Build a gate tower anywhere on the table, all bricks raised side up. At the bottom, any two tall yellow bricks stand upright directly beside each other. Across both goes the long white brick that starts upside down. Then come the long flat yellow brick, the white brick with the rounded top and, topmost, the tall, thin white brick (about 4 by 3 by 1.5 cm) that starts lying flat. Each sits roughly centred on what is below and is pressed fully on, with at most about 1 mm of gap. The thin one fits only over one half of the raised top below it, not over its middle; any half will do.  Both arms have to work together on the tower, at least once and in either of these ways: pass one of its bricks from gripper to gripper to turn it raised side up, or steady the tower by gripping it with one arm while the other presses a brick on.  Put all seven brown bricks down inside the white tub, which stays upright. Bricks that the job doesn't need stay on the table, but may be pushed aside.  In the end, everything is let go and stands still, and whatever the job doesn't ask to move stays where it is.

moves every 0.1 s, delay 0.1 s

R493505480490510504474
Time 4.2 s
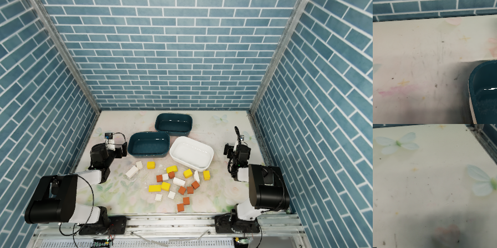C551 R574703379520542589598493482094 L404697378499538593600504499094

R487509459479519509474
R473497442477526512468
R470485433477531513480
R463488431477532514490
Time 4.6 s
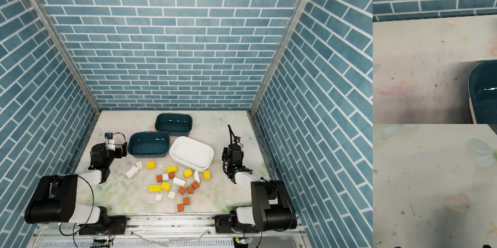C551 R564701370524555580596498473054 L404697378499538593600504499094

R461495427475533515500
R463501427475534513500
R466499429478535510500
R463501429476535510500
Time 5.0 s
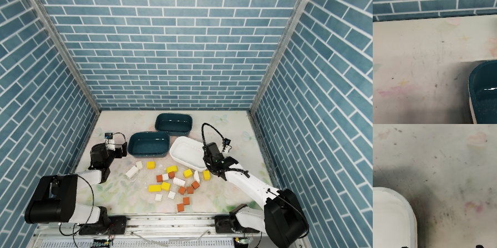C551 R543696354525574562589508455049 L404697378499538593600504499094

R457502428475533512500
R452501431475530514500
R447500433475528515500
R457502445478522510500
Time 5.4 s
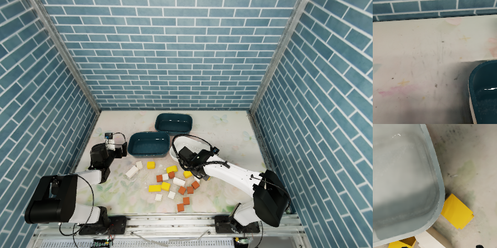C551 R522695337522589539575510435049 L404697378499538593600504499094

R469504455481517505500
R487517468486512501500
R495526477490509499500
R504529484493506497500
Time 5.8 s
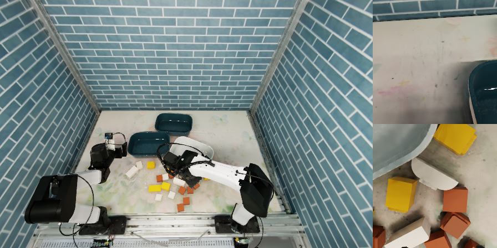C551 R509698327516596522565506424049 L404697378499538593600504499094

R509529488495504495500
R509518491496502495500
R507509493498501496500
R507504494498501496500
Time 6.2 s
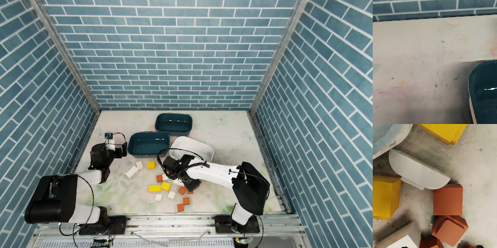C551 R509706325517597518562504422049 L404697378499538593600504499094

R509503493498501495500
R510502492497501495500
R511502492497500495500
R511502493497500495500
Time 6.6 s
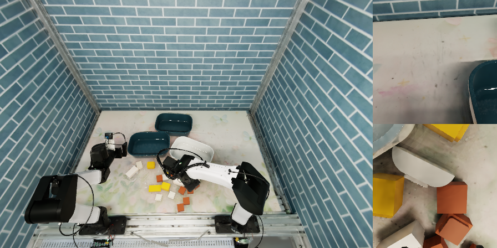C551 R508706325516597519562505421049 L404697378499538593600504499094

R510502494497500495500
R507500495498500496500
R504500497
R502500499
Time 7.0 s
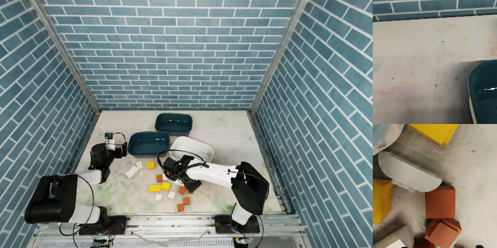C551 R510706323520597516562500421049 L404697378499538593600504499094

hold
hold
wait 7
R499511505502500502500
R500522510503500504500
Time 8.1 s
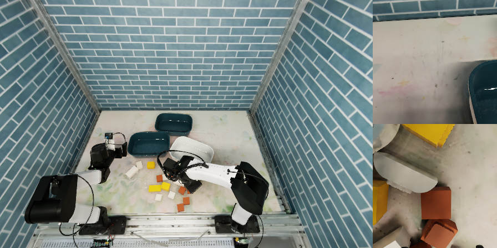C551 R511707323521596516562499421049 L404697378499538593600504499094

R503533509502500503500
R504537510
R501530508502499502500
R499523506501499501500
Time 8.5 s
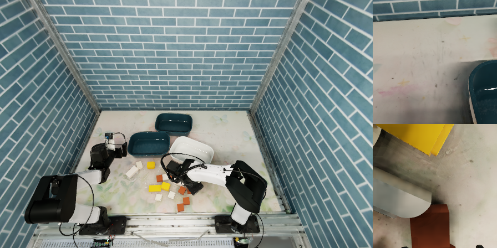C551 R514716323522596515561498421049 L404697378499538593600504499094

R497516506
R502516503
R501509503
R499504503
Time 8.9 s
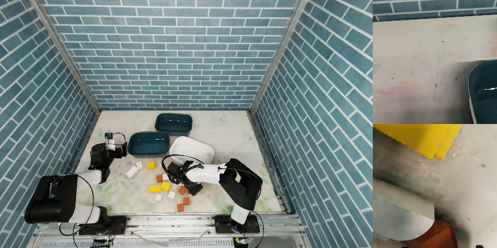C551 R514721324523596515561498421049 L404697378499538593600504499094

R498502503
R499502502
R500502502
R500502502
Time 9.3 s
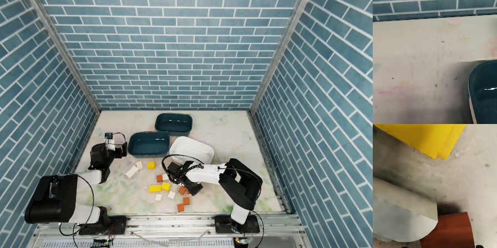C551 R513721324522596515561499421049 L404697378499538593600504499094

hold
hold
hold
hold
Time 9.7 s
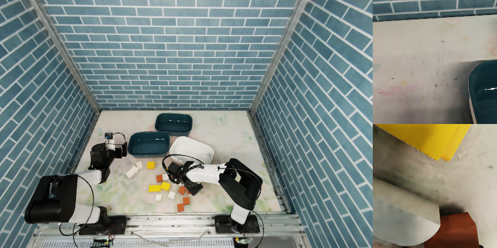C551 R514722325521596516561499421049 L404697378499538593600504499094

hold
R500499500501500500469
R500499500501500500469
R503479498500500500483
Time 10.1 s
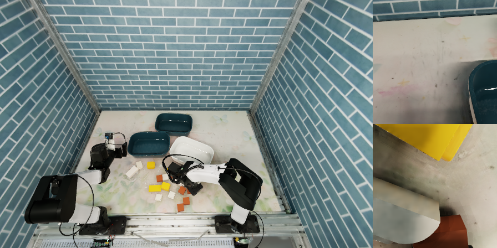C551 R514722325521596516562499421033 L404697378499538593600504499094

R505459497499500499487
R505443497500500499487
R503436498500500500487
R505440505500495499490
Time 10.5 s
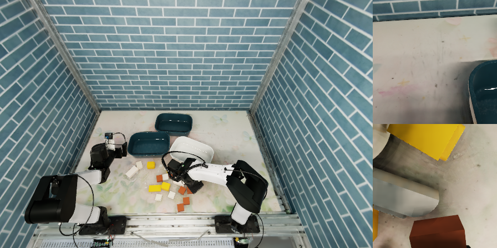C551 R513712325520597517562501421031 L404697378499538593600504499094

R508445513500490498490
R513456537500480496490
R518465556500471495490
R520476574502467496490
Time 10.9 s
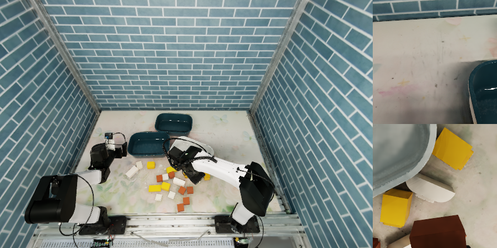C551 R514697333517597519568502427031 L404697378499538593600504499094

R517486582503466497490
R512503583504468498490
R507513583506471500490
R501527563504478502490
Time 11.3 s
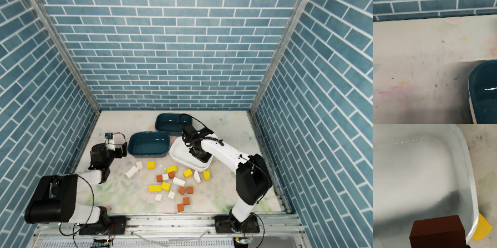C551 R524696356517596521583498445031 L404697378499538593600504499094

R496534546503485504490
R491532530503489505490
R489531520503492505490
R489530513503495504490
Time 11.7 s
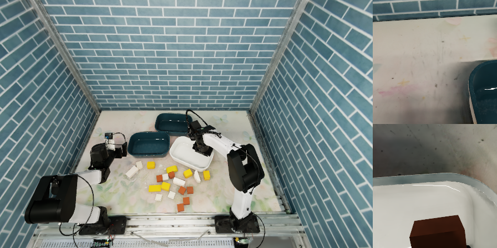C551 R527706368515596522589496455031 L404697378499538593600504499094

R490530511503497504490
R491528508503498504490
R492525507502499504490
R492515507502499504490
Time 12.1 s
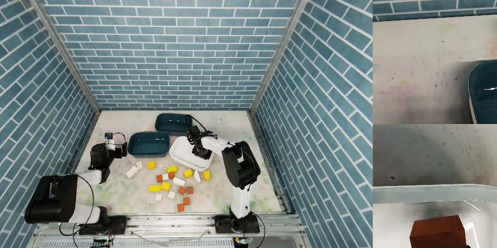C551 R527718368515597522591495459031 L404697378499538593600504499094

R491506508503499504490
R492501508503499504490
R493500506502499504490
R493500505502499504490
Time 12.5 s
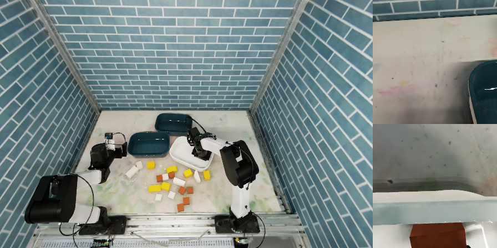C551 R526720369514596522591496459031 L404697378499538593600504499094

R493500505501500504490
R494500504501500503490
R496500503
R498500503
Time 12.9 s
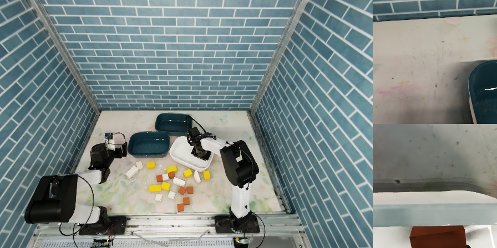C551 R525720369512597523591499460031 L404697378499538593600504499094

R498500502
hold
hold
R500498501
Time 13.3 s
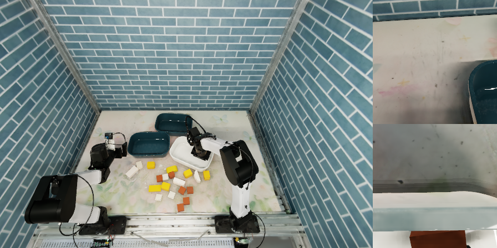C551 R525721370511597523591499460031 L404697378499538593600504499094

R500498502
R499498502
R500498501
R500498501
hold
R500498501
R500498501501500500514
R500499501500500500510
R501479498500500500507
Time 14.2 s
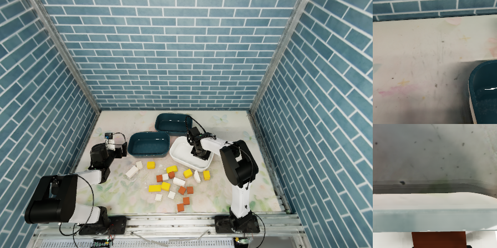C551 R525721370511597523591500460038 L404697378499538593600504499094

R502459496499500499500
R503446494
R504439492
R497445477499495500504
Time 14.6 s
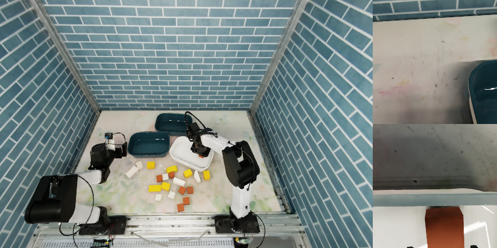C551 R524711372510597524591500460041 L404697378499538593600504499094

R489455464497491501500
R484476440492488500506
R477492423489485501500
R477503411487483501500
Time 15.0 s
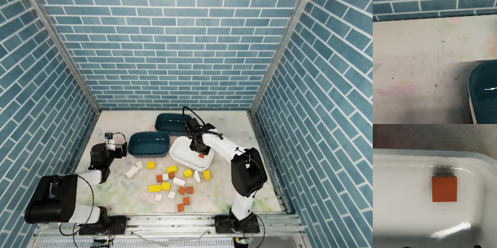C551 R520698363507597525594502467047 L404697378499538593600504499094

R479506408486483500500
R479504412487483501500
R478502415487484502500
R481505417488484501500
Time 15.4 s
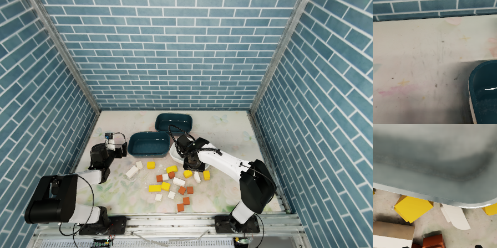C551 R510698337502599515599500488048 L404697378499538593600504499094

R484508420488483499500
R487515433490487499500
R490521448491491499500
R496523467493496499500
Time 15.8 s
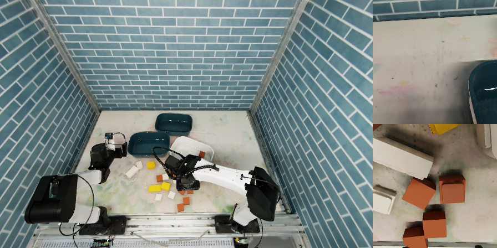C551 R503701315499600506600500509048 L404697378499538593600504499094

R499524479495499499500
R501518488497501499500
R503514491497501499500
R503508493
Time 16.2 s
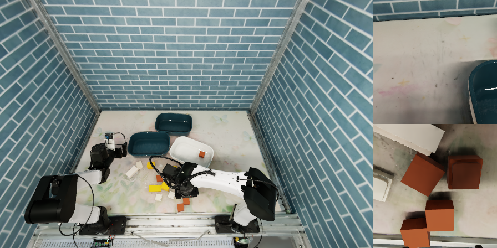C551 R501706310499600503599501512048 L404697378499538593600504499094

R504507493
R506507493498500498500
R507507492498500497500
R506505493498500498500
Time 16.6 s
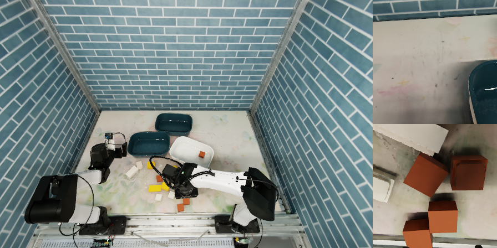C551 R501706310498600502599502511048 L404697378499538593600504499094

R503502495
R502501498
hold
hold
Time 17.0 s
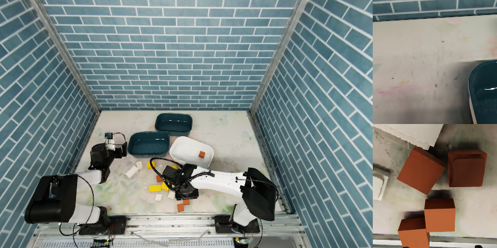C551 R502707308499600501599501511048 L404697378499538593600504499094

hold
R498511502501500501500
R494521504502499502500
R495530504
R494533505501499501500
R495527505
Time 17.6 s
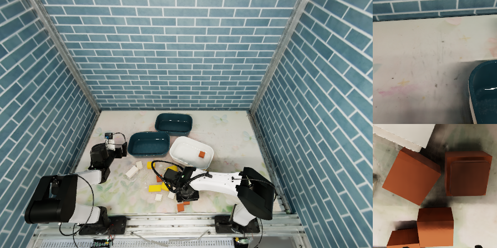C551 R503714308500600500599500511048 L404697378499538593600504499094

R495521504501499501500
R495514505
R494510505
R495507504
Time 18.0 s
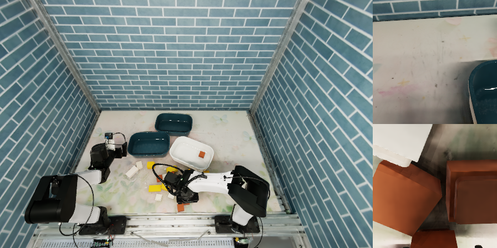C551 R503721308501600500599499511048 L404697378499538593600504499094

R496504504
R498502503
R498502503
R499502502
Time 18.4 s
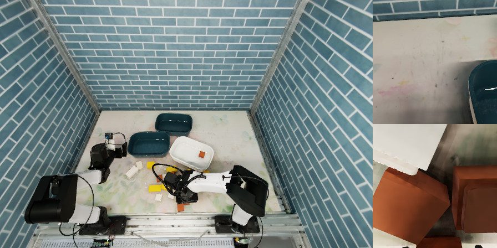C551 R502722308500600501599500511048 L404697378499538593600504499094

R499502502
R499502502
R500501502
hold
hold
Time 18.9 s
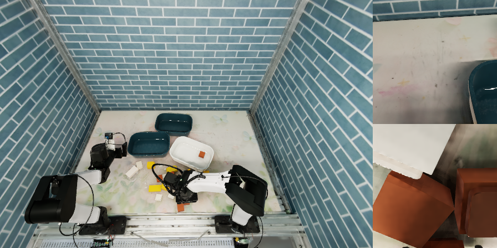C551 R502722308500600501599500512048 L404697378499538593600504499094

hold
R500500501500500500470
R500500501500500500470
R503481500500500499484
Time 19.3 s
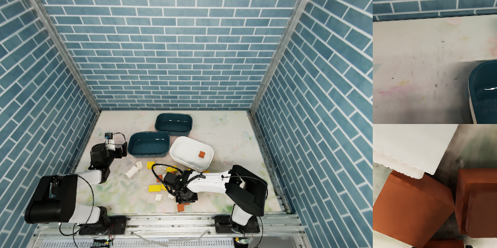C551 R502722308500600501599500512032 L404697378499538593600504499094

R506462500500500498488
R507446508500490499488
R507437518501480501488
R512444537500468500490
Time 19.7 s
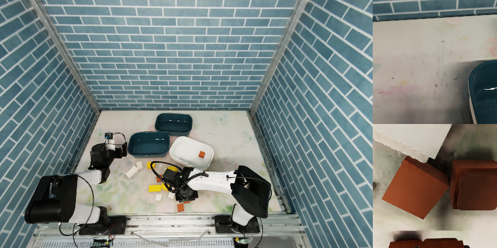C551 R502713310500600501599500516030 L404697378499538593600504499094

R516454550500459497490
R518468561500454497490
R518480565500452496490
R519490564500451496490
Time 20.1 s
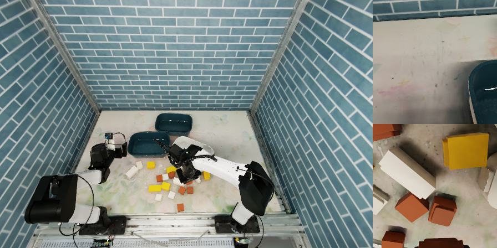C551 R504700329498600502589501546030 L404697378499538593600504499094

R517493564500451497490
R515493563500454499490
R514493563500457499490
R509498553501467500490
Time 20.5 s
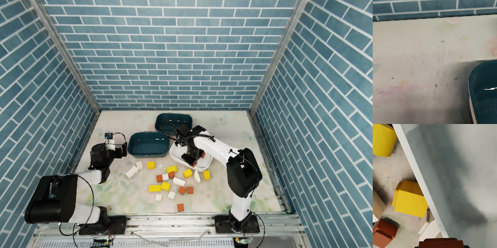C551 R509699351500600501564499577030 L404697378499538593600504499094

R504504543502476500490
R502516524501484500490
R500524514500489500490
R498528508501494501490
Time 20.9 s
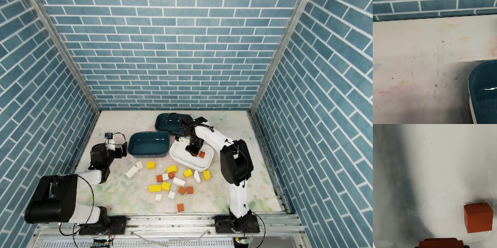C551 R512703365500600502545498589030 L404697378499538593600504499094

R498531504501496501490
R498532503
R498531504
R498527504501500501490
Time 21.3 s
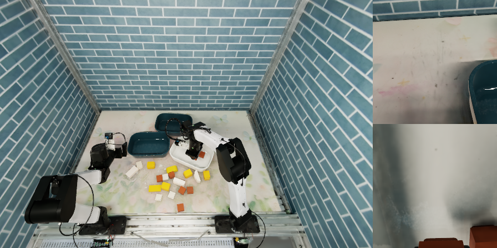C551 R512713364501600501541499591030 L404697378499538593600504499094

R498524503
R498514503
R499507502
R499501502
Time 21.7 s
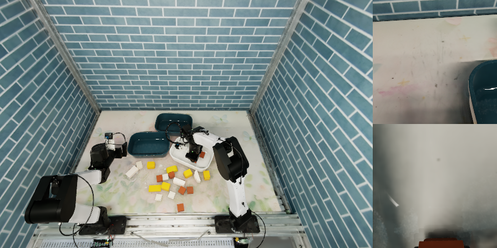C551 R512720364501600501541499591030 L404697378499538593600504499094

R499500502
hold
hold
hold
R500500500499501500514
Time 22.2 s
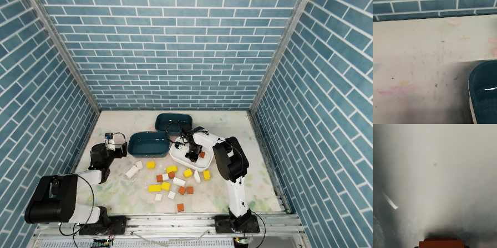C551 R512720365500600502541498591030 L404697378499538593600504499094

R500500500499501500511
R501479497498501500508
R503457495
R500441498500499501500
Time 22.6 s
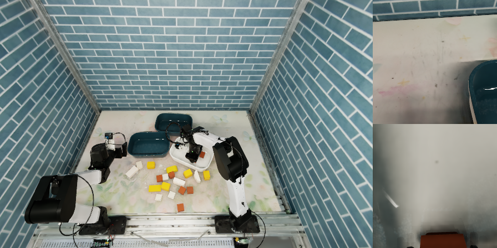C551 R512719365501600500541499591041 L404697378499538593600504499094

R498433501503499503500
R495441480503492506500
R492454458502486509500
R490473433502479513506
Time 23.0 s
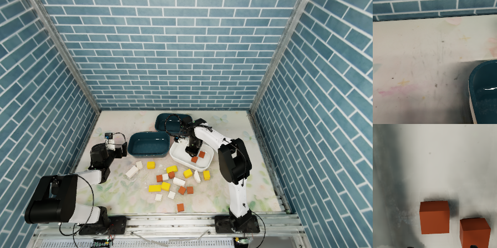C551 R511705365499600503539498592041 L404697378499538593600504499094

R485486421504474516506
R484494418505473517505
R484495424507474518500
R485500439506479517500
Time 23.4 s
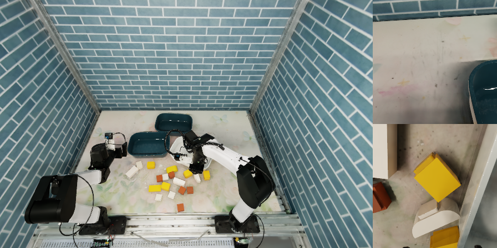C551 R512702337489599500516502599047 L404697378499538593600504499094

R487506450503482515500
R487511470502488511500
R488514482501492508500
R488507493502496507500
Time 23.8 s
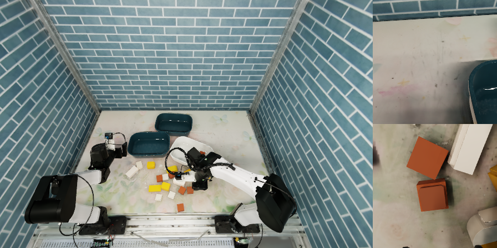C551 R512706321480598499500501600048 L404697378499538593600504499094

R489499498502497507500
R489495500502498506500
R490494499502498505500
R492494498501498505500
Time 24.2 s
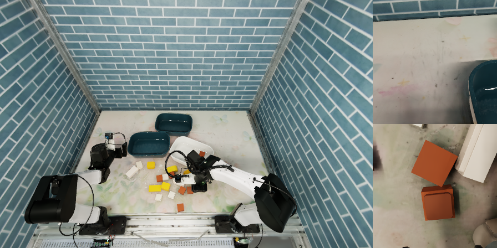C551 R511709320479598499498501600048 L404697378499538593600504499094

R492494498501498505500
R494495499501499504500
R496496499
R498499499
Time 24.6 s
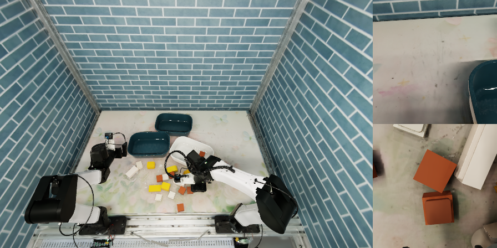C551 R510707320475597500497500600048 L404697378499538593600504499094

hold
hold
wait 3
R495510503501497501500
R489520506503494503500
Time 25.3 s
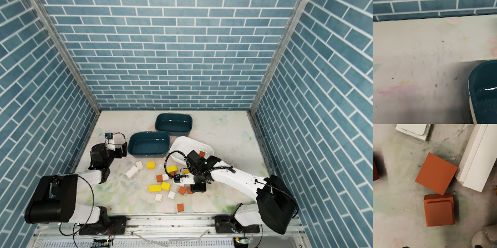C551 R509707320474597500497499600048 L404697378499538593600504499094

R489531505502493502500
R490536504501494501500
R493531502500496500500
R494523501500498500500
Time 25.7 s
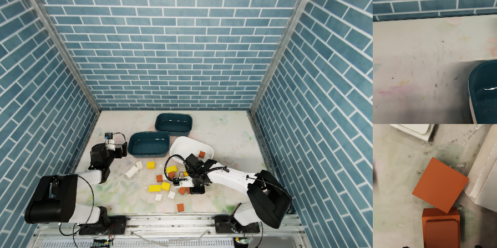C551 R508716320474597498491499600048 L404697378499538593600504499094

R495516502
R496512502
R498509502
R499507501
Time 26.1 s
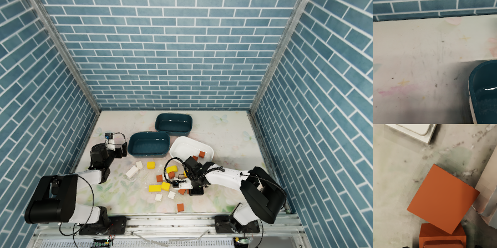C551 R507721320474596499490499600048 L404697378499538593600504499094

R499505500
R500505499
R501505499
R501505499
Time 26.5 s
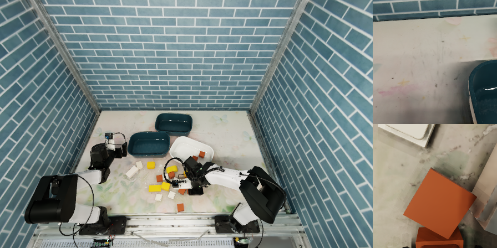C551 R506721320473596499490498599048 L404697378499538593600504499094

R501504499
R501502500
hold
hold
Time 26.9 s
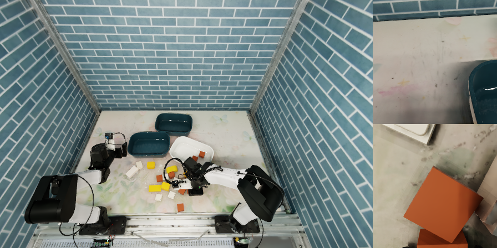C551 R506722320474597498490499599048 L404697378499538593600504499094

hold
R500500500499500500470
R500500500499500500470
R502482498499500499484
R504463496498500498488
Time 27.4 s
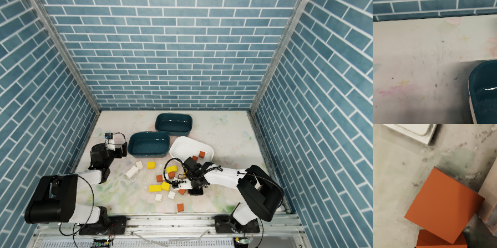C551 R506722320474597498490500599030 L404697378499538593600504499094

R503448502499503499488
R502440508500506501488
R500449525500511499490
R499459541499515497490
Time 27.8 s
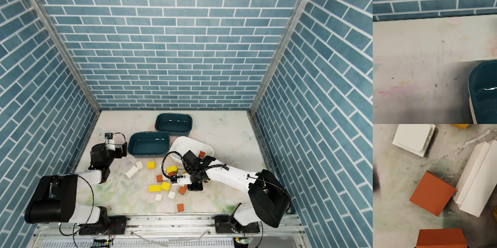C551 R505708322473596499491498600030 L404697378499538593600504499094

R492471557498520497490
R487481566497522498490
R487490570497524498490
R487493573498525498490
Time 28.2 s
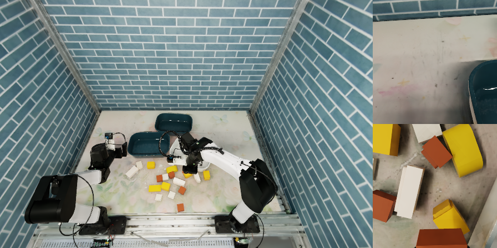C551 R499699341472596502510500600030 L404697378499538593600504499094

R485494571500524498490
R483494568500523498490
R487499556501518498490
R492504546501514497490
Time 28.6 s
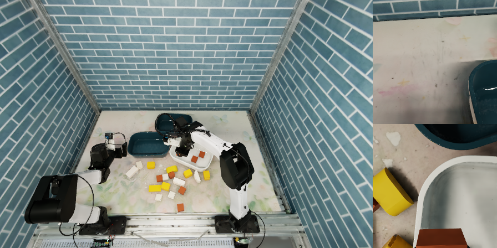C551 R491699365473596508530501595030 L404697378499538593600504499094

R500516530501510497490
R502524522502508498490
R503528514502506498490
R502530512503504499490
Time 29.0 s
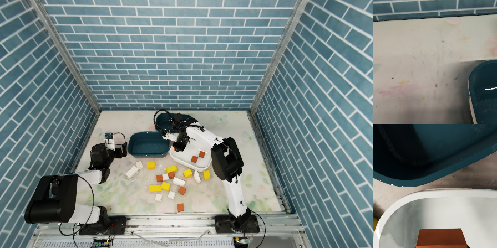C551 R488705373474596509538502593030 L404697378499538593600504499094

R503532509503504499490
R504533508503503499490
R504528508503503499490
R503524509503503499490
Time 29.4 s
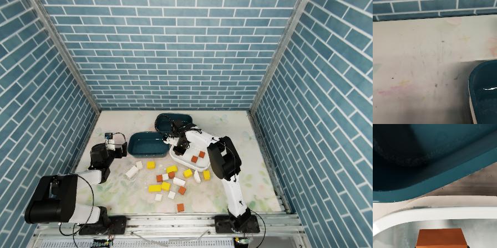C551 R489716373475597508539502592030 L404697378499538593600504499094

R503515509503503499490
R503507509503503499490
R504502508503503499490
R505501507502503499490
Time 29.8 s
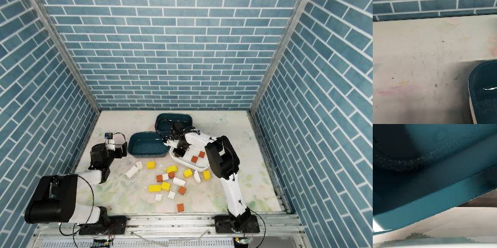C551 R489720373475597508539502592030 L404697378499538593600504499094

R505501506502503498490
R506502505501503498490
R505501504501502498490
R503501503
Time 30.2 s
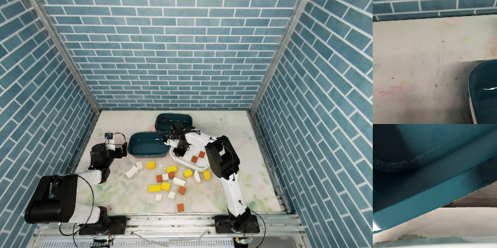C551 R489720374476596510540501592030 L404697378499538593600504499094

R502501501
hold
hold
hold
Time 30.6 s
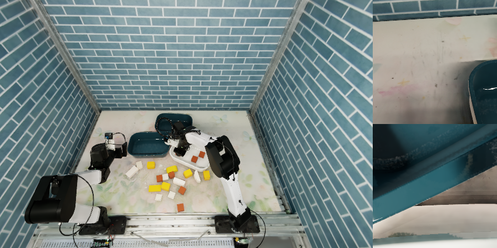C551 R490721375477597511541500591030 L404697378499538593600504499094

hold
R499500500500500500514
R499500500500500500511
R501478498500500500508
R502456495
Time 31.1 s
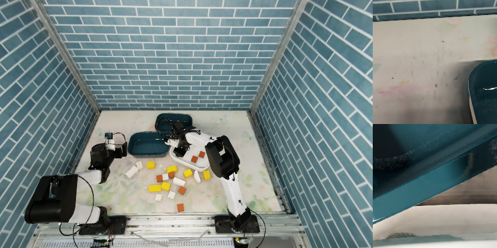C551 R490721375477597510541500591041 L404697378499538593600504499094

R499439494
R494426494
R498432478501510501500
R503445459497520500500
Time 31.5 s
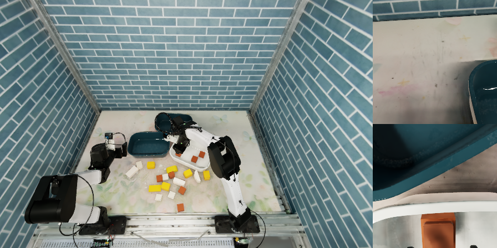C551 R490710375478597510543500590041 L404697378499538593600504499094

R506463434494530499500
R505476421493536498500
R508485412492539497500
R510486411492540496500
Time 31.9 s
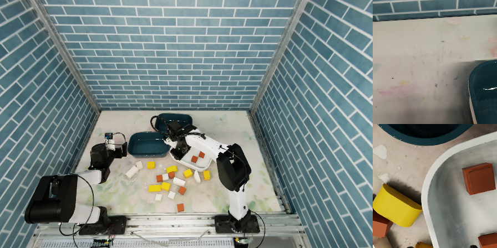C551 R490701356483598510563503577041 L404697378499538593600504499094

R513486413492541495500
R515487415492542495500
R514488416493541495500
R514489416493540495500
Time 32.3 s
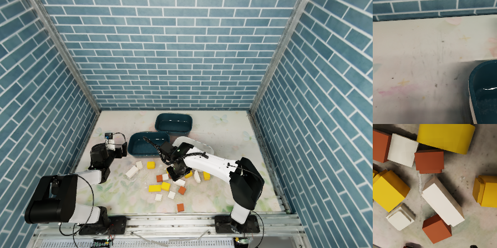C551 R491699327491599506585504552041 L404697378499538593600504499094

R514492426494534495500
R515496437494528495500
R511511459496519496500
R504524474497512498500
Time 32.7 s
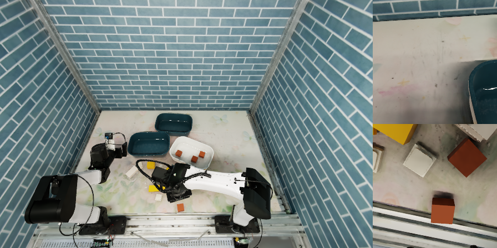C551 R493698304497600502596502527041 L404697378499538593600504499094

R503527487498507499500
R502525493499504500500
R500515496
R499506497
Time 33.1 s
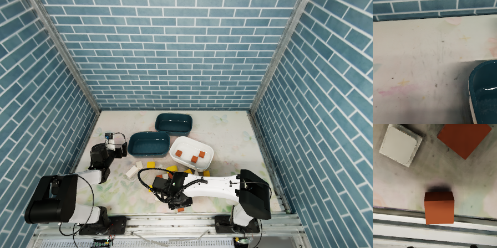C551 R495706299500600501598500519041 L404697378499538593600504499094

R498500497
R500499497
R502500496
R502500496
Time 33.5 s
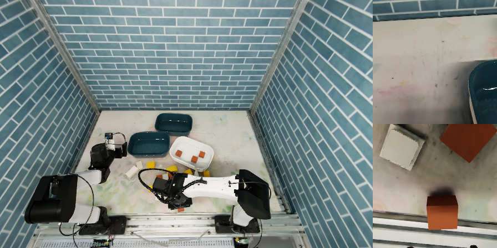C551 R494707300499600501598501518041 L404697378499538593600504499094

R502500496
R503500497
R503500498
R503499499
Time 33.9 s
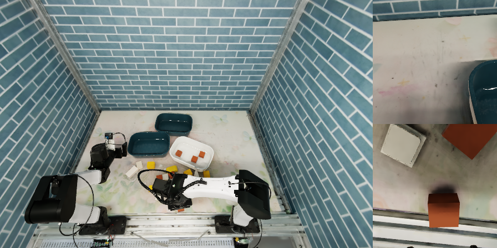C551 R494708299499600501598501519041 L404697378499538593600504499094

R502499500
R502499500
R502499500
hold
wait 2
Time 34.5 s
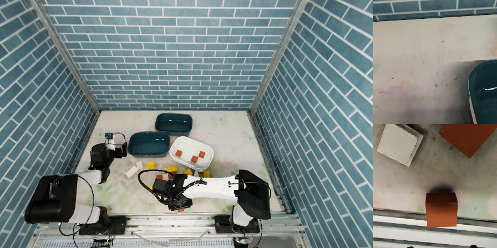C551 R494708299500600500598500519041 L404697378499538593600504499094

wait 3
R497509501500500502500
R494520502501500503500
R494529502
R492533503501500503500
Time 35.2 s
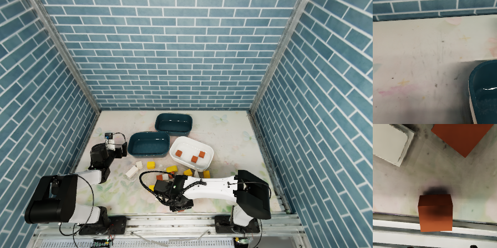C551 R496711298500600500598500519041 L404697378499538593600504499094

R493530503500500501500
R493526503
R493518503
R495516502
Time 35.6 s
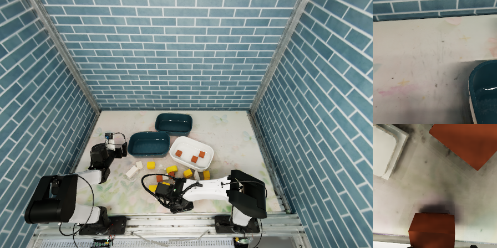C551 R496718298499600500598501519041 L404697378499538593600504499094

R498514502
R496509502
R495506503
R496506502
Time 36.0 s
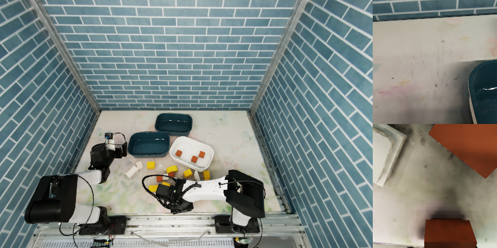C551 R496720298499600500598501519041 L404697378499538593600504499094

R496506502
R496506502
R497505502
R498502502
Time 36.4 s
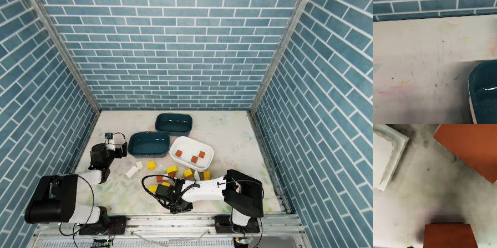C551 R495721298500600500598500519041 L404697378499538593600504499094

R498500501
hold
hold
hold
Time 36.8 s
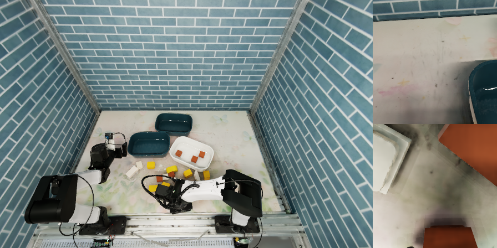C551 R495722298499600500598501519041 L404697378499538593600504499094

R500500501500500500477
R500500501500500500477
R503480501500499499488
R506460502500499498488
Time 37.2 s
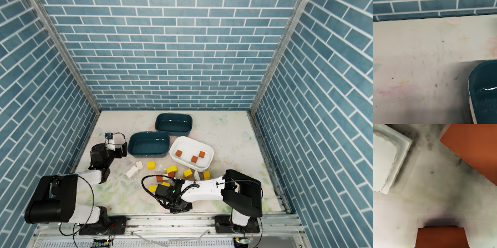C551 R495722298499600500598501519030 L404697378499538593600504499094

R508446514500501498489
R509439525500503500490
R516449546500508499490
R520460558499511497490
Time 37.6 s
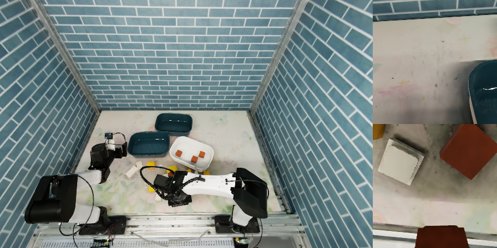C551 R494708305498600500599502516030 L404697378499538593600504499094

R521471569499513497490
R518479573499514498490
R518489573499514497490
R519493573499515497490
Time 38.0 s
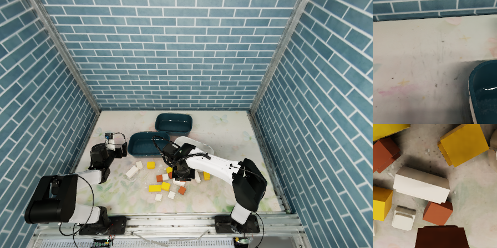C551 R498699329497600501600503496030 L404697378499538593600504499094

R519495573499514497490
R520495572498515497490
R519495571498516498490
R519495570498517498490
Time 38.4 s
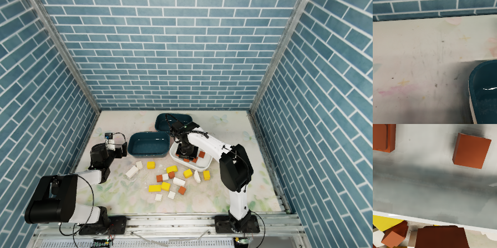C551 R503699356498600501597502477030 L404697378499538593600504499094

R514499559499515499490
R510504548499512499490
R506516528499508499490
R503525518500506499490
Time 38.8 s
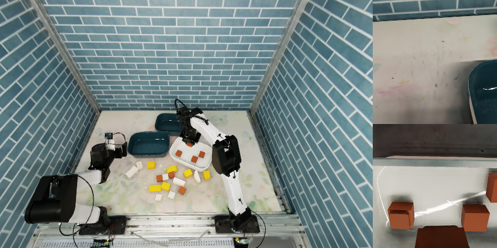C551 R506701378498600502593503462030 L404697378499538593600504499094

R501530508500504499490
R500532506
R500534504
R500535503
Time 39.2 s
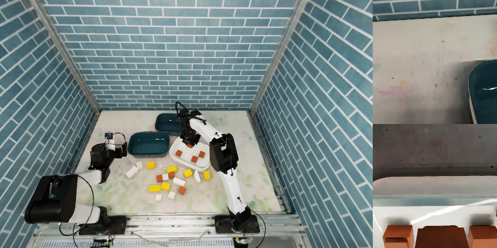C551 R507709380499600500592501460030 L404697378499538593600504499094

R501531503501502500490
R501527503501502500490
R500517503
R500510502
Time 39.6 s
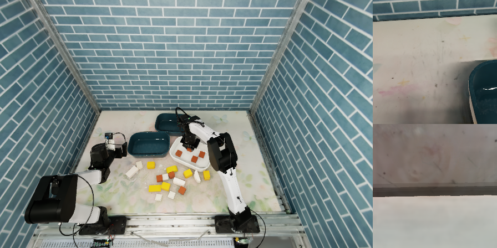C551 R507719380499600500592501460030 L404697378499538593600504499094

R500504502
R501503501
R501503500
R502503499
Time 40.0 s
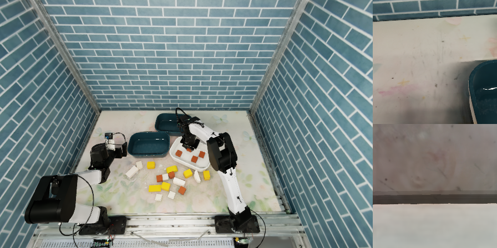C551 R507720380499600501592502460030 L404697378499538593600504499094

R502502499
R502502499
hold
hold
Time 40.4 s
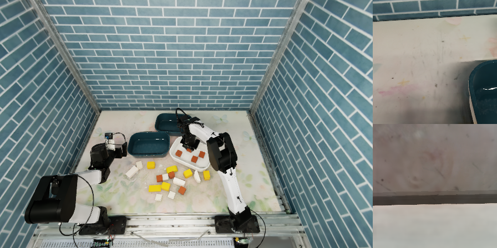C551 R507720380499600501591501459030 L404697378499538593600504499094

R501501500500500499514
R501501500500500499511
R502479498499500499508
R503458495
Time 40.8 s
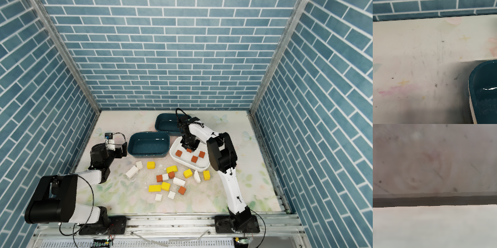C551 R507720380500600501591501459041 L404697378499538593600504499094

R501443498501500501500
R498436502504500502500
R497441485504501500500
R496446468504502497500
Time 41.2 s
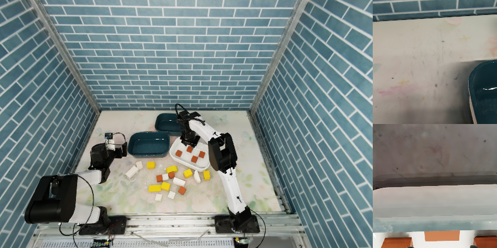C551 R507711381500600501591501458041 L404697378499538593600504499094

R491459450508504497500
R481470440512504499500
R480481431514505500506
R480485434515507501506
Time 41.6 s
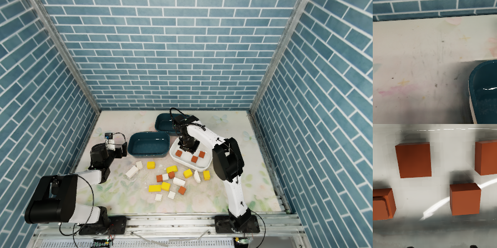C551 R505703363506600504590496457042 L404697378499538593600504499094

R482487435515508501506
R482488436515509501500
R480490436514508502500
R479491435512507503500
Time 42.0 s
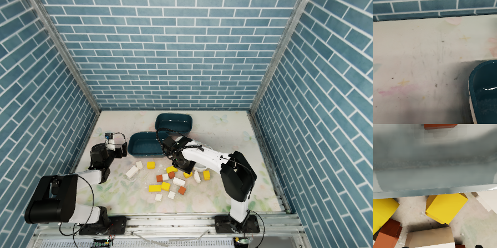C551 R500703338510599513590497456048 L404697378499538593600504499094

R485494447510505502500
R492497458508503501500
R499505477506503500500
R501511490505503499500
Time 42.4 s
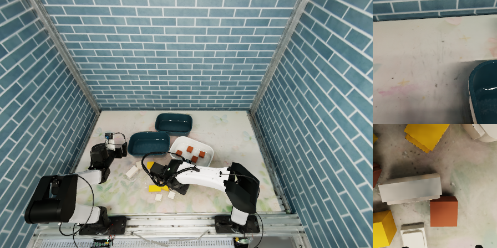C551 R495705318511597520590498457048 L404697378499538593600504499094

R501506499504503500500
R499501502504502501500
R498498501
R499498500
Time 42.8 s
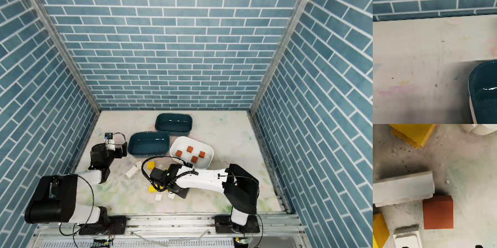C551 R496707317512597521588499453048 L404697378499538593600504499094

R500497500
R501498500
R501498500
R501498500
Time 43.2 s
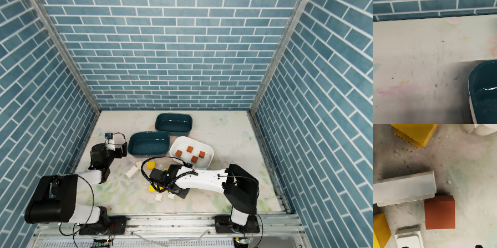C551 R495707317512597523588500453048 L404697378499538593600504499094

R501498500
hold
hold
hold
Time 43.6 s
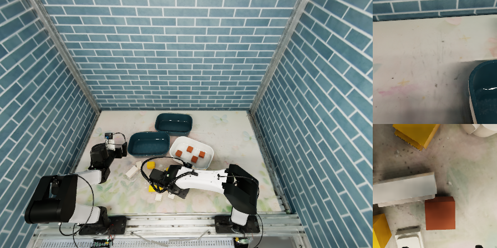C551 R495707317512596524589500454048 L404697378499538593600504499094

hold
R498510502500499501500
R496521505501499503500
R497531506501499502500
R497535507
R497531507500499501500
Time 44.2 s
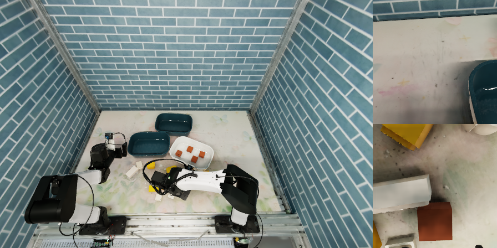C551 R497713317512596524589500454048 L404697378499538593600504499094

R498525507
R496517508
R496513506
R496510505
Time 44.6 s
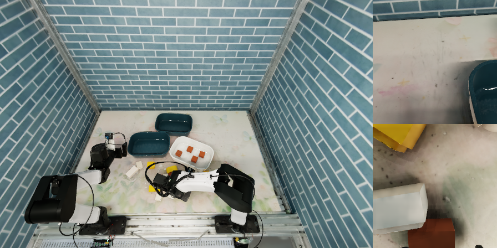C551 R497720317512596524589500454048 L404697378499538593600504499094

R497508504
R498506504
R498505504
R499505503
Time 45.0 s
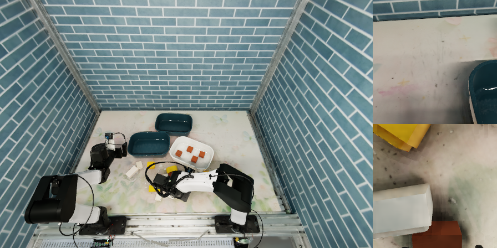C551 R497721318511596524589501454048 L404697378499538593600504499094

R499504503
R499502501
hold
hold
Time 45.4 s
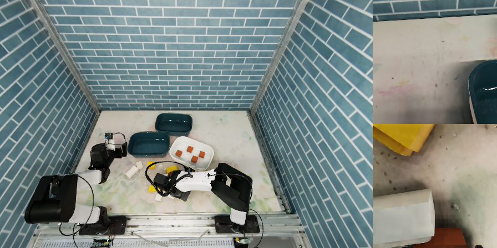C551 R497722319512596524589501455048 L404697378499538593600504499094

hold
hold
R500500500499501499469 L514505489492509504492
R500500500499501499469 L527510479485517509492
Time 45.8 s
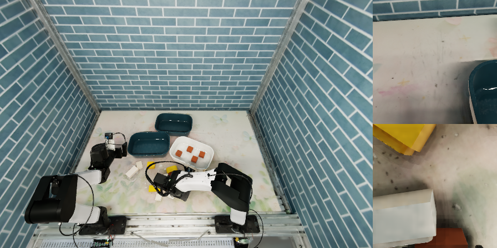C551 R497722319511596524589501455041 L404698377499538592600504499093

R503479500499501498484 L541510466479526513484
R506458500499500498488 L549509459477531515488
R507441508499498498488 L551508455476533516482
R509432514499496499488 L550510452475534516488
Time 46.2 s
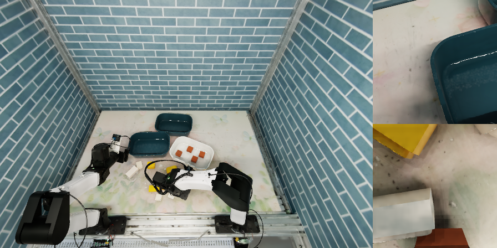C551 R497717319513596523589498455030 L416697370514551585596514476073

R509433533500495499490 L549513451473534516482
R510440548500493498490 L547513450472533516488
R513456563499493498490 L544512450473532518482
R516471571499492497490 L539510450474531519488
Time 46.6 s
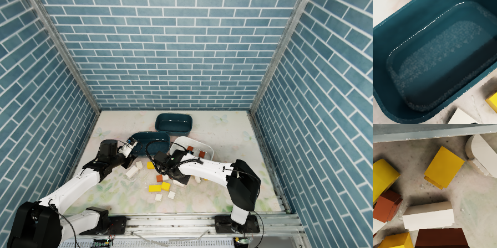C551 R497697333510596525589503455030 L432697359530570565580519443051

R515492574499492496490 L537510450475530520494
R510502577500492498490 L535508450475530520500
R501510566501494501490 L537505451476529518500
R495515556503496504490 L536503453476528517500
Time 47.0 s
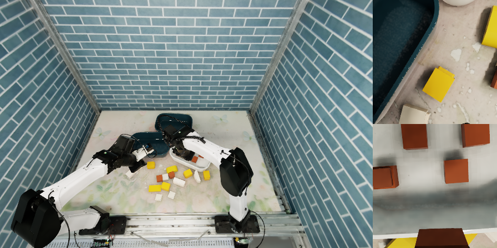C551 R503695359513596524589499455030 L449697348534586538553515417042

R492522534503496504490 L531506461480524515500
R490527520502496504490 L526509468484521513500
R490529511502497504490 L514521475487515510500
R491532506502498503490 L507530480490510507500
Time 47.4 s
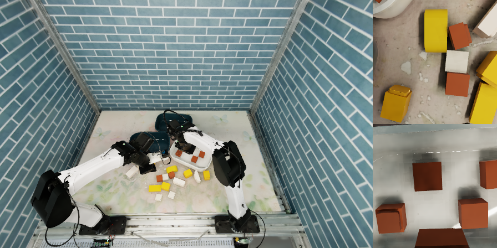C551 R504704369513596524590498457030 L462698340530594516529507405042

R491533504502498503490 L500531484492506505500
R491532505502498503490 L498530485494504504500
R492528504502499503490 L497522487495503503500
R493525503501499503490 L498514489496502502500
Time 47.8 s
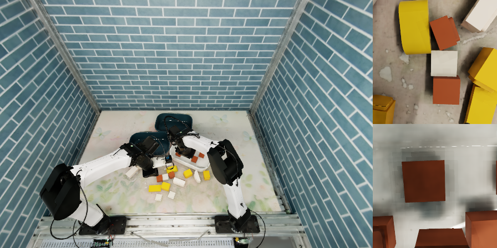C551 R504715369514596522591497458030 L464706337527596510524504403042

R493516502501499503490 L498508491496502501500
R493507503502499503490 L497507490496502502500
R493501503502499503490 L495508488495502502500
R494500502501499503490 L495508488495502503500
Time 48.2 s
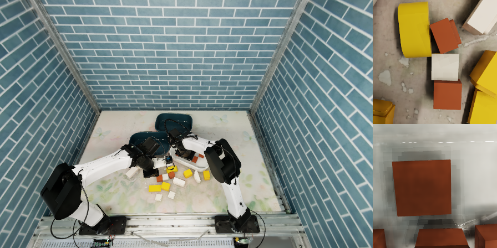C551 R504720369514596523591497458030 L464707338528595511524505403042

R495500501 L495507489495502502500
R495500501 L497504491496501502500
R496500500 L497503492496501502500
R497500500 L498502495497500501500
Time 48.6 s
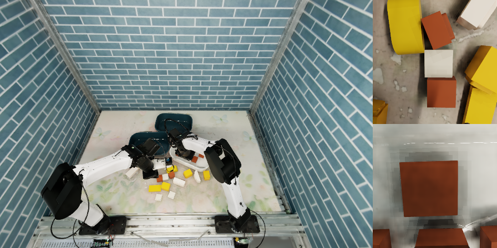C551 R503720369512597523591498459030 L464708336527596509523502403042

R498500500 L498501497
hold
hold
hold
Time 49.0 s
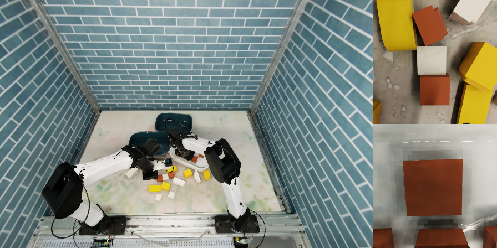C551 R503721369511597523591499459030 L463709334526596506522500403042

hold
R500499500501500500514 L503507504502500499500
R500499500501500500511 L507516506503501498500
R500499500501500500508 L508524505502500499500
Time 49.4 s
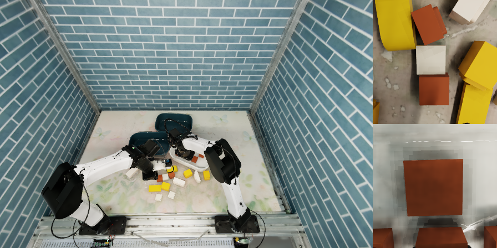C551 R503721369511597523591499459037 L463710334526596506522500403042

L508527505
L508520506
R500498501 L508512507503500498500
R500498501 L508507508503500498500
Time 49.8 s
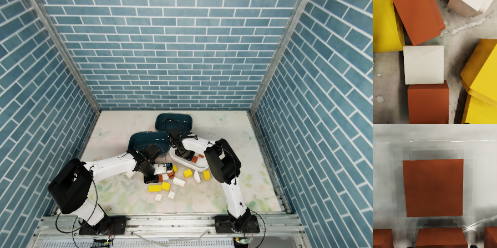C551 R503721369511597523591499459041 L463718333524597504522499402042

R500498501 L508506507503500498500
R501498501 L507508506503500499500
R501498501 L506509504
R500498501 L505509504
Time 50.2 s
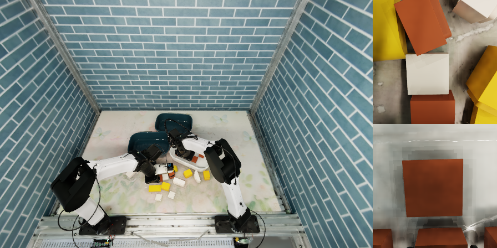C551 R503721369511597523591499459041 L464720334525597505521499402042

R500498500 L505509505
R500498501 L505508506
R501498501 L505507506
R501498501 L504505505
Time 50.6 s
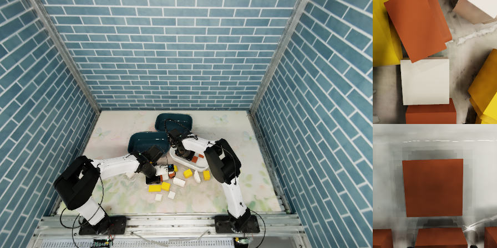C551 R503721369511597523591499459041 L465723334525597505521499402042

L504502505
L503501504
L503501504
L503501504
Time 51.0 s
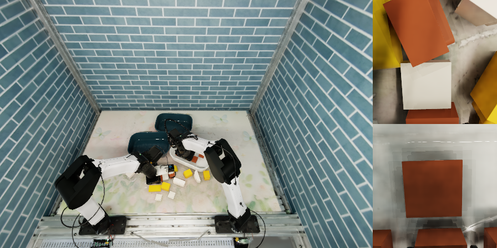C551 R503721369512597523591499459041 L465723334525597505521500402042

L502501503
L501501503
L500500503
L499500502
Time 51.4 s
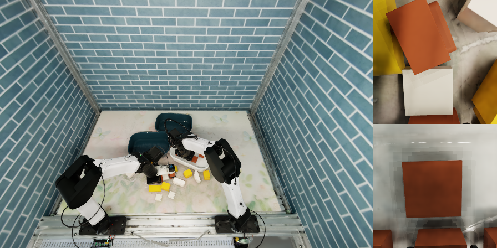C551 R503721369512597524591499459041 L466724335526596506521501402042

hold
hold
hold
hold
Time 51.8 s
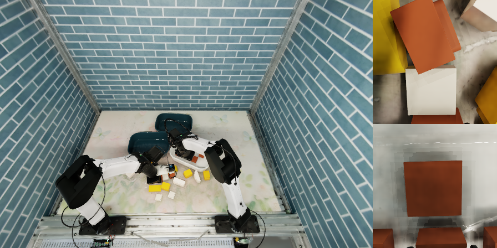C551 R503720369511596524591499459041 L466724335526596507521501402042

R500479499
R501458498
R503442500503497500500 L500500500500500499476
R506436501506494500500 L500500500500500499476
R521446492511481497508 L499480499499499500487
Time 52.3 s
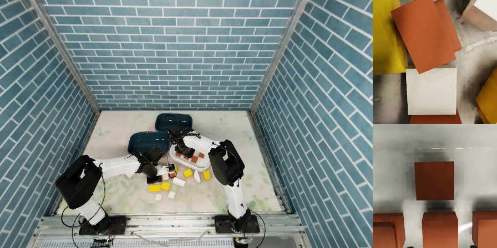C551 R503709370510596527591502460041 L466724335526596507522501402031

R533458484516470495508 L498461497498498500488
R542468471517462493512 L507444504500493499488
R541468471519459495507 L517433513502487496490
R536466474521458497507 L532438525503478495490
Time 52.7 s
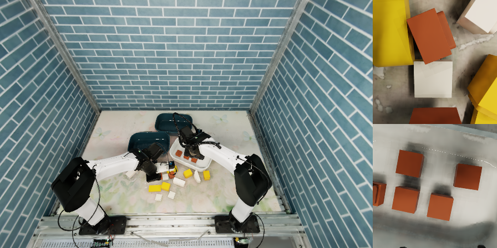C551 R515696359504592540599502485053 L467714337526596508525501403031

R533468472520457498500 L540448533502471495490
R527470475519462500500 L550462543503465493490
R522472479518466500500 L555474550504461492490
R513483488512475501500 L557485552504459491490
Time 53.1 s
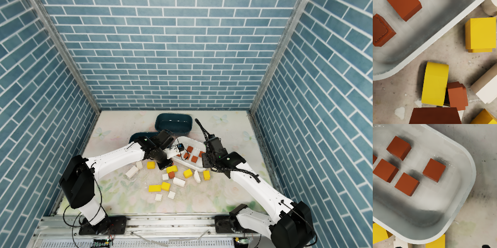C551 R532685348488581557598501519058 L482698348530593520548504412031

R506492494507483501500 L559488555506459490490
R496500500502488501500 L557493556507460490490
R491503502499491501500 L554498556507461490490
R490501503500493502500 L546505547506468492490
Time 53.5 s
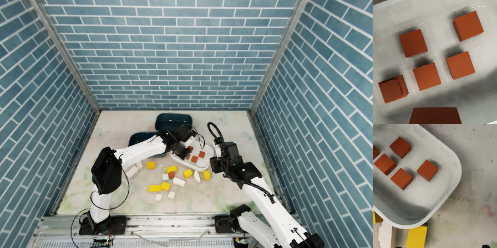C551 R538682345482577562595497532058 L503699364527590534576502435031

R491500504500495503500 L539510537505476494490
R492500504500496503500 L525518525504484496490
R492499504500497503500 L516521518504489497490
R493499505500498502500 L507523512504493498490
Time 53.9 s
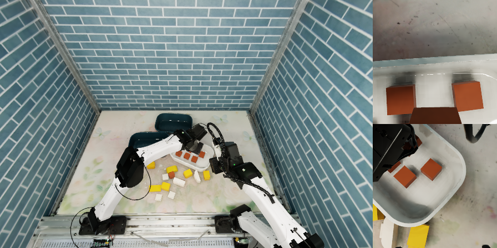C551 R537682344480577561594498535058 L515706375523588542589499454031

R495499505 L506522512505495497490
R496497504 L504522508504497498490
R497496503 L503523506503498499490
R498496502 L503515506503499499490
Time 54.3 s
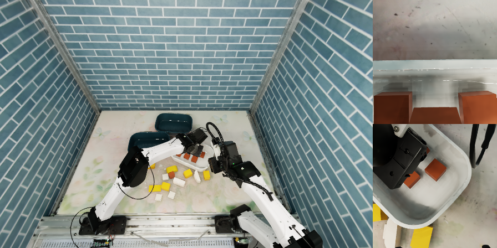C551 R536683345478577560593499536058 L515715376521588543590499457031

R500497502 L503506506503499499490
R500498501 L504499506504499499490
R500498501 L503497506504499499490
R500498500 L503498505503499499490
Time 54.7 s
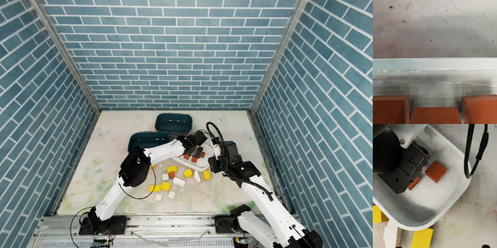C551 R536682345478577560593499536058 L516718376521588544591500458031

R501498501 L502498505503499499490
R501498501 L502499504
R500498501 L501500502
R500498501
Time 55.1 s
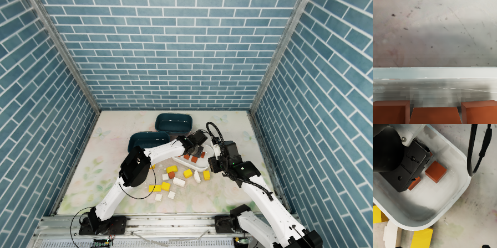C551 R536682345478577560593499536058 L516717377522586546591500458031

hold
L499502500
hold
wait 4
R506502483498500500500 L499500500500500500514
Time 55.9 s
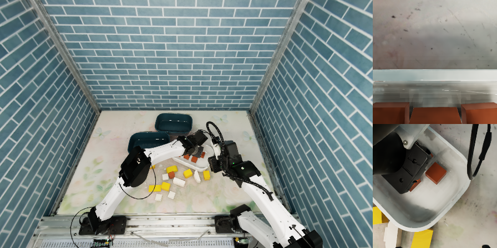C551 R535682346477576560593499536058 L516717377521586546591500458031

R512504466497500499500 L500500500500500500511
R517505455497500499500 L497479498499500501509
R519511450496500499500 L496456497
R515518458493500498500 L495440494501495498500
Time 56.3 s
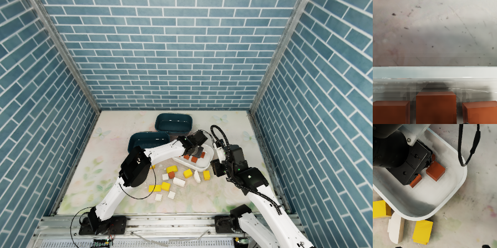C551 R538677339476573564593499536058 L516717377520587546591501458042

R512520468493500498500 L496430493503490495500
R507520480492500497500 L479445476502476495500
R505519486493500498500 L466456462501464495500
R503517490494500498500 L454468449500457496500
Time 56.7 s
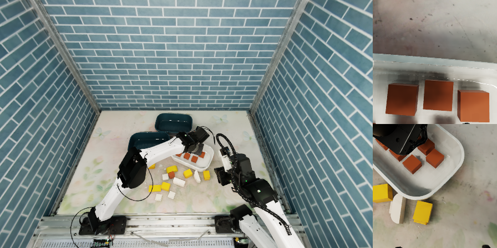C551 R541677331476572565593499536058 L514706373515586548595499470042

R503516492495500498500 L448477444500454498500
R502515492495500498500 L445488444500453500500
R503515493495500498500 L442494444499453502500
R502512494496500499500 L441491448500454502500
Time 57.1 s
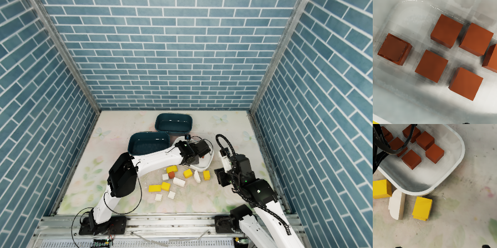C551 R542679330476574563593499536058 L502704355496587549600499510042

R501507496 L442486451502455502500
R500503498 L450483458502464503500
L457485462501473503500
L467493475501482503500
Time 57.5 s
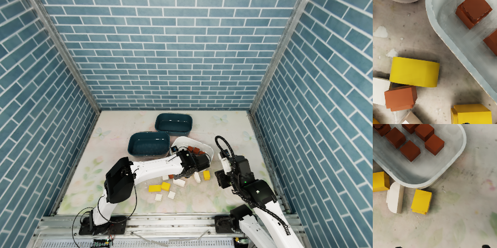C551 R542681329477576561593499536058 L491705340478587543589500546042

L475500486501488502500
L482498494501493502500
L487493496501496501500
L490489498
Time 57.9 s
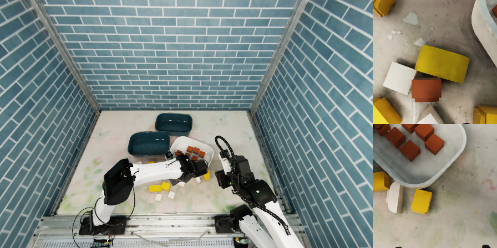C551 R542681329477576561593499536058 L486708336472587541583500556042

L490488497
L489487497
L488487497
L489488497500500503500
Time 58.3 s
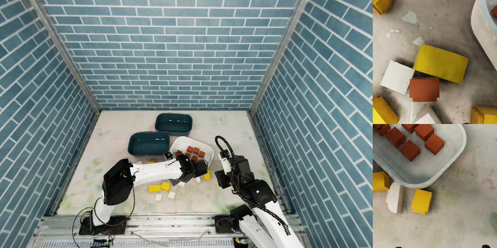C551 R542681329477576561593499536058 L486707336473587541582498558042

L491492498500500503500
L493497499499500503500
L496500499
hold
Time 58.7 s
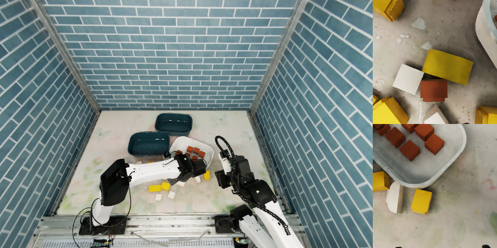C551 R542681329477576561593499536058 L484704335471587541582500558042

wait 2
L502501501
L502501501
L502501501
L502501500
L502501500
L502501501
hold
L503512505501500498500
L504523509502500497500
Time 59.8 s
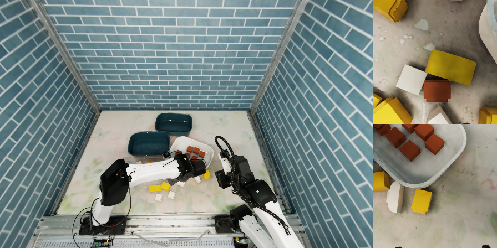C551 R542681329477576561593499536058 L484704335471587541582500558042

L499534510
L493540511500500501500
L493536510
L494530508500501503500
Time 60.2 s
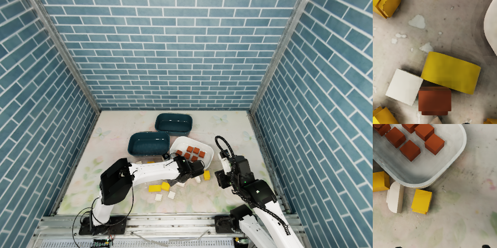C551 R542681329477576561593499536058 L483712337472587541581499559042

L496522505
L497517504
L497513503
L496511503
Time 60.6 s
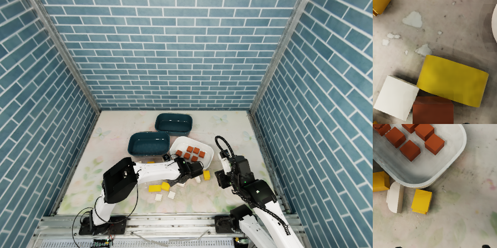C551 R542681329477576561593499536058 L482717338472587541581499558042

L495509502
L494509501
L494509501
L494509501499501503500
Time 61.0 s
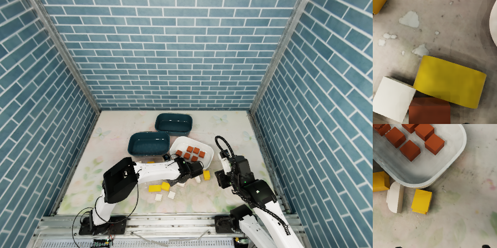C551 R542681329477576561593499536058 L483717339472587542581498558042

L495507500
L497504500
hold
hold
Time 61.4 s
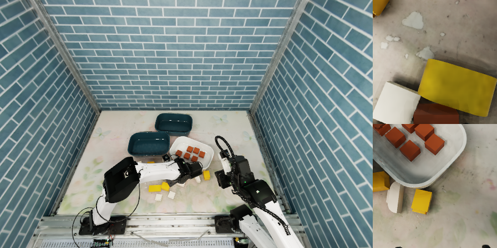C551 R542681329477576561593499536058 L481719339471586541582501557042

hold
L500500500500500500476
L500500500500500500476
L499479500500501500488
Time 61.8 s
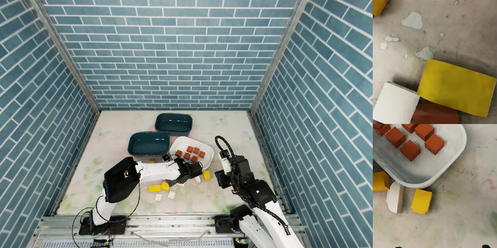C551 R542681329477576561593499536058 L481719339471586541582501557031

L498457499499501500488
L500439507499508501488
L505424517501514500490
L511418528500525499490
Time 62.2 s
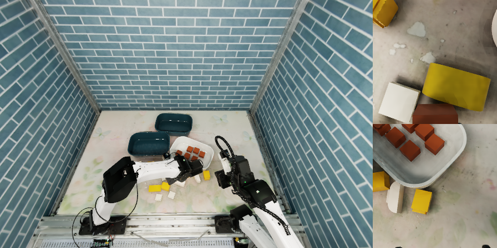C551 R542681329477576561593499536058 L481712340470586541584504554031

L514418535498534501490
L524436547499541500490
L533453555501546498490
L537472557501549497490
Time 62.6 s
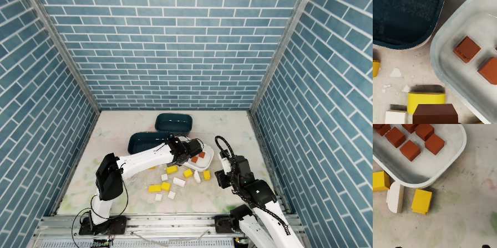C551 R542681329477576561593499536058 L485692354482586548596504528031

L542482558502550495490
L545491558502549494490
L546496558503547494490
L542499551505537492490
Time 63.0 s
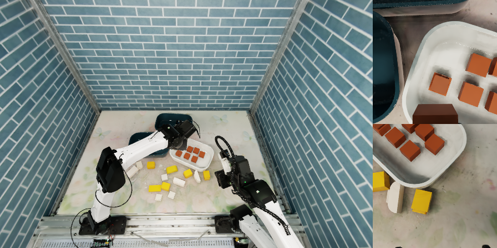C551 R542681329477576561593499536058 L490690372501588548599506487031

L538501545507528491490
L532508529506520491490
L529513520505514490490
L526515512505510490490
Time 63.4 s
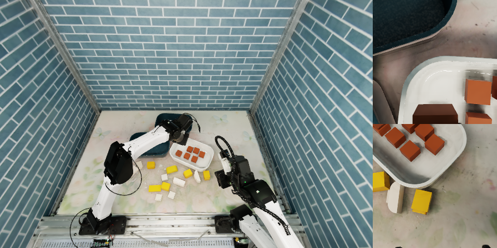C551 R542681329477576561593499536058 L494699384512588545593506465031

L522519508504507491490
L521521507504505491490
L521520508504504491490
L520517507503503491490
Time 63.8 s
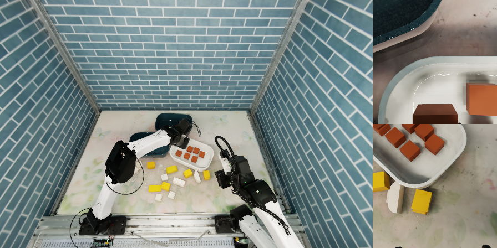C551 R542681329477576561593499536058 L495709384513589544591506460030

L519513507503503491490
L519503507504502491490
L518496507504502491490
L518490508504502491490
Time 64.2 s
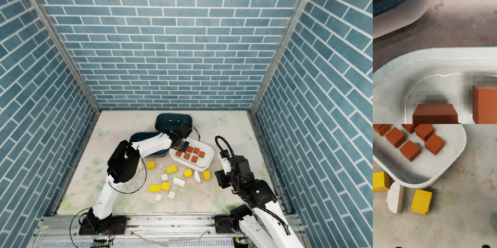C551 R542681329477576561593499536058 L495717384513589543591506459030

L518489507504502491490
L517490506503502491490
L516490505503502492490
L514491504502502493490
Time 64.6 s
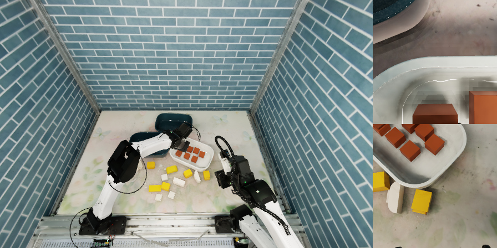C551 R542681329477576561593499536058 L496716384516588545591504459031

L510492503502501495490
L506494503501501497490
L504495502
L502496502
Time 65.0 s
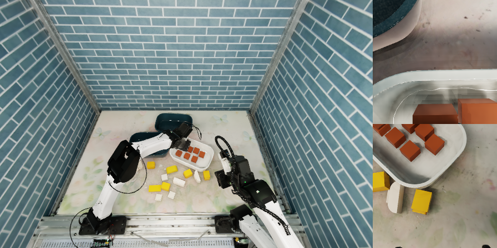C551 R542681329477576561593499536058 L499715385520587545591501458031

L502496501
L501496502
L501496502
L501496502
L501496501
L500498501
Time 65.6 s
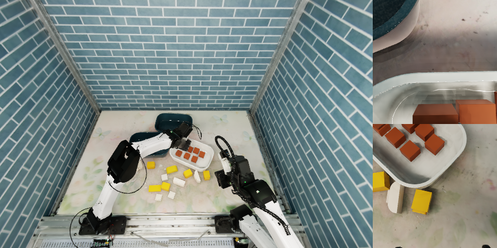C551 R542681329477576561593499536058 L499715386521586546591500458031

hold
hold
hold
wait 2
R487500500497497496500 L499501499500500500514
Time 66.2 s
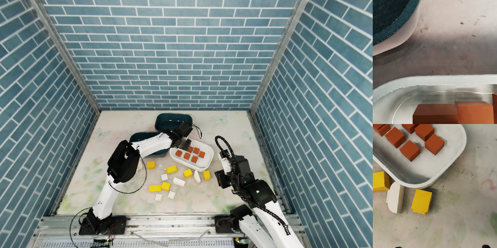C551 R542681329477576561593499536058 L500714386521586546591500458031

R474500501494494491500 L499501499500500500512
R453506499488486485491 L497479497500500501509
R444509499486484482491 L495456495
R440514494483480479489 L490440497500499499500
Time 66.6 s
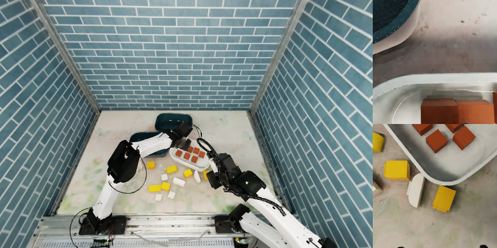C551 R532683328475582551587496549055 L499714386521587545591500458042

R442517490481478477494 L485431500502498497500
R446515488480477475491 L458446490498495499505
R449513486479475474494 L433465481494492501505
R453512484478473473500 L414481474491491503508
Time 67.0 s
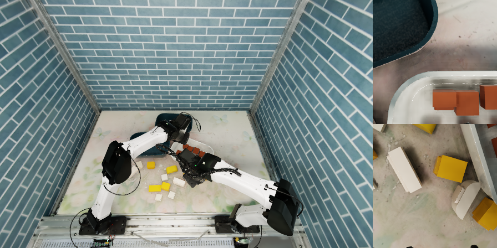C551 R505692326488596525567489574041 L494697385521586547592499460045

R458514481477472470500 L409490471490491504505
R462512483477475471500 L414491470490492503508
R465511486476477472500 L417490469490492503506
R469512491481482479500 L418490468489493503507
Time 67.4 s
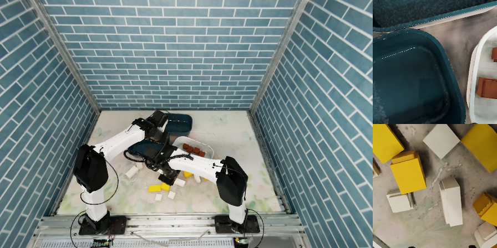C551 R481698326506600507543491590039 L464691379512590541596500472054

R473514494485486484500 L418491467489493503500
R492514491488490486500 L418496466487494504500
R505514490490493487500 L418501465486494504500
R518508488492496487500 L427501470488494503500
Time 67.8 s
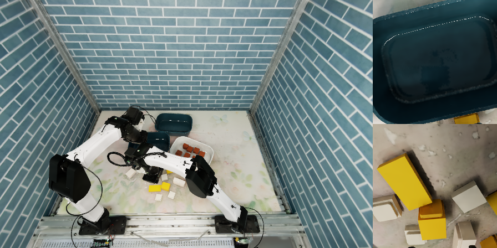C551 R466705328514599499530496595039 L437686373505593536599501484059

R519501489493497489500 L435499474491494501500
R516496491494498491500 L457498478493496500500
R515495491495498492500 L472499480494499499500
R516497491495498492500 L489502482495501499500
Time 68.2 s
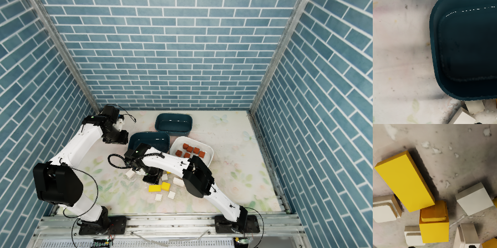C551 R466707327518598497529497596039 L415684369499595531600503495059

R517498490495498492500 L498503485496502498500
R515498491495499492500 L501503488497502498500
R513499493496499493500 L501503489497501498500
R510499495497499495500 L501504489497500499500
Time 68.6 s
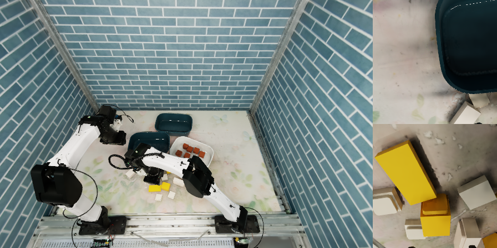C551 R468706326521598495528499596039 L414683367500596529600502493059

R507498496498500497500 L501504489497500499500
R503498498 L501503491
R502498499 L501502494
L500501497
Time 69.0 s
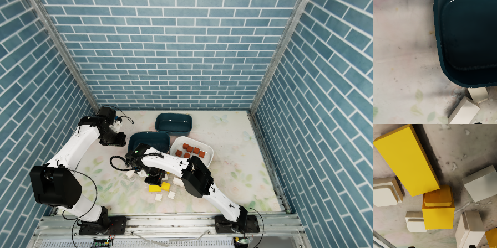C551 R470706325525597493527500596039 L414684365501596527600501493059

L500501498
hold
hold
hold
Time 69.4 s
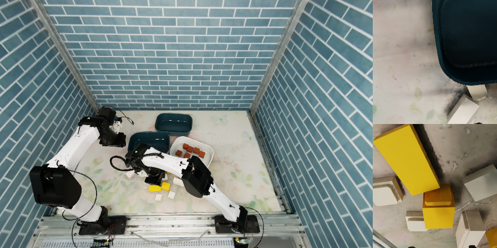C551 R470706325525597493527500596039 L414684365501596526600501492059

hold
R499508501501500501500
R498517502501500502500
R499525501
R498525502501500503500
R496518503502500504500
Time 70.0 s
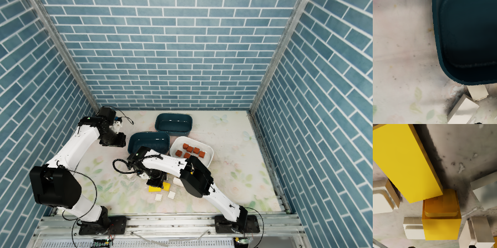C551 R473712324529595491527501596039 L414684365501596526600501492059

R494510504503500505500
R493506505503500506500
R494504504502500505500
R494503505502500505500
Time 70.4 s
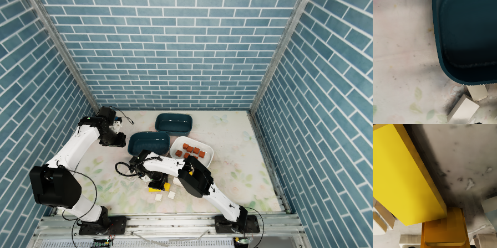C551 R473718324529595491527501596039 L414684365501596526600501493059

R494503504502500505500
R496505504502500504500
R496506504502500504500
R495504504502500505500
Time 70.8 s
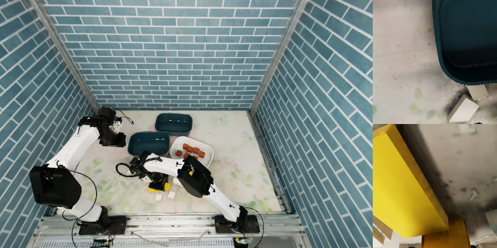C551 R473720323529595491527501596039 L414684365501596526600501493059

R495504504502500504500
R495501505502500504500
R494498505502500504500
R495498504502500504500
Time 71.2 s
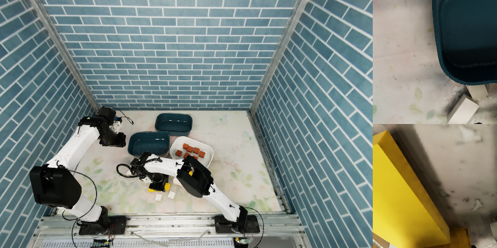C551 R473722323528596491527501596039 L414684365501596526600501493059

R496498504502500504500
R496498504502500504500
R496497504502500504500
R495495504502500504500
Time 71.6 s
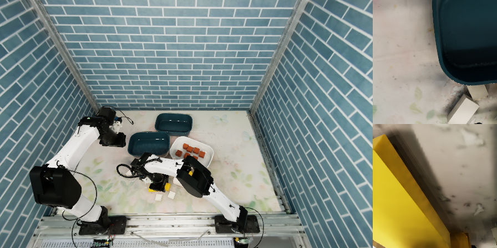C551 R473723323528596492527501596039 L414684365501596526600501493059

R496494504502500503500
R498496503
hold
hold
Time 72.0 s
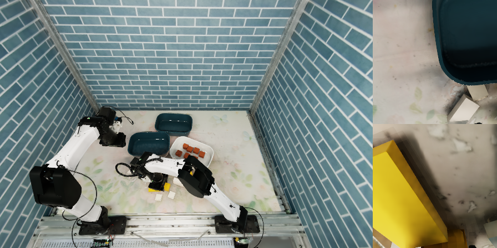C551 R472721324525597493527500596039 L414684365501596526600501493059

hold
hold
R501501500500500499479
R501501500500500499479
R501501500500500499488
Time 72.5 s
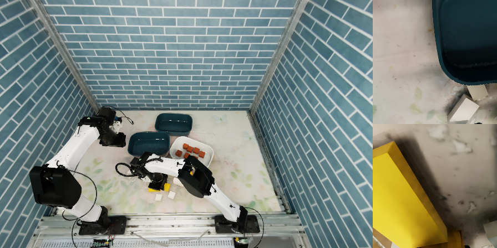C551 R472721324524597493527500596031 L414684365501596526600501493059

R501500500500500499488
R500481500500500500488
R499462500500500501490
R500453501500499508490
R504451502500497514490
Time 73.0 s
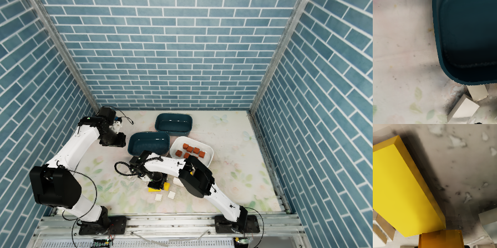C551 R471717324523597494527500596030 L414684365501596526600501493059

R504463500502493529490
R497478502505490542490
R498490498505488548490
R492491498506486551490
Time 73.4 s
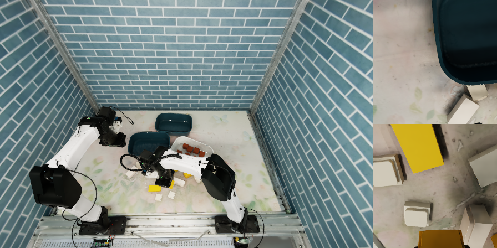C551 R479706322501600495521505598030 L414684365501596526600501493059

R492489496506485551490
R494487494506484551490
R495484493506483552490
R497481491507482552490
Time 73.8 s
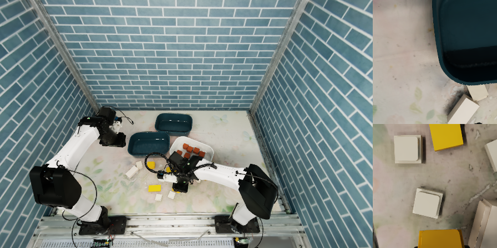C551 R489707318462592494509510599030 L414684365501596526600501493059

R499478490508480553490
R502475488509479553490
R506476488510480552490
R510477486511480551490
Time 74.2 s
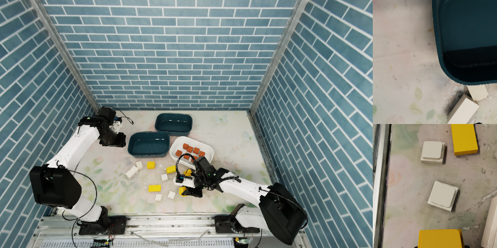C551 R498707314427568491496509599030 L414684365501596526600501493059

R510482488512482546490
R509486489513483541490
R505500494511487531490
R504512498508492522490
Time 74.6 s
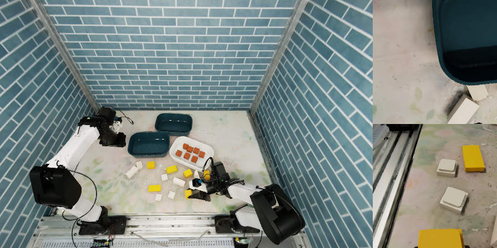C551 R504709311409539486486503599030 L414684365501596526600501493059

R501515497505494515490
R499512497504496511490
R497503498504496509490
R497500499503497507490
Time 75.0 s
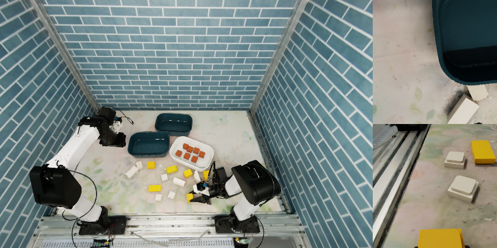C551 R506717310406530483483503598030 L414684365501596526600501493059

R499500499501498505490
R499501498500498504490
R500501497499499503490
R500501497
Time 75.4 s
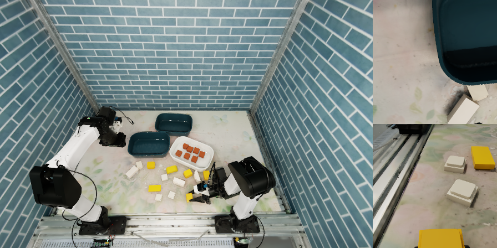C551 R505717310405527482481499598030 L414684365501596526600501493059

R500501497
R500501497
R500501497
R500501497497499501490
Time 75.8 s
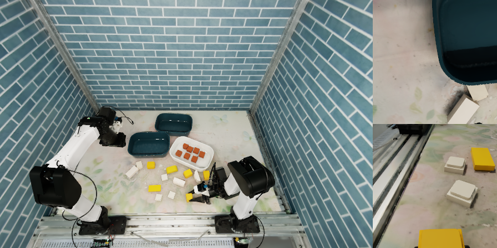C551 R505717310405526482481498598030 L414684365501596526600501493059

R500501497
R501501498
hold
hold
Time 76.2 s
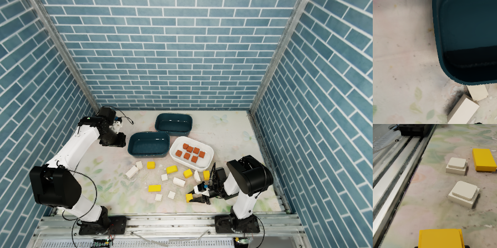C551 R505717309405525481481499598030 L414684365501596526600501493059

hold
hold
hold
hold
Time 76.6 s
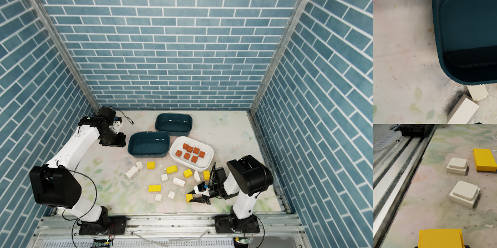C551 R505717309405525481480499598030 L414684365501596526600501493059

hold
hold
R500500500500500500516
R500500500500500500516
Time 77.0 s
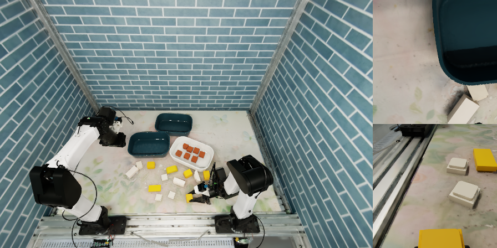C551 R505717309405525481480500598032 L414684365501596526600501493059

R506488494497499499512
R513476488494498499500
R516461490495498501500
R517455487494497502500
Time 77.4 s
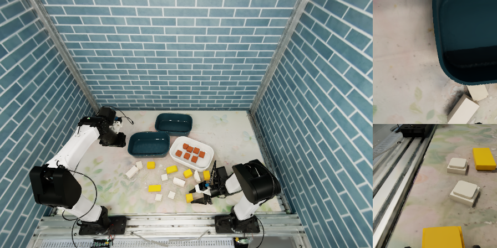C551 R508714310405527482481501598045 L414684365501596526600501493059

R519457483489495495500
R520456481487493489500
R515456484488487477496
R511459484488482467500
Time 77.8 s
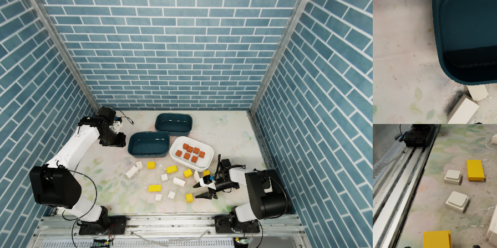C551 R512702313407531479479505598044 L414684365501596526600501493059

R508470487489480461500
R509481489488481458500
R512492496491484455500
R514499501495486454500
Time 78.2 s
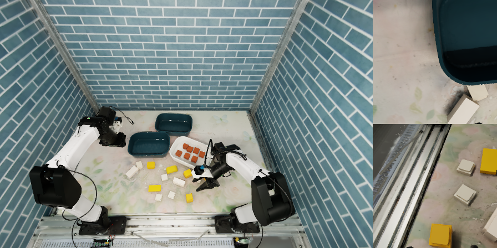C551 R511690315428558462463515592042 L414684365501596526600501493059

R515502506501488454500
R515502510505490454500
R513502516510492455500
R512502521514493456500
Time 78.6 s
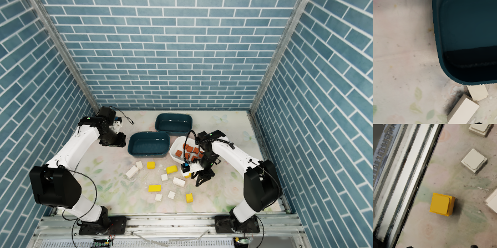C551 R510689319463582457458527587042 L414684365501596526600501493059

R509501525519494458500
R507500529523494459500
R500501532528495463500
R495503536532495466500
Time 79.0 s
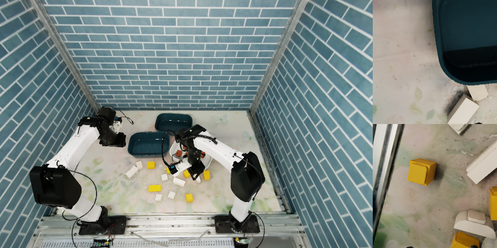C551 R507690327500596472459525588042 L414684365501596526600501493059

R487510536535496472500
R480515536537495476500
R482523528530495482500
R483528523524495487500
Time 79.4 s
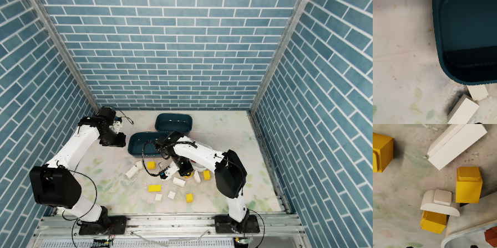C551 R501696334528596501456512589042 L414684365501596526600501493059

R492525519517498492500
R500522514512499494500
R502513510509499496500
R501505508507499498500
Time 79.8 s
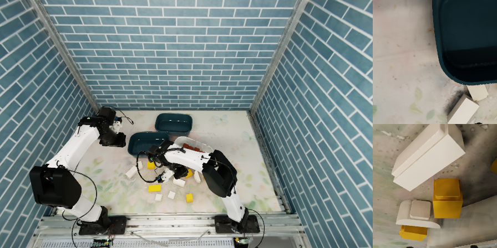C551 R498704337536592513454505589042 L414684365501596526600501493059

R499500506506499499500
R500500504505499498500
R501499503504499498500
R501499503504499498500
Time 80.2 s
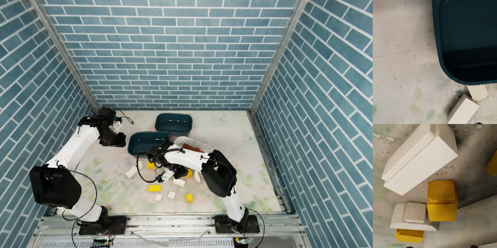C551 R498705338536592516454503589042 L414684365501596526600501493059

R501500502503499498500
hold
hold
hold
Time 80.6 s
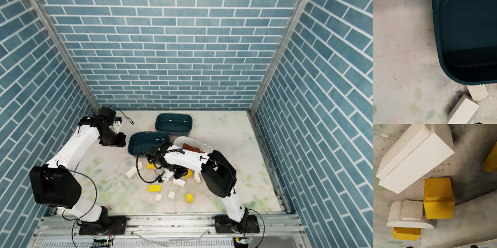C551 R498705339537591519454501589042 L414684365501596526600501493059

hold
hold
R500509502500500501500
R500519504501500502500
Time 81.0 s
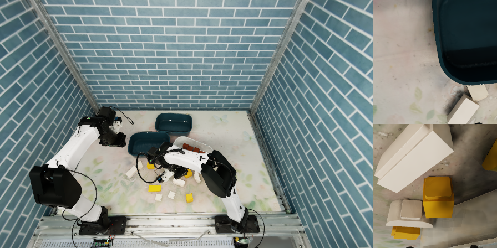C551 R498705339538591519454500589042 L414684365501596526600501493059

R503525504
R505527505500500501500
R503520506
R501514507
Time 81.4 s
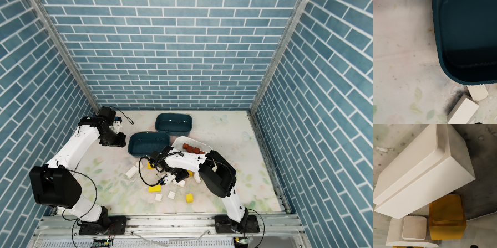C551 R500712338538590519453501589042 L414684365501596526600501493059

R500509507
R501507506
R502508505
R503509505
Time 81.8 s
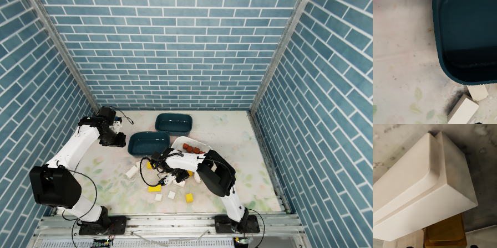C551 R500716339537591520454500589042 L414684365501596526600501493059

R503510505
R503509505
R503508505
R502507505
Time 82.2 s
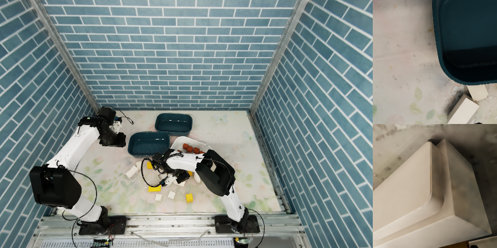C551 R501719339537591520454500589042 L414684365501596526600501493059

R502505505
R501503504
R501501504
R502500503
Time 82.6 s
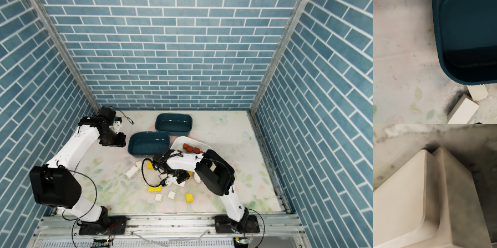C551 R501720339537591520454500589042 L414684365501596526600501493059

R502500503
R502500503
R502500503
hold
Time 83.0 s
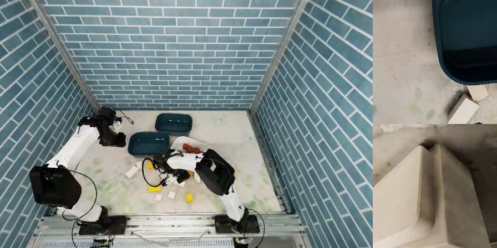C551 R501720340537591520454500589042 L414684365501596526600501493059

hold
hold
hold
R499500500500500500476 L507506493502511500500
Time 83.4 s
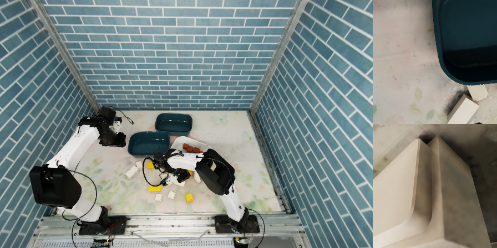C551 R501720340537591519453500588042 L414684365501596526600501493059

R499500500500500500476 L515511486503521501500
R499500500500500500487 L521522472503532501492
R499500500500500500488 L525527466503538500492
R498479499500500503488 L523532464503538500493
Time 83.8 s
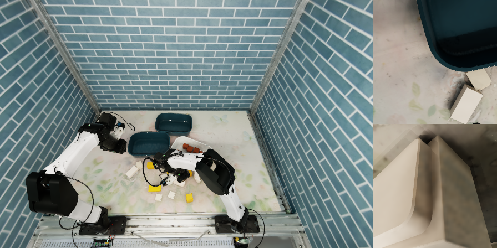C551 R501720340537591519453500588030 L416690357504596526597502476054

R497459499499501506490 L519532466503535500500
R497451489493501518490 L518530475503528499500
R497448478488502530490 L518528482502523498500
R501454470486502540490 L515525492501516497500
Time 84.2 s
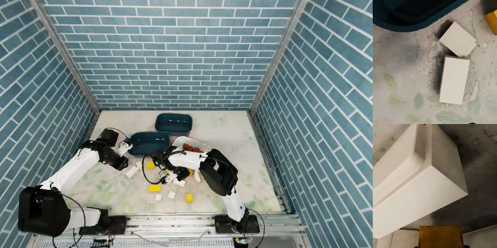C551 R501713340530594517454499589030 L420701344510597523586503449050

R501465466484501544490 L512523497500511497500
R498476467484501547490 L509514501500507498500
R493480469485500548490 L508508502500506498500
R492482469487499550490 L508505501500505498500
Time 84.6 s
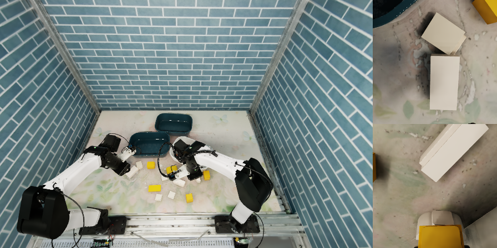C551 R508703331495600502462497592030 L422706343513597523581503442050

R491481470488498551490 L507505500499504498500
R492480472490497552490 L506505498498504498500
R492478473491497552490 L506505498498503498500
R494478474493497552490 L505505498498503499500
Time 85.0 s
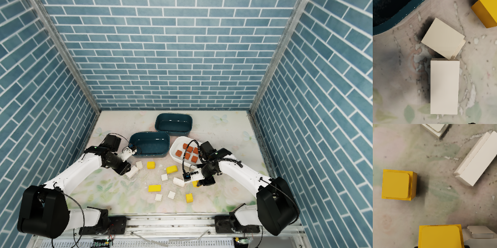C551 R515703322456589489470497595030 L422706343514596523580503441050

R497477474494498552490 L504503498
R498482477494500547490 L502502499
R499487479493503542490
R497502486496502532490
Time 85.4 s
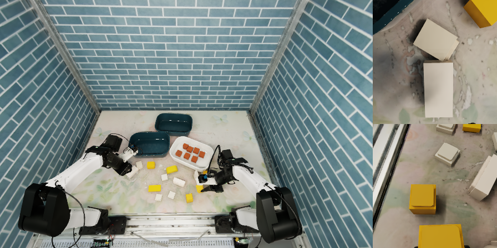C551 R519704316424563484477497597030 L424707343515596522579501439050

R496514493499502523490
R489518498503500516490
R485520502504500512490
R485516503504501510490
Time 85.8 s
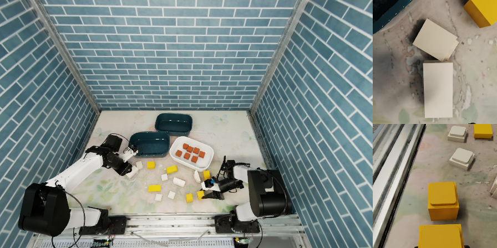C551 R520712311415549481479502598030 L424707343515596522579501439050

R486513503501502509490
R487504503500503508490
R488501502499502506490
R491501501499502503490
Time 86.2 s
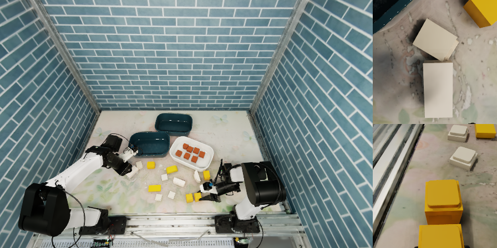C551 R517717311412543481479500598030 L424707343515596521579501439050

R493501502498503501490
R494501501499502501490
R494502499501500500490
R495503498
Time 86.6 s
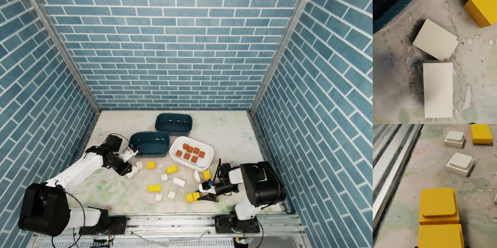C551 R515717311410541482481500598030 L424707343515596521579501439050

R496503498
R498503498
R499503498
R500503498
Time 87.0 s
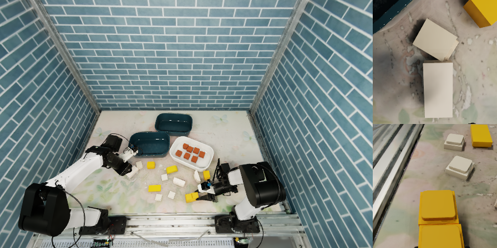C551 R514717311410540483481499598030 L424707343515596521579501439050

R500503498
R500503498
R500503498
R500503498
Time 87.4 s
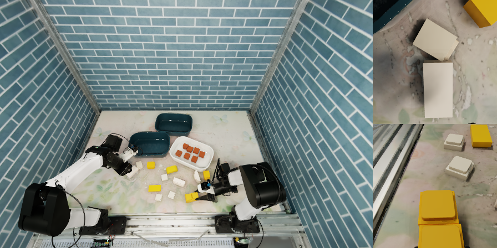C551 R513717311410540483481499598030 L424707343515596521579501439050

R501503498
R501503498
R501503498
R501503498
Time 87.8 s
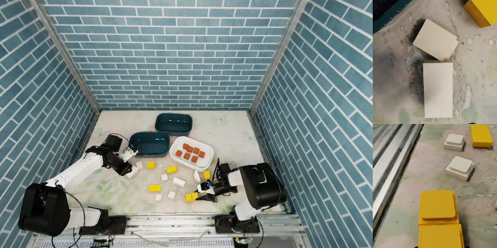C551 R513717311410540483481499598030 L424707343515596521579501439050

R501503498
R501502498
R501502498
R501502498
R501502498
R501502498
R501502498
R501502498
R501502498
R501502499
R501502498499500499516 L502510505502500499500
R501502498499500499516 L504520510503500499500
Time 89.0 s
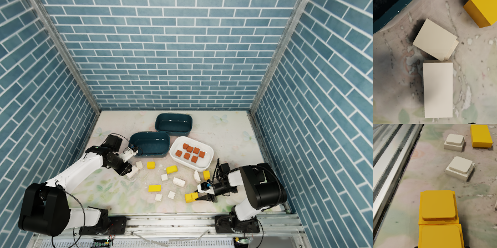C551 R513717311410541483481499598032 L424708343515596522579501439050

R500500499499500500512 L505530510
R496491504500500505500 L506532510503499499500
R495489505500500507500 L505525509503499499500
R495488504500500507500 L504518509503499499500
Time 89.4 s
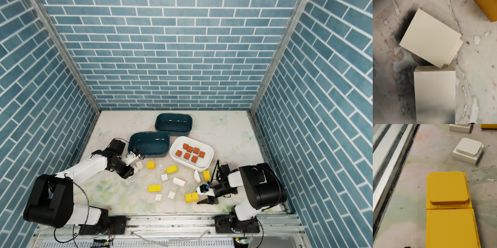C551 R515721310414547482480501598045 L424718342515597519579500438050

R495489504500501507500 L503510510503499499500
R495489503500501506500 L503506508503499499500
R496491503500501505500 L503503506
R497494503500501504500 L502501505
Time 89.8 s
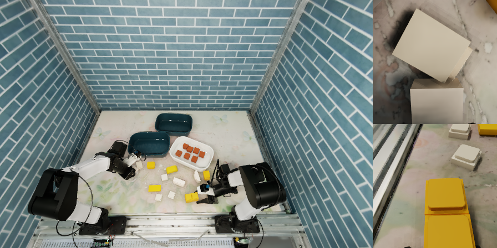C551 R514719310412544482480501598045 L425723343515597520579500439050

R498496503 L502500504
R499498503 L502499503
R500499503 L501499502
R500500502 L501499502
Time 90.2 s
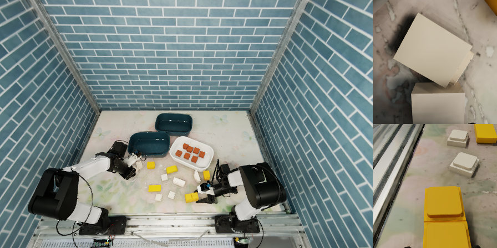C551 R513718310411541482481501598045 L425723344515597521579500439050

L501499502
hold
hold
hold
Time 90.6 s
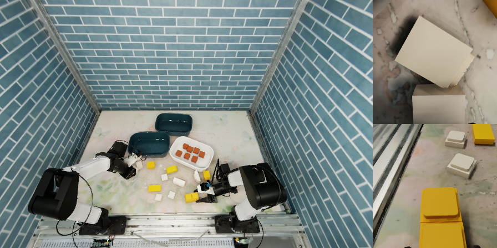C551 R513718311411541483481500598045 L425723344516596521579500439050

hold
R509485495497499498500 L500500500500500500468
R518469490494498498500 L500500500500500500468
R518449493493501500512 L500500500500500500483
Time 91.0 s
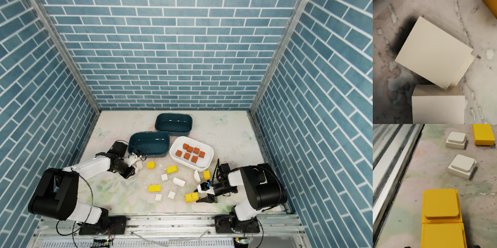C551 R514715312410541483481499598045 L425723344516596521579500439033

R514439489491502502512 L500500500500500500488
R507430483489504503526 L502481495498500499488
R502423484487507504521 L503461490496500498488
R499418489489509505526 L521444486491499488490
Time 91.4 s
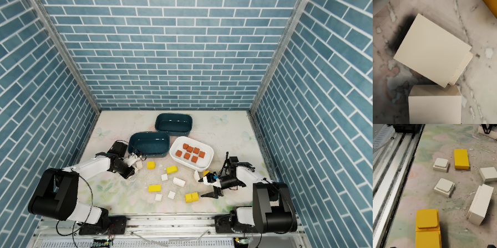C551 R518696315409540489486495599071 L425722343515597520579500439031

R498417495490510507516 L538435484488499479490
R497420498487514509508 L557441477479498469490
R497424499483517511500 L567448470471497463490
R495440502488517513500 L571448470468497460490
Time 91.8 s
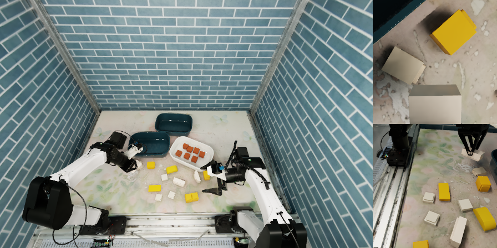C551 R518669315406534500497492600091 L436704343533593514578481441031

R493454508495516516500 L573445473468497459490
R494473515498519515500 L572440474469496459490
R497483520499523515500 L571436476469495459490
R502484527501531517500 L571432480471496457490
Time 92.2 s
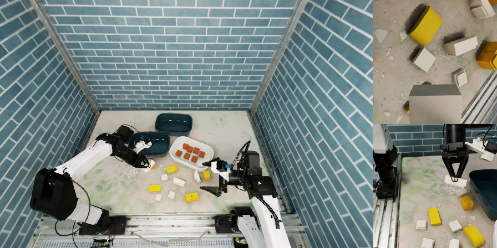C551 R516657313404521516515494599091 L457690337564577493566441453031

R507484536503539520500 L570428485474497456490
R504483534507538520500 L568427490478498457490
R502481532510535519500 L563427490481500459490
R494484526506523514500 L551431485483502463490
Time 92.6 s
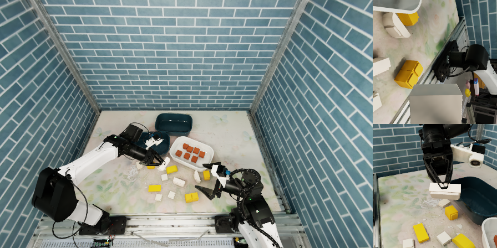C551 R514659314407508536536497593091 L479676333587546482541412475031

R489490523502514509500 L542431484487504465490
R495488523502512507500 L534441487489503469490
R500488521503511505500 L531450488489502472490
R504486516505510505500 L526465489491502479490
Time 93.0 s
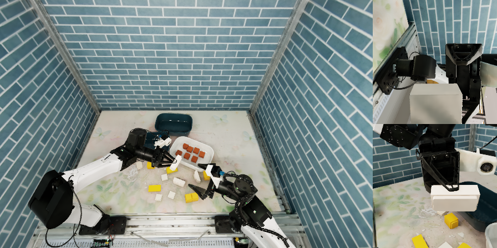C551 R509661316409505542542501591091 L492665329596518478517402492031

R505484513507508505500 L523480490493502484490
R504485511507507505500 L514485495497501489490
R504486510506507504500 L505483500501499492490
R503488509505506504500 L500481503504498493490
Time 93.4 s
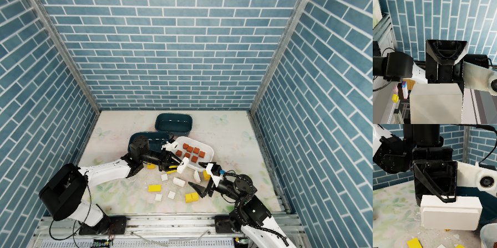C551 R509660318411503545545501589091 L499663325596505474506400504031

R502490506504504503500 L499485502505498495490
R501493504503502502500 L499489501505498496490
R500497502 L499490501505499496490
L499491501504499496490
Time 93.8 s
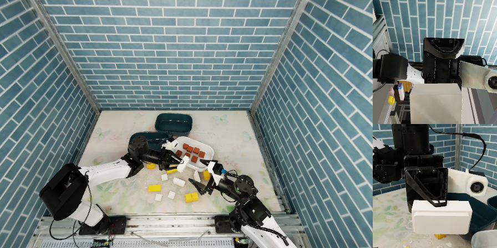C551 R510657320413499549549499587091 L499661326597502475503400503031

L499493500503499497490
L499495500
L499498500
hold
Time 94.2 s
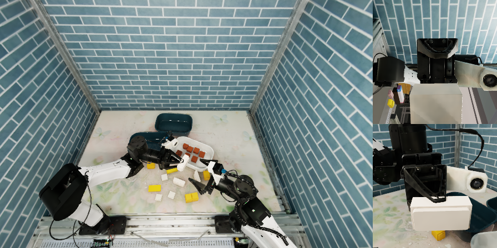C551 R510656320413498549549498587091 L499659326597500475500400500031

hold
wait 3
R495502504501501500500
R491503509502501501500
R487499511
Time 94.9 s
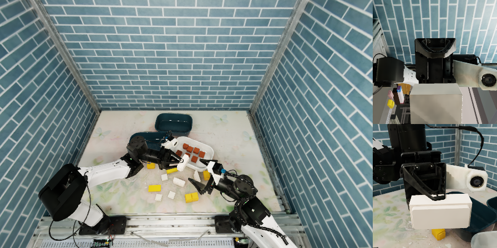C551 R509658320413499548548499587091 L499659326597500476500400500031

R487490511504502503500
R486483510505502504500
R487481509506502505500
R488482511505502504500
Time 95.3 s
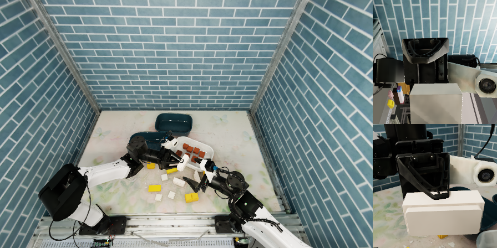C551 R504661323412502547548500588091 L499659326597500476500400500031

R489481510505502504500
R491480508505502505500
R492477506506502505500
R494474505507502506500
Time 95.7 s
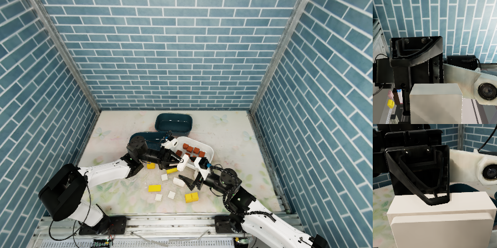C551 R499664326412505548548501588091 L499659326597500476500400500031

R496474504506502506500
R498473503506501506500
R500473502506501505500
R500474501506501505486
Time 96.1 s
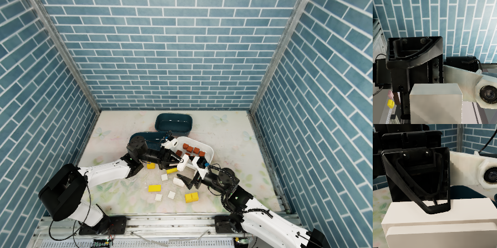C551 R498663327413504549549500587091 L499659326597500476500400500031

R500475501505501505486
R501477501505501505464
R500480500505500504471
R500488499503500503485
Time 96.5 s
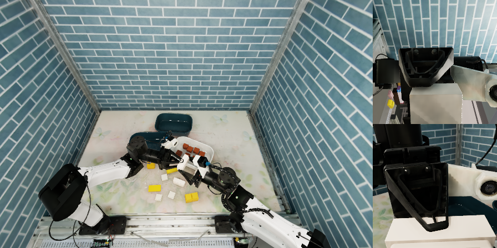C551 R498660327413501549549500587063 L499659326597500476500400500031

R501489500503500502488
R501489500503500502488
R500491500502500502488
R500493501
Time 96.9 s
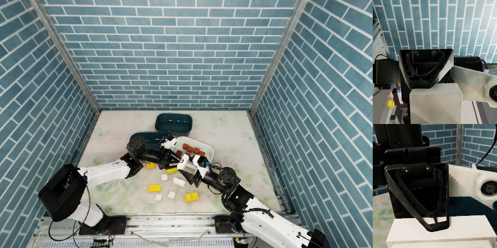C551 R498660327413501549549499587062 L499658326597500476500400499031

R500494501 L500502500
R500493500 L501502500
R501493500 L501502500
R501494500 L501502500
R500495500 L501502500
R500495500 L501502500
R500495500 L501502500
R500495500 L501502500
R500495500 L501502500
R500496500 L501502500
R500496500 L501502500
R500496500 L501502500
R500496500 L501502500
R500496500 L501502500
R500496500 L501502500500500501523
R500496500 L501502500500500501523
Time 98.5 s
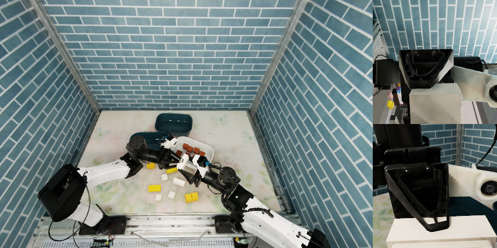C551 R498659327413501549549499587062 L499658326597500476500400499033

R500498500 L483502501501502501517
R500505500 L465501503503503502500
R511521496491505492490 L454509499507503507500
R522536493481510485490 L449517495511502511500
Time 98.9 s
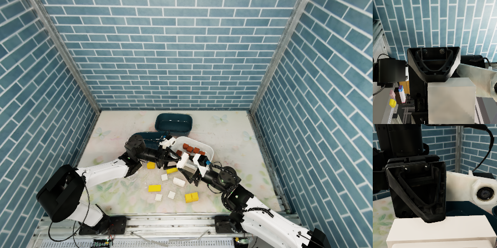C551 R498656328413497550550499587062 L495659328597502476501400498053

R524554490470515477490 L457520487516502515500
R520585494458518467490 L464517483521502516500
R514604495451518461490 L465514482528502519500
R517609493450519458490 L461516483534501522500
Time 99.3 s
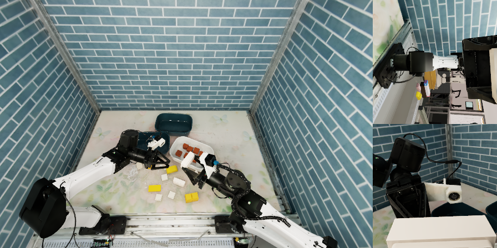C551 R502649323418503557557509582062 L483665327596520479517403485053

R522603487452518458490 L458517486537499525500
R526594482455516460490 L457517489539498527500
R531590481457517460490 L458520489539499528506
R535586479459517459490 L459522489539499528506
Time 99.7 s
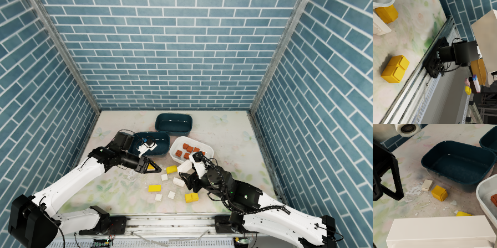C551 R500663322430544557570524567062 L472671322587548490539419456054

R537582476458516460490 L458522492538497529500
R541578474457515460490 L456524494537496529500
R543574470456514461490 L455521500537494528500
R544570465456513462490 L456517504538493527500
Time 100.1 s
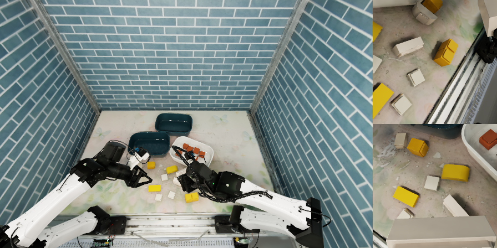C551 R499677321452575545584525548062 L460677317571570512557453432058

R545565464457513462490 L462516503534493523500
R546561464458513462490 L467515502529493520500
R547556465462511464490 L477510502520494513500
R548551465466509467490 L485506502514496508500
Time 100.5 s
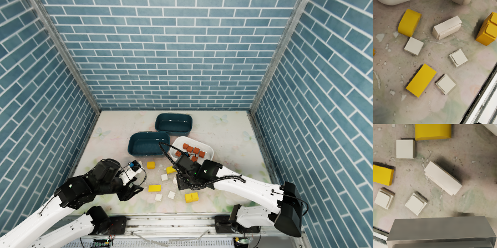C551 R500689320474593525594518530062 L450682312554577534562490423058

R543548463473504474490 L491499506509495502500
R536547463479501479490 L496496507507495499500
R536544463483500481490 L498494508505495497500
R540545464484501480490 L500494507504496496500
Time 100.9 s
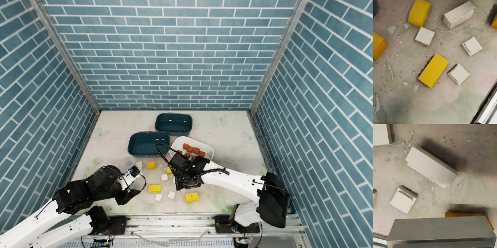C551 R499698319483598514596514522062 L447685311548578539563500422058

R542538465484500480490 L501493507503496496500
R543531468485500480490 L501493506503496496500
R543526469485499480490 L502493506503497496500
R545526468485499479490 L502494505503497496500
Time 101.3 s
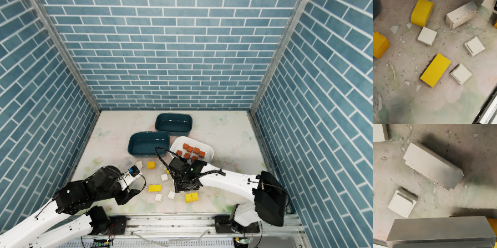C551 R498702318482598513597515521062 L447684312548578540564501423058

R546526468485499479490 L503495504502498497500
R546525467485498479490 L503497503
R544522470486499480490 L502498502
R539514474488499482490 L501499501
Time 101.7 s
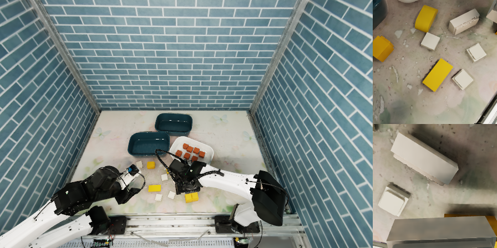C551 R501705316486599509597512521062 L447683313549576543566501425058

R533508480490499485490
R527504484492499488490
R523503487494499490490
R519502490495499492490
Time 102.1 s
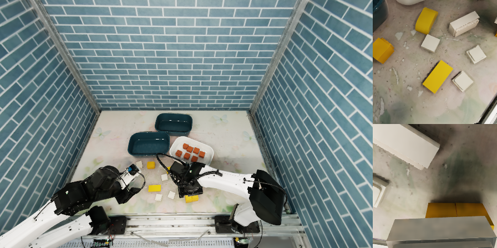C551 R505708313493600504598506520062 L447683313549575543566501425058

R516501492497499493490
R511500495498500495490
R507500497499500497490
R504499499
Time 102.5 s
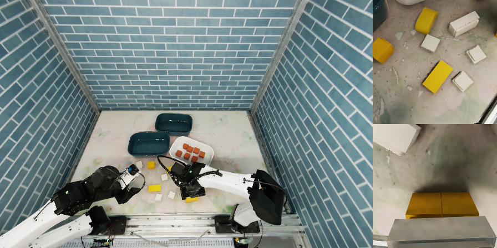C551 R508708310499600500598501521062 L447683313549575543566501425058

hold
hold
hold
R499499502
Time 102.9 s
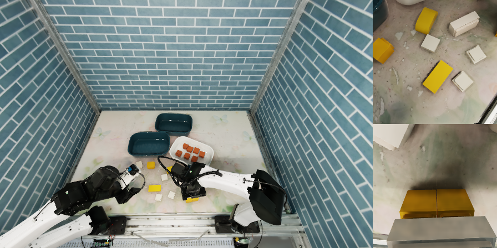C551 R509708310500600500598500521062 L447683313549575543566501425058

R499499502
R499499502
R499499502
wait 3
R498504497
R497508493500502501490
R497509493
R496506495
R496504498
R496504499
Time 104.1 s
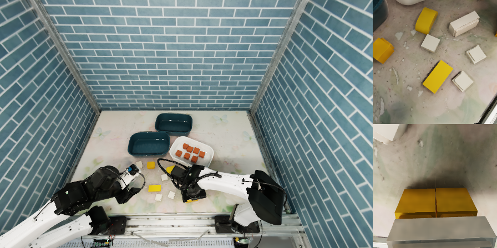C551 R510710308501600500598499521062 L447683313549576543566501425058

R497504498500502501523
R497505498500501501523
R497508499500501501517
R497512499
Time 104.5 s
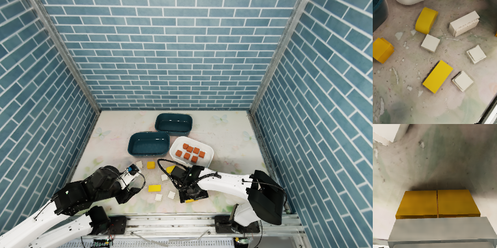C551 R509711308500600500598500521084 L447683313549576543566501425058

R497514500
R496515500
R496514501499502499500
R496513501
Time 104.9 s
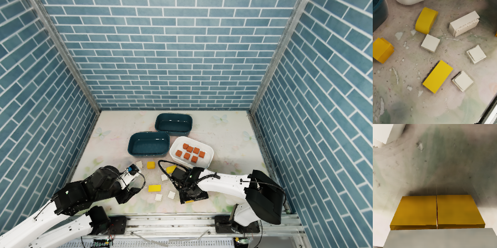C551 R510714308500600500598500521084 L447683313549576543566501425058

R497509500500488500508
R498506500500474500508
R499505499500461500500
R498503500500454500500
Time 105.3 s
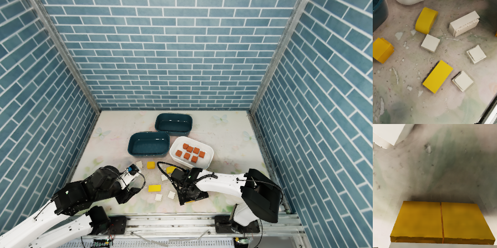C551 R509716309500600500595500533092 L447683313549576543566501425058

R498503499500451499500
R499503499500449499500
R498503499500438499500
R498503499500426499500
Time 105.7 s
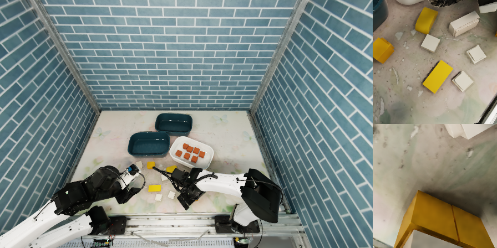C551 R509716309500600500570500572092 L447683313549576543566501425058

R498503499500423499500
R498503498500424499500
R498503498499443500500
R498503498499460500500
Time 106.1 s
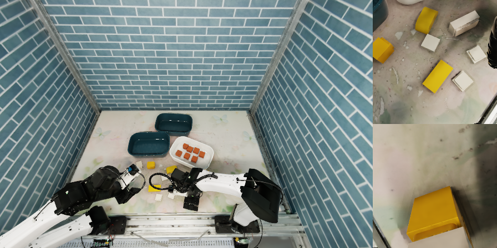C551 R509716309500600501508499600092 L447683313549576543566501425058

R498503498499477500479
R498503497499488500479
R499503497498494500468
R499503497498497500479
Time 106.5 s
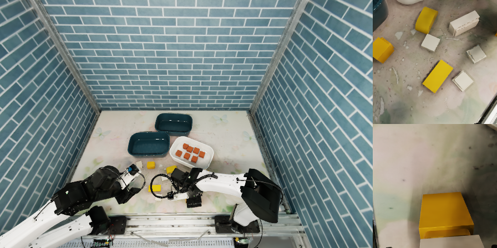C551 R508716309500600502484498599067 L447683313549576543566501425058

R499503497498498500475
R499503497498499500485
R500503497498500500480
R500503497498500499488
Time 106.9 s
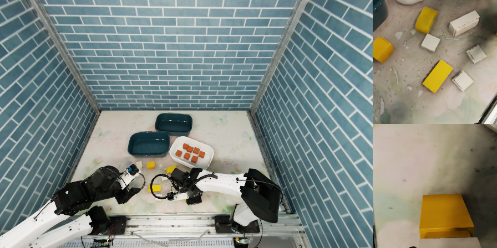C551 R508717309500600502481498598034 L447683313549576543566501425058

R500502497498500500494
R500502497498500500494
R500502497499500500540
R500502497499500500540
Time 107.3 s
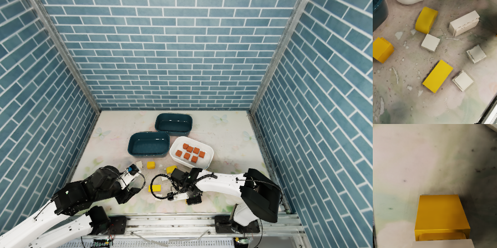C551 R508717309500600501481499598039 L447683313549576543566501425058

R500500499499514500540
R499498501500527500523
R499497502501540500514
R499497503501547500500
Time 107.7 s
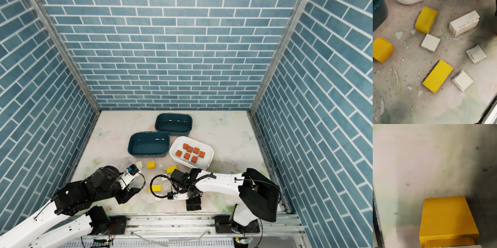C551 R508718308500600499493501600090 L447683313549576543566501425059

R499497503501551500500
R499496503501553500500
R499496503501564500500
R499496503501575500500
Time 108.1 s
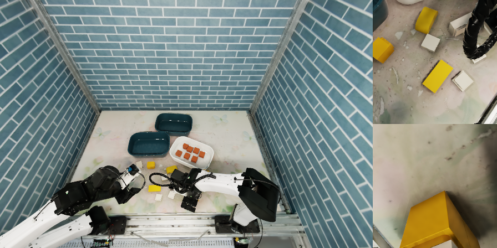C551 R509718308500600499539501592091 L447683313549576543566501425059

R499496504502578500500
R499496504502577500500
R500496504502559500500
R499496504502542500500
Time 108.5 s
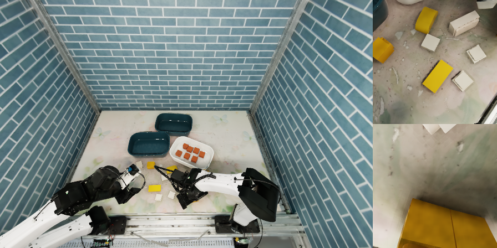C551 R509718308500600499589500546091 L447683313549576543566501425059

R499496504502525500493
R500496504502514500493
R500496504503508500486
R500496505503505500490
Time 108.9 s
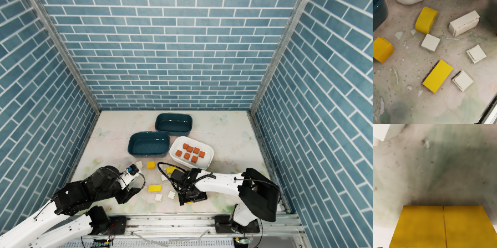C551 R509718307500600498597501522083 L447683313549576543566501425059

R500496505503503500488
R500496505503502500493
R500497505503502500484
R500497505503501500488
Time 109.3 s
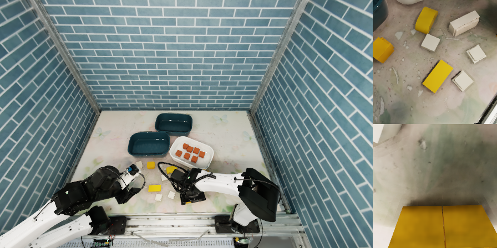C551 R509718307500600498598501520066 L447683313549576543566501425059

R500497504503501500494
R499497503502500500495
R499497503502500500523
R499497502501500500523
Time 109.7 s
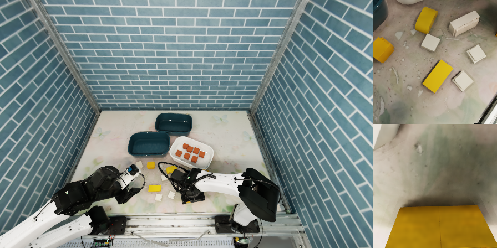C551 R509718308501600499598500519066 L447683313549576543566501425059

R500482501501499500514
R501467499
R501457498
R503457497499500500500
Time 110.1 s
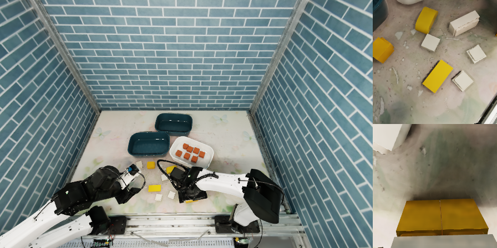C551 R508712309499600502598501519084 L447683313549576543566501425059

R505469496498500499500
R504479496498500499500
R504489496499483498460
R502495497499467498460
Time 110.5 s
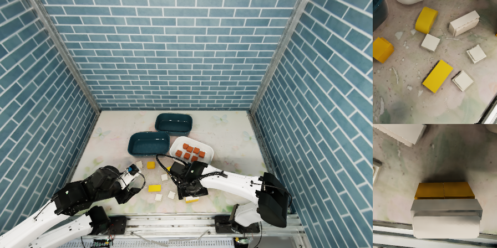C551 R508701309497600503598502520075 L447683313549576543566501425059

R501498498500453498460
R500499499501445499471
R500505499500446498481
R500512498499448497494
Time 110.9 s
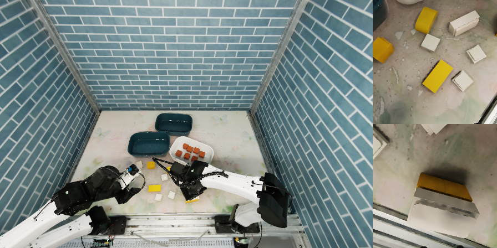C551 R508700309498600502583500555020 L447683313549576543566501425059

R500515498498463498500
R500518498498477498500
R501519497498487498500
R499518498498493499500
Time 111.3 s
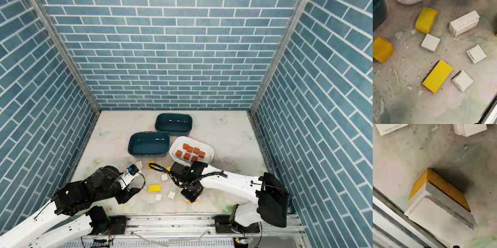C551 R509702309500600502561499580016 L447683313549576543566501425059

R499517498498495499500
R499516498498496499500
R499514498498497499500
R499512498498498499500
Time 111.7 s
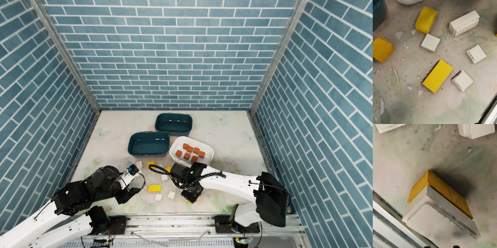C551 R509704309500600502558499582016 L447683313549576543566501425059

R500511498497498499500
R500510497497498499500
R501510497497498498500
R501510497497498498500
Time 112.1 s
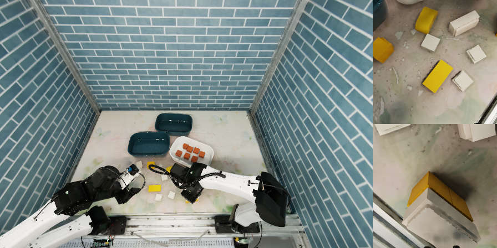C551 R508704309499600502558499582016 L447683313549576543566501425059

R501509497497498499500
R500505498
R499502499
R498500499
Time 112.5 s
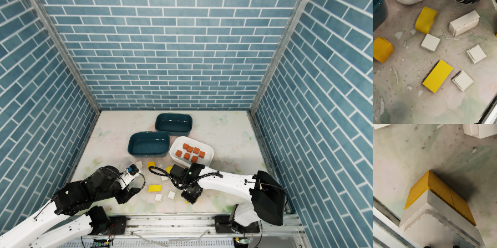C551 R509707308501600501556499583016 L447683313549576543566501425059

hold
hold
hold
R500501500
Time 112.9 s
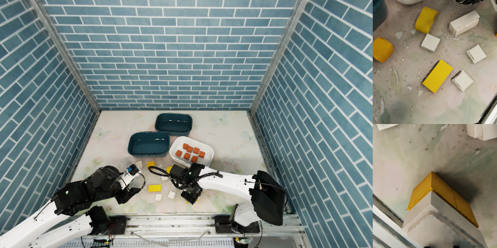C551 R509707308501600500555500583016 L447683313549576543566501425059

R500503500
R502505499
R504507498500500498500
R506511497499500497500
R508516496498501496500
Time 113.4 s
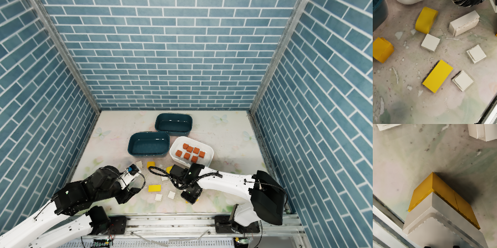C551 R508707308500600500555500583016 L447683313549576543566501425059

R511521496498501494500
R513523496498501493500
R513523496498500493500
R513522496498501493500
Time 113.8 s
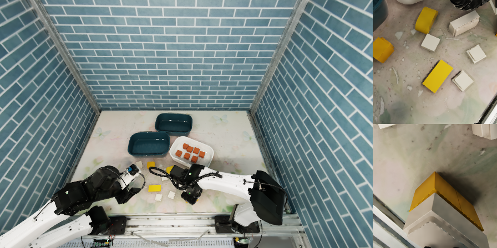C551 R508708308500600499555501583016 L447683313549576543566501425059

R508513498499501496500
R502504501501501498500
R503505501
R503506501
R504506501
R504506501
R504506501
R503506501
R503506500
R503506501
R504506501
R504506501
R503506501
R503506501
R503506501
R501501500500501499500
R499496500500501500500
R499494502
R499491504
R498491508
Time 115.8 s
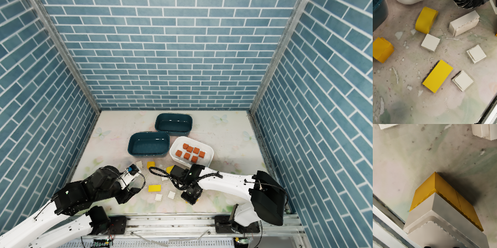C551 R508708308499600499555501583016 L447683313549576543566501425059

R498492510
R499496509
R499499505
R499500503
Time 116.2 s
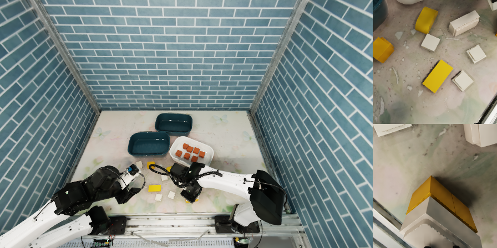C551 R508707309499600499556501583016 L447683313549576543566501425059

R499501503
R501506502500500499500
R503511501499500498500
R506516499499500496500
R509521497498500495500
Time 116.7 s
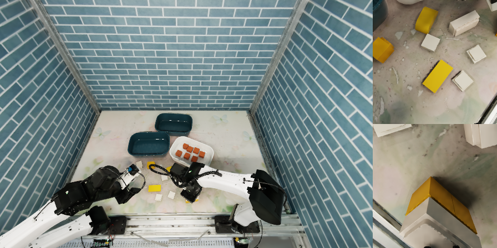C551 R508708310499600499556501583016 L447683313549576543566501425059

R512524494497500494500
R516529493496500492500
R516529492496500492500
R514527493496500492500
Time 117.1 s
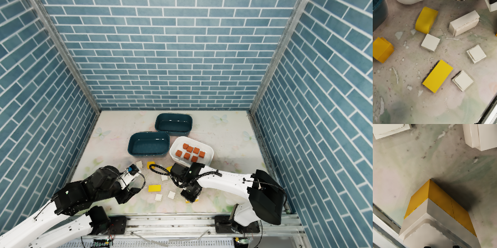C551 R508708310498600500556501583016 L447683313549576543566501425059

R508515497498500496500
R502504500500500499500
R503506499
R504509499499500497500
R504509499499500497500
R504509499499500497500
R504509499499500497500
R504509499499500497500
R504509499499500497500
R504509499499500497500
R504509499499500497500
R504509499499500497500
R504509499499500497500
R504509499499500497500
R504509499499500497500
R511493497498501496500 L504500504495491499505
R518476496498502495500 L508501508490482498505
R523458500502503501527 L513509511483473501509
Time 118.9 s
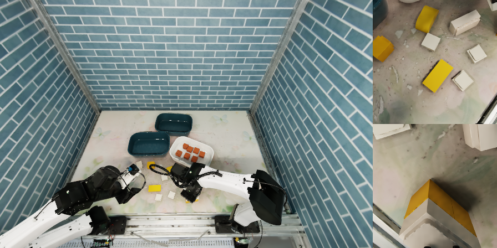C551 R508708310499600499556501583016 L448684313547577542568499426062

R526441504507504508527 L515512513480468503507
R525434509514505516530 L516515515480465505511
R525437510517505518517 L515516515480464505508
R522455509513504512509 L514516514479464505509
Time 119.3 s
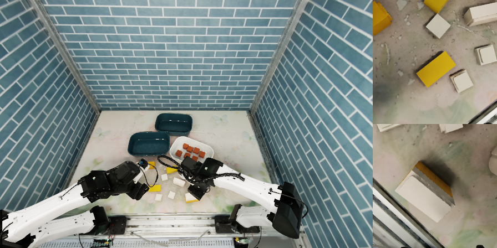C551 R515692311488599507560502580054 L453692316529590533585492448074

R518470508508503507500 L513517513478463505505
R509484506505502502500 L513517510478465506500
R504490504503501501500 L513518507478467508500
R501490503503500501500 L510519503480474508500
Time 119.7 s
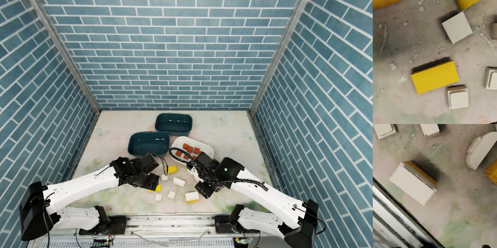C551 R520685312481597513563502578058 L458700321511598519598493480080

R501490504503500502500 L507519501482479508500
R500490504504500502500 L499521496486484506500
R499490504504500502500 L494523493489489505500
R499491504504501502500 L493515491493492503500
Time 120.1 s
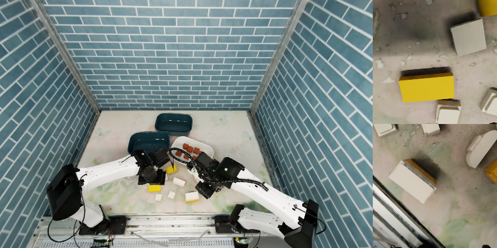C551 R520684312481597513562501578058 L462707323502600505600498499080

R500494503 L493509492495495503500
R501498502 L493506492495496503500
L493505492496497503500
L492504492496497503500
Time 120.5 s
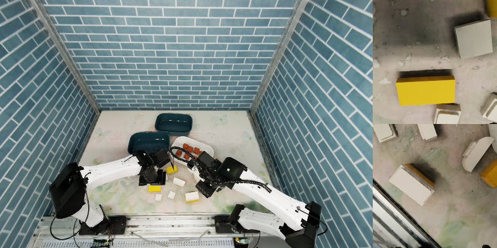C551 R520682313480597516562500578058 L462709323502600504600498502080

L492504492496498503500
L492503492496498503500
L493503493496499503500
L494502495497499502500
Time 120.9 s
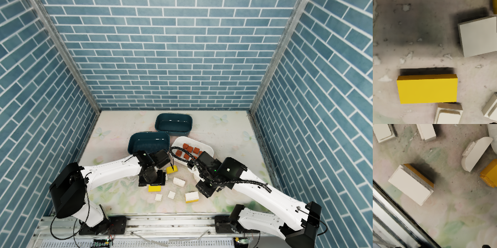C551 R520682313480597516562500578058 L461710322501600502600499504080

L496501497
L497501499
hold
hold
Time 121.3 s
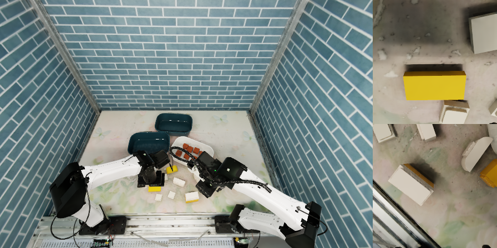C551 R520682313480597516562500578058 L460710321499600500600501505080

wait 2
L502510503502500499500
L504521505502500498500
L504530505502500498500
L505533506502500498500
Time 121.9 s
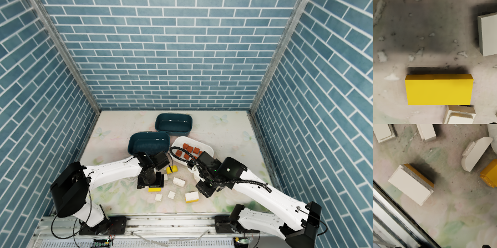C551 R520682313480597516562500578058 L459714320498600499600502505080

L506526506502500497500
L506519505502500497500
L507511506503500497500
L505511504
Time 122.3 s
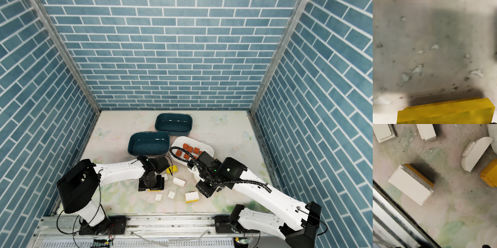C551 R520682313480597516562500578058 L459723320498600498600502506080

L505506504
L505503505
L505501504
L504500504
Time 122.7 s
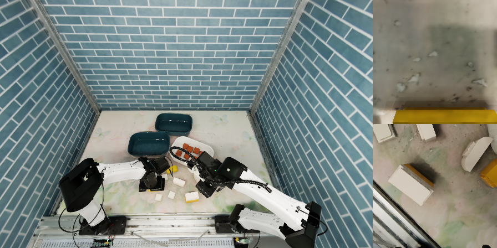C551 R520682313480597517563500578058 L459725320498600499600502506080

L503500503
L503500503
L502500503
L502500502
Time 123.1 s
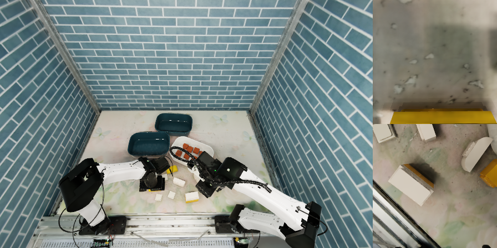C551 R520682313480597517563500578058 L459725321499600499600501506080

hold
hold
hold
hold
R488494503503494510500 L500500501500500500470
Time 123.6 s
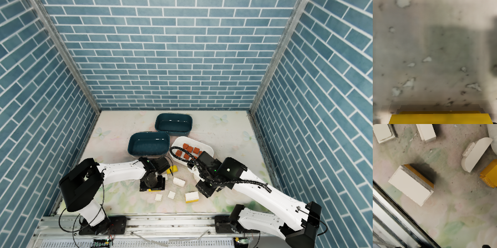C551 R520682313480596517563500578058 L460725321499600500600501506080

R477488506506488520500 L500500501500501500470
R467482510510482530505 L500500500500501500483
R461477512514478536505 L500500500500501500489
R458474513516476538505 L502480502500501498489
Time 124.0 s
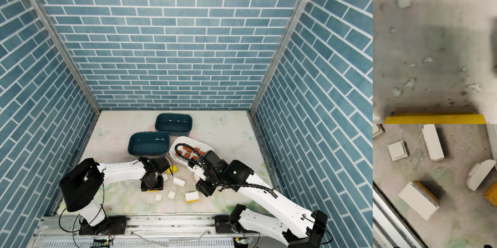C551 R517680315462590520557506582062 L459725321499600500600501506062

R457471513518475539500 L503461503501502496489
R457467514519475540505 L509446501500503487490
R459464513521475541500 L514437499499504477490
R460461513524474541500 L516444497498505467490
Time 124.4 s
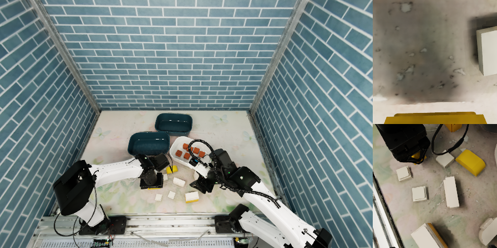C551 R509678319431569521541513590067 L461716323505600502600495505062

R462459513527473541500 L520453496498507460490
R465457512526475541500 L522457496499508456490
R469456510524477540500 L524458496500509454490
R474459509522480536500 L527452500503510452490
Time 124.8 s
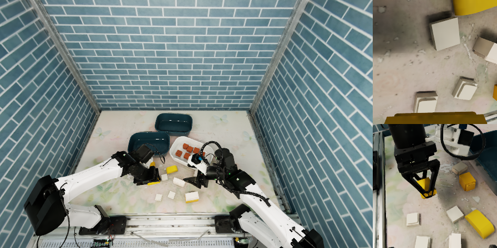C551 R500673324408536516520508598068 L463703323538592502592462506062

R478461507521483533500 L529446503506510450490
R477472501516484527500 L528442504507510450490
R474482493513483522500 L527437505508509449490
R476488496509489515500 L525433505509509449490
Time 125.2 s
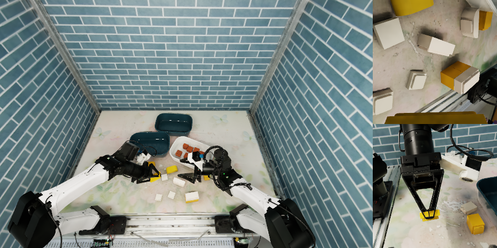C551 R493673328401511505506505600068 L467693325572570503569428506062

R479488499506495510500 L523430504510509448490
R488484501507499508500 L519433503510508452490
R493486503506500506500 L516435503511507455490
R496490504504501504500 L511441500511507461490
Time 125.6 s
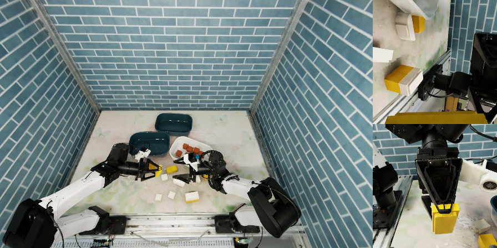C551 R487673327400502498498502600068 L472683328593535506535406505062

R497492503503501502500 L508445496512507465490
R498494503 L505461494509507474490
R498494502 L503474492507506480490
R498494502 L501476491508506486490
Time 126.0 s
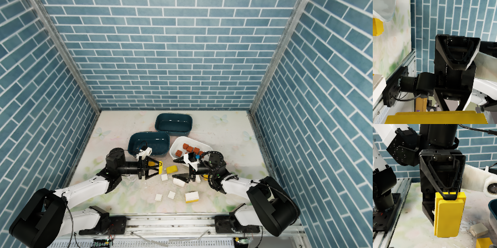C551 R487672328400501499499501600068 L474678329599511506511401508062

R498494502 L500475492510505490490
R498494502 L500473492512505492490
R499496502 L499479492511505494490
R500498501 L499483492509504495490
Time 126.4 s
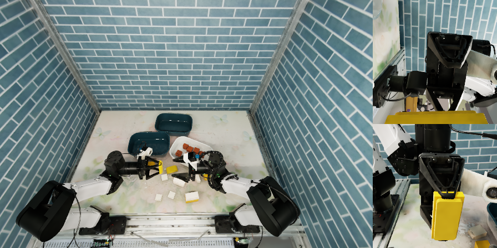C551 R486671328400500499499500600068 L475675329600505505504400508062

L499485493509504496490
L499488494508503497490
L499491496506502498490
L499494498504501498490
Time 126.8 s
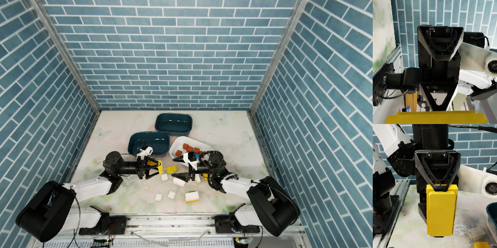C551 R486670328400500499499499600068 L475673327600502502502400503062

L500497500
hold
L500502501
L500503501
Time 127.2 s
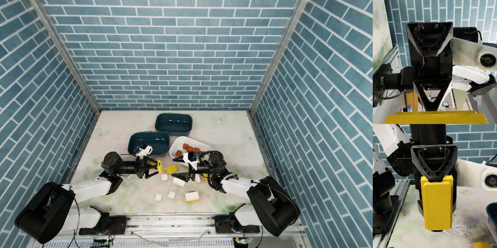C551 R486670328400500499499499600068 L475670327600500501500400498062

L500503501
L500503501
L500503502
L500502502
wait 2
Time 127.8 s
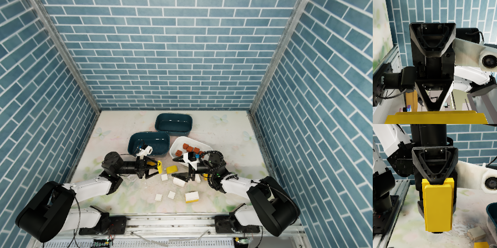C551 R486670328400500499499499600068 L475671327600500501500400499062

hold
R493499501499501501500
R487497502
R482498502
R481498503
R482502502498502501500
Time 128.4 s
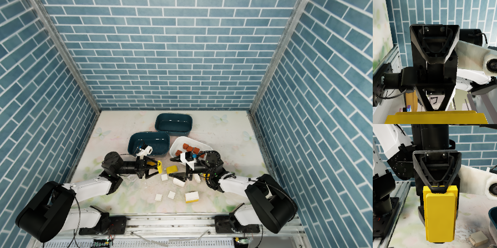C551 R482670328400499498498499600068 L475671327600500501500400499062

R483504501497502500500
R484502501498502501500
R485496502
R486495503
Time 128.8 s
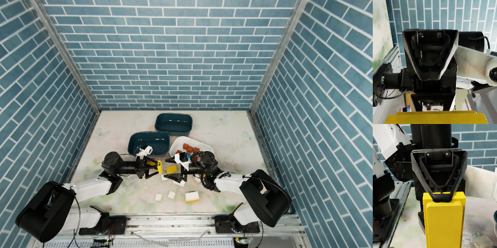C551 R477671327400500498498500600068 L475671327600500501500400500062

R488496503
R490500503
R492501503
R495500502
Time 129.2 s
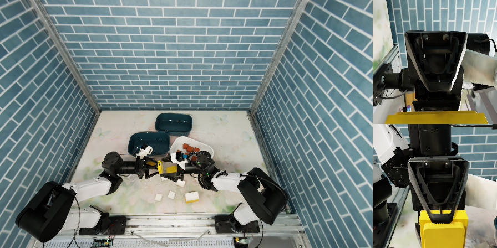C551 R474670328400499498498499600068 L475671327600500501500400500062

R497499501
R498499501499501501483
R498500500499501501483
R498500500499501501460
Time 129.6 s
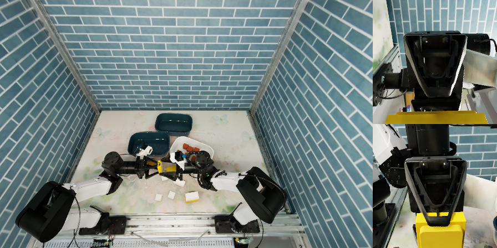C551 R473670328400499499499499600057 L475671327600500501500400500062

R499500500499500500466
R500500500499500500481
R500500500499500500489
R500500500499500500489
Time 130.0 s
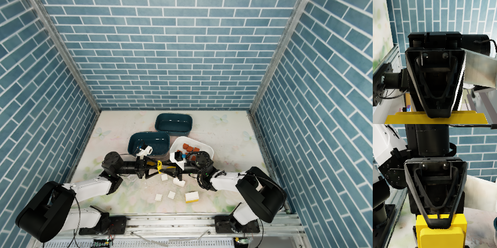C551 R473670328400499499499500600030 L475671327600500501500400500062

R500500500500500500489
L500500500501500500524
L500500500501500500524
L485501499501499501517
L469502498502499502500
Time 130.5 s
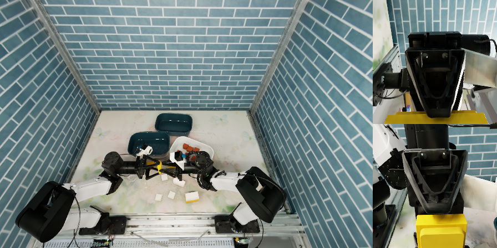C551 R473670328400499499499500600030 L474671327600500502500400500085

R514516495498499488490 L458514494505493507495
R528531491496498476490 L457529487507489512495
R538536485496498466490 L464534484511485520490
R541539480496498461490 L469535487514481526493
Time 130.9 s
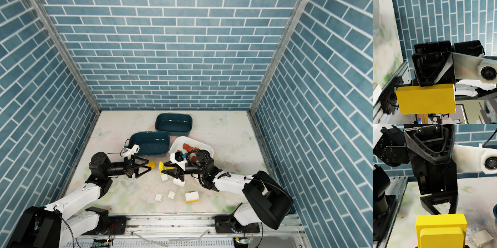C551 R476672328400509501501501600030 L461671329599505516506401489079

R539543473496496456490 L473534489516482532490
R543548468495496450490 L472530492518482537493
R547549470495497446490 L474525494518487540491
R552548472496498445490 L475526493517491542494
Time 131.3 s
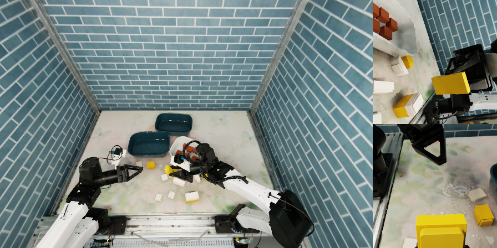C551 R484676325409541502501498600030 L453674326589523539535411470067

R554545472496498445490 L474523493516494544494
R556543474497498446490 L473519494516496545500
R556540475496499447490 L472517497515498545500
R556534477496501449490 L471517499513500545500
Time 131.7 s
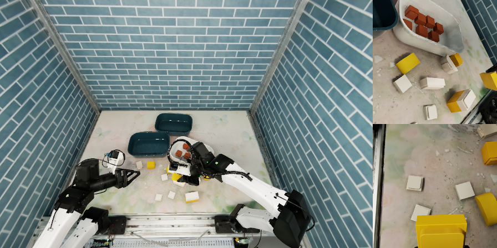C551 R493683321437578503499496600030 L446678324572548550568439460061

R554530477497501451490 L471519498511502545500
R551526478498501452490 L472520498510504545500
R544524479496501459490 L477513500509504539500
R537522481495501466490 L480505504509503532500
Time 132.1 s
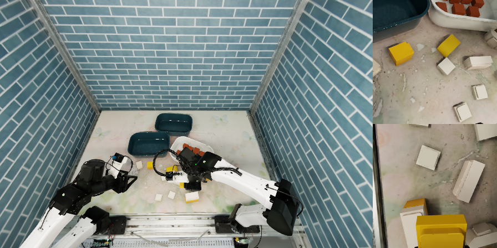C551 R502691316475597504496495600030 L440683323551568553584476451061

R528526486496499477490 L487499504507503522500
R517529488497496486490 L494498501504505515500
R514529488497494490490 L497498499502504509500
R514530487496493491490 L498497499502502505500
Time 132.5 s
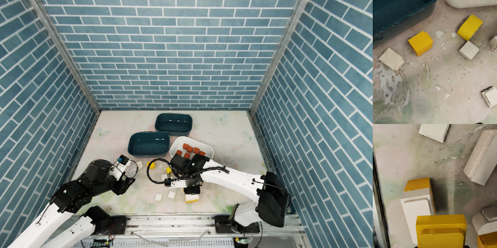C551 R505697314494600504494496600030 L437684322538575554584497445061

R513521488496494493490 L499497500502501503500
R513513490496496494490 L500496501
R514508490496497494490 L500495501
R515508490495497494490 L500495501
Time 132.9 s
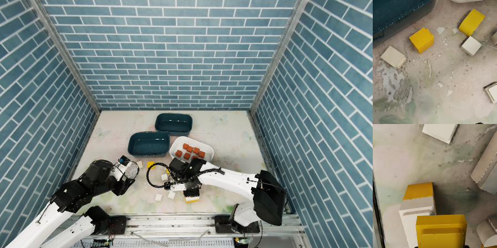C551 R505702313495600504491495600030 L437684322537576554583499444061

R516508489495497493490 L501495501
R517508488495497493490 L501497501
R515506489495498494490
R512504492496498495490
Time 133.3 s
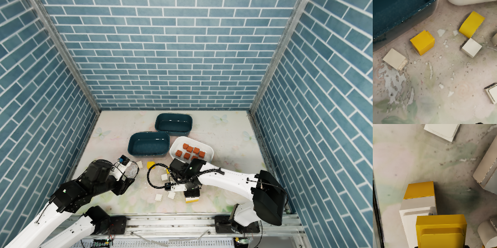C551 R506703313496600504490496599030 L437683322537575555583501444061

R507502494497499497490
R504501496498500498490
R502501497
R501500498
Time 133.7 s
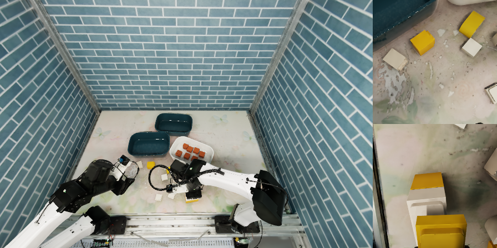C551 R508704312500600501488498599030 L437683322537575555583501444061

hold
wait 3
R497505497500497500490
R496509493500495500490
R496509494500495500490
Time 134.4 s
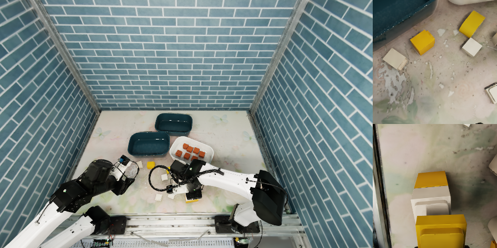C551 R508704310501600500487500599030 L437683322536575555583501444061

R495506498500497501490
R494503503
R494503503
R495504503501499502524
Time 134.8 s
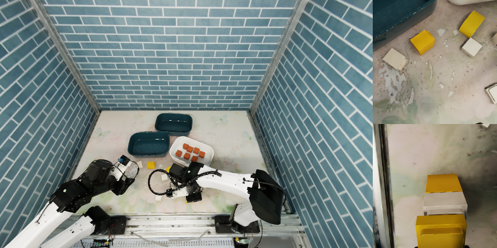C551 R508706309502600499485501599030 L437683322536575555583501444061

R496504503501499502524
R496506503501499502516
R496508503
R496509504
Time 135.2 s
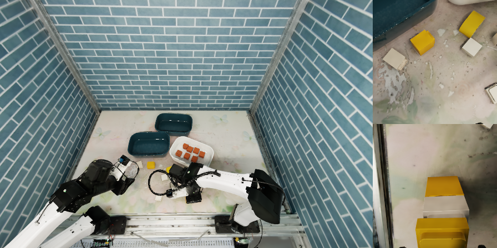C551 R508708308502600499484502599052 L437683322536575555583501444061

R496509504501499502500
R495507504502499503500
R495506504502500503500
R496503505502500503484
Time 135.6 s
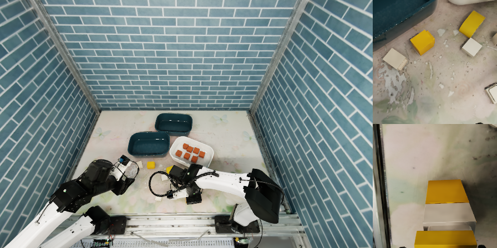C551 R509711308503600499484502599052 L437683322536575555583501444061

R495501505502500503484
R495500505501500502480
R496500504501500502488
R497500504501500502493
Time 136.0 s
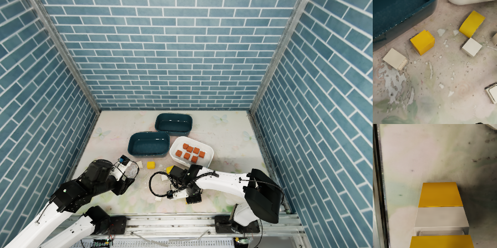C551 R508711308502600499484501599031 L437683322536575555583501444061

R496500503501500502495
R496500503501500502540
R497500503501500502540
R498500502501514501540
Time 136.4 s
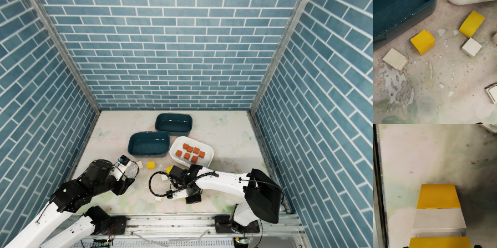C551 R508711309501600500484501599058 L437683322536575555583501444061

R500500501500528500523
R501500500500541500514
R501500500499548500500
R501500500499552500500
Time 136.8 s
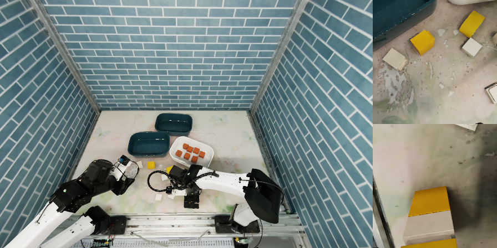C551 R507711309500600500506500600091 L437683322536575555583501444061

R501500500499553499500
R501500501500565499500
R501499501500576499500
R501499501500579500500
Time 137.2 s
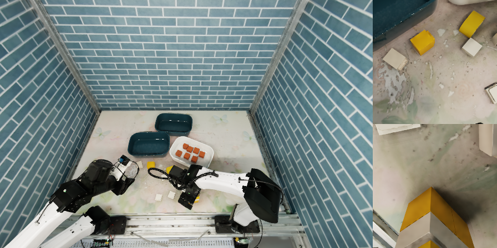C551 R507712309500600500555500583091 L437683322536575555583501444061

R501498501500577500500
R501498501500559500500
R501498501500541500500
R501498502501525500494
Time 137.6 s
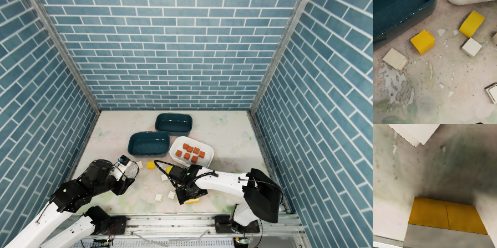C551 R507712309500600499594500533091 L437683322536575555583501444061

R501498502501514500494
R501498502501509500486
R501498502501506500489
R502498502501504499488
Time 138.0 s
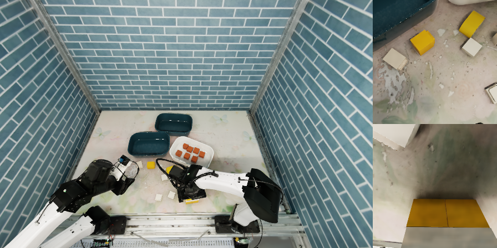C551 R507712309500600499598501520078 L437683322536575555583501444061

R502498502501503499493
R501498502501501500484
R501498502501501500487
R501498502501500500493
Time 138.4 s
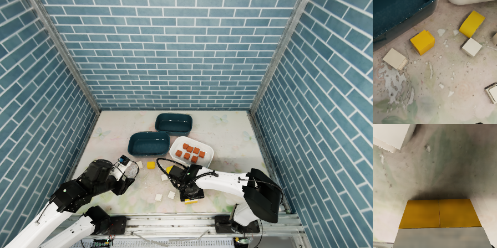C551 R507712309500600499599501516063 L437683322536575555583501444061

R501498502501500500495
R501499501501499500523
R501499501501499500523
R501486500501499500514
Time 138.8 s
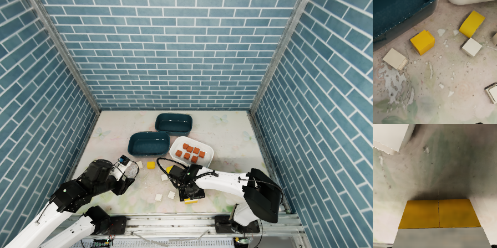C551 R508712309500600499599500516077 L437683322536575555583501444061

R502473500
R500464500501499501500
R499462501
R500472499501499501500
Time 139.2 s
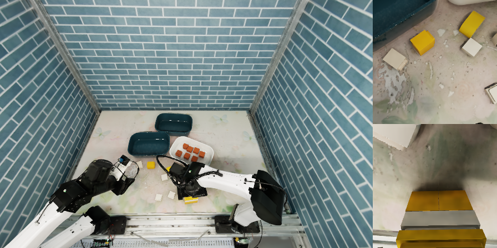C551 R507704310498600501599502516084 L437683322536575555583501444061

R501480499
R503490498500483499460
R504495498500467498460
R505499498500453498460
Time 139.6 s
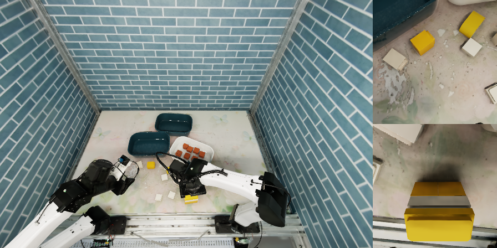C551 R508699310498600501598501522056 L437683322536575555583501444061

R505500498500446498470
R503502500501446500480
R500503501502448501494
R500509501500463500500
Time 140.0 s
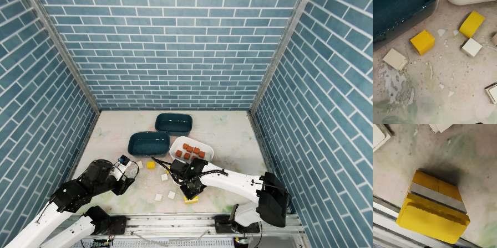C551 R509699309500600500577500563017 L437683322536575555583501444061

R499514500499476499500
R498516500499487499500
R497516500499493500500
R497514500499496500500
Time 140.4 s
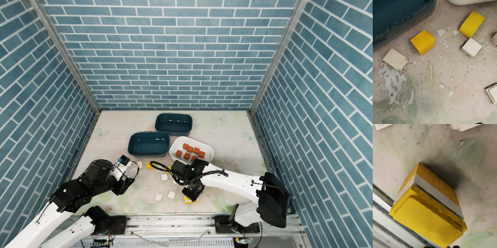C551 R510701309501600500561499580016 L437683322536575555583501444061

R496513500499497500500
R496512500
R497513500
R499514499
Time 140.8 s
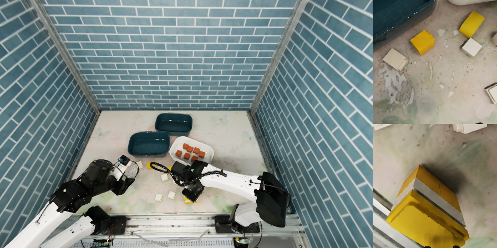C551 R510703309501600500559499580016 L437683322536575555583501444061

R500514498498498498500
R502517497497498497500
R503519497497498497500
R505522496497498496500
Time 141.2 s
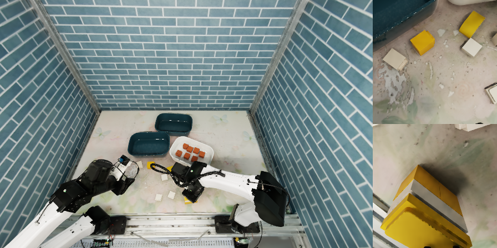C551 R510705309502600500559499581016 L437683322536575555583501444061

R507526494496498495500
R507525494496499495500
R506523494496499495500
R503513497497499497500
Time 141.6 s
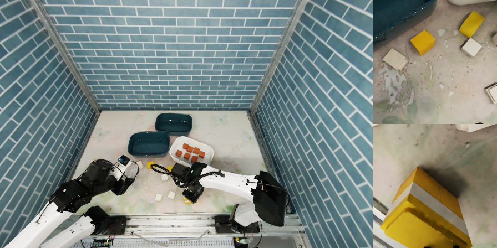C551 R510706309501600500559499581016 L437683322536575555583501444061

R498505499498499500500
R498505499
R498505499
R498506499
R498506500
R497506500
R497506500
R497506500
R498505499
R499505499
R499505499
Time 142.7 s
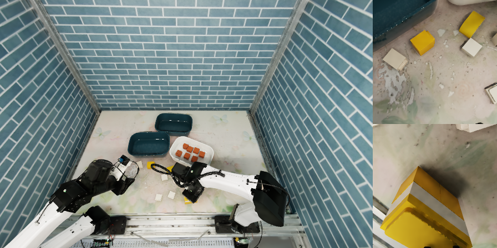C551 R510706309501600499559500581016 L437683322536575555583501444061

R499505499
R499505499
R499505499
R500485503502503501500 L491494504495513506500
R500465508504507503500 L482489509491527513500
R500465521512520508509 L466480523483530518500
R502470532519531513509 L461479526477535519500
R507483536523537516514 L464480526476532517500
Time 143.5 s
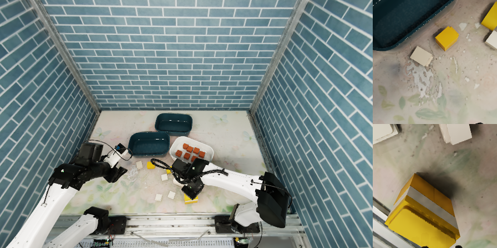C551 R510700313497600505566498575022 L426676334529584545578507438061

R507492539524539517509 L468480522477528514500
R505495541525539518508 L479486510483520509500
R503493544526539519500 L483489504487512507500
R500494540524533518500 L489499490489506504500
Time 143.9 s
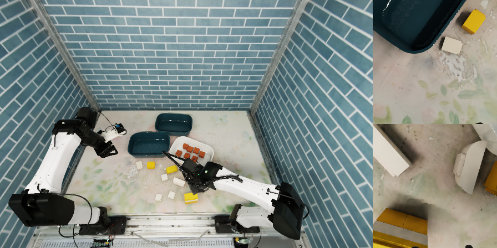C551 R515700321491596527588495547035 L415669351523594526562507422061

R498495537522527517500 L495503484490504502500
R498505529516520511500 L499505480491502501500
R500512522511515507500 L500504481492501500500
R498507516508510505500 L500504483493501500500
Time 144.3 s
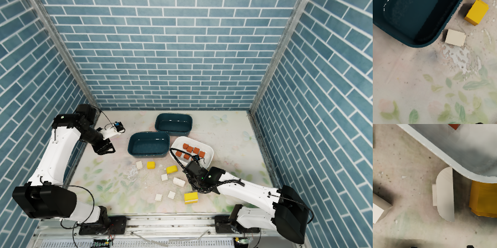C551 R517703329492590543597497525036 L413668351521595522559506419061

R497501513506507504500 L501503484493501500500
R495494511506505505500 L501503486494500500500
R495493509505504504500 L501502489495500500500
R496493508505503504500 L500501494
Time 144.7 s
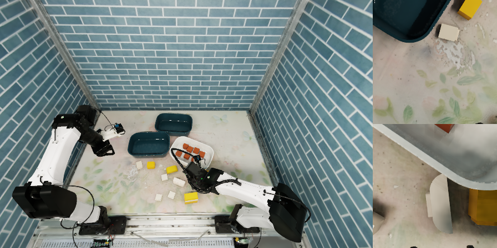C551 R517706330493589546598497520036 L413669348521596518558503419061

R496494507505503503500 L500501497
R497494506504502503500 L500500499
R498496504503501502500
R499497502
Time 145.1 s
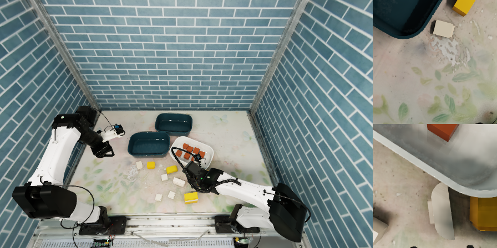C551 R516705332492587548598499518036 L413669347521597515558500419061

R499498500
hold
hold
hold
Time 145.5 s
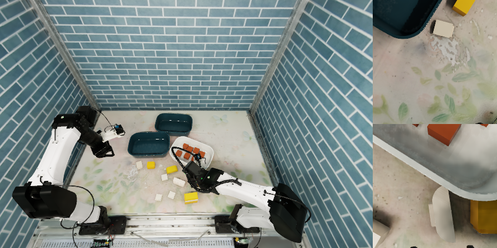C551 R516705332492586550599500517036 L413669347521597515558500419061

hold
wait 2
R498505507501494500500
R496510513503488501500
R496520513502488501500
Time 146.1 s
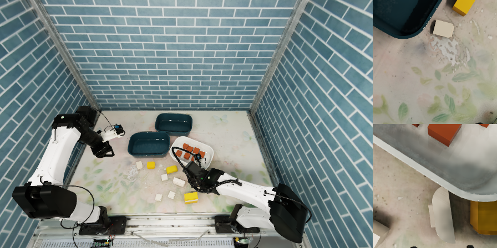C551 R517706333491586550598499518036 L413669347521597515558500419061

R493526510500490502500
R490523506499492502500
R491518504498494502500
R490511504499496502500
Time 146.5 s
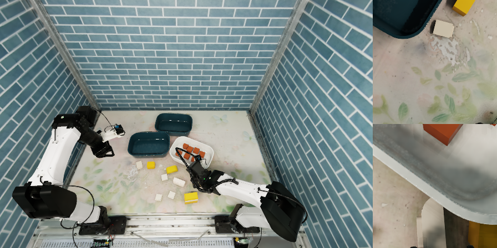C551 R518713335489586550597498524036 L413669347521597515558500419061

R491508504499497502500
R492511503498497501500
R494512502498497501500
R495513502498497501500
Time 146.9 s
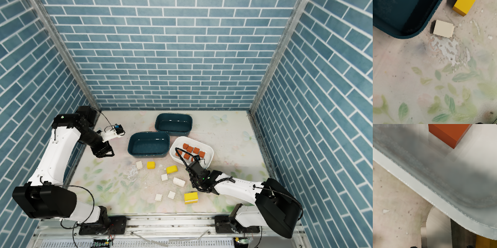C551 R517715337488586550597499525036 L413669347521597516558501419061

R495512502498497501500
R494511502498497501500
R494510502499497501500
R495508500499497501500
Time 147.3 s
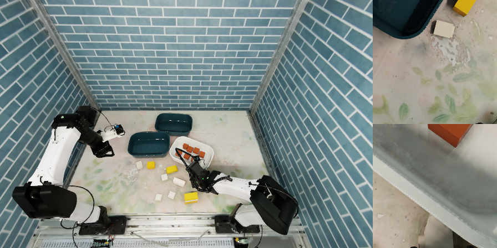C551 R517718338488586550597499525036 L413669347521597516558501419061

R496506500498497501500
R496504500498498501500
R496504499498498501500
R496504499498498501500
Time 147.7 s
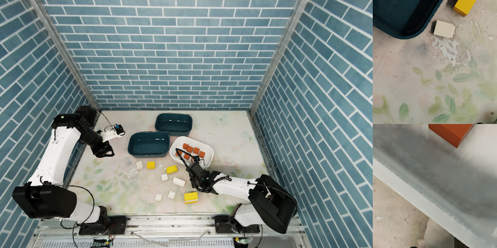C551 R517719338488586550597499525036 L413669347521597516558501419061

R496504499498498501500
R496504499
R497502499
hold
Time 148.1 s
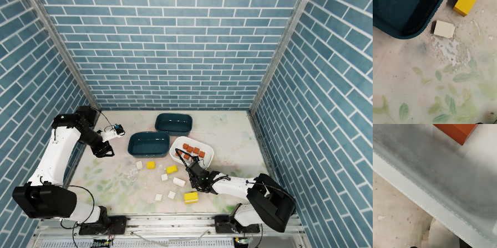C551 R516720337487586549596500526036 L413669347521597516558501419061

hold
hold
hold
hold
R500499501500500500474
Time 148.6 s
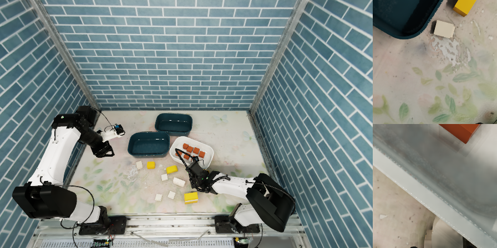C551 R516720337486587548596500527036 L413669347521597516558501419061

R500499501500500500474
R500499501500500500486
R500499501500500500489
R499486497500501499489
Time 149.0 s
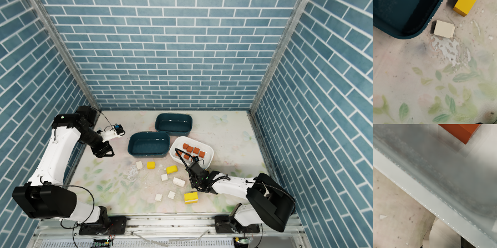C551 R516720337486587548596500527022 L413669347521597516558501419061

R498472493501501499489
R497463491
R497460490
R498465491501503500490
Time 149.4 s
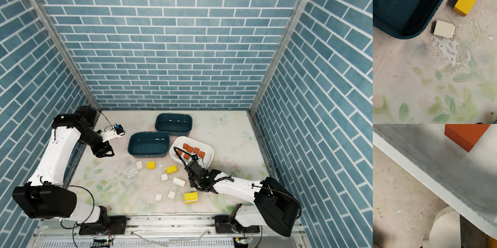C551 R513712336484586549596501528022 L413669347521597516558501419061

R498468491501503500490
R478479491501491499490
R458488491501479498490
R436497491501467497490
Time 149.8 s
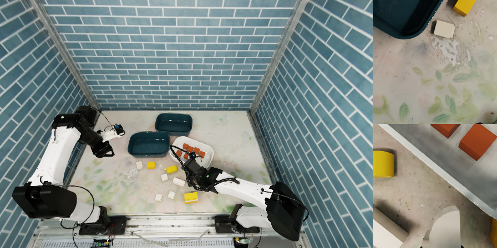C551 R508704334481585549594503533022 L413669347521597516558501419061

R421502491501459498490
R412501491502455500490
R409498491503454502490
R409496494503455504490
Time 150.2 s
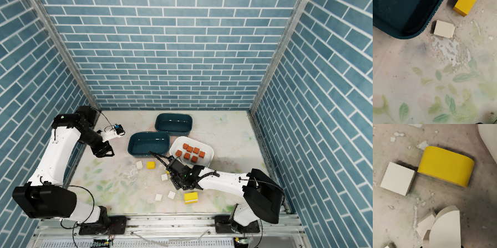C551 R487707332469587537576499565022 L413669347521597516558501419061

R411496496503456504490
R419497497503460503490
R426499494502463501490
R442502492501472502490
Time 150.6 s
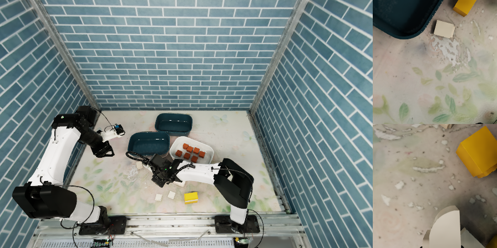C551 R460708333456587524545498589022 L413669347521597516558501419061

R457507491500480502490
R480519489498488500490
R492528489498493500490
R496527490498496500490
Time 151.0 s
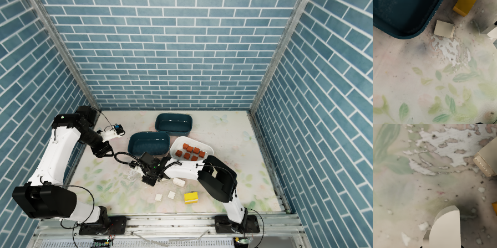C551 R449712333452586516528498596022 L413669347521597516558501419061

R497526490499497500490
R497518491499497501490
R496510492499497501490
R496505493
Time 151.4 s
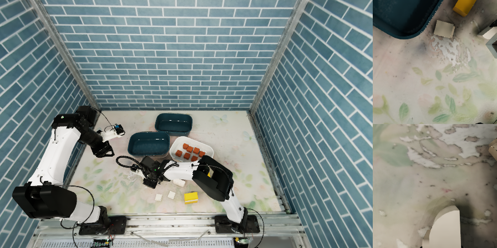C551 R449719332453587514527498596022 L413669347521597516558501419061

R496503493
R497504493
R497504493
R498504493
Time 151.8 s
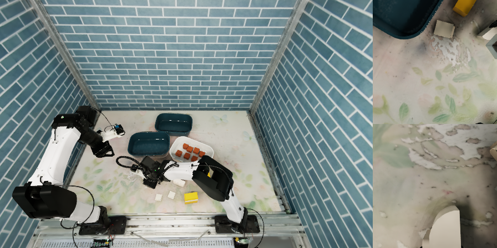C551 R448719332452586514526498597022 L413669347521597516558501419061

R499504494
R501503497
R501502499
hold
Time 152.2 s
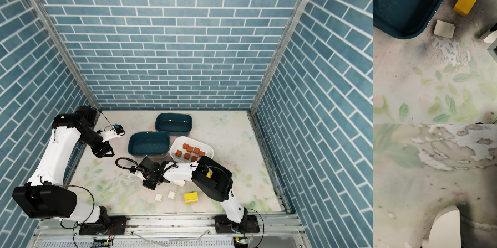C551 R448720330451586513524500597022 L413669347521597516558501419061

hold
hold
R501500500500500500518
R501500500500501500518
R510483501500502500513
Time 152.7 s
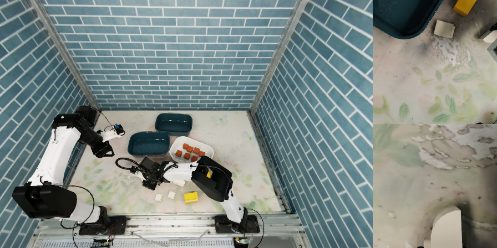C551 R448720330452587512524500597032 L413669347521597516558501419060

R518466503
R531452503501506501500 L511508498500487500504
R538440502502510503500 L522515496500474501500
R553439502504515506511 L537532489497464502512
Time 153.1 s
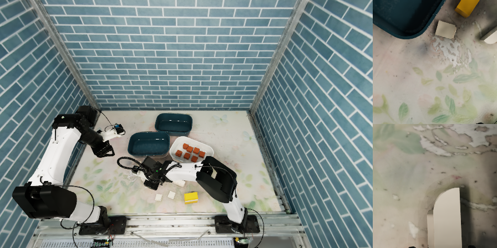C551 R453715329452587513525500597038 L415670347520597516562501422062

R565446501504519507511 L545542484495458502510
R579457496502520505513 L549552483492456503513
R583461493501519503508 L550558483489456503508
R583462493502520503507 L548556483490459504505
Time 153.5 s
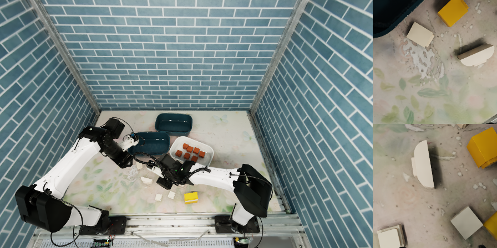C551 R473699327448583522538499592054 L431684339511599512581498442078

R583465492502520503500 L546556483491461505500
R573467493502519504500 L534548487494471506500
R563469495503517504500 L523542491496480505500
R545480497501514502500 L509534495498486504500
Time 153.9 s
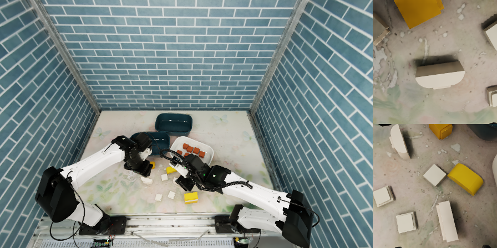C551 R496686325446577534553500585059 L447700333504600502594497465080

R535491500500511500500 L501529495499490504500
R523501501498508498500 L498519495499494503500
R515503501498506497500 L497512495499496503500
R509500500499504498500 L496508495499498503500
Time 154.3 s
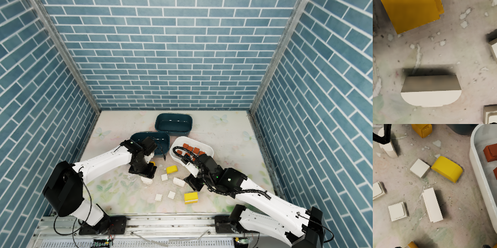C551 R504682324447576539560500580059 L449707333502600501597498474080

R507498501500504499500 L494507494499498503500
R507497502500504500500 L494507493498499503500
R506497502501504500500 L493507492498499503500
R505497502501503500500 L494506493498499503500
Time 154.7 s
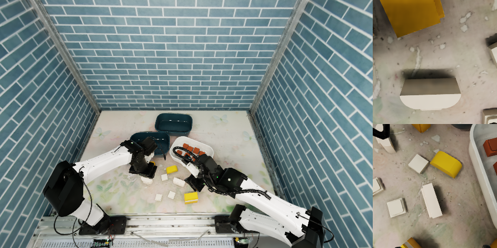C551 R505682324449577539561500580059 L449708333502600502597498475080

R504496502 L496504495
R502497501 L498501498
R501498501 L499500498
R500498501 L499500499
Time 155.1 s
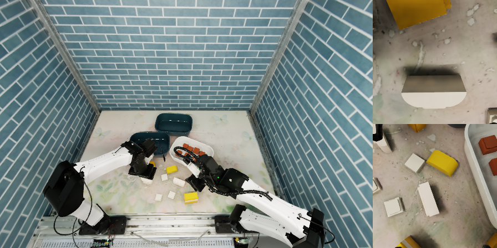C551 R506682324450577540562500578059 L448709332500600501597500476081

R499498501
R499498501
R499498501
R499498501
R499498500
R499498500
R499498500
R499498500
R499498500 L502511504502500499500
R499498500 L504521508503501498500
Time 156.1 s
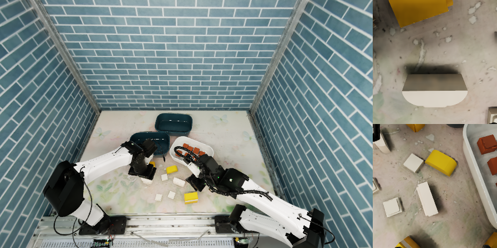C551 R507682324450577540563500578059 L448709332500600500597500476081

R499498500 L503531508502501499500
L504533508
L504526508503501499500
L503519507503501498500
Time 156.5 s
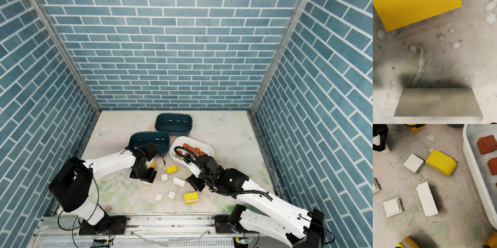C551 R507682324450577540563500578059 L447718330498600498597501476081

L504512508503501498500
L504509507503501498500
L504506506503501498500
L503503506503501498500
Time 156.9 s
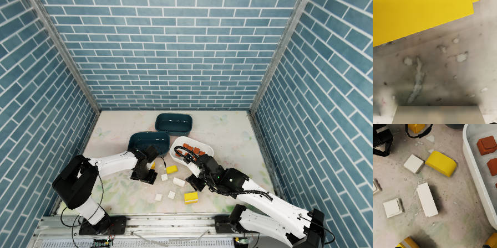C551 R506682325450576541563500578059 L447723331498600499597501476081

L502501505
L502500505
L502500504
L502500504
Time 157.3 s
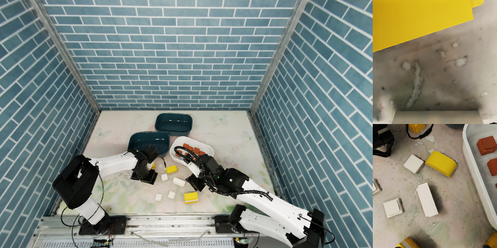C551 R506682325450576541563500578059 L448723331499600500597501476081

L501500504
L501500503
hold
hold
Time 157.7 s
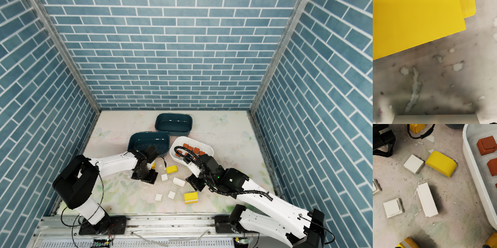C551 R506682325450576541563500578059 L448723332500600501597500475081

hold
hold
R495498499509495496500 L500500500499500500470
R490496497517490491500 L500500499499500500469
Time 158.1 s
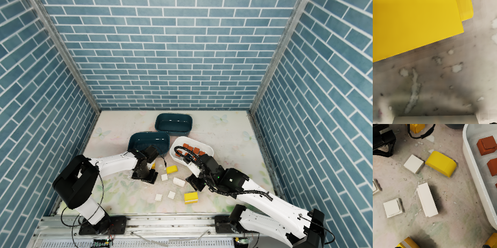C551 R506682325450576541563499578059 L448723332500600501597500475074

R481493493526484488500 L500500499499500500483
R477491493532481486500 L500499500500500500488
R475491493534480486500 L499480495498498500488
R475494493535481485500 L499461491496496500488
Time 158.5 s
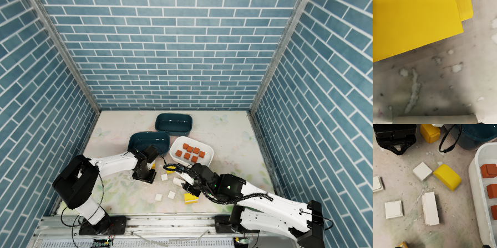C551 R499678319447571547544475586059 L448723332500600501597501474062

R474498492535481484505 L502447488494486498490
R474501491535480483505 L508440488493476496490
R474500491535480484500 L510449480489466495490
R473498490536480484500 L511459473484460494490
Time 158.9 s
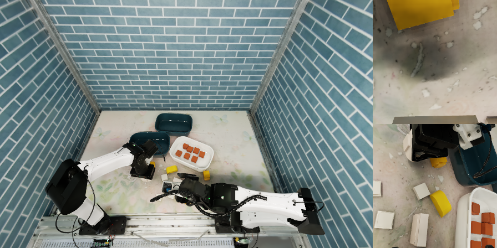C551 R490675313442561554516443581063 L449710331501600499599499486062

R473497488536479485500 L512464469482458494490
R472497487536479485500 L514463470482457493490
R473498488536479486500 L515463470482457494490
R473498487535480486500 L514465468481457494490
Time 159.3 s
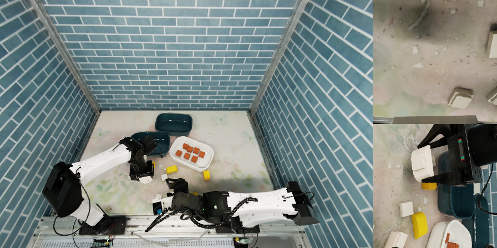C551 R480673307435550557489419558063 L452701325508599487597495524062

R474501490529483489500 L516467470480458494490
R475503492524486492500 L518468474481458494490
R480510504516493494500 L517469479485463495490
R485516511510497495500 L513470482488468496490
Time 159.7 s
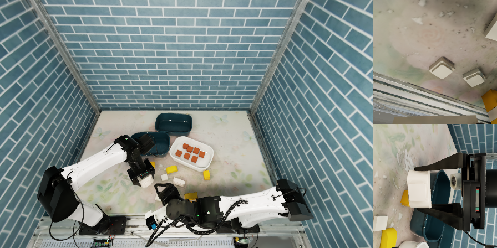C551 R472672303428542556472409532063 L456694319520596478580497560062

R491515511505500497500 L510473484491478495490
R496512508 L509476486493486494490
R499510502 L508482489495492495490
R500510501 L507486492496495496490
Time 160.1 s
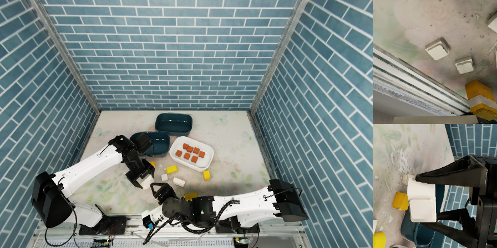C551 R468674305428540557469408526063 L458689316526594477566500575062

R501512501 L506488493497497496490
R502513501 L506488494497497496490
R502512501 L506488495498498496490
R501507501 L506488495498498497490
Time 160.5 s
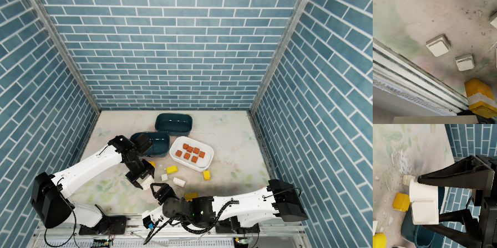C551 R469675305428540557469408525063 L458688315527593476565501576062

R500502501 L505490496498499497490
L503493496
L501497497
L500499499
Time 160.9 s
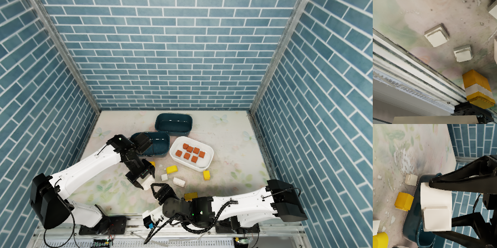C551 R469676305429540557469408525063 L460686314530592475564500577062

hold
hold
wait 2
R496504504
R491507509499499498500
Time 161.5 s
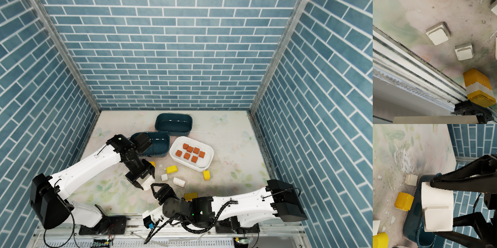C551 R469676305429540557469409525063 L460685313530592474564500577062

R487508511499500499500
R485505510
R482499507499499504500
R481494507500499505500
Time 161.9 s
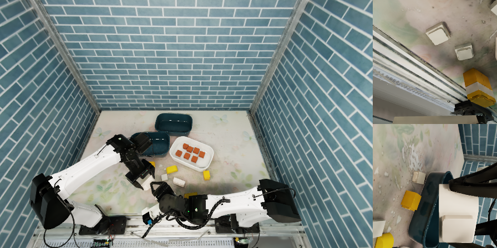C551 R467682309432545558464411527063 L460685313531592474564500577062

R481491507500499505500
R481488507501499505500
R482487507501499505500
R482487508501499506500 L502500498
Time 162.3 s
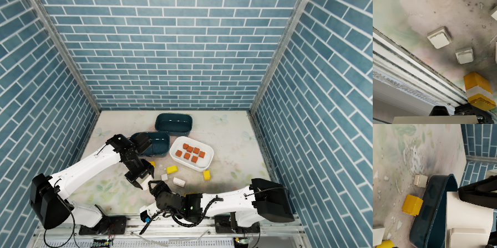C551 R464685311432545558464411527063 L458686314529593475563501578062

R483487507500499506500 L505499496
R485487506500499505500 L506499495498501497490
R487486505500499505500 L506498495498501497490
R488486504500500505500 L506498495498501496490
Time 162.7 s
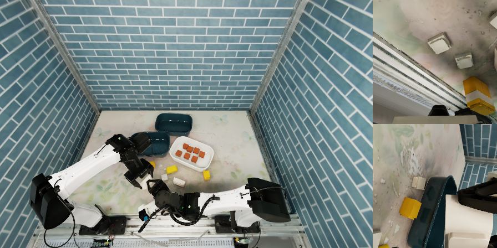C551 R462686312431544557464410526063 L458686315527594477563501578062

R488486504500500505484 L507498495497501496490
R488486504500500505484 L507498494497501496490
R490488503500500504462 L507498494497501496490
R492492503500500502470 L507498495498501496490
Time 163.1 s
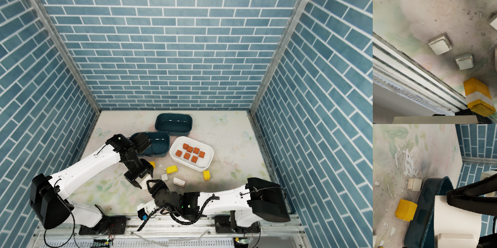C551 R461683313430542558467409526041 L457686315526594477563502578062

R495498501500499500484 L507498495498501496490
R496502500500499499494 L508498496498501496490
R496502500500499499494 L508498496498501496490
R496502500500499499494 L508498495498501496490
R496502500500499499504 L508498495498501496490
R496502500 L508498495498501496490
R496502500 L508498496498501496490
R496502500 L508498496498501496490
R496502500 L508498496498501496490
R496502500 L508498495498501496490
R496502500 L508498495498501496490
R496502500 L508498496498501496490
R496502500 L508498496498501496490
R496502500500499499540 L508498496498501496490
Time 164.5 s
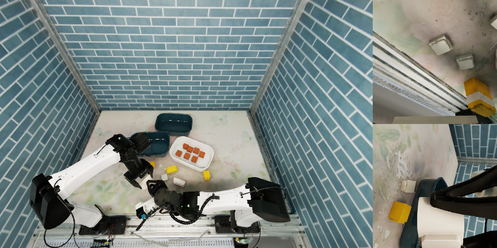C551 R460682313429540558469409526024 L457686315526594477563502578062

R496502500499499499540 L508498496498501496490
R496499501500499500525 L508498495498501495490
R497492500 L497502504
R505485493500501503500 L491504508503498505490
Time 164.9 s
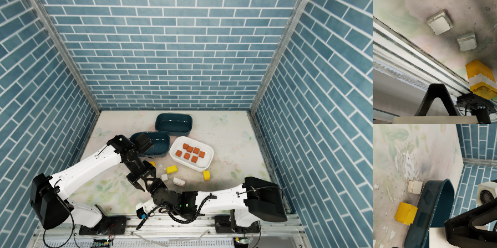C551 R459685313430543557466410527063 L462684311533590471565500576062

R514483486 L490505507504498506490
R525482484499502501500 L490505507503498506490
R533484482500502499500 L491505506503498505490
R535491484499502497500 L492504504502499504490
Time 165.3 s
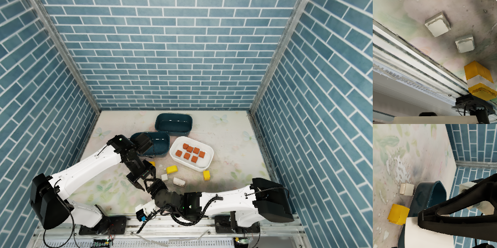C551 R461677310427539556470408526064 L461685312533590473565500576062

R534499485499503496500 L495503502501499503490
R523511492499503494500 L497502500
R513519498499503494500 L498501499
R509522502500504494500 L499501498
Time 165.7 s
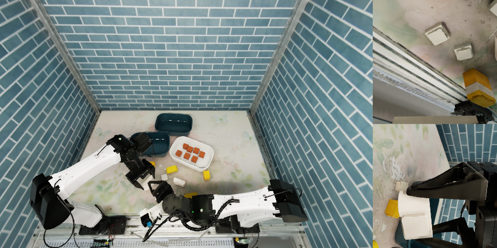C551 R466671305425537555472407526064 L460685314530592475564500577062

R509521502500503494500 L499500498
R509518502500503495500 L499500498
R509515501500503496500 L499500498
R509514501500503496500
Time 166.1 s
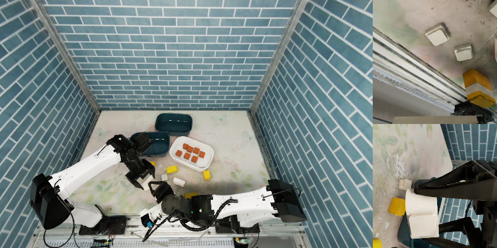C551 R466673306427539556471408526064 L460685314530592475564500577062

R509514501499503496500
R507512500499502497500
R505508500
R503505499
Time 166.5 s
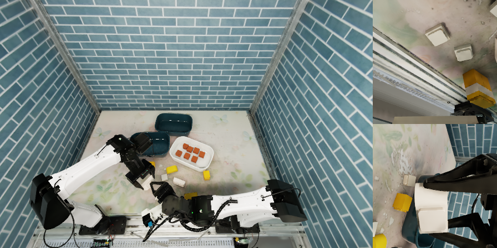C551 R468676306429541557469409527064 L460685314530592475564500577062

R502502499
hold
hold
hold
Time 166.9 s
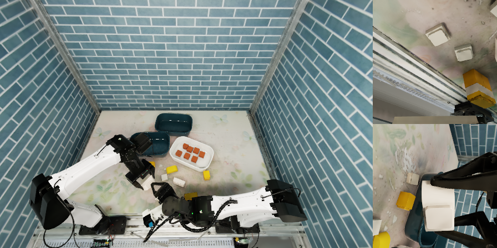C551 R469677306429542557468409527064 L460685314530592475564500577062

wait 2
R495502504501499499500
R490505508502498499500
R486507511
R482507511500498501500
R481503509500498503500
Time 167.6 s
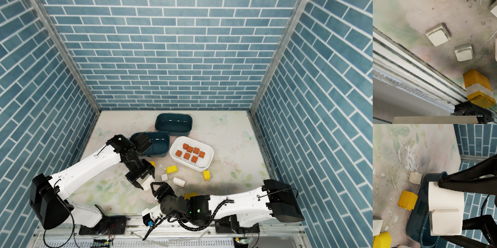C551 R467680308431543558466410526064 L460685313530592475564500577062

R479500507501498504500
R479496507501498504500
R479494509501498504500
R480490510501498505500
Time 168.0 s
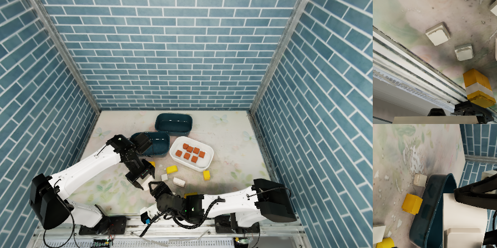C551 R465684310432545558464411527064 L460685313530592475564500577062

R479488510501498506500
R481489508501498505500 L502500499
R483488506501497505500 L503499499
R485488506501498505500 L504499498
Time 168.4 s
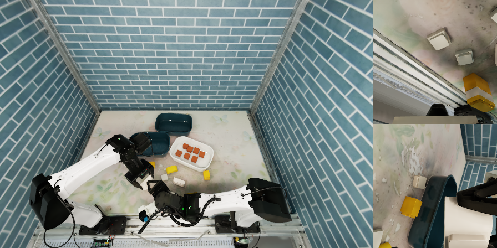C551 R462685311432545558464411527064 L458686314529593476563501578062

R486487506501498505500 L505498497
R486487505501498505484 L505498497
R486487505501498505484 L505498497
R487489505501498504461 L505498497
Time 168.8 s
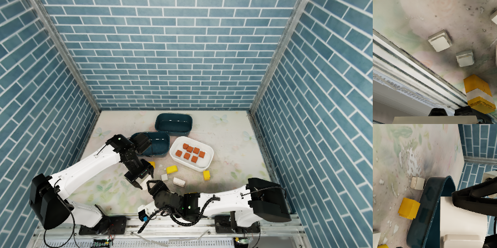C551 R462684312431543558465410526053 L458686314528593476563501578062

R490493504500499503469 L505498497499501497490
R492498502500499501484 L506497498499501497490
R494502501500498500494 L506497498499501497490
R495501501500498499494 L506497498499501497490
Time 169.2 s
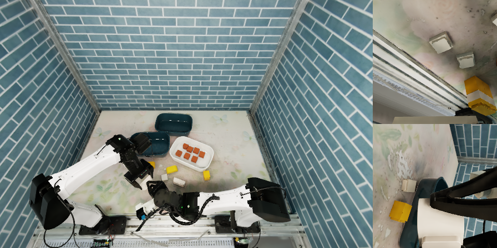C551 R460682313430541558468409525024 L458686314527593476563502578062

R495501501500498499495 L507496498499501496490
R495501501500498499505 L507496498499501496490
R495501501 L507496497499501496490
R495501501 L507496497499501496490
R495501501 L507496497499501496490
R495501501 L507496498499501496490
R495501501 L507496497499501496490
R495501501 L507496497499501496490
R495501501 L507496497499501496490
R495501501 L507496497499501496490
R495501501499499500540 L507496497499501496490
R495501501499499500540 L507496497499501496490
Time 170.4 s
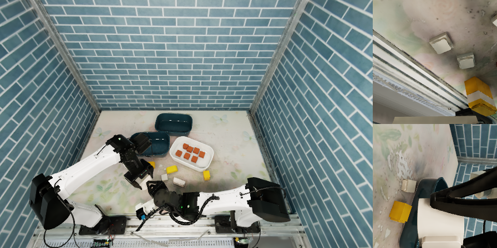C551 R460682313429541558468409525032 L457686314527593476563502578062

R496499502500499501525 L507496497499501496490
R496493500 L499499505
R504487493500500503500 L495501508503499502490
R513484487 L495502508503499503490
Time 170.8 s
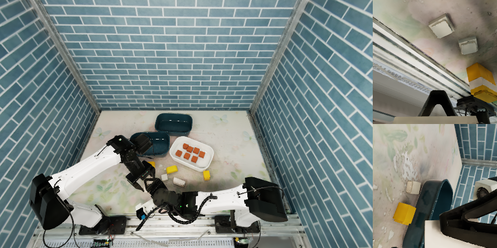C551 R459684313430543557466410526064 L461685311532590472564501577062

R524483483500501500500 L495502507503499503490
R532484482 L496502506503500503490
R534491483500502497500 L496502506503500502490
R533499485499503496500 L498501504
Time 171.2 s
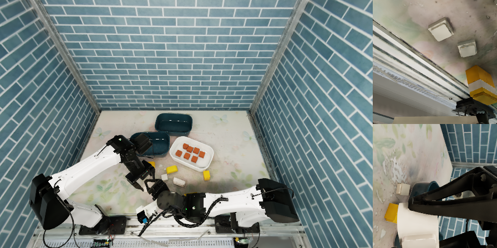C551 R463674308426538556471407525064 L460685312531591473564501577062

R523512492499503494500 L499500503
R514519498499503494500
R510522502500504494500
R509521502500503494500
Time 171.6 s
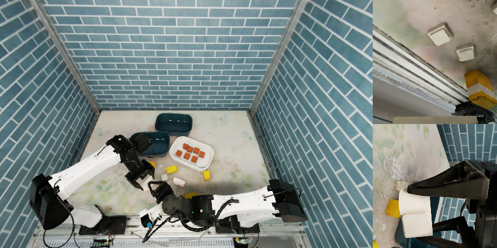C551 R466672305426538555472407525064 L459686313530592474564501577062

R509519502500503494500
R509516501500503495500
R509516501500503495500
R509516501500503495500
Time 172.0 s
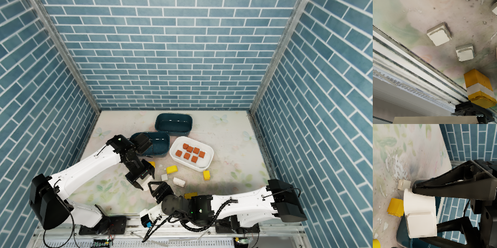C551 R466673305426538556471408525064 L460685313530592475564501577062

R508515500500502496500
R506510500500501497500
R503505500
hold
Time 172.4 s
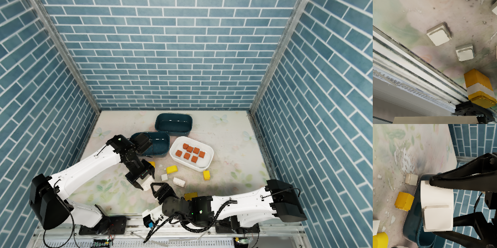C551 R468677306429541557468409526064 L460685313530592475564500577062

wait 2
R495503503500499499500
R490506506500499498500
R486507510499499499500
R482503511498499502500
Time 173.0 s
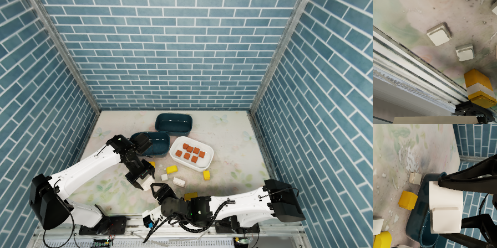C551 R468680306431544558465410526064 L460685313530592475564500577062

R479495510499499505500
R477490507501498506500
R476486507501497507500
R477484509501497507500
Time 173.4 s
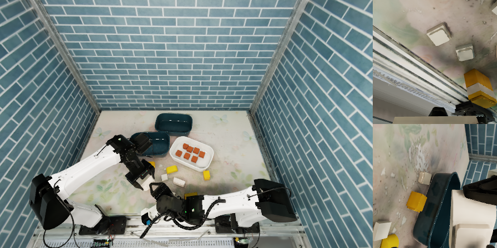C551 R465685309433547558462412527064 L460685313530592475564500577062

R479484510501498507500
R479484510501498507500 L501499499
R480484508501498507500 L503499497
R481484508501497507500 L505498495497500498490
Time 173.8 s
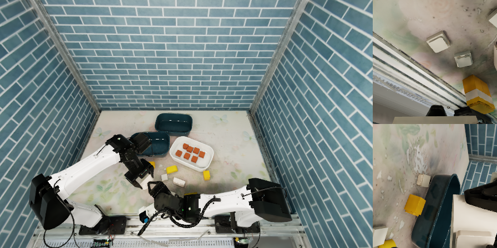C551 R463686311433547558462412527064 L458686315528593477563500578062

R482483506501497507500 L506497494497500497490
R483482506501498507500 L507497493497501496490
R484482506501498507483 L508497493496501496490
R485482506500498507483 L508497493496501496490
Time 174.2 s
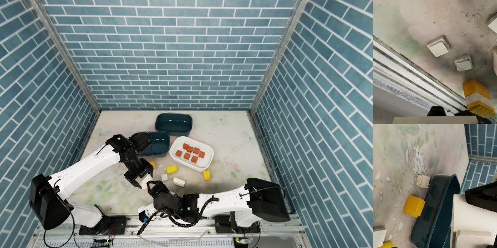C551 R462686311433546558462411527061 L457686315526594478563501578062

R486484505500498506461 L509496493496501496490
R488488504500498504470 L508497493496501496490
R491494502500497502484 L508496493497501496490
R493500501 L508496494497500495490
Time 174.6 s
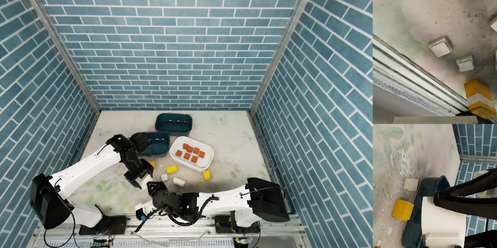C551 R460682312431542559468409526019 L457687315526594477563502578062

R494500501 L508496495497500495490
R494500501 L508496495497500495490
R494500501 L508496495497500495490
R494500501 L508496495497500495490
R494500501 L508496495497500495490
R494500501 L508496495497500495490
R494500501 L508496495497500495490
R494500501 L508496495497500495490
R494500501 L508496495497500495490
R494500501 L508496495497500495490
R494500501 L508496495497500495490
R494500501499497501540 L508496495497500495490
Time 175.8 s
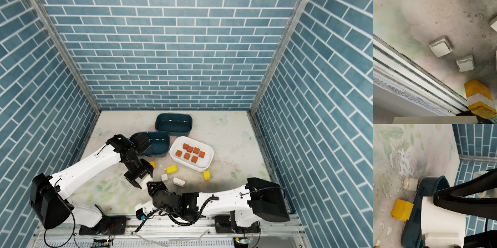C551 R460682312431542559467409526018 L457687315526594477563502578062

R494500501499497501540 L508496495497500495490
R492494502500498503528 L509496494497501495490
R489486504500499507508 L510495493497501494490
R497482498500500507500 L510495493497501494490
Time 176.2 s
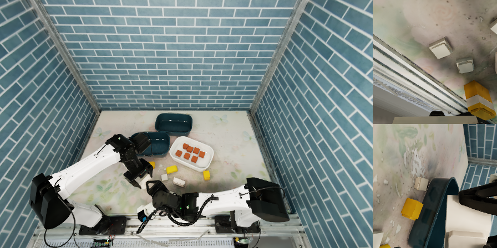C551 R461686311432547557462412527062 L457687315526594477563502578062

R505477492500501507500 L510496494498501495490
R515474487500500505500 L508496496498501496490
R524473485501501504500 L506497497499500497490
R527477485500501503500 L495502506503498503490
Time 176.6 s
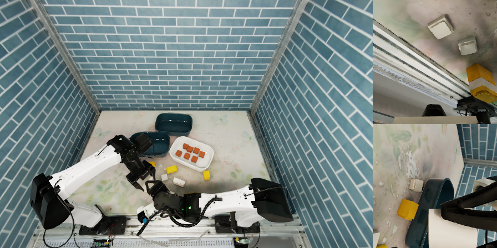C551 R462681309430544556465410526064 L462684311533590471565501576062

R527485485 L489506509504497506490
R517497492 L488506509504498506490
R508506498 L489506508504498506490
R505509502500502498500 L490506507504499506490
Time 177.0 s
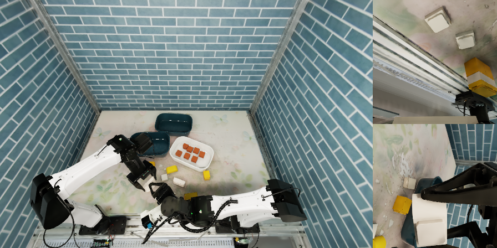C551 R467674305428541556468409526064 L462684311535589471565500576062

R504507502 L492505504503500505490
R504505502 L494504503502500504490
R503503501 L496502501
R503503501 L497501500
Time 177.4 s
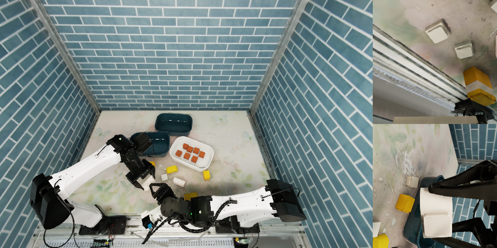C551 R467676305429542556467409526064 L460685313531592474564500577062

R503503501 L499501499
R502502501 L499500498
L500500498
L500500498
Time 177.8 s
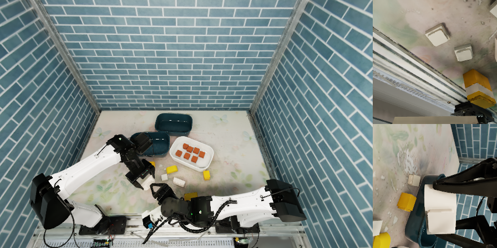C551 R468677305429543557467409526064 L460685314530592475564500577062

hold
hold
hold
R497501504501500500489
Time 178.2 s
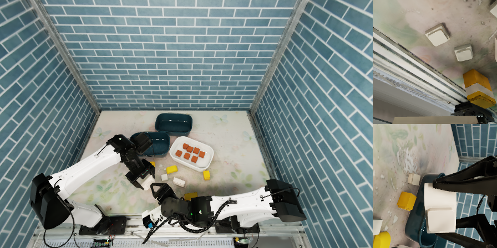C551 R468677305430542557467409527064 L460685314530592475564500577062

R493503508501499500489
R490505510501499500494
R488507510500499500500
R487506508
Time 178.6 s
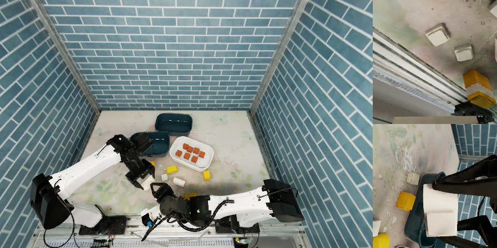C551 R467678307431542558467409527054 L460685314530592475564500577062

R486504508501498501500
R485502506501497501500
R484501505501497502500
R485498504501496502500
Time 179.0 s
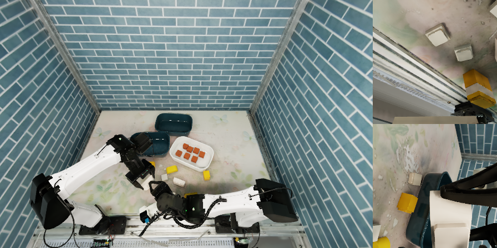C551 R464682310432543559467410527054 L460685314530592475564500577062

R485495505501497502500
R486494505501497502500
R485493505500497502500
R485493505500497502500
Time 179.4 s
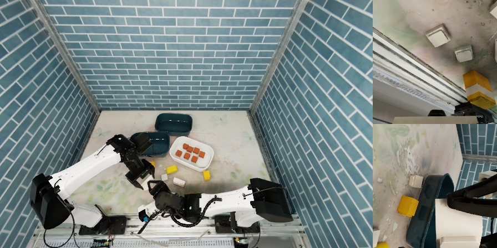C551 R462684311431543559466410527054 L459685314529592475564501577062

R485493505500497502500 L502500499
R487493504501497502500 L503499497
R488492503501497502500 L504499496498501497490
R489492503500497502500 L505498496498501497490
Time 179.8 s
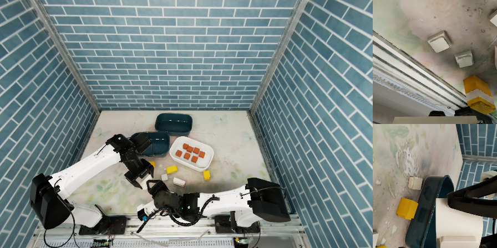C551 R461684312431543559466410527054 L458686314527593476563501578062

R490491503500498502500 L505498496498501497490
R490491503500498502500 L505498496498500497490
R490491504500498502500 L505498496498500497490
R490491503500498502500 L505498496499501497490
R491491503500498502500 L506498496499501497490
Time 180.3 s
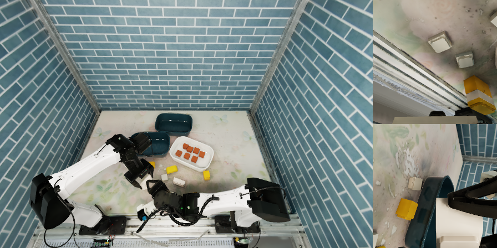C551 R461684312431543558466410526054 L458686314527593476563502578062

R491491503500498502500 L506498496499501497490
R491491503501498503500 L506498497499501497490
R491491503501498503500 L506498497499501497490
R491491503500499503500 L506498497499501496490
R491491503500499503500 L506498497499501496490
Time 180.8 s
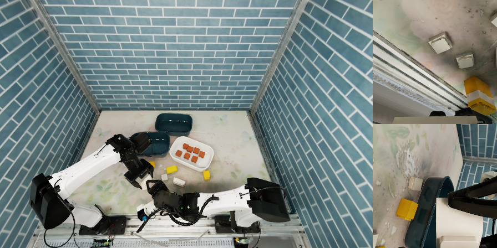C551 R461684312431543558466410526054 L458686314527593476563502578062

R491491503500499503500 L506498496499501496490
R491490503500499503500 L507497497499501496490
R491490503500499503500 L507497497499501496490
R491490504500499503500 L507496497499501496490
R496486501500499503511 L507496497499501496490
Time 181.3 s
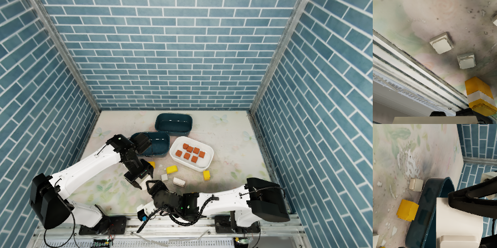C551 R461685312431544558465410526054 L457686314527593476563502578062

R502481497500499503511 L507496497499501496490
R503480495500499504507 L507496497499501496490
R504478492501499505500 L507496497499501496490
R505480491501500505500 L503498500
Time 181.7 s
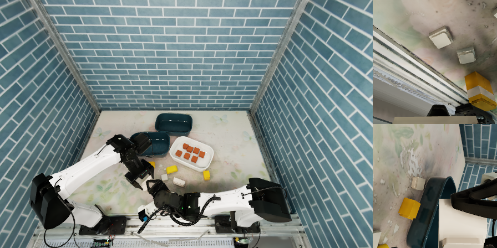C551 R462684311431544557464410526064 L460685313530591473564502577062

R507485492500500503500 L496501507504499502490
R507490494 L493503509505499504490
R506494496 L493503508505499504490
R506497497 L493502507504499504490
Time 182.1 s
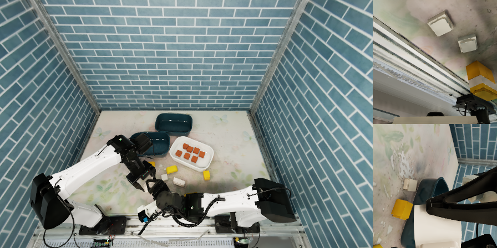C551 R462680310429541557468409526064 L461685312533590471564501577062

R505498497 L494502505503499503490
R505498497 L496501504502499502490
R505497497 L497501503
R504497498 L499500501
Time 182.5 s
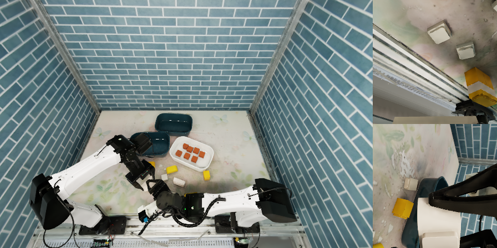C551 R463680310429542557468409526064 L460685313530592474564501577062

R503499499
hold
R501502500
hold
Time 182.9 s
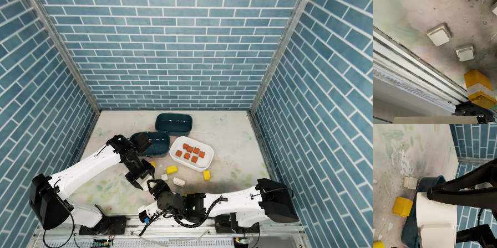C551 R464679310429542557468409526064 L459686313530592475564500577062

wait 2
R496500501500501500500
R491499503500502499500
R487496504500501501500
R483493504500500502500
R484493506
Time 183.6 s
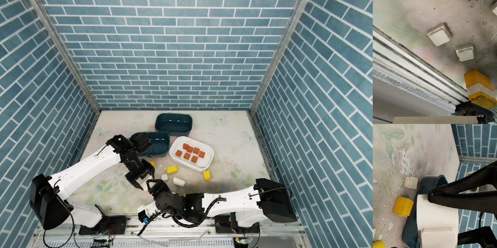C551 R463679310430542558467409526064 L459685313530592475564501577062

R484494507500500503500
R488499506500499502500
R492503506500499501500
R492503506
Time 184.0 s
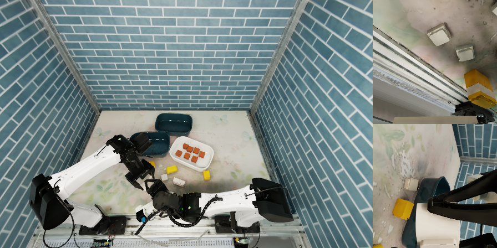C551 R461680311431543558467410527064 L459685313530592475564501577062

R490505506
R490507505
R490508504
R492505503
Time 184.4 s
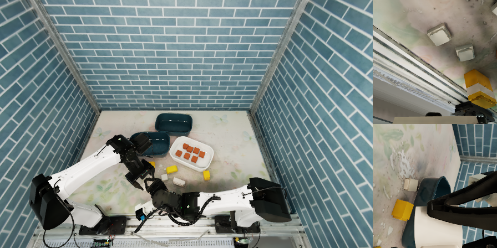C551 R460681312431543558467410527064 L459685313530592475564501577062

R493503503
R494503503
R495503502
R495504502
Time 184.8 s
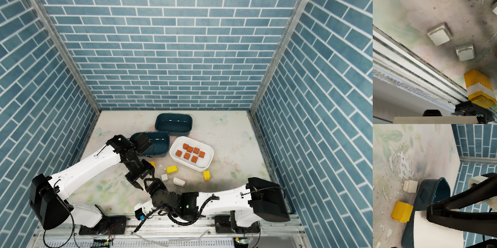C551 R459681312430542558468409527064 L460685313530592474564501577062

R495504502
R496504502
R497502501
hold
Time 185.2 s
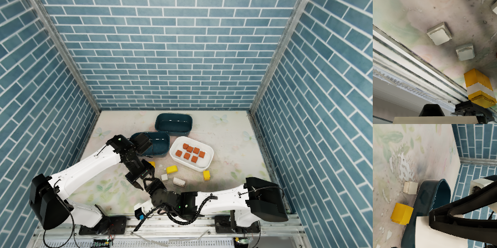C551 R458682313430542558467409527064 L460685313530592474564501577062

hold
hold
hold
R501501500500500500474
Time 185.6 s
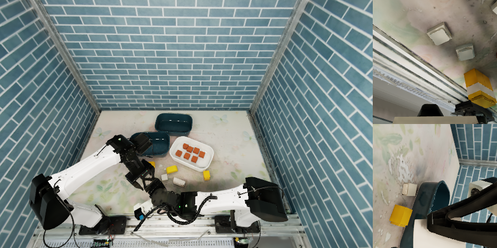C551 R458682312429542557468409526064 L460685313530592474564501577062

R501501500500500500474
R501501500500500500465
R500500500500500500478
R500500500500500500487
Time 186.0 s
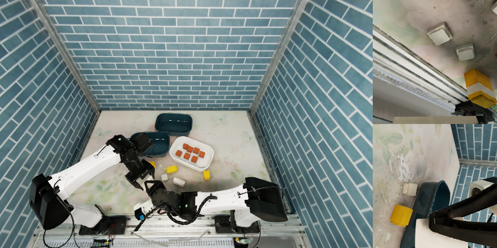C551 R458682313429542557468409526031 L460685313530592474564501577062

R500500500500500500488
R500500500500500500488
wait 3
L500500500500501500523
L500500500500501500523
L492487506502502501517
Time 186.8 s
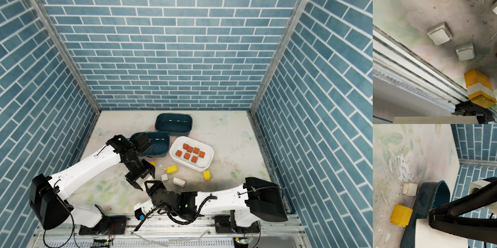C551 R458682313429542557467409526031 L460685313530592474564501577076

L485475511503504502500
R519503494493505494490 L474478527510510507490
R538506487485510488490 L464492537515516514490
R555509487475515483490 L460521550521521521476
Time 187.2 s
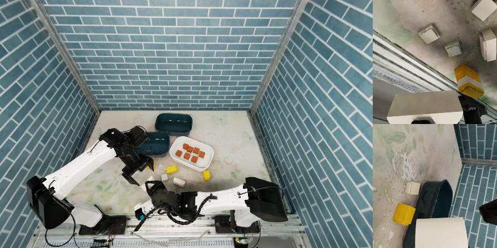C551 R460684312432546557465411529030 L457678319531593481565494575078

R561505490469518481490 L460539561526524524482
R561507490467519480490 L462546568530526524475
R563514487465518478490 L462548571531527524484
R564520484465517475490 L466545568530526523491
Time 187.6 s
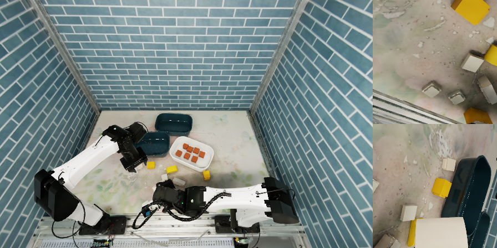C551 R473684310448569551460428556030 L446687334511599497580492560046

R563520481464517474490 L471542566529525522500
R561515480465515475490 L477538553523519517500
R561514479465514475490 L481536542518512513500
R557513481466514477490 L485531528511507510500
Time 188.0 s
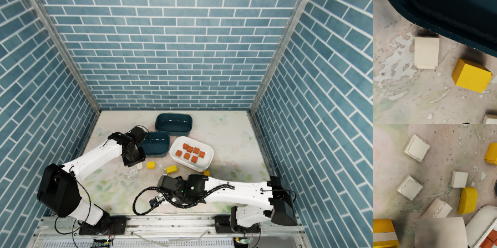C551 R487688309470590532460458582030 L438701348497598517591495540042

R552509483468514479490 L487527518507505509500
R547513484473512481490 L490518514505503507500
R544518484478510482490 L491511511504502506500
R530522486485507487490 L492506509504501505500
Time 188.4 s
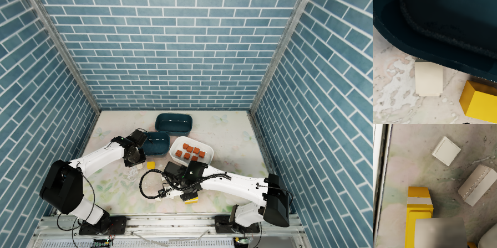C551 R499692310489599511470486594030 L436707351495597522593497536042

R519526490490506491490 L492506507503501505500
R514525492492506493490 L491506506502501505500
R511522495494507494490 L491506505502501506500
R510513495495505495490 L492506504501500505500
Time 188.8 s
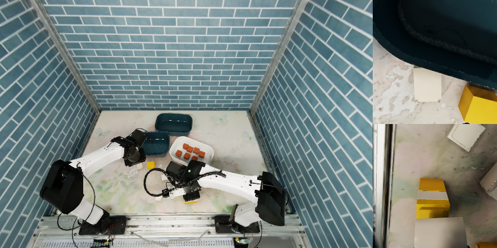C551 R503699309496600504476495597030 L436708353494597524594497535042

R509507493495503496490 L495504502501500504500
R510503492496502496490 L498502501
R511502491496501495490
R512502491495501495490
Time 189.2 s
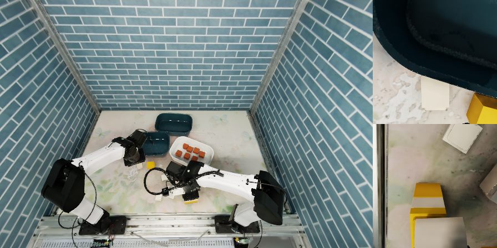C551 R503701310495600504478495598030 L434709353490596525594501535042

R512502491495501495490
R511502492496500495490
R510502493497500495490
R508501495498500496490
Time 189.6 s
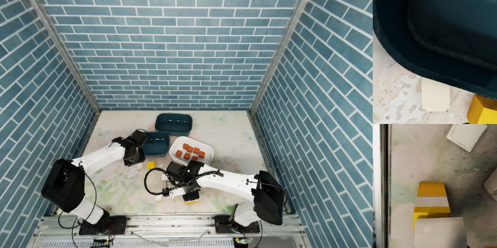C551 R504701309496600502479497598030 L434709354490596525594501535042

R505501496498500497490
R503501498
hold
hold
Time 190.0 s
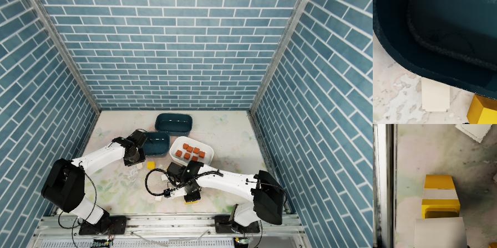C551 R506702308500600500479500598030 L434709354490596525594501535042

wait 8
R499503501500501501490
R500507502500502501490
R500508502
R500507502501503501490
R498505503
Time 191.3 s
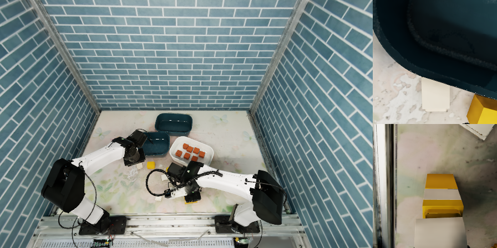C551 R506703308500600499480501598031 L434709354490596525594501535042

R498504503
R498504502
R498505502
R499505502
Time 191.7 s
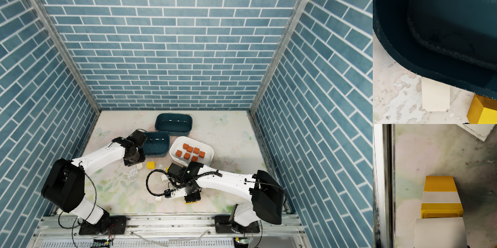C551 R506704308500600500481500598031 L434709354490596525594501535042

R499504502
R499503502
R498502502
R499502502
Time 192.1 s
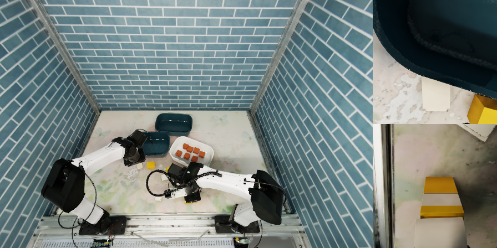C551 R506705308500600500481500598031 L434709353490596525594501535042

R499502502
hold
hold
hold
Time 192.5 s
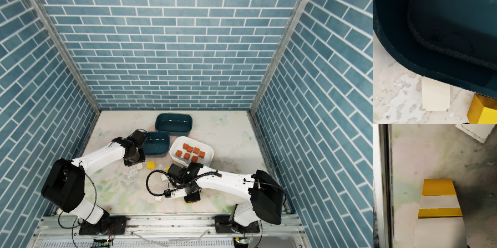C551 R506705308499600500482500598031 L434709353490596525594501535042

hold
R501500501500500500523
R501500500500500500523
R501503500500500500516
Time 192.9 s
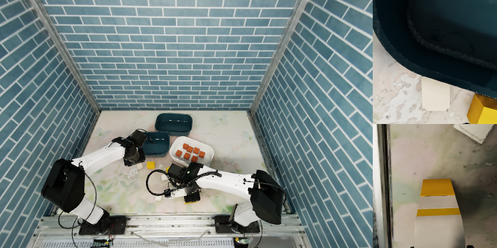C551 R506705309499600500482500598044 L434709353490596525594501535042

R501505499500501499500
R501507499
R501508500
R500508500
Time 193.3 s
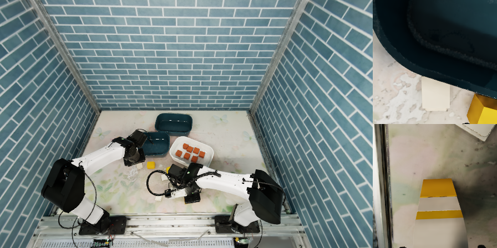C551 R506707308500600500483500599052 L434709353490596525594501535042

R500506500501499500500
R499503501501499500484
R499501501501499500484
R499500501501499500480
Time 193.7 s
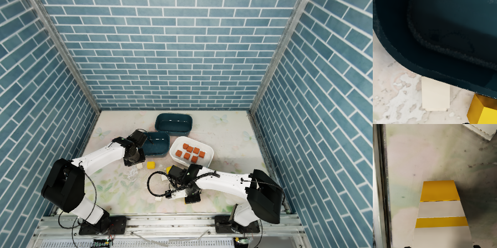C551 R506709308500600500483500599041 L434709353490596525594501535042

R500500500500499500488
R500500500500499500494
R500500500500499500495
R500500500500499500540
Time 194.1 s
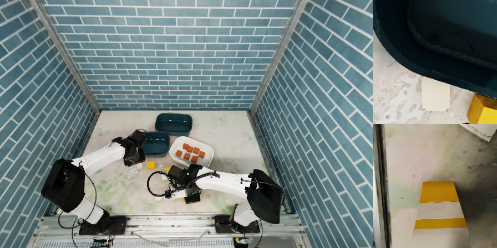C551 R506709308500600500483500599031 L434709353490596525594501535042

R500500500500499500540
R500500500500512500540
R500500500500526500523
R500500500500539500514
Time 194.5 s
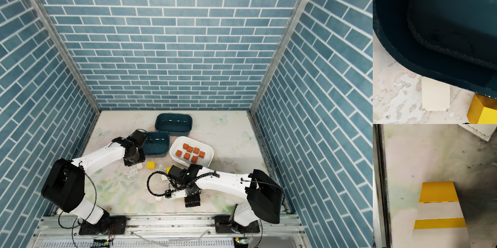C551 R506709308500600500487500599083 L434709353490596525594501535042

R500500500500546500500
R500500500499550500500
R500500500499552500500
R500500500499564500500
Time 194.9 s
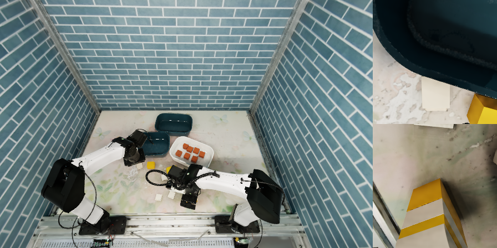C551 R506709309500600500528500596091 L434709353490596525594501535042

R500499500499575501500
R500499500499578501500
R500499500499576501500
R499499499499558501500
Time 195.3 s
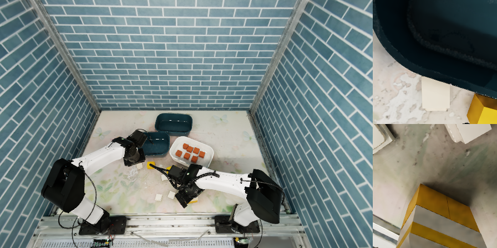C551 R507709309500600500581500559091 L434709353490596525594501535042

R499499499499542501500
R499499499499525501493
R499499499499515501493
R499499499499508501486
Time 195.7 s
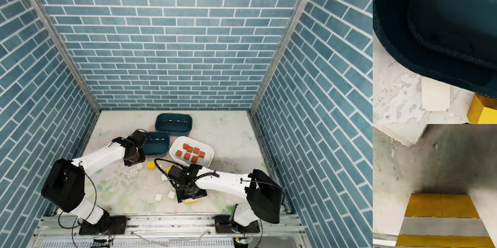C551 R507709309500600501597500523087 L434709353490596525594501535042

R499499499500505501489
R499499499500503501488
R499499499500503501493
R499499499500502501485
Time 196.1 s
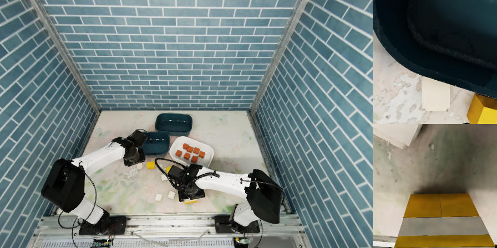C551 R507709309500600500598500519071 L434709353490596525594501535042

R499499499500501501488
R499499500500500501493
R499499500500500501494
R500499500500499500522
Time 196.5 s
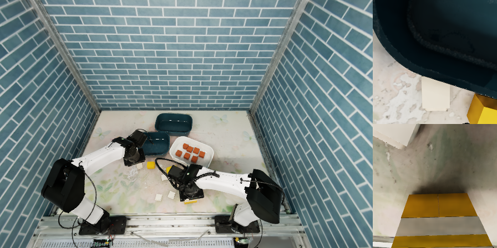C551 R507709309500600500599500517063 L434709353490596525594501535042

R500499499500499500523
R501485499500500500515
R503470499
R502459499500500501500
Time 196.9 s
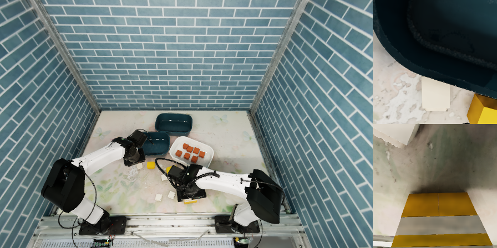C551 R507708308500600500599500517084 L434709353490596525594501535042

R501453500
R502463500501499501500
R503472499
R504483499501483498460
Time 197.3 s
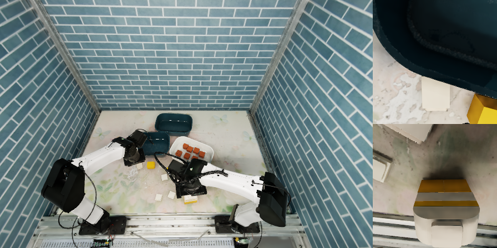C551 R506697309496600501598504517084 L434709353490596525594501535042

R502488500501467498460
R502492500502453498460
R500492501503446499470
R500499501502446499480
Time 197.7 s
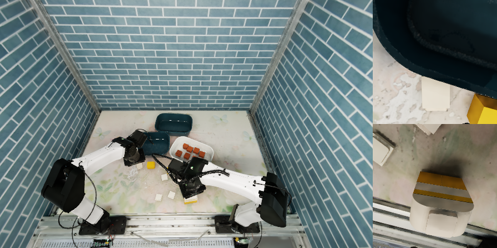C551 R507695308498600500590502543029 L434709353490596525594501535042

R500506502501449498494
R499509502501463498500
R500511501500476498500
R499512501500487498500
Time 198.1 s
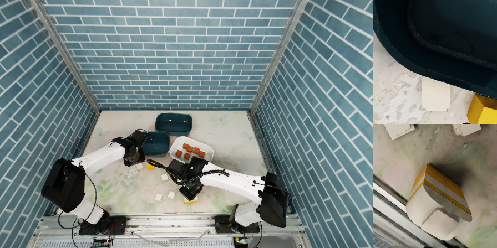C551 R507696308498600500565501576016 L434709353490596525594501535042

R499511502500493498500
R499510502500495499500
R499509502500497499500
R499509502
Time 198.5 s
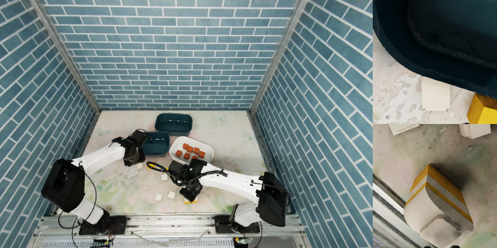C551 R507698308499600500559501581016 L434709353490596525594501535042

R498508502
R500510501500498498500
R502511500499498497500
R504514499499498495500
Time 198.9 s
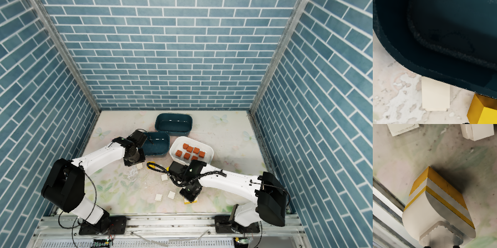C551 R507700308499600500559501581016 L434709353490596525594501535042

R505516499498498495500
R506519498498498494500
R508524497497498493500
R508524497497498493500
R508524497497498493500
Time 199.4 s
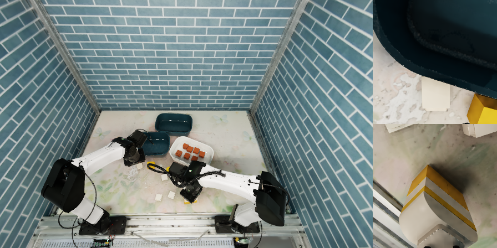C551 R508701308500600499559501581016 L434709353490596525594501535042

R504514500499498495500
R499505502500498498500
R500506502
R500506502
R500506501
R499506501500498498500
R500506501500498498500
R500506502
R500506502
R500507502
R500507502
R500507501
R499507501500498498500
R500506501500498498500
R500506502
R500506502 L501508503501500499500
R500507502 L502516506
R499506501 L501525506
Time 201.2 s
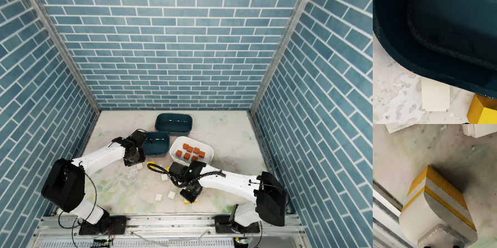C551 R508701308500600499559501581016 L434710353490596525594501535042

R500507501 L500529505
R500507502 L500522505501501499500
R500506502 L501514506
R500506502 L501508508503501498500
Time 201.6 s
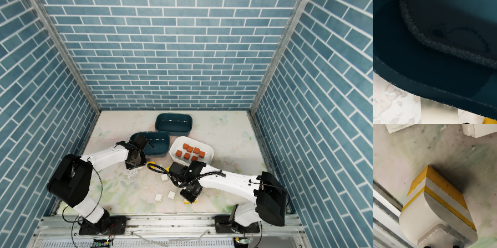C551 R508701308500600499559501581016 L434718353489597523594503535042

R499506501 L500507507
R499507501 L499509505
R500506501 L500510505
R500506502 L500510504
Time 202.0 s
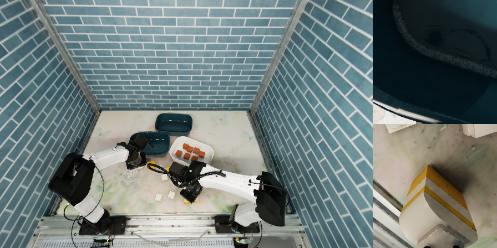C551 R508701308500600499559501581016 L434720354490596524594501535042

R500507502 L500510504
R500507502 L499508504
R500506501 L499508504
R500506501 L499505504
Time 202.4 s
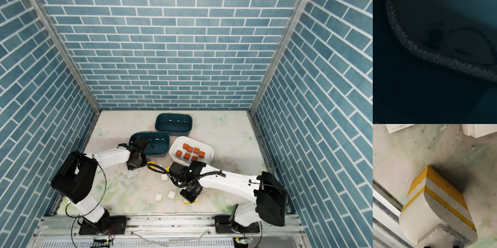C551 R508701308500600499559501581016 L434723354490597524594501535042

R500507501 L500503504
R500506502 L499502503
R500506502 L499502502
R500507502 L499502502
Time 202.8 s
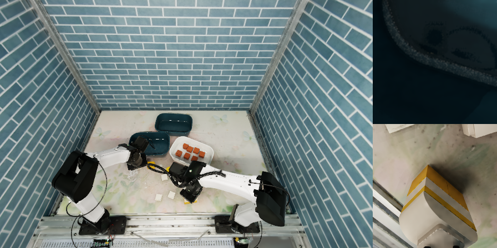C551 R508701308500600499559501581016 L434724355490596525594501535042

R499507501 L499502502
R499506501 L499501501
R500506501
R500507502
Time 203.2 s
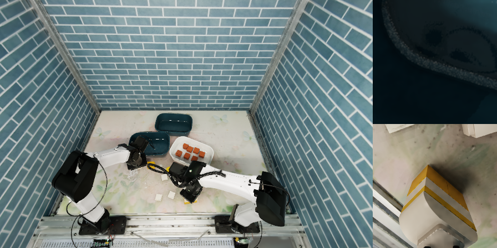C551 R508701308500600499559501581016 L433724355491596525594500534042

R500506502
R500506502
R500507501
R500507501
R505485498499498496500 L500500500500499500477
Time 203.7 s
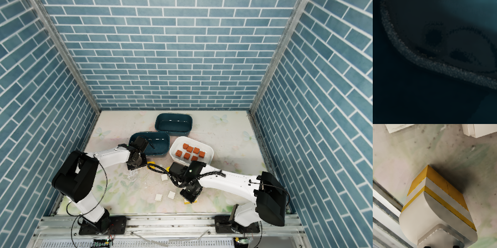C551 R508701308500600499559501581016 L434724355491596525594500534042

R511464496498498495500 L500500500500500500477
R509446497498498495540 L500500500500500500487
R507438498498498496540 L500500500500500500489
R505451499499498497524 L499481498499500500489
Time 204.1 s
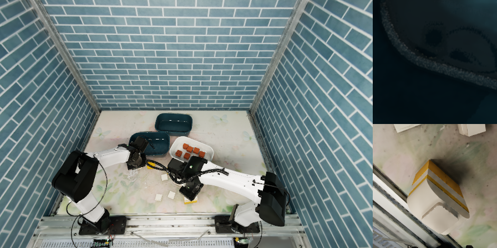C551 R507691308499600499559501581045 L434724355491596525594500534031

R504466500500498497500 L498463496498500501489
R506484499499498496500 L503449493501496500490
R505493499499499496500 L510440494505493499490
R504497500499499496500 L518462471503486498490
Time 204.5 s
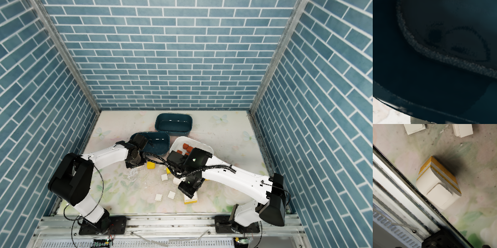C551 R507680308498600500559501581058 L434716354491597524594500535031

R502498500499498497500 L525487447500481498490
R500498501 L525504437498481499490
R499497501 L520511437498482501490
R500498501 L512514459500487503490
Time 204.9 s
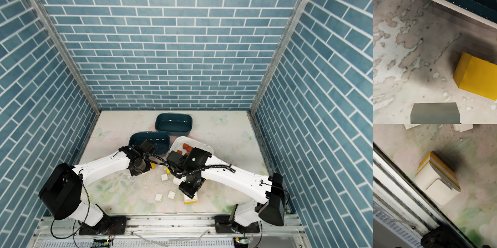C551 R507680308500600499558501581058 L444712340492597524590497543031

L508517477501491503490
L502520491502493503490
L500523497503495502490
L499521499503497502490
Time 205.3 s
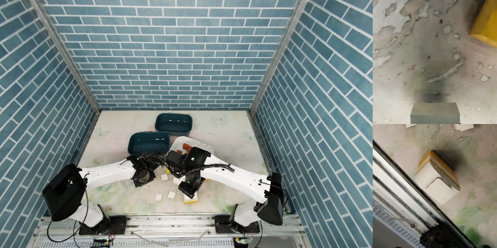C551 R507680308501600498557501582058 L448718330488597521587500549031

L499518500503498502490
L500510503503498502490
L500504502503498502490
L499500502503499502490
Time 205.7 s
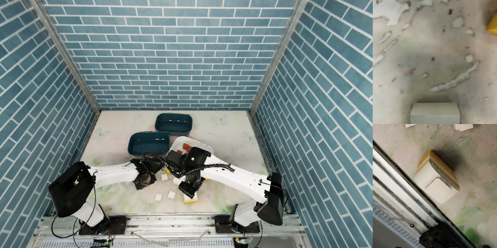C551 R507680308501600499557501582058 L448724330488597521586500550031

L498499501
L497500500
L496500499501499503490
L496500499
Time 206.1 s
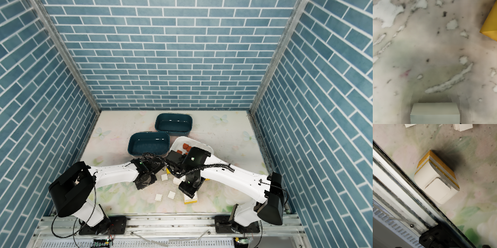C551 R507680308501600499557500582058 L448724330488597522586499550031

L496500499
L497500499
L498500498
L498500498
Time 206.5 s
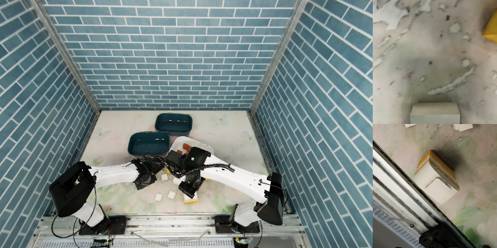C551 R507680308501600499557500582058 L448724330486596523586500551031

hold
hold
hold
hold
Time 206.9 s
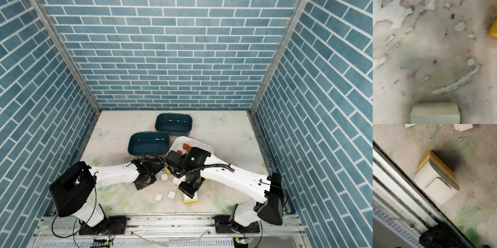C551 R507680308501600499557500582058 L447724330485596522586501551031

hold
L501500501500500499517
L501500501500500499517
L501482495498500499513
L502465488497500499500
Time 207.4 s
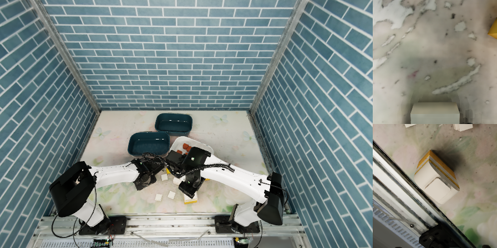C551 R507680308501600499557500582058 L447724330485596522586502551046

L503450490491502494500
L506443495486504489500
L502458503482503488500
L498474508481502489500
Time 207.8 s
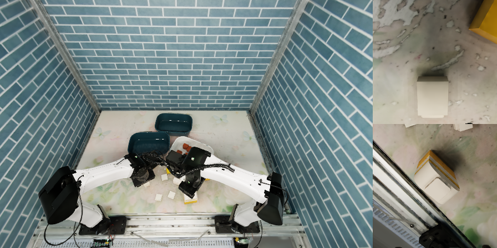C551 R507680308501600499557500582058 L448710330490598517586499551046

L498497502483503492500
L501512497487504494500
L504512494491504495500
L506506495495503496500
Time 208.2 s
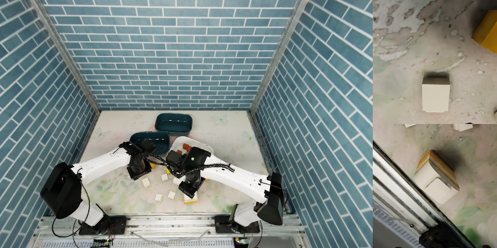C551 R507680308501600499557500582058 L445709332496600503585502553046

L506502497497502496500
L505501499498502497500
L505501499498502497500
L504501499498501497500
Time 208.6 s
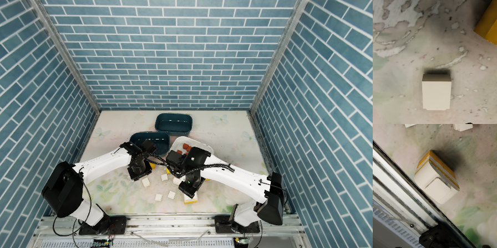C551 R507680308501600499557500582058 L446709331497600501586502551046

L504501500499501497500
L503500501
L502500501
hold
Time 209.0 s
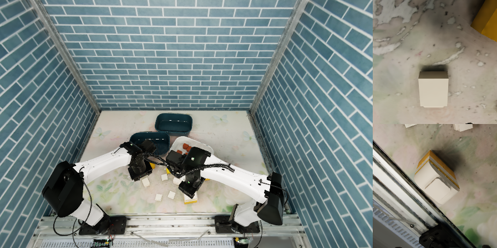C551 R507680308501600499557500582058 L447710331499600500586501550046

hold
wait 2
L500511502501500500500
L501522505503501499500
L499531504
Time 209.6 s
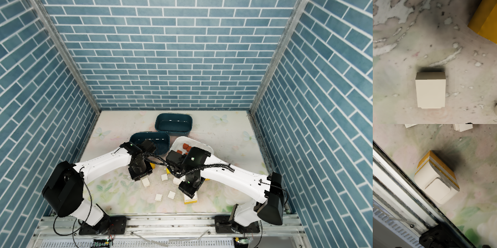C551 R507680308501600499557500582058 L447711331500600500587500550046

L499534503502501500500
L500527504501500500500
L501520504
L501513504
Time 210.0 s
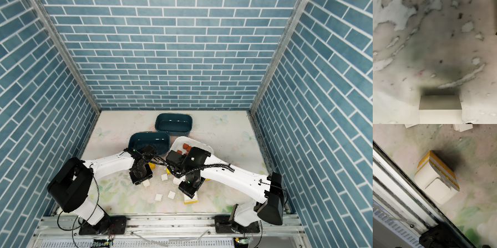C551 R507680308501600499557500582058 L446721330499600499587502550046

L501509503
L501505503
L500503502
L500502501
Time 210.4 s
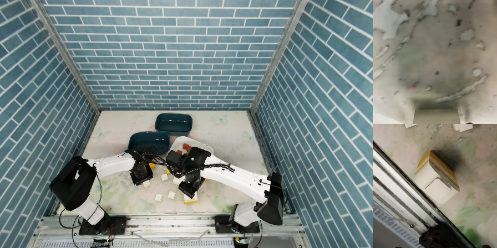C551 R507680308501600499557500582058 L446724331500600500587500550046

L499502500
hold
L498501499
L498501499
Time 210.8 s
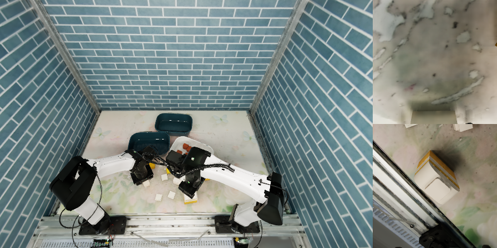C551 R507680308501600499557500582059 L446724331500600501587500550046

hold
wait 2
R489496502501509509500 L499500501500501501472
R478491504501518518500 L500500501500501501472
R466488506500526527500 L500500500500500501485
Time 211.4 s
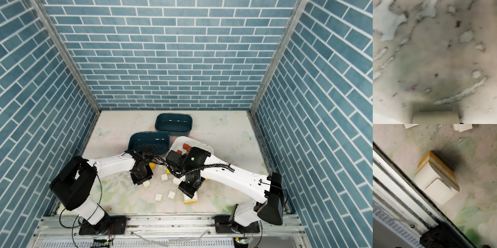C551 R506680309499600499559501580059 L446724331500600500587500549032

R460486507500530533500 L500500501500500501489
R456486503498530535495 L497479498499498500489
R451485499497529536495 L495458495497496500489
R450483503498530537495 L501438491495491491490
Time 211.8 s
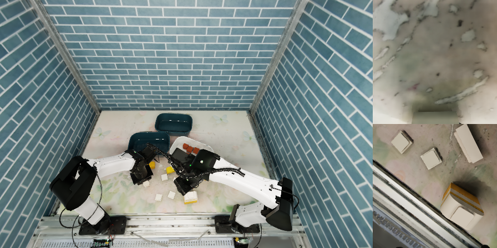C551 R498677310473596505576518562056 L445723330499600499587502550030

R450480507499531538500 L509425487493486482490
R452477511500532539500 L511423481490479473490
R453474514500533539500 L511425475486475468490
R454472515501533540500 L511436476486477469490
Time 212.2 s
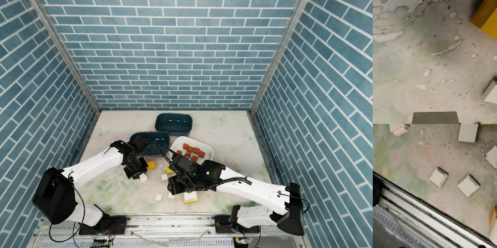C551 R487677310449585514582542539053 L446703330515599498578490561030

R455469517501534541500 L512445479487480471490
R456472517501534541500 L511458485490485477490
R457472518501535541500 L508466491494488483490
R459472516501533540500 L509474494497492488490
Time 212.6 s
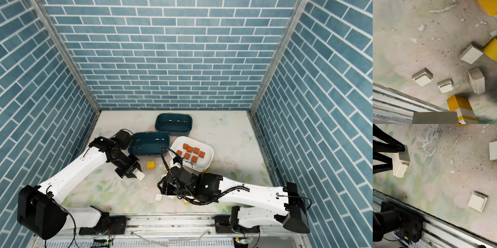C551 R476676311434568532575565516053 L446689326537593494560481577031

R461473514501532539500 L509479496499496491490
R464479512501525533500 L509483498500498493490
R467484510502519527500 L508485499500498493490
R475489516502514520500 L508485500501498494490
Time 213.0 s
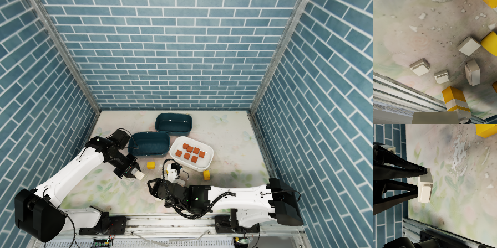C551 R465677311429551549558581500053 L446687325541591493557480580031

R482493521502511514500 L508486500501498494490
R490491518502508511500 L506487500501499495490
R494488512502506509500 L504492499501500496490
R497485508502504509500 L502496499
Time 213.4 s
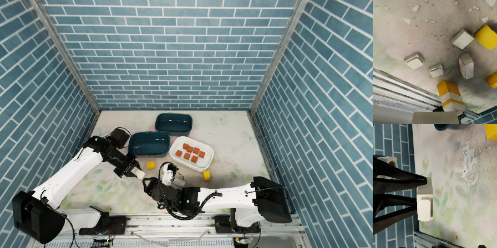C551 R460679314430546554553585496053 L448684325545589495555477581031

R497485506502504508500
R498486505502503507500
R498487505502503506500
R498489504501502506500
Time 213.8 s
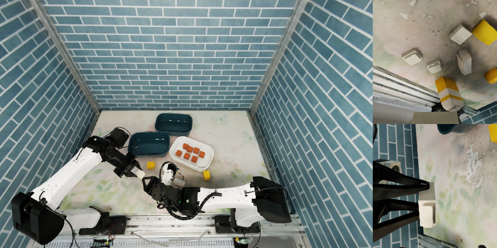C551 R460678315430544556551586496053 L448683325546588495554476581031

R499492503501502504500
R500495502
R501497501
hold
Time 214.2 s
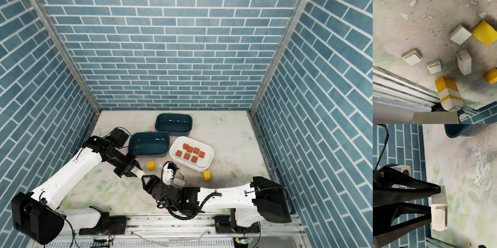C551 R459675316429540558546588496053 L448683325547588495554476581031

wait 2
R499500505499501499500
R498500511498503498500
R494500513498503498500
R488500511499501499500
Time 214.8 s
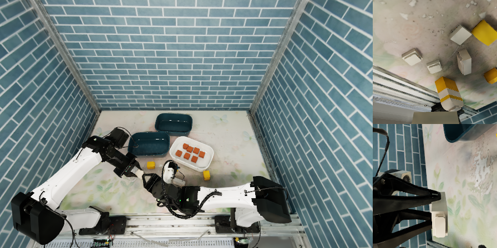C551 R459675318430540560546589494053 L448683325547588495554476581031

R485505507
R484508505500497499500
R483505504500497500500
R482502505500496501500
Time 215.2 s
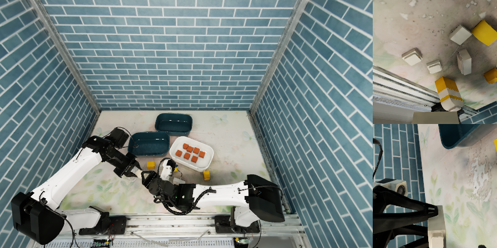C551 R457678321433542561548588492053 L448683325547588495554476581031

R482499505500496501500
R483499505501496502500
R484501504501496501500
R484503503501496501500
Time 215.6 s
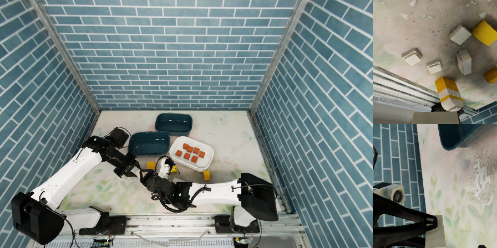C551 R455679324433542561547588492053 L448683325547588495554476581031

R485502502501496501500
R486500501501496501500
R488497500501497501500
R489496500500497501500
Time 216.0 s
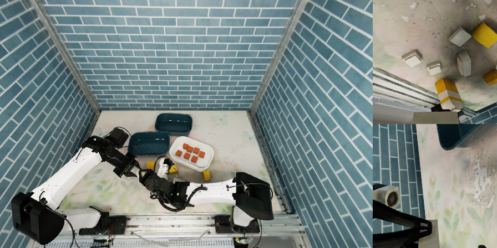C551 R453681325432542561547588492053 L448683325546589495554477581031

R489496499500497501479 L502500499
R490496499500497501479 L502500499
R490497499500497501463
R491498498500497500473
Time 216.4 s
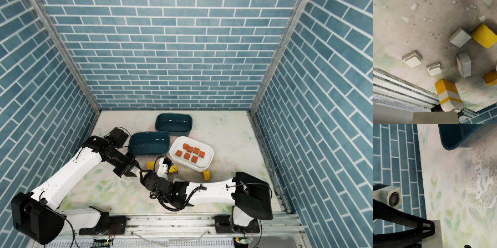C551 R452681325432541561546588493025 L448683325546589495554477581031

R494501498500497499487
R495502498499497499492 L502499500
R496502498499498500492 L503499500
R497502499499498500492 L503499500
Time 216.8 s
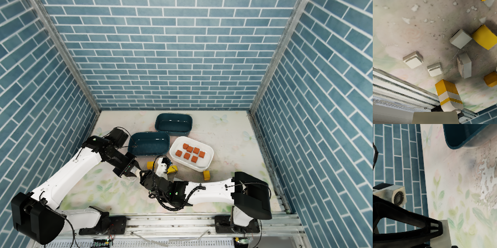C551 R451680325431540561546588494014 L447684325545589495553477581031

R498501498 L503499499
R498501498 L504499499
R498501498 L504499499
R498501498 L504499499
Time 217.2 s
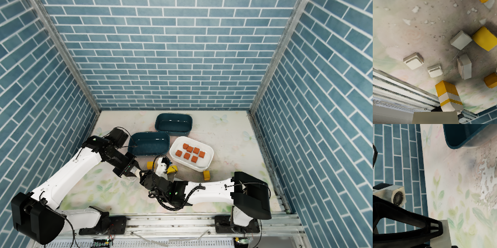C551 R451680325431540560547588494014 L447684325545589496553477582031

R498501498 L504499499
R498501498 L504499499
R498501498 L504499499
R498501498 L504499499
R498501498 L504499499
R498501498 L504499499500501498523
R498501498 L504499499500501498523
R499501498 L494487497499502500517
R503498501 L478477497499501504500
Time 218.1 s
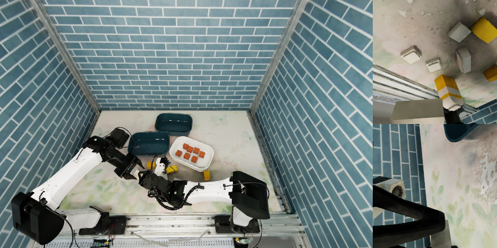C551 R449681325429541557547588494014 L449683324547588494554476580052

R523503490499500488490 L459475505505501514500
R541508478498498476490 L443481512510501525500
R559510473496495464490 L432500509512502536505
R568508471495493457490 L425512506513502544505
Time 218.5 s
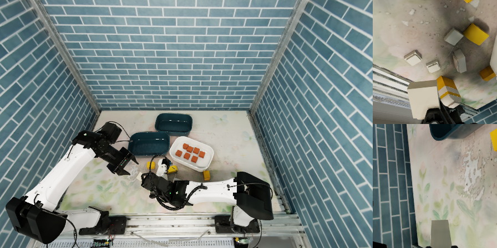C551 R455683322434551555557582493014 L441676327541591500558474578054

R570510475495492453490 L424517505513501546505
R573517475494491450490 L424518506512500546500
R575523475494490448490 L431517506511500541500
R576524475494489447490 L440514508511500536500
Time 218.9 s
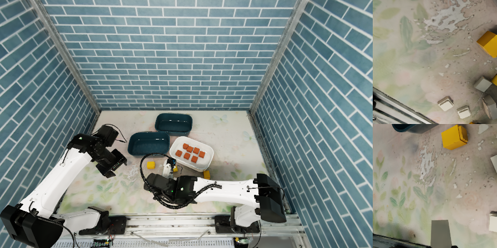C551 R469681315452574547582557494014 L425681327509599509567488573059

R575521475494489447490 L454509508509501527500
R575519476494489446490 L466504507508501520500
R574515476494489448490 L475500507506500515500
R573510478494489450490 L479499506504499512500
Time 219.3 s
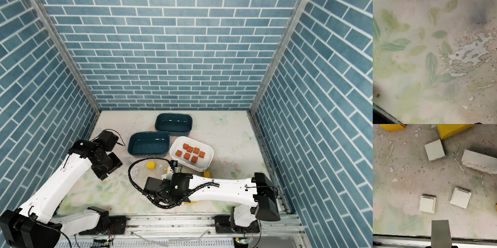C551 R483684309483591539598518501014 L416685328491598515571496571059

R564509481495490456490 L481498505504498511500
R554509484496491462490 L482498503503498510500
R542516495497494474490 L483498502502497510500
R531522506497497484490 L483498502502497509500
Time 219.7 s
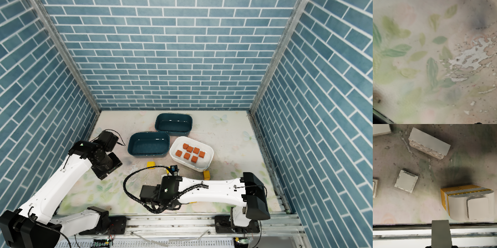C551 R494687304510594534599486509014 L415685329489598517571496570059

R529523509496498490490 L485498502502497509500
R528523508495499493490 L487498501501498507500
R522513503497498494490 L491499500501498505500
R518504500498498496490 L494499500501499503500
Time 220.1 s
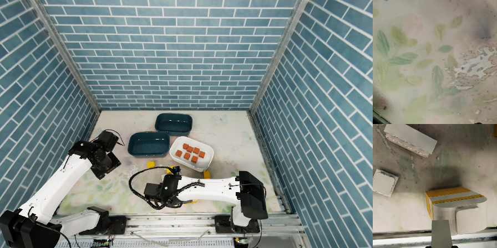C551 R498694306516594529597480511014 L412684329483597518571499571059

R516500499500498495490 L497500499
R518499499500499494490
R520500499500499493490
R521499499500499493490
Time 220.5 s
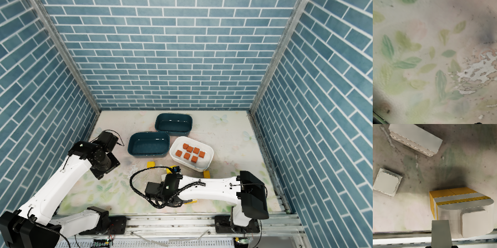C551 R497695306514595528598482512014 L411684329481596519571500571059

R519499499500499493490
R515498500501499494490
R510499501501500496490
R507500501501500497490
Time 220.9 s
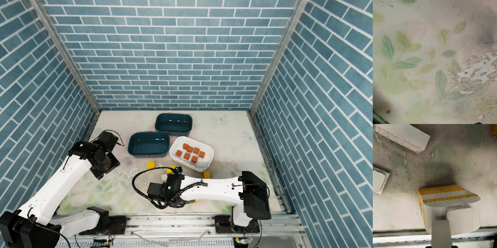C551 R501695306517595528597478513014 L411684329481596519571500571059

R504499502
R502499502
R500499502
hold
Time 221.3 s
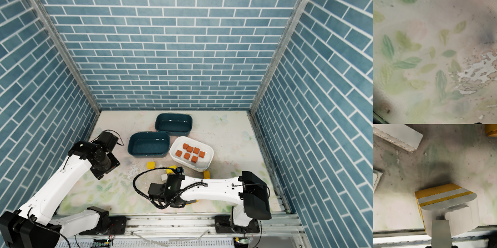C551 R502695306519594528596476513014 L411684329481596519571500571059

hold
hold
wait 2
R499487499499500501490
R498473498498500502490
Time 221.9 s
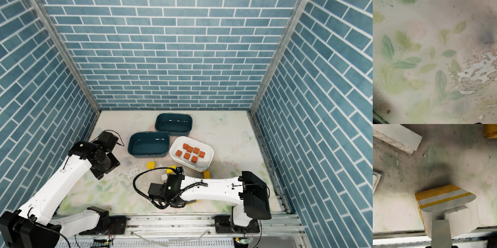C551 R503695306520594529596476513014 L411684329481596519571500571059

R500478494502494500490
R503490491506487498490
R508506491506486496490
R506515494504487497490
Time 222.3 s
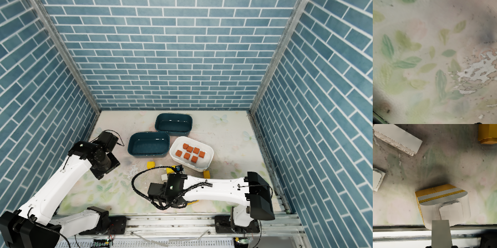C551 R503689305518593532595475518014 L411684329481596519571500571059

R503517501499494501490
R499516504496498504490
R495511503496500505490
R493507500496500505490
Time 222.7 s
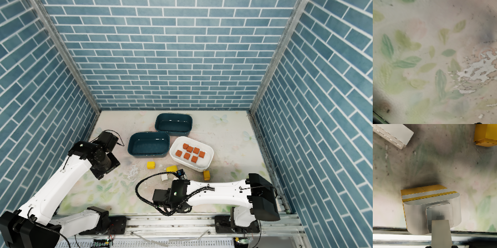C551 R507694305519592535593471524014 L411684329481596519571500571059

R492507497496499504490
R492507496496499503490
R492507496497500503490
R492507496497500503490
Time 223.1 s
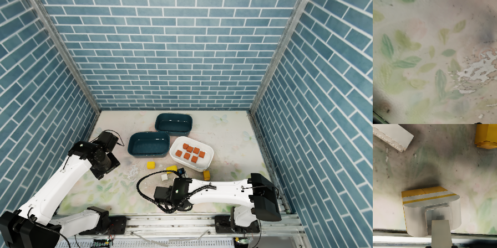C551 R507694306518592534593473525014 L411684329481596519571500571059

R492507496497500503490
R494506496497500502490
R494506496497500502490
R494506496498501502490
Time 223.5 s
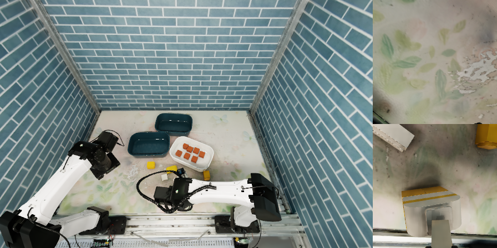C551 R507694306518592534593472525014 L411684329481596519571500571059

R495506497498501502490
R495505497498501502490
R495505497498501502490
R495505497498501502490
R494505497498501502490
R495505497498501502490
R495505497498501502490
R495505497498501502490
R493510497496500504490
R490515497493499506490
R491516497492499506490
R491517497492499505490
R490517497494500503490
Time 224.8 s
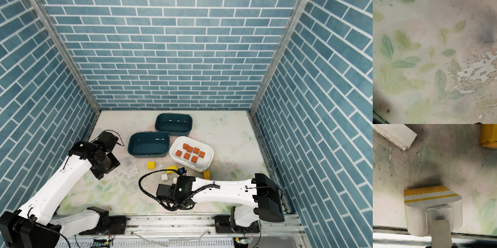C551 R508694306514594531593477527014 L411684329481596519571500571059

R490516497495500502490
R490516496496500502490
R490516496496500502490
R490516496496501502490
R490516496496501502490
R490516496496501502490
R490516496496500502490
R490516496496500502490
R490516496496501502490
R490516496496501501490
R490516496496501501490
R490516496496501501490
R488520496495501501490
R487524497495501501490
R487524498495501501490
R488523499495501501490
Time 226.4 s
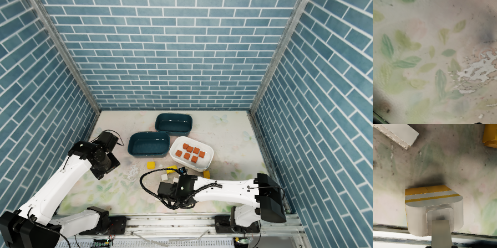C551 R508694306513595530594478528014 L411684329481596519571500571059

R489522500495501502490
R489522501496501502490
R489522501496501502490
R490522502496501502490
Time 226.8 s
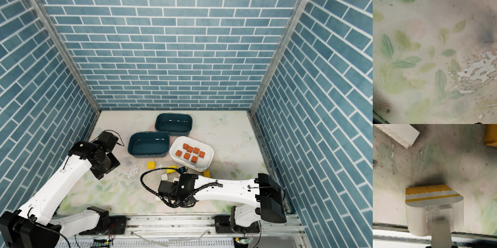C551 R508694306512595528594480528014 L411684329481596519571500571059

R489523500492500504490
R488524498487499506490
R488524497483499508490
R487524496481499509490
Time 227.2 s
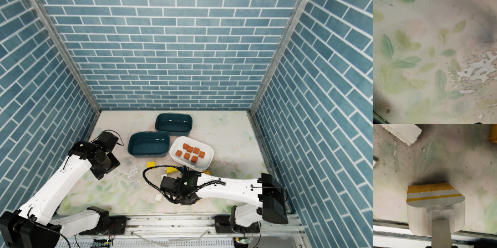C551 R508694307509597522594485529014 L411684329481596519571500571059

R487524496482499509490
R487524496483499508490
R487525496486498506490
R486527495489498505490
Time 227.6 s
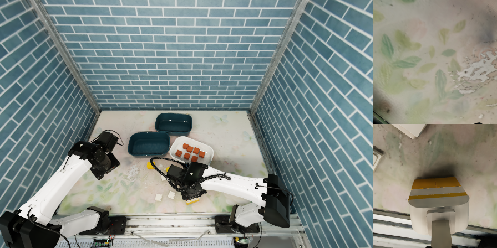C551 R509694308501600508596496529014 L411684329481596519571500571059

R486528494491498503490
R485529494493498503490
R485529495494498502490
R485529495494498502490
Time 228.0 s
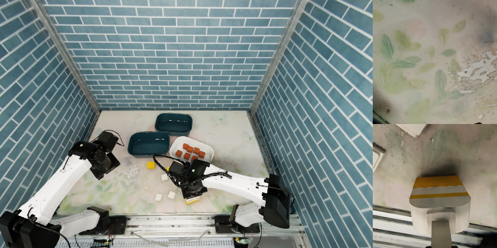C551 R509694308500600505596499529014 L411684329481596519571500571059

R485529495494499502490
R485529495494499502490
R485529495494499502490
R485529495494499502490
R485529495494499502490
R485529495495499502490
R485529495495499502490
R485529495495499502490
R485529495494499501490
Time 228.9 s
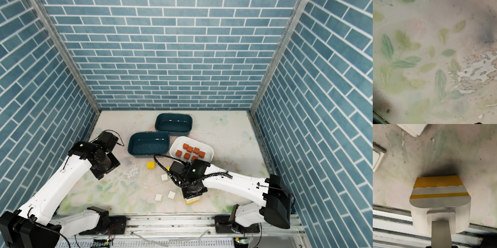C551 R509694308499600505596500529014 L411684329481596519571500571059

R485529495494499501490
R485529495494499501490
R500500500500500500490
hold
R501497500
hold
R501487498499499497490
R502474497500500496490
R498472500511502493490
R497476502521505489490
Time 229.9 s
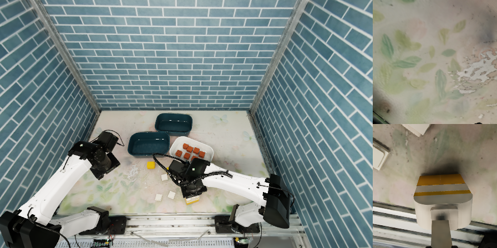C551 R507691308498600505596501529014 L411684329481596519571500571059

R496487496526503484490
R495493496527503482490
R498498499523502486490
R501501503518502489490
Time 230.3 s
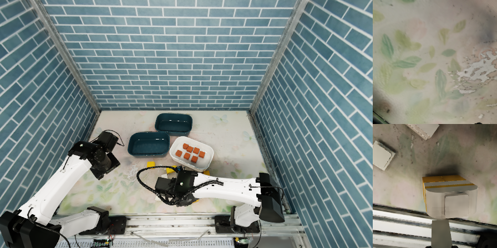C551 R503690303509597523593483531014 L411684329481596519571500571059

R507503510510503494490
R510507513504502496490
R509505511502501497490
R506501509502500498490
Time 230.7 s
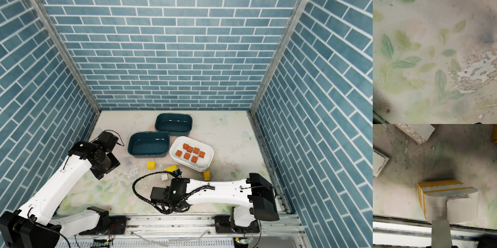C551 R503693304515594530593477529014 L411684329481596519571500571059

R502496505
R503495503
R504495503503500498490
R505495503503500498490
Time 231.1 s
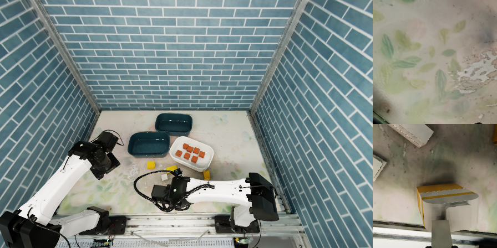C551 R503694305514594530593477529014 L411684329481596519571500571059

R505495503502500498490
R505495503502500498490
R504495503
R502496502
R500496502
R499497501
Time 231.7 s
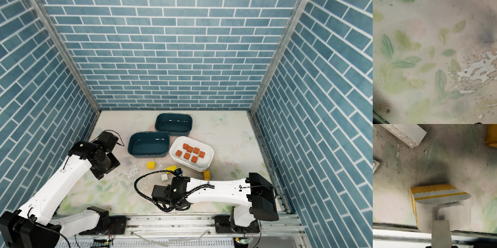C551 R505694305517594531592474529014 L411684329481596519571500571059

R498497501
R498498500
R498498500
hold
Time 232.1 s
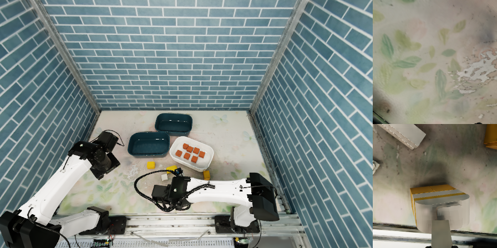C551 R505693305516594531592474528014 L411684329481596519571500571059

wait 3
R500503503500500501490
R500505506499501503490
R501506506498500503490
R500508503497499503490
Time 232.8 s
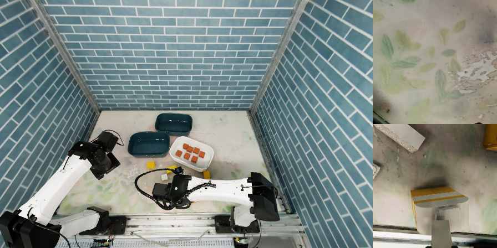C551 R505692307515594531593476527014 L411684329481596519571500571059

R500509499497499501490
R499510497497499501490
R499509496497499501490
R500509496497499500490
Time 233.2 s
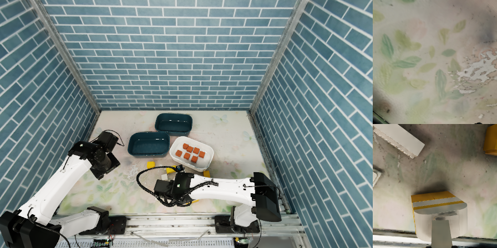C551 R505692308513594531594478527014 L411684329481596519571500571059

R500508495497499500490
R500508495497499500490
R500507496
R499504497
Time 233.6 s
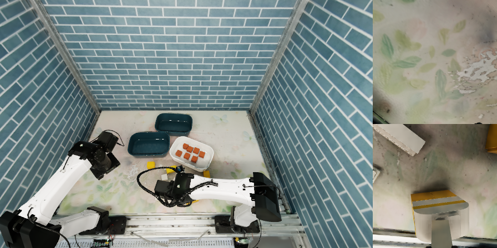C551 R505694308513594530593478528014 L411684329481596519571500571059

R499502499
R499502499
R499502499
R499502499
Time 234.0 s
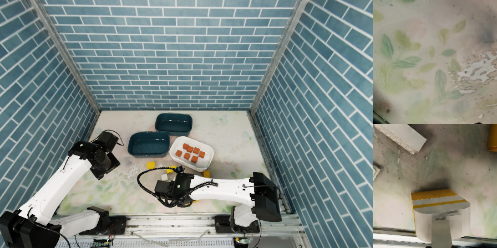C551 R505694307513595530593478529014 L411684329481596519571500571059

R499502499
R499502499
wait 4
R501502499499501500490
R500502499
R501502500
R501502501
R502502503
R502502503
R502503504499500500490
R503503504
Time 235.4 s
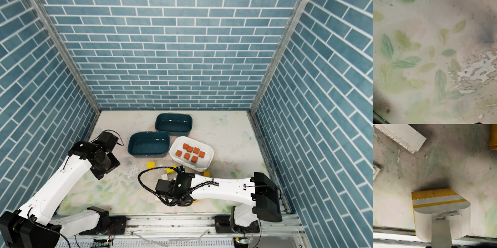C551 R505694307512595528594479528014 L411684329481596519571500571059

R502504503494499501490
R501505502490498503490
R501505501486497505490
R501506500484497507490
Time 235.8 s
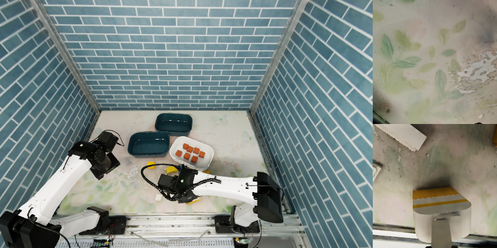C551 R506694309509597522595485528014 L411684329481596519571500571059

R501507499484497506490
R502508499485497505490
R502509497488497503490
R503511496491497501490
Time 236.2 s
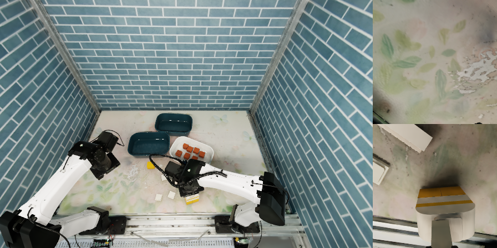C551 R506694311500600509596497528014 L411684329481596519571500571059

R503513493493497499490
R503515492495497497490
R503515492495497497490
R503515492495497496490
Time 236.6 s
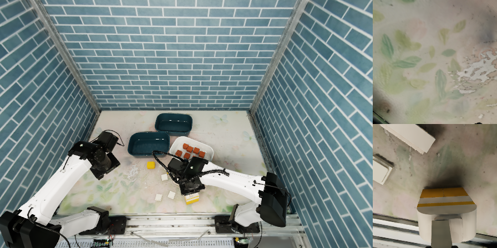C551 R506695312497600507596501528014 L411684329481596519571500571059

R503514492494497496490
R503514492494497496490
R503514492494498495490
R503514492494498495490
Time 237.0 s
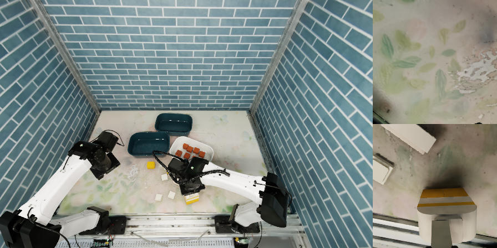C551 R506695312496600507596501529014 L411684329481596519571500571059

R503514492494498496490
R503514492494498495490
R503514491494498495490
R503514492495498495490
R503514492495498495490
R503514492495498495490
R503514493495498495490
R501507496497499497505
R499500499499499499500
R500501499499499498520
R500501499499500498519
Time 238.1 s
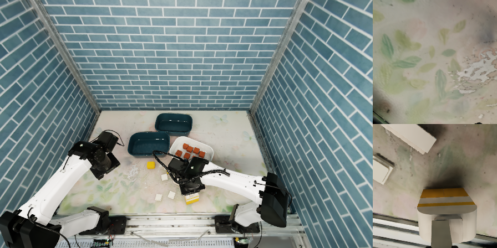C551 R506695312496600507596502529017 L411684329481596519571500571059

R500500499499499498512
R500498501
R507479500498499496500
R513461498495499493500
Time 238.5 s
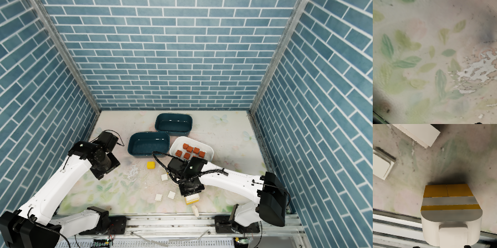C551 R505695311497600503596502529032 L411684329481596519571500571059

R508454503488498492517
R505457507481497491517
R504479509481497490509
R503493507484497492500
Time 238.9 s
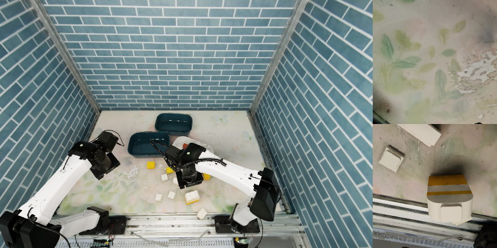C551 R504684315500600494596502527049 L411684329481596519571500571059

R505497499490497495500
R504493497495497498500
R504491497498497499500
R504491498
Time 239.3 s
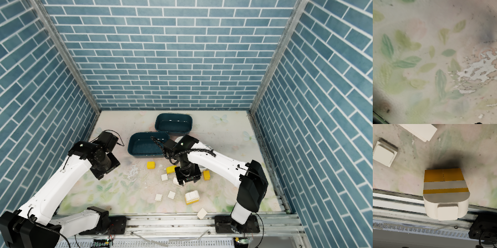C551 R504685316505598483596500528049 L411684329481596519571500571059

R503491500
R503491500
R503493500
R503497500
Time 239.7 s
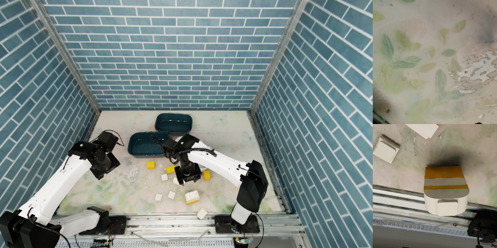C551 R504683316505598483595500530049 L411684329481596519571500571059

R503499500
hold
hold
hold
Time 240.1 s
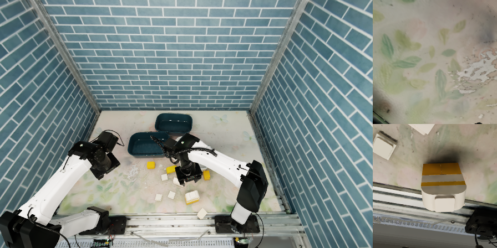C551 R505683315506598482595500530049 L411684329481596519571500571059

hold
R514498512504494502500 L516497495499504500492
R529496523508488504500 L532494490499509501492
R547496536511483505500 L556495480496519500486
R558496542514480506500 L569495475494524500491
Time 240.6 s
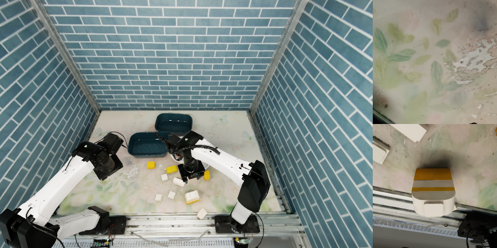C551 R510682320505599484594500534049 L418684327483597519577501564050

R561498546515479506507 L573497472493526501495
R561501547515478505507 L574497472492527502500
R557502547515477506506 L573497471492528502500
R554501547515476507500 L574497472492530502500
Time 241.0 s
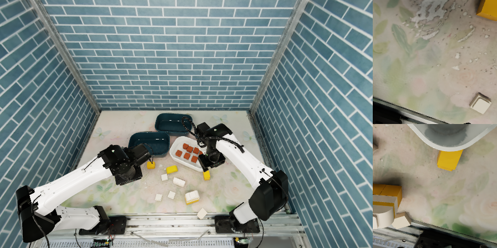C551 R531681334500600495590502544056 L443684319487598518594506533044

R553502549515477507500 L573497471492531502500
R552502552515477506500 L573497470492533503500
R551502552514478507500 L573497470492534503500
R550501554515480507500 L573498469492535504500
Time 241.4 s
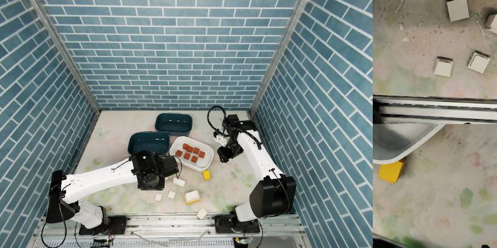C551 R552681347495600505584502555057 L469684311492598516600509498044

R545500550514483507500 L571504470492535504500
R539500544513485505500 L569509469492536504500
R526499535511489505500 L567521472494534504500
R516499528509493505500 L567530475495533503500
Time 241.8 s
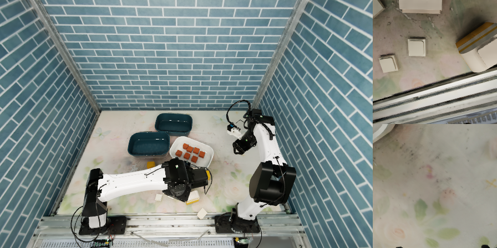C551 R570683360489599512578501562057 L495686303495599513593509463044

R505497519508495504500 L560538477495530504500
R499496514506496503500 L554542479495528505500
R495497510505497503500 L544539481495522504500
R495497509505498503500 L535534483496517503500
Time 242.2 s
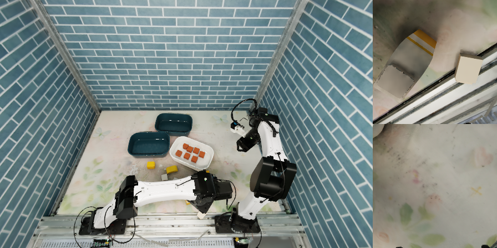C551 R573683364487598515575500566057 L515698298496599510578510439044

R496499508504499502500 L519530486496512503500
R496499508504499502500 L510528490497508503500
R497499507503500502500 L503518493498505502500
R497500505 L502513494498503501500
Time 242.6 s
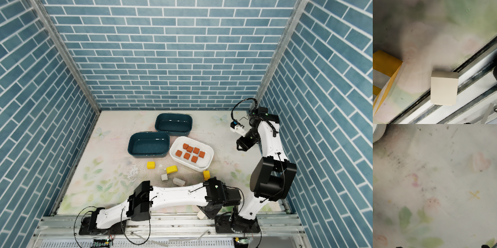C551 R573682365485598517575500566057 L522707295495600509571510430044

R498500503 L500511494498503502500
L500508494498502502500
L500507494498502502500
L499507494498502502500
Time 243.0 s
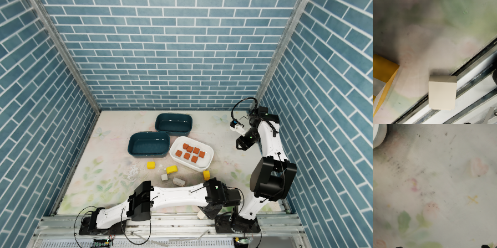C551 R572682366484597518575500567057 L523708295495600508570509430044

L499506494
L500504496
L500502497
L500501499
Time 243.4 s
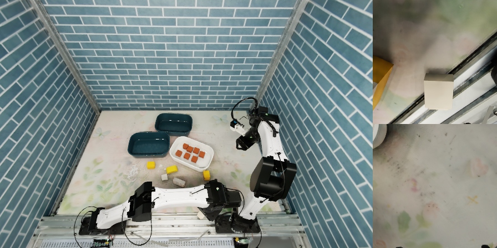C551 R572682366484597518575500567057 L523710294494600507569509428044

hold
L500497501
L500497501
L500497501
L500497501
L500497501
L500498501
L500498501
L500498501
L503501502501500497500
L507504503501501495500
L505513502501501496500
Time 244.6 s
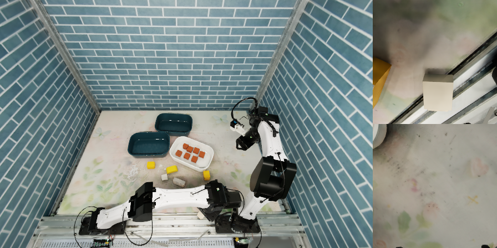C551 R572682366484597518575500566057 L523711294493600507569509428044

L502516502501501497500
L501516502501500498500
L502514502501500499500
L504508502
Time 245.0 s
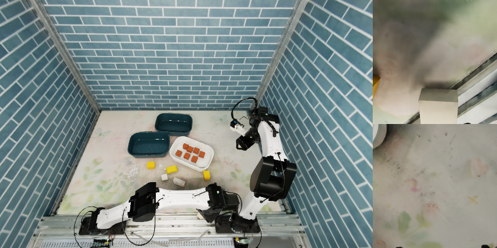C551 R572682366484597518575500566057 L522718294492599507568510428044

L502509502
L500511502
L498514502
L498514502
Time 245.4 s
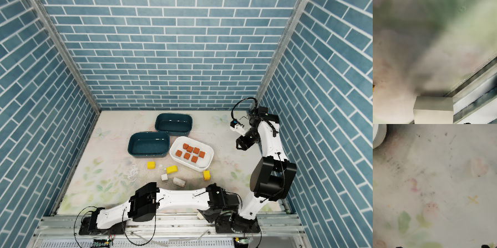C551 R572682366484597518575500566057 L523720294494600507568509428044

L499514502
L499511502
L499509502
L497509502
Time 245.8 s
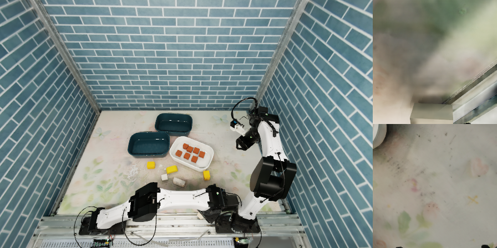C551 R572682366484597518575500566057 L524721294495600507568509428044

L496508502
L496508502
L497508502
L497506501
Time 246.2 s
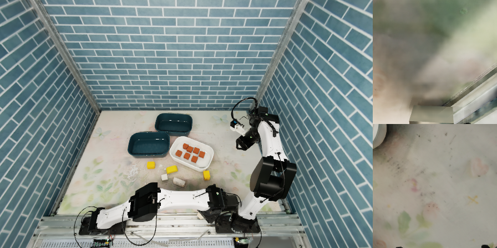C551 R572682366484597518575500566057 L523722294494600507568509427044

L499504501
L499502501
hold
hold
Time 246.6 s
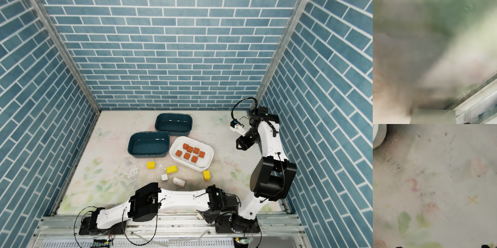C551 R572682366484597518575500566057 L523723294494600507568509427044

L498485501
L496469501
L496462501
L499459501500500500500
L500464501501500499500
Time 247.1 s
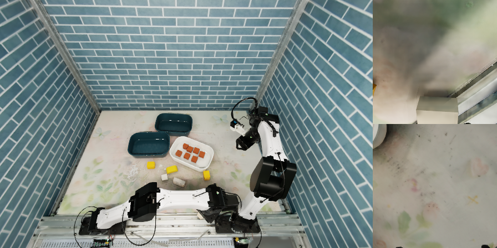C551 R572682366484597518575500566057 L522719294493599507568510427044

L500470501
L497483500
L496489500
L496496500
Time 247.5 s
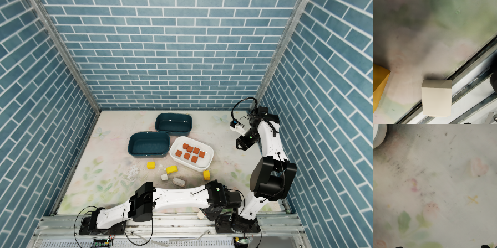C551 R572682366484597518575500566057 L524711294495600508568509428044

L497497500
L499497500
L499497500
L500497500
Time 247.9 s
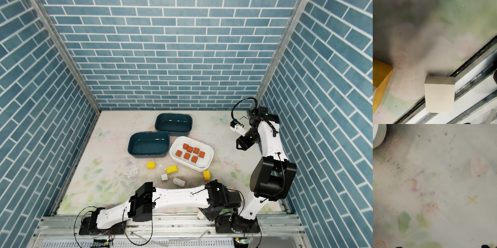C551 R572682366484597518575500566057 L523711294494599508568510428044

hold
hold
hold
hold
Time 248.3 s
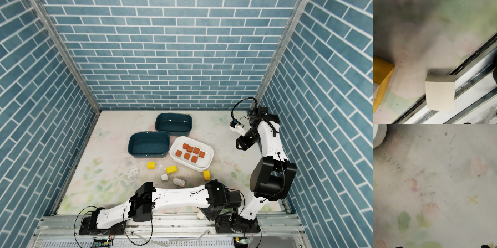C551 R572682366484597518575500566057 L523710294493599508568510428044

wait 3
L504504501500499497500
L507507501500499495500
L505516501499499496500
L502518500
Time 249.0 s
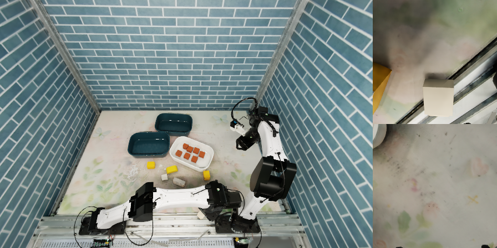C551 R572682366484597518575500566057 L523713294494599508568510428044

L502517499499500498500
L502514499499500498500
L504508500
L501509499
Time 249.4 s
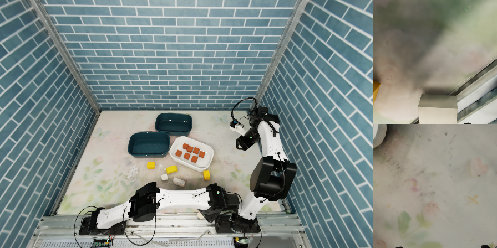C551 R572682366484597518575500566057 L523719294493599508568511428044

L500509499
L500509499
L500509499
L499507499
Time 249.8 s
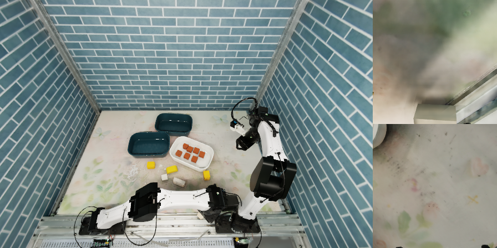C551 R572682366484597518575500566057 L523722294494599508568510428044

L500505499
L499504499
L498504499
L497504499
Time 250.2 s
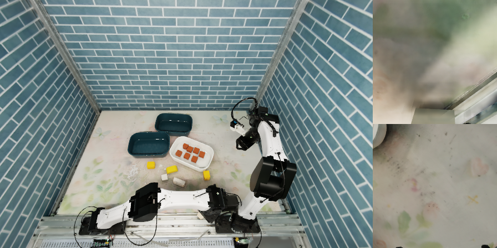C551 R572682366484597518575500566057 L524722294494600508568510428044

L497504499
L498502499
hold
L501497499
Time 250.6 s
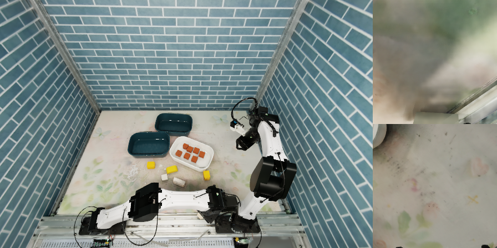C551 R572682366484597518575500566057 L523724294493599508568510428044

L500497499
L500497499
L500497500
L501496500
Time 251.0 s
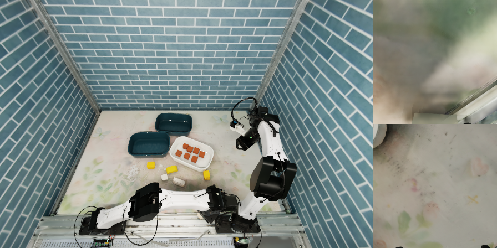C551 R572682366484597518575500566057 L523724294493600507568510428044

L498480500
L497464500
L497457500500500500500
L499454500500500500500
L500462500500500499500
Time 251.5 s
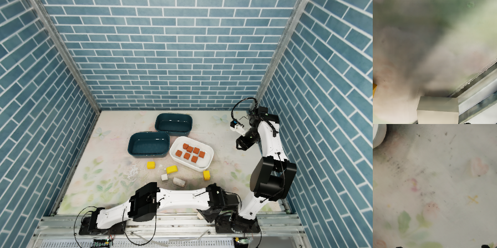C551 R572682366484597518575500566057 L523718294493600507568510428044

L498471500500500500500
L496484500
L497489500
L498494500
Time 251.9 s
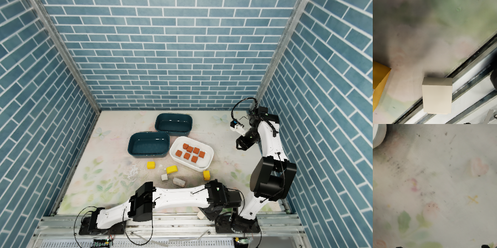C551 R572682366484597518575500566057 L523711294494600507568509428044

L499495500
L501495500
L501496500
L501498500
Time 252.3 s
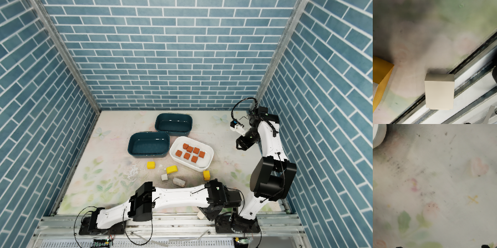C551 R572682366484597518575500566057 L523709294494600507568509428044

hold
hold
hold
hold
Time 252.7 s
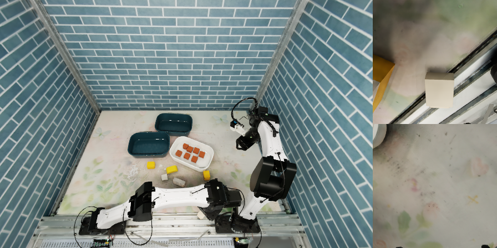C551 R572682366484597518575500566057 L523709294494600507568509428044

L504505500501500498500
L507510501501500496500
L505519501501500497500
L501525500501500499500
L501522500501500499500
L502519500501500499500
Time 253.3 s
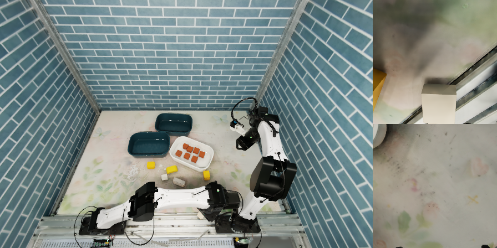C551 R572682366484597518575500566057 L522716294492599507568510428044

L503514501
L501512500
L500513500
L499511500
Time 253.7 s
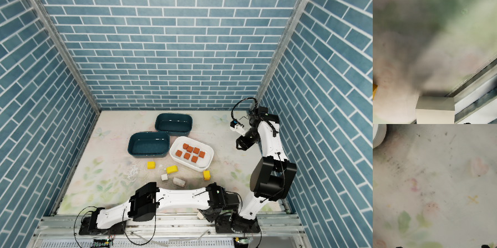C551 R572682366484597518575500566057 L523719294494600507568509428044

L499508500
L499507500
L497507500
L497506500
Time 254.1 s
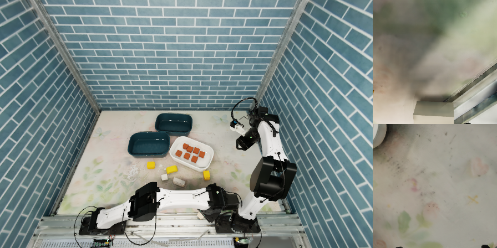C551 R572682366484597518575500566057 L524720294494600507569509428044

L497506500
L498504500
hold
hold
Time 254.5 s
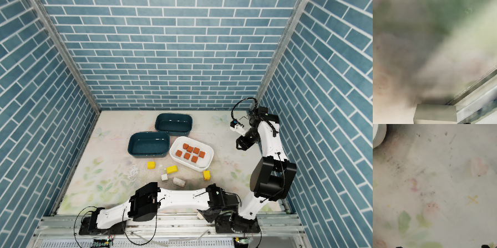C551 R572682366484597518575500566057 L523722294494600507568509428044

hold
hold
hold
hold
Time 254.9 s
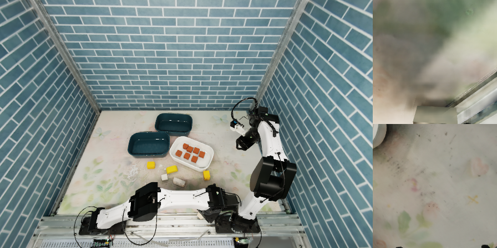C551 R572682366484597518575500566057 L523722294494600507568510428044

L498484500
L496469500
L498463500
L503461500
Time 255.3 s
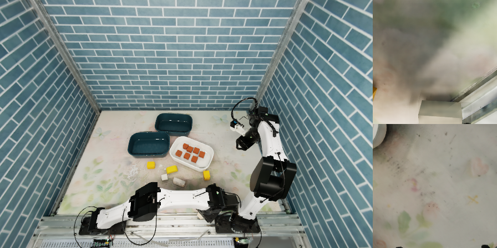C551 R572682366484597518575500566057 L522720294492599507568511428044

L502467500
L497476500
L494487500
L496491499
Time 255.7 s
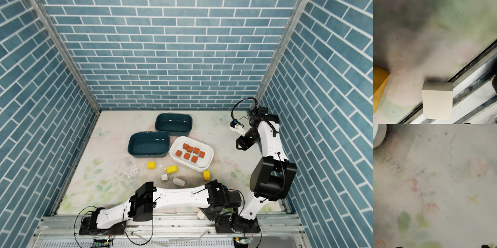C551 R572682366484597518575500566057 L523712295494600508568510428044

L499492499
L501492500
L501492500
L502492500
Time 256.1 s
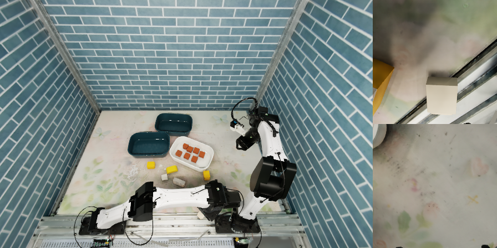C551 R572682366484597518575500566057 L522712294492599508568511428044

L502493500
L501496500
hold
hold
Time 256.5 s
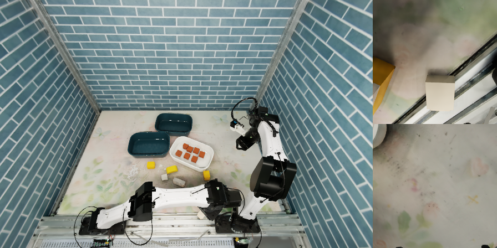C551 R572682366484597518575500566057 L523710295494600508568510428044

hold
L508501500503500492500
L517501500507500484500
L510510500508500486500
L508516499507501489500
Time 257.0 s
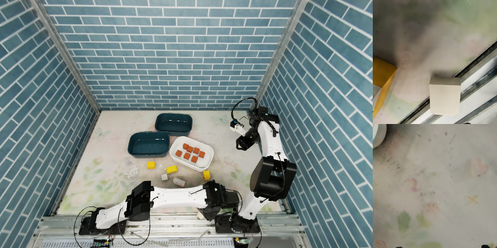C551 R572682366484597518575500566057 L521712295496599510568510428044

L508522499505500494500
L507527500503500497500
L508522501
L506521500
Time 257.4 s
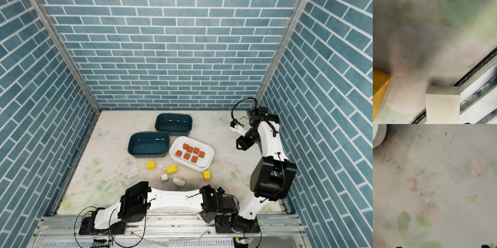C551 R572682366484597518575500566057 L522716295501599515568510427044

L504520500
L503521499
L501523499
L501523499
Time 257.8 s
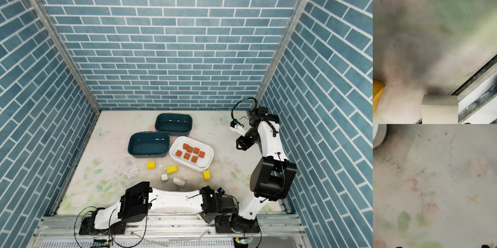C551 R572682366484597518575500566057 L523718295503599515568509428044

L501523499
L501523499
L501521499
L500520499
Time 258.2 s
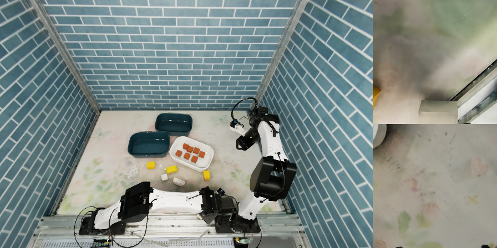C551 R572682366484597518575500566057 L523719295504599515568508428044

L499519499
L498519499
L498519499
L498517499
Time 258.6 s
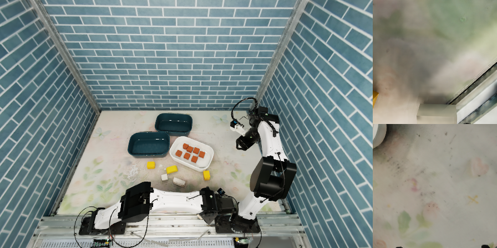C551 R572682366484597518575500566057 L523721295504599515568508428044

L499510499
L501503499
L502498499
L501498499
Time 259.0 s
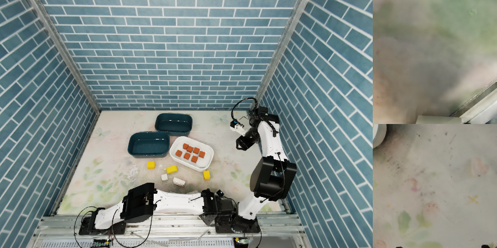C551 R572682366484597518575500566057 L523725295502599516568510428043

hold
hold
hold
L499499500500500501475
L499499500500500500475
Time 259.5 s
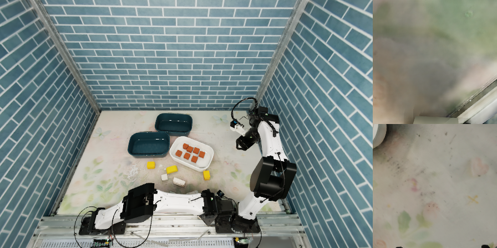C551 R572682366484597518575500566057 L523725295503599516568510428038

L500499500500500500487
L500499500500500500488
L499499500500500501488
L500499500500500500488
L495478500499500502490
L490458499
L491443499499499502490
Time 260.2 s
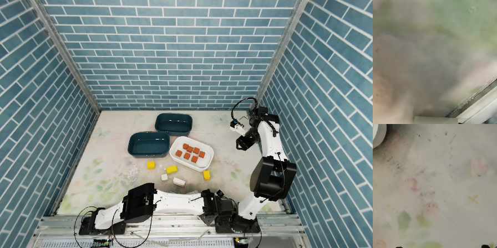C551 R572682366484597518575500566057 L522724294500599516568511428031

L494434499
L500429501499498496490
L502430503498497494490
L499442517496487491490
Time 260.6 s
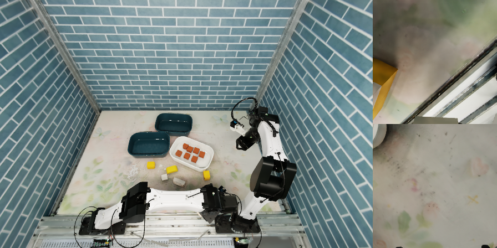C551 R572682366484597518575500566057 L522708294501599516569511428031

L494454529493478489490
L491468545490469486490
L494473554489464482490
R484494501502505509500 L495477555488463480490
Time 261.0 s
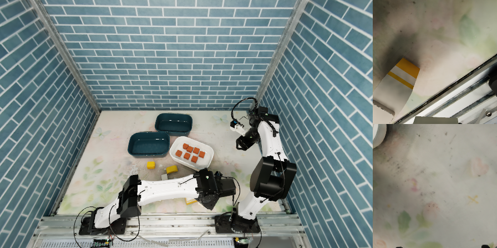C551 R572682366484597518575500566057 L521697305506599513583502445031

R467487501504511519500 L500478553488463478490
R452483503505517529495 L502477551488463477490
R443478506506520535495 L503477551489463477490
R440473511509522537493 L502475552489463477490
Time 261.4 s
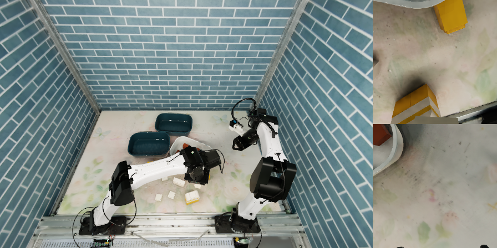C551 R565682365472594519581512557055 L516694323516598508597485483031

R441472513509523539500 L502474553490463477490
R442470515510523539494 L503477555490463477490
R444467518511523539500 L503480556490463478490
R444464519512522539500 L502480557490463477490
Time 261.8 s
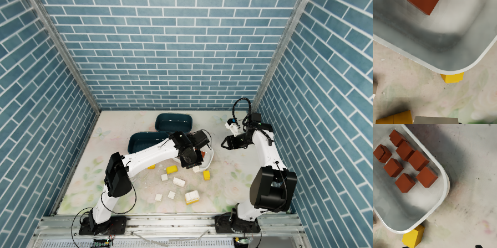C551 R550680365449580531584539538047 L513692342527596509593471524031

R445460520512522540500 L502478558491463477490
R448460518513520539500 L503478559491463477490
R451458516513519537500 L504477560492464477490
R457464515513514530500 L508480554493470479490
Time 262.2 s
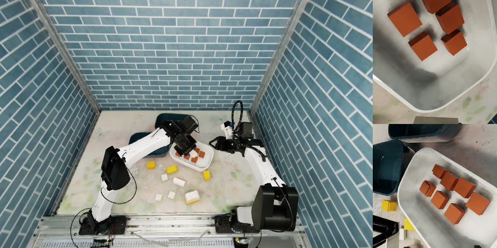C551 R534679365436561546574564520046 L509689359537592515570462560031

R462468515514510523500 L509485547494475481490
R472481518511507515500 L510488535496483484490
R480492519507505508500 L510488527498488487490
R489489518507504505500 L511486518500494489490
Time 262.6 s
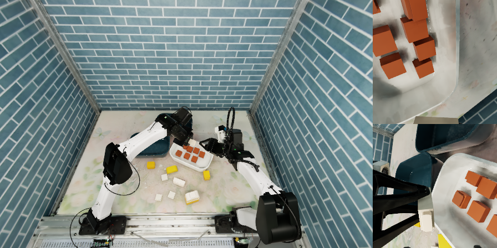C551 R522679364429548553562577513046 L507688372542588521547459579031

R495488516508503503500 L512485513502497490490
R498484512509502502500 L511487510502499492490
R498483510509501501500 L510488509502500492490
R498484508509500501500 L510488508502501493490
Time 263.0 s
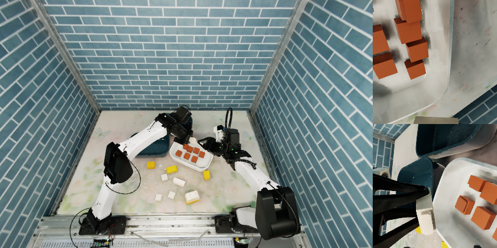C551 R520680367430547554561579511046 L508687374543587522541459581031

R498484508509500501500 L510489508502501493490
R498485507508500501500 L508490507502501494490
R498488505507500501500 L506494505502501496490
R499491504505500501500 L503498503
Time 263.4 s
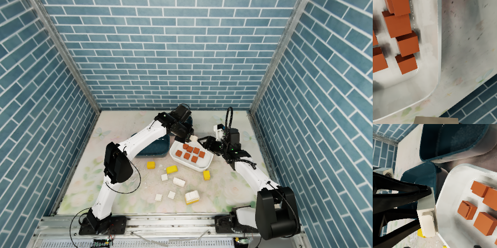C551 R520679368430544556560579514046 L510684376548585523540456580031

R499494502503500500500 L502499501
R500497500
hold
hold
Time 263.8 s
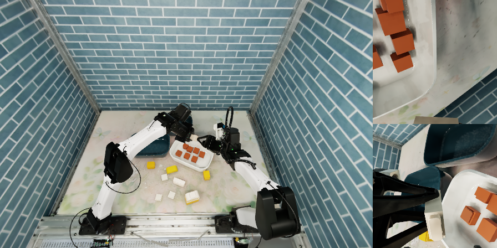C551 R520677369430542558560578516046 L510684376549584524539455580031

hold
hold
hold
hold
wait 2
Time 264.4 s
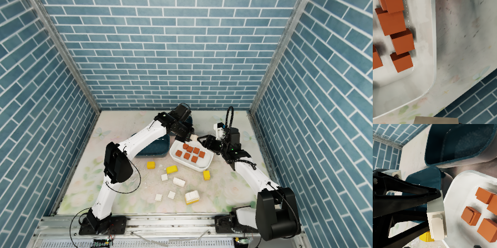C551 R520677369430542558560578517046 L510684376549584524539455580031

R495500501501497500500
R490500503503494500500
R490501506502496500500
R491502510501499500500
R491499512
R490497513502500501500
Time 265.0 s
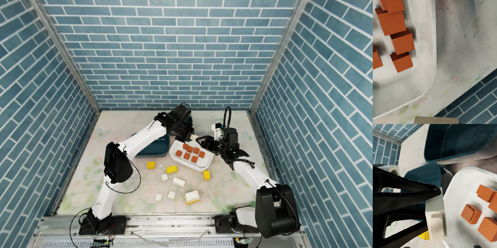C551 R518678369429543556560578518046 L510684376549584524539455580031

R491497514
R493499515
R494499514
R493498513502502502500
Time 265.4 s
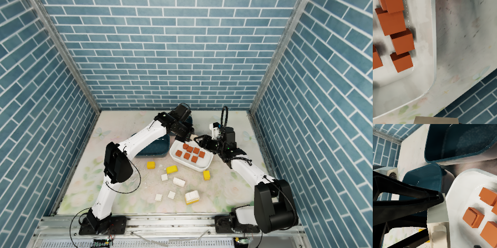C551 R515679371429543555560578518046 L510684376549584524539455580031

R493498512502501502500
R493499513502501502500
R494501513
R493501512
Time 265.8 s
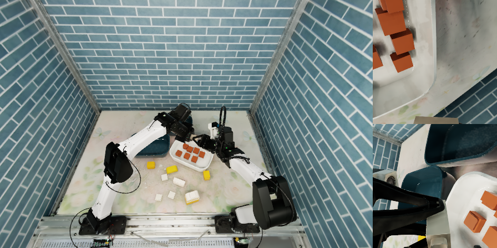C551 R514681372429542556560578518046 L510684376549584524539455580031

R495498510
R496496509
R497496508
R497497508
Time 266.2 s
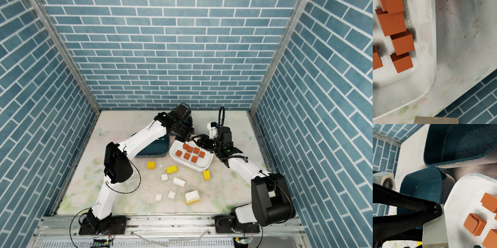C551 R513681373429542556560578518046 L510684376549584524539455580031

R498497508
R498497508
R498497506
R499497503
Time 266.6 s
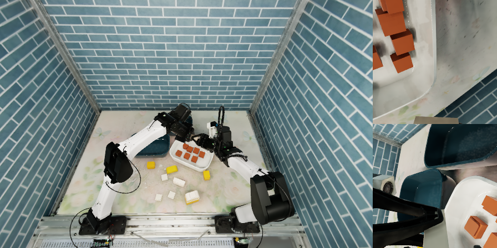C551 R513681374429541556560578518046 L510684376549584524539455580031

R499498502
hold
hold
hold
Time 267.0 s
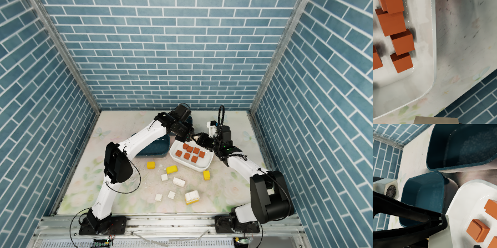C551 R512680375428540557559578519046 L510684376549584524539455580031

R500501499500500500475
R500501499500500500475
R500501499500500500471
R500501499500500500484
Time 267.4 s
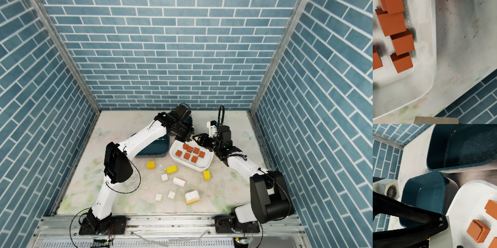C551 R512680375429540557559578519019 L510684376549584524539455580031

R500500499500500500491
R500500499499500500491
R500500499499500501492
hold
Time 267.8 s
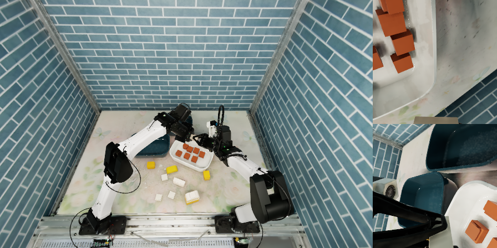C551 R512680375429540557560578520014 L510684376549584524539455580031

hold
hold
L500500500500500500523
L500500500500500500523
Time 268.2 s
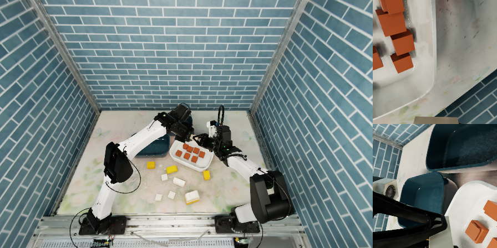C551 R512680375429540557560578519014 L510684376549584524539455580034

L488484494500501501517
L477467488500502501500
R507508479497499489490 L459466481503509509500
R514515460493500479490 L445464477507515515500
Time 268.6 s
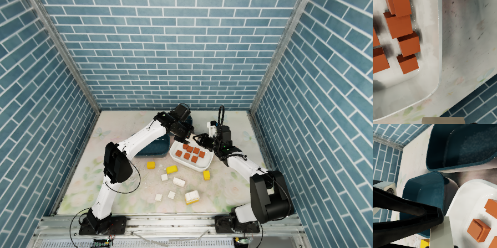C551 R512681375429541557559579517014 L508683375547586522542457580053

R516517440490501467490 L434475472510522523500
R517520429489502457490 L428493468511526530500
R516525425487503453490 L428505468511527533506
R519525428488505451490 L429508471511528534506
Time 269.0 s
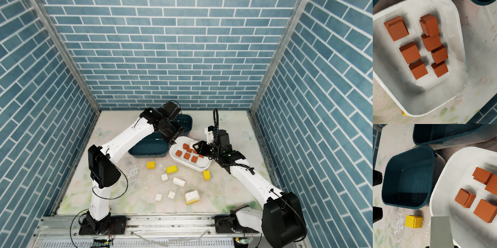C551 R511679358439559554576563517014 L490677367534592521564461566054

R522525429488506450490 L430506472511527533500
R525524430488508450490 L430504470510527534500
R526519431489508451490 L436506470507523530500
R528515433491508451490 L444509472504520526500
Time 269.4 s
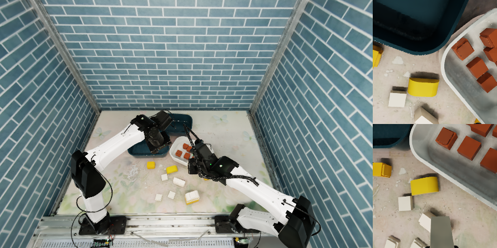C551 R506682334465582544594530519014 L470682357510597522588481543058

R526512434493506452490 L458508479503514520500
R524508436495504452490 L469504484502510515500
R519508445496502459490 L481498492503506510500
R513508454497499465490 L488495496502504506500
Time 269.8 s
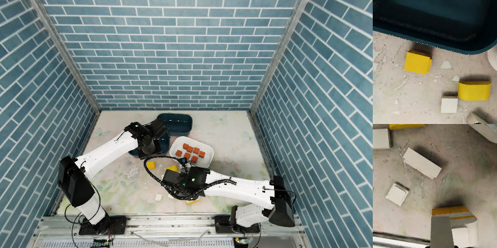C551 R501686310497594534597495524014 L458686350496597523595497530058

R518513482499500476490 L492494497502502504500
R522517504499500485490 L493494497501501503500
R528518512498502490490 L493494497501501503500
R529519510497501491490 L493494497501501503500
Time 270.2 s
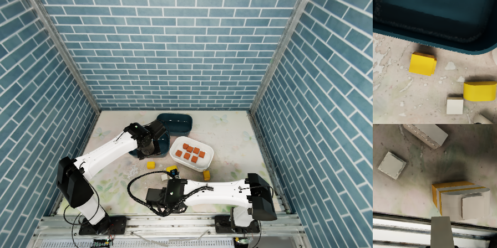C551 R499691303511594531595481526014 L457686350494597524596499528058

R523510504497499493490 L494495497
R519503501499498494490 L496496497
R518500501500498493490 L498498498
R520500501500498492490
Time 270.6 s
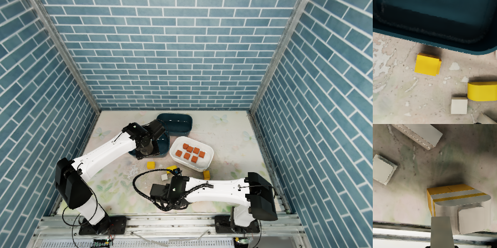C551 R500695305510595528595482525014 L455684350492597525596501528058

R521500501500498491490
R522500501500498491490
R520499501501499491490
R517499501501499492490
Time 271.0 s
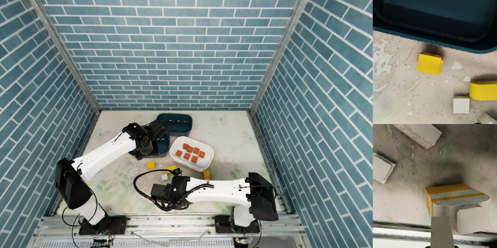C551 R502695304511595528595481526014 L455684349492597524596501527058

R513499502501500494490
R508499502501500496490
R505499502
R502499502
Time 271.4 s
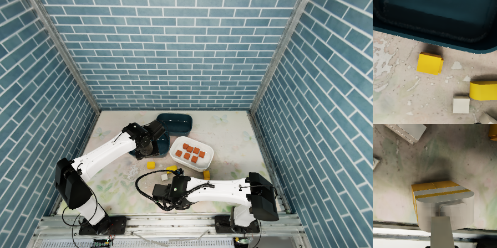C551 R505695304517595528593476527014 L455684349492597524596501527058

hold
hold
hold
hold
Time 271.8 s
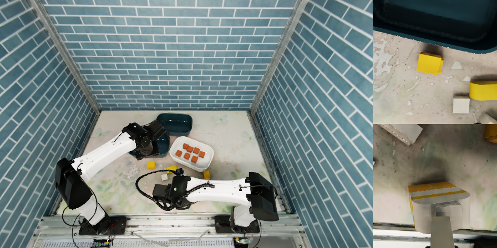C551 R506695305517594529593475526014 L455684349492597524596501527058

hold
L512499501507510493500
L524497501513521487500
L528500493518532483500
L531500489521538480500
L531503487522540479500
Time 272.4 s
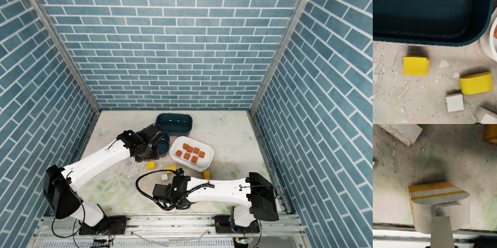C551 R506694305517594529593475526014 L458685347505594534599491508058

L532503488522541478500
L531502489523541478500
L530500490523541477500
L531498488524541476500
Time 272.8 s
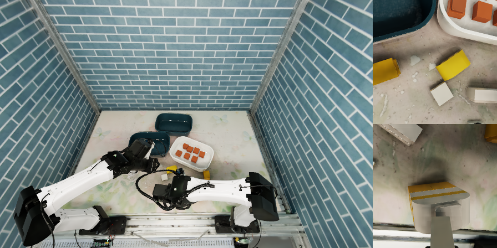C551 R506694305517594529593475526014 L462690339535584542592477469058

L531495486526542476500
L532493482527544475500
L531491480528544475500
L530490479528544475500
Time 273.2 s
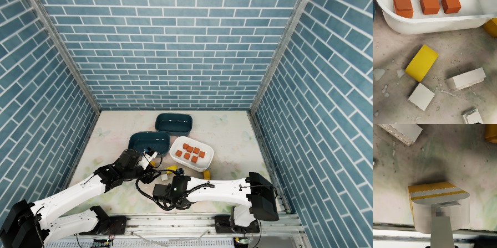C551 R506694305517594529593475526014 L466695333563569537570471435058

L528491476529545475500
L527492472529546474500
L525494468529547474500
L521496467528545474500
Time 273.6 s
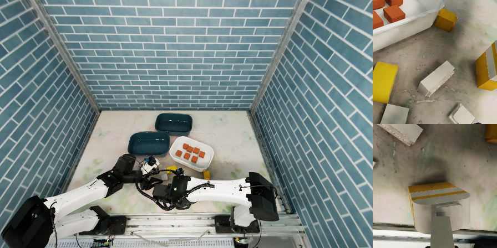C551 R505695305517594529593475526014 L472699327584551519535475410058

L517496468528544474500
L513499473524538477500
L510501476520533480500
L507498481515525483500
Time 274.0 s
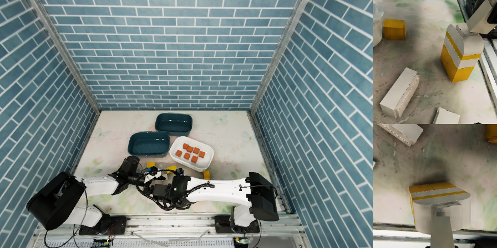C551 R505695305517594529593475526014 L477705319593536493497487401058

L506494487511518486500
L505487493509512488500
L503486496507509490500
L502488496505507491500
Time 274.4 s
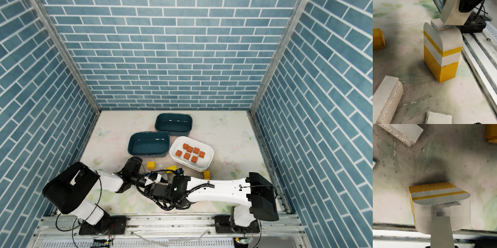C551 R505695305517594529593475526014 L479707317594531482483495402058

L501490496503506493500
L501491495502505493500
L500491495501505494500
L500493496501504495500
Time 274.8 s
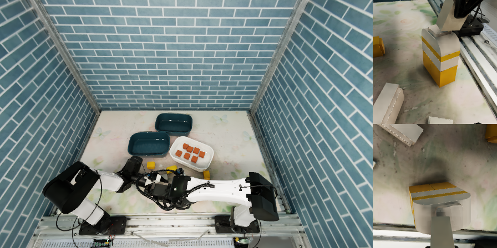C551 R505695305517594529593475526014 L479706316594528481480499402058

L499496496500503497500
L499498498
hold
hold
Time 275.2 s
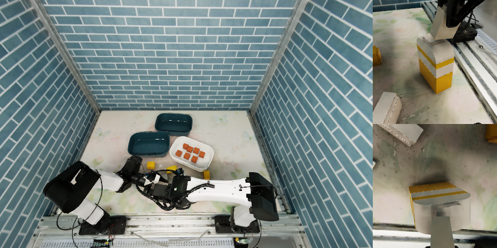C551 R505695305517594529593475526014 L479704315594525478477501403058

hold
hold
R500501500500499502490
R501502502500499503490
R501503502499499503490
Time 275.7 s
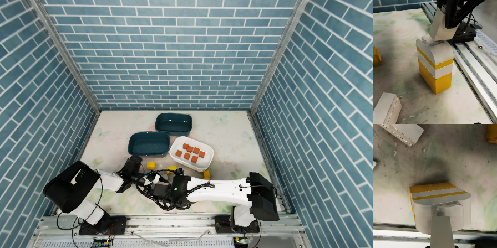C551 R505695305516594529593476527014 L479704315594524478477501403058

R500503502498499503490
R499504500497499502490
R499504499497499502490
R499503498497499501490
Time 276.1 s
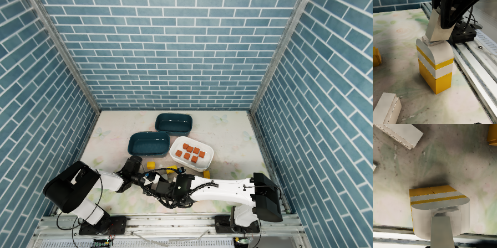C551 R506695306514595528594479527014 L479704315594524478477501403058

R498503498
R499502498
R499502498
R499502498
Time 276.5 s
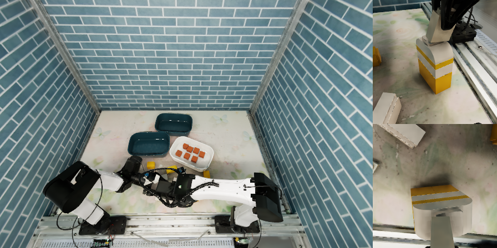C551 R506695306513596527594480528014 L479704315594524478477501403058

hold
hold
hold
hold
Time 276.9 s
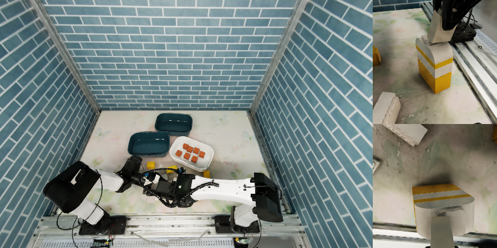C551 R506696306512596526594480528014 L479704315594525478477500403058

R501501502
R502501503500499498490
R502501504
R502501504
R502501504
R502502504500500499490
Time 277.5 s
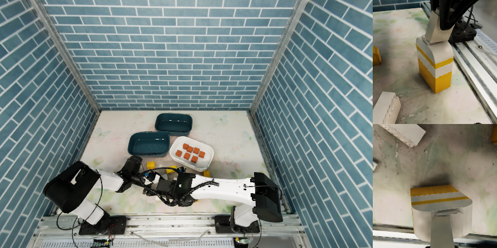C551 R506696307513596526594480529014 L479704315594525478477500403058

R501503502495499502490
R500503500490498504490
R500503499486498507490
R499503498484497508490
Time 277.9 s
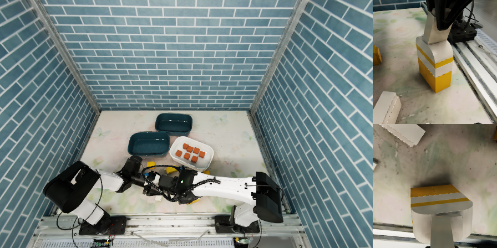C551 R507696308511597520594484529014 L479704315594525478477500403058

R499504499484498508490
R499504499486498508490
R499504499489498506490
R499505499493498504490
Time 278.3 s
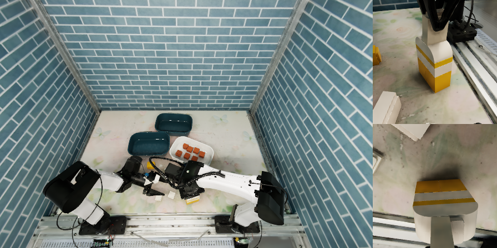C551 R507697309503600505595496529014 L479704315594525478477500403058

R499505498496498502490
R499505497497498501490
R500505497
R500505497
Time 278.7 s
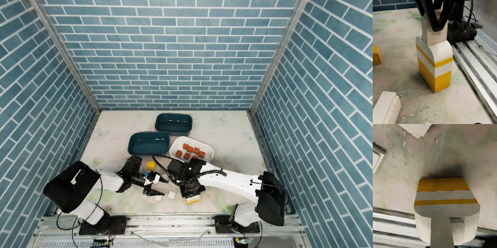C551 R507697309500600502595499530014 L479704315594525478477500403058

R500505497
R501505497
R501505498
R501505498
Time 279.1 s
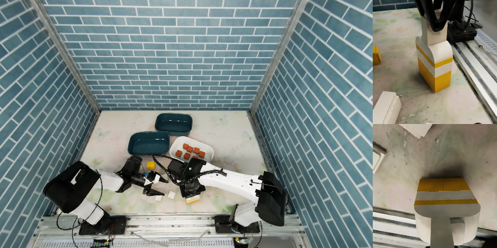C551 R507697309500600501595499531014 L479704315594525478477500403058

R501505498
R501505498
R501505498
R501505498
R501505498
R501505498
R501505498
R500502499499500499505
R500500499
R500500499499500499519
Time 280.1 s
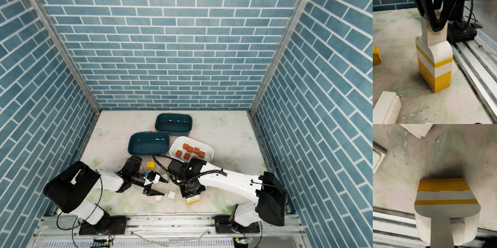C551 R507697309500600501595500531014 L479704315594525478477500403058

R499500500499500499519
R498500500500500500513
R498500501
R504481499497500497500
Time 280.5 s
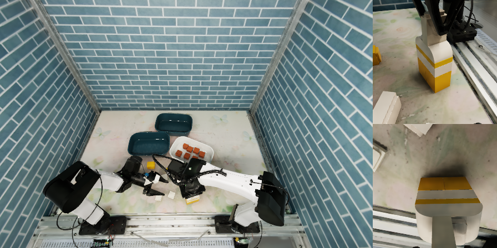C551 R507697309500600500595500531033 L479704315594525478477500403058

R509463496495500495500
R504452503488499494516
R500452507482498494516
R499472511482499493509
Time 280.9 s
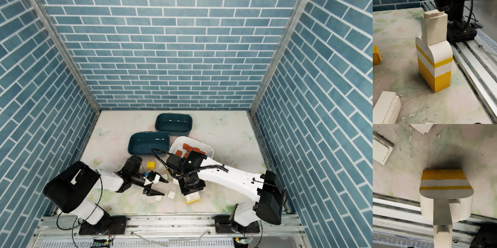C551 R506688311501600496595500531044 L479704315594525478477500403058

R499488508484499494500
R502495499489498496500
R502494496494498498500
R502492495497498500500
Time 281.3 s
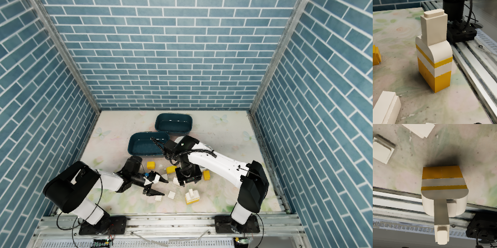C551 R505685315506598483595499530049 L479704315594525478477500403058

R501492497
R501492498
R501492498
R501493498
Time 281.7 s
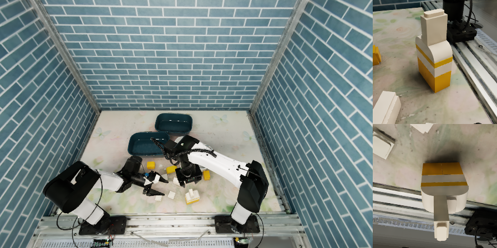C551 R505684315507598481595500531049 L479704315594525478477500403058

R501496499
R501498499
hold
hold
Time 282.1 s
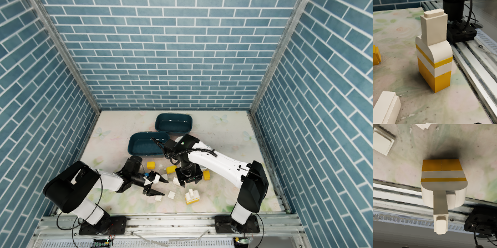C551 R505683314507598480595500532049 L479704315594525478477500403058

hold
hold
hold
hold
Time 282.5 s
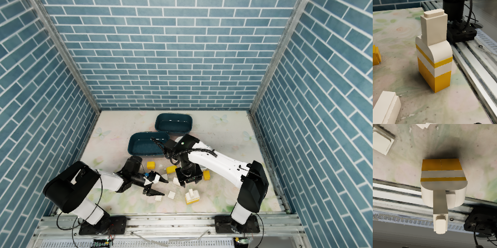C551 R505683314507598480595500532049 L479704315594525478477500403058

hold
hold
hold
hold
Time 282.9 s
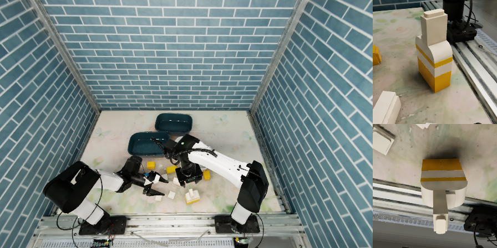C551 R505683314507598480595500532049 L479704315594525478477500403058

hold
hold
hold
hold
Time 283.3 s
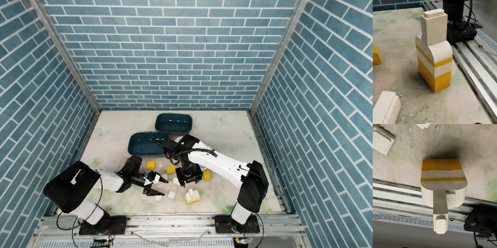C551 R505683314507598480595500532049 L479704315594525478477500403058

done
